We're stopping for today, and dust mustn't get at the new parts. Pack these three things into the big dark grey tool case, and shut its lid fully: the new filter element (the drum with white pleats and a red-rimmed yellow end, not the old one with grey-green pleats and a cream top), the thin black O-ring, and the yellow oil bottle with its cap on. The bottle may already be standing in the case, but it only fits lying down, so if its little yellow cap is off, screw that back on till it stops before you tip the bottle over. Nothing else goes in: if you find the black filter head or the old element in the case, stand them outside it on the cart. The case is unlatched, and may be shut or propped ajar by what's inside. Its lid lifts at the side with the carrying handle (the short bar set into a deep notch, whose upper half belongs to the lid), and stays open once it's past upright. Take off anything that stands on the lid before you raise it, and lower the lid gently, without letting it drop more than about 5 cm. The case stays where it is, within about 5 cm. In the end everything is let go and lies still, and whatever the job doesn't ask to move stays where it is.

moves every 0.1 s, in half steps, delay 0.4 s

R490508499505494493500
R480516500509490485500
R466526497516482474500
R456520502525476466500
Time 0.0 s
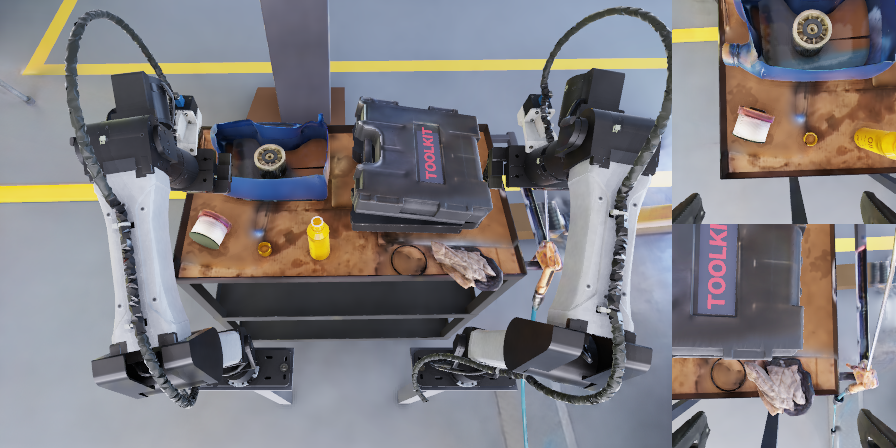C561 R578636351499589546600501500093 L441635347499588547600501500093

R458520506531476461500
R465516511534478459500
R469514517536478459494
R470512521536478457494
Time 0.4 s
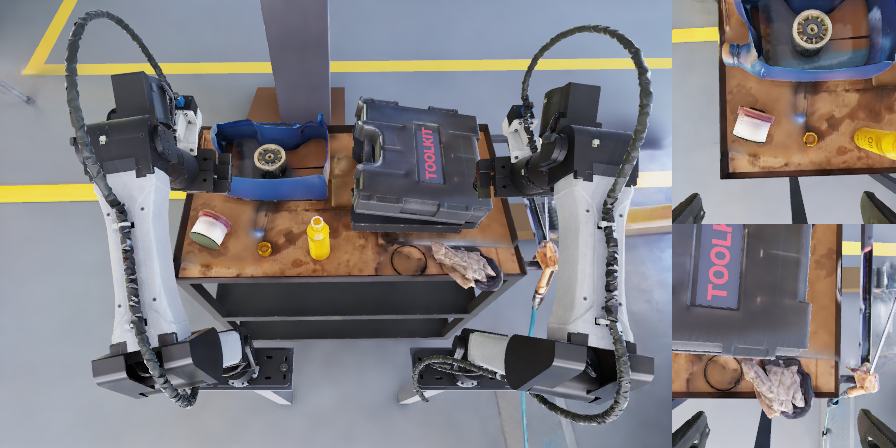C561 R574642349501588547600495507093 L441635347499588547600501500093

R470508521536478457495
R470508521538478456500
R472506519538480458500
R471504517538480458500
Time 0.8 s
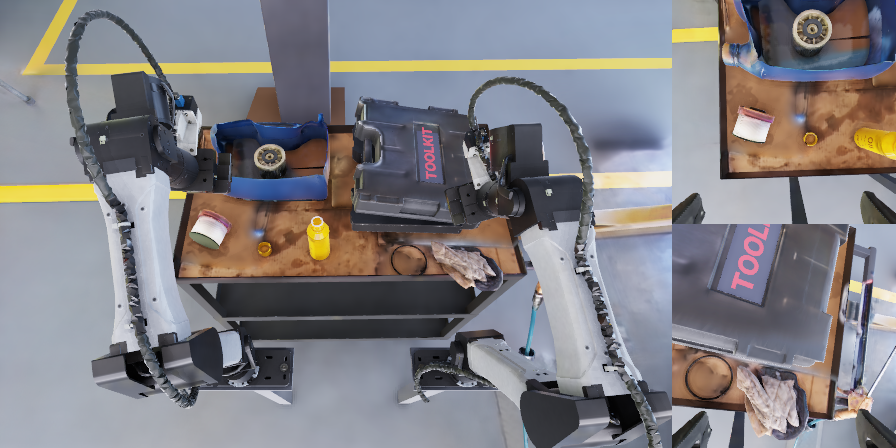C561 R565649347508581558594475521090 L441635347499588547600501500093

R468502519538480458500
R467502517538480458500
R465502517539480460495
R465500515539480460495
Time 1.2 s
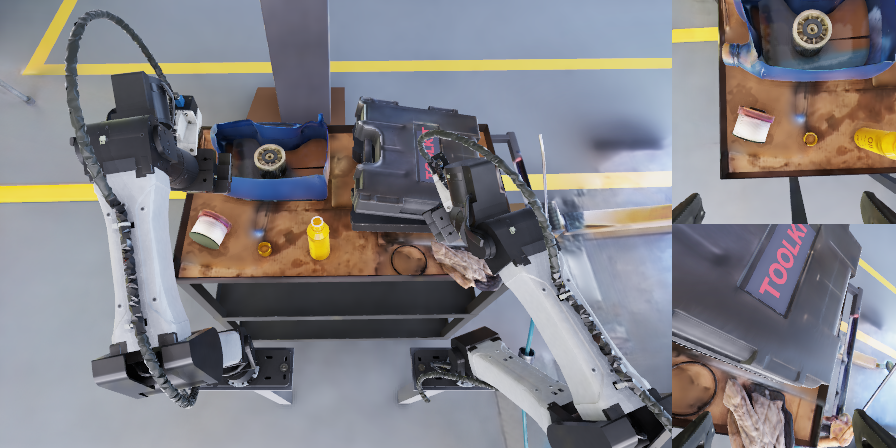C561 R558656347513571569582453532087 L441635347499588547600501500093

R463498515541478462495
R461498514541478462500
R459496512541478464500
R455492512539478464500
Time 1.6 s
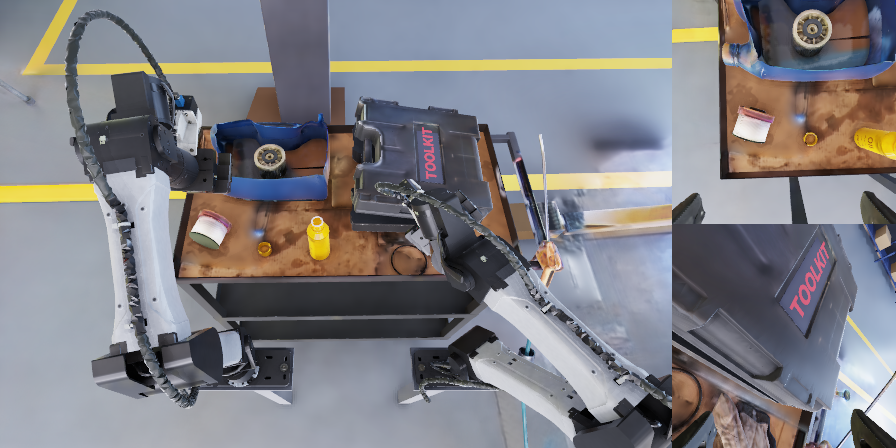C561 R551662347515558580565433536084 L441635347499588547600501500093

R469480513532486477500
R471480513530488481500
R473482510529490483500
R468494507524488482500
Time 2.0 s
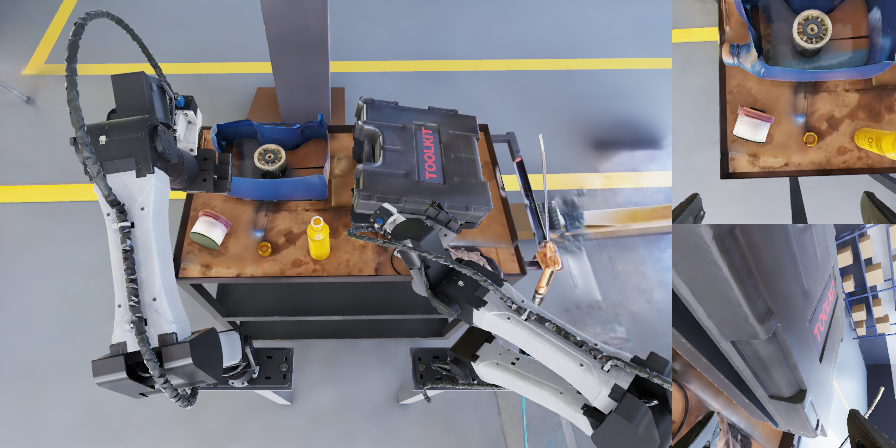C561 R544669347512544589543417535080 L441635347499588547600501500093

R474490506521490486500
R478482506519494490495
R480480506520494494495
R480486504517494492500
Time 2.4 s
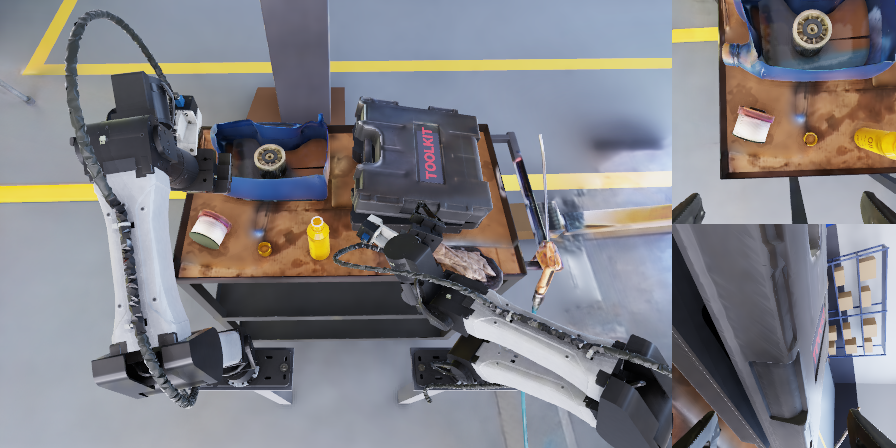C561 R539671348508533594529409529080 L441635347499588547600501500093

R484492501515494493500
R482490502513494493500
R484488501514494495500
R488486501512498497500
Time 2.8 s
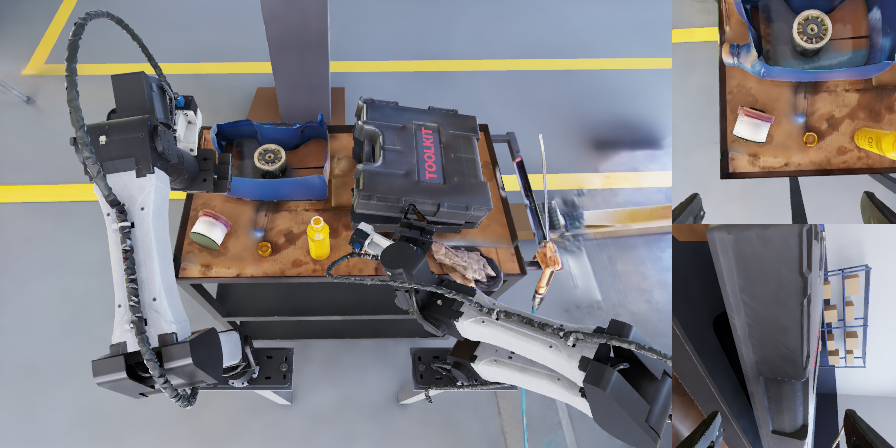C561 R536672348505527596520405525076 L441635347499588547600501500093

R494486501510500501500
R496484500508500503500
R498486500506500503500
R498490500
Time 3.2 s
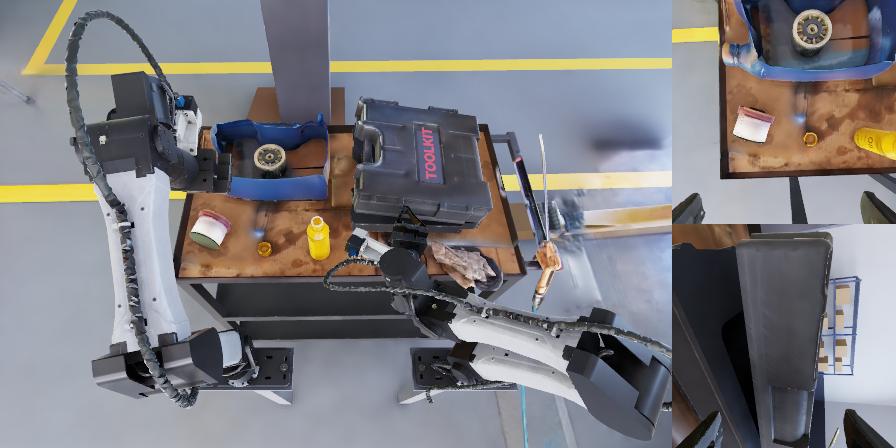C561 R534674348503523597514403522076 L441635347499588547600501500093

R498490500
R500492500
R500496500
hold
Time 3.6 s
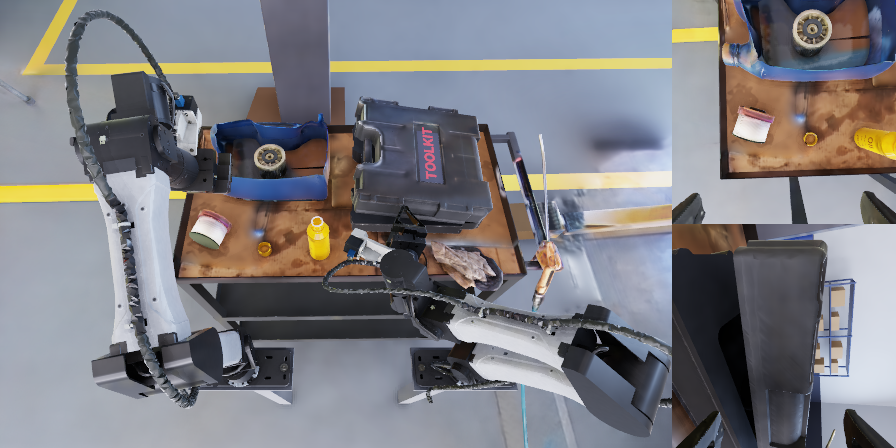C561 R533673349502521598513403520076 L441635347499588547600501500093

hold
hold
hold
hold
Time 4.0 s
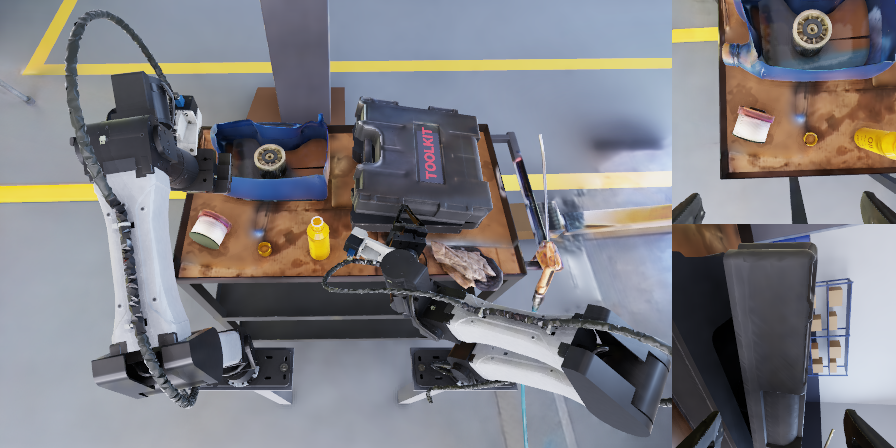C561 R533672349502519598514403519076 L441635347499588547600501500093

R500506520
R502510540
R499516558
R496510569
R485498562505494506500
R479484556507492509500
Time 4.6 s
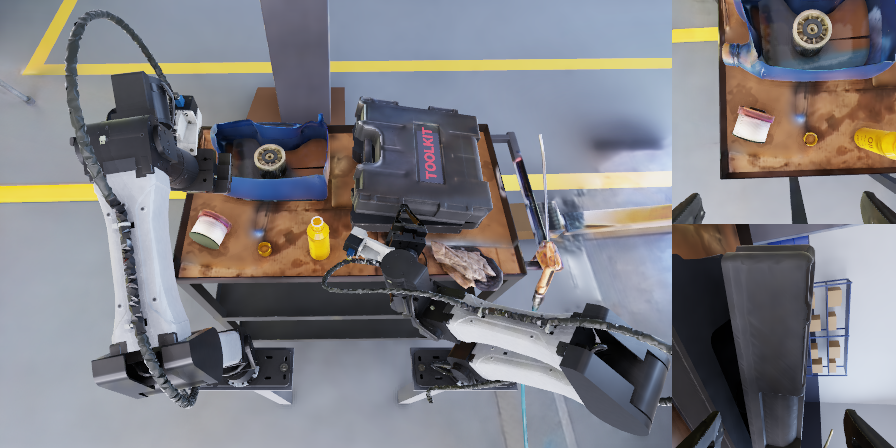C561 R533672350502519598514403519076 L441635347499588547600501500093

R482462540510492517489
R490452525508494521489
R501432516507498534490
R511416511506500546495
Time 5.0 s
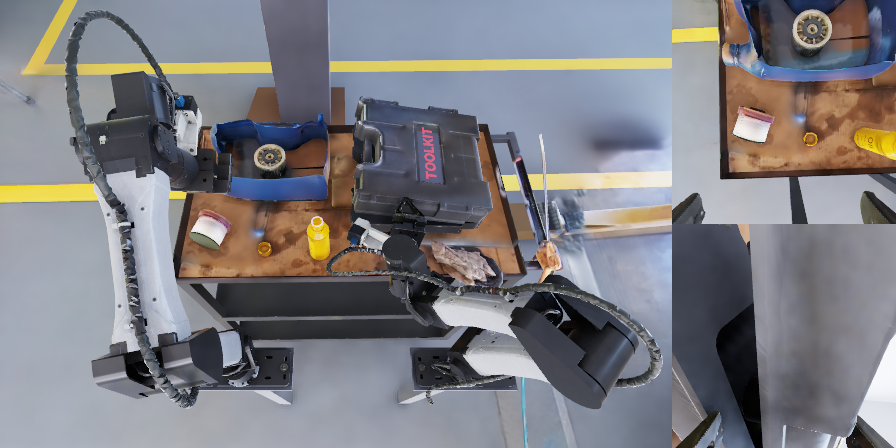C561 R536679358506523597511403522076 L441635347499588547600501500093

R525412508501502552495
R533398509503504560500
R543390510506508564500
R551392509506510564500
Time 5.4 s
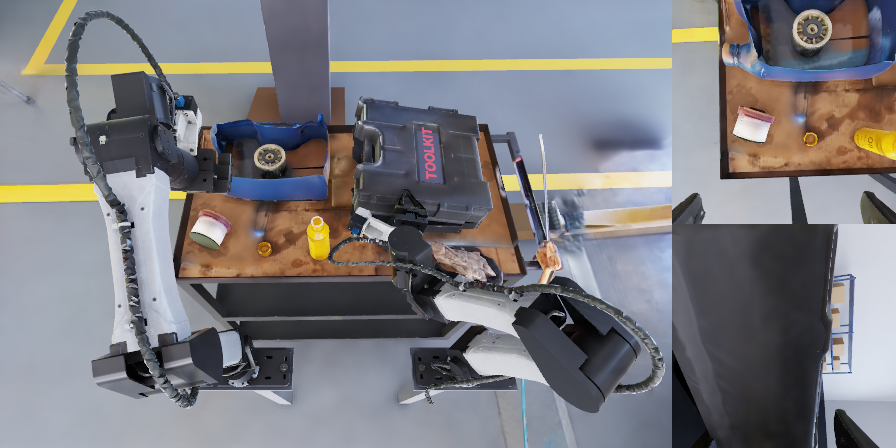C561 R536673360502520598519404519063 L441635347499588547600501500093

R559394509506512564500
R567394508506512564500
R575396507508514564500
R581400507508514564500
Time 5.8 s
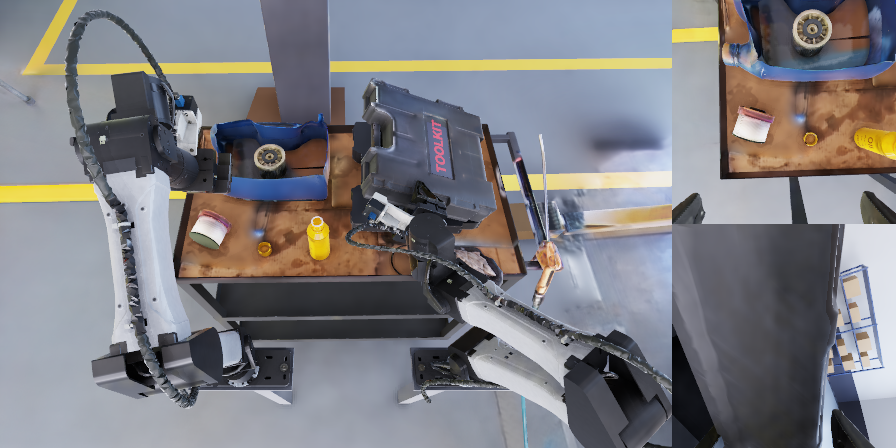C561 R540663360497523597541411522060 L441635347499588547600501500093

R583408505506512564500
R581414503506510562500
R578424499504506562500
R574432497504502562500
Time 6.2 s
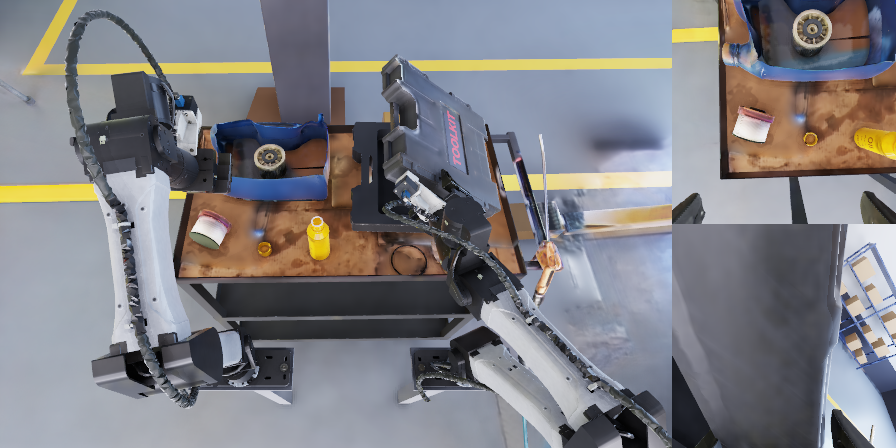C561 R549653360494523597564426522060 L441635347499588547600501500093

R570442496504498562500
R566448496501494560500
R562454496501490558500
R558458495503488558500
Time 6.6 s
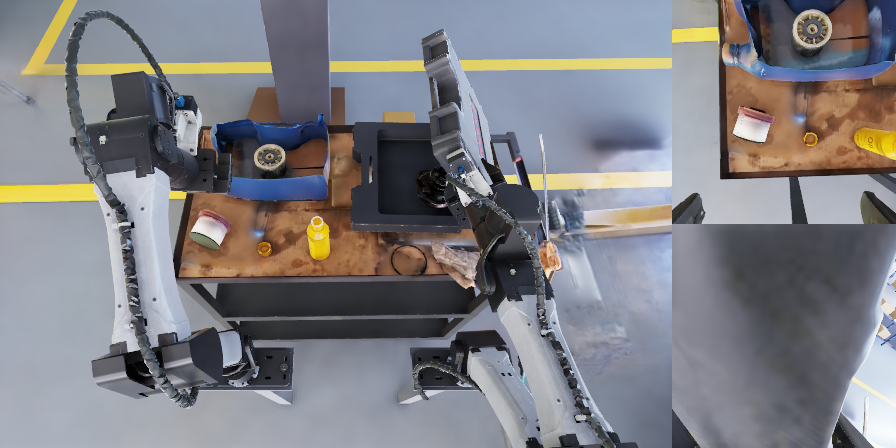C561 R564644361496522598584448515060 L441635347499588547600501500093

R556466495503486560500
R550472495505484558500
R524472498506482544500
R514472499507480537500
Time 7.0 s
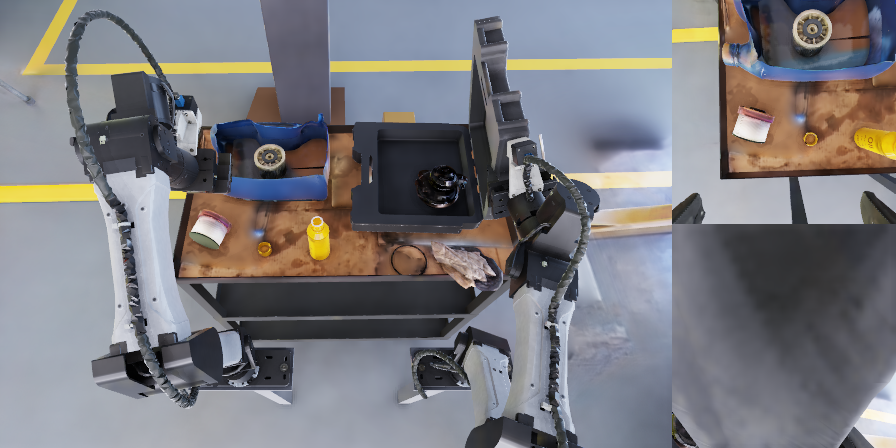C561 R581639360498521598596473508060 L441635347499588547600501500093

R514470499507482532500
R512470499509480529500
R506470499508482525500
R502468500510484519500
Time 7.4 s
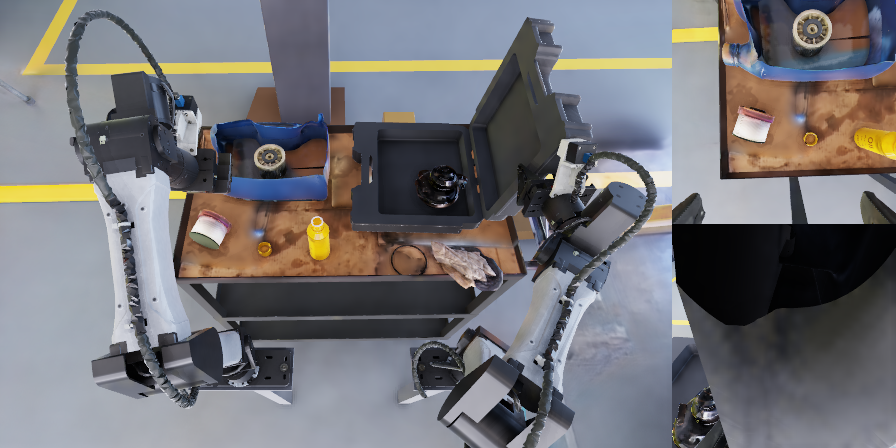C561 R594640359495521598600499505060 L441635347499588547600501500093

R498466500510484517500
R498466500509484515500
R502468500507486513500
R506472499507488513500
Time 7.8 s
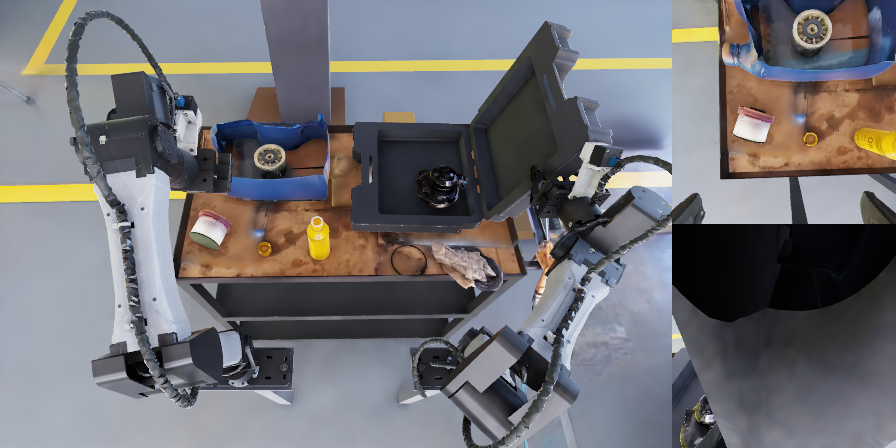C561 R600641359492520598599513505060 L441635347499588547600501500093

R504474500505490510500
R506480497505492512521
R508480497503494514521
R508482497503494512512
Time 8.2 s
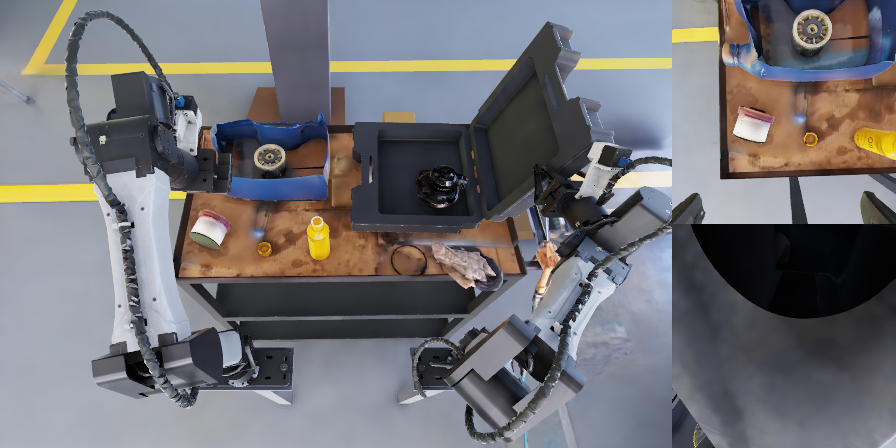C561 R600640359487518598597520510060 L441635347499588547600501500093

R504482498503494508500
R500480500504494504500
R500478500504494504500
R500478500504496502500
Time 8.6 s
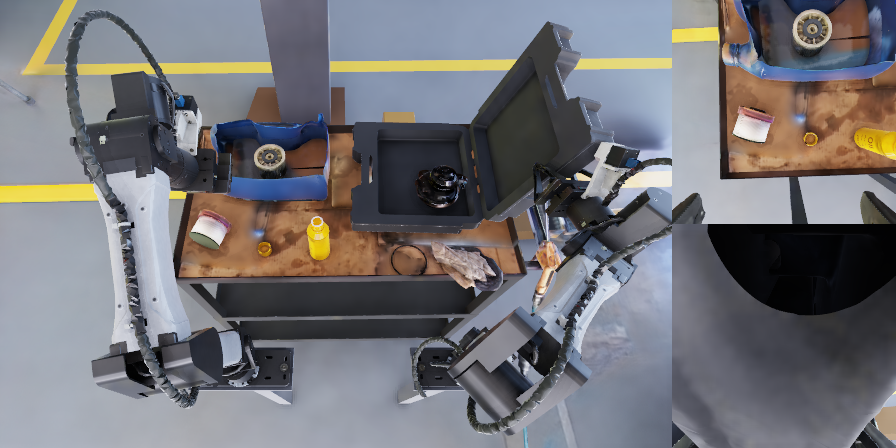C561 R602640359484516597596525511080 L441635347499588547600501500093

R500480498
R500484498
R500490498
hold
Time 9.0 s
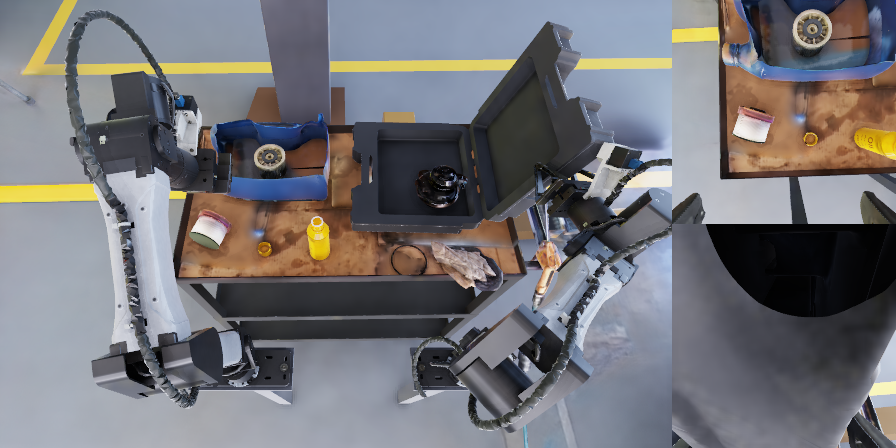C561 R602640359483516597596527512080 L441635347499588547600501500093

hold
hold
R502504500
hold
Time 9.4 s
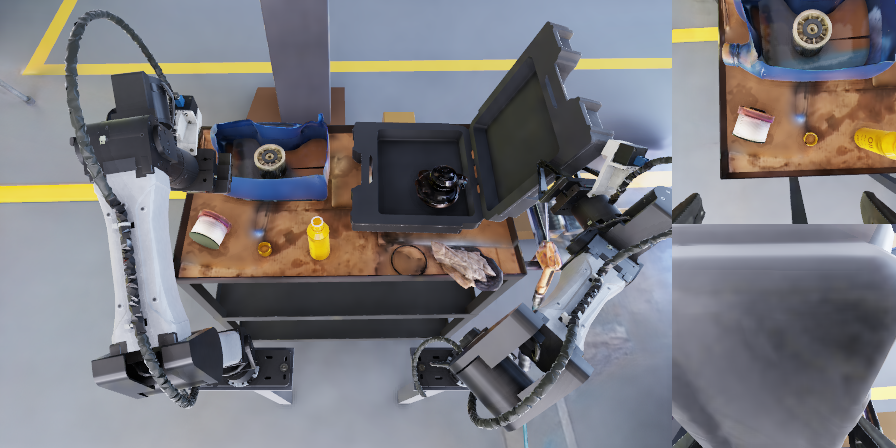C561 R602638359482514597595526514080 L441635347499588547600501500093

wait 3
R506498473 L490528501500504502500
R511494447 L480556500500510504500
R509490427498500500500 L472578501500514504500
R495484422498496498500 L470572507507518505500
R483486423496494498500 L471564515513522507500
R477496442496492500500 L482542518514520505500
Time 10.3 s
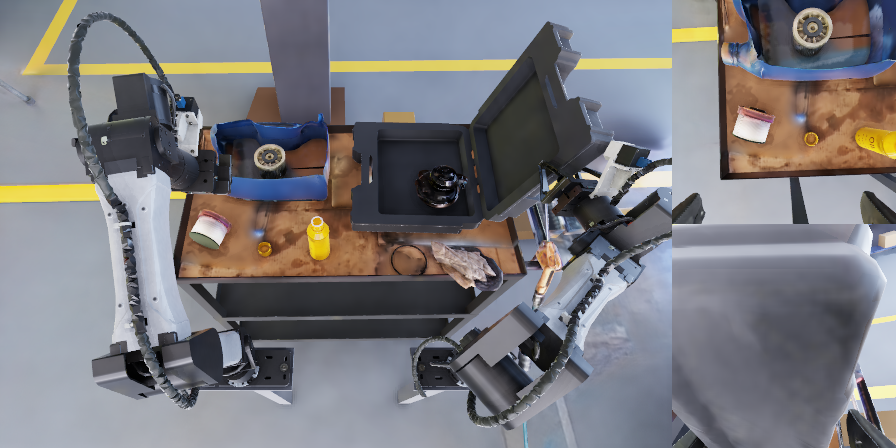C561 R604638357483514597595528512080 L440638347499589546600501499093

R461508469490498503500 L482542518514522505500
R447516491484502505500 L480546520516522505500
R442516501480510504500 L475562514512522505500
R458518502480512504500 L481548514512520505500
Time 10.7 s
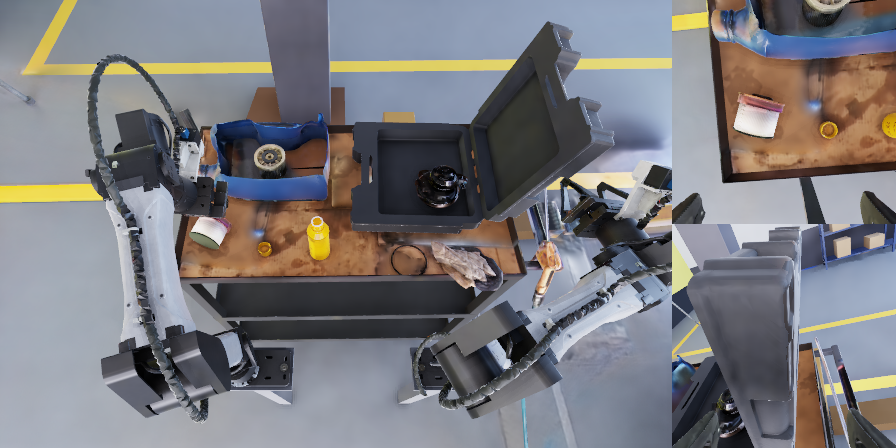C561 R608635345488516598596527507080 L435653345500591541600503494093

R470526503476518506500 L482546518514522505500
R476532504473524510500 L478550520514522505500
R470530507473526510500 L473564516512522505500
R478522502476524506500 L479550516511520505500
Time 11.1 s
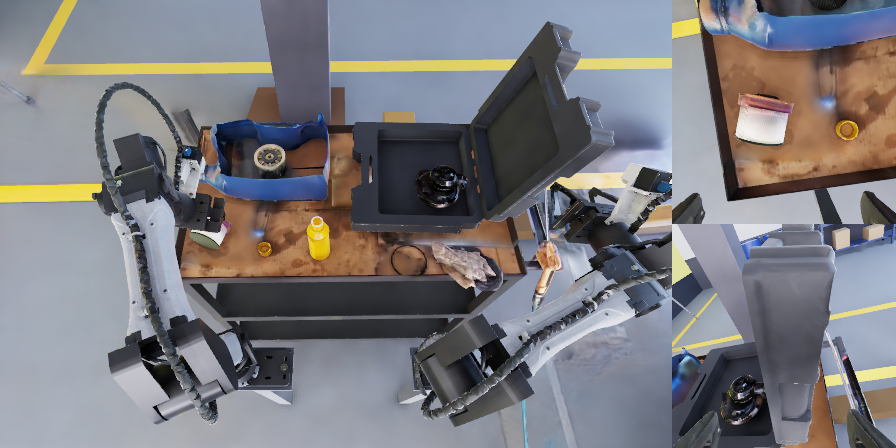C561 R601633343489520597596526506080 L431664345502591542599505486093

R480522502474528506500 L480554518511520505500
R478524504472532507500 L478558520511520505500
R476520504472532505500 L477562516510520503500
R473522508470540503500 L485538515508516501500
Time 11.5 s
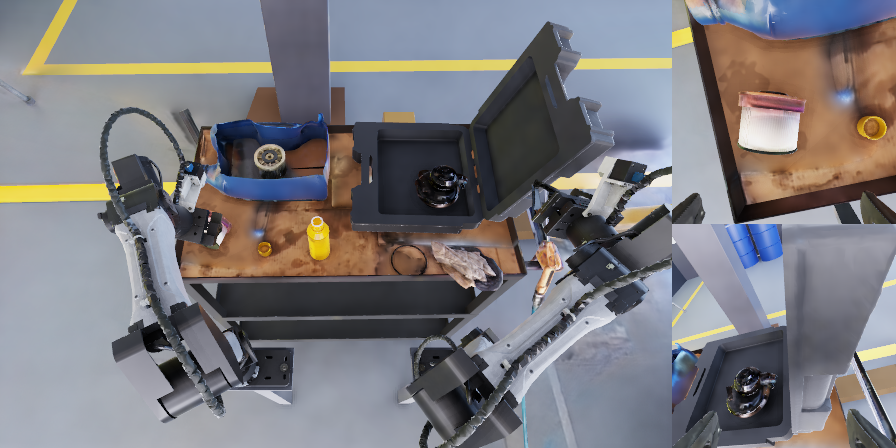C561 R594636345494530595596528497080 L427675345503590544598507479093

R473528512468550501500 L493510517510512501500
R466538523466554499500 L502492518510508501500
R478544526466564497500 L505492512508506497500
R510534519475560494500 L507494507506504495500
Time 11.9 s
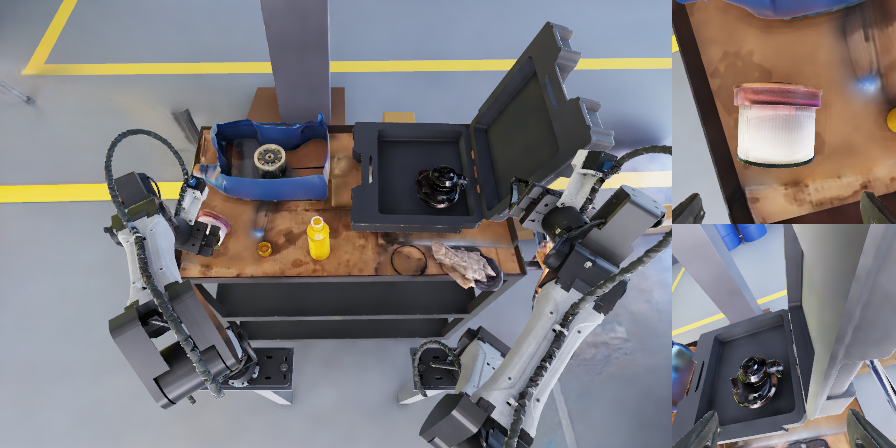C561 R587638347500542591595529486080 L423686345504590543596509472093

R516534523481562492500 L509496505506504495500
R508532525485560489500 L506496503
R493518529491548491500 L504498502
R487524537491546491500
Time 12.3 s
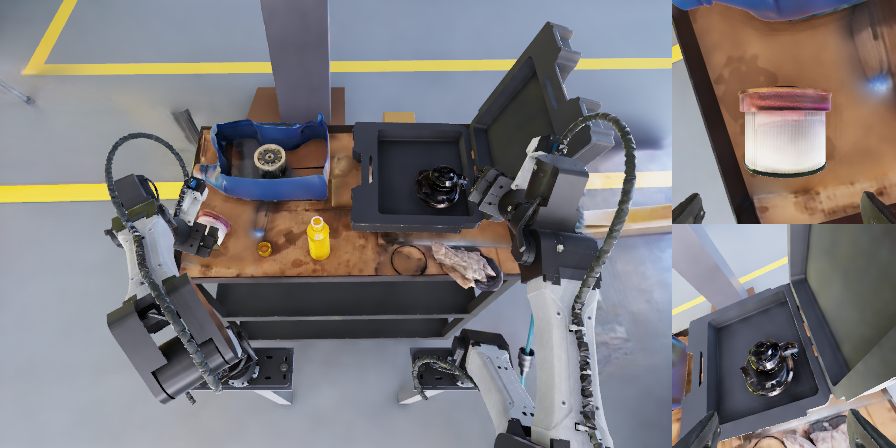C561 R573643352509558581592526471080 L422686347504589546595512470093

R491528537493548489505
R480528542493546489505
R476534544493544487500
R482532544493542487500
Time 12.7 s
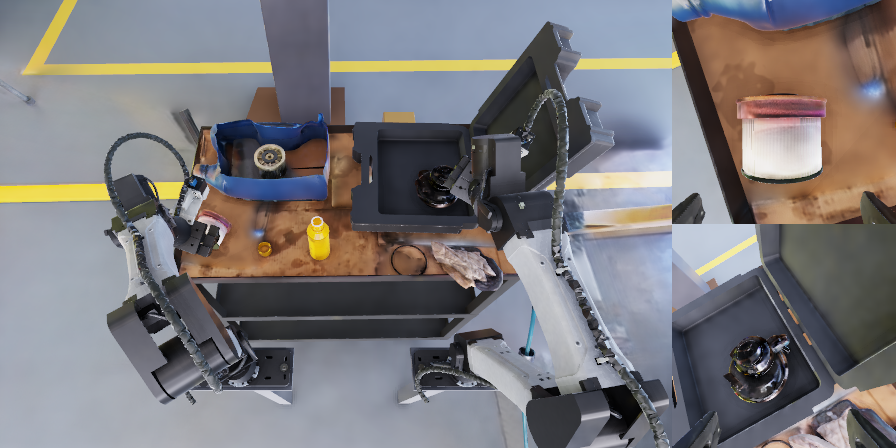C561 R570651359526567569585518450080 L423686348506588547594511468093

R485528537495538486500
R490522527497532486500
R493516517499526486500
R497512512499522486500
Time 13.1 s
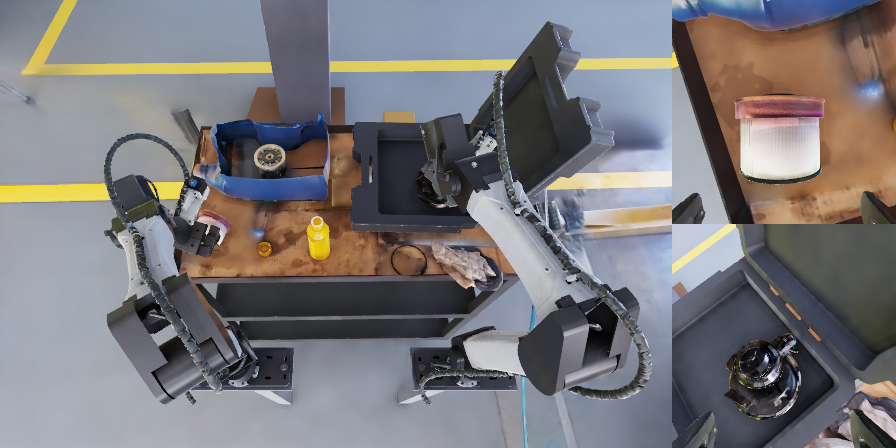C561 R564657368540572557575510435084 L423686347506588547594510468093

R499510510497518486500
R499510508497516486500
R500508502497512486500
R502506500497510486500
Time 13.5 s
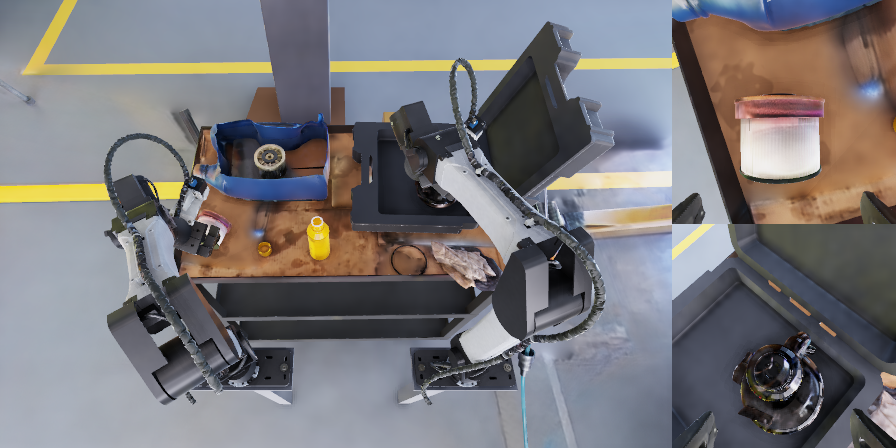C561 R559662374548572549566506425084 L423686347506588548594511468093

R502504500497508486500
R500504502497508486500
R500506502495508486500
R502504498497506486500
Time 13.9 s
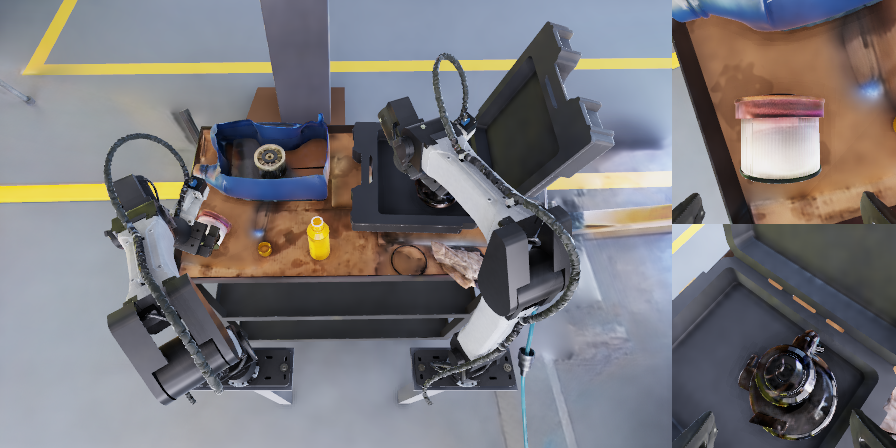C561 R558665378552573545561505421084 L423686347506588548594511468093

R507500493497504486500
R509498489497502486500
R509496489497502486500
R507496491499500486500
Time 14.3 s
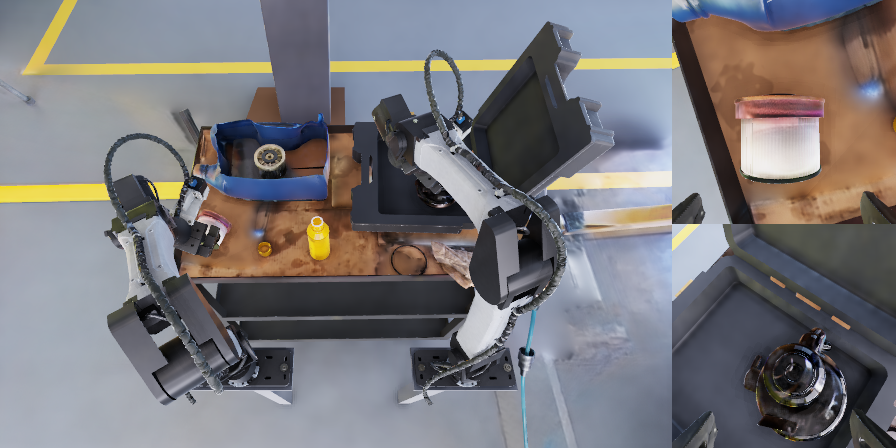C561 R556666380554573542558504419084 L423686347506588548594511468093

R507496493499500486500
R507498493499500488500
R507502493497500490500
R506502495497500494500
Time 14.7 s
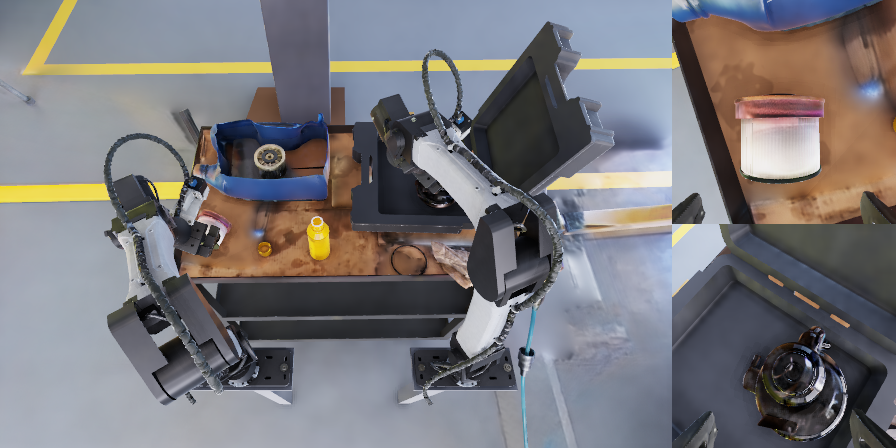C561 R556666379555573541557504418084 L423686347506588548594511468093

R502504496
R500504498
R500506498
R500506498
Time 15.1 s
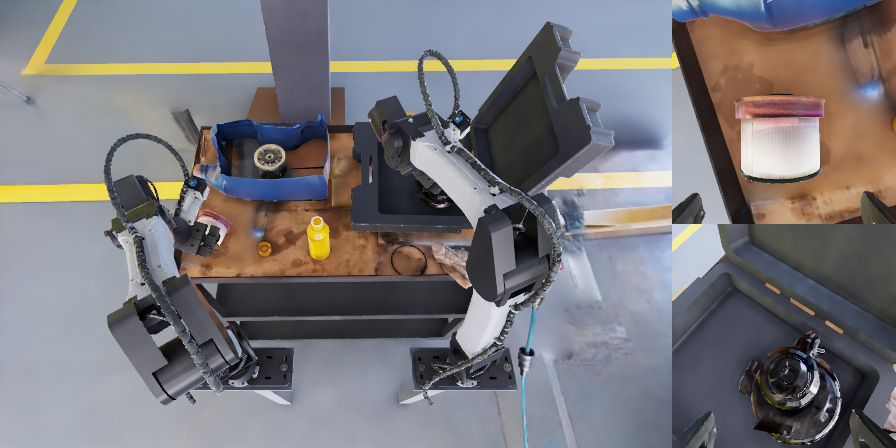C561 R557665379558570541557501418084 L423686347506588548594511468093

R500504498
R500504498
hold
hold
hold
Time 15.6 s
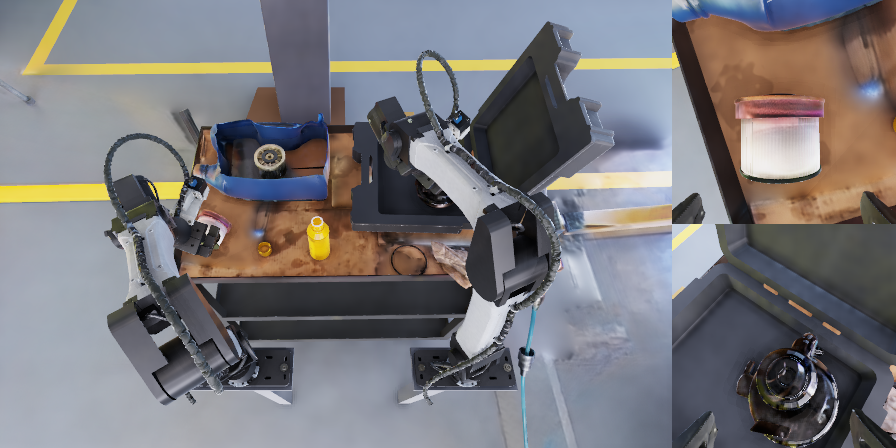C561 R557665379559570541557500418084 L423686347506588548594511468093

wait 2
L499522508
L498542518
L501564530
L500574542
L502566546
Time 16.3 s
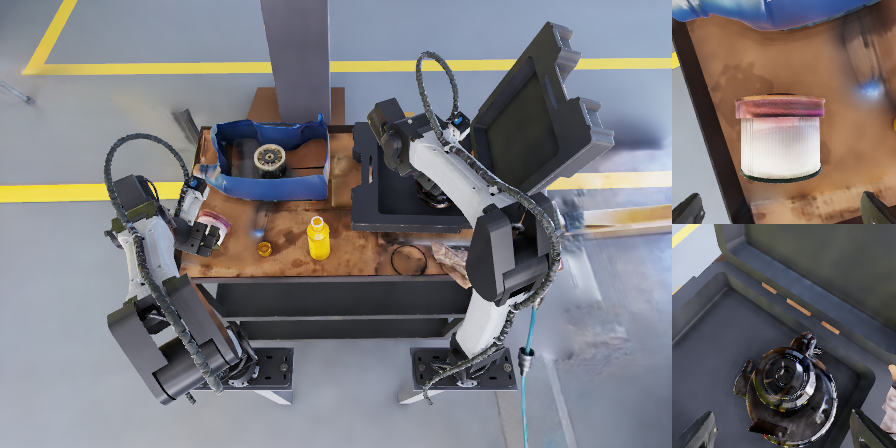C561 R557666378559570541557499418084 L423686347506588548594511468093

L500552548
L498536542506498503500
L497530538506498501500
L498520526
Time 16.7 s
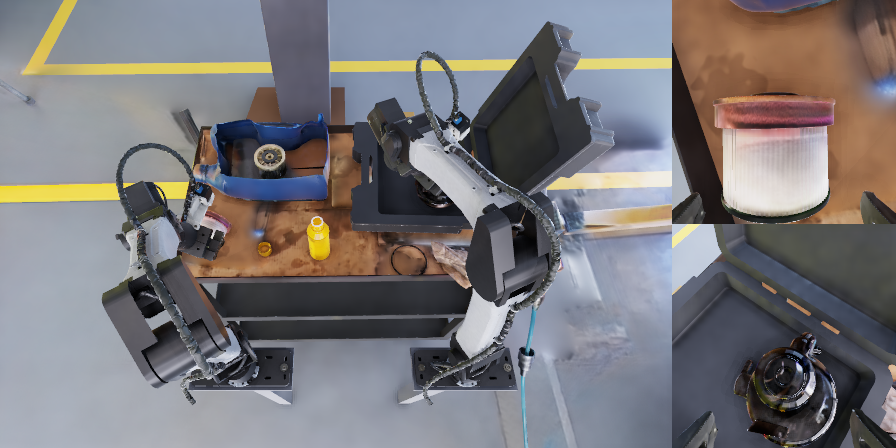C561 R557666378559570541557499418084 L423696349507589545594509468093

L502514518
L505508512
L507508507
L507510505
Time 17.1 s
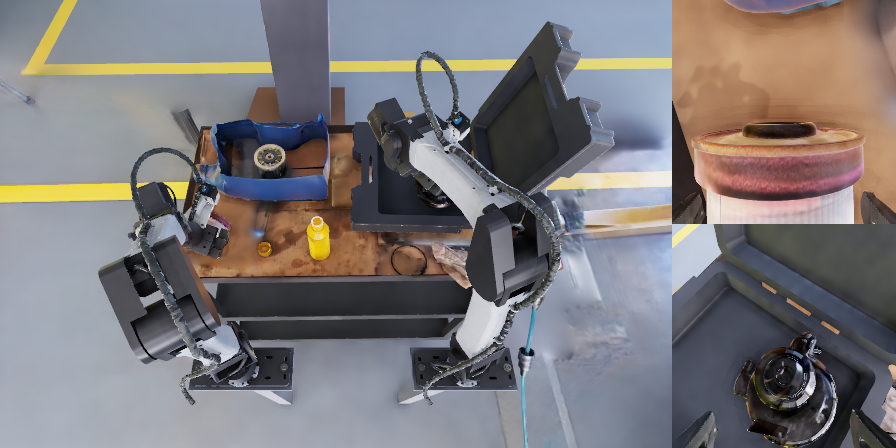C561 R557666378559570541557499418084 L423702354506588547594511468093

L507510505
L506508503498500498466
L504504502498500498466
L500500502500500500481
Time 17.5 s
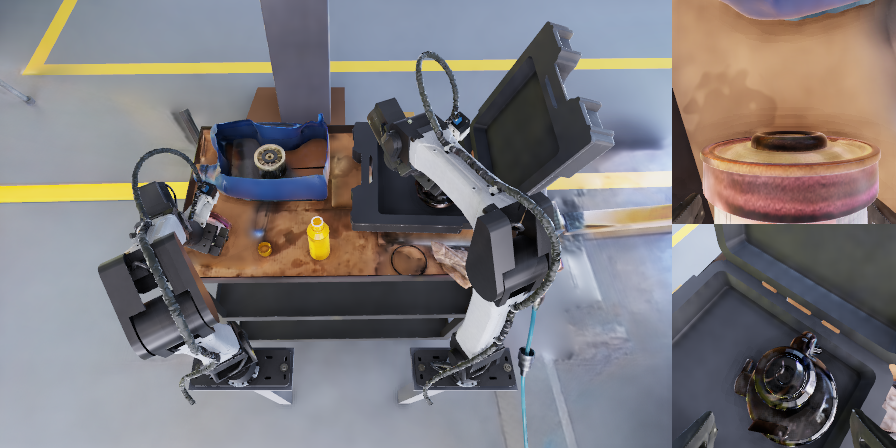C561 R557666378559570541557499418084 L422702355505587548594512469093

L500500502500500500488
L500500502500500500488
L500500502500500500488
L502486500500506500490
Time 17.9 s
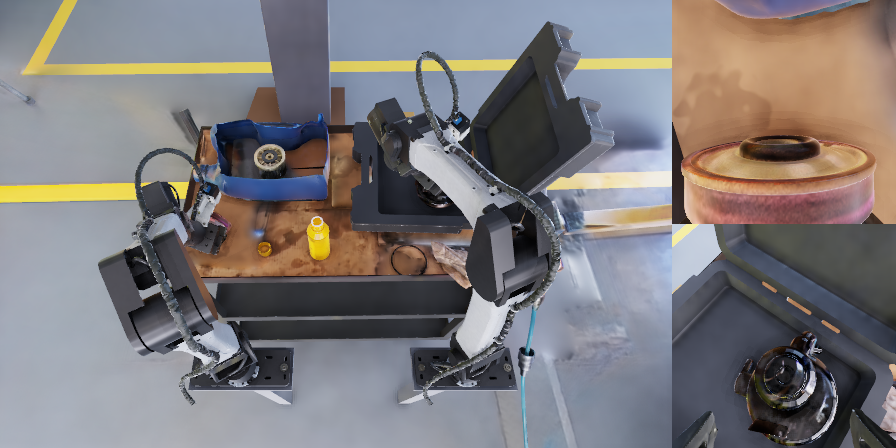C561 R557666378559570541557499418084 L423703356506588547594511469072

L502472498500512500490
L504474496500528500490
L506474495502542500490
L508478497504554500490
L510484495504558500490
L511486493504562498490
L515486493506562497490
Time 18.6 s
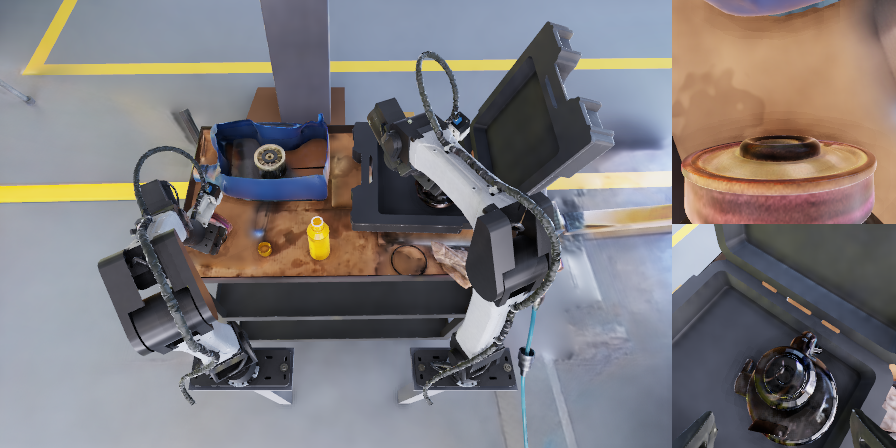C561 R557666378559570541557499418084 L424702355508589545592510463072

L515484493506562497490
L517484490506562495490
L515482491506558495490
L515484491505554493490
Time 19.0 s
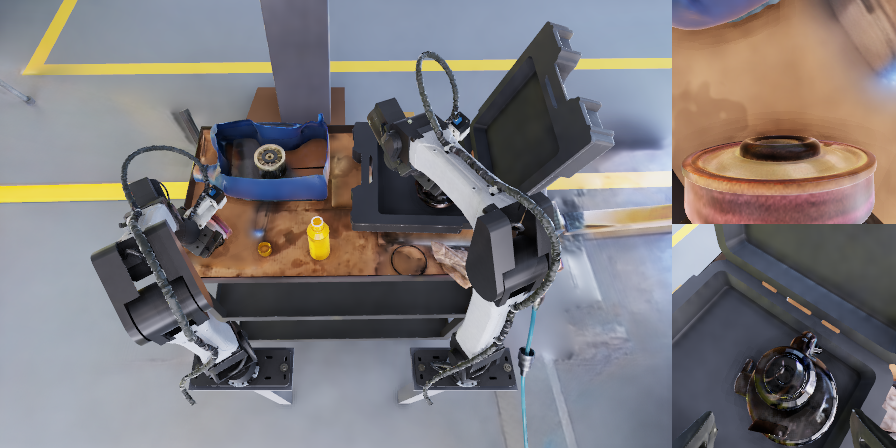C561 R557666378559570541557499418084 L424702354518590541580510441073

L515488491505544493490
L515492491505536491490
L513496491505524491490
L510498495505514491490
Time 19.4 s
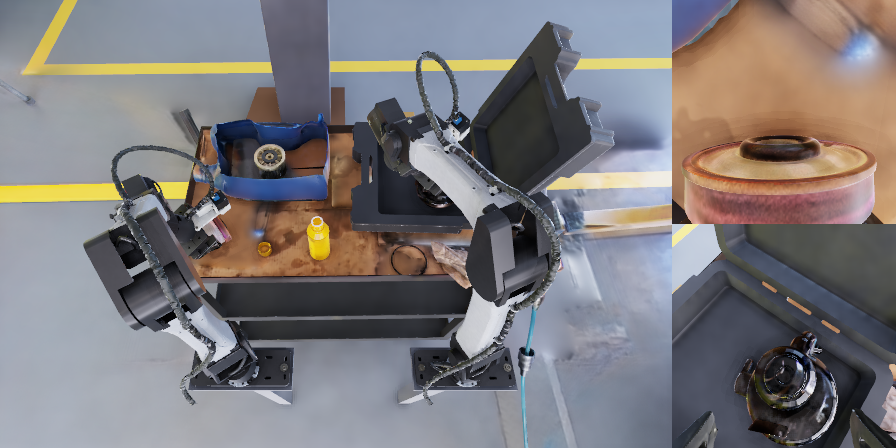C561 R557666378559570541557499418084 L424702354528590535562511422073

L510502495503508492490
L510502495501506492490
L509502493501504492490
L509502493499504492490
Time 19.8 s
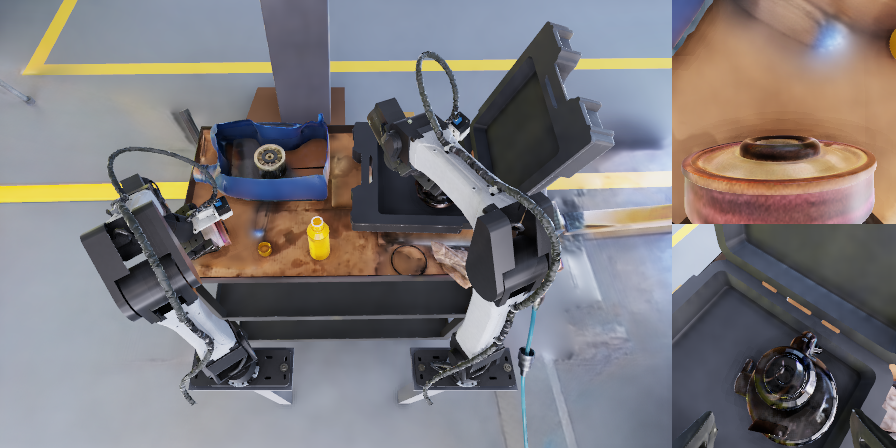C561 R557666378559570541557499418084 L425703354533589531549512414073

L509502493499504492490
L509502493499504492490
L509502493499504492490
L509502493499502492516
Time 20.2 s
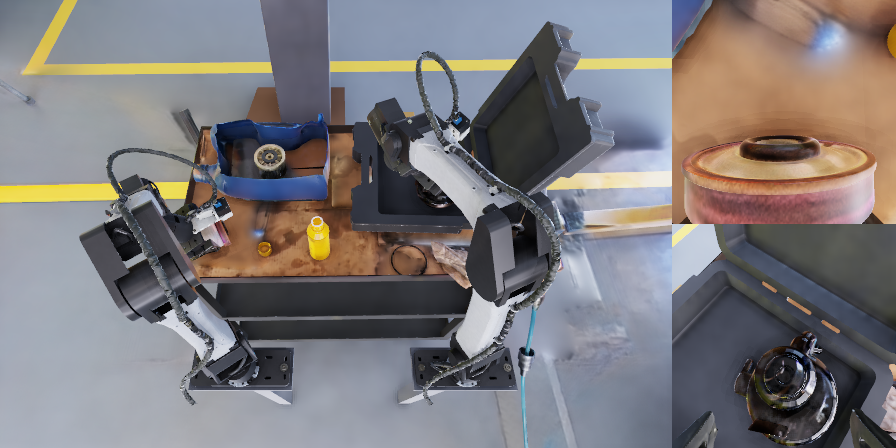C561 R557666378559570541557499418084 L425703354533589531547513413073

L509500493497502494516
L507500493498500496512
L506494497
L502492500
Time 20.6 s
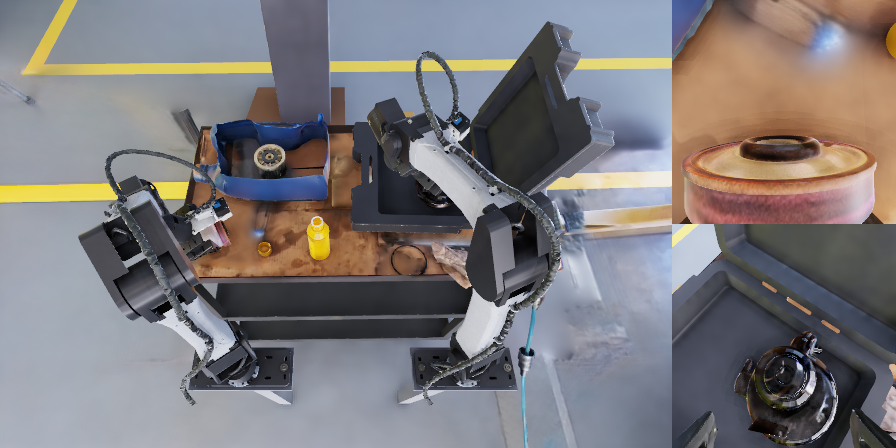C561 R557666378559570541557499418084 L425703354535588532547513413074

L502494500
L500494502497500508500
L500494502491498517500
L498496500483498530500
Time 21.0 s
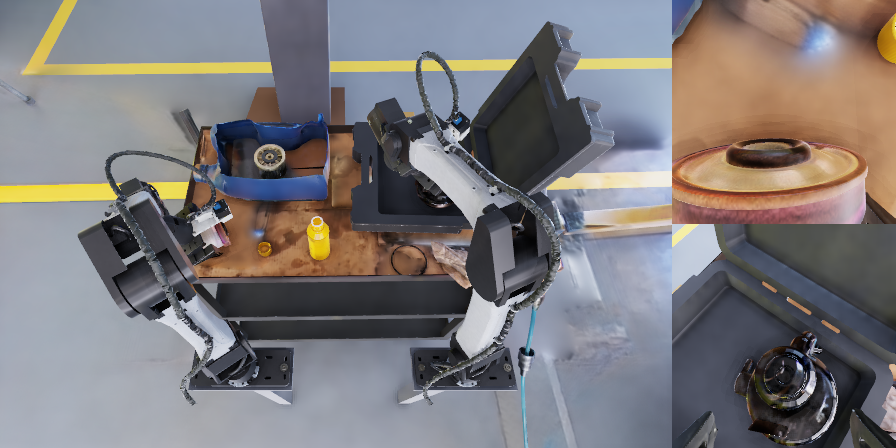C561 R557666378559570541557499418084 L425704353537588530547510412087

L492494499476494540500
L484496497470492549500
L476494498469490553500
L470492501469488555500
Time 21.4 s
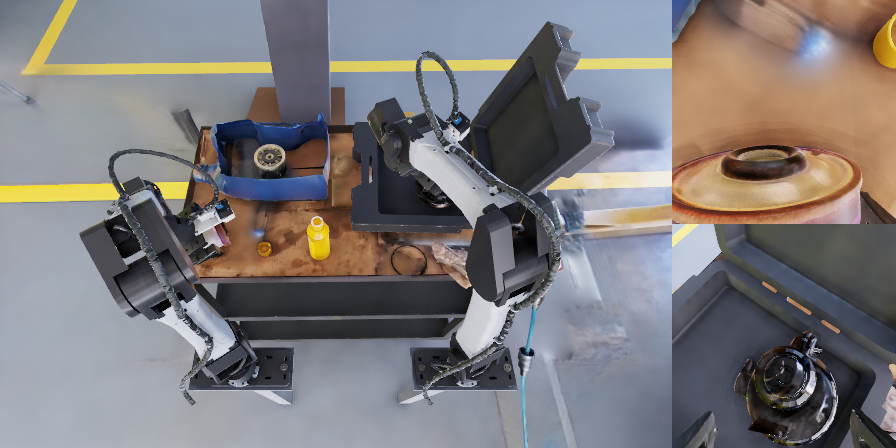C561 R557666378559570541557499418084 L427704353536589528546510411087

L468490499469486555500
L468492497469486555500
L469498493467486555500
L471502491468486551500
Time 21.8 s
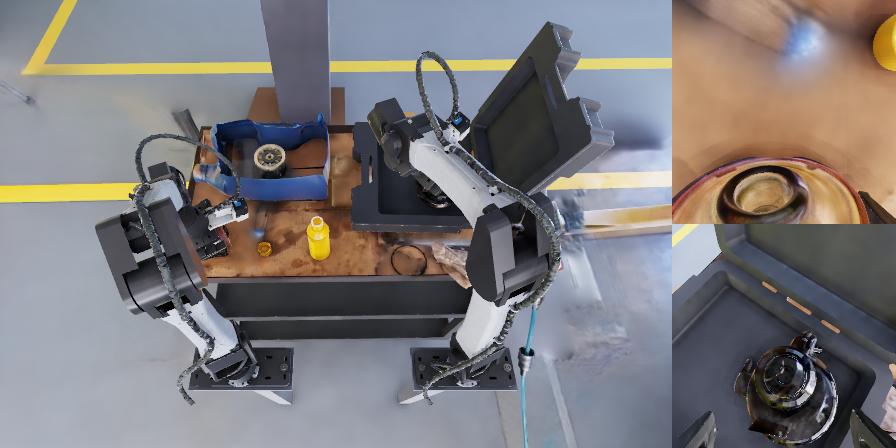C561 R557666378559570541557499418084 L429704353519597515542506410087

L471500491472488549500
L469496495480488540500
L472492497485490535500
L474492498490492527500
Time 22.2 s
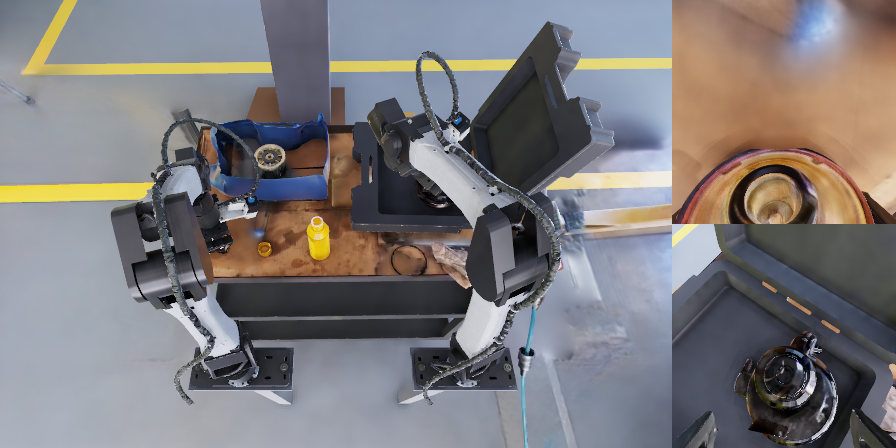C561 R557666378559570541557499418084 L429703353497600501543502410087

L478492500494494521500
L480494502497496514500
L482496506499496512500
L484496505499498512500
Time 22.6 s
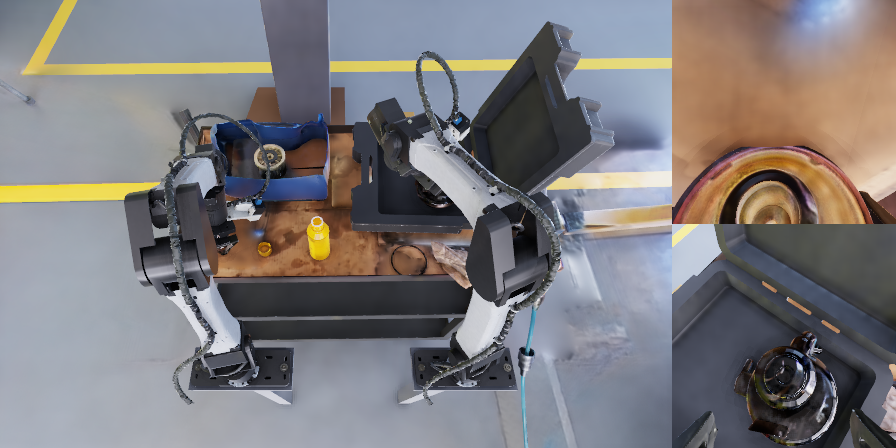C561 R557666378559570541557499418084 L428704352483598490545499411087

L484496505499498512500
L486496505499498510500
L492498505501498506500
L496498502
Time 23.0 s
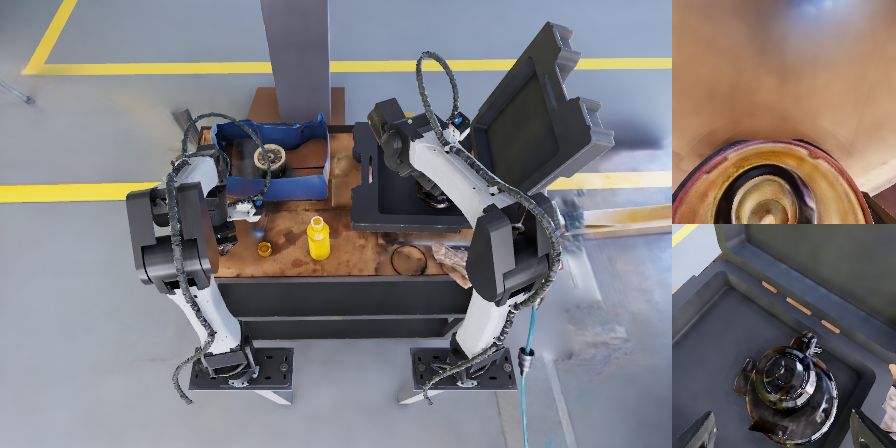C561 R557666378559570541557499418084 L427703352480597488546499411087

hold
hold
hold
hold
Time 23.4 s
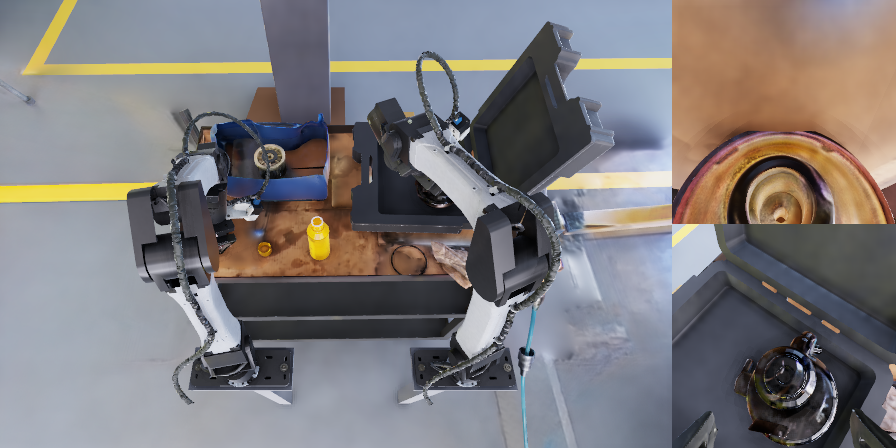C561 R557666378559570541557499418084 L426703353476596488547501412087

L502500502500500500472
L502500502500500500472
L502500500500500498485
L500500502500500500487
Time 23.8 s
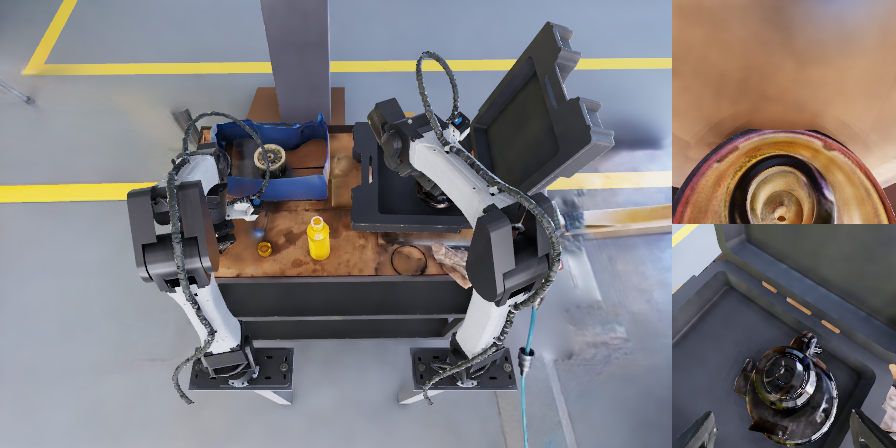C561 R557666378559570541557499418084 L425703352476596488547501412087

L500500500500500500487
L500500500500500498487
L500474500
L498446500504500498490
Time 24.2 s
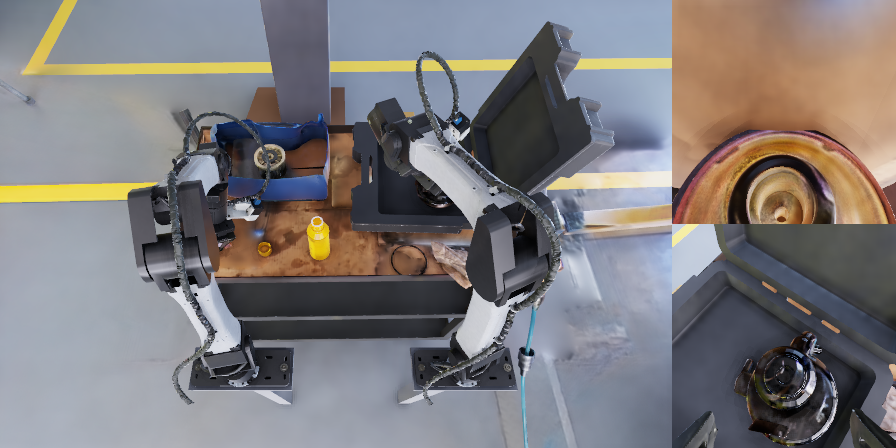C561 R557666378559570541557499418084 L426703352476596488547501412073

L496420498515494489490
L495404494524488480490
L497398490534484473490
L497402492539484468490
L503412494541486466490
L508418497541486464490
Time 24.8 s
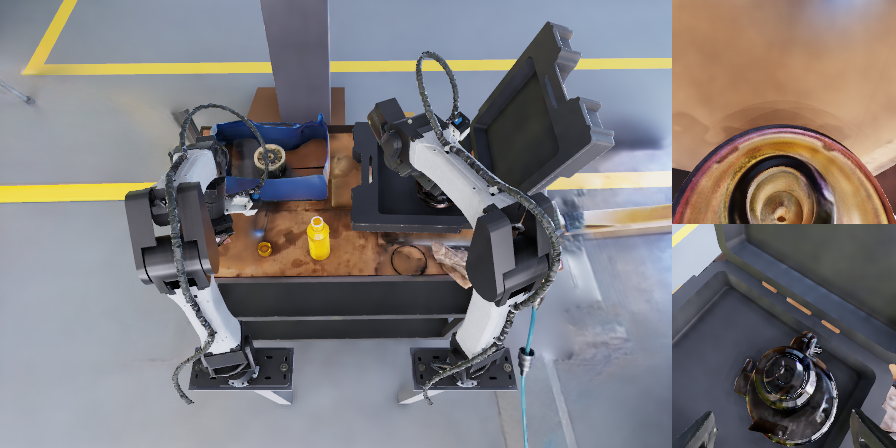C561 R557666378559570541557499418084 L425697354478597490548502413073

L508418503545486464490
L509416507547486464490
L509414509549486463490
L511410511551488463490
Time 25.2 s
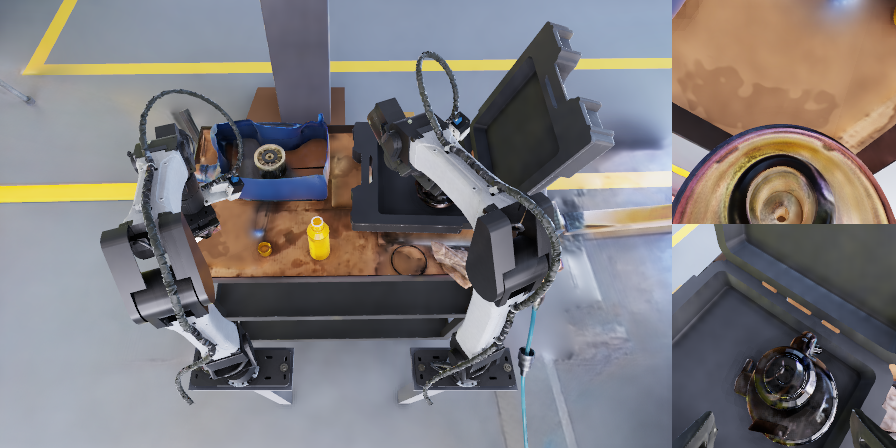C561 R557666378559570541557499418084 L423683352491599506559510420073

L511410513551488463490
L511408513553488465490
L511406515553488465490
L511404515555486465490
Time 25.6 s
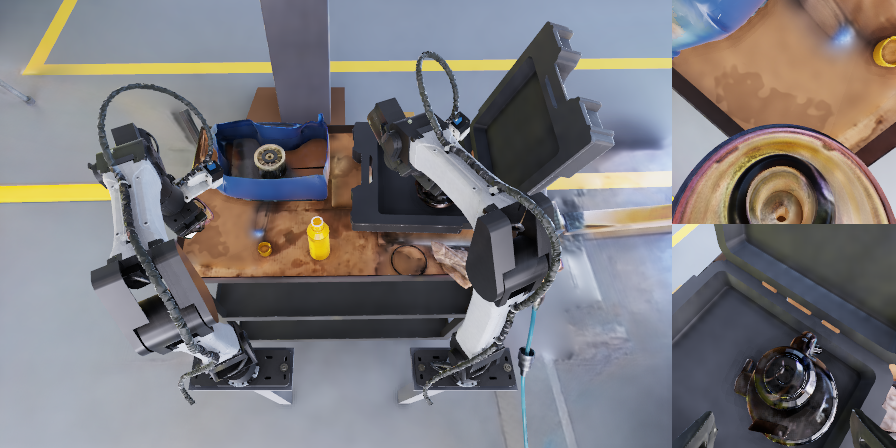C561 R557666378559570541557499418084 L422673350505597524570514430073

L512400517557484465490
L511398515557484465490
L510396517559486467490
L508396517559486467490
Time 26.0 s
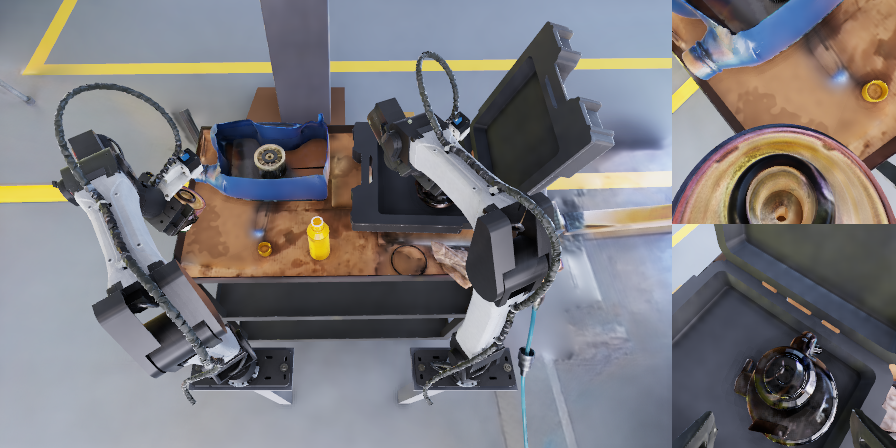C561 R557666378559570541557499418084 L421663349517588543579514440073

L507394515559486467490
L507394513559486467490
L507394511557486467490
L507394509557486467490
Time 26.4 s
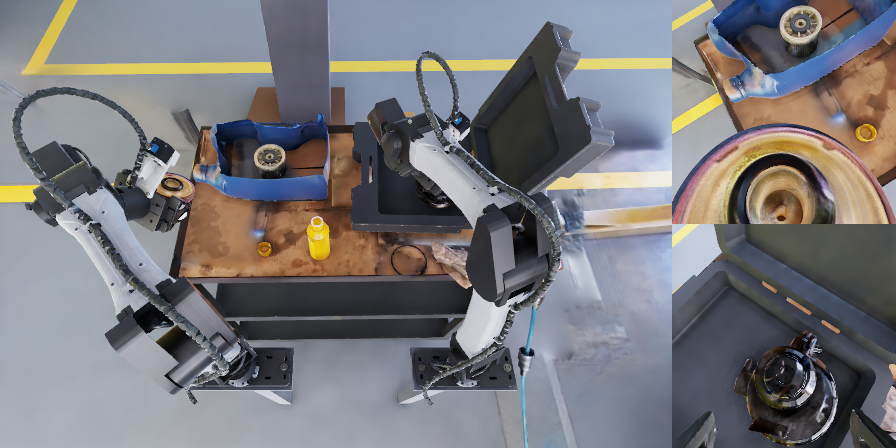C561 R557666378559570541557499418084 L421652349523574563588512454073

L505396510555488469490
L503398508554490471490
L505420508543496482490
L505442506531500491490
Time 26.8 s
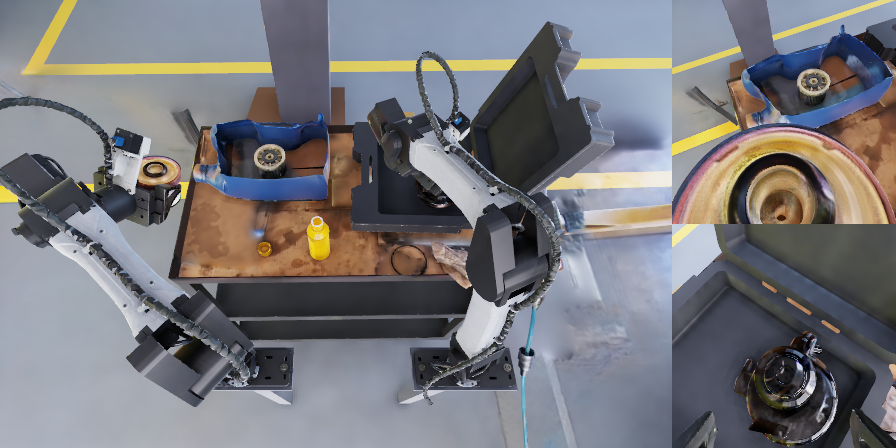C561 R557666378559570541557499418084 L420640350524554581594507467073

L504460504522504498490
L504472502516504503490
L504476500514506505490
L504478500513506507490
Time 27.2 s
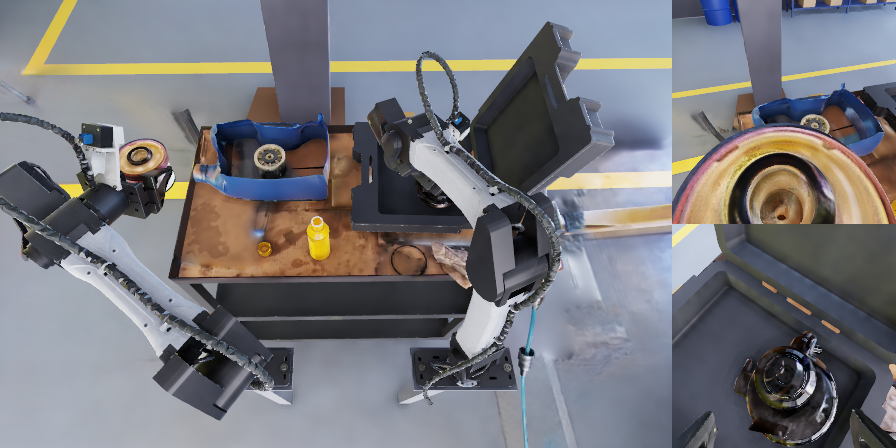C561 R557666378559570541557499418084 L420630351523535591597498477073

L504480500513504507490
L504486500509504507490
L502490500507502505490
L498496500
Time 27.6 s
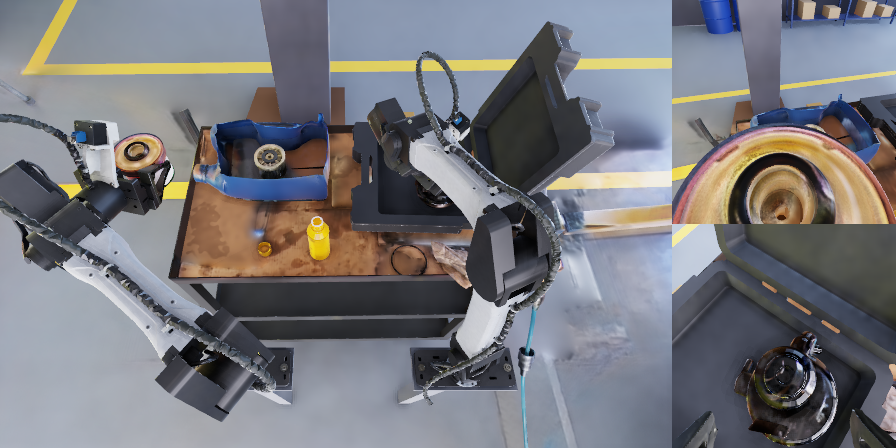C561 R557666378559570541557499418084 L420628351524531592597496477073

hold
hold
L500504500
L500504500
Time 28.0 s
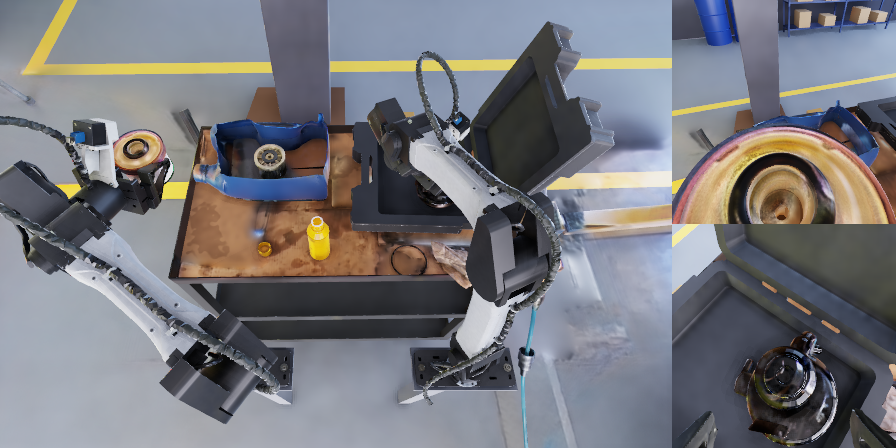C561 R557666378559570541557499418084 L420625351525527593597499474073

L500504500
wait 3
R511518507
R519536512
R530556519
R534562525
R527554530
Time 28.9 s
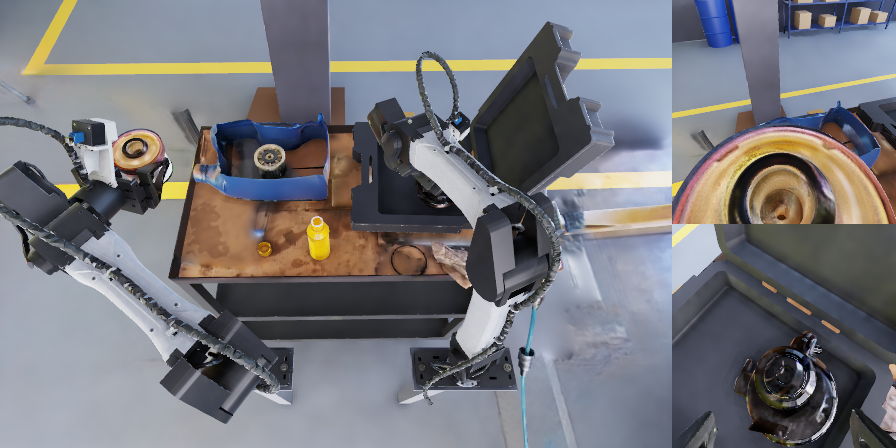C561 R557666378559570541557499418084 L420625351525527593597500474073

R517546531
R509538529
R508540525
R504534518
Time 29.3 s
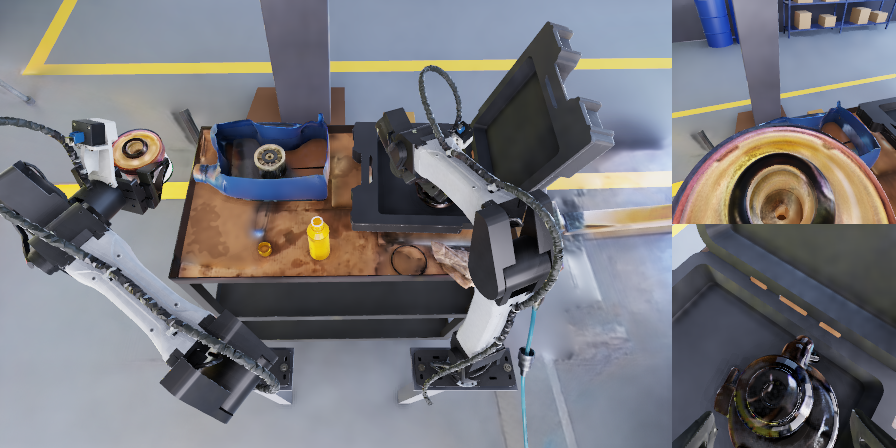C561 R562674379560570539557497418084 L420625351525527593597500474073

R501530512
R497526508
R499526506
R498526504
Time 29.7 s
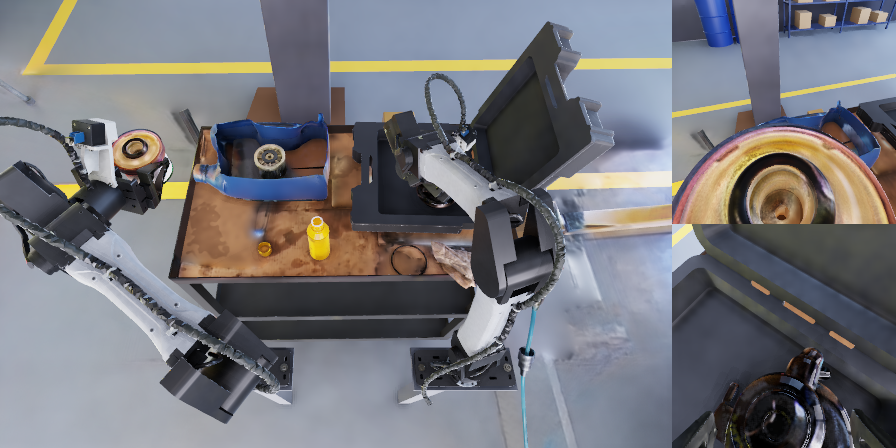C561 R565677382559569542557501418084 L420625351524527593597500475073

R498526502494500501500
R500522502494500501460
R500514500496500500460
R502504500500500500469
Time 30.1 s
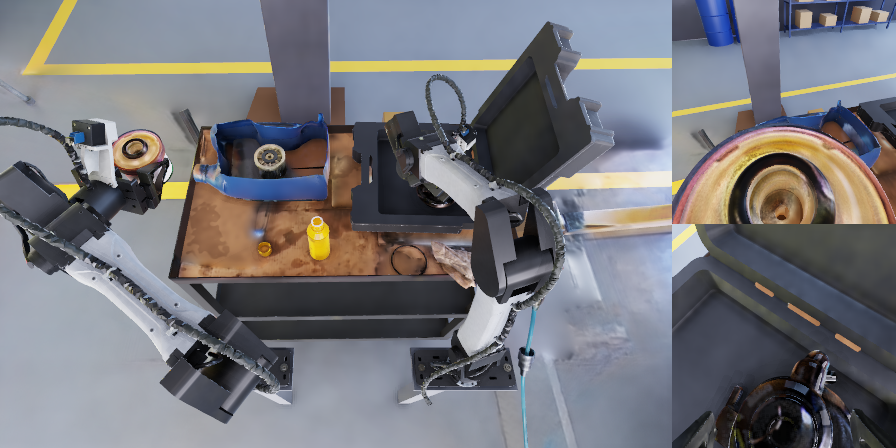C561 R565678383559569543558502418084 L420626351524527593597500475073

R500502502500500502475
R500504502500500502475
R500504502500500502475
R500488502
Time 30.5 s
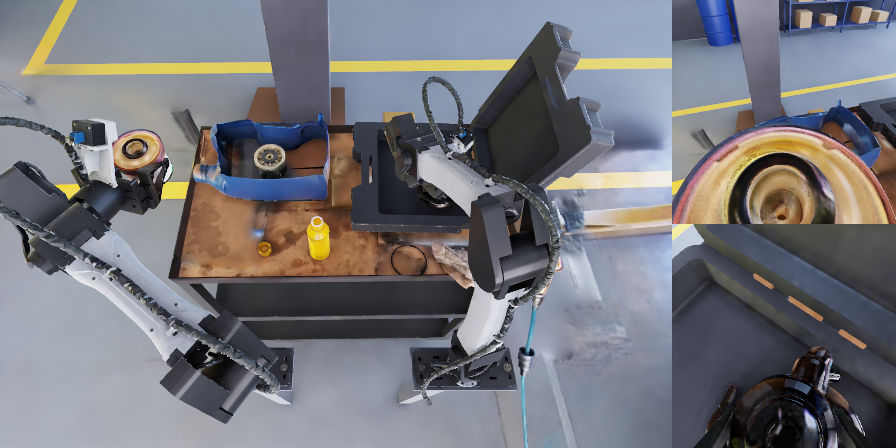C561 R565680383559570541558499418061 L420626351524527593597500475073

R500474500
R498452500
R494432501
R488408503
R486390505508502495490
R492408505510502495490
R498436498507502493490
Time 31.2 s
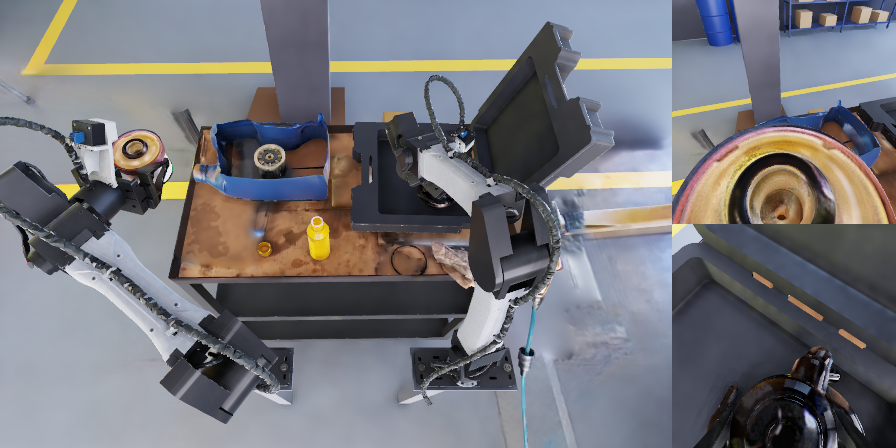C561 R565680383558572539558498418061 L420626351524527593597500475073

R499458494505502491490
R500460496507502493490
R498460502509502493490
R496458504512502495490
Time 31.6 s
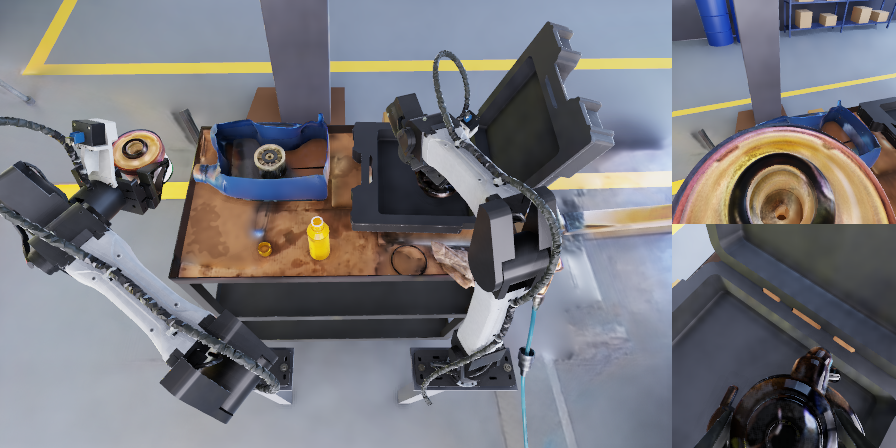C561 R563671384556573539558499419061 L420626351524527593597500475073

R499458506512502495490
R503464506512502495490
R508474503507502493490
R508482499506502495490
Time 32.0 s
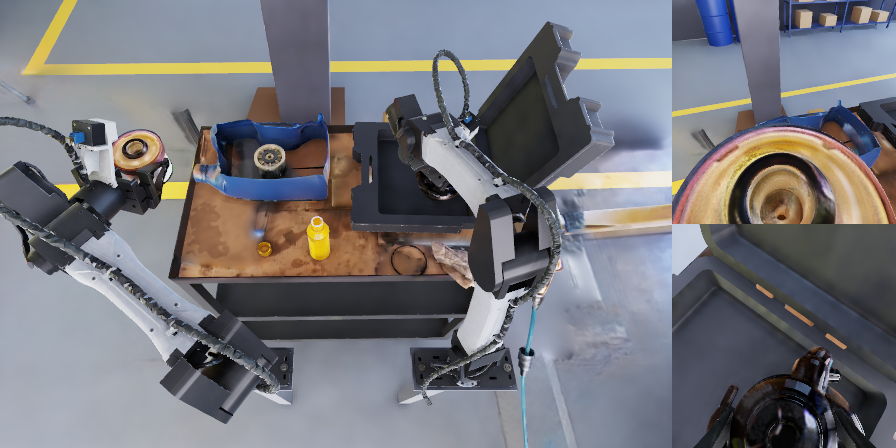C561 R563671382557574537558496419061 L420626351524527593597500475073

R504486500
R502488500
R500490500
R500490500
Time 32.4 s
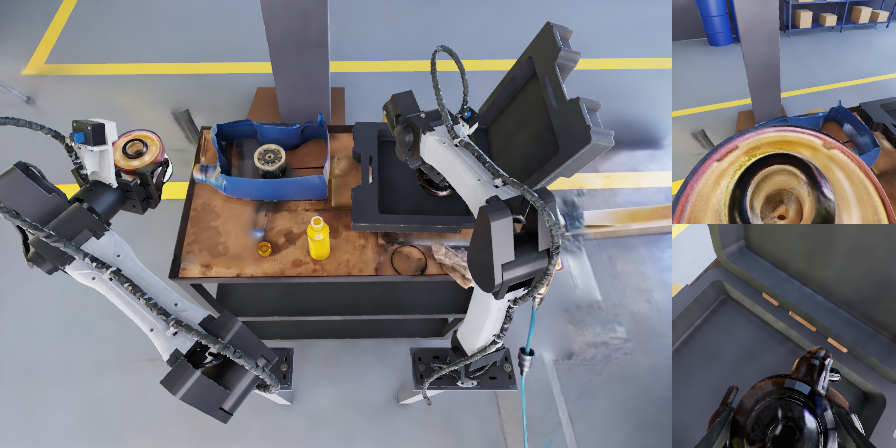C561 R563668383558571539558498418061 L420626351524527593597500475073

R500494500
hold
hold
hold
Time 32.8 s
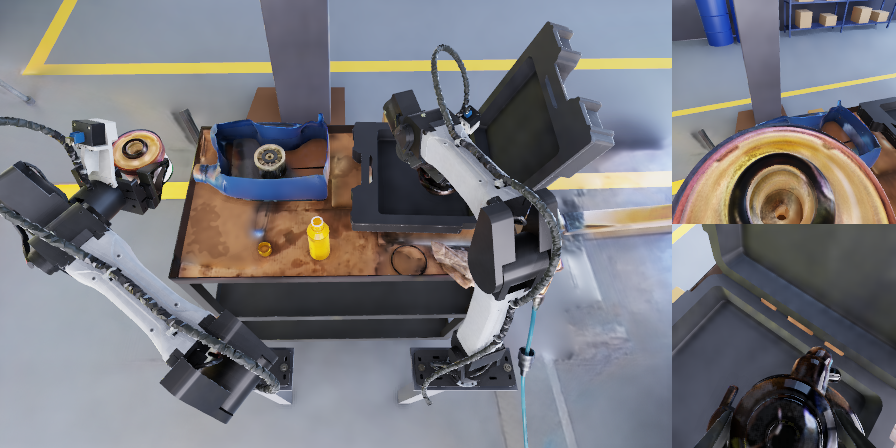C561 R563667383559570540557498418061 L420626351524527593597500475073

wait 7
R474492496500490500490
R447480491500482500490
R423468487500472500490
R414460482498468500490
R418456481498468500490
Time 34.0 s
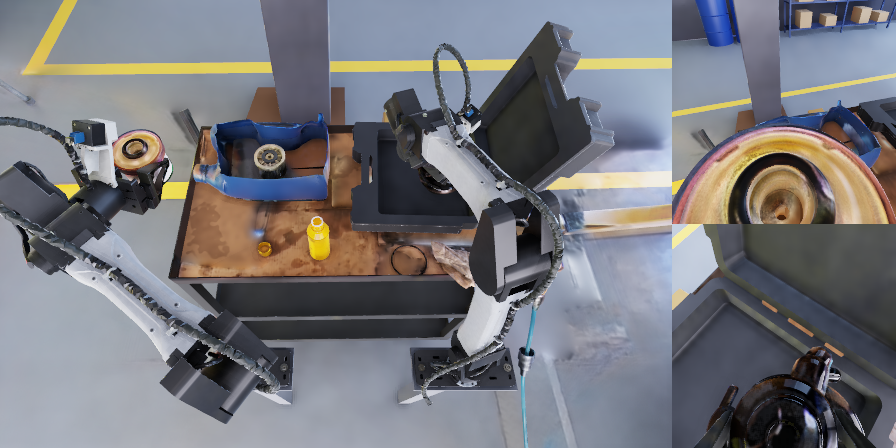C561 R563666383559570541557499418061 L420626351524527593597500475073

R446468485496476500490
R446472483494476499490
R440474481494472499490
R422470479494466499490
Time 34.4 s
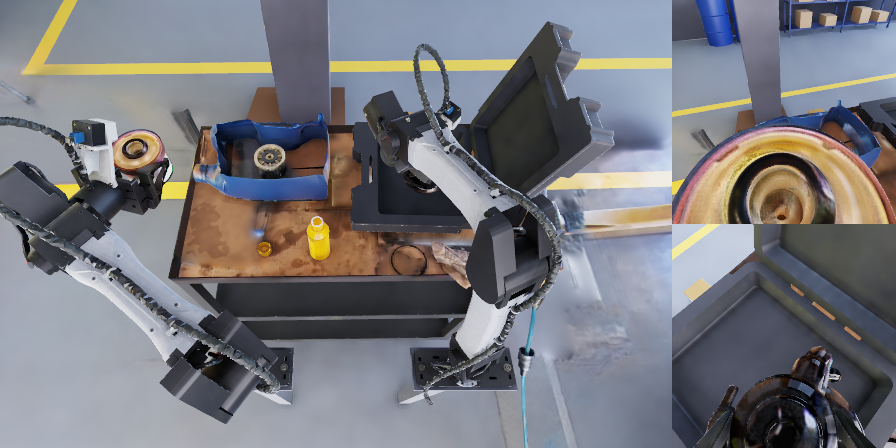C561 R551662382553569549568501427061 L420626351524527593597500475073

R436476482494472501490
R436474484494474503490
R434472482494472501490
R422468479494468501490
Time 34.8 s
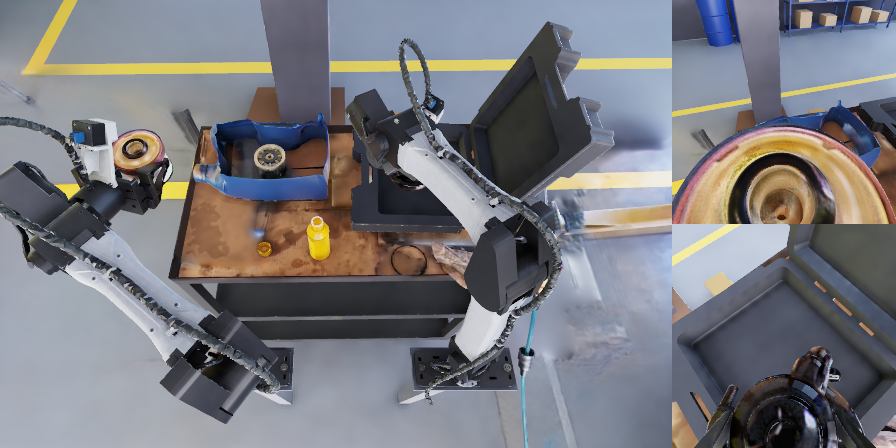C561 R542656380547569556577500436061 L420626351524527593597500475073

R434480482494472501490
R432488484492472501490
R430494484490470499490
R416488483492464499490
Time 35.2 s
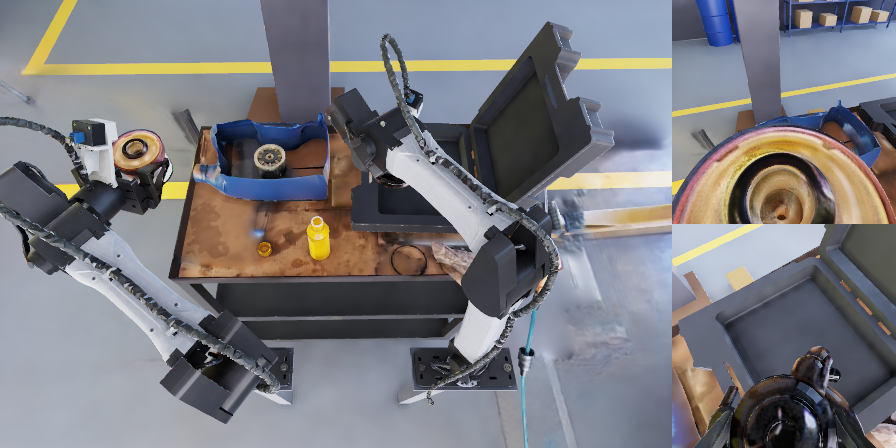C561 R531651378539568562585500447061 L420626351524527593597500475073

R398494485492460499490
R394508485490458497490
R399516489489460495490
R399524489489460495490
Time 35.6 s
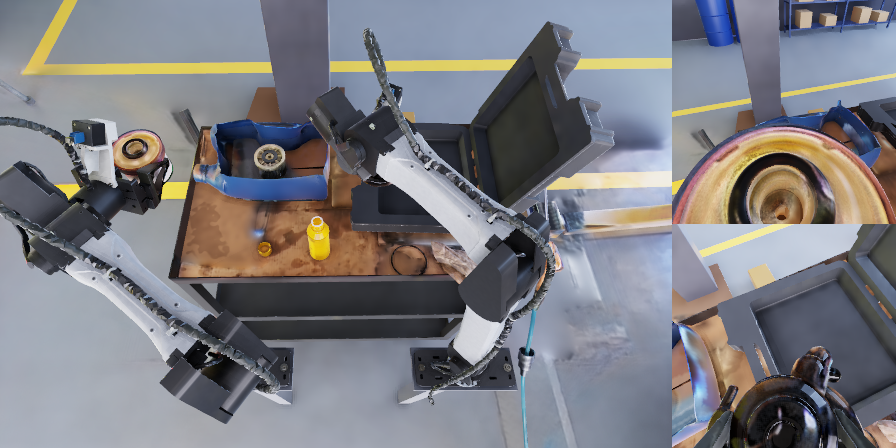C561 R521645375529567568591501459061 L420626351524527593597500475073

R395524491492458497490
R395522493492460501490
R389526494494458503490
R385530496494458503490
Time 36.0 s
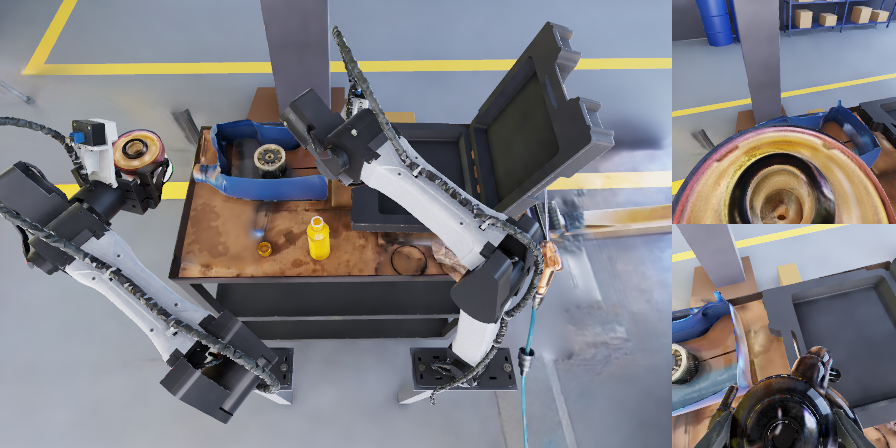C561 R507641372517567572597500477061 L420626351524527593597500475073

R387532496496458504490
R383538497496458504490
R381542495497456506490
R383544497497458506490
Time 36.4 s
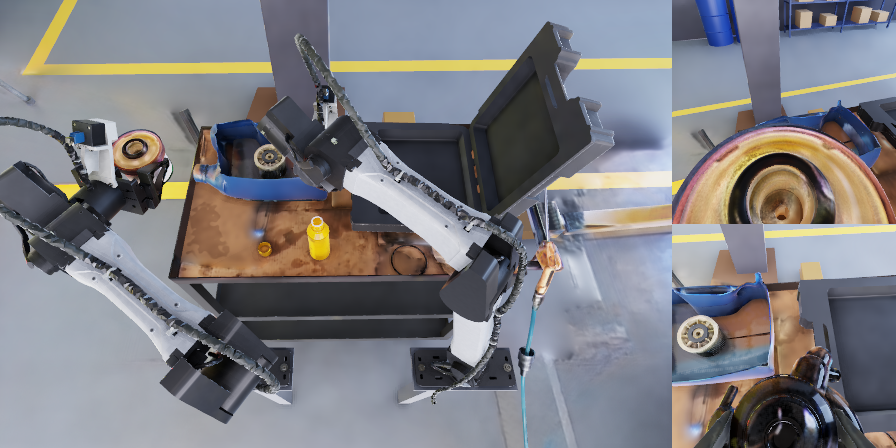C561 R495642369506569573600497495061 L420626351524527593597500475073

R383552497497456506490
R383558495496456504490
R383562495497456506490
R383570493496454504490
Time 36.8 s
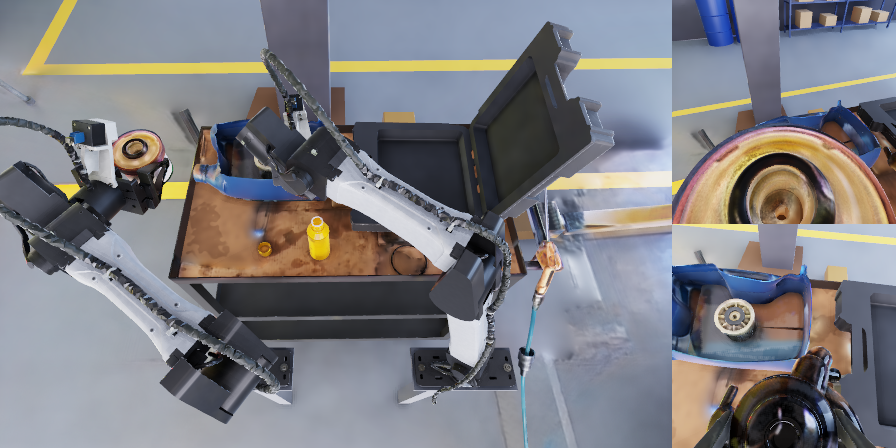C561 R482646368493569572599497513061 L420626351524527593597500475073

R383578491496454504490
R383580491497454506490
R407564492495464507490
R407562490497462508490
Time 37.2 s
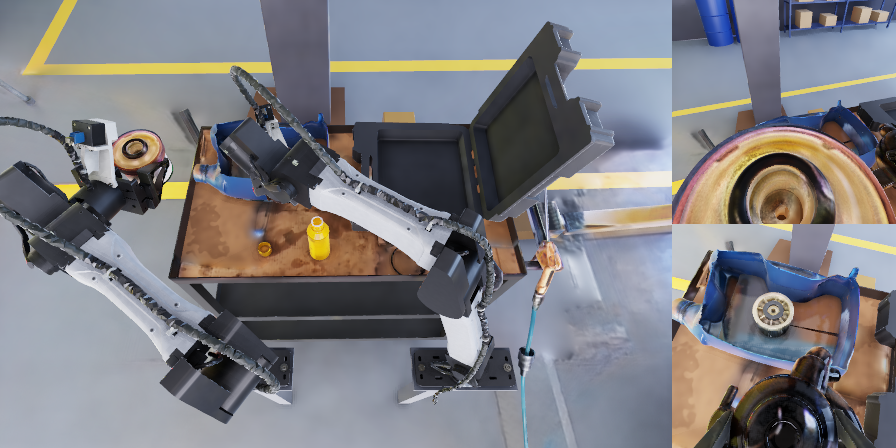C561 R469651367481569570595496530061 L420626351524527593597500475073

R403562491497462508490
R390568488497456510490
R404560487497464508490
R402558485497462510490
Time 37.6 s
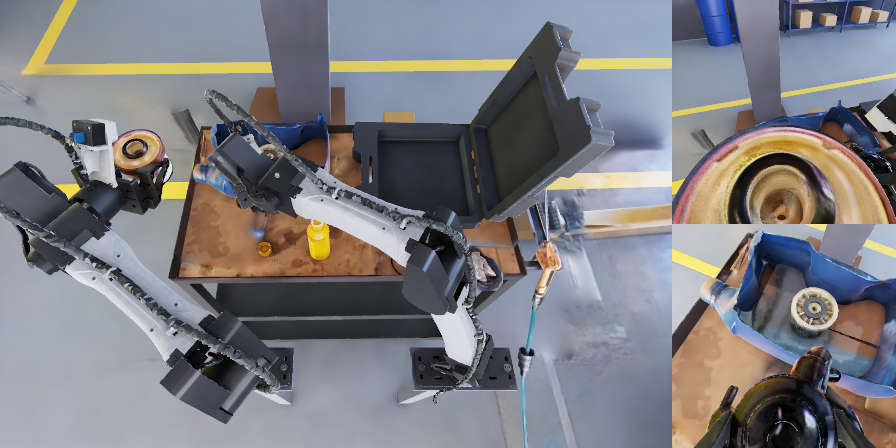C561 R458659365471571565589495545061 L420626351524527593597500475073

R398546485497460512490
R384544488499456516490
R399532491499462516490
R402542487499464514490
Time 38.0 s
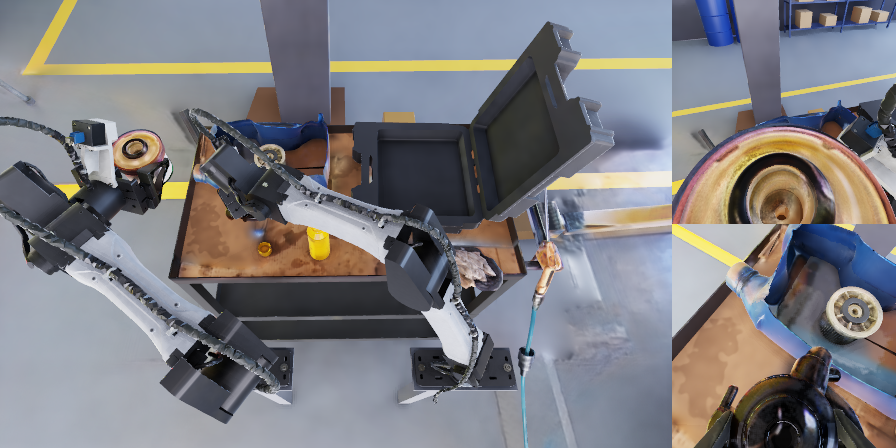C561 R450669364464572559582494556061 L420626351524527593597500475073

R408544484499464514490
R406544486499466516490
R423532487497470516490
R439532487497478516490
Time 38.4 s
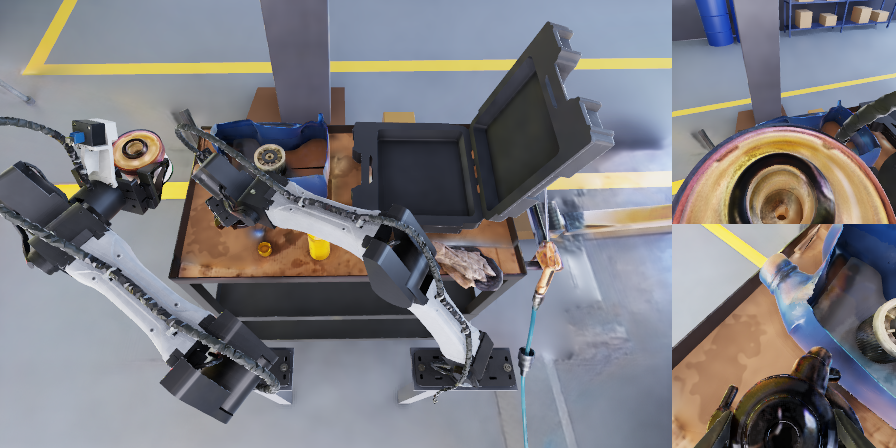C561 R440677364457573553574494567061 L420626351524527593597500475073

R449528491499482516490
R453528492500486518490
R459540492497486514490
R465544487495486511490
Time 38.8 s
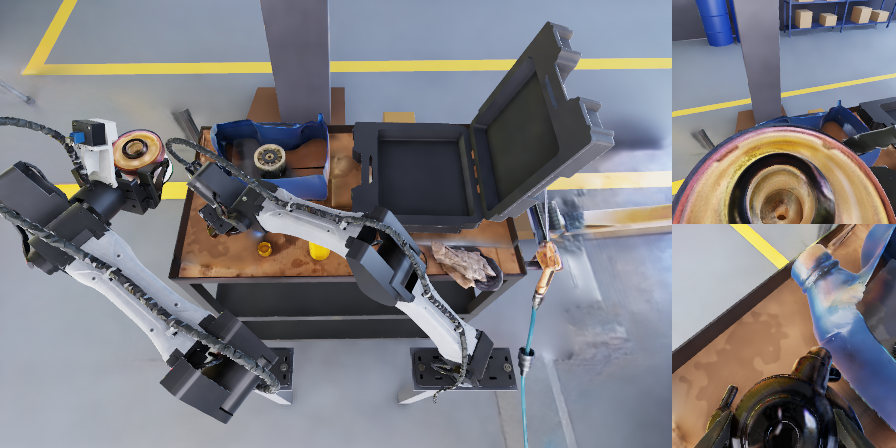C561 R434684363453574548567494574061 L420626351524527593597500475073

R467546487495486509490
R467542487495486511490
R469544487495488511490
R469544487495488511490
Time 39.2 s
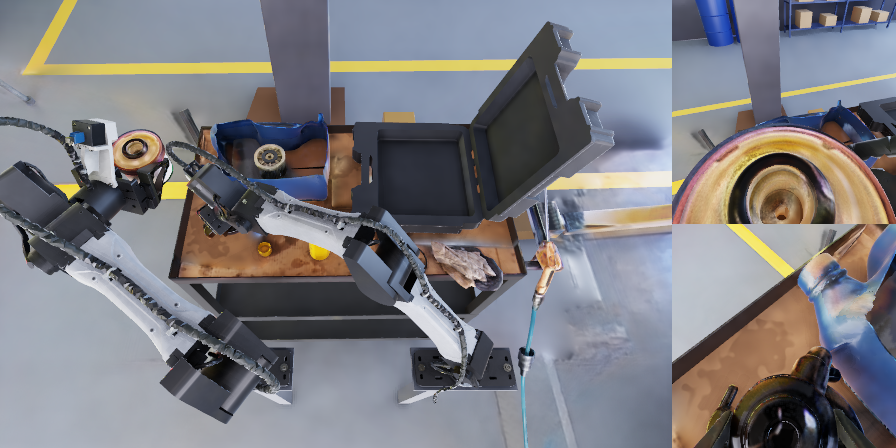C561 R432685363450571549566495575061 L420626351524527593597500475073

R469544487495488511490
R469544487495488511490
R469538487495488511490
R469532487495488511490
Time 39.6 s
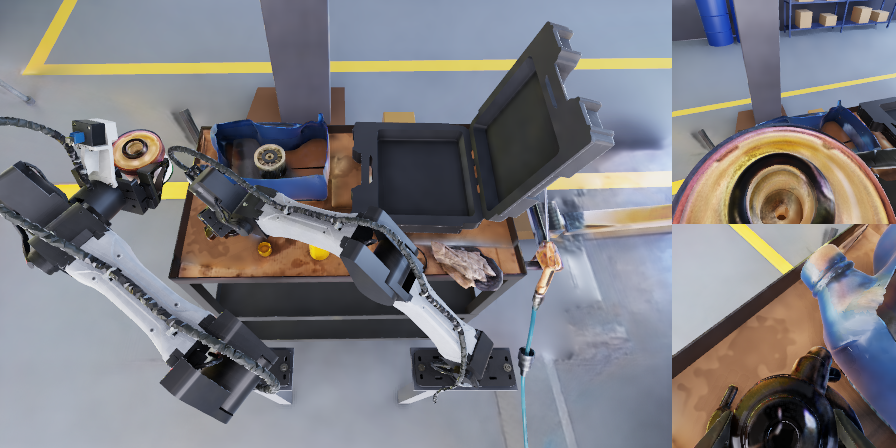C561 R432687363450571549566495575061 L420626351524527593597500475073

R469528487495488511490
R469528487495488511490
R471528487495488509490
R475526486495488509490
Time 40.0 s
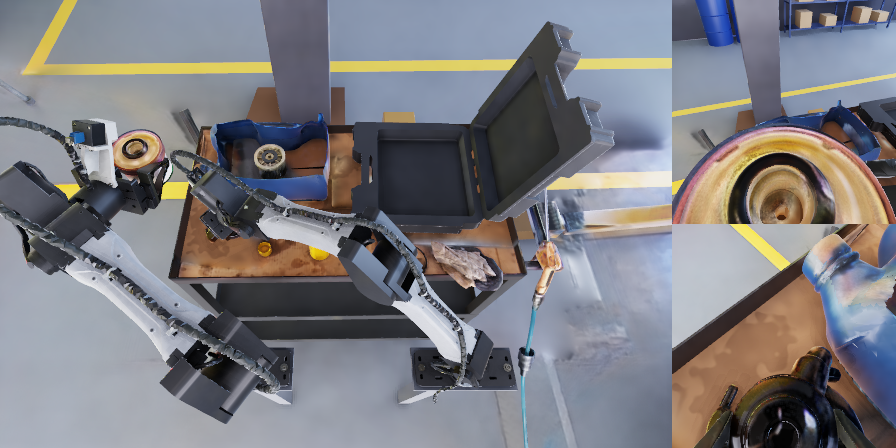C561 R432690363450571549566495575061 L420626351524527593597500475073

R481516488497490506490
R487506491498494504490
R493506493498496500525
R497506494498498500525
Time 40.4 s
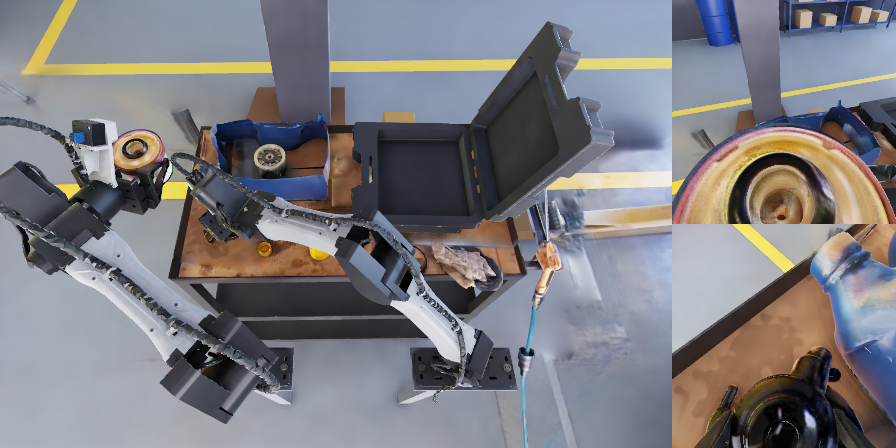C561 R430692363447571547565497576061 L420626351524527593597500475073

R500508496498498498521
R508514497495500494500
R514518499495502490500
R514518499497502490500
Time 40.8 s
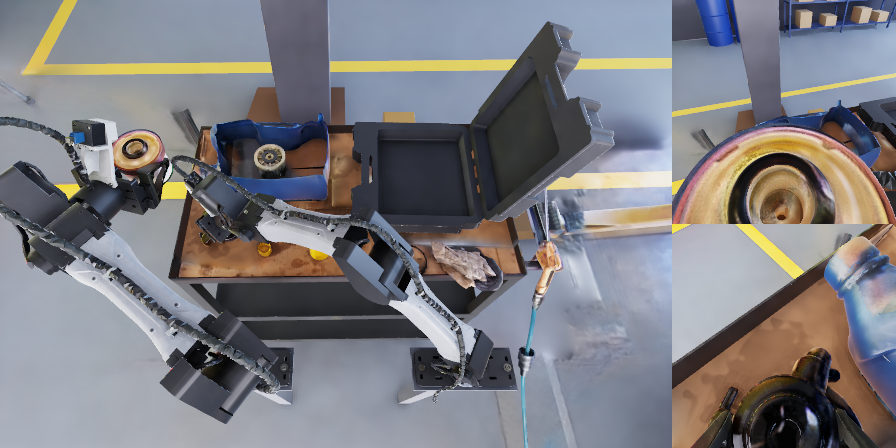C561 R427692362443568546562499578074 L420626351524527593597500475073

R512516501497502492500
R508512501497502494500
R506508501
R504504504
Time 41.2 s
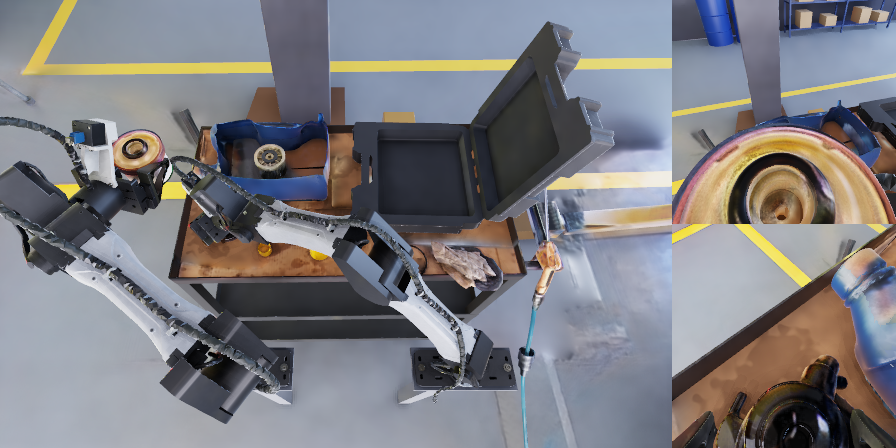C561 R426691362442568545561500579084 L420626351524527593597500475073

R502500504
R501496506
R501496506
R500498504
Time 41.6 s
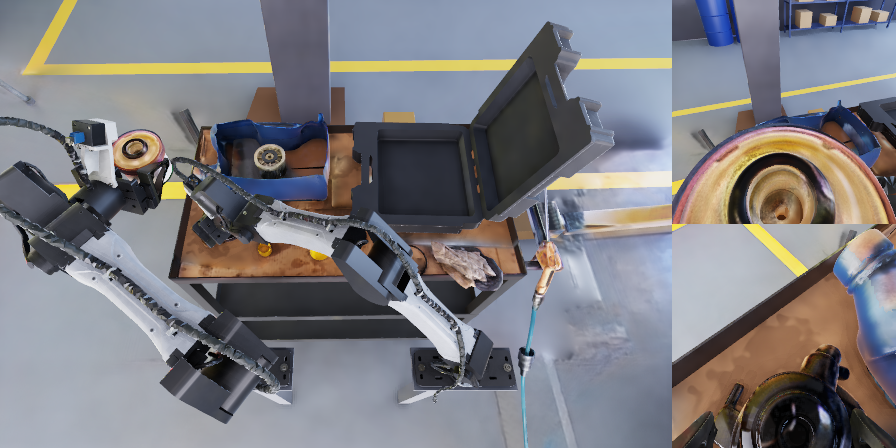C561 R428693361444570544561500579084 L420626351524527593597500475073

hold
hold
R512474495
R523450488
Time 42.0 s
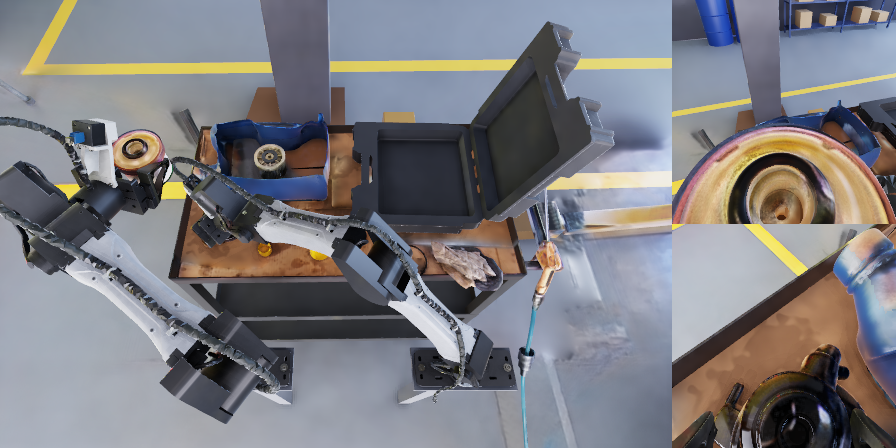C561 R427693361444570544561500579084 L420626351524527593597500475073

R548444474498510498495
R571434461496518498495
R565432464496520500500
R562452458496528502490
R566482454492534499491
R564504454492534497495
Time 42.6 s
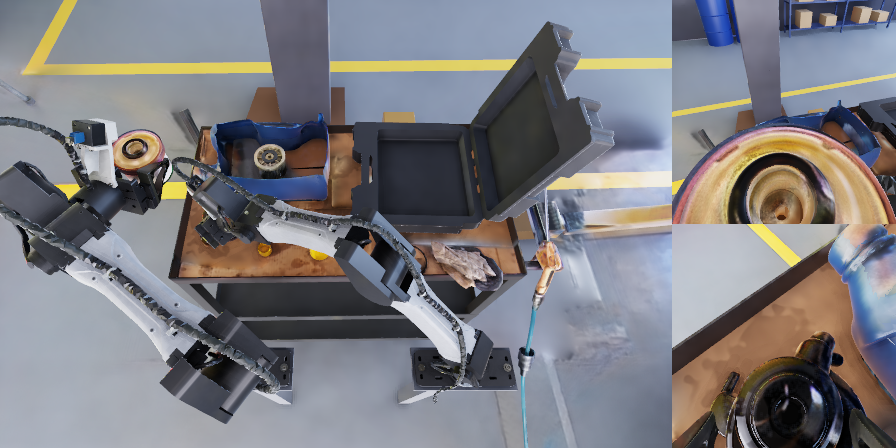C561 R432693360447572544563499578082 L420626351524527593597500475073

R564506458492536497491
R563498464494536499491
R561490468494534501495
R550484473496528502500
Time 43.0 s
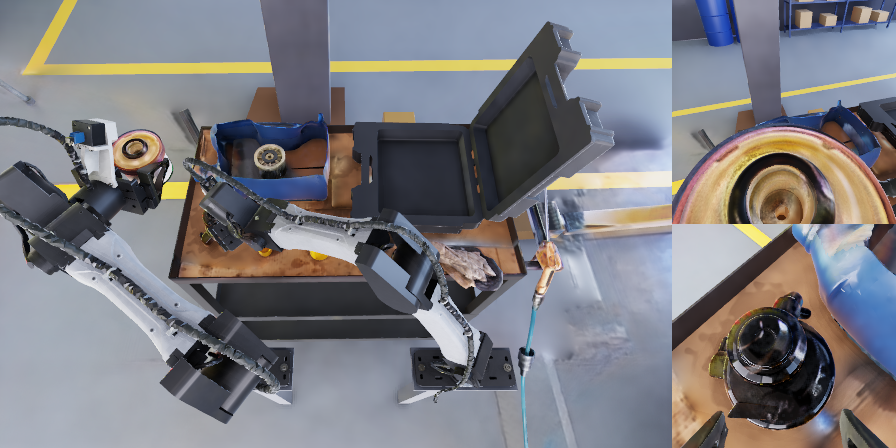C561 R441689354455575548572499569071 L420626351524527593597500475073

R544482478496524502492
R540484478498520500492
R538486478498518500500
R534486479498516500500
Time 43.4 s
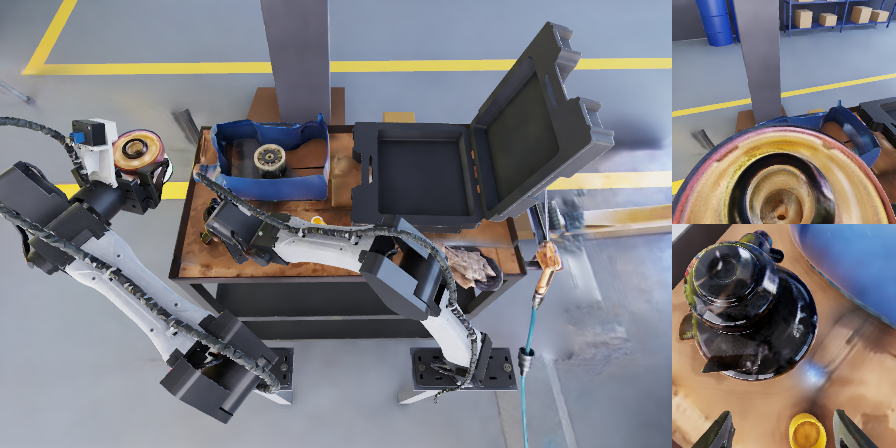C561 R449693349465578551582499557063 L420626351524527593597500475073

R532484479498514500500
R530482481500512500500
R530482481500512500500
R528484481500510500500
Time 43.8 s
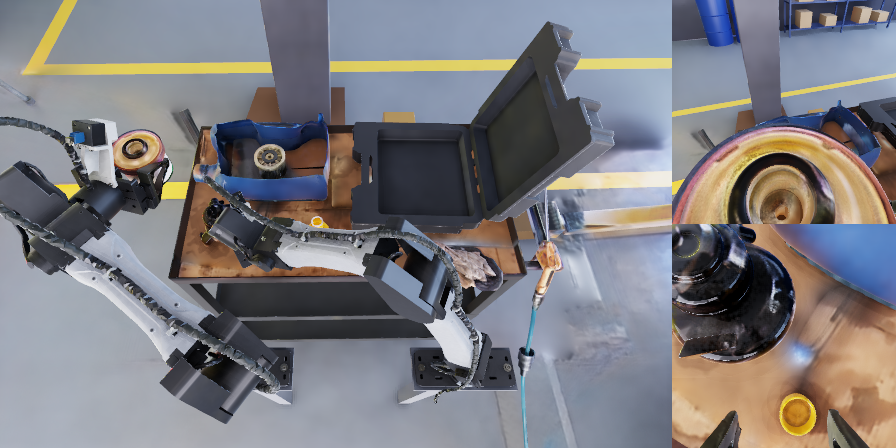C561 R453694347471580553587499550056 L420626351524527593597500475073

R525482484500508500500
R521480486
R517478488
R515478489
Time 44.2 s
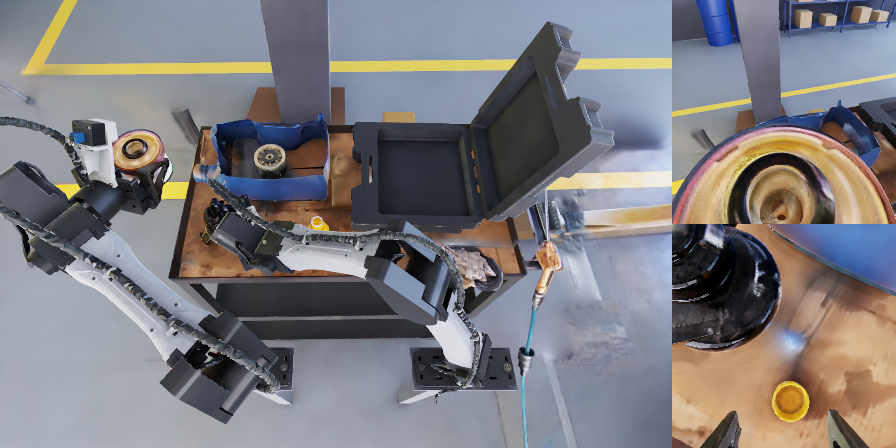C561 R456695346474581553589499545056 L420626351524527593597500475073

R513476489
R509478491
R506488495
R506500497
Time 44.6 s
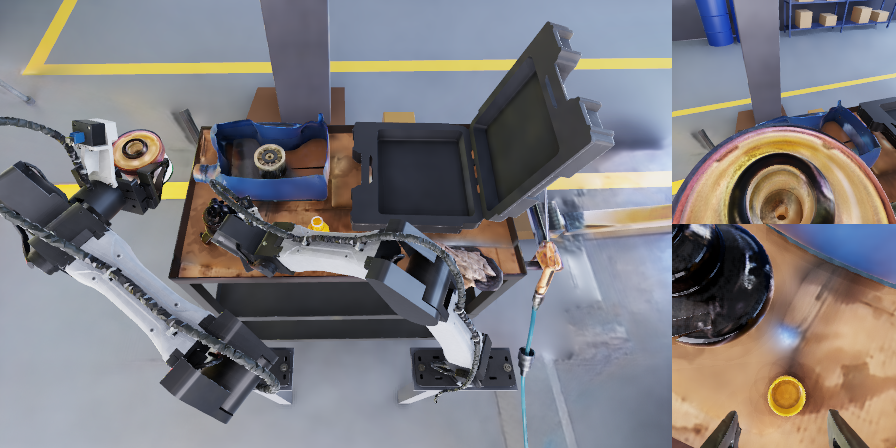C561 R457696345475581553590499543056 L420626351524527593597500475073

R506508499
R502506500
hold
hold
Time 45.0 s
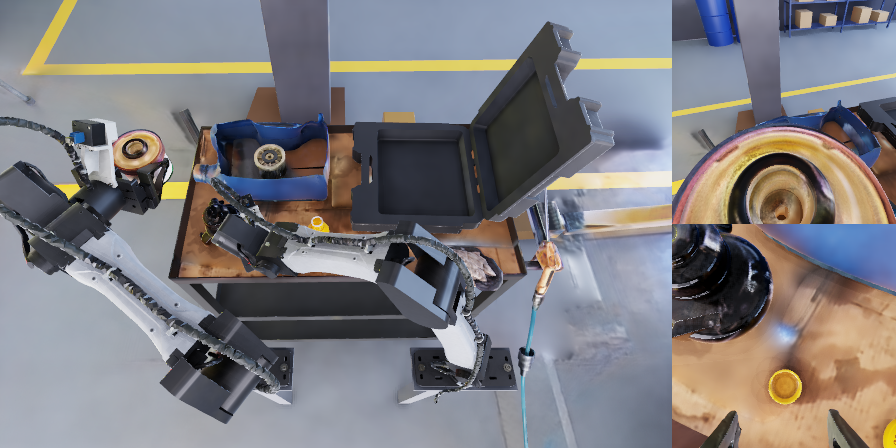C561 R458692344475580554591500542056 L420626351524527593597500475073

hold
R495522507500500500495
R493542511500500500495
R489560517500500500495
R488576521
R490576521
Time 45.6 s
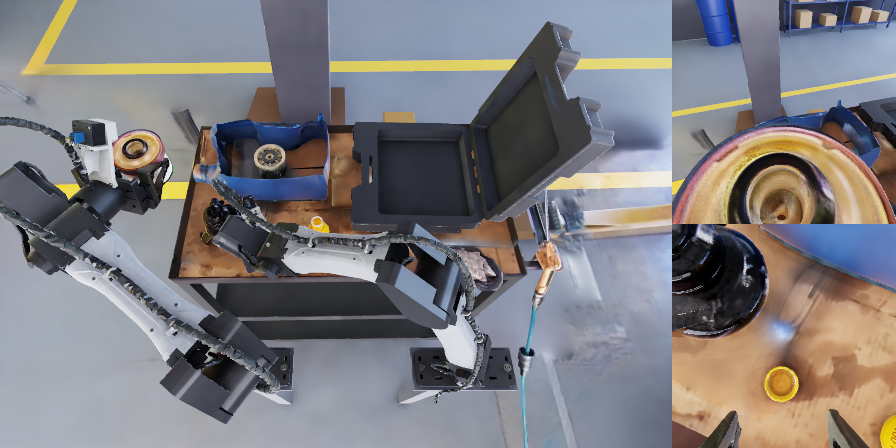C561 R459693344475580554591499542055 L420626351524527593597500475073

R490564521
R492548521
R490540521
R493534517
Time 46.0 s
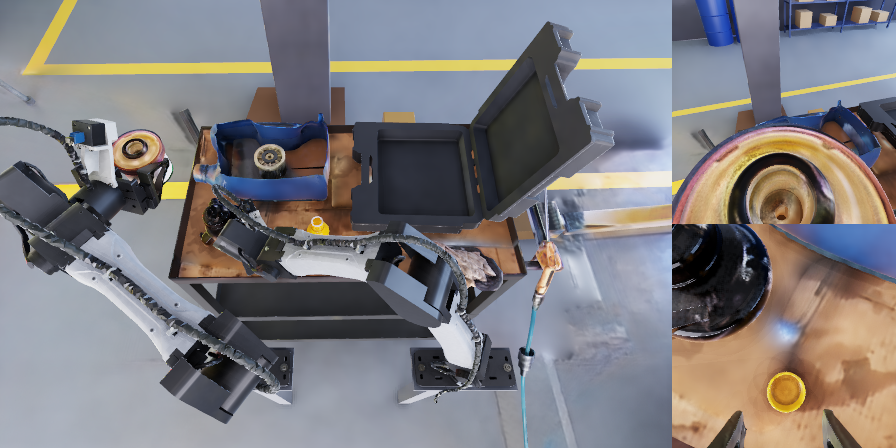C561 R457698344475580554591499542049 L420626351524527593597500475073

R497532512
R497526510
R499524508
R499524508
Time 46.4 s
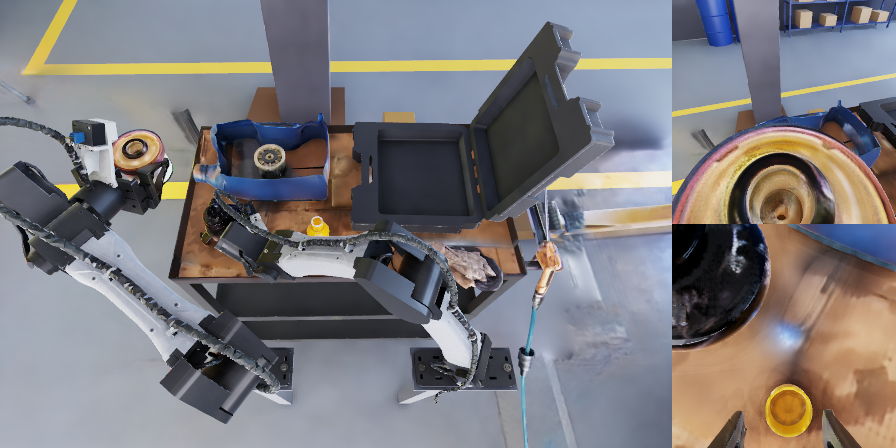C561 R456703346475580555591500542049 L420626351524527593597500475073

R499526508
R501522506498498498474
R498514502498498500474
R496502498500498502486
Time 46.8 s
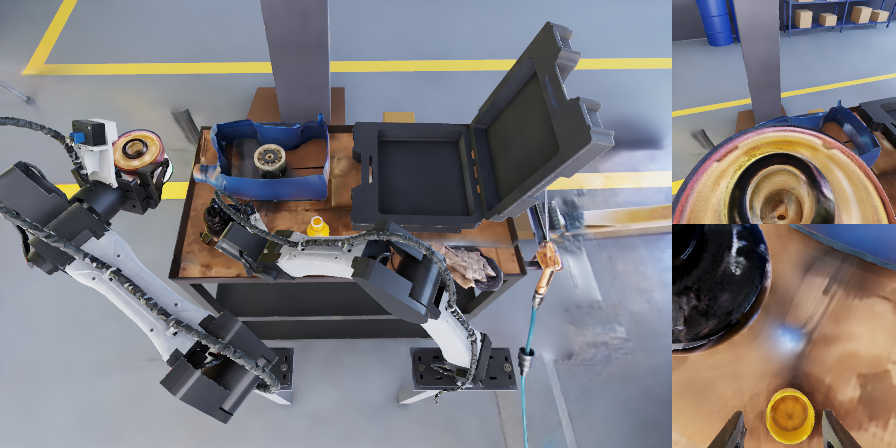C561 R456703347475580555591500542049 L420626351524527593597500475073

R498500498500498502494
R502502498500500500494
R502502498498500500494
R502486498498500498504
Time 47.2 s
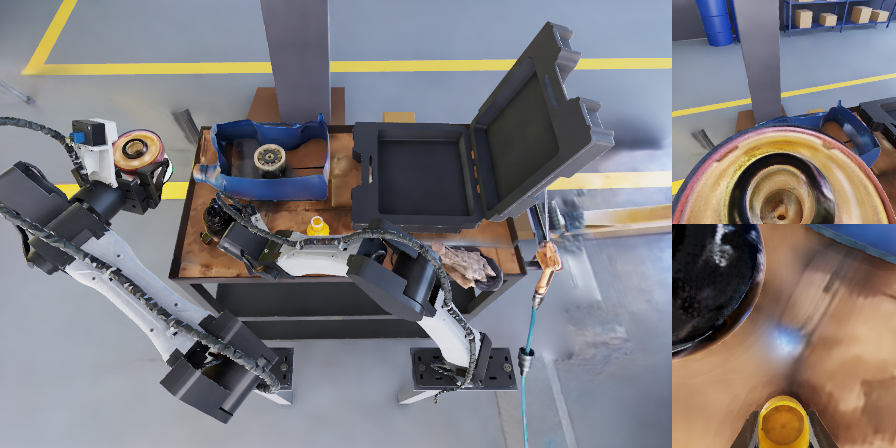C561 R456706348475580554591499542030 L420626351524527593597500475073

R502472498
R502450498
R502430498
R500408500
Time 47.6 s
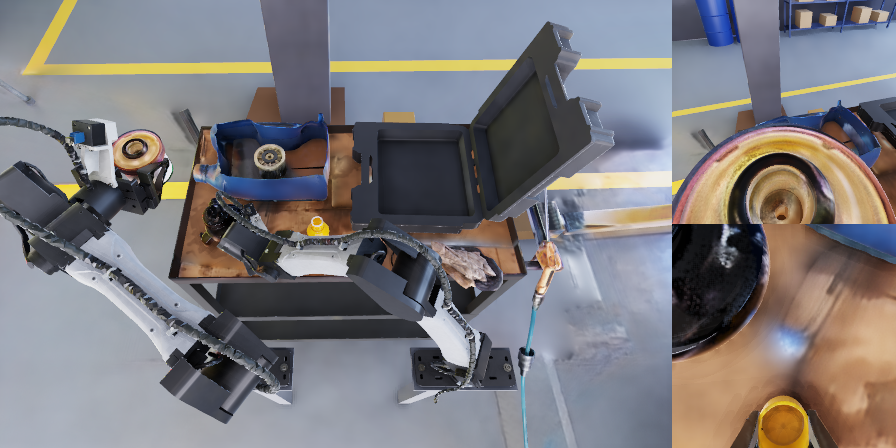C561 R456706348475580554590500543030 L420626351524527593597500475073

R498388502503502506500
R496398502505502508500
R496422502505502508500
R500448502
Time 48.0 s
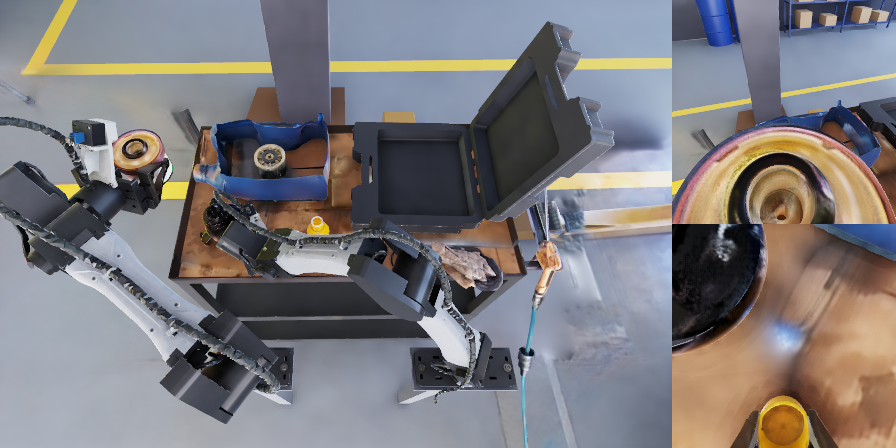C561 R457705347477582553590497543030 L420626351524527593597500475073

R500462502
R498460502
R496460502503502506500
R494460503503502506500
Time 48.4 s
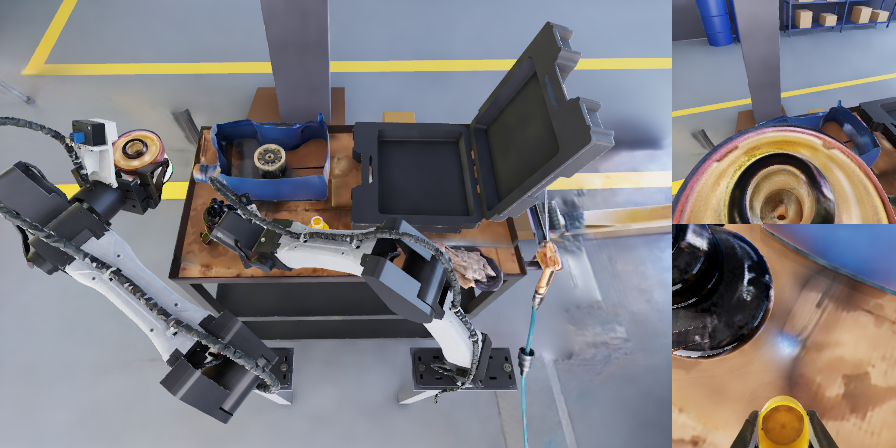C561 R456696347476581553590499543030 L420626351524527593597500475073

R494464505505500506500
R496476502
R500494502
R502506502
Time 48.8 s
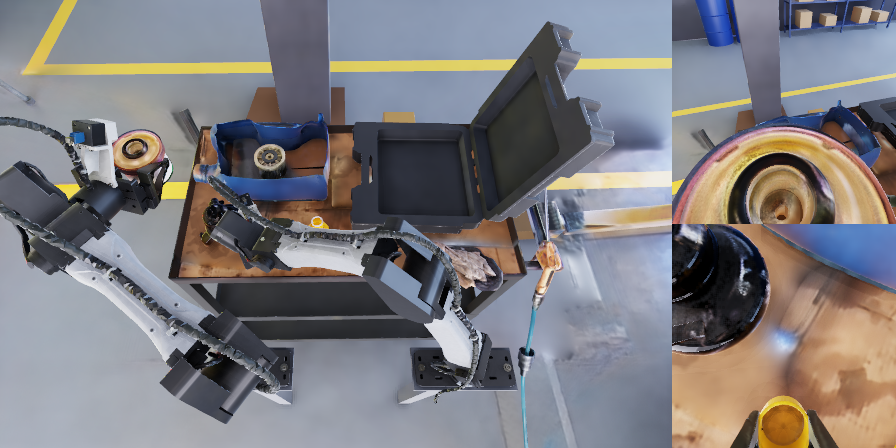C561 R457695347477582553590498543030 L420626351524527593597500475073

R502508502
R502508502
R502508502
R502508500
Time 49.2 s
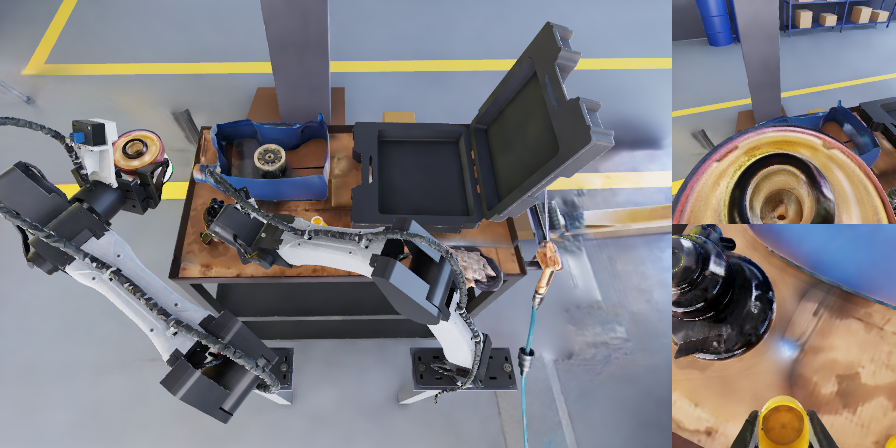C561 R456691347474580554590500543030 L420626351524527593597500475073

R502508500
R500508500
R502508500
R500508498
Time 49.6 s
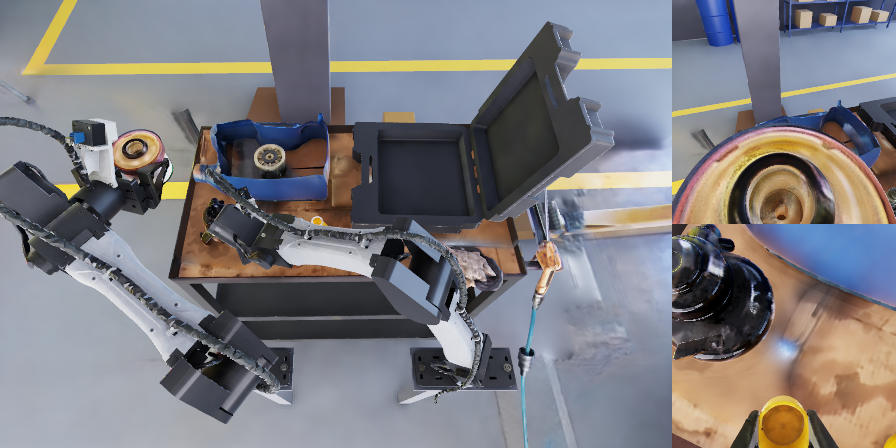C561 R456691348474580554590500543030 L420626351524527593597500475073

R500508500
R502508500
R502508500
R500508500
R500508498
R500508500
R522500482500498500500 L525510510500502500490
R543492464502498502500 L552518521500504500490
R564476450502496504500 L573526530500506500490
R560440448507494511500 L573524534500504500490
R548420451510492519500 L562522537
R529432463510494517500 L537516531500494500490
R537446469509494513500 L535516533502492500490
R547454468509494511500 L539514535502494502490
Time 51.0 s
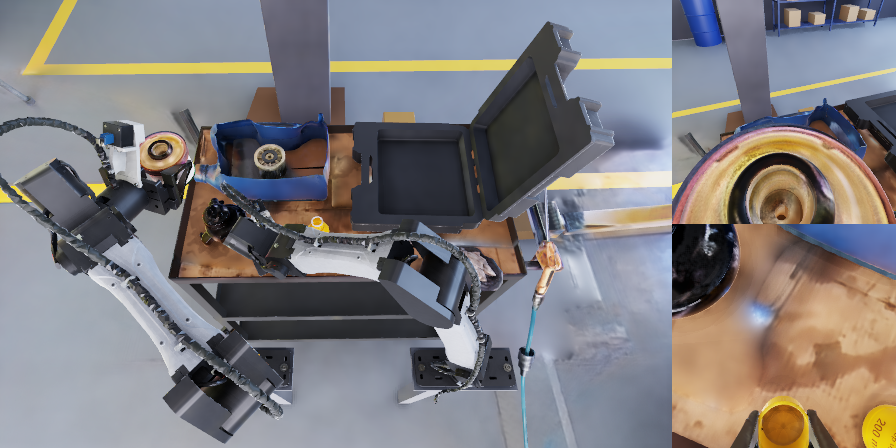C561 R466696343479583552590495543030 L430629354530528591595499469073

R567454462507494509500 L556520539502496502490
R548450472507494509500 L539512533504494502490
R546446480509494511500 L535510535504492502490
R555454481507492507500 L539512537506492501490
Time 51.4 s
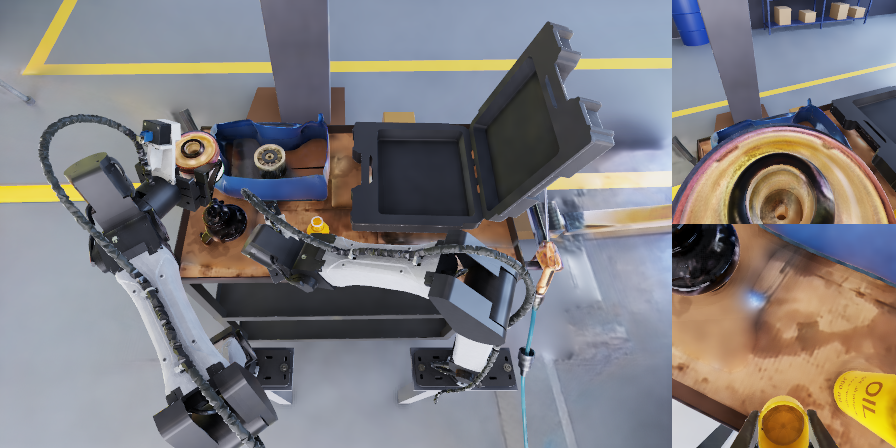C561 R473688337473579555589499545030 L441633358534529590594499465073

R574458477507492505500 L556514541506494501490
R559458485507494505500 L539510535506492501490
R561460490504494504500 L536508539506490501490
R570466498504494502500 L540510543508492499490
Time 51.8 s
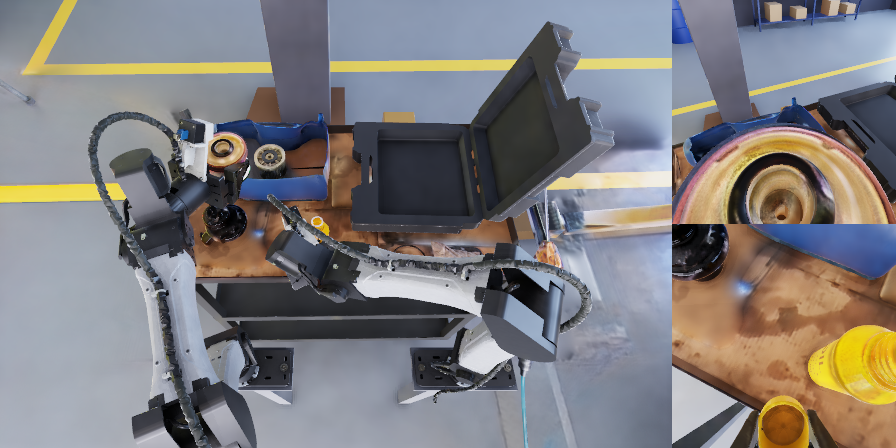C561 R483683332469577556588501547030 L452638361538530588592498461073

R586468498502492500500 L556518547506494499490
R566472494502492502500 L542514538506494499490
R560470495502490502500 L538508541508492499490
R564474498500490500500 L544504542510492499490
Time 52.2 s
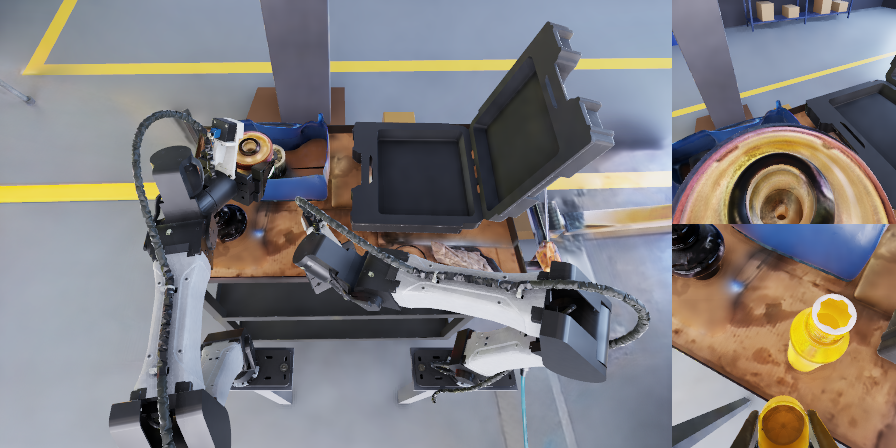C561 R492677331466573559587501549030 L463641365541530586591499458073

R577472503500488500500 L560510547510494499490
R562474500500490500500 L548508538508494499490
R556476497500486500500 L542506540508492497490
R558480497498484498500 L546504542510492497490
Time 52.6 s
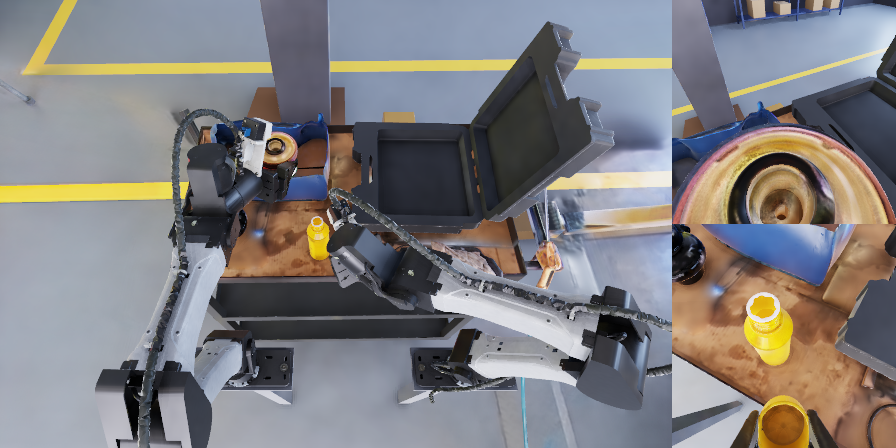C561 R504671332465571561587501549030 L473646369544531584589499454073

R572476501500486498500 L562508547510496497490
R554478495500486500500 L550500540510496497490
R547478492500482500500 L548492542512494495490
R550476495500480502500 L552482545516494495490
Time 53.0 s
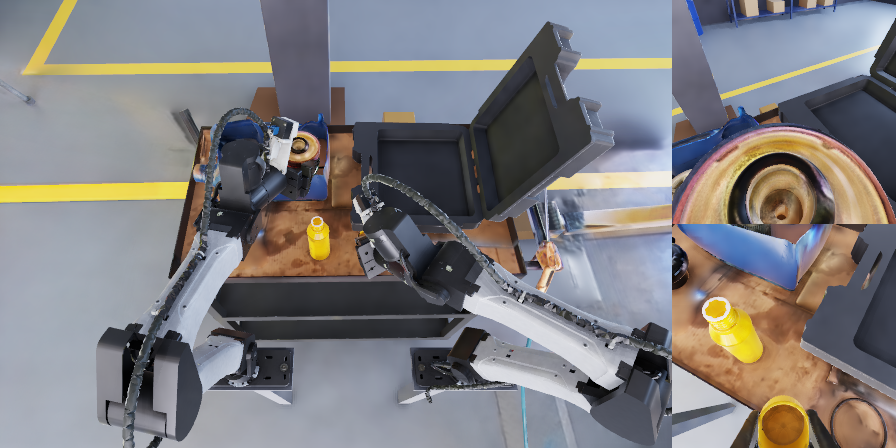C561 R515666335464569563587500549030 L483650373546532583588499452073

R562466502502482504500 L569482552516498495490
R542462496505480506500 L554476545516496495490
R532454493507476507500 L554474547515496493490
R534448497507474507500 L559474549517496492490
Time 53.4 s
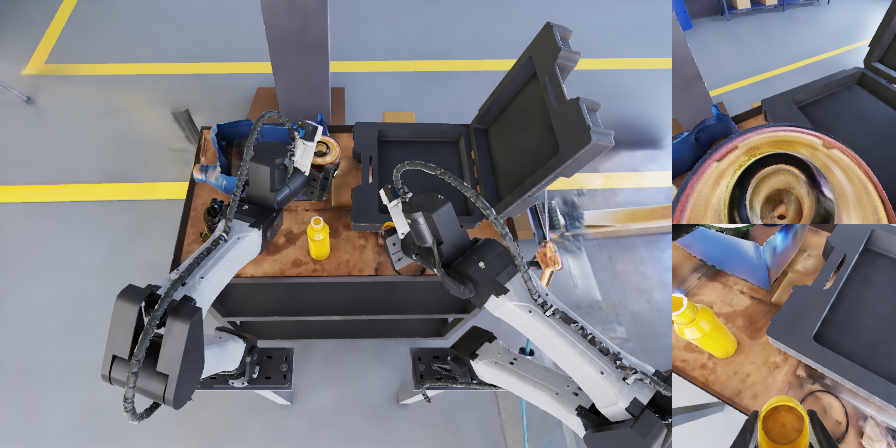C561 R528663338466569564588499548030 L493657377548535581586499449073

R551442503509478507500 L573480554515498493490
R530448497509478507500 L558480543513496493490
R517456492509472507500 L556480543513496493490
R515460493507472507500 L560480547515496491490
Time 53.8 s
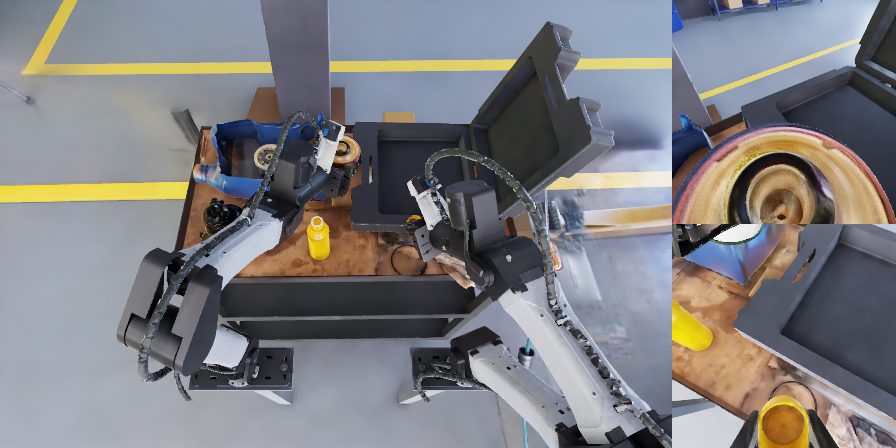C561 R540661341466570563588499548030 L504661381551535579584500446073

R532454499509478509500 L575484553513498491490
R518456498509478507500 L560486543511498493490
R493466491509478507500 L560488541511498493490
R472472484509478507500 L564486542511498493490
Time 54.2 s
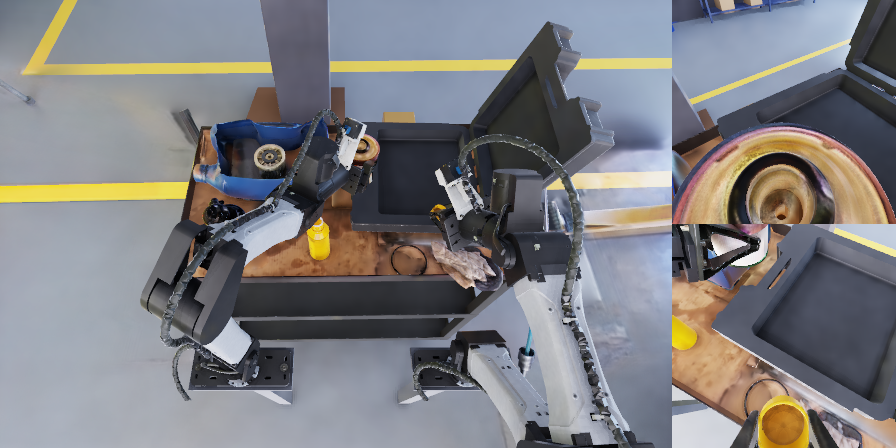C561 R550655343465568565587498549030 L514664385553534577582500443073

R472474484509482507500 L579490549511498491490
R477474488507488507500 L564492540509498493490
R479474488507490507500 L562494539509498493490
R481474490507490507500 L562494543509498493490
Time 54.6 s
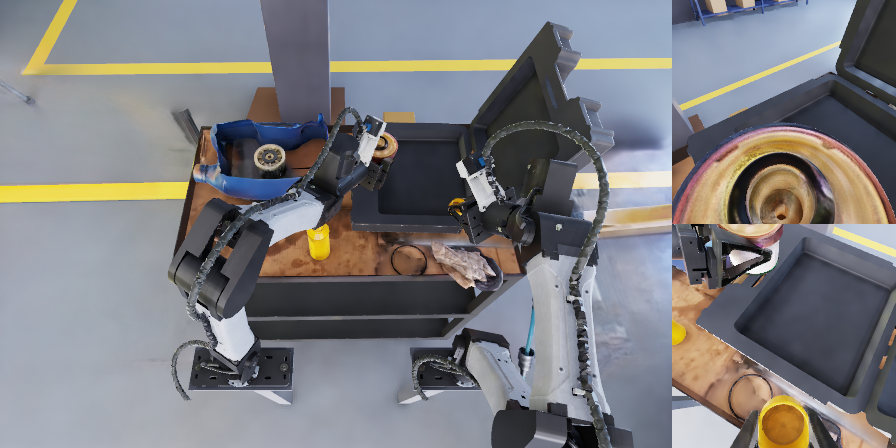C561 R557653345463568564586499551030 L525667390556533576580500440073

R483476491507492507500 L577498549509498491490
R488484495505494506500 L564498538509498493490
R494492497 L563502534507498493490
L566500538507498493490
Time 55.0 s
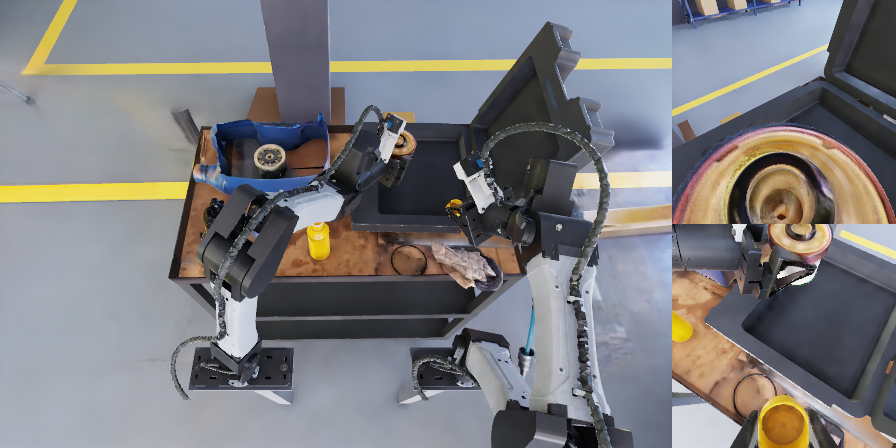C561 R556653344461567563584499554030 L536670394559533574578500438073

L579500547507500493490
L562504537506498495490
L557524529504498498490
L553536527502498498490
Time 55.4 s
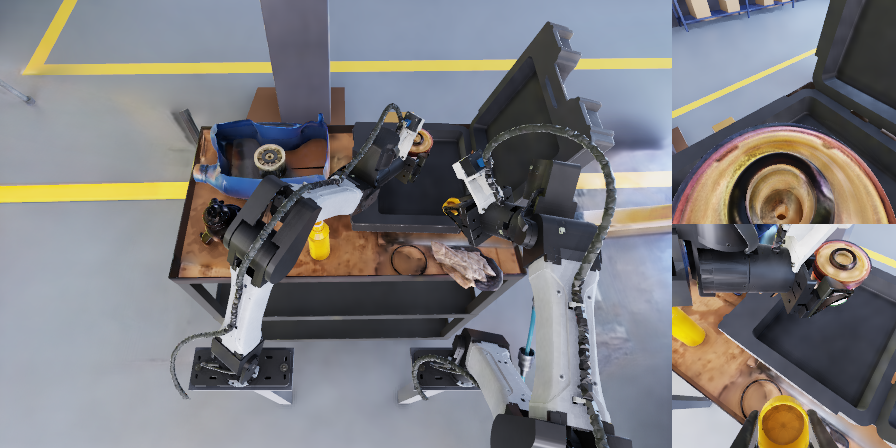C561 R554650344457564563582500557030 L546673399561531572576500435073

L555540533
L538546525
L519542514
L507532511504494496490
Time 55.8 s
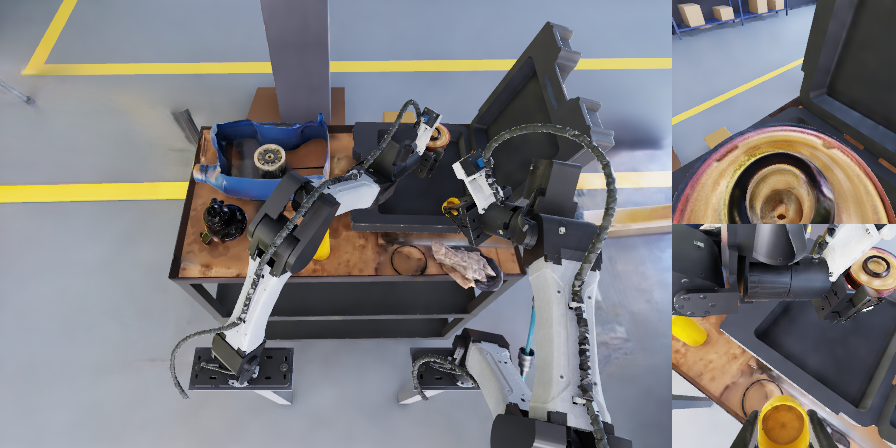C561 R554650343456564563582500557030 L557675403564529571574500433073

L505522514505494493490
L505512514507494493490
L503514512505494493490
L503514510506494495490
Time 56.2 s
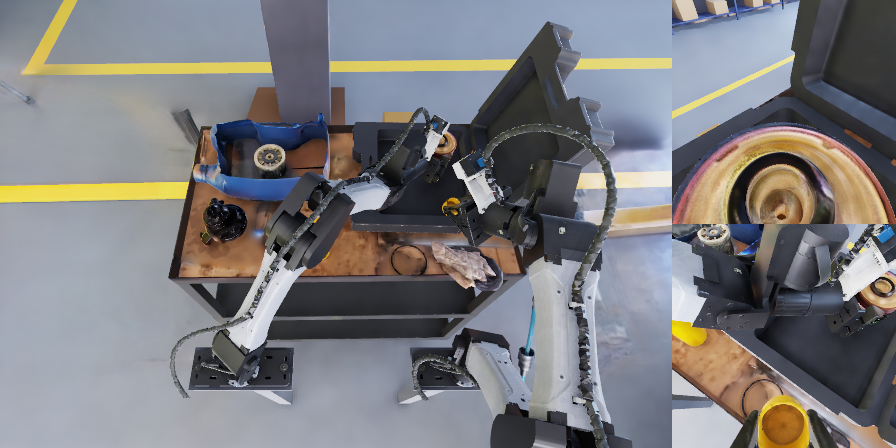C561 R554650343456564563582500557030 L563683405565531569573500432073

L501516510506494495490
L501520510504494496490
L501524508504494496490
L501526508504494496490
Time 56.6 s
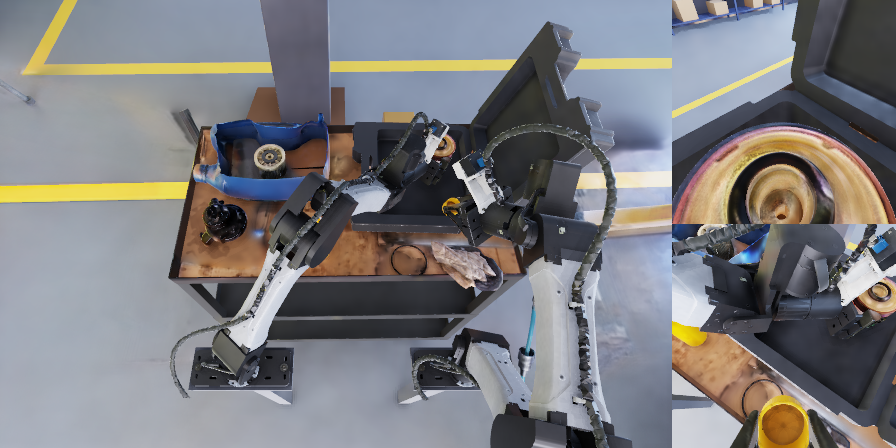C561 R554650343456564563582500557030 L563686406565530570573500432073

L501520508504494496490
L499516506504494498490
L499512506502494498490
L499510506504494498490
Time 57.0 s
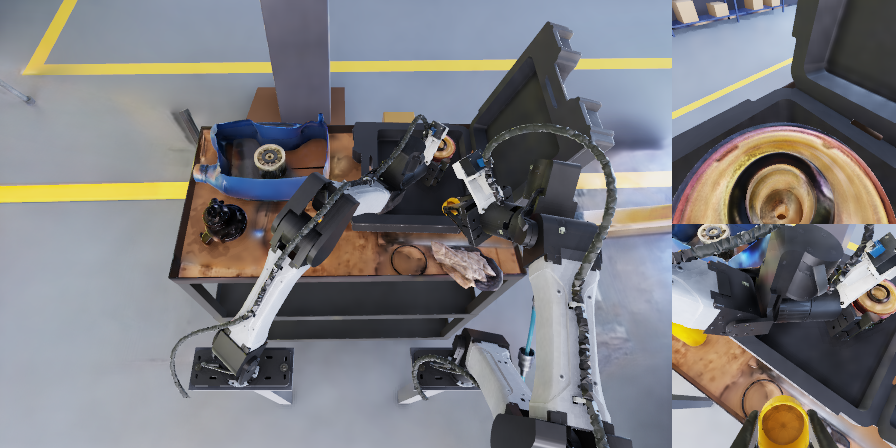C561 R554650343456564563582500557030 L563687406565529570573500432073

L499510506504494498490
L499510506502494498490
L498510504
L498508502
L500504500502498498517
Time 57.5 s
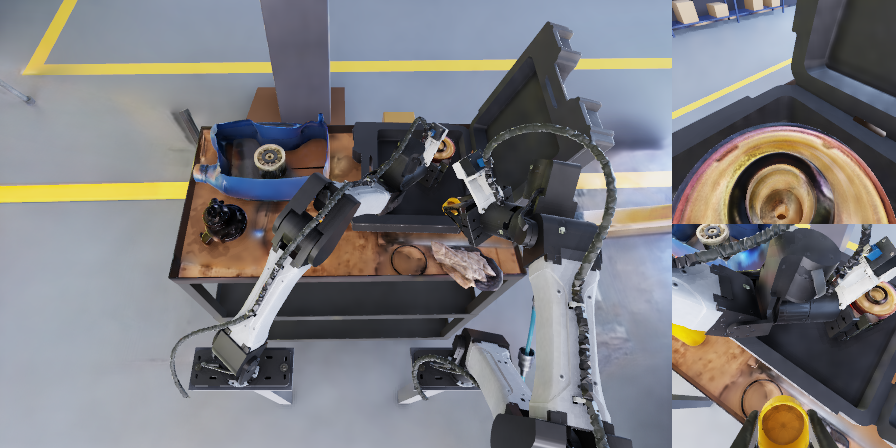C561 R554650343457564563582500557030 L563688406565529570573501432073

L502500500502500498517
L502502498500500500514
L500510498
L498516496
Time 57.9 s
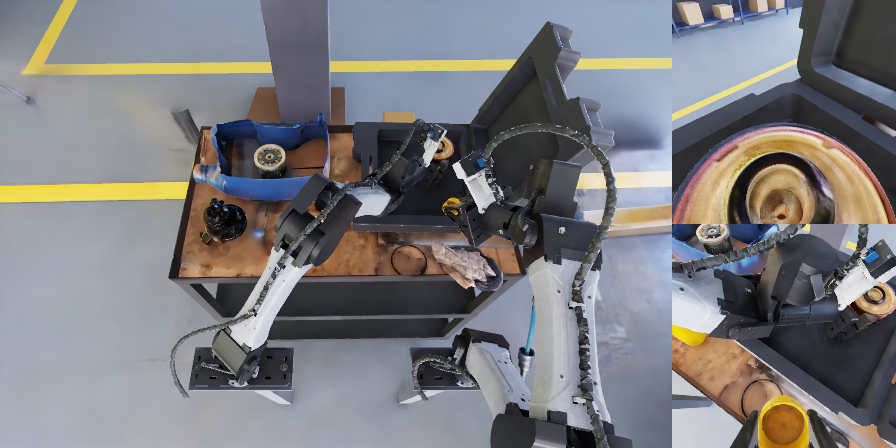C561 R554650343457564563582500557030 L563690407564528572575501433074

L498514498
L498514498
L498514498
L498510498
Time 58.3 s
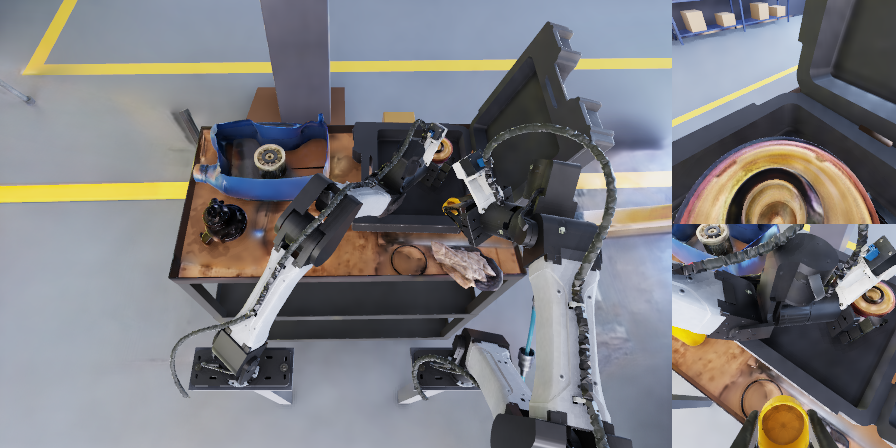C561 R554650343457564563582500557030 L563688407564525573575501434089

L498508498
L500504500
hold
hold
hold
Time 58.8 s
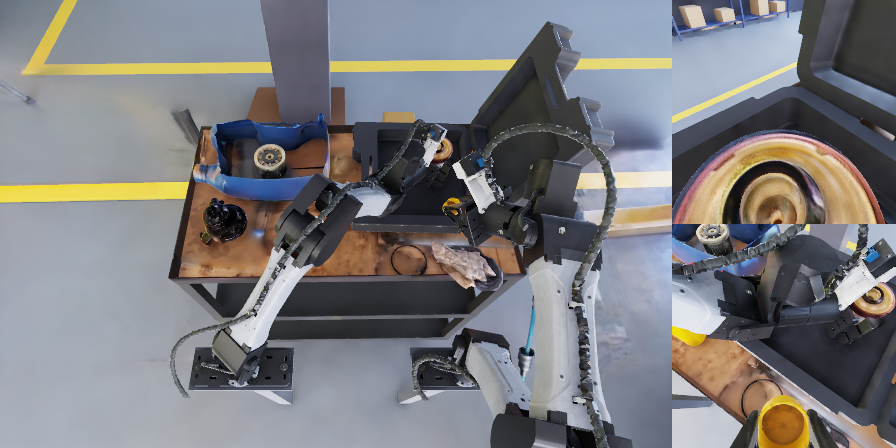C561 R554650343457564563582500557030 L563689407564527572575501434089

hold
hold
L483480486
L465462471
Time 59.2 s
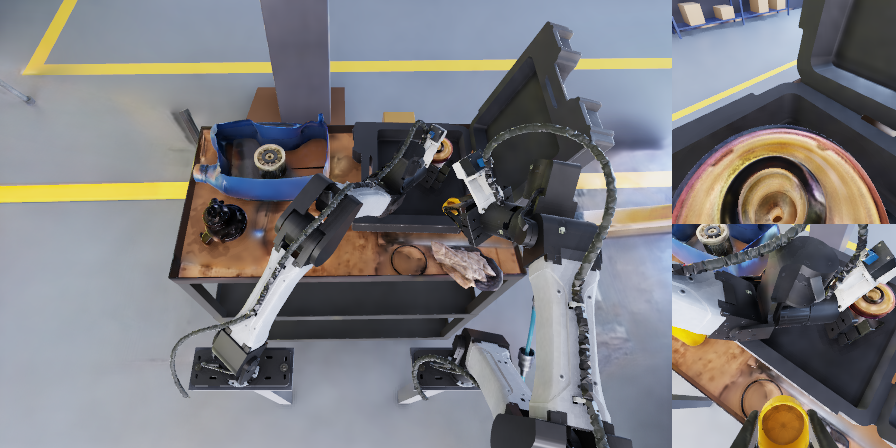C561 R554650343457564563582500557030 L563690407564528572575501434089

L452438458
L452384460509502489500
L454360462513502487500
L470380475513502487500
R492500503496500502500 L459400474511504485495
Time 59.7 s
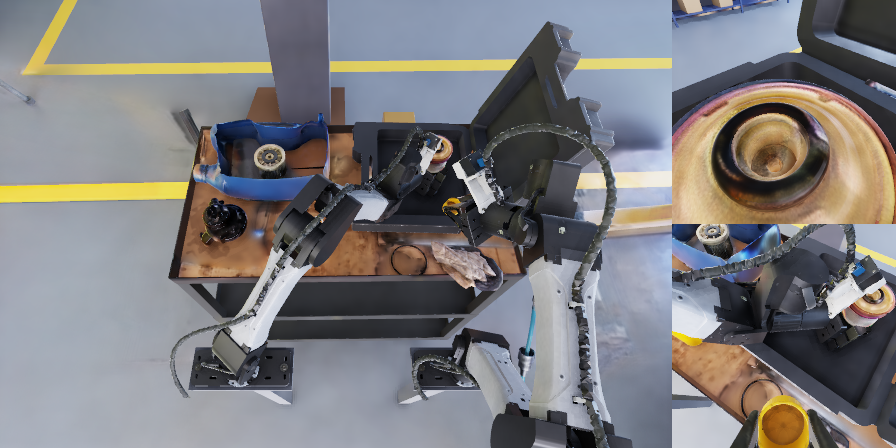C561 R554650343457564563582500557030 L560695403562534571575500434089

R484498505491502507500 L447420467507504485495
R479498508487502509500 L432428456503504484500
R482498506489502509500 L449418470506504481500
R478500504483504512500 L453404472510506479495
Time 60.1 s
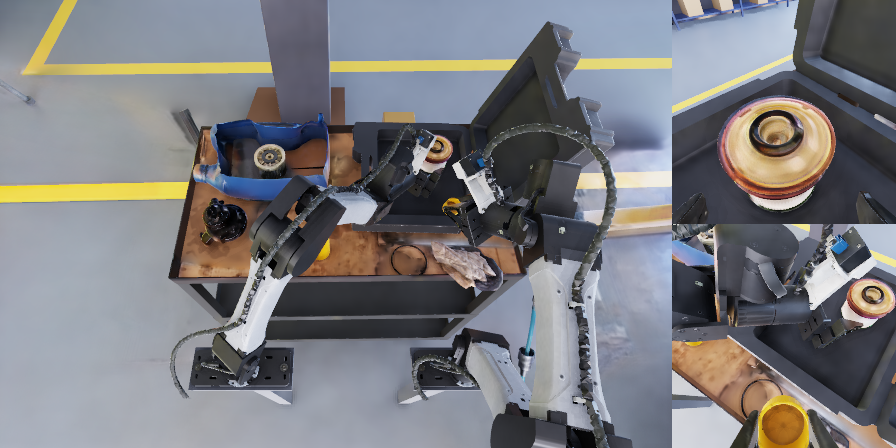C561 R554650344457565563582500557030 L554683396563531571575500433088

R472500505479506516500 L449404466510506477495
R462498505474506518500 L436412454506508477500
R472502503477506516500 L451418466508506479500
R472502501475506516500 L453416466510506479494
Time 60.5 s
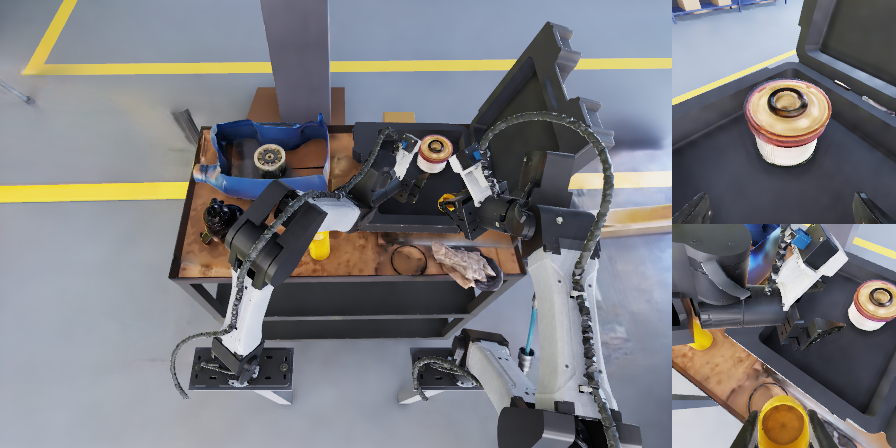C561 R552649345454565560582505557030 L545681390564532569574496433083

R470502501473506516500 L450420460508508479494
R462500503470504521500 L435422450506508477500
R470502501475504516500 L451422464508506479500
R470502497474504518500 L453420464510508477494
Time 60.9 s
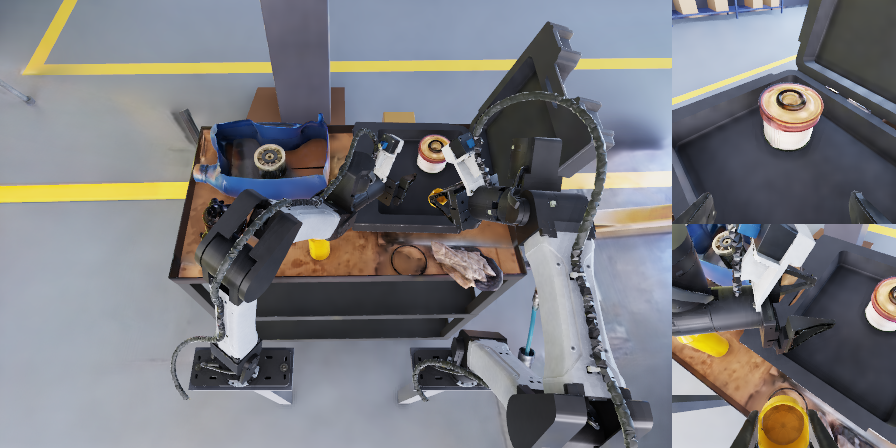C561 R547648348450567555582516555030 L536674384567528568573491432079

R463500495472504521500 L450426458508510477494
R458496498470502523500 L435430448506510475500
R463500495474502520500 L450430460508508477500
R463498495474502520500 L454426458510510475493
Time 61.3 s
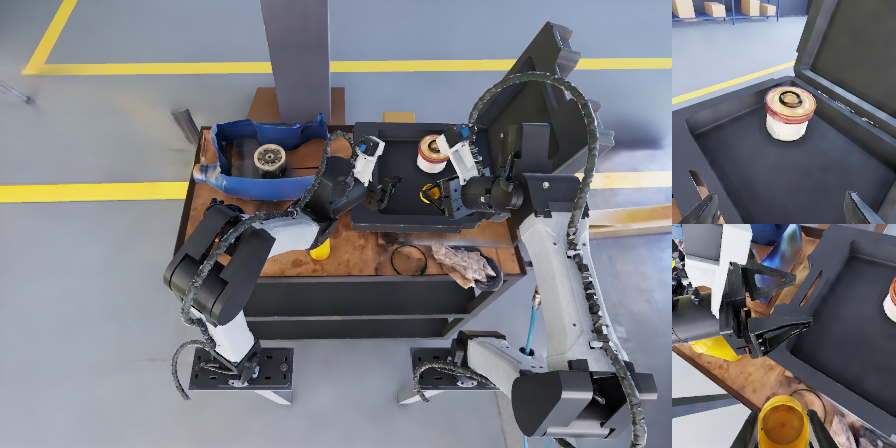C561 R544648350447569549582527550030 L527669378570524567571485431073

R461498495472502523500 L452430454510512473493
R458494498470502523500 L437432445507512471500
R465498495474502520500 L452434456510510475500
R463498493474502520500 L456428456510512475493
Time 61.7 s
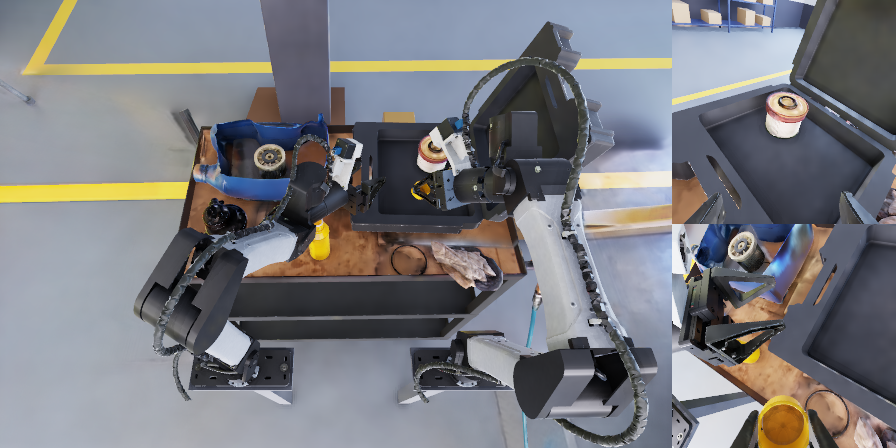C561 R539647352443570543581538545030 L518663372573518566568479430068

R461496493472502523500 L451432452510514473493
R456494498470500523500 L437432445509514469500
R463496495474500520500 L453440452510512475500
R461496495472500521500 L457436448510514473494
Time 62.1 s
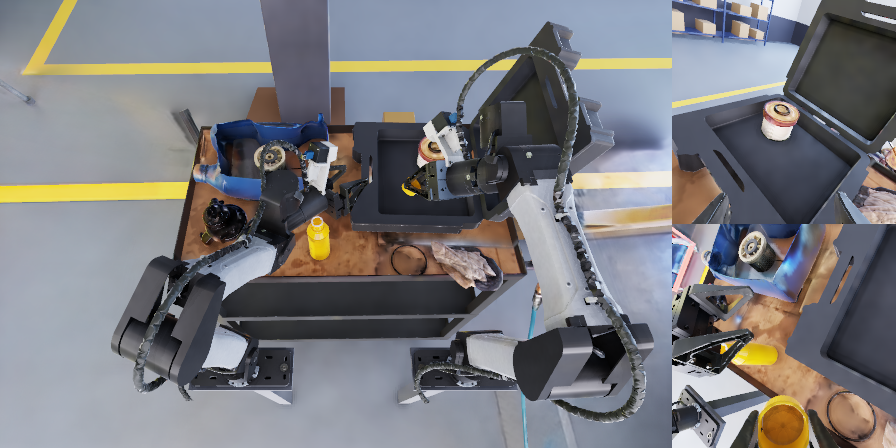C561 R535647353438569537578549539030 L509658366576510564564472429061

R457494496468502525500 L453434446509516471494
R456492498468500525500 L447438449509514471500
R450492499462502528500 L468448459510512479500
R444490501459502532500 L493460466511512489500
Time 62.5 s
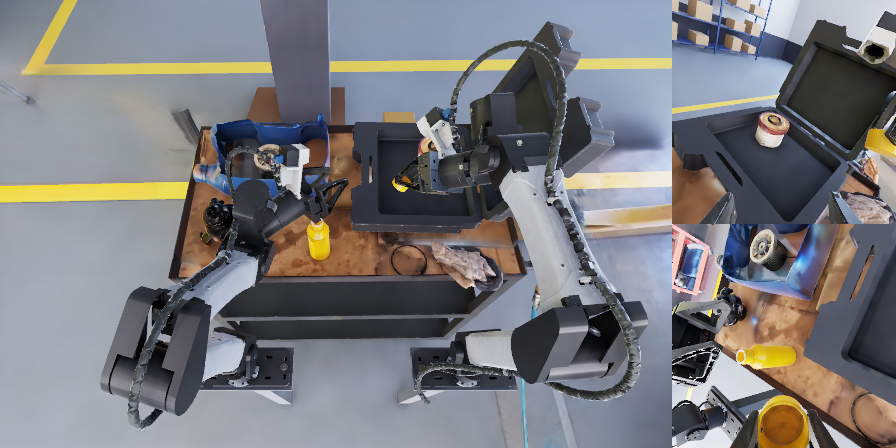C561 R531646355433567531574559532030 L500652361578501563559464428055

R436488504453502534500 L502470476510510495500
R434486504451504537500 L500476482510506497500
R434484508451504537500 L499478486510502499500
R434480508453504538500 L497480486510502499500
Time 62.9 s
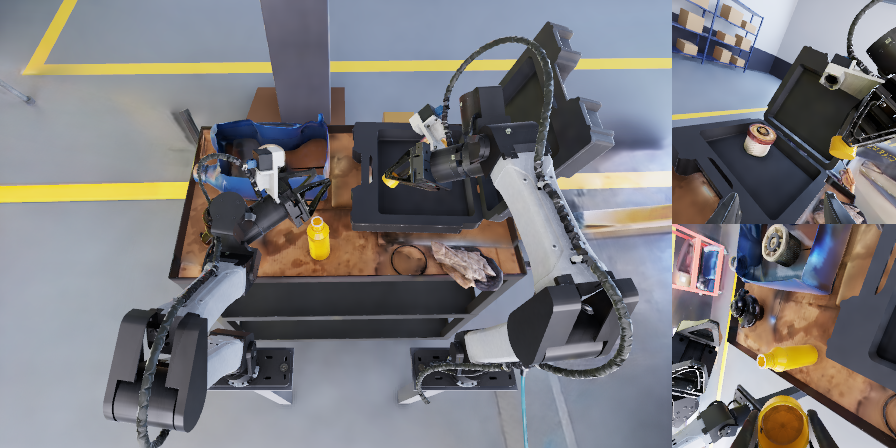C561 R525645357427564523568570522030 L493647357579491561552457426050

R450482505466502529500 L497484490508500499500
R454482504470502527500 L497490494
R458482504472502525500
R456484506472500525500
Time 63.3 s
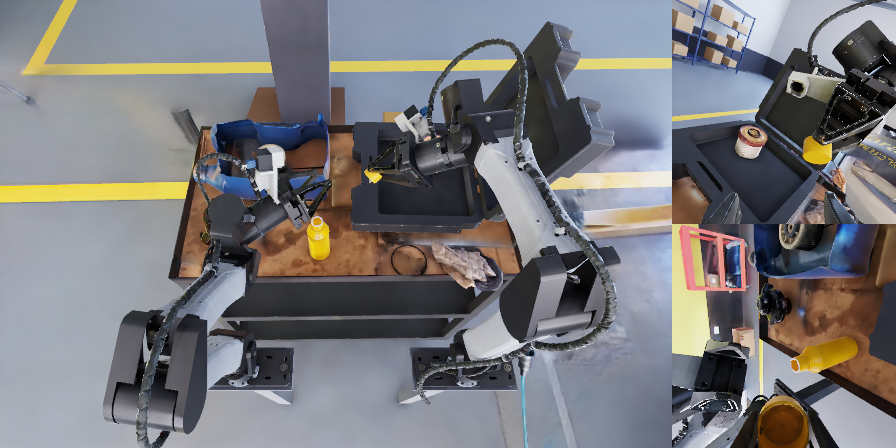C561 R517645360418556513557582503030 L494645355581489558549458424050

R462488505476500520500
R468490503480498518500
R472488503483498516500
R472490501485498515500
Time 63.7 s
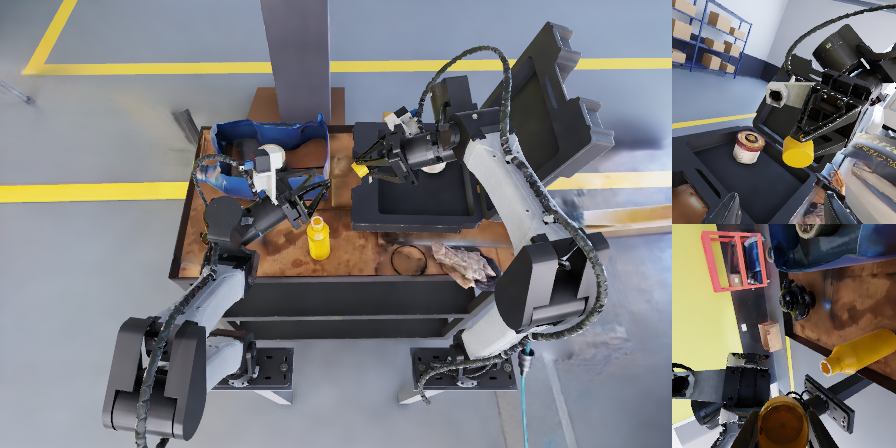C561 R511643361412548508547588490030 L494643354581486557549460422050

R472492503485498515500
R472492501483498514500
R476498498485498511500
R482504498487496509500
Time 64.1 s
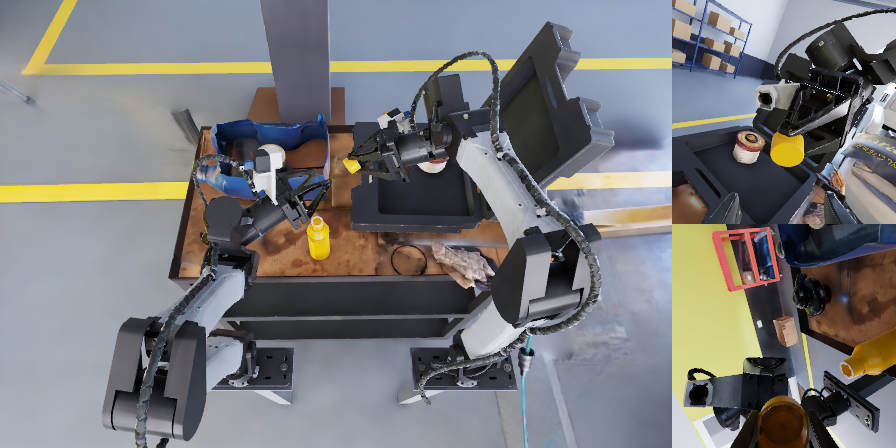C561 R507642363409542506540589481030 L494643354581486557549460422050

R488506495491496507500
R491510493492496505500
R491510493492496503500
R491510491494496503500
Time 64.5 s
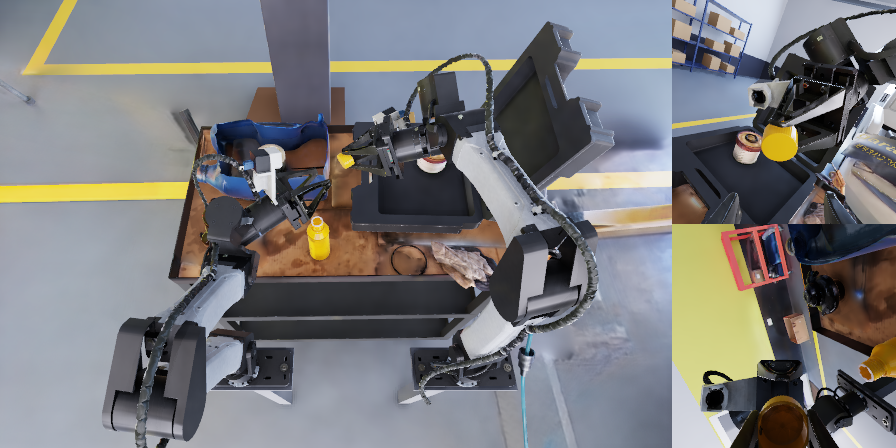C561 R505640364408538505536590477030 L494643354581486557549460422050

R493512493494496503500
R495510492494496503500
R498508496
R500504498
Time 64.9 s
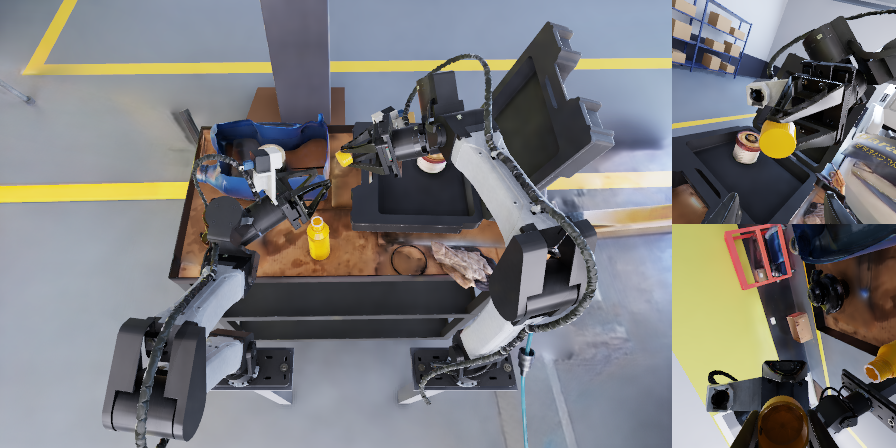C561 R504640364407536504534591476030 L494643354581487557549460422050

hold
hold
hold
L513496513
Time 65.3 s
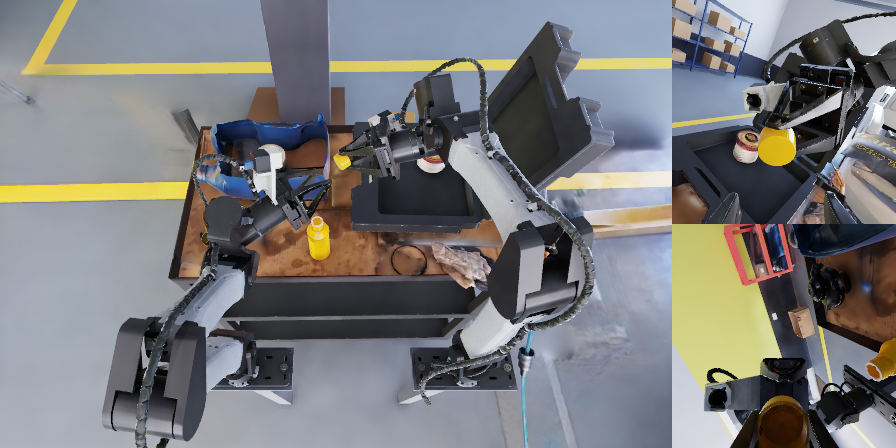C561 R503641364406535502534591474030 L494643354581487558549460422050

L524494526
L525494528
L527484532
L525476528508498499500
L525476528508498499500
L522478524508498499494
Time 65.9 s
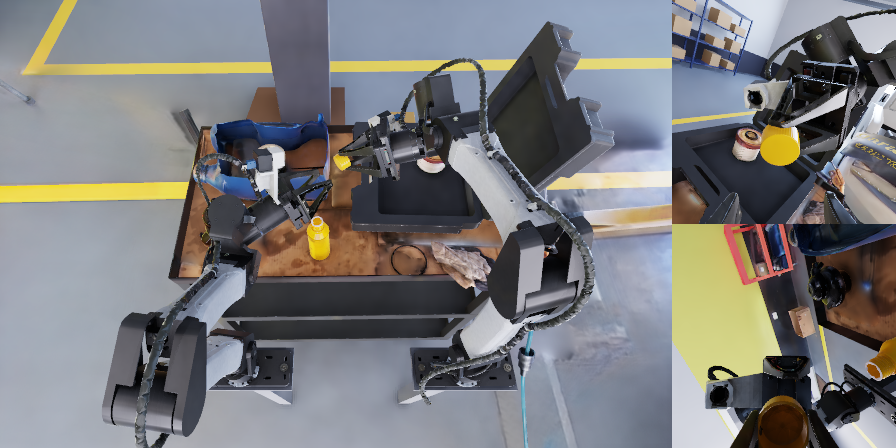C561 R503641363406535502533591474030 L495645355581488557548458423050

L520478522508496499495
L520476520510496499500
L516478517510496501500
L514478517508496501500
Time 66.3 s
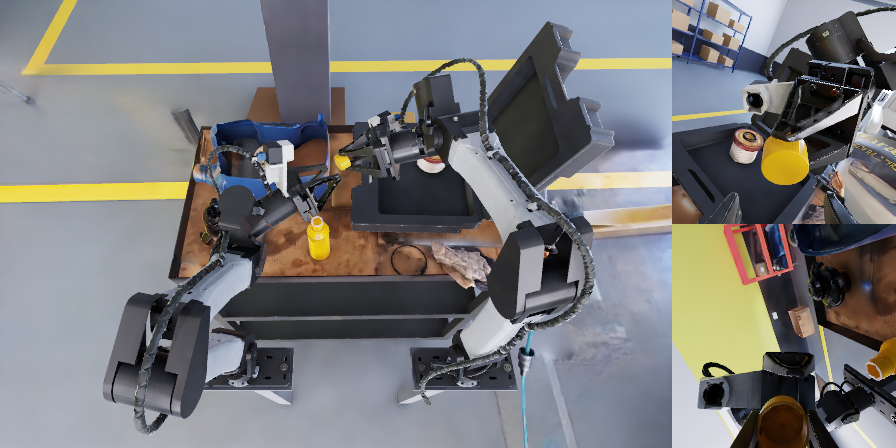C561 R503641363406535502533591474030 L499645358582489557547457423049

L516478519508498499500
L516480517508498499500
L513484515506498499500
L509482509508498499500
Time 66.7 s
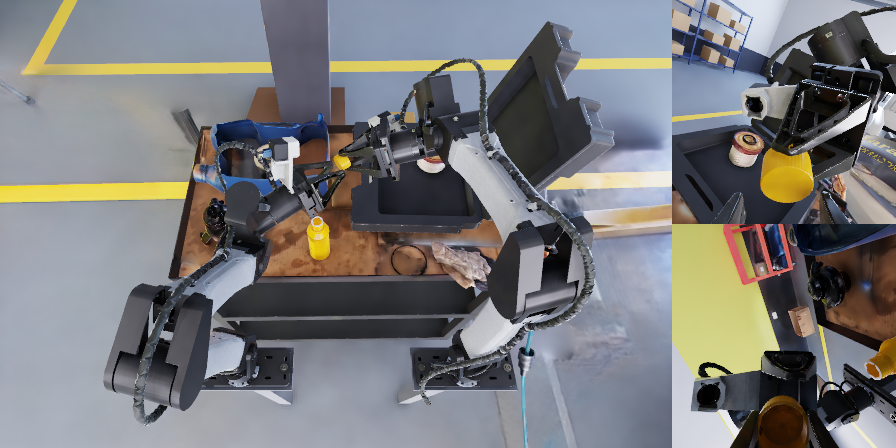C561 R503641363406535501534591474030 L501644360581489557548457424045

L509480509508498499500
L507480509508500499500
L509480507508500499500
L507484505508500501500
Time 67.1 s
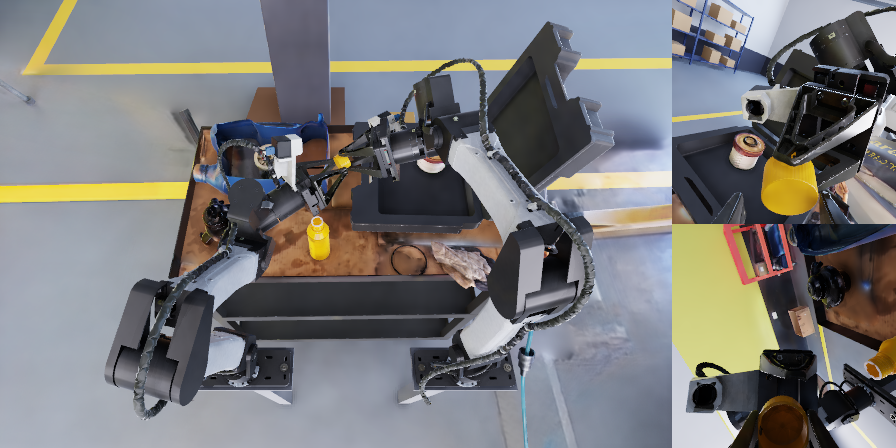C561 R503641363406535501534591474030 L502644361581489558548457424045

L504490502506500501474
L500494502504500500474
L500496502502498500485
L498498502502498500490
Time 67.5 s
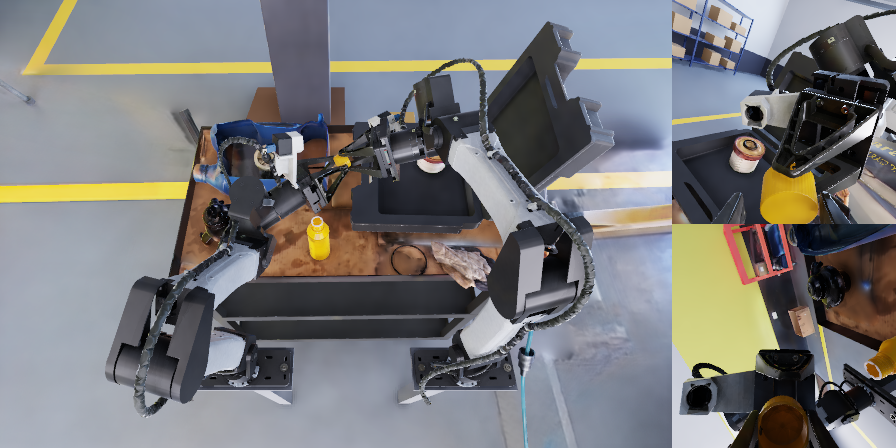C561 R503641363406535501534591474030 L502643362581488558548458423045

L498498502500498500490
L498498502500498500490
hold
hold
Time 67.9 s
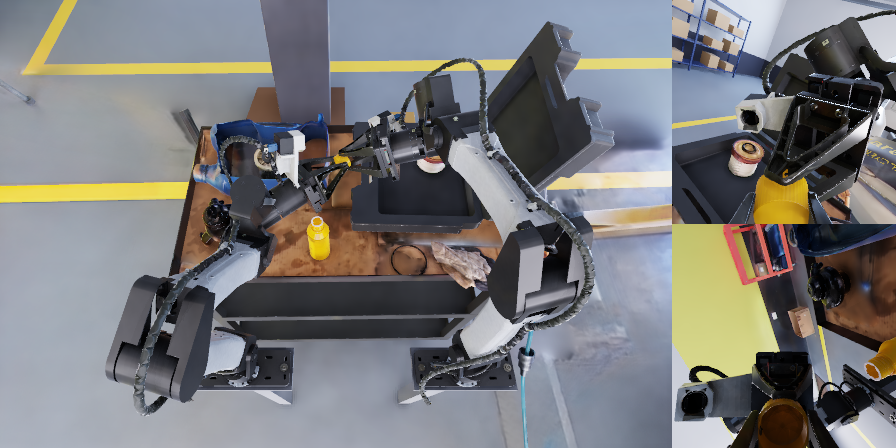C561 R503641363406535502534591474030 L503642362581487557548459422030

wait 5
R500500500500500500523
R500500500500500500523
R500500500500500500515
L503504494
L503506492
L503504492
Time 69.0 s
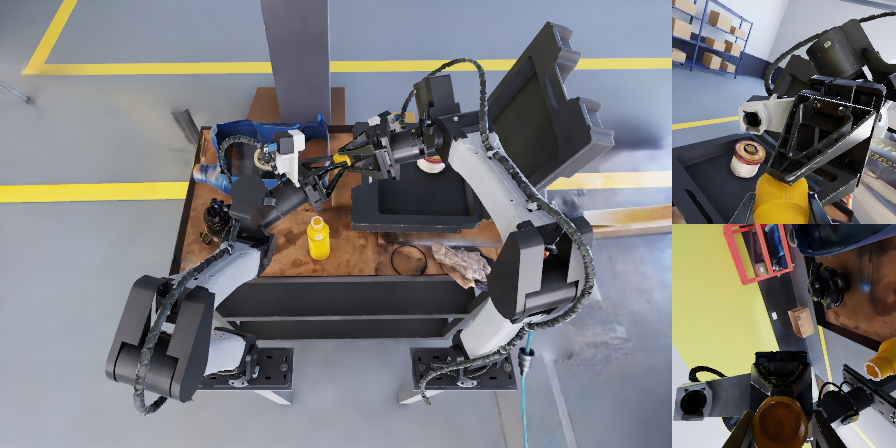C561 R503641363406535502534591474044 L503642363580487558550460423030

R523492508 L503504492
R548486516 L503504494
R574482515508502495500 L501504494
R592482514515506493500 L502504496
R562500478527506486500 L498506496490496499490
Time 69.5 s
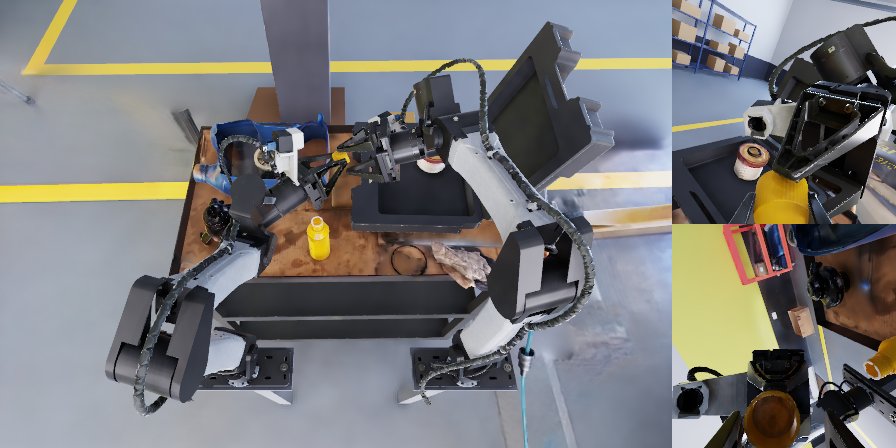C561 R503641363407535501534590474052 L502641363579487559550460424030

R528520451536508481500 L494510497482490498490
R506530433544512476500 L489514495470482499490
R499524442556516473500 L488524497458476498490
R501518464560520473505 L482534502450470499490
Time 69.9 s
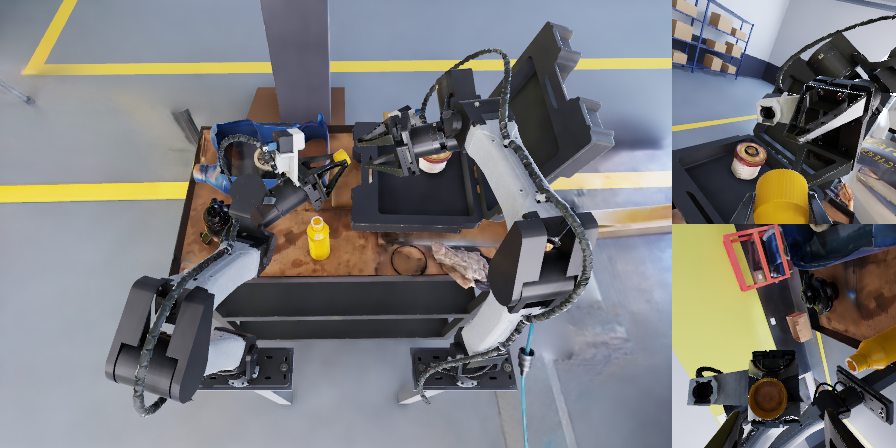C561 R514641367407538506535590474052 L503641363580487558549460423030

R502524478560524473505 L481542508444466499490
R505526484558526473505 L477544512442464499490
R505524486556528473500 L477538512442462499490
R505518489558530473500 L475532510444462499490
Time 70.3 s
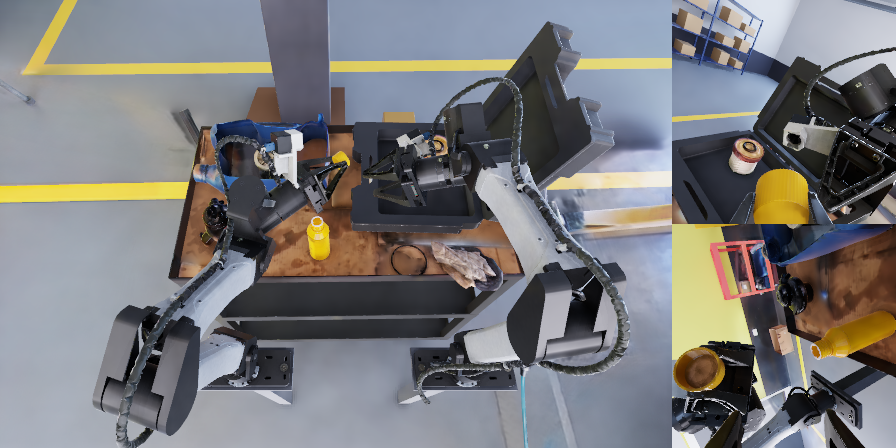C561 R516648353412546514544589485053 L502639359577491563552453429030

R503516494558530473500 L475532508444462499490
R504516498556532475500 L472534507444462499490
R504514504556536475500 L472534505444462499490
R503512508556538475505 L472534501444462501490
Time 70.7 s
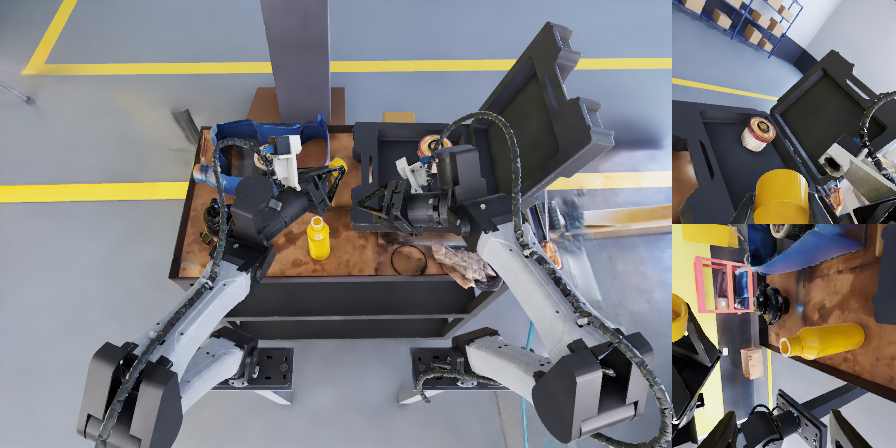C561 R515656343420552530556583502058 L501642358568508573560437450030

R501506512556540477505 L472532499446462501490
R500502522558542479505 L472532497446462501490
R500498526558544481500 L472538497444462501490
R499494530558546481500 L472540497444462501490
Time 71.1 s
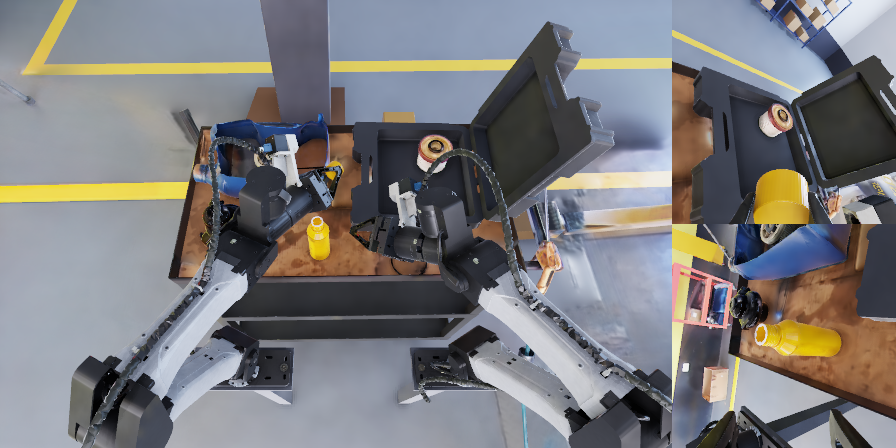C561 R512664334430555545568572517059 L499644358557526578565427477030

R497488534557548483500 L473538494444462503490
R493484537557548485500 L473536490446462503490
R491482537557546487500 L473536488446462503490
R487478537557544487506 L471536487446462503490
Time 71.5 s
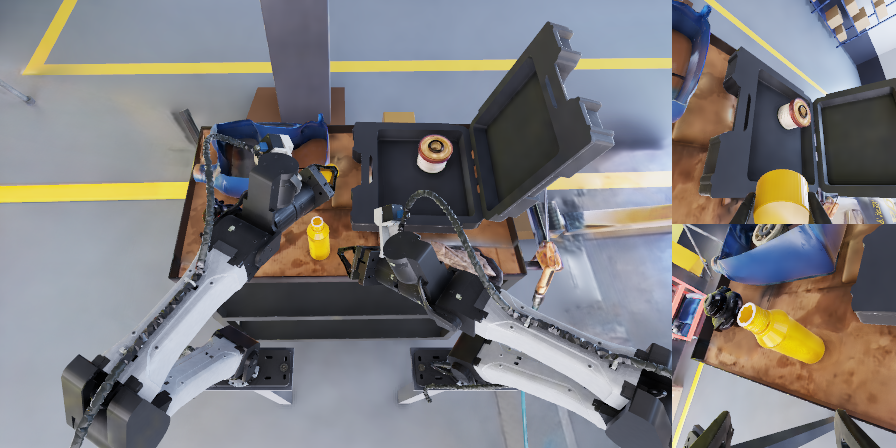C561 R508671329442554561579554527065 L497645357546544577565424504030

R481476538557542487506 L472536484446464503490
R477474538557542487505 L472536482446464505490
R471468537555540489500 L472536480446464505490
R465456535554538493500 L470534481448466505490
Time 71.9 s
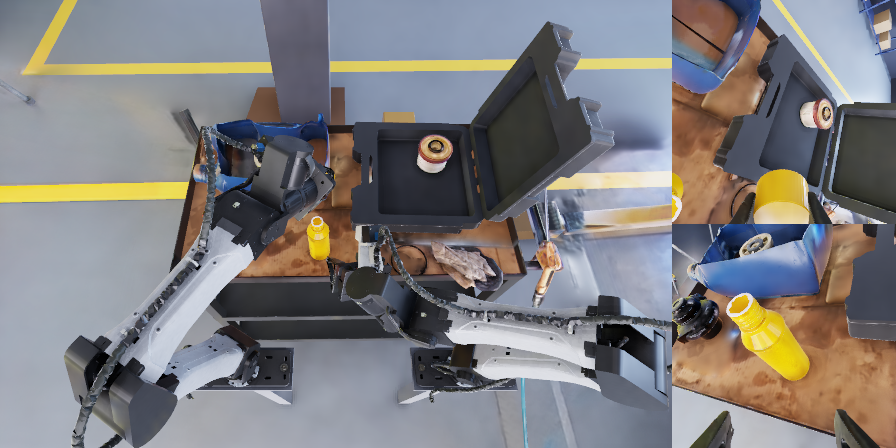C561 R503678329458547578590534528066 L495647356536562570561428532030

R465448531550534499500 L470532481452468504490
R472448527544530502500 L472530478458472506490
R480454522536526503500 L474528480462476505490
R484456518530524503500 L478526482466478505490
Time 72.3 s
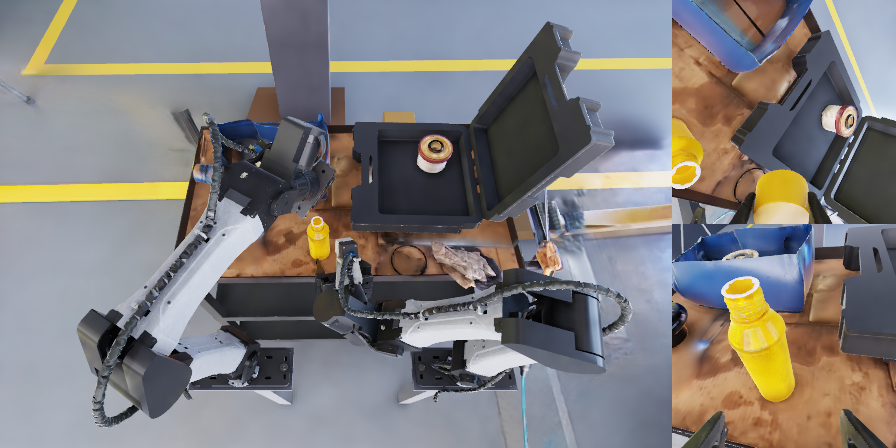C561 R498684332475535590597511523071 L494649354528577558555438556030

R485460513526522504500 L479522486468480503490
R487464509524520504500 L481522486470482503490
R491468507520518504500 L483520487474484504490
R497468506517516507500 L483522486470482505490
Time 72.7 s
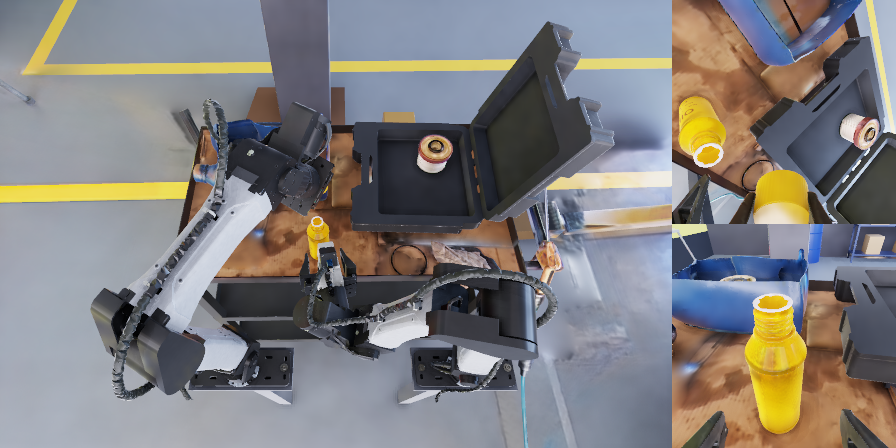C561 R493684335484520597599500516071 L492651353521586547548449572030

R500466504511514509500 L480522484464480503490
R502470504509512509500 L481520488470482503490
R502474502507510509500 L483518486476488504490
R502476502507510507500 L487516485482492506490
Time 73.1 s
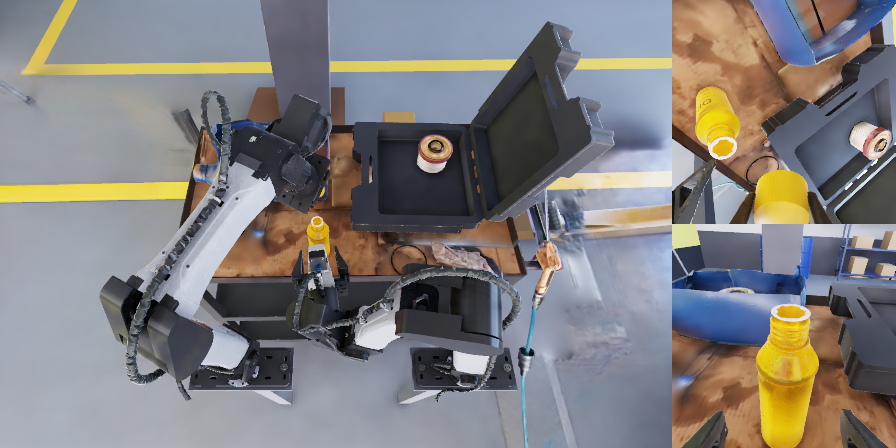C561 R491684336489512599599495512071 L491652352519590538542457580030

R502480502505508508500 L489512489488494505490
R502488500502506504500 L489512493490494505490
R502496500 L489514495490496505490
L492512497492496505490
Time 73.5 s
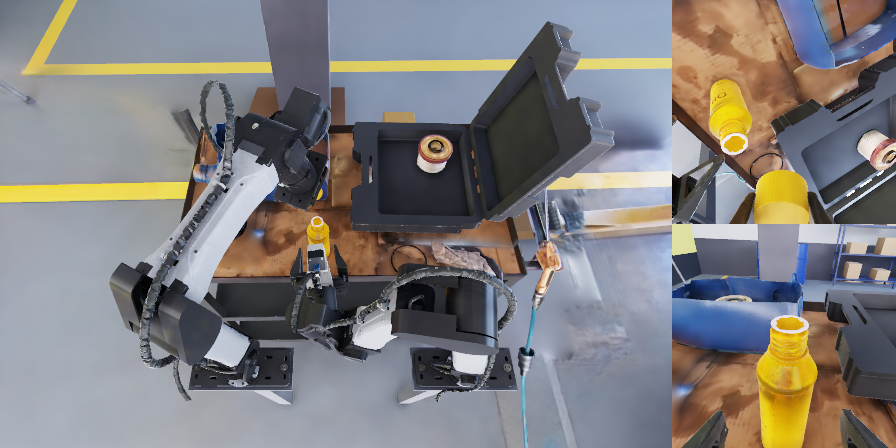C561 R490682337491510599600496509071 L490652351517594530537465586030

L494508499494498505490
L496502498
hold
hold
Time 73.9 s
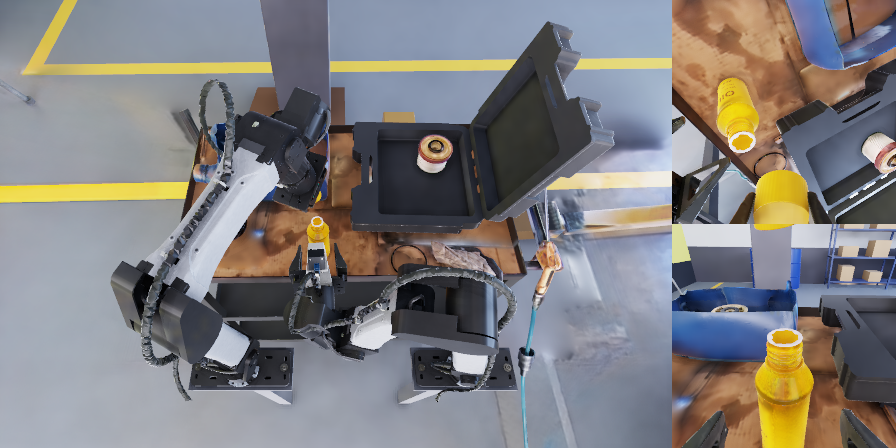C561 R491680337495507600600499506071 L489653350516595528536468588030

hold
hold
hold
R497512516504502502500
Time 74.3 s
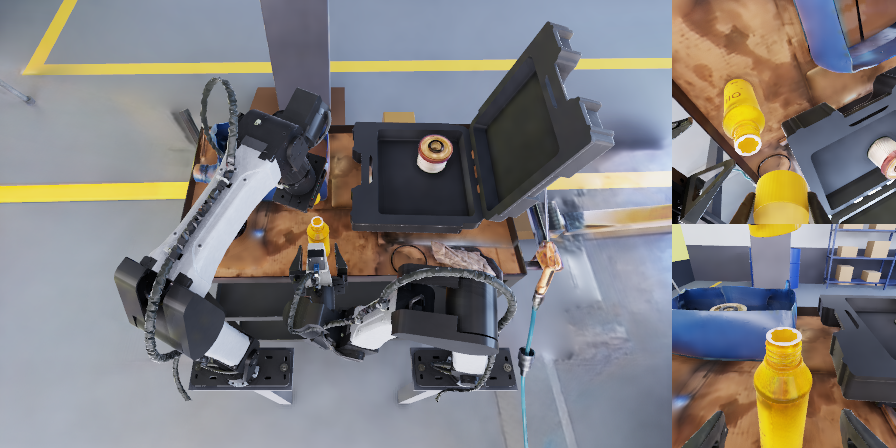C561 R491680337495508600600498505071 L489654350515596525536471589030

R497528532510506503500
R496542547512510501500
R499544556512512501500
R499520552511508507500
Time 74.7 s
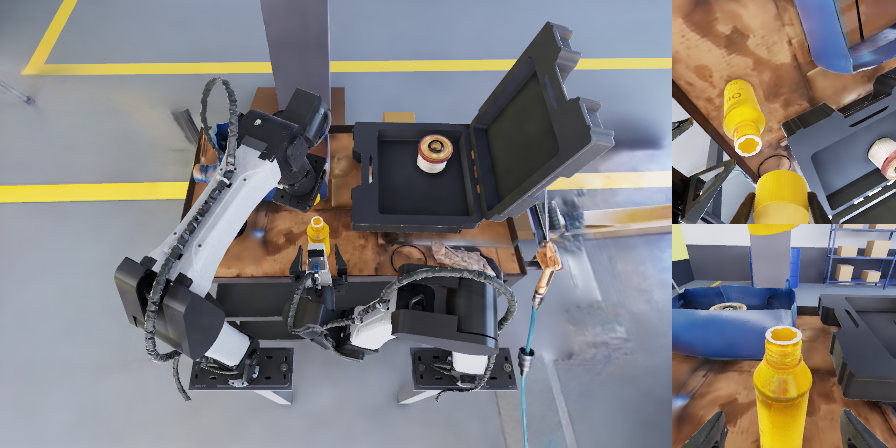C561 R491680337495508600600498505071 L489654350515596525536471589030

R496506547509504509500
R499504538507500505500
R499510534
R500512524
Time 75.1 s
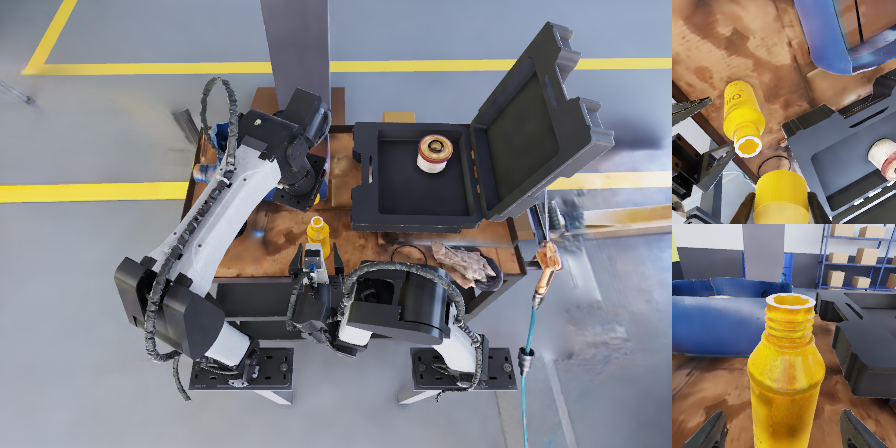C561 R490688343500504600600496500071 L489654350514596526536471589030

R501510516
R501508508
R501510506
R503510506
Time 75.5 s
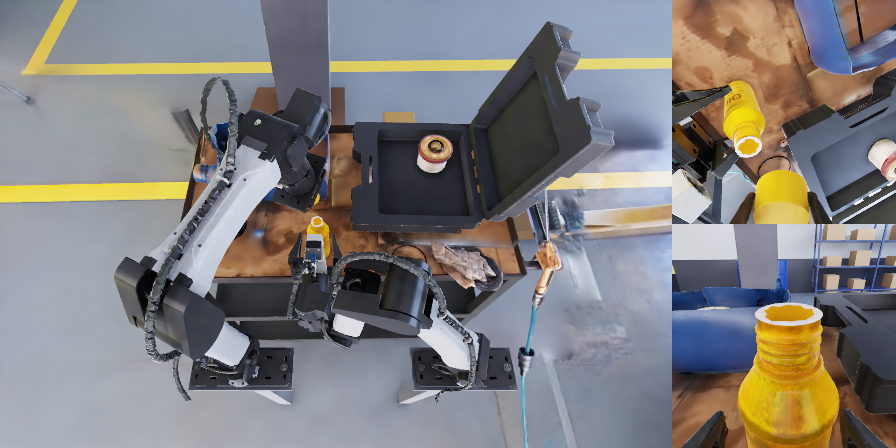C561 R490689348502501600600500497071 L489654350514596526536471589030

R503510506
R505510506
R502508504
R502504502500498498465
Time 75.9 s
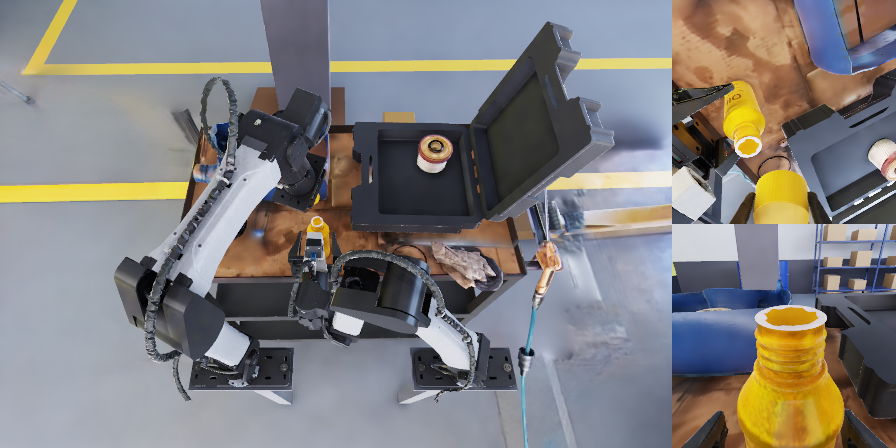C561 R489689349502500600600501498071 L489654350514596526536471589030

R502502500500498498465
R502502500500500500480
R502502498500500500490
R504500498500500500490
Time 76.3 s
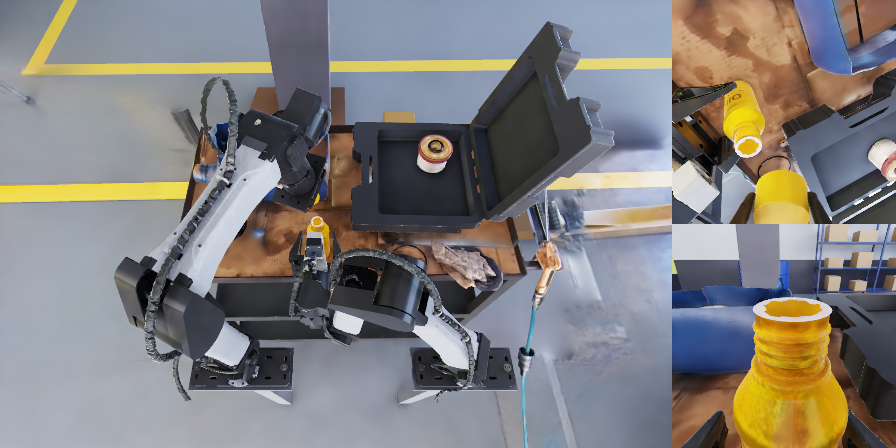C561 R490690350501500600600499499064 L489654350514596526536471589030

R504502498500500500490
L504504498496494500490
L506510495490490503490
L509520489481482508490
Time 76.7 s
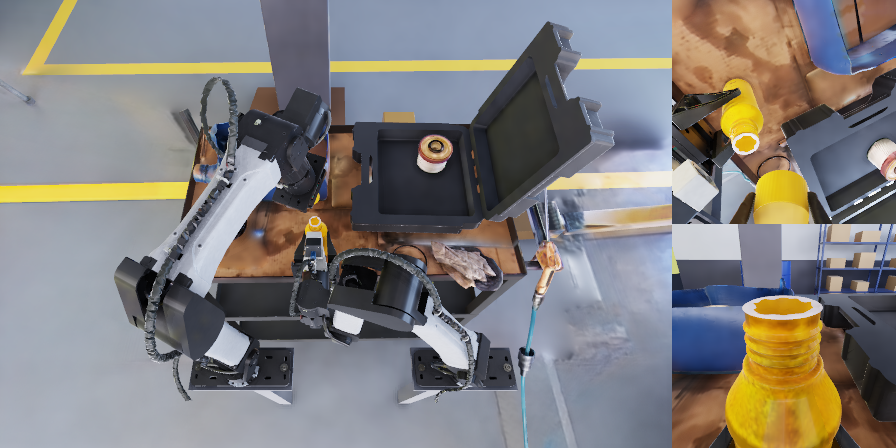C561 R489690350500500600600499500048 L489654350514596526536471589030

L511534485471476511490
L512544479463474513490
L512544473463472513490
L505540471467478513490
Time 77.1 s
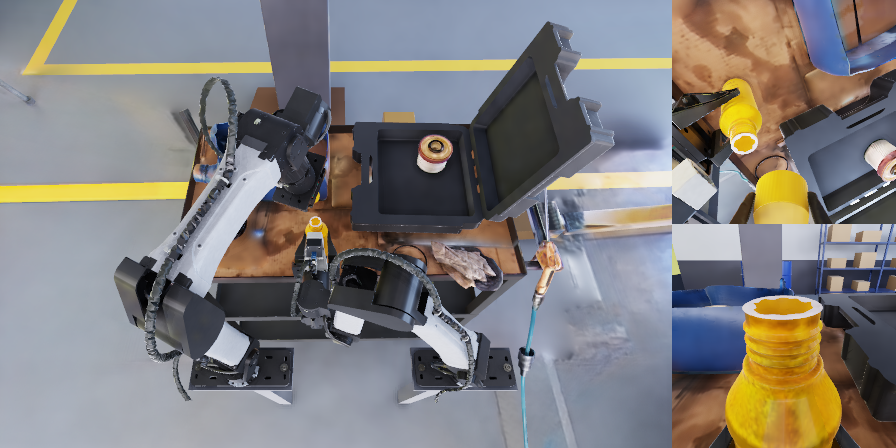C561 R489690350500500600600499500048 L489653350514596526533471590030

L501536472473484512490
L498534474477490512490
L500530478481492512490
L500530478483496510490
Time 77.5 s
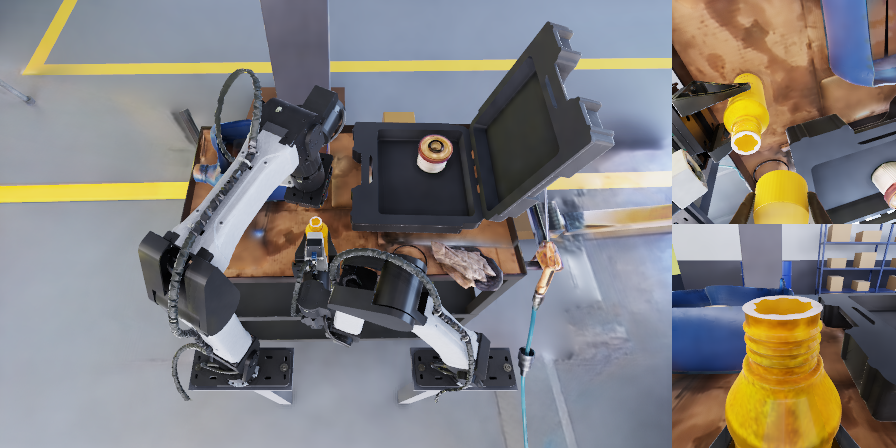C561 R490690350500500600600499500048 L491658350508599515523483596030

L500530480483498510490
L498532480483498510490
L498532480483500510490
L498528478485500509490
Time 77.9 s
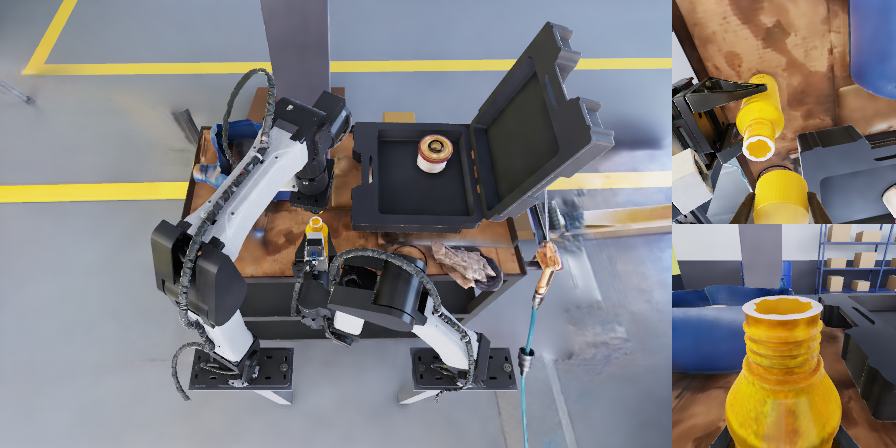C561 R490690350500500600600499500048 L492661349504600508518491598030

L498524478485500507490
L498522478487500507490
L496522478487500507490
L496522478487500507490
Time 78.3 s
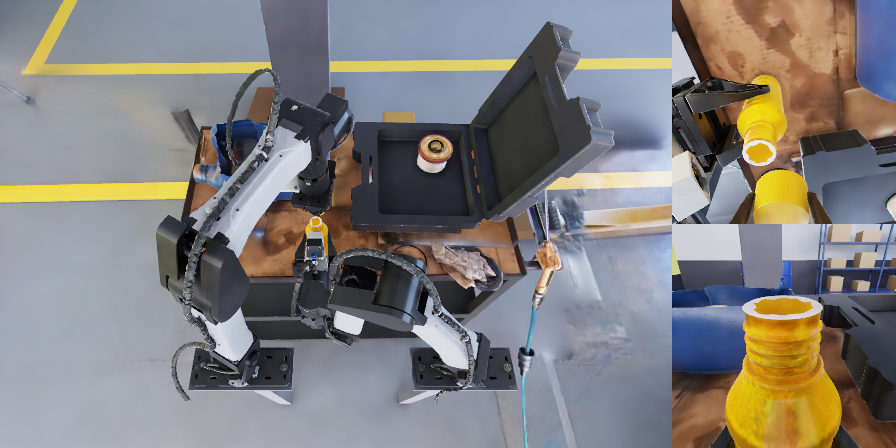C561 R490690350500500600600499500048 L492662349503600506517493598030

L496520480487500507490
L497516486490500505490
L499508492494500503490
L498502496
L500498498
hold
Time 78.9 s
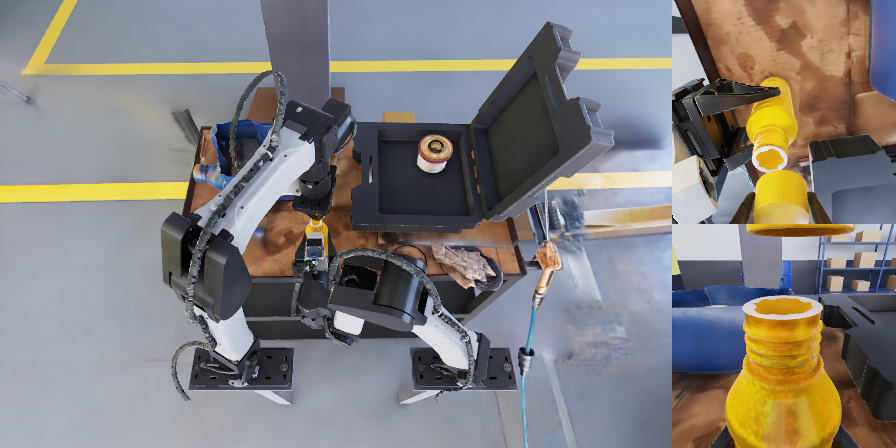C561 R490690350500500600600499500048 L492665347501600502517498599030

hold
hold
hold
L498506500
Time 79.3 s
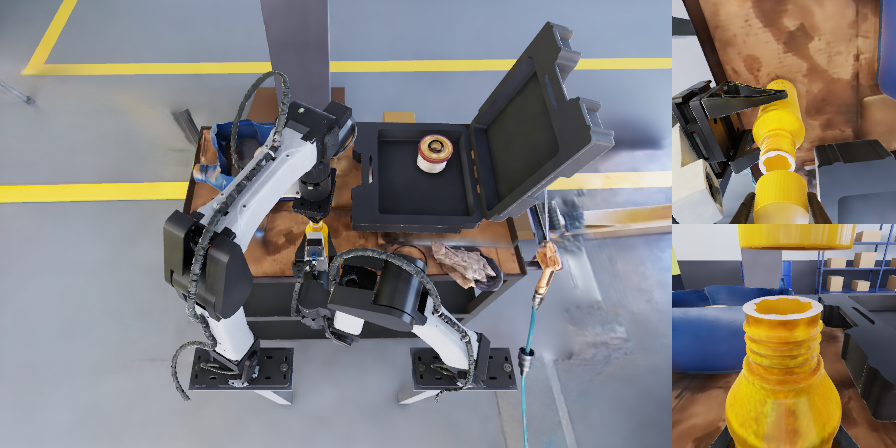C561 R490690350500500600600499500048 L491666346500600500517500599030

L496516498
L496522498
L498520502
L501514508508500495490
L500514502506500495490
L500512502506500495490
L500508502506500495490
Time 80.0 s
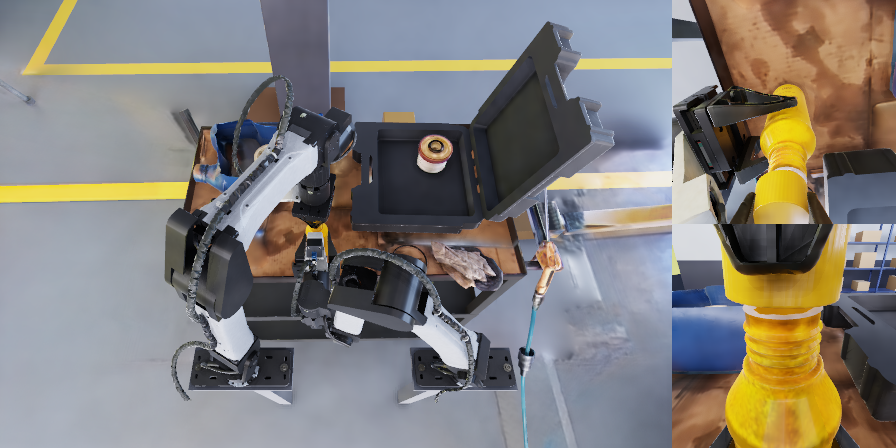C561 R490690350500500600600499500048 L491669345498600497517503598030

L500502502506500495490
L500504502506500495490
L500510502
L500510502
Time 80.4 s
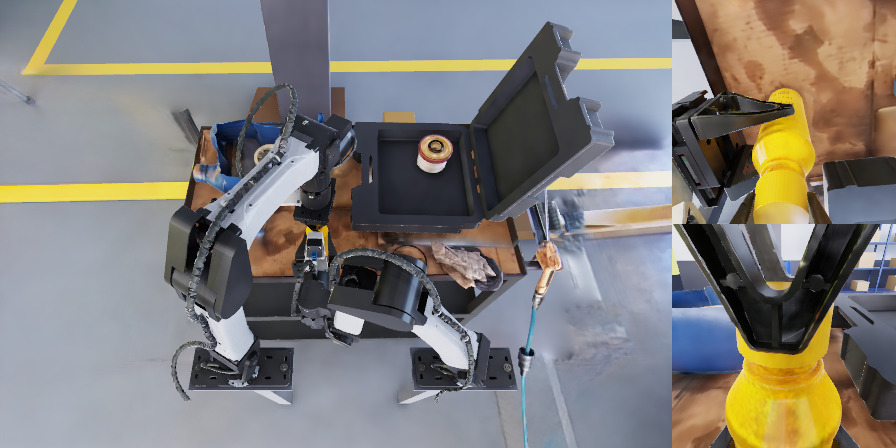C561 R490690350500500600600500500048 L491673346498600498517503599030

L500510502
L500510502
L500510502500510500490
L500510502500520500490
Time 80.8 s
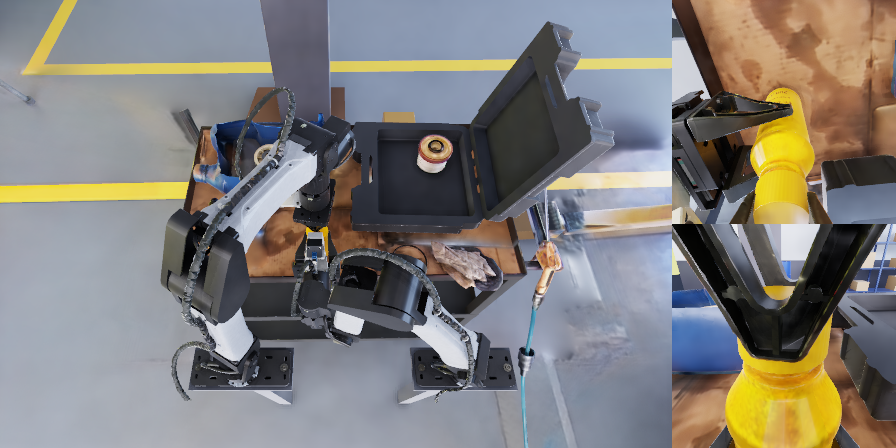C561 R490690350500500600600500500048 L491673346499600500517500599030

L500510502500536500490
L500508502500548500490
L500508502500556500490
L500508502500560500490
L500506502500562500490
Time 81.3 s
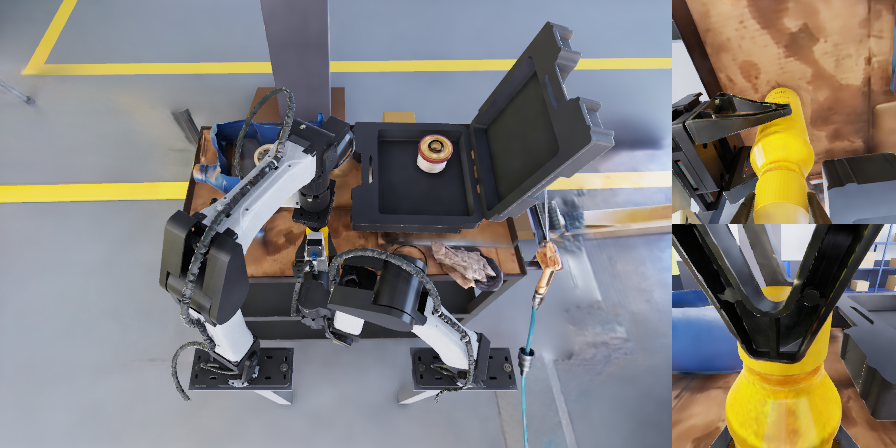C561 R490690350500500600600500500048 L491673346499600500521500598030

L500506502500564500490
L500506502500564500490
L500506502500564500490
L500506502500564500490
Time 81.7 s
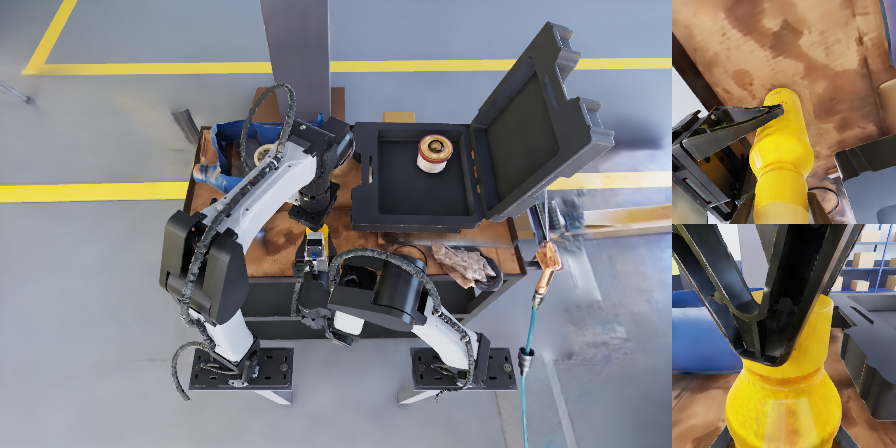C561 R490690350500500600600500500048 L490674345499600500544500590030

L500506502500564500490
L500506502500564500490
L500506502500564500490
L500506502500564500490
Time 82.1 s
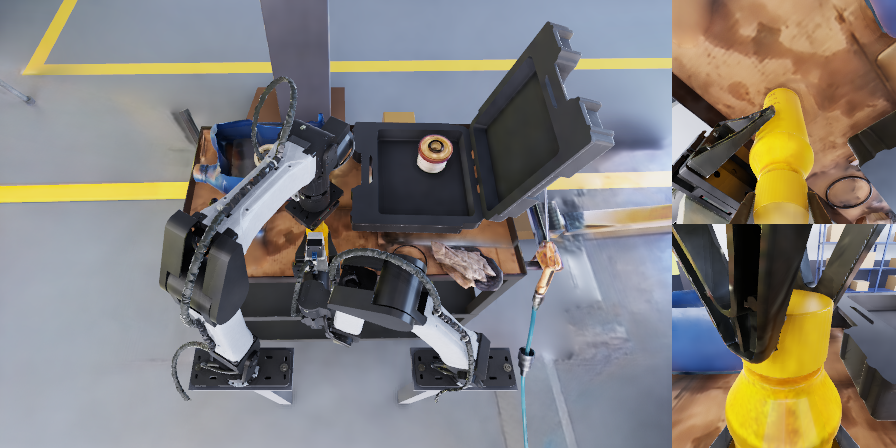C561 R490690350500500600600500500048 L490674345499600501568500574030

L500506502500564500490
L500506502500564500490
L500506502500566500490
L500506502500566500490
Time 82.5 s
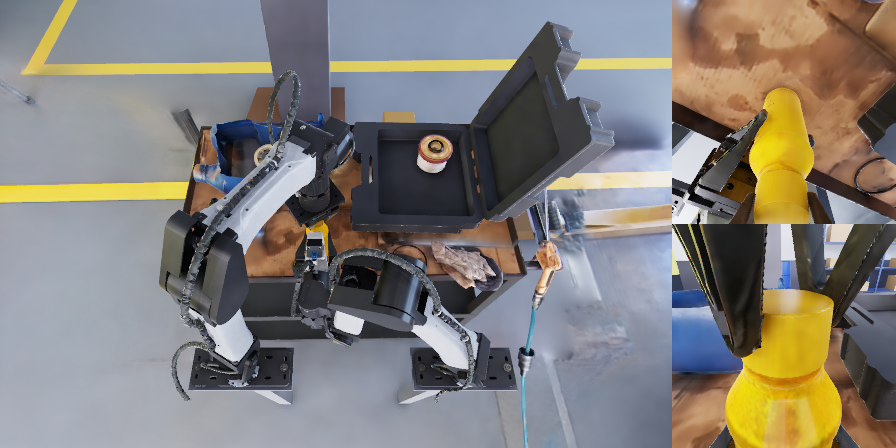C561 R490690350500500600600500500048 L490674345499600501586500551030

L500506502500566500490
L500506502500564500490
L500506502500564500490
L500500500500500500490
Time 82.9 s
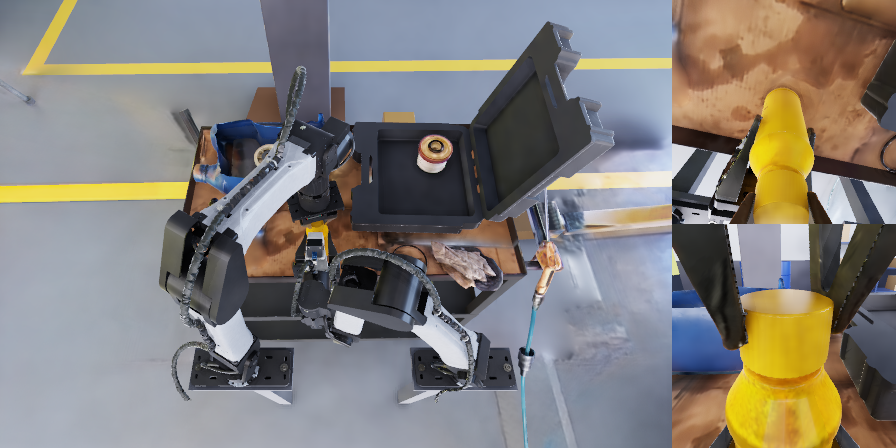C561 R490690350500500600600500500048 L490674345499600501597500525030

L500500500500500500490
hold
hold
hold
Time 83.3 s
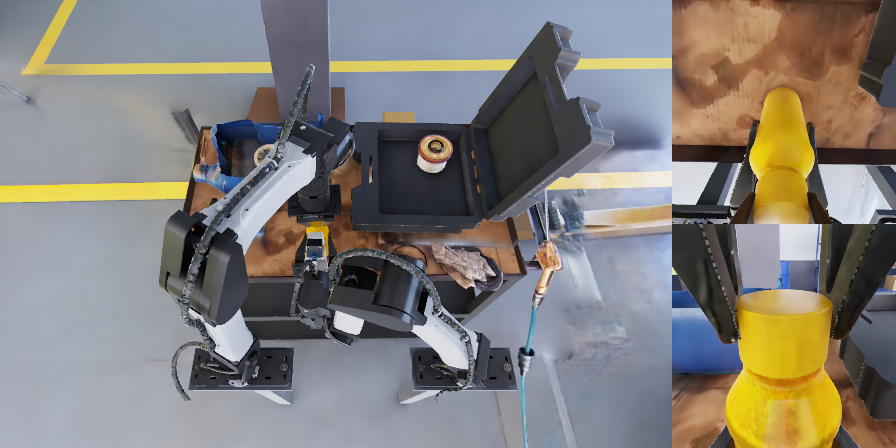C561 R490690350501500600600500499048 L489674345499600501600501505030

L500498500
L500498502500500500514
L500498502500500500510
L500498502500500500507
L502498504
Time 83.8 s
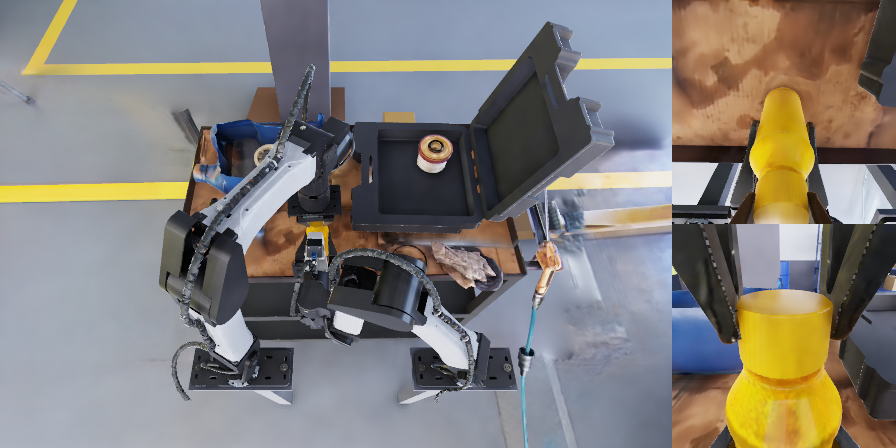C561 R490690350501500600600499499048 L489674345499600501600501505030

L503496506
L503496506
L503496506
L503478506
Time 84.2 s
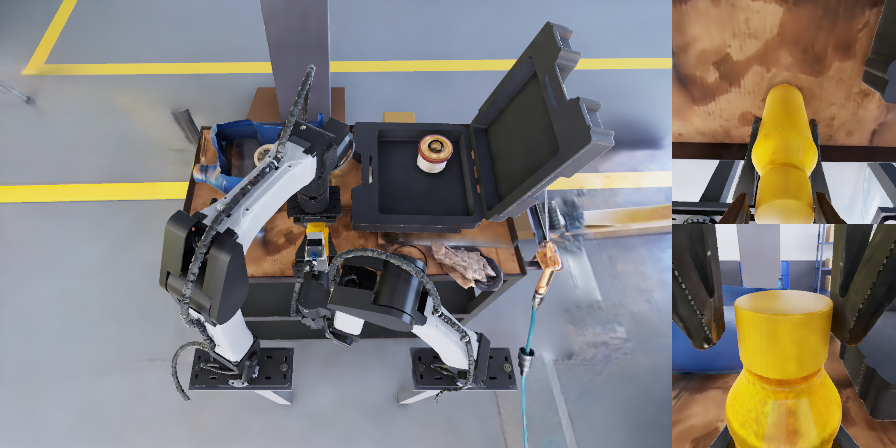C561 R490690350501500600600499499048 L489674345499600500600501505040

L503458506
L479442508510502499500
L450440505516502501500
L438450500516502503500
L422446503522504504509
L416450506526506504509
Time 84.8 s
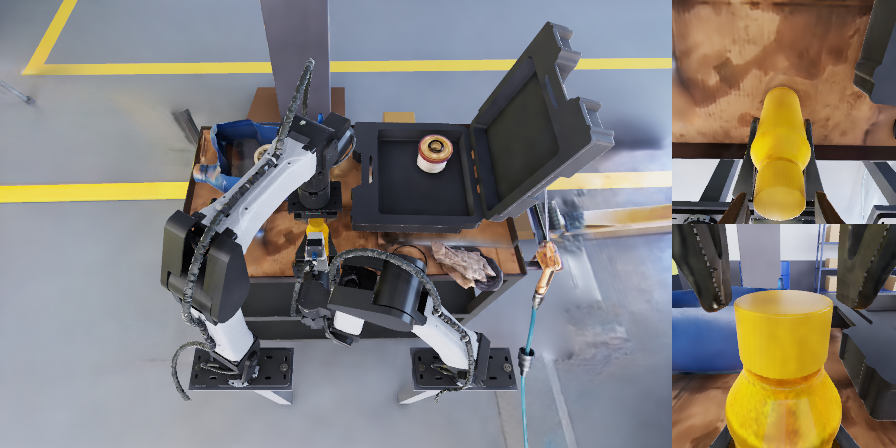C561 R490690350501500600600499499048 L490670346500600502600500505040

L410454508527508506506
L428468506522508504500
R500484500 L431468510525510506506
R500468500 L431468512526510504506
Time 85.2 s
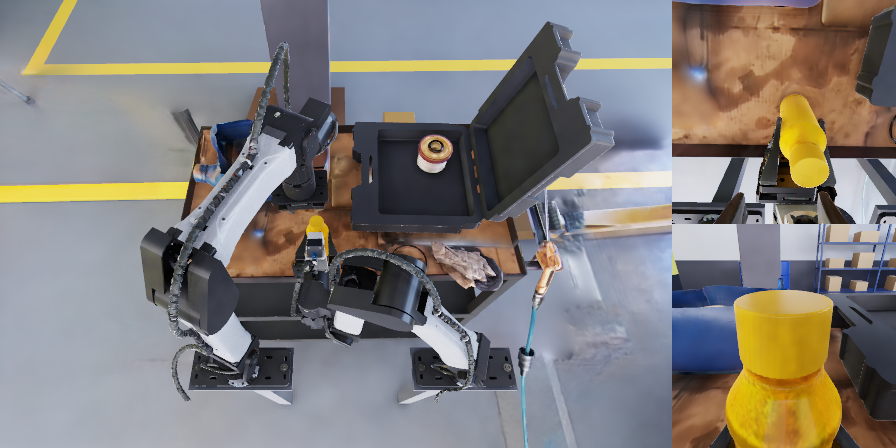C561 R490690350501500600600499499048 L482662348501599511600499506046

R500452500 L419462517530508503500
R500452502 L435466516526508504500
R503436506493500509490 L439464518528510503505
R505420510487498513490 L438464520528512503505
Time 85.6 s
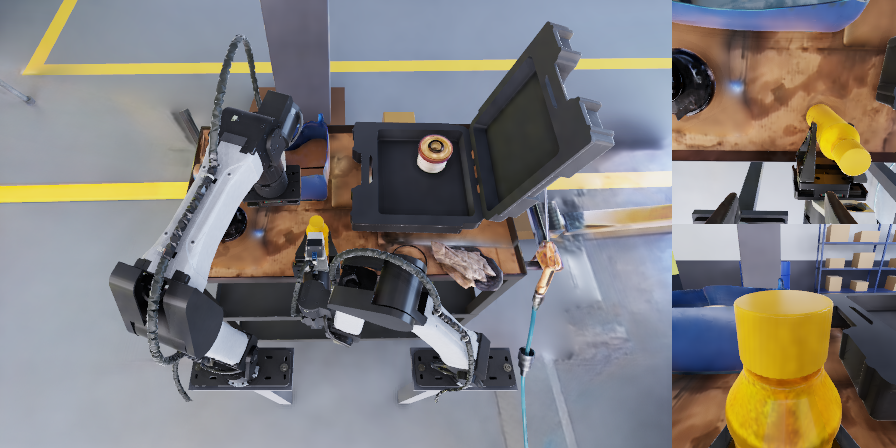C561 R490690350500500600600498500048 L470657348500598521600499505053

R509412511484498518490 L435466518528510503500
R516422517474496518490 L459472514522512502500
R520448518463492511490 L489484511516514501500
R522454520455490508490 L503494510510512499500
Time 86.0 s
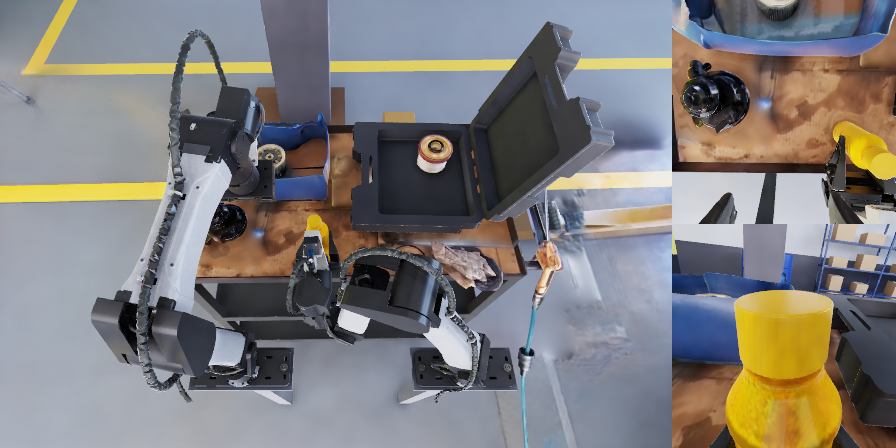C561 R491688349499505600599488502048 L459651350498595532600500505057

R518446520451490510490 L505496510510508497500
R516444517449490511490 L503496508508504497500
R517444514449488509490 L503496508508504497500
R519444512451488508490 L501494506508502499500
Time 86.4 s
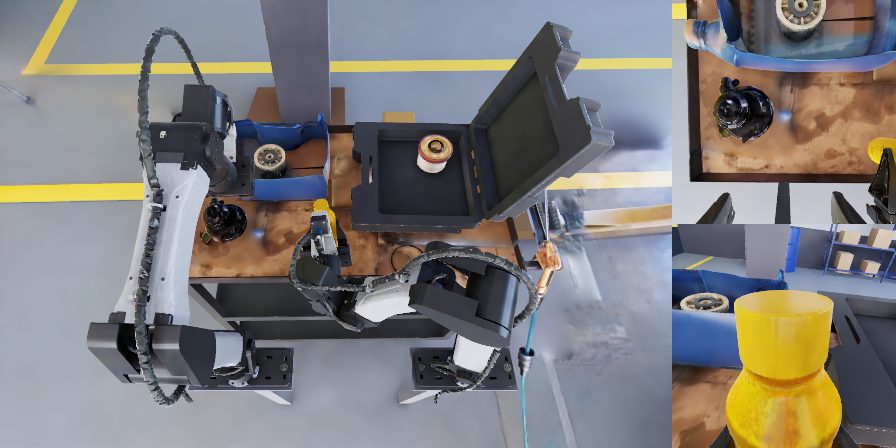C561 R495680351496521598599488506048 L451648351497592539600502503059

R521440512451488508490 L500496504506502499500
R524438518453488510490
R526436524455488510490
R537442533455490510490
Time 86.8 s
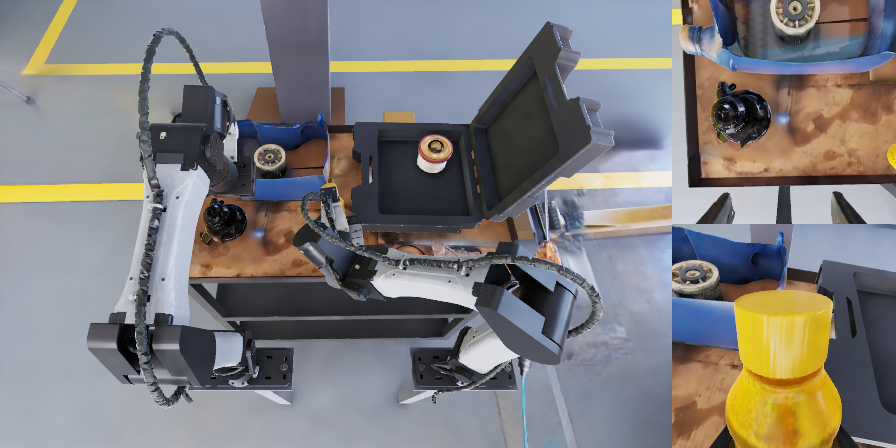C561 R500676355494548588598488514048 L452648351499592540600501501059

R542450542457488508490
R545466550460490506490
R545482552464488503490
R534484545472488503490
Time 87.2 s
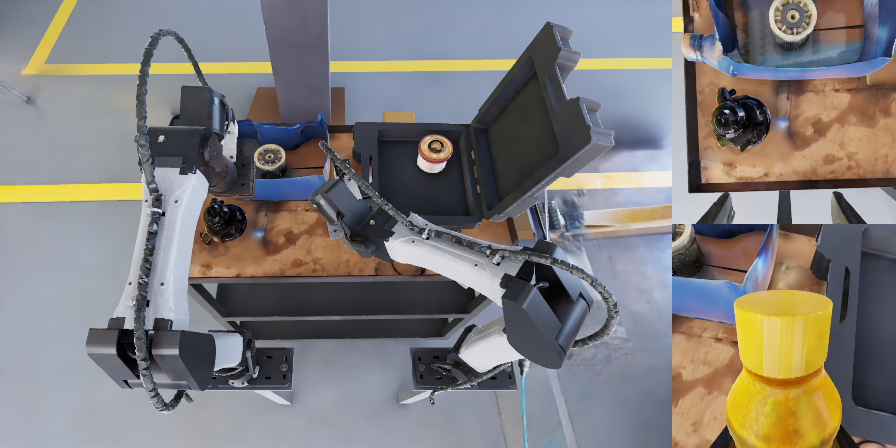C561 R508674358493572569598490519048 L452647352499590543600501500059

R533480551478490504490
R533476559482492506490
R540476569484494505490
R529472558492494505490
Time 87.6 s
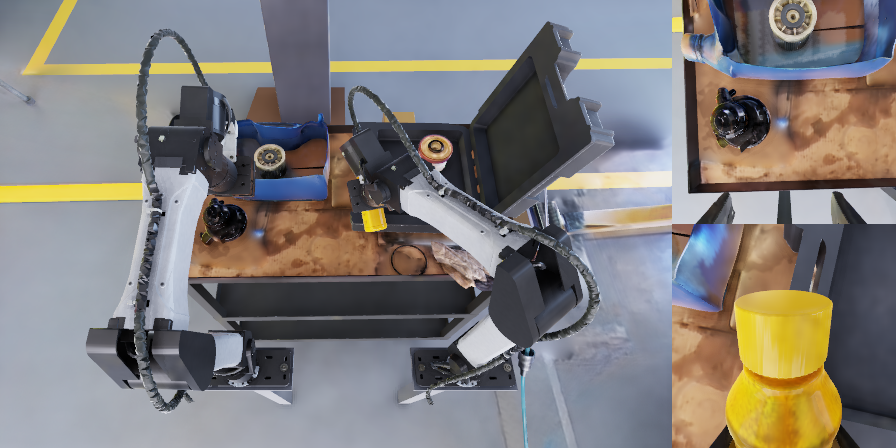C561 R519675366495588547598494521048 L452647352499590543600501500059

R531476555492494503490
R535478559490494503490
R543482570486496501490
R540482561492498501490
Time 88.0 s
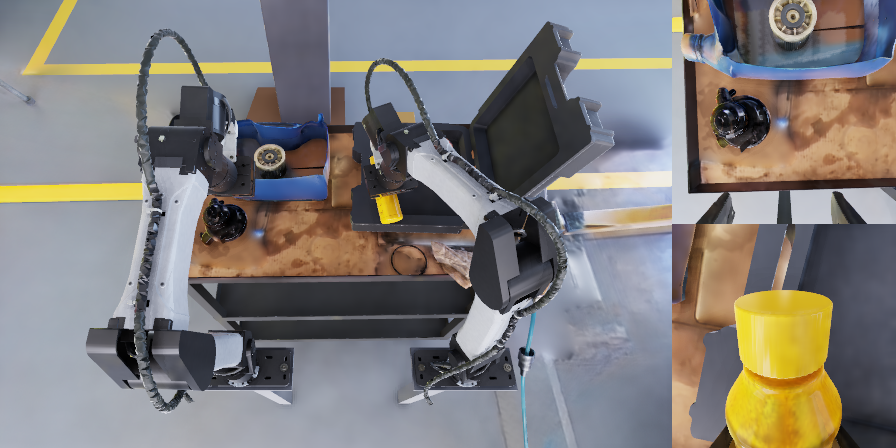C561 R528679373496595529597497522048 L452647352499590543600501500059

R534498545488498499490
R523508532486496497490
R511508531488496499490
R504512526492496499490
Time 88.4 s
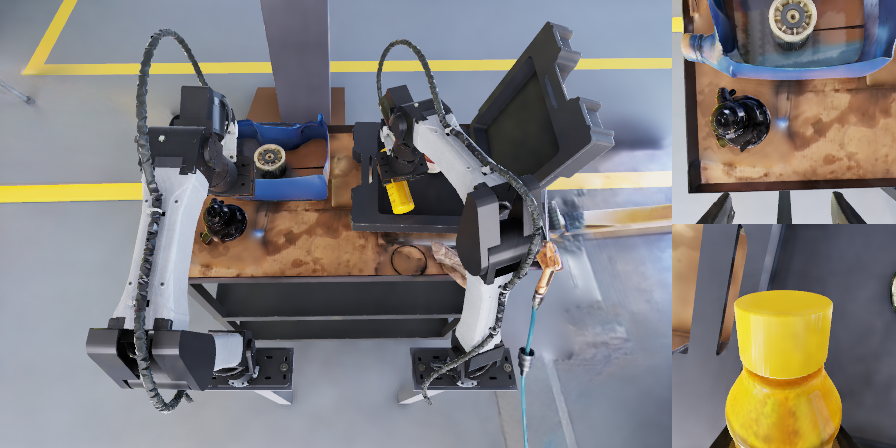C561 R535682380498598517597498523048 L452647352499590543600501500059

R501506516496498500490
R502500518500500500490
R498496520502500502490
R496486524506500503490
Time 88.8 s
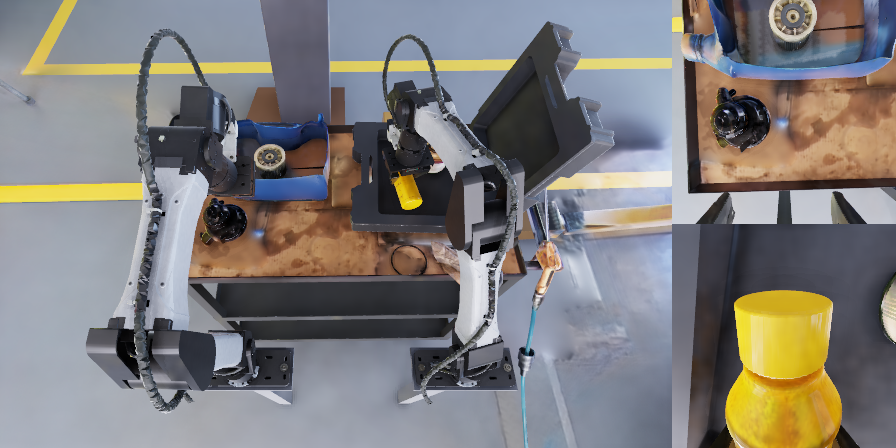C561 R540688384501600504597498524048 L452647352499590543600501500059

R496484524510500503490
R498484524512500503490
R498488526512502503490
R498490526512502503490
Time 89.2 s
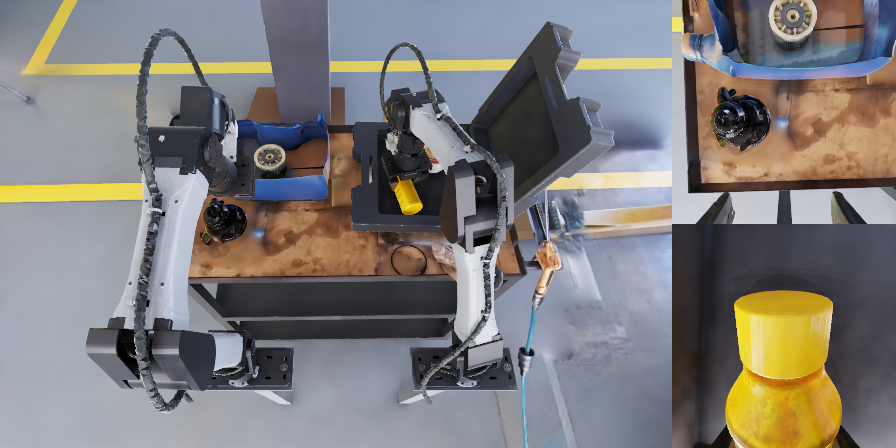C561 R540694383502600497597499525048 L452648352499591542600501500059

R498494524512502503490
R498500524512502503490
R498496524510502503490
R498494524512502503490
R498494524512502503490
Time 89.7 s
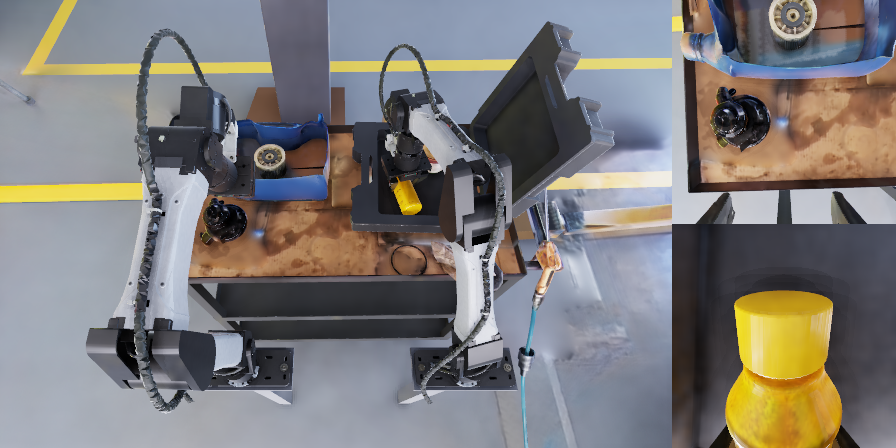C561 R540695383502600496597499525048 L452648352499591542600501500059

R498494524512502503490
R498494524510502503490
R498494524510502503490
R498494524512502503490
R498494524512502503490
R498494522510502503519
R498494520510502503519
R498492520510502503515
R499492514506500501500
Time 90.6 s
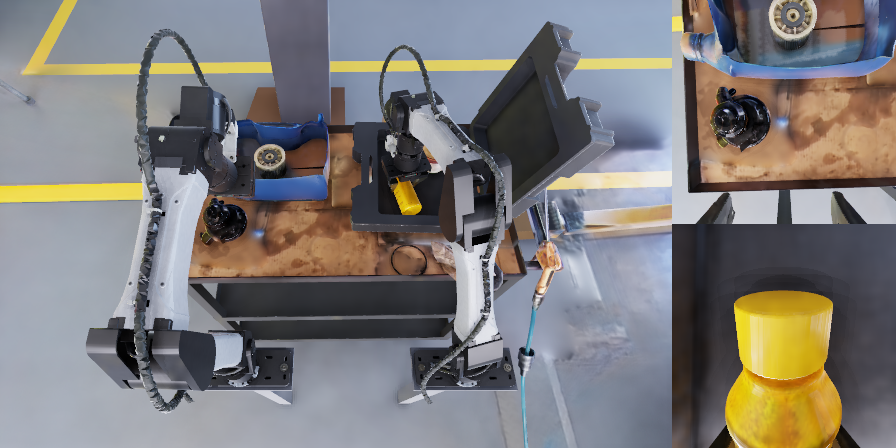C561 R540695383502600496597499525048 L452648352499591542600501500059

R499490508
R498490504
R498490502
R498490504
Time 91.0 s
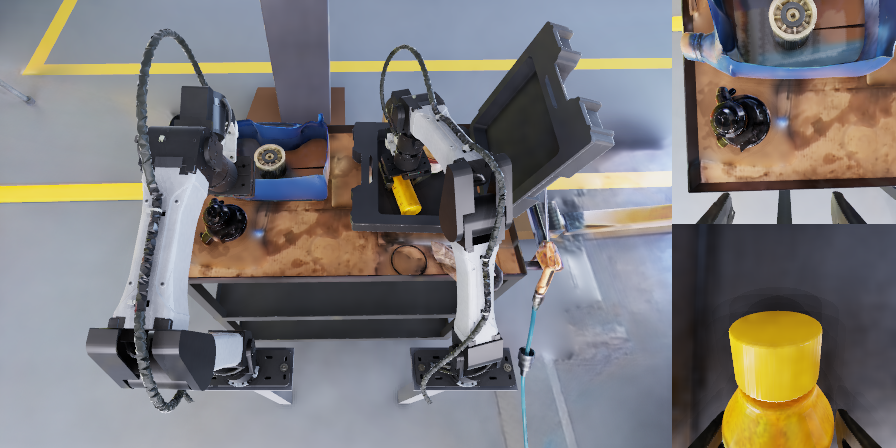C561 R540696386501600500597499525066 L452648352499591542600501500059

R498492502
R500492502
R500496498
hold
hold
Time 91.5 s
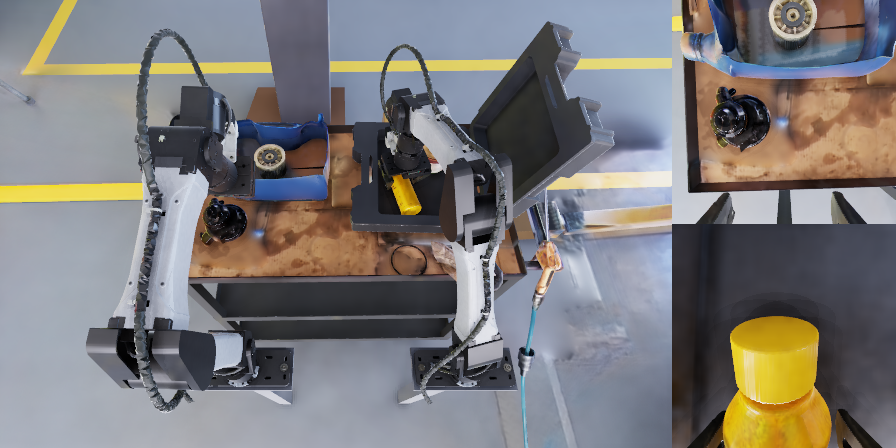C561 R540695386501600501597499525066 L452648352499591542600501500059

hold
hold
hold
hold
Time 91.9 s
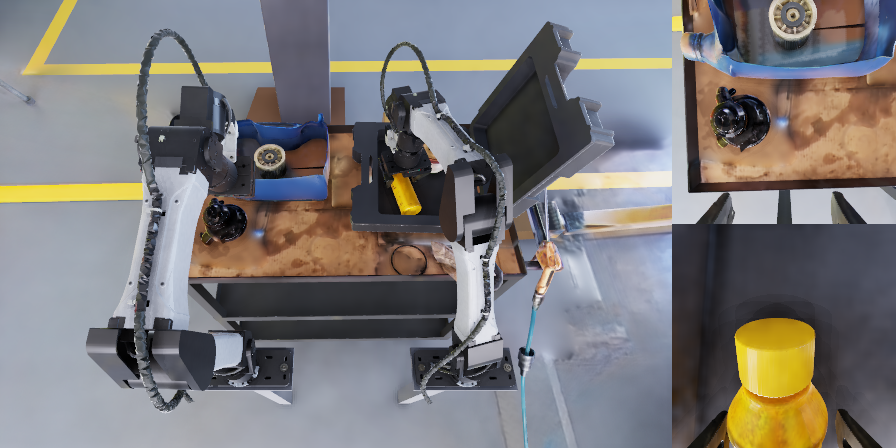C561 R540694387501600501597499525066 L452648352499591542600501500059

R498476498502502500500
R498452496
R501424486516508503500
R504406474527516506500
R499418444529518505494
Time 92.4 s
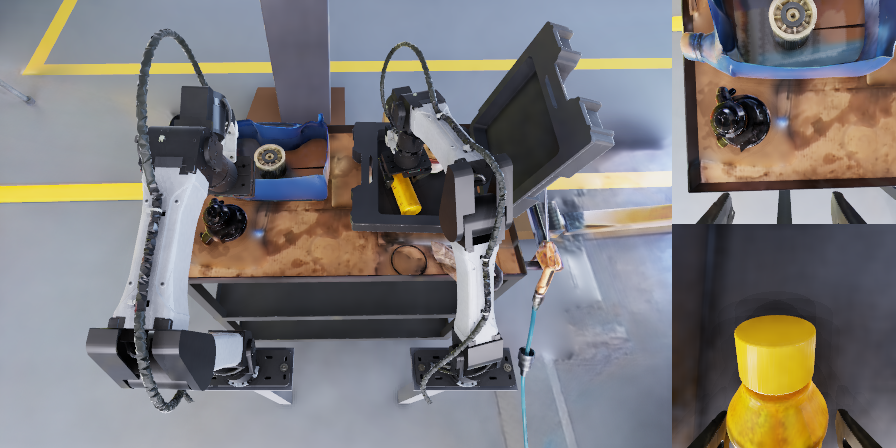C561 R540694386501600501597499525066 L452648352499591542600501500059

R488432435531518505494
R478462434527516506500
R472484434522514504493
R474492436522514502493
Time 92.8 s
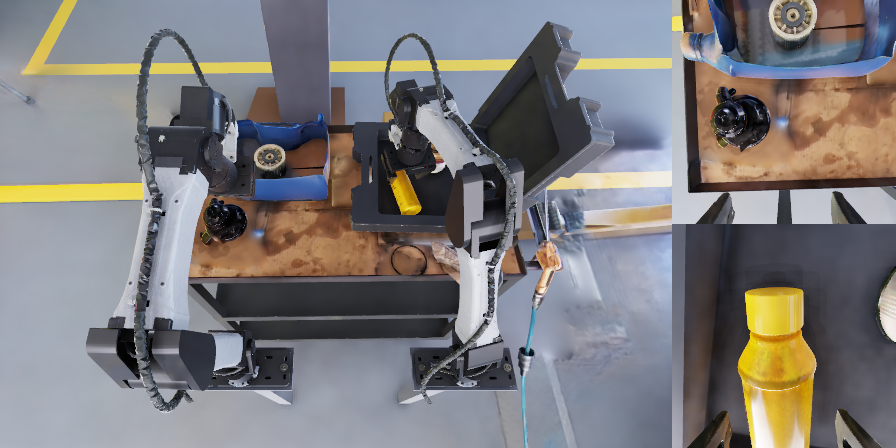C561 R541685383500600506598499522065 L452648352499591542600501500059

R478490438522514502500
R480494436524516502492
R482502437526518502492
R484512435526518502495
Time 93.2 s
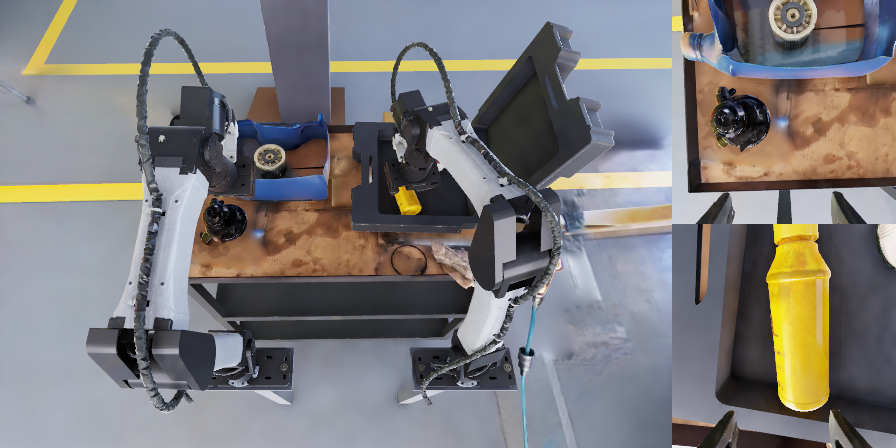C561 R538678369498599515598500517056 L452648352499591542600501500059

R487526441528520503490
R490532451528520503490
R493532463528520503495
R494524480526518504500
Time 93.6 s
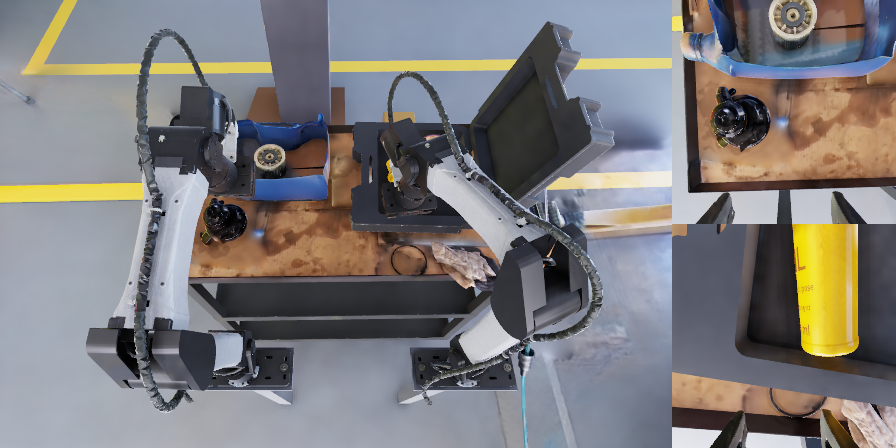C561 R535678355498598522599499514047 L452648352499591542600501500059

R495520490524518504493
R498518496522516504493
R498518496520514504495
R500516498518512504500
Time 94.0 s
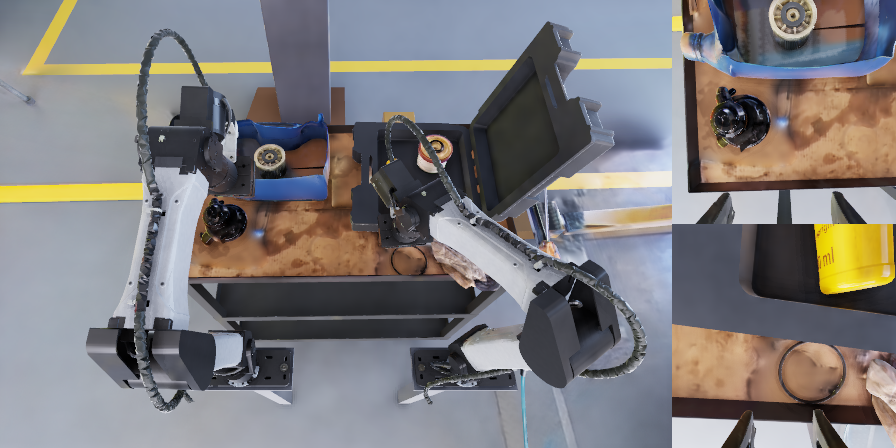C561 R533684343499596529599497510038 L452648352499591542600501500059

R500512500516512505500
R498510502516510503500
R498510500514510503500
R500512500514508503500
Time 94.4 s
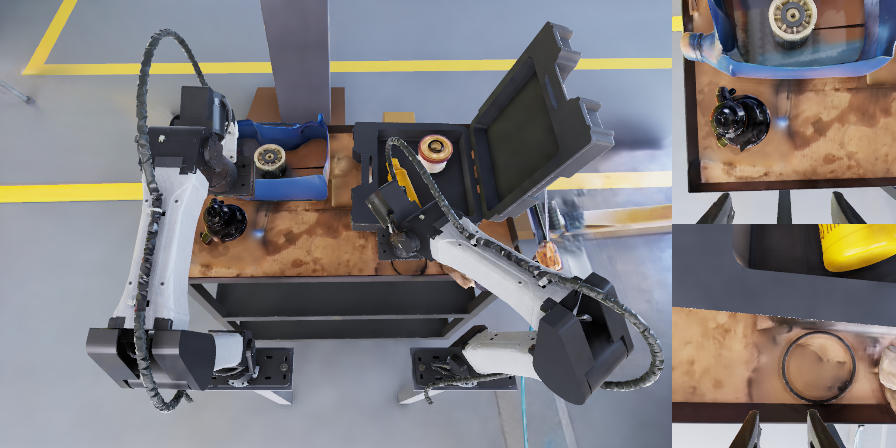C561 R533688339500594535600498506031 L452648352499591542600501500059

R502510500514508503500
R502506504512508501500
R501502506510506501500
R501500510510506501500
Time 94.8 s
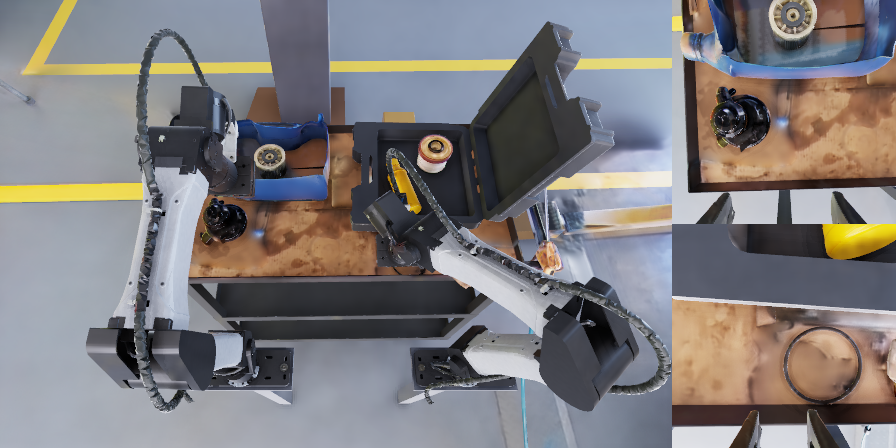C561 R533690338500593538600498504031 L452648352499591542600501500059

R501500508510506501500
R501500508510506501500
R501500508508506501500
R501500506506504501500
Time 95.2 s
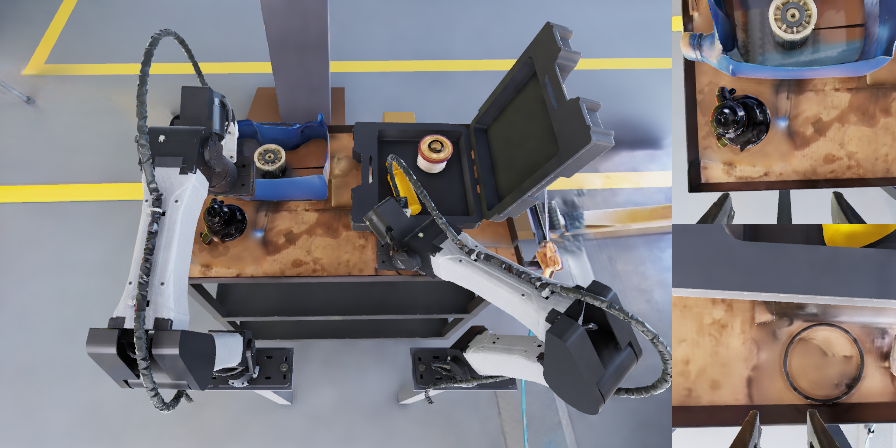C561 R533691337500592539600499502031 L452648352499591542600501500059

R501498506
hold
hold
hold
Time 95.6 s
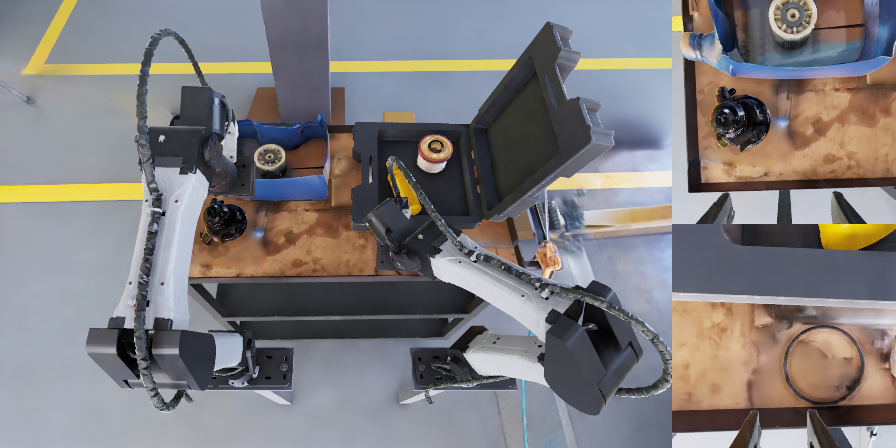C561 R533691337501591541600499501031 L452648352499591542600501500059

hold
hold
R502526500
R502552502
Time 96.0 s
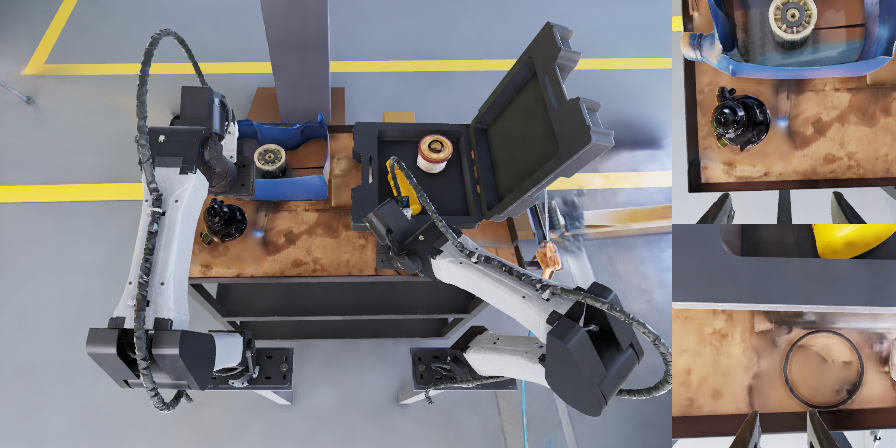C561 R533691338501590543600499500031 L452648352499591542600501500059

R503570508
R500574518
R492560527
R491546529504498504500
R488532527504498504500
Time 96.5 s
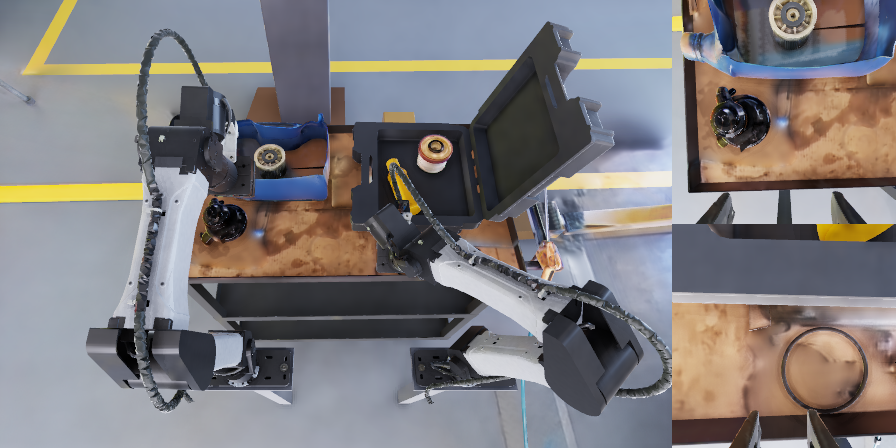C561 R534695337501591542600499500031 L452648352499591542600501500059

R490526523504498504500
R493524517
R497524512
R499522512
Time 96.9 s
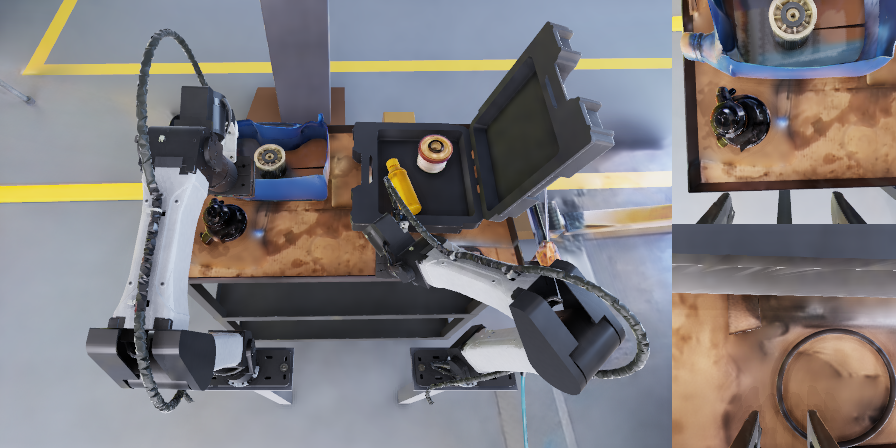C561 R534705338503591542600498499031 L452648352499591542600501500059

R501522510
R503520506
R504520500494496499500
R508520495492496497500
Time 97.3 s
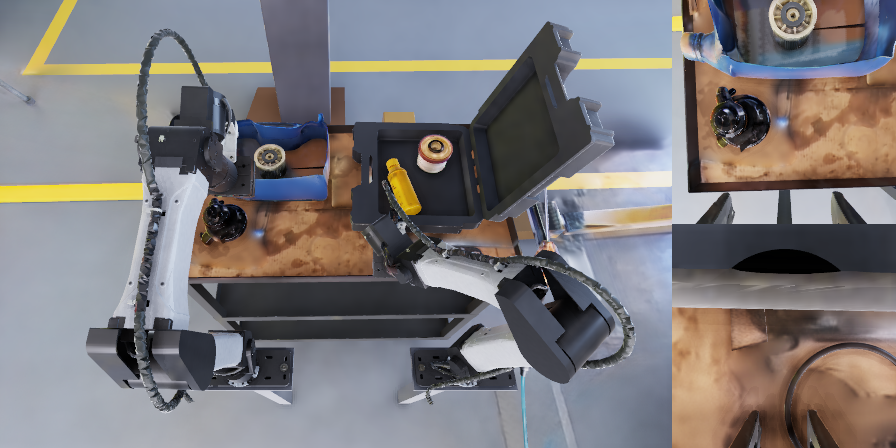C561 R533708341501590544600499499031 L452648352499591542600501500059

R507520491492498497500
R507520491492498497500
R507520489492498497500
R507520489490498497470
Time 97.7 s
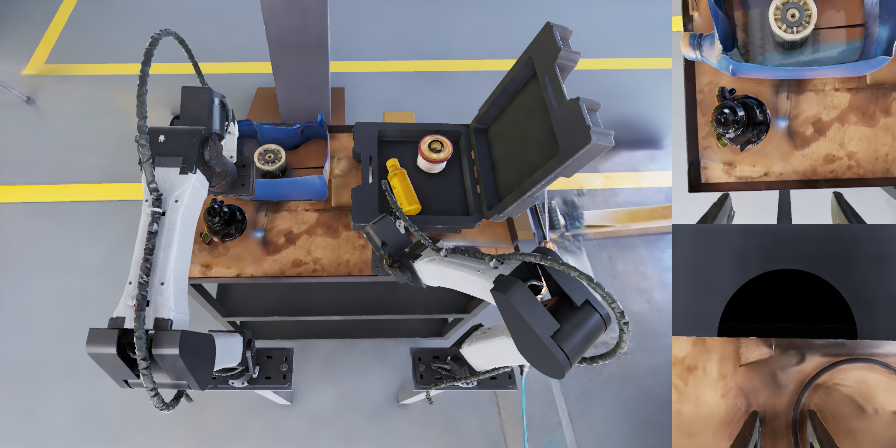C561 R532708343500589547600500499031 L452648352499591542600501500059

R507520487490498497470
R505518484490498497487
R504518482488496499500
R505518484488496497500
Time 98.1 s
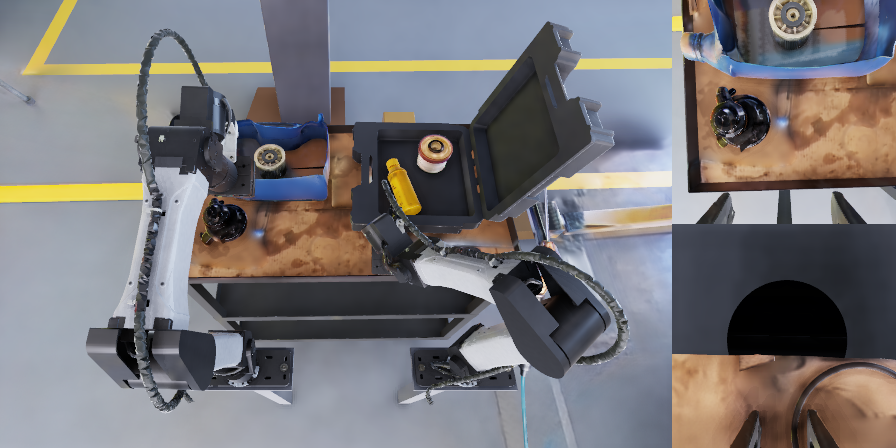C561 R532708343500588547600500499022 L452648352499591542600501500059

R507518483490496497500
R505502484490498497497
R505486484490498497497
R505464484490498499497
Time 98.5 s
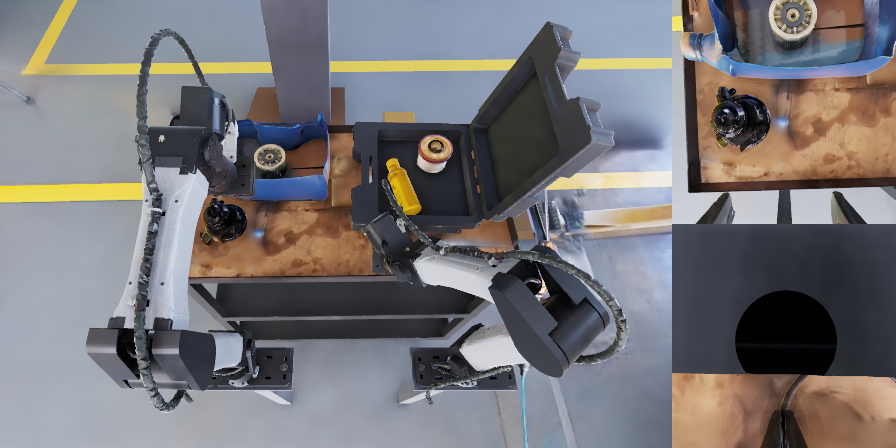C561 R532708344501588548600500499004 L452648352499591542600501500059

R505444486490498499497
R501422492
R500410498
R500432498
R502458496
R503480494
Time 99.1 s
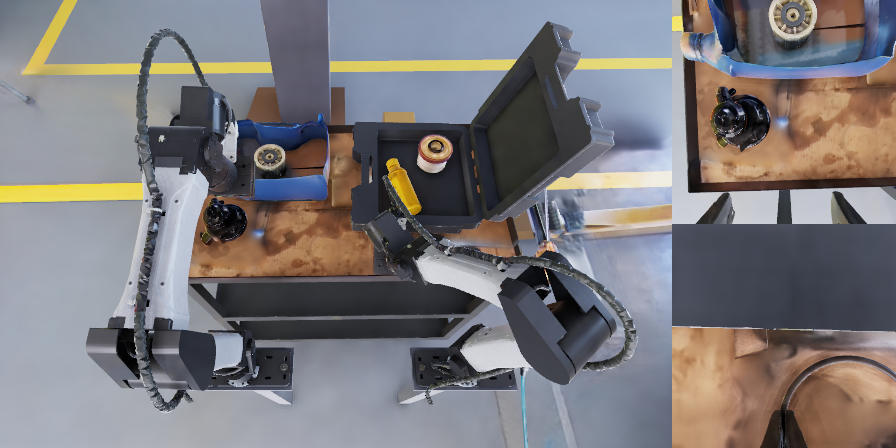C561 R533705342501590544600499500004 L452648352499591542600501500059

R500484498
R496480504
R495480507
R493480509504498504497
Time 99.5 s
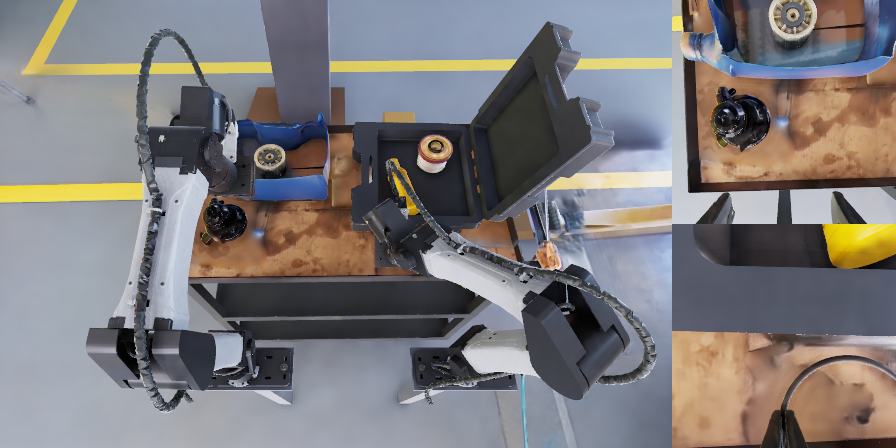C561 R533697341502590543600498500004 L452648352499591542600501500059

R493482509504498504497
R497490506
R498496502
hold
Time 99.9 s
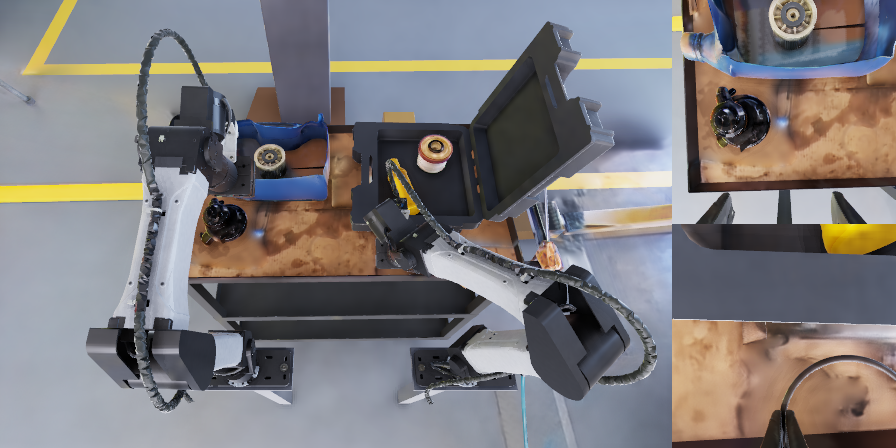C561 R534697341502591541600498500004 L452648352499591542600501500059

hold
hold
R514476495500490500497
R529450489500480500497
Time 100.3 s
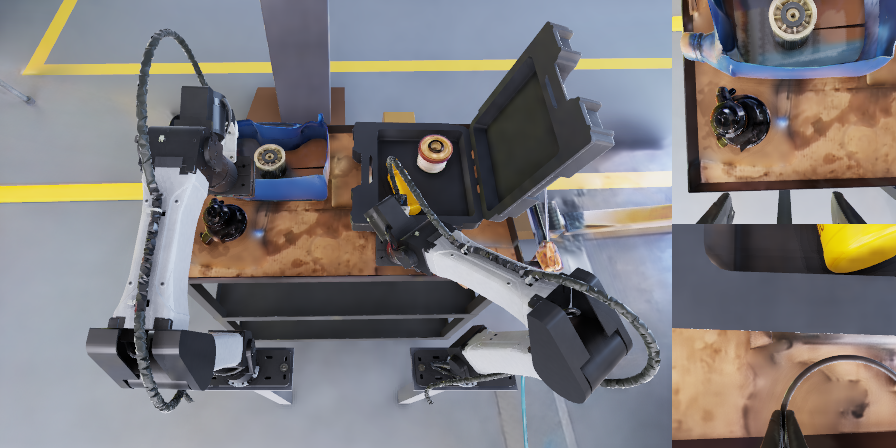C561 R533695342501590543600499501004 L452648352499591542600501500059

R547424492502466500497
R556412495500452498497
R557434511495442494497
R550458524491436493497
R528488518489444493497
R513506531491444495497
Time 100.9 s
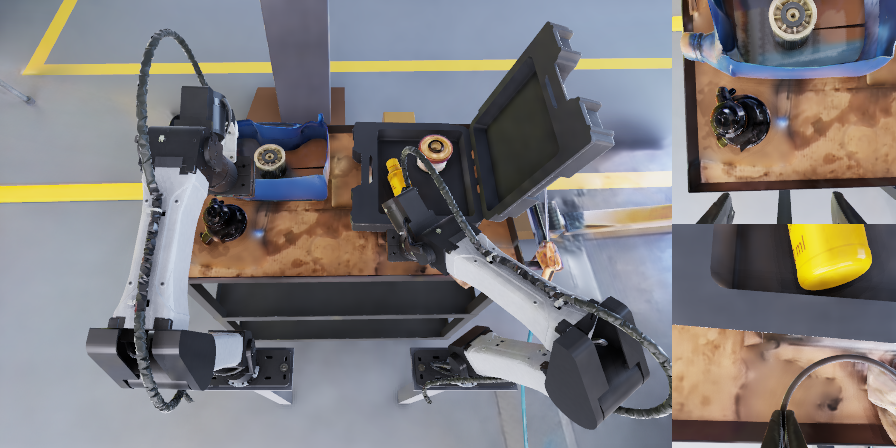C561 R538685342496589546600501508004 L452648352499591542600501500059

R508512545494444499497
R512512563496448500497
R515512577500452502497
R507512580502452502497
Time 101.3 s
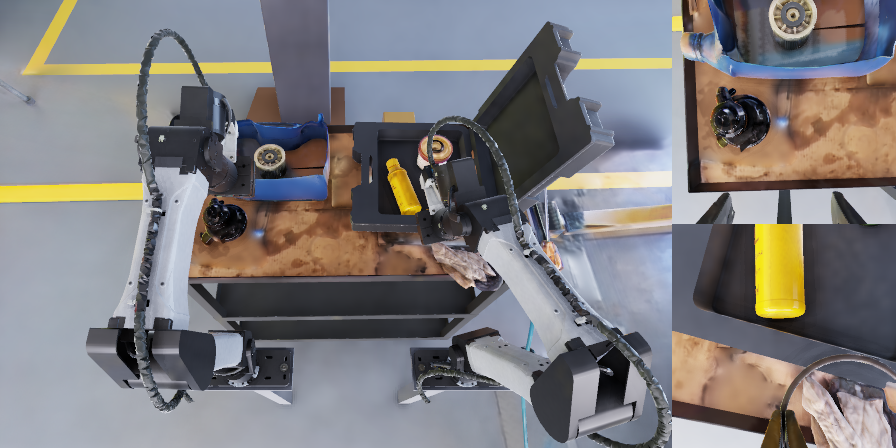C561 R549676347489589544596498527004 L452648352499591542600501500059

R508514586504452504497
R504512568504462504497
R504522566504462504497
R504530562502464504497
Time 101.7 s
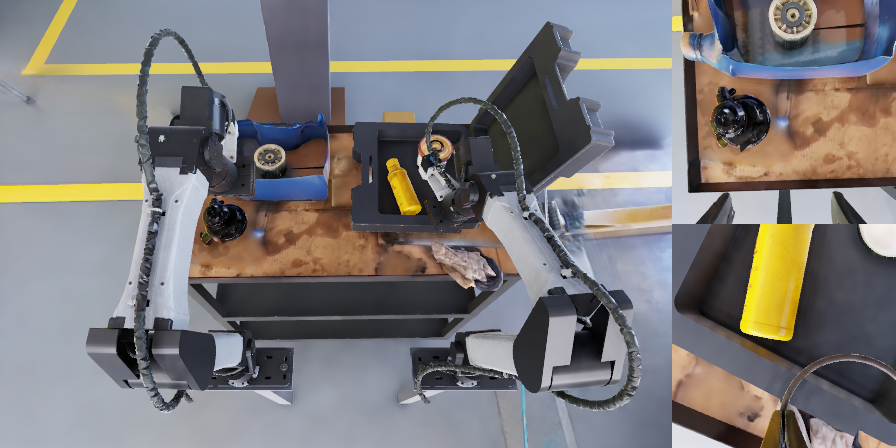C561 R554678357482591537589498546004 L452648352499591542600501500059

R506536566502466504497
R504548544501476506497
R494548523503482506497
R489546509503488506497
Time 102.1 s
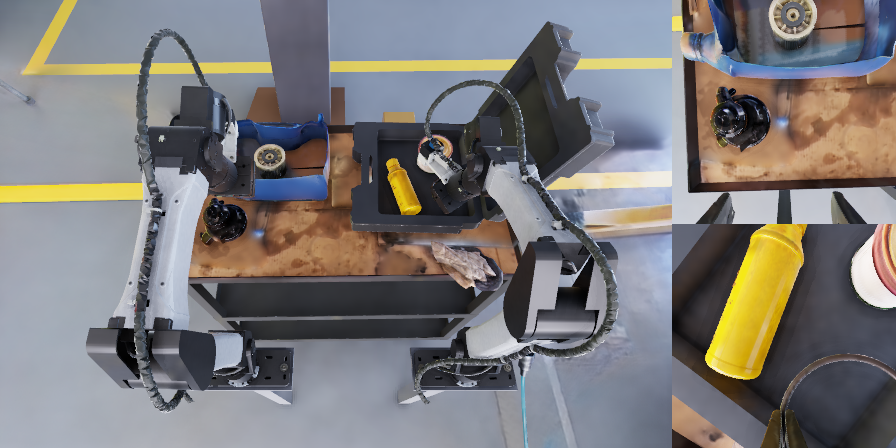C561 R557680368477591534579498561004 L452648352499591542600501500059

R488548503501492506497
R490546497497496506497
R490546497495496507497
R489542495495498507497
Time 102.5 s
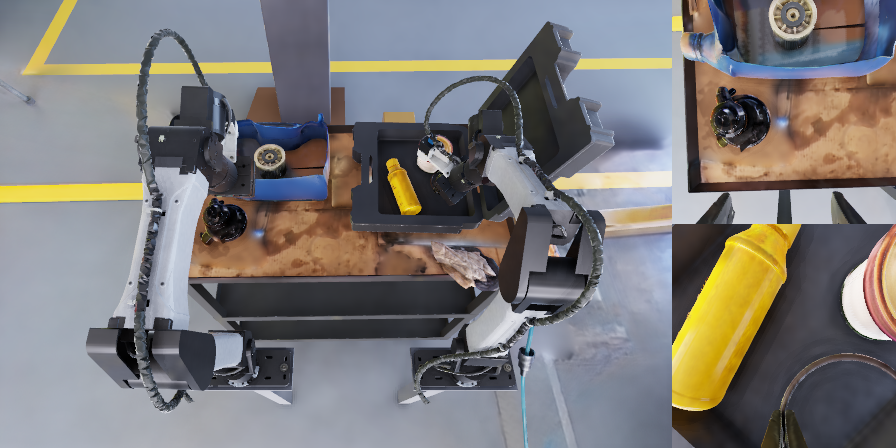C561 R559685375473591533572497569004 L452648352499591542600501500059

R489546493495498507497
R491546491493498507497
R491546491493498507497
R491544493495498507497
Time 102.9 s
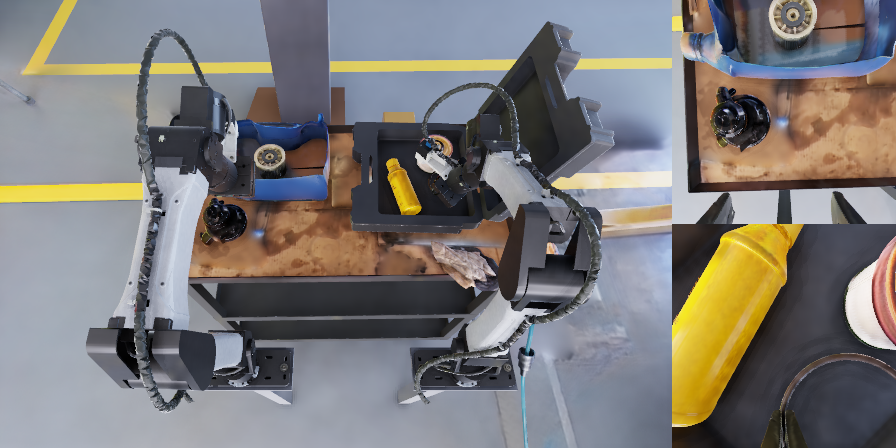C561 R558688376473590534571495570004 L452648352499591542600501500059

R491540491494498505497
R491534491494498505497
R491530491492498505497
R491528489492498505497
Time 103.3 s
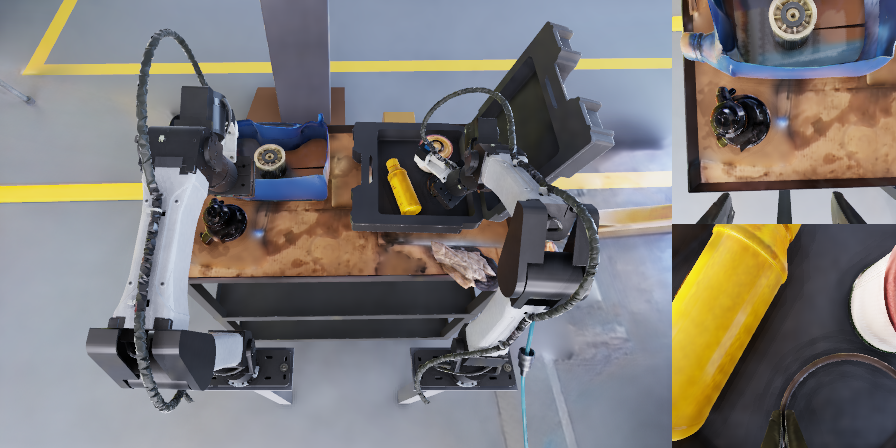C561 R558691376472590534571495570004 L452648352499591542600501500059

R491528489493498507497
R491524489492498505497
R493514493
R496504498
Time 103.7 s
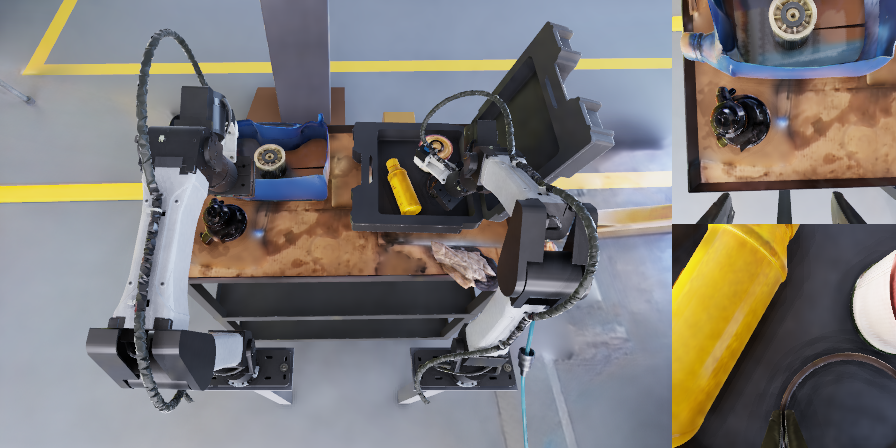C561 R558692377472590534571495570004 L452648352499591542600501500059

R498500498500500502519
R500500500500500502519
R500500498500500500515
hold
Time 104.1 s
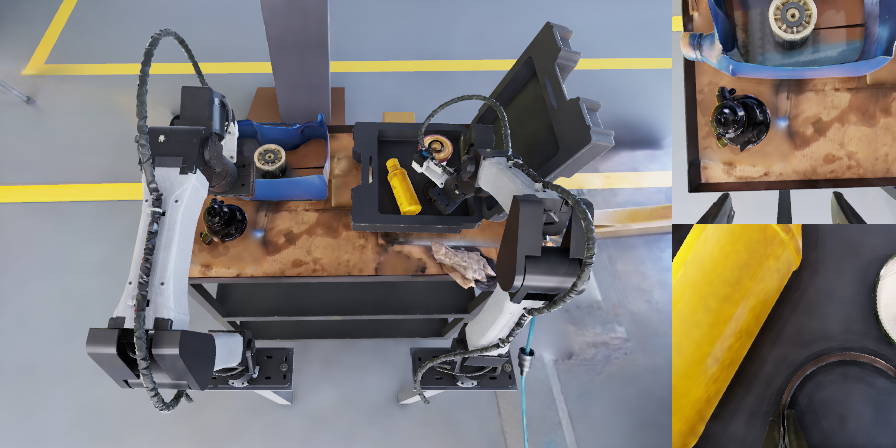C561 R558695375471591531570499571004 L452648352499591542600501500059

hold
hold
hold
hold
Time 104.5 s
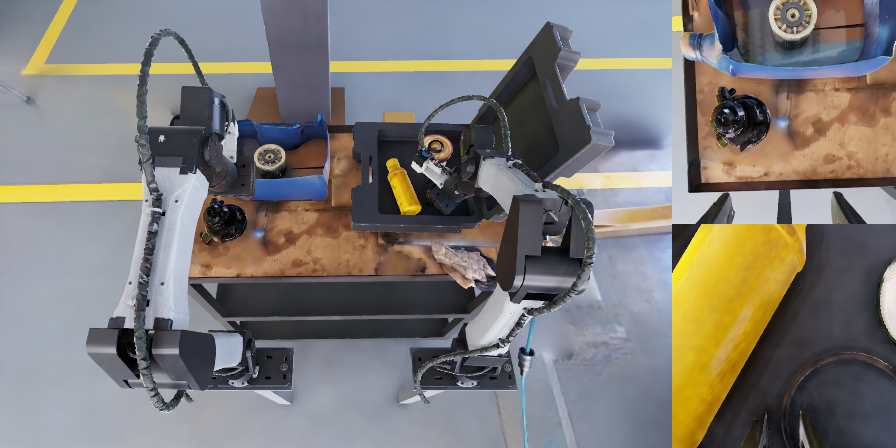C561 R557696375470590531570499571022 L452648352499591542600501500059

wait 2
R506470495
R511440491
R516410472510506503500
R519382462523510508500
R513396443533516513508
R503430427536520519508
R497460426536522523509
R499460440541524526505
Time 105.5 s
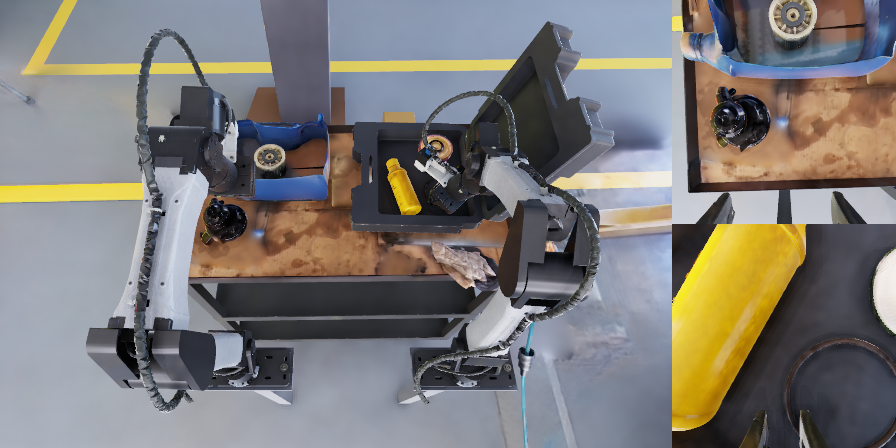C561 R559689373470590532571498570022 L452648352499591542600501500059

R502448454549526526508
R502442458553526525505
R502440458553524525508
R504440455551524528505
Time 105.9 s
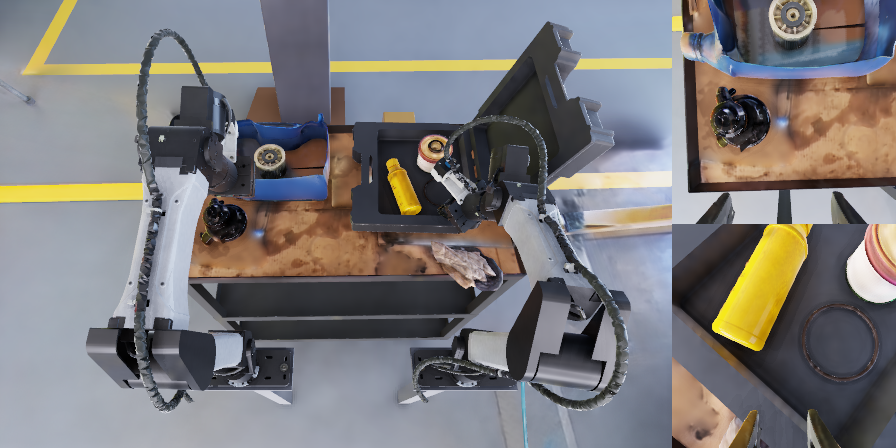C561 R560680359468581550578492562032 L452648352499591542600501500059

R510438459549524528509
R516438458547522530506
R527434463545520532510
R535432469543518534507
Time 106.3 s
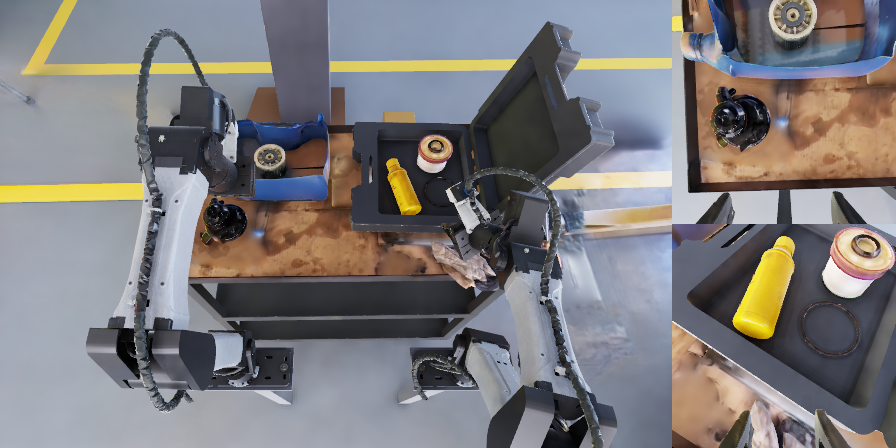C561 R562674348470563572587487548042 L452648352499591542600501500059

R546426478541514536512
R551418483542508538509
R566406498540504539515
R575400509540500539510
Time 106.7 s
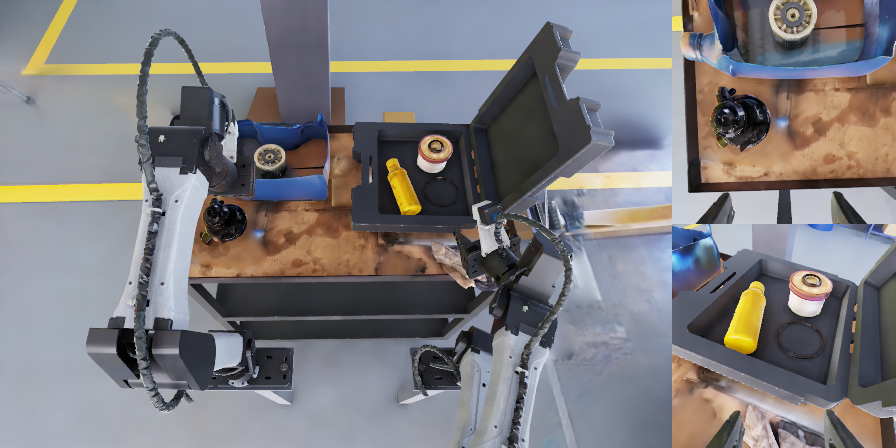C561 R567666340477539589595487529053 L452648352499591542600501500059

R572406520535496533514
R564408524532494523509
R552412521527496514506
R546422518523498508500
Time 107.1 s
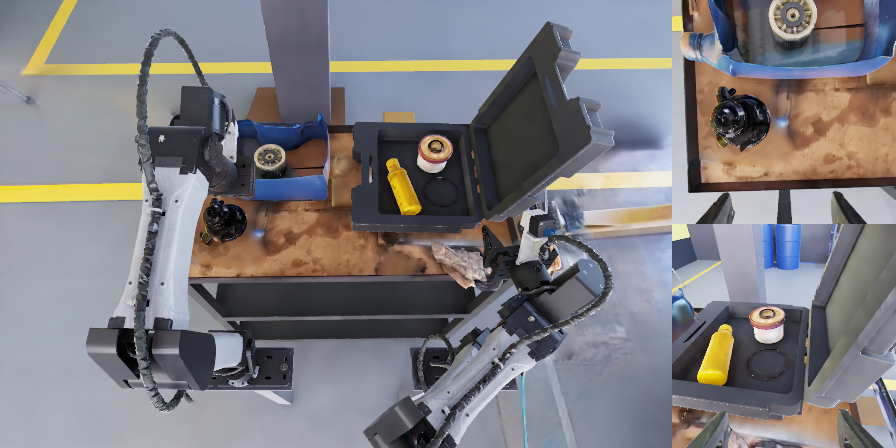C561 R581657338487518597599503513070 L452648352499591542600501500059

R541428514518500502507
R535430513516502499507
R533432511516502497500
R527440508514502495500
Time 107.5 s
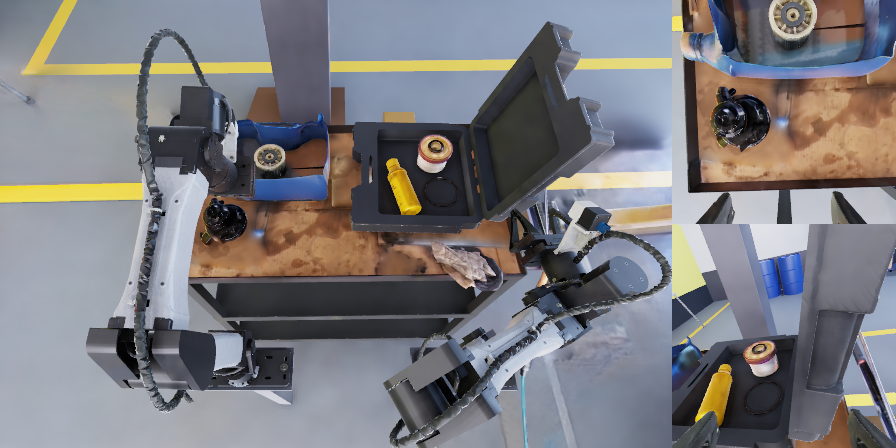C561 R593650342485505599597521514081 L452648352499591542600501500059

R525448508512504497500
R523452506510504495500
R521454506510504495500
R523456506508504497500
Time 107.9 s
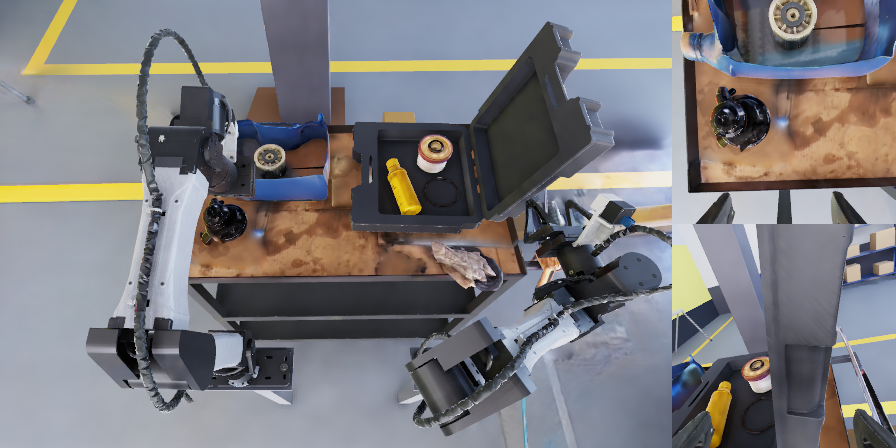C561 R598646344485500599596526515088 L452648352499591542600501500059

R525460506508504497500
R521462506508504497500
R516466505508504495500
R510466501507504493500
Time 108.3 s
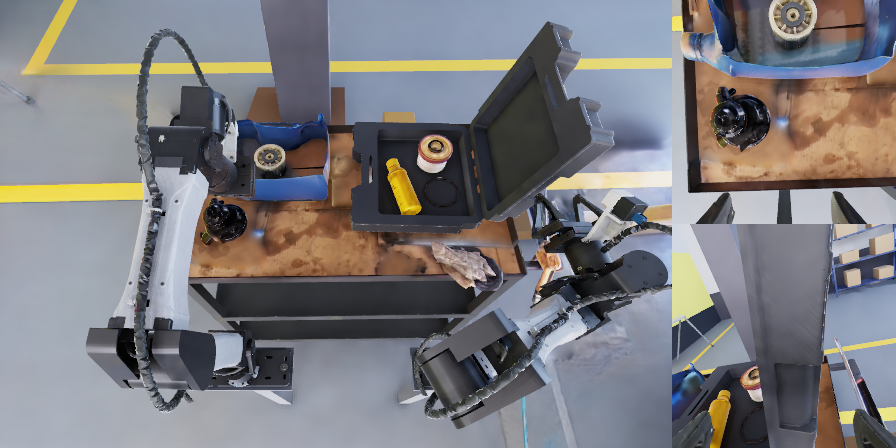C561 R601643345485497599595527515088 L452648352499591542600501500059

R508468501505504493500
R508470501505504493500
R508472501505504493500
R506476501504504496500
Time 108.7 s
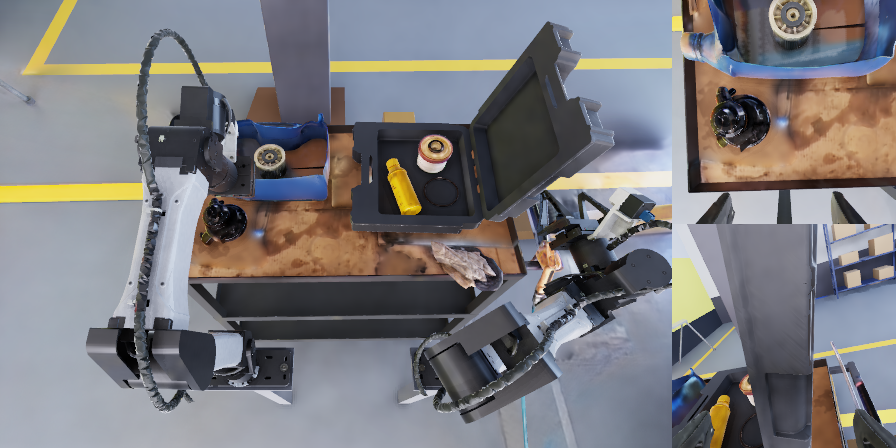C561 R603642345485496599595529515088 L452648352499591542600501500059

R506484499
R504492500
hold
hold
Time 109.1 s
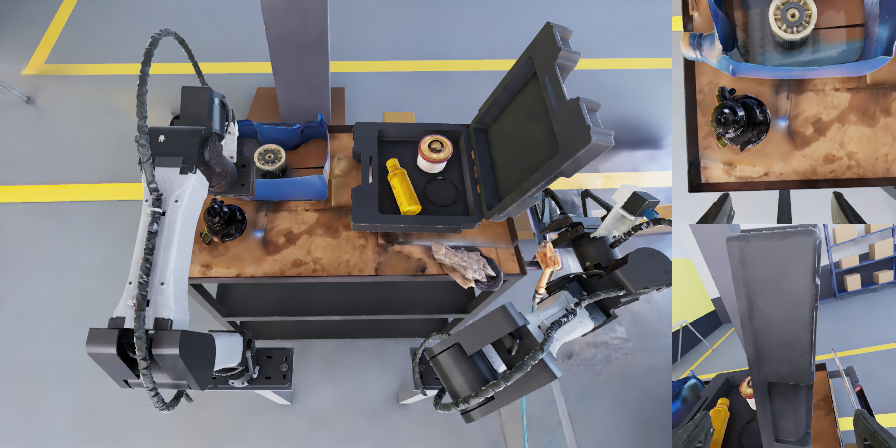C561 R603639345485495599595527515088 L452648352499591542600501500059

hold
hold
hold
hold
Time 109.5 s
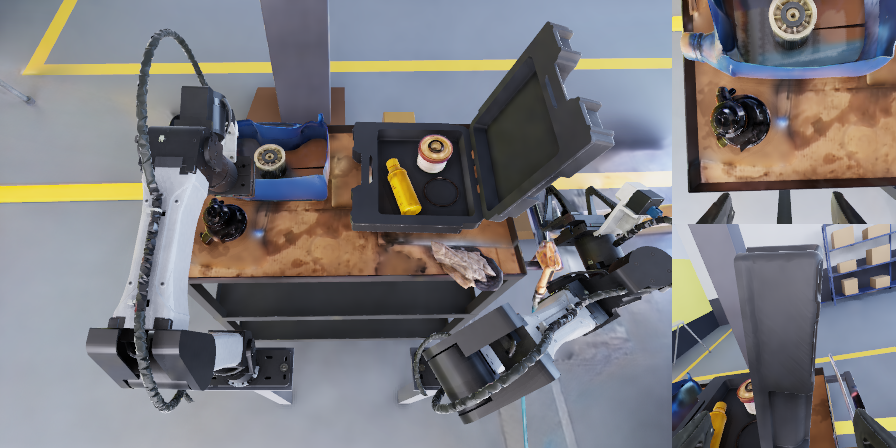C561 R603638345487494599596525515088 L452648352499591542600501500059

R496500520
R492498541500498498500
R489496559
R492496569
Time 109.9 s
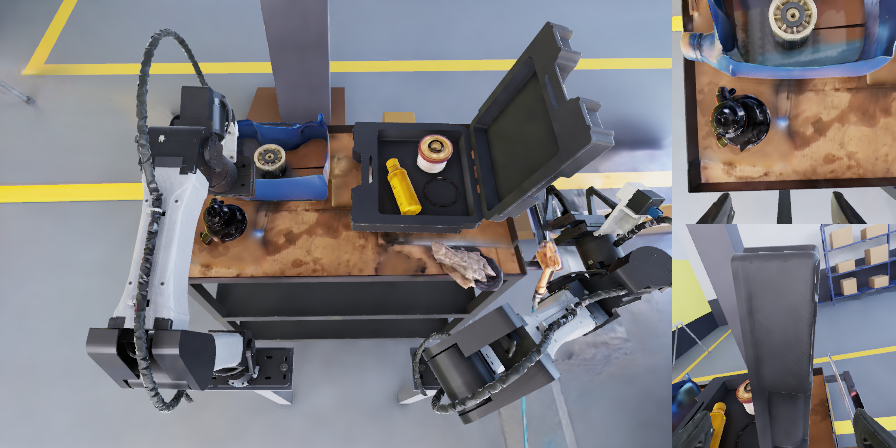C561 R604638346487494599596525514088 L452648352499591542600501500059

R499500560
R503500550502506496500
R495496531501506486479
R482490518502504476479
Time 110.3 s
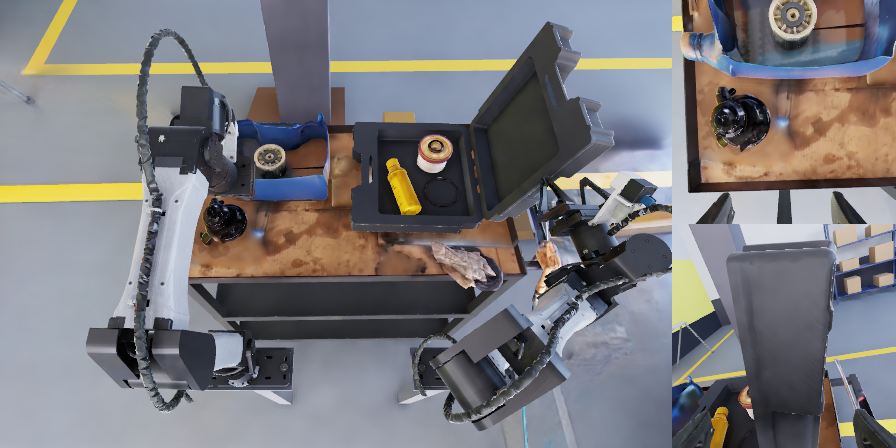C561 R602637351485494599595526516088 L452648352499591542600501500059

R457482510500502460481
R432478506501502448492
R410480506501498440494
R398484505500494438500
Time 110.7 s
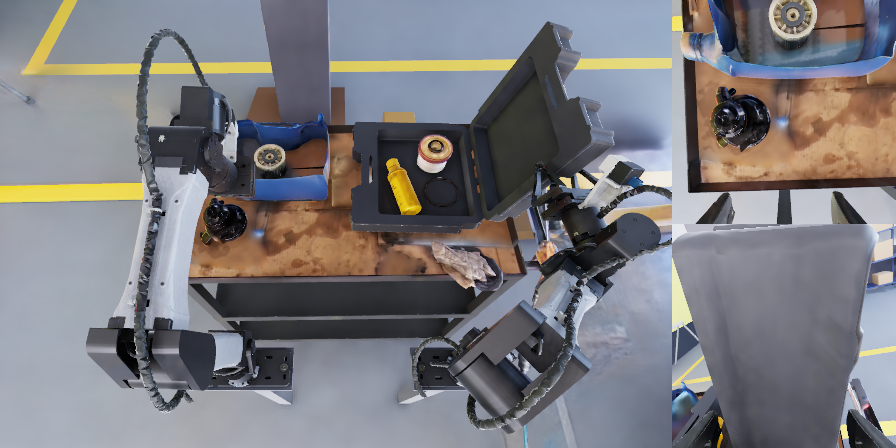C561 R601638358486495599596526514074 L452648352499591542600501500059

R432492504500496452500
R442502505498500454500
R440510507496504452500
R448512507497502462500
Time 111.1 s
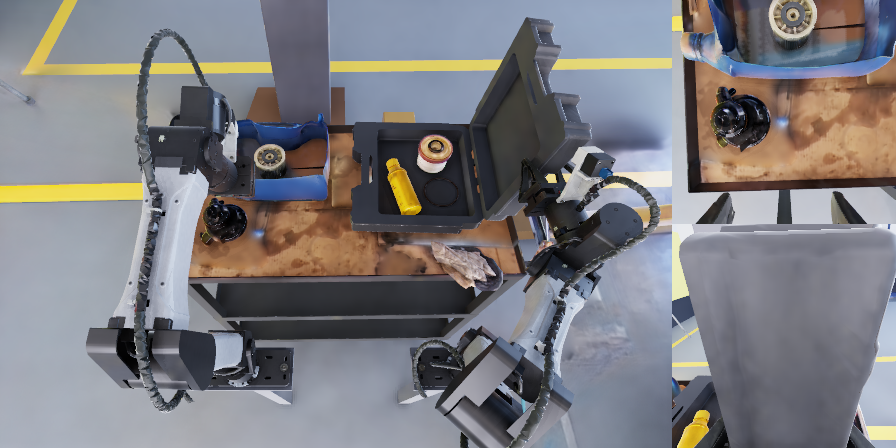C561 R591635359488498599599505512060 L452648352499591542600501500059

R442514505496502458500
R444520507498506454500
R460518506499508462500
R458524504498508458500
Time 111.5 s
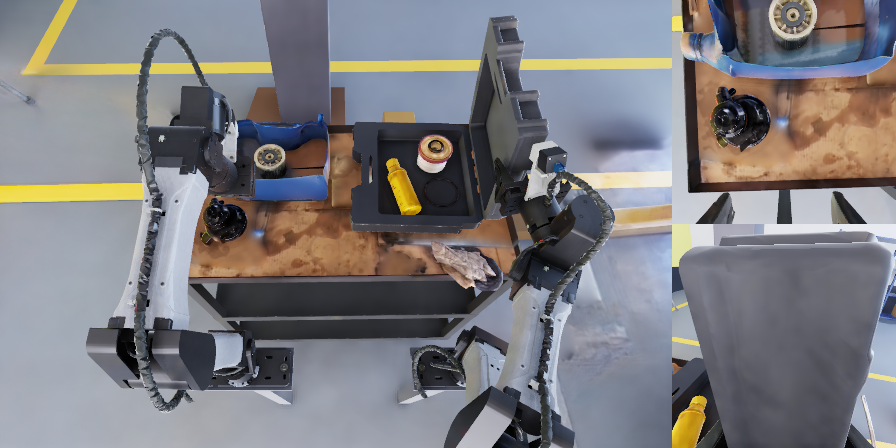C561 R578634360485502599597483515060 L452648352499591542600501500059

R456536506498510452500
R468532507499512462500
R463544507498512458500
R466544507500514454500
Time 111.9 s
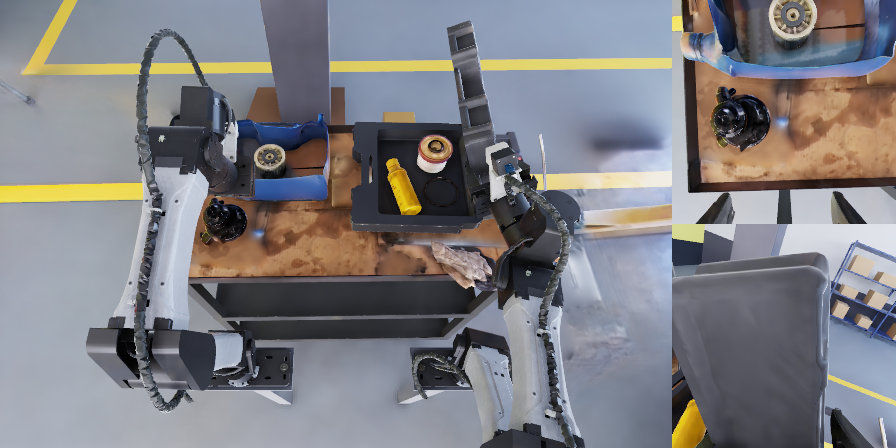C561 R566636360482505598592465519060 L452648352499591542600501500059

R481534508503516462500
R477536508504514457500
R475534510508516453500
R489522509509518463500
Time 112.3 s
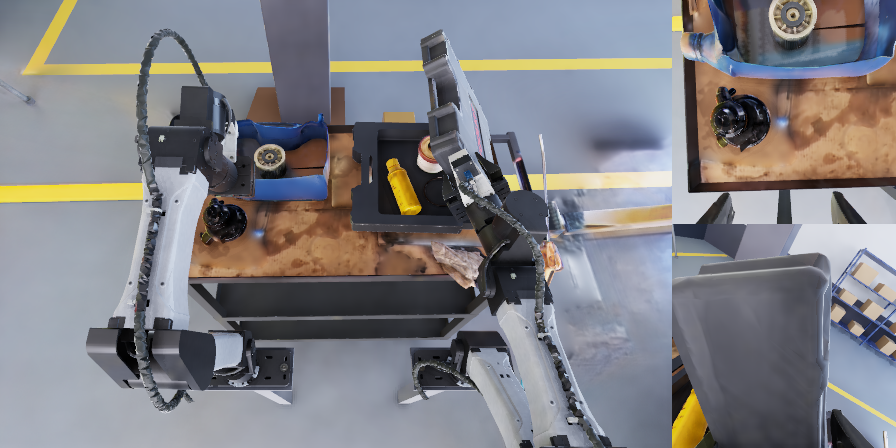C561 R556640360482510598583448521060 L452648352499591542600501500059

R487528509510518459500
R485526509514516457500
R495510511517518466500
R495518512517518464500
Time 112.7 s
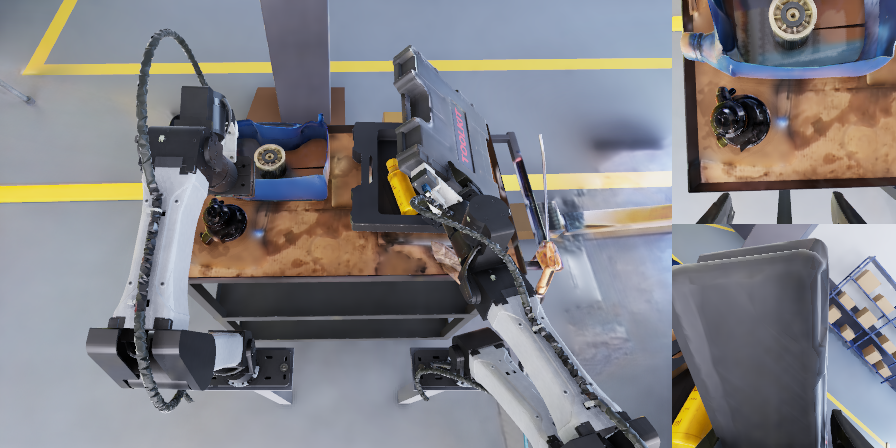C561 R547649360482518597569433525060 L452648352499591542600501500059

R489514513521516462500
R489512513523516462500
R493508515525516466500
R499490514528516473500
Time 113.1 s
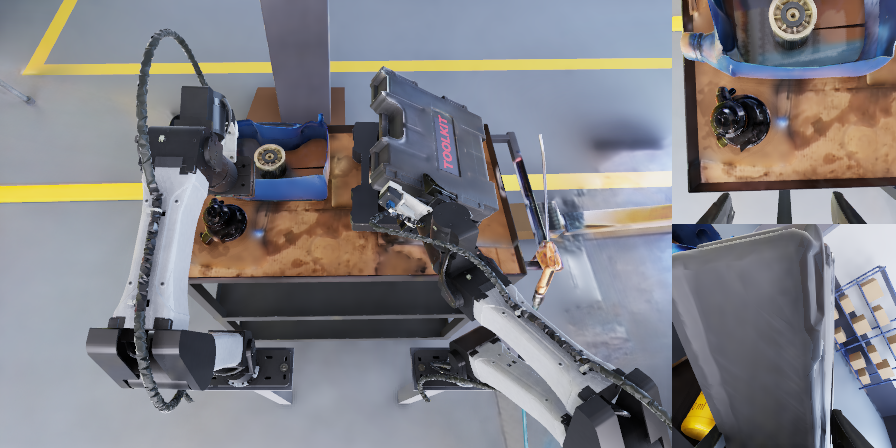C561 R540660360485525596553420529060 L452648352499591542600501500059

R499478516528514481500
R503472516529514485500
R503468516529512489500
R503468514529512491500
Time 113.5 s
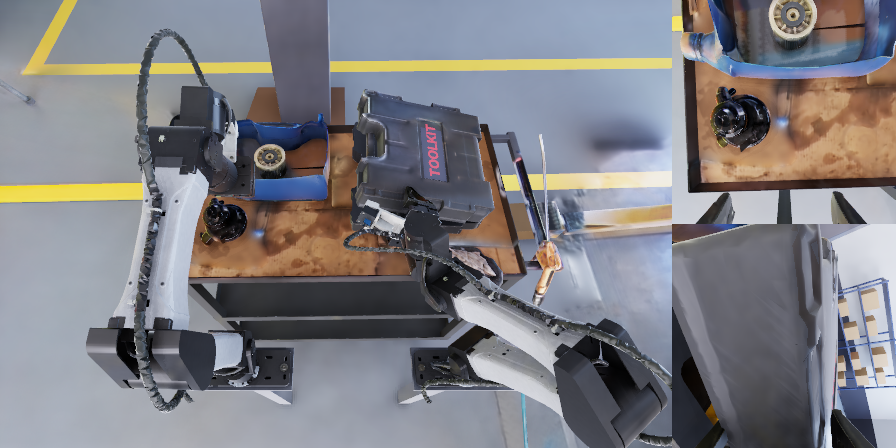C561 R535672360490530595531411532060 L452648352499591542600501500059

R501468514530512493500
R501466510530512495500
R500464504530512497500
R501462490526510502500
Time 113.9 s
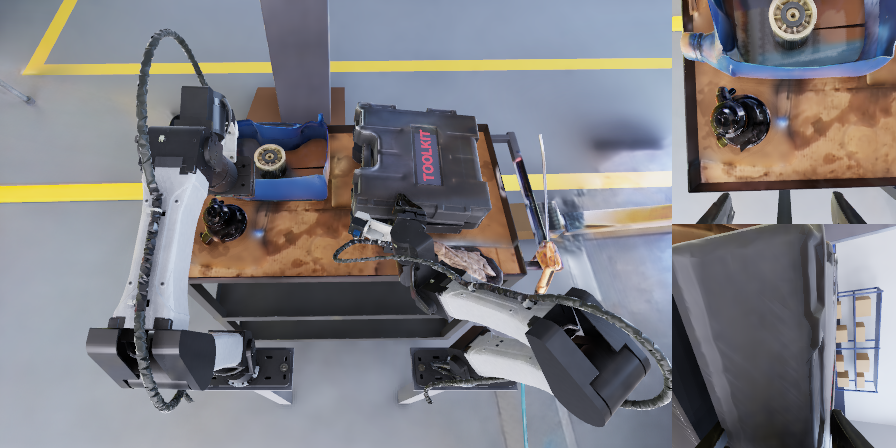C561 R533679360494532595517407532060 L452648352499591542600501500059

R502462476523508506500
R503462462519508508500
R502462456517506511500
R501448448515506513500
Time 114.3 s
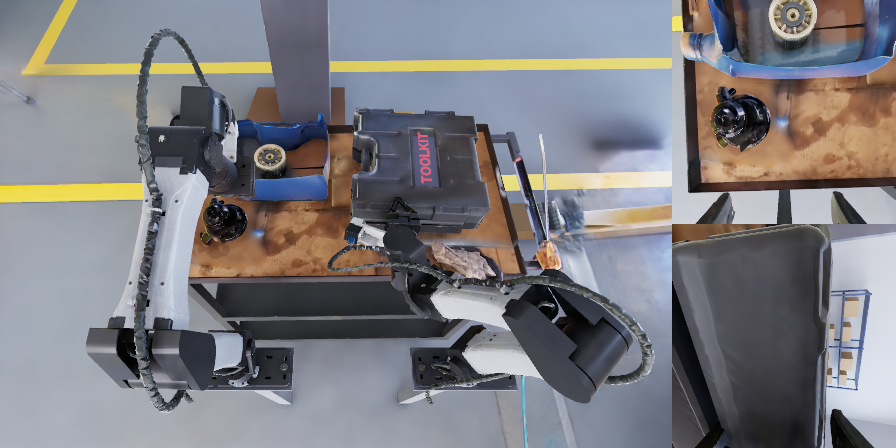C561 R533681360498528596508404528060 L452648352499591542600501500059

R505454439509506509500
R510448435
R513438439495506494500
R513458463493506493500
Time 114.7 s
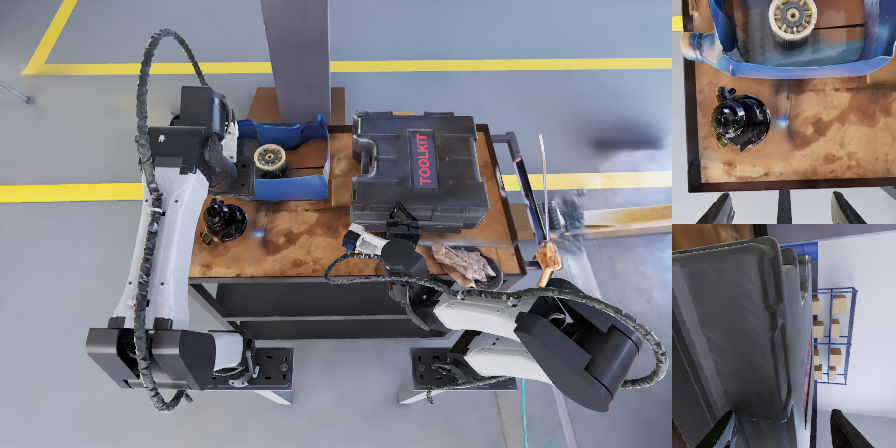C561 R532676354499521598510403520060 L452648352499591542600501500059

R510486481493506491500
R511524493491506487500
R504528496491502489500
R500514496
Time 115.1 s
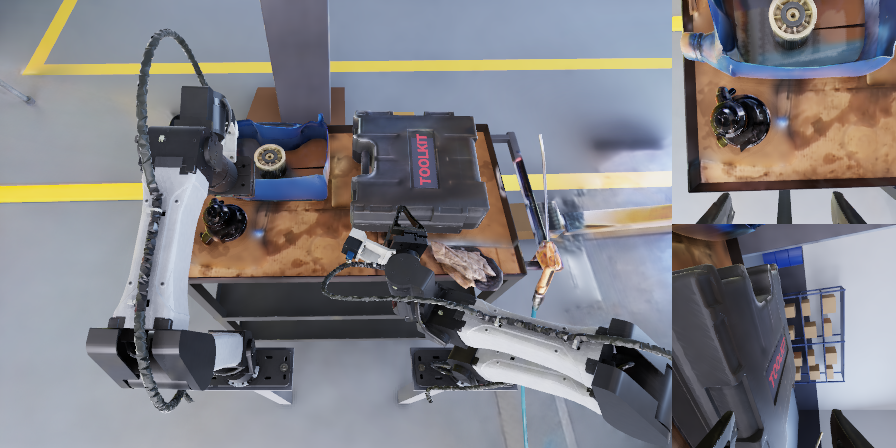C561 R531663345498515599517403515060 L452648352499591542600501500059

R498504496
R496500496
R496496498
R498496500
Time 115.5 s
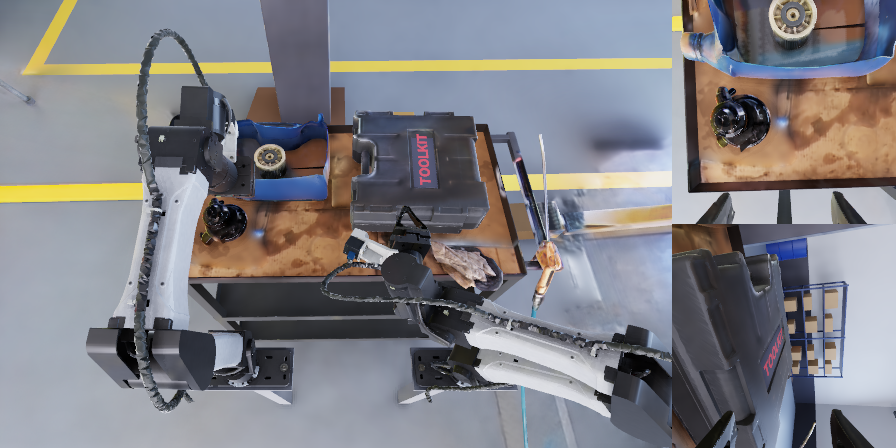C561 R533663344501518598512402518060 L452648352499591542600501500059

hold
hold
hold
hold
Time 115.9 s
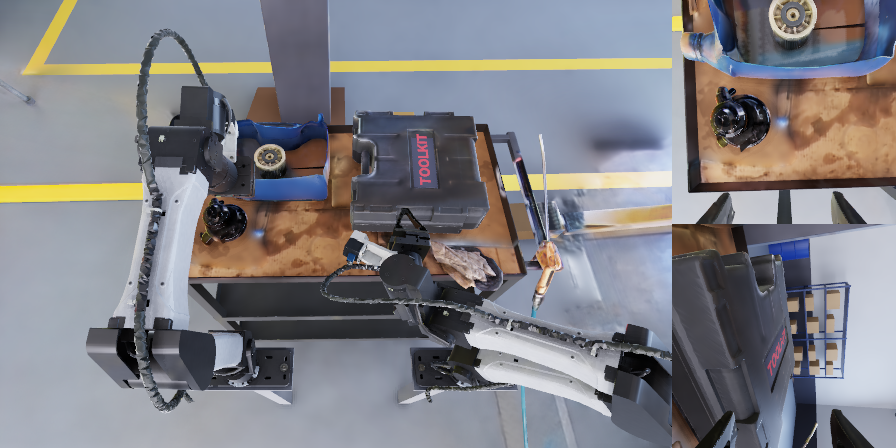C561 R533664343501519598512403519060 L452648352499591542600501500059

hold
hold
hold
hold
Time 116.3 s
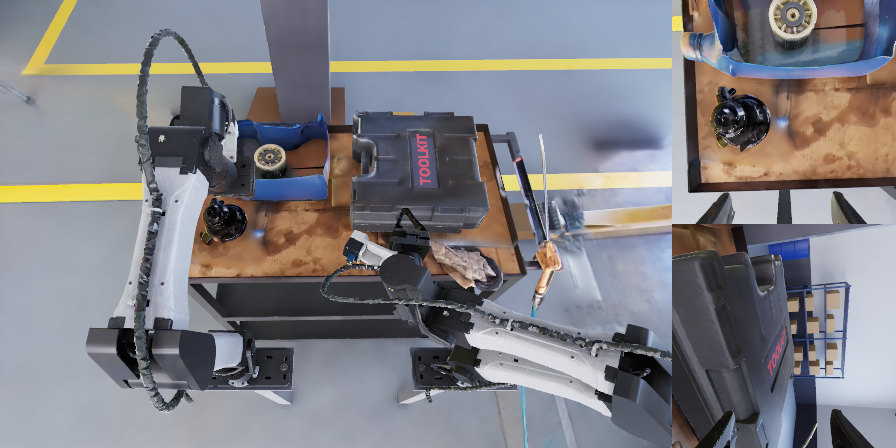C561 R533664343501519598512403519060 L452648352499591542600501500059

hold
hold
hold
hold
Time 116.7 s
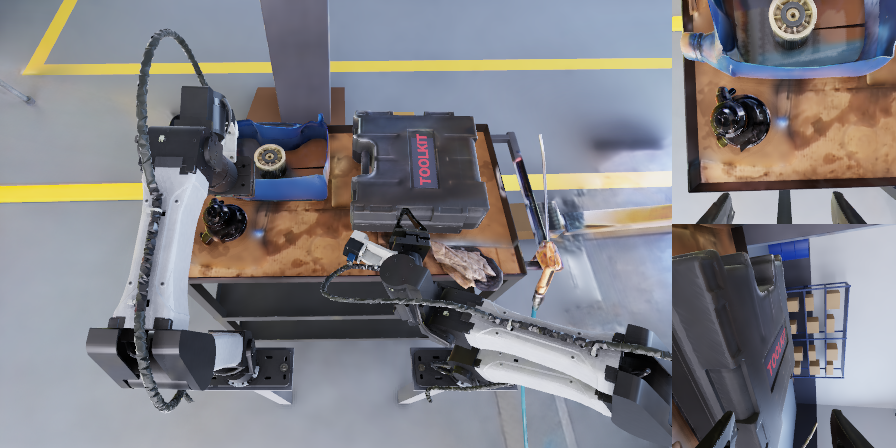C561 R533664343501519598512403519060 L452648352499591542600501500059

hold
hold
hold
hold
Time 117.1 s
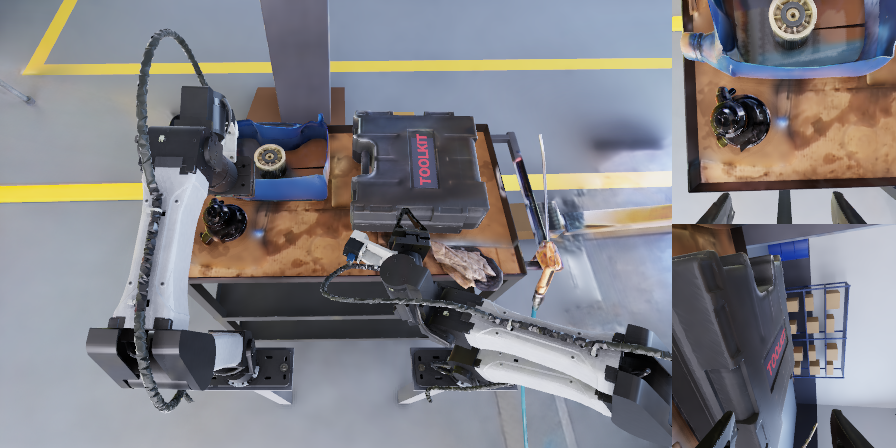C561 R532663343501519598512403519060 L452648352499591542600501500059

done
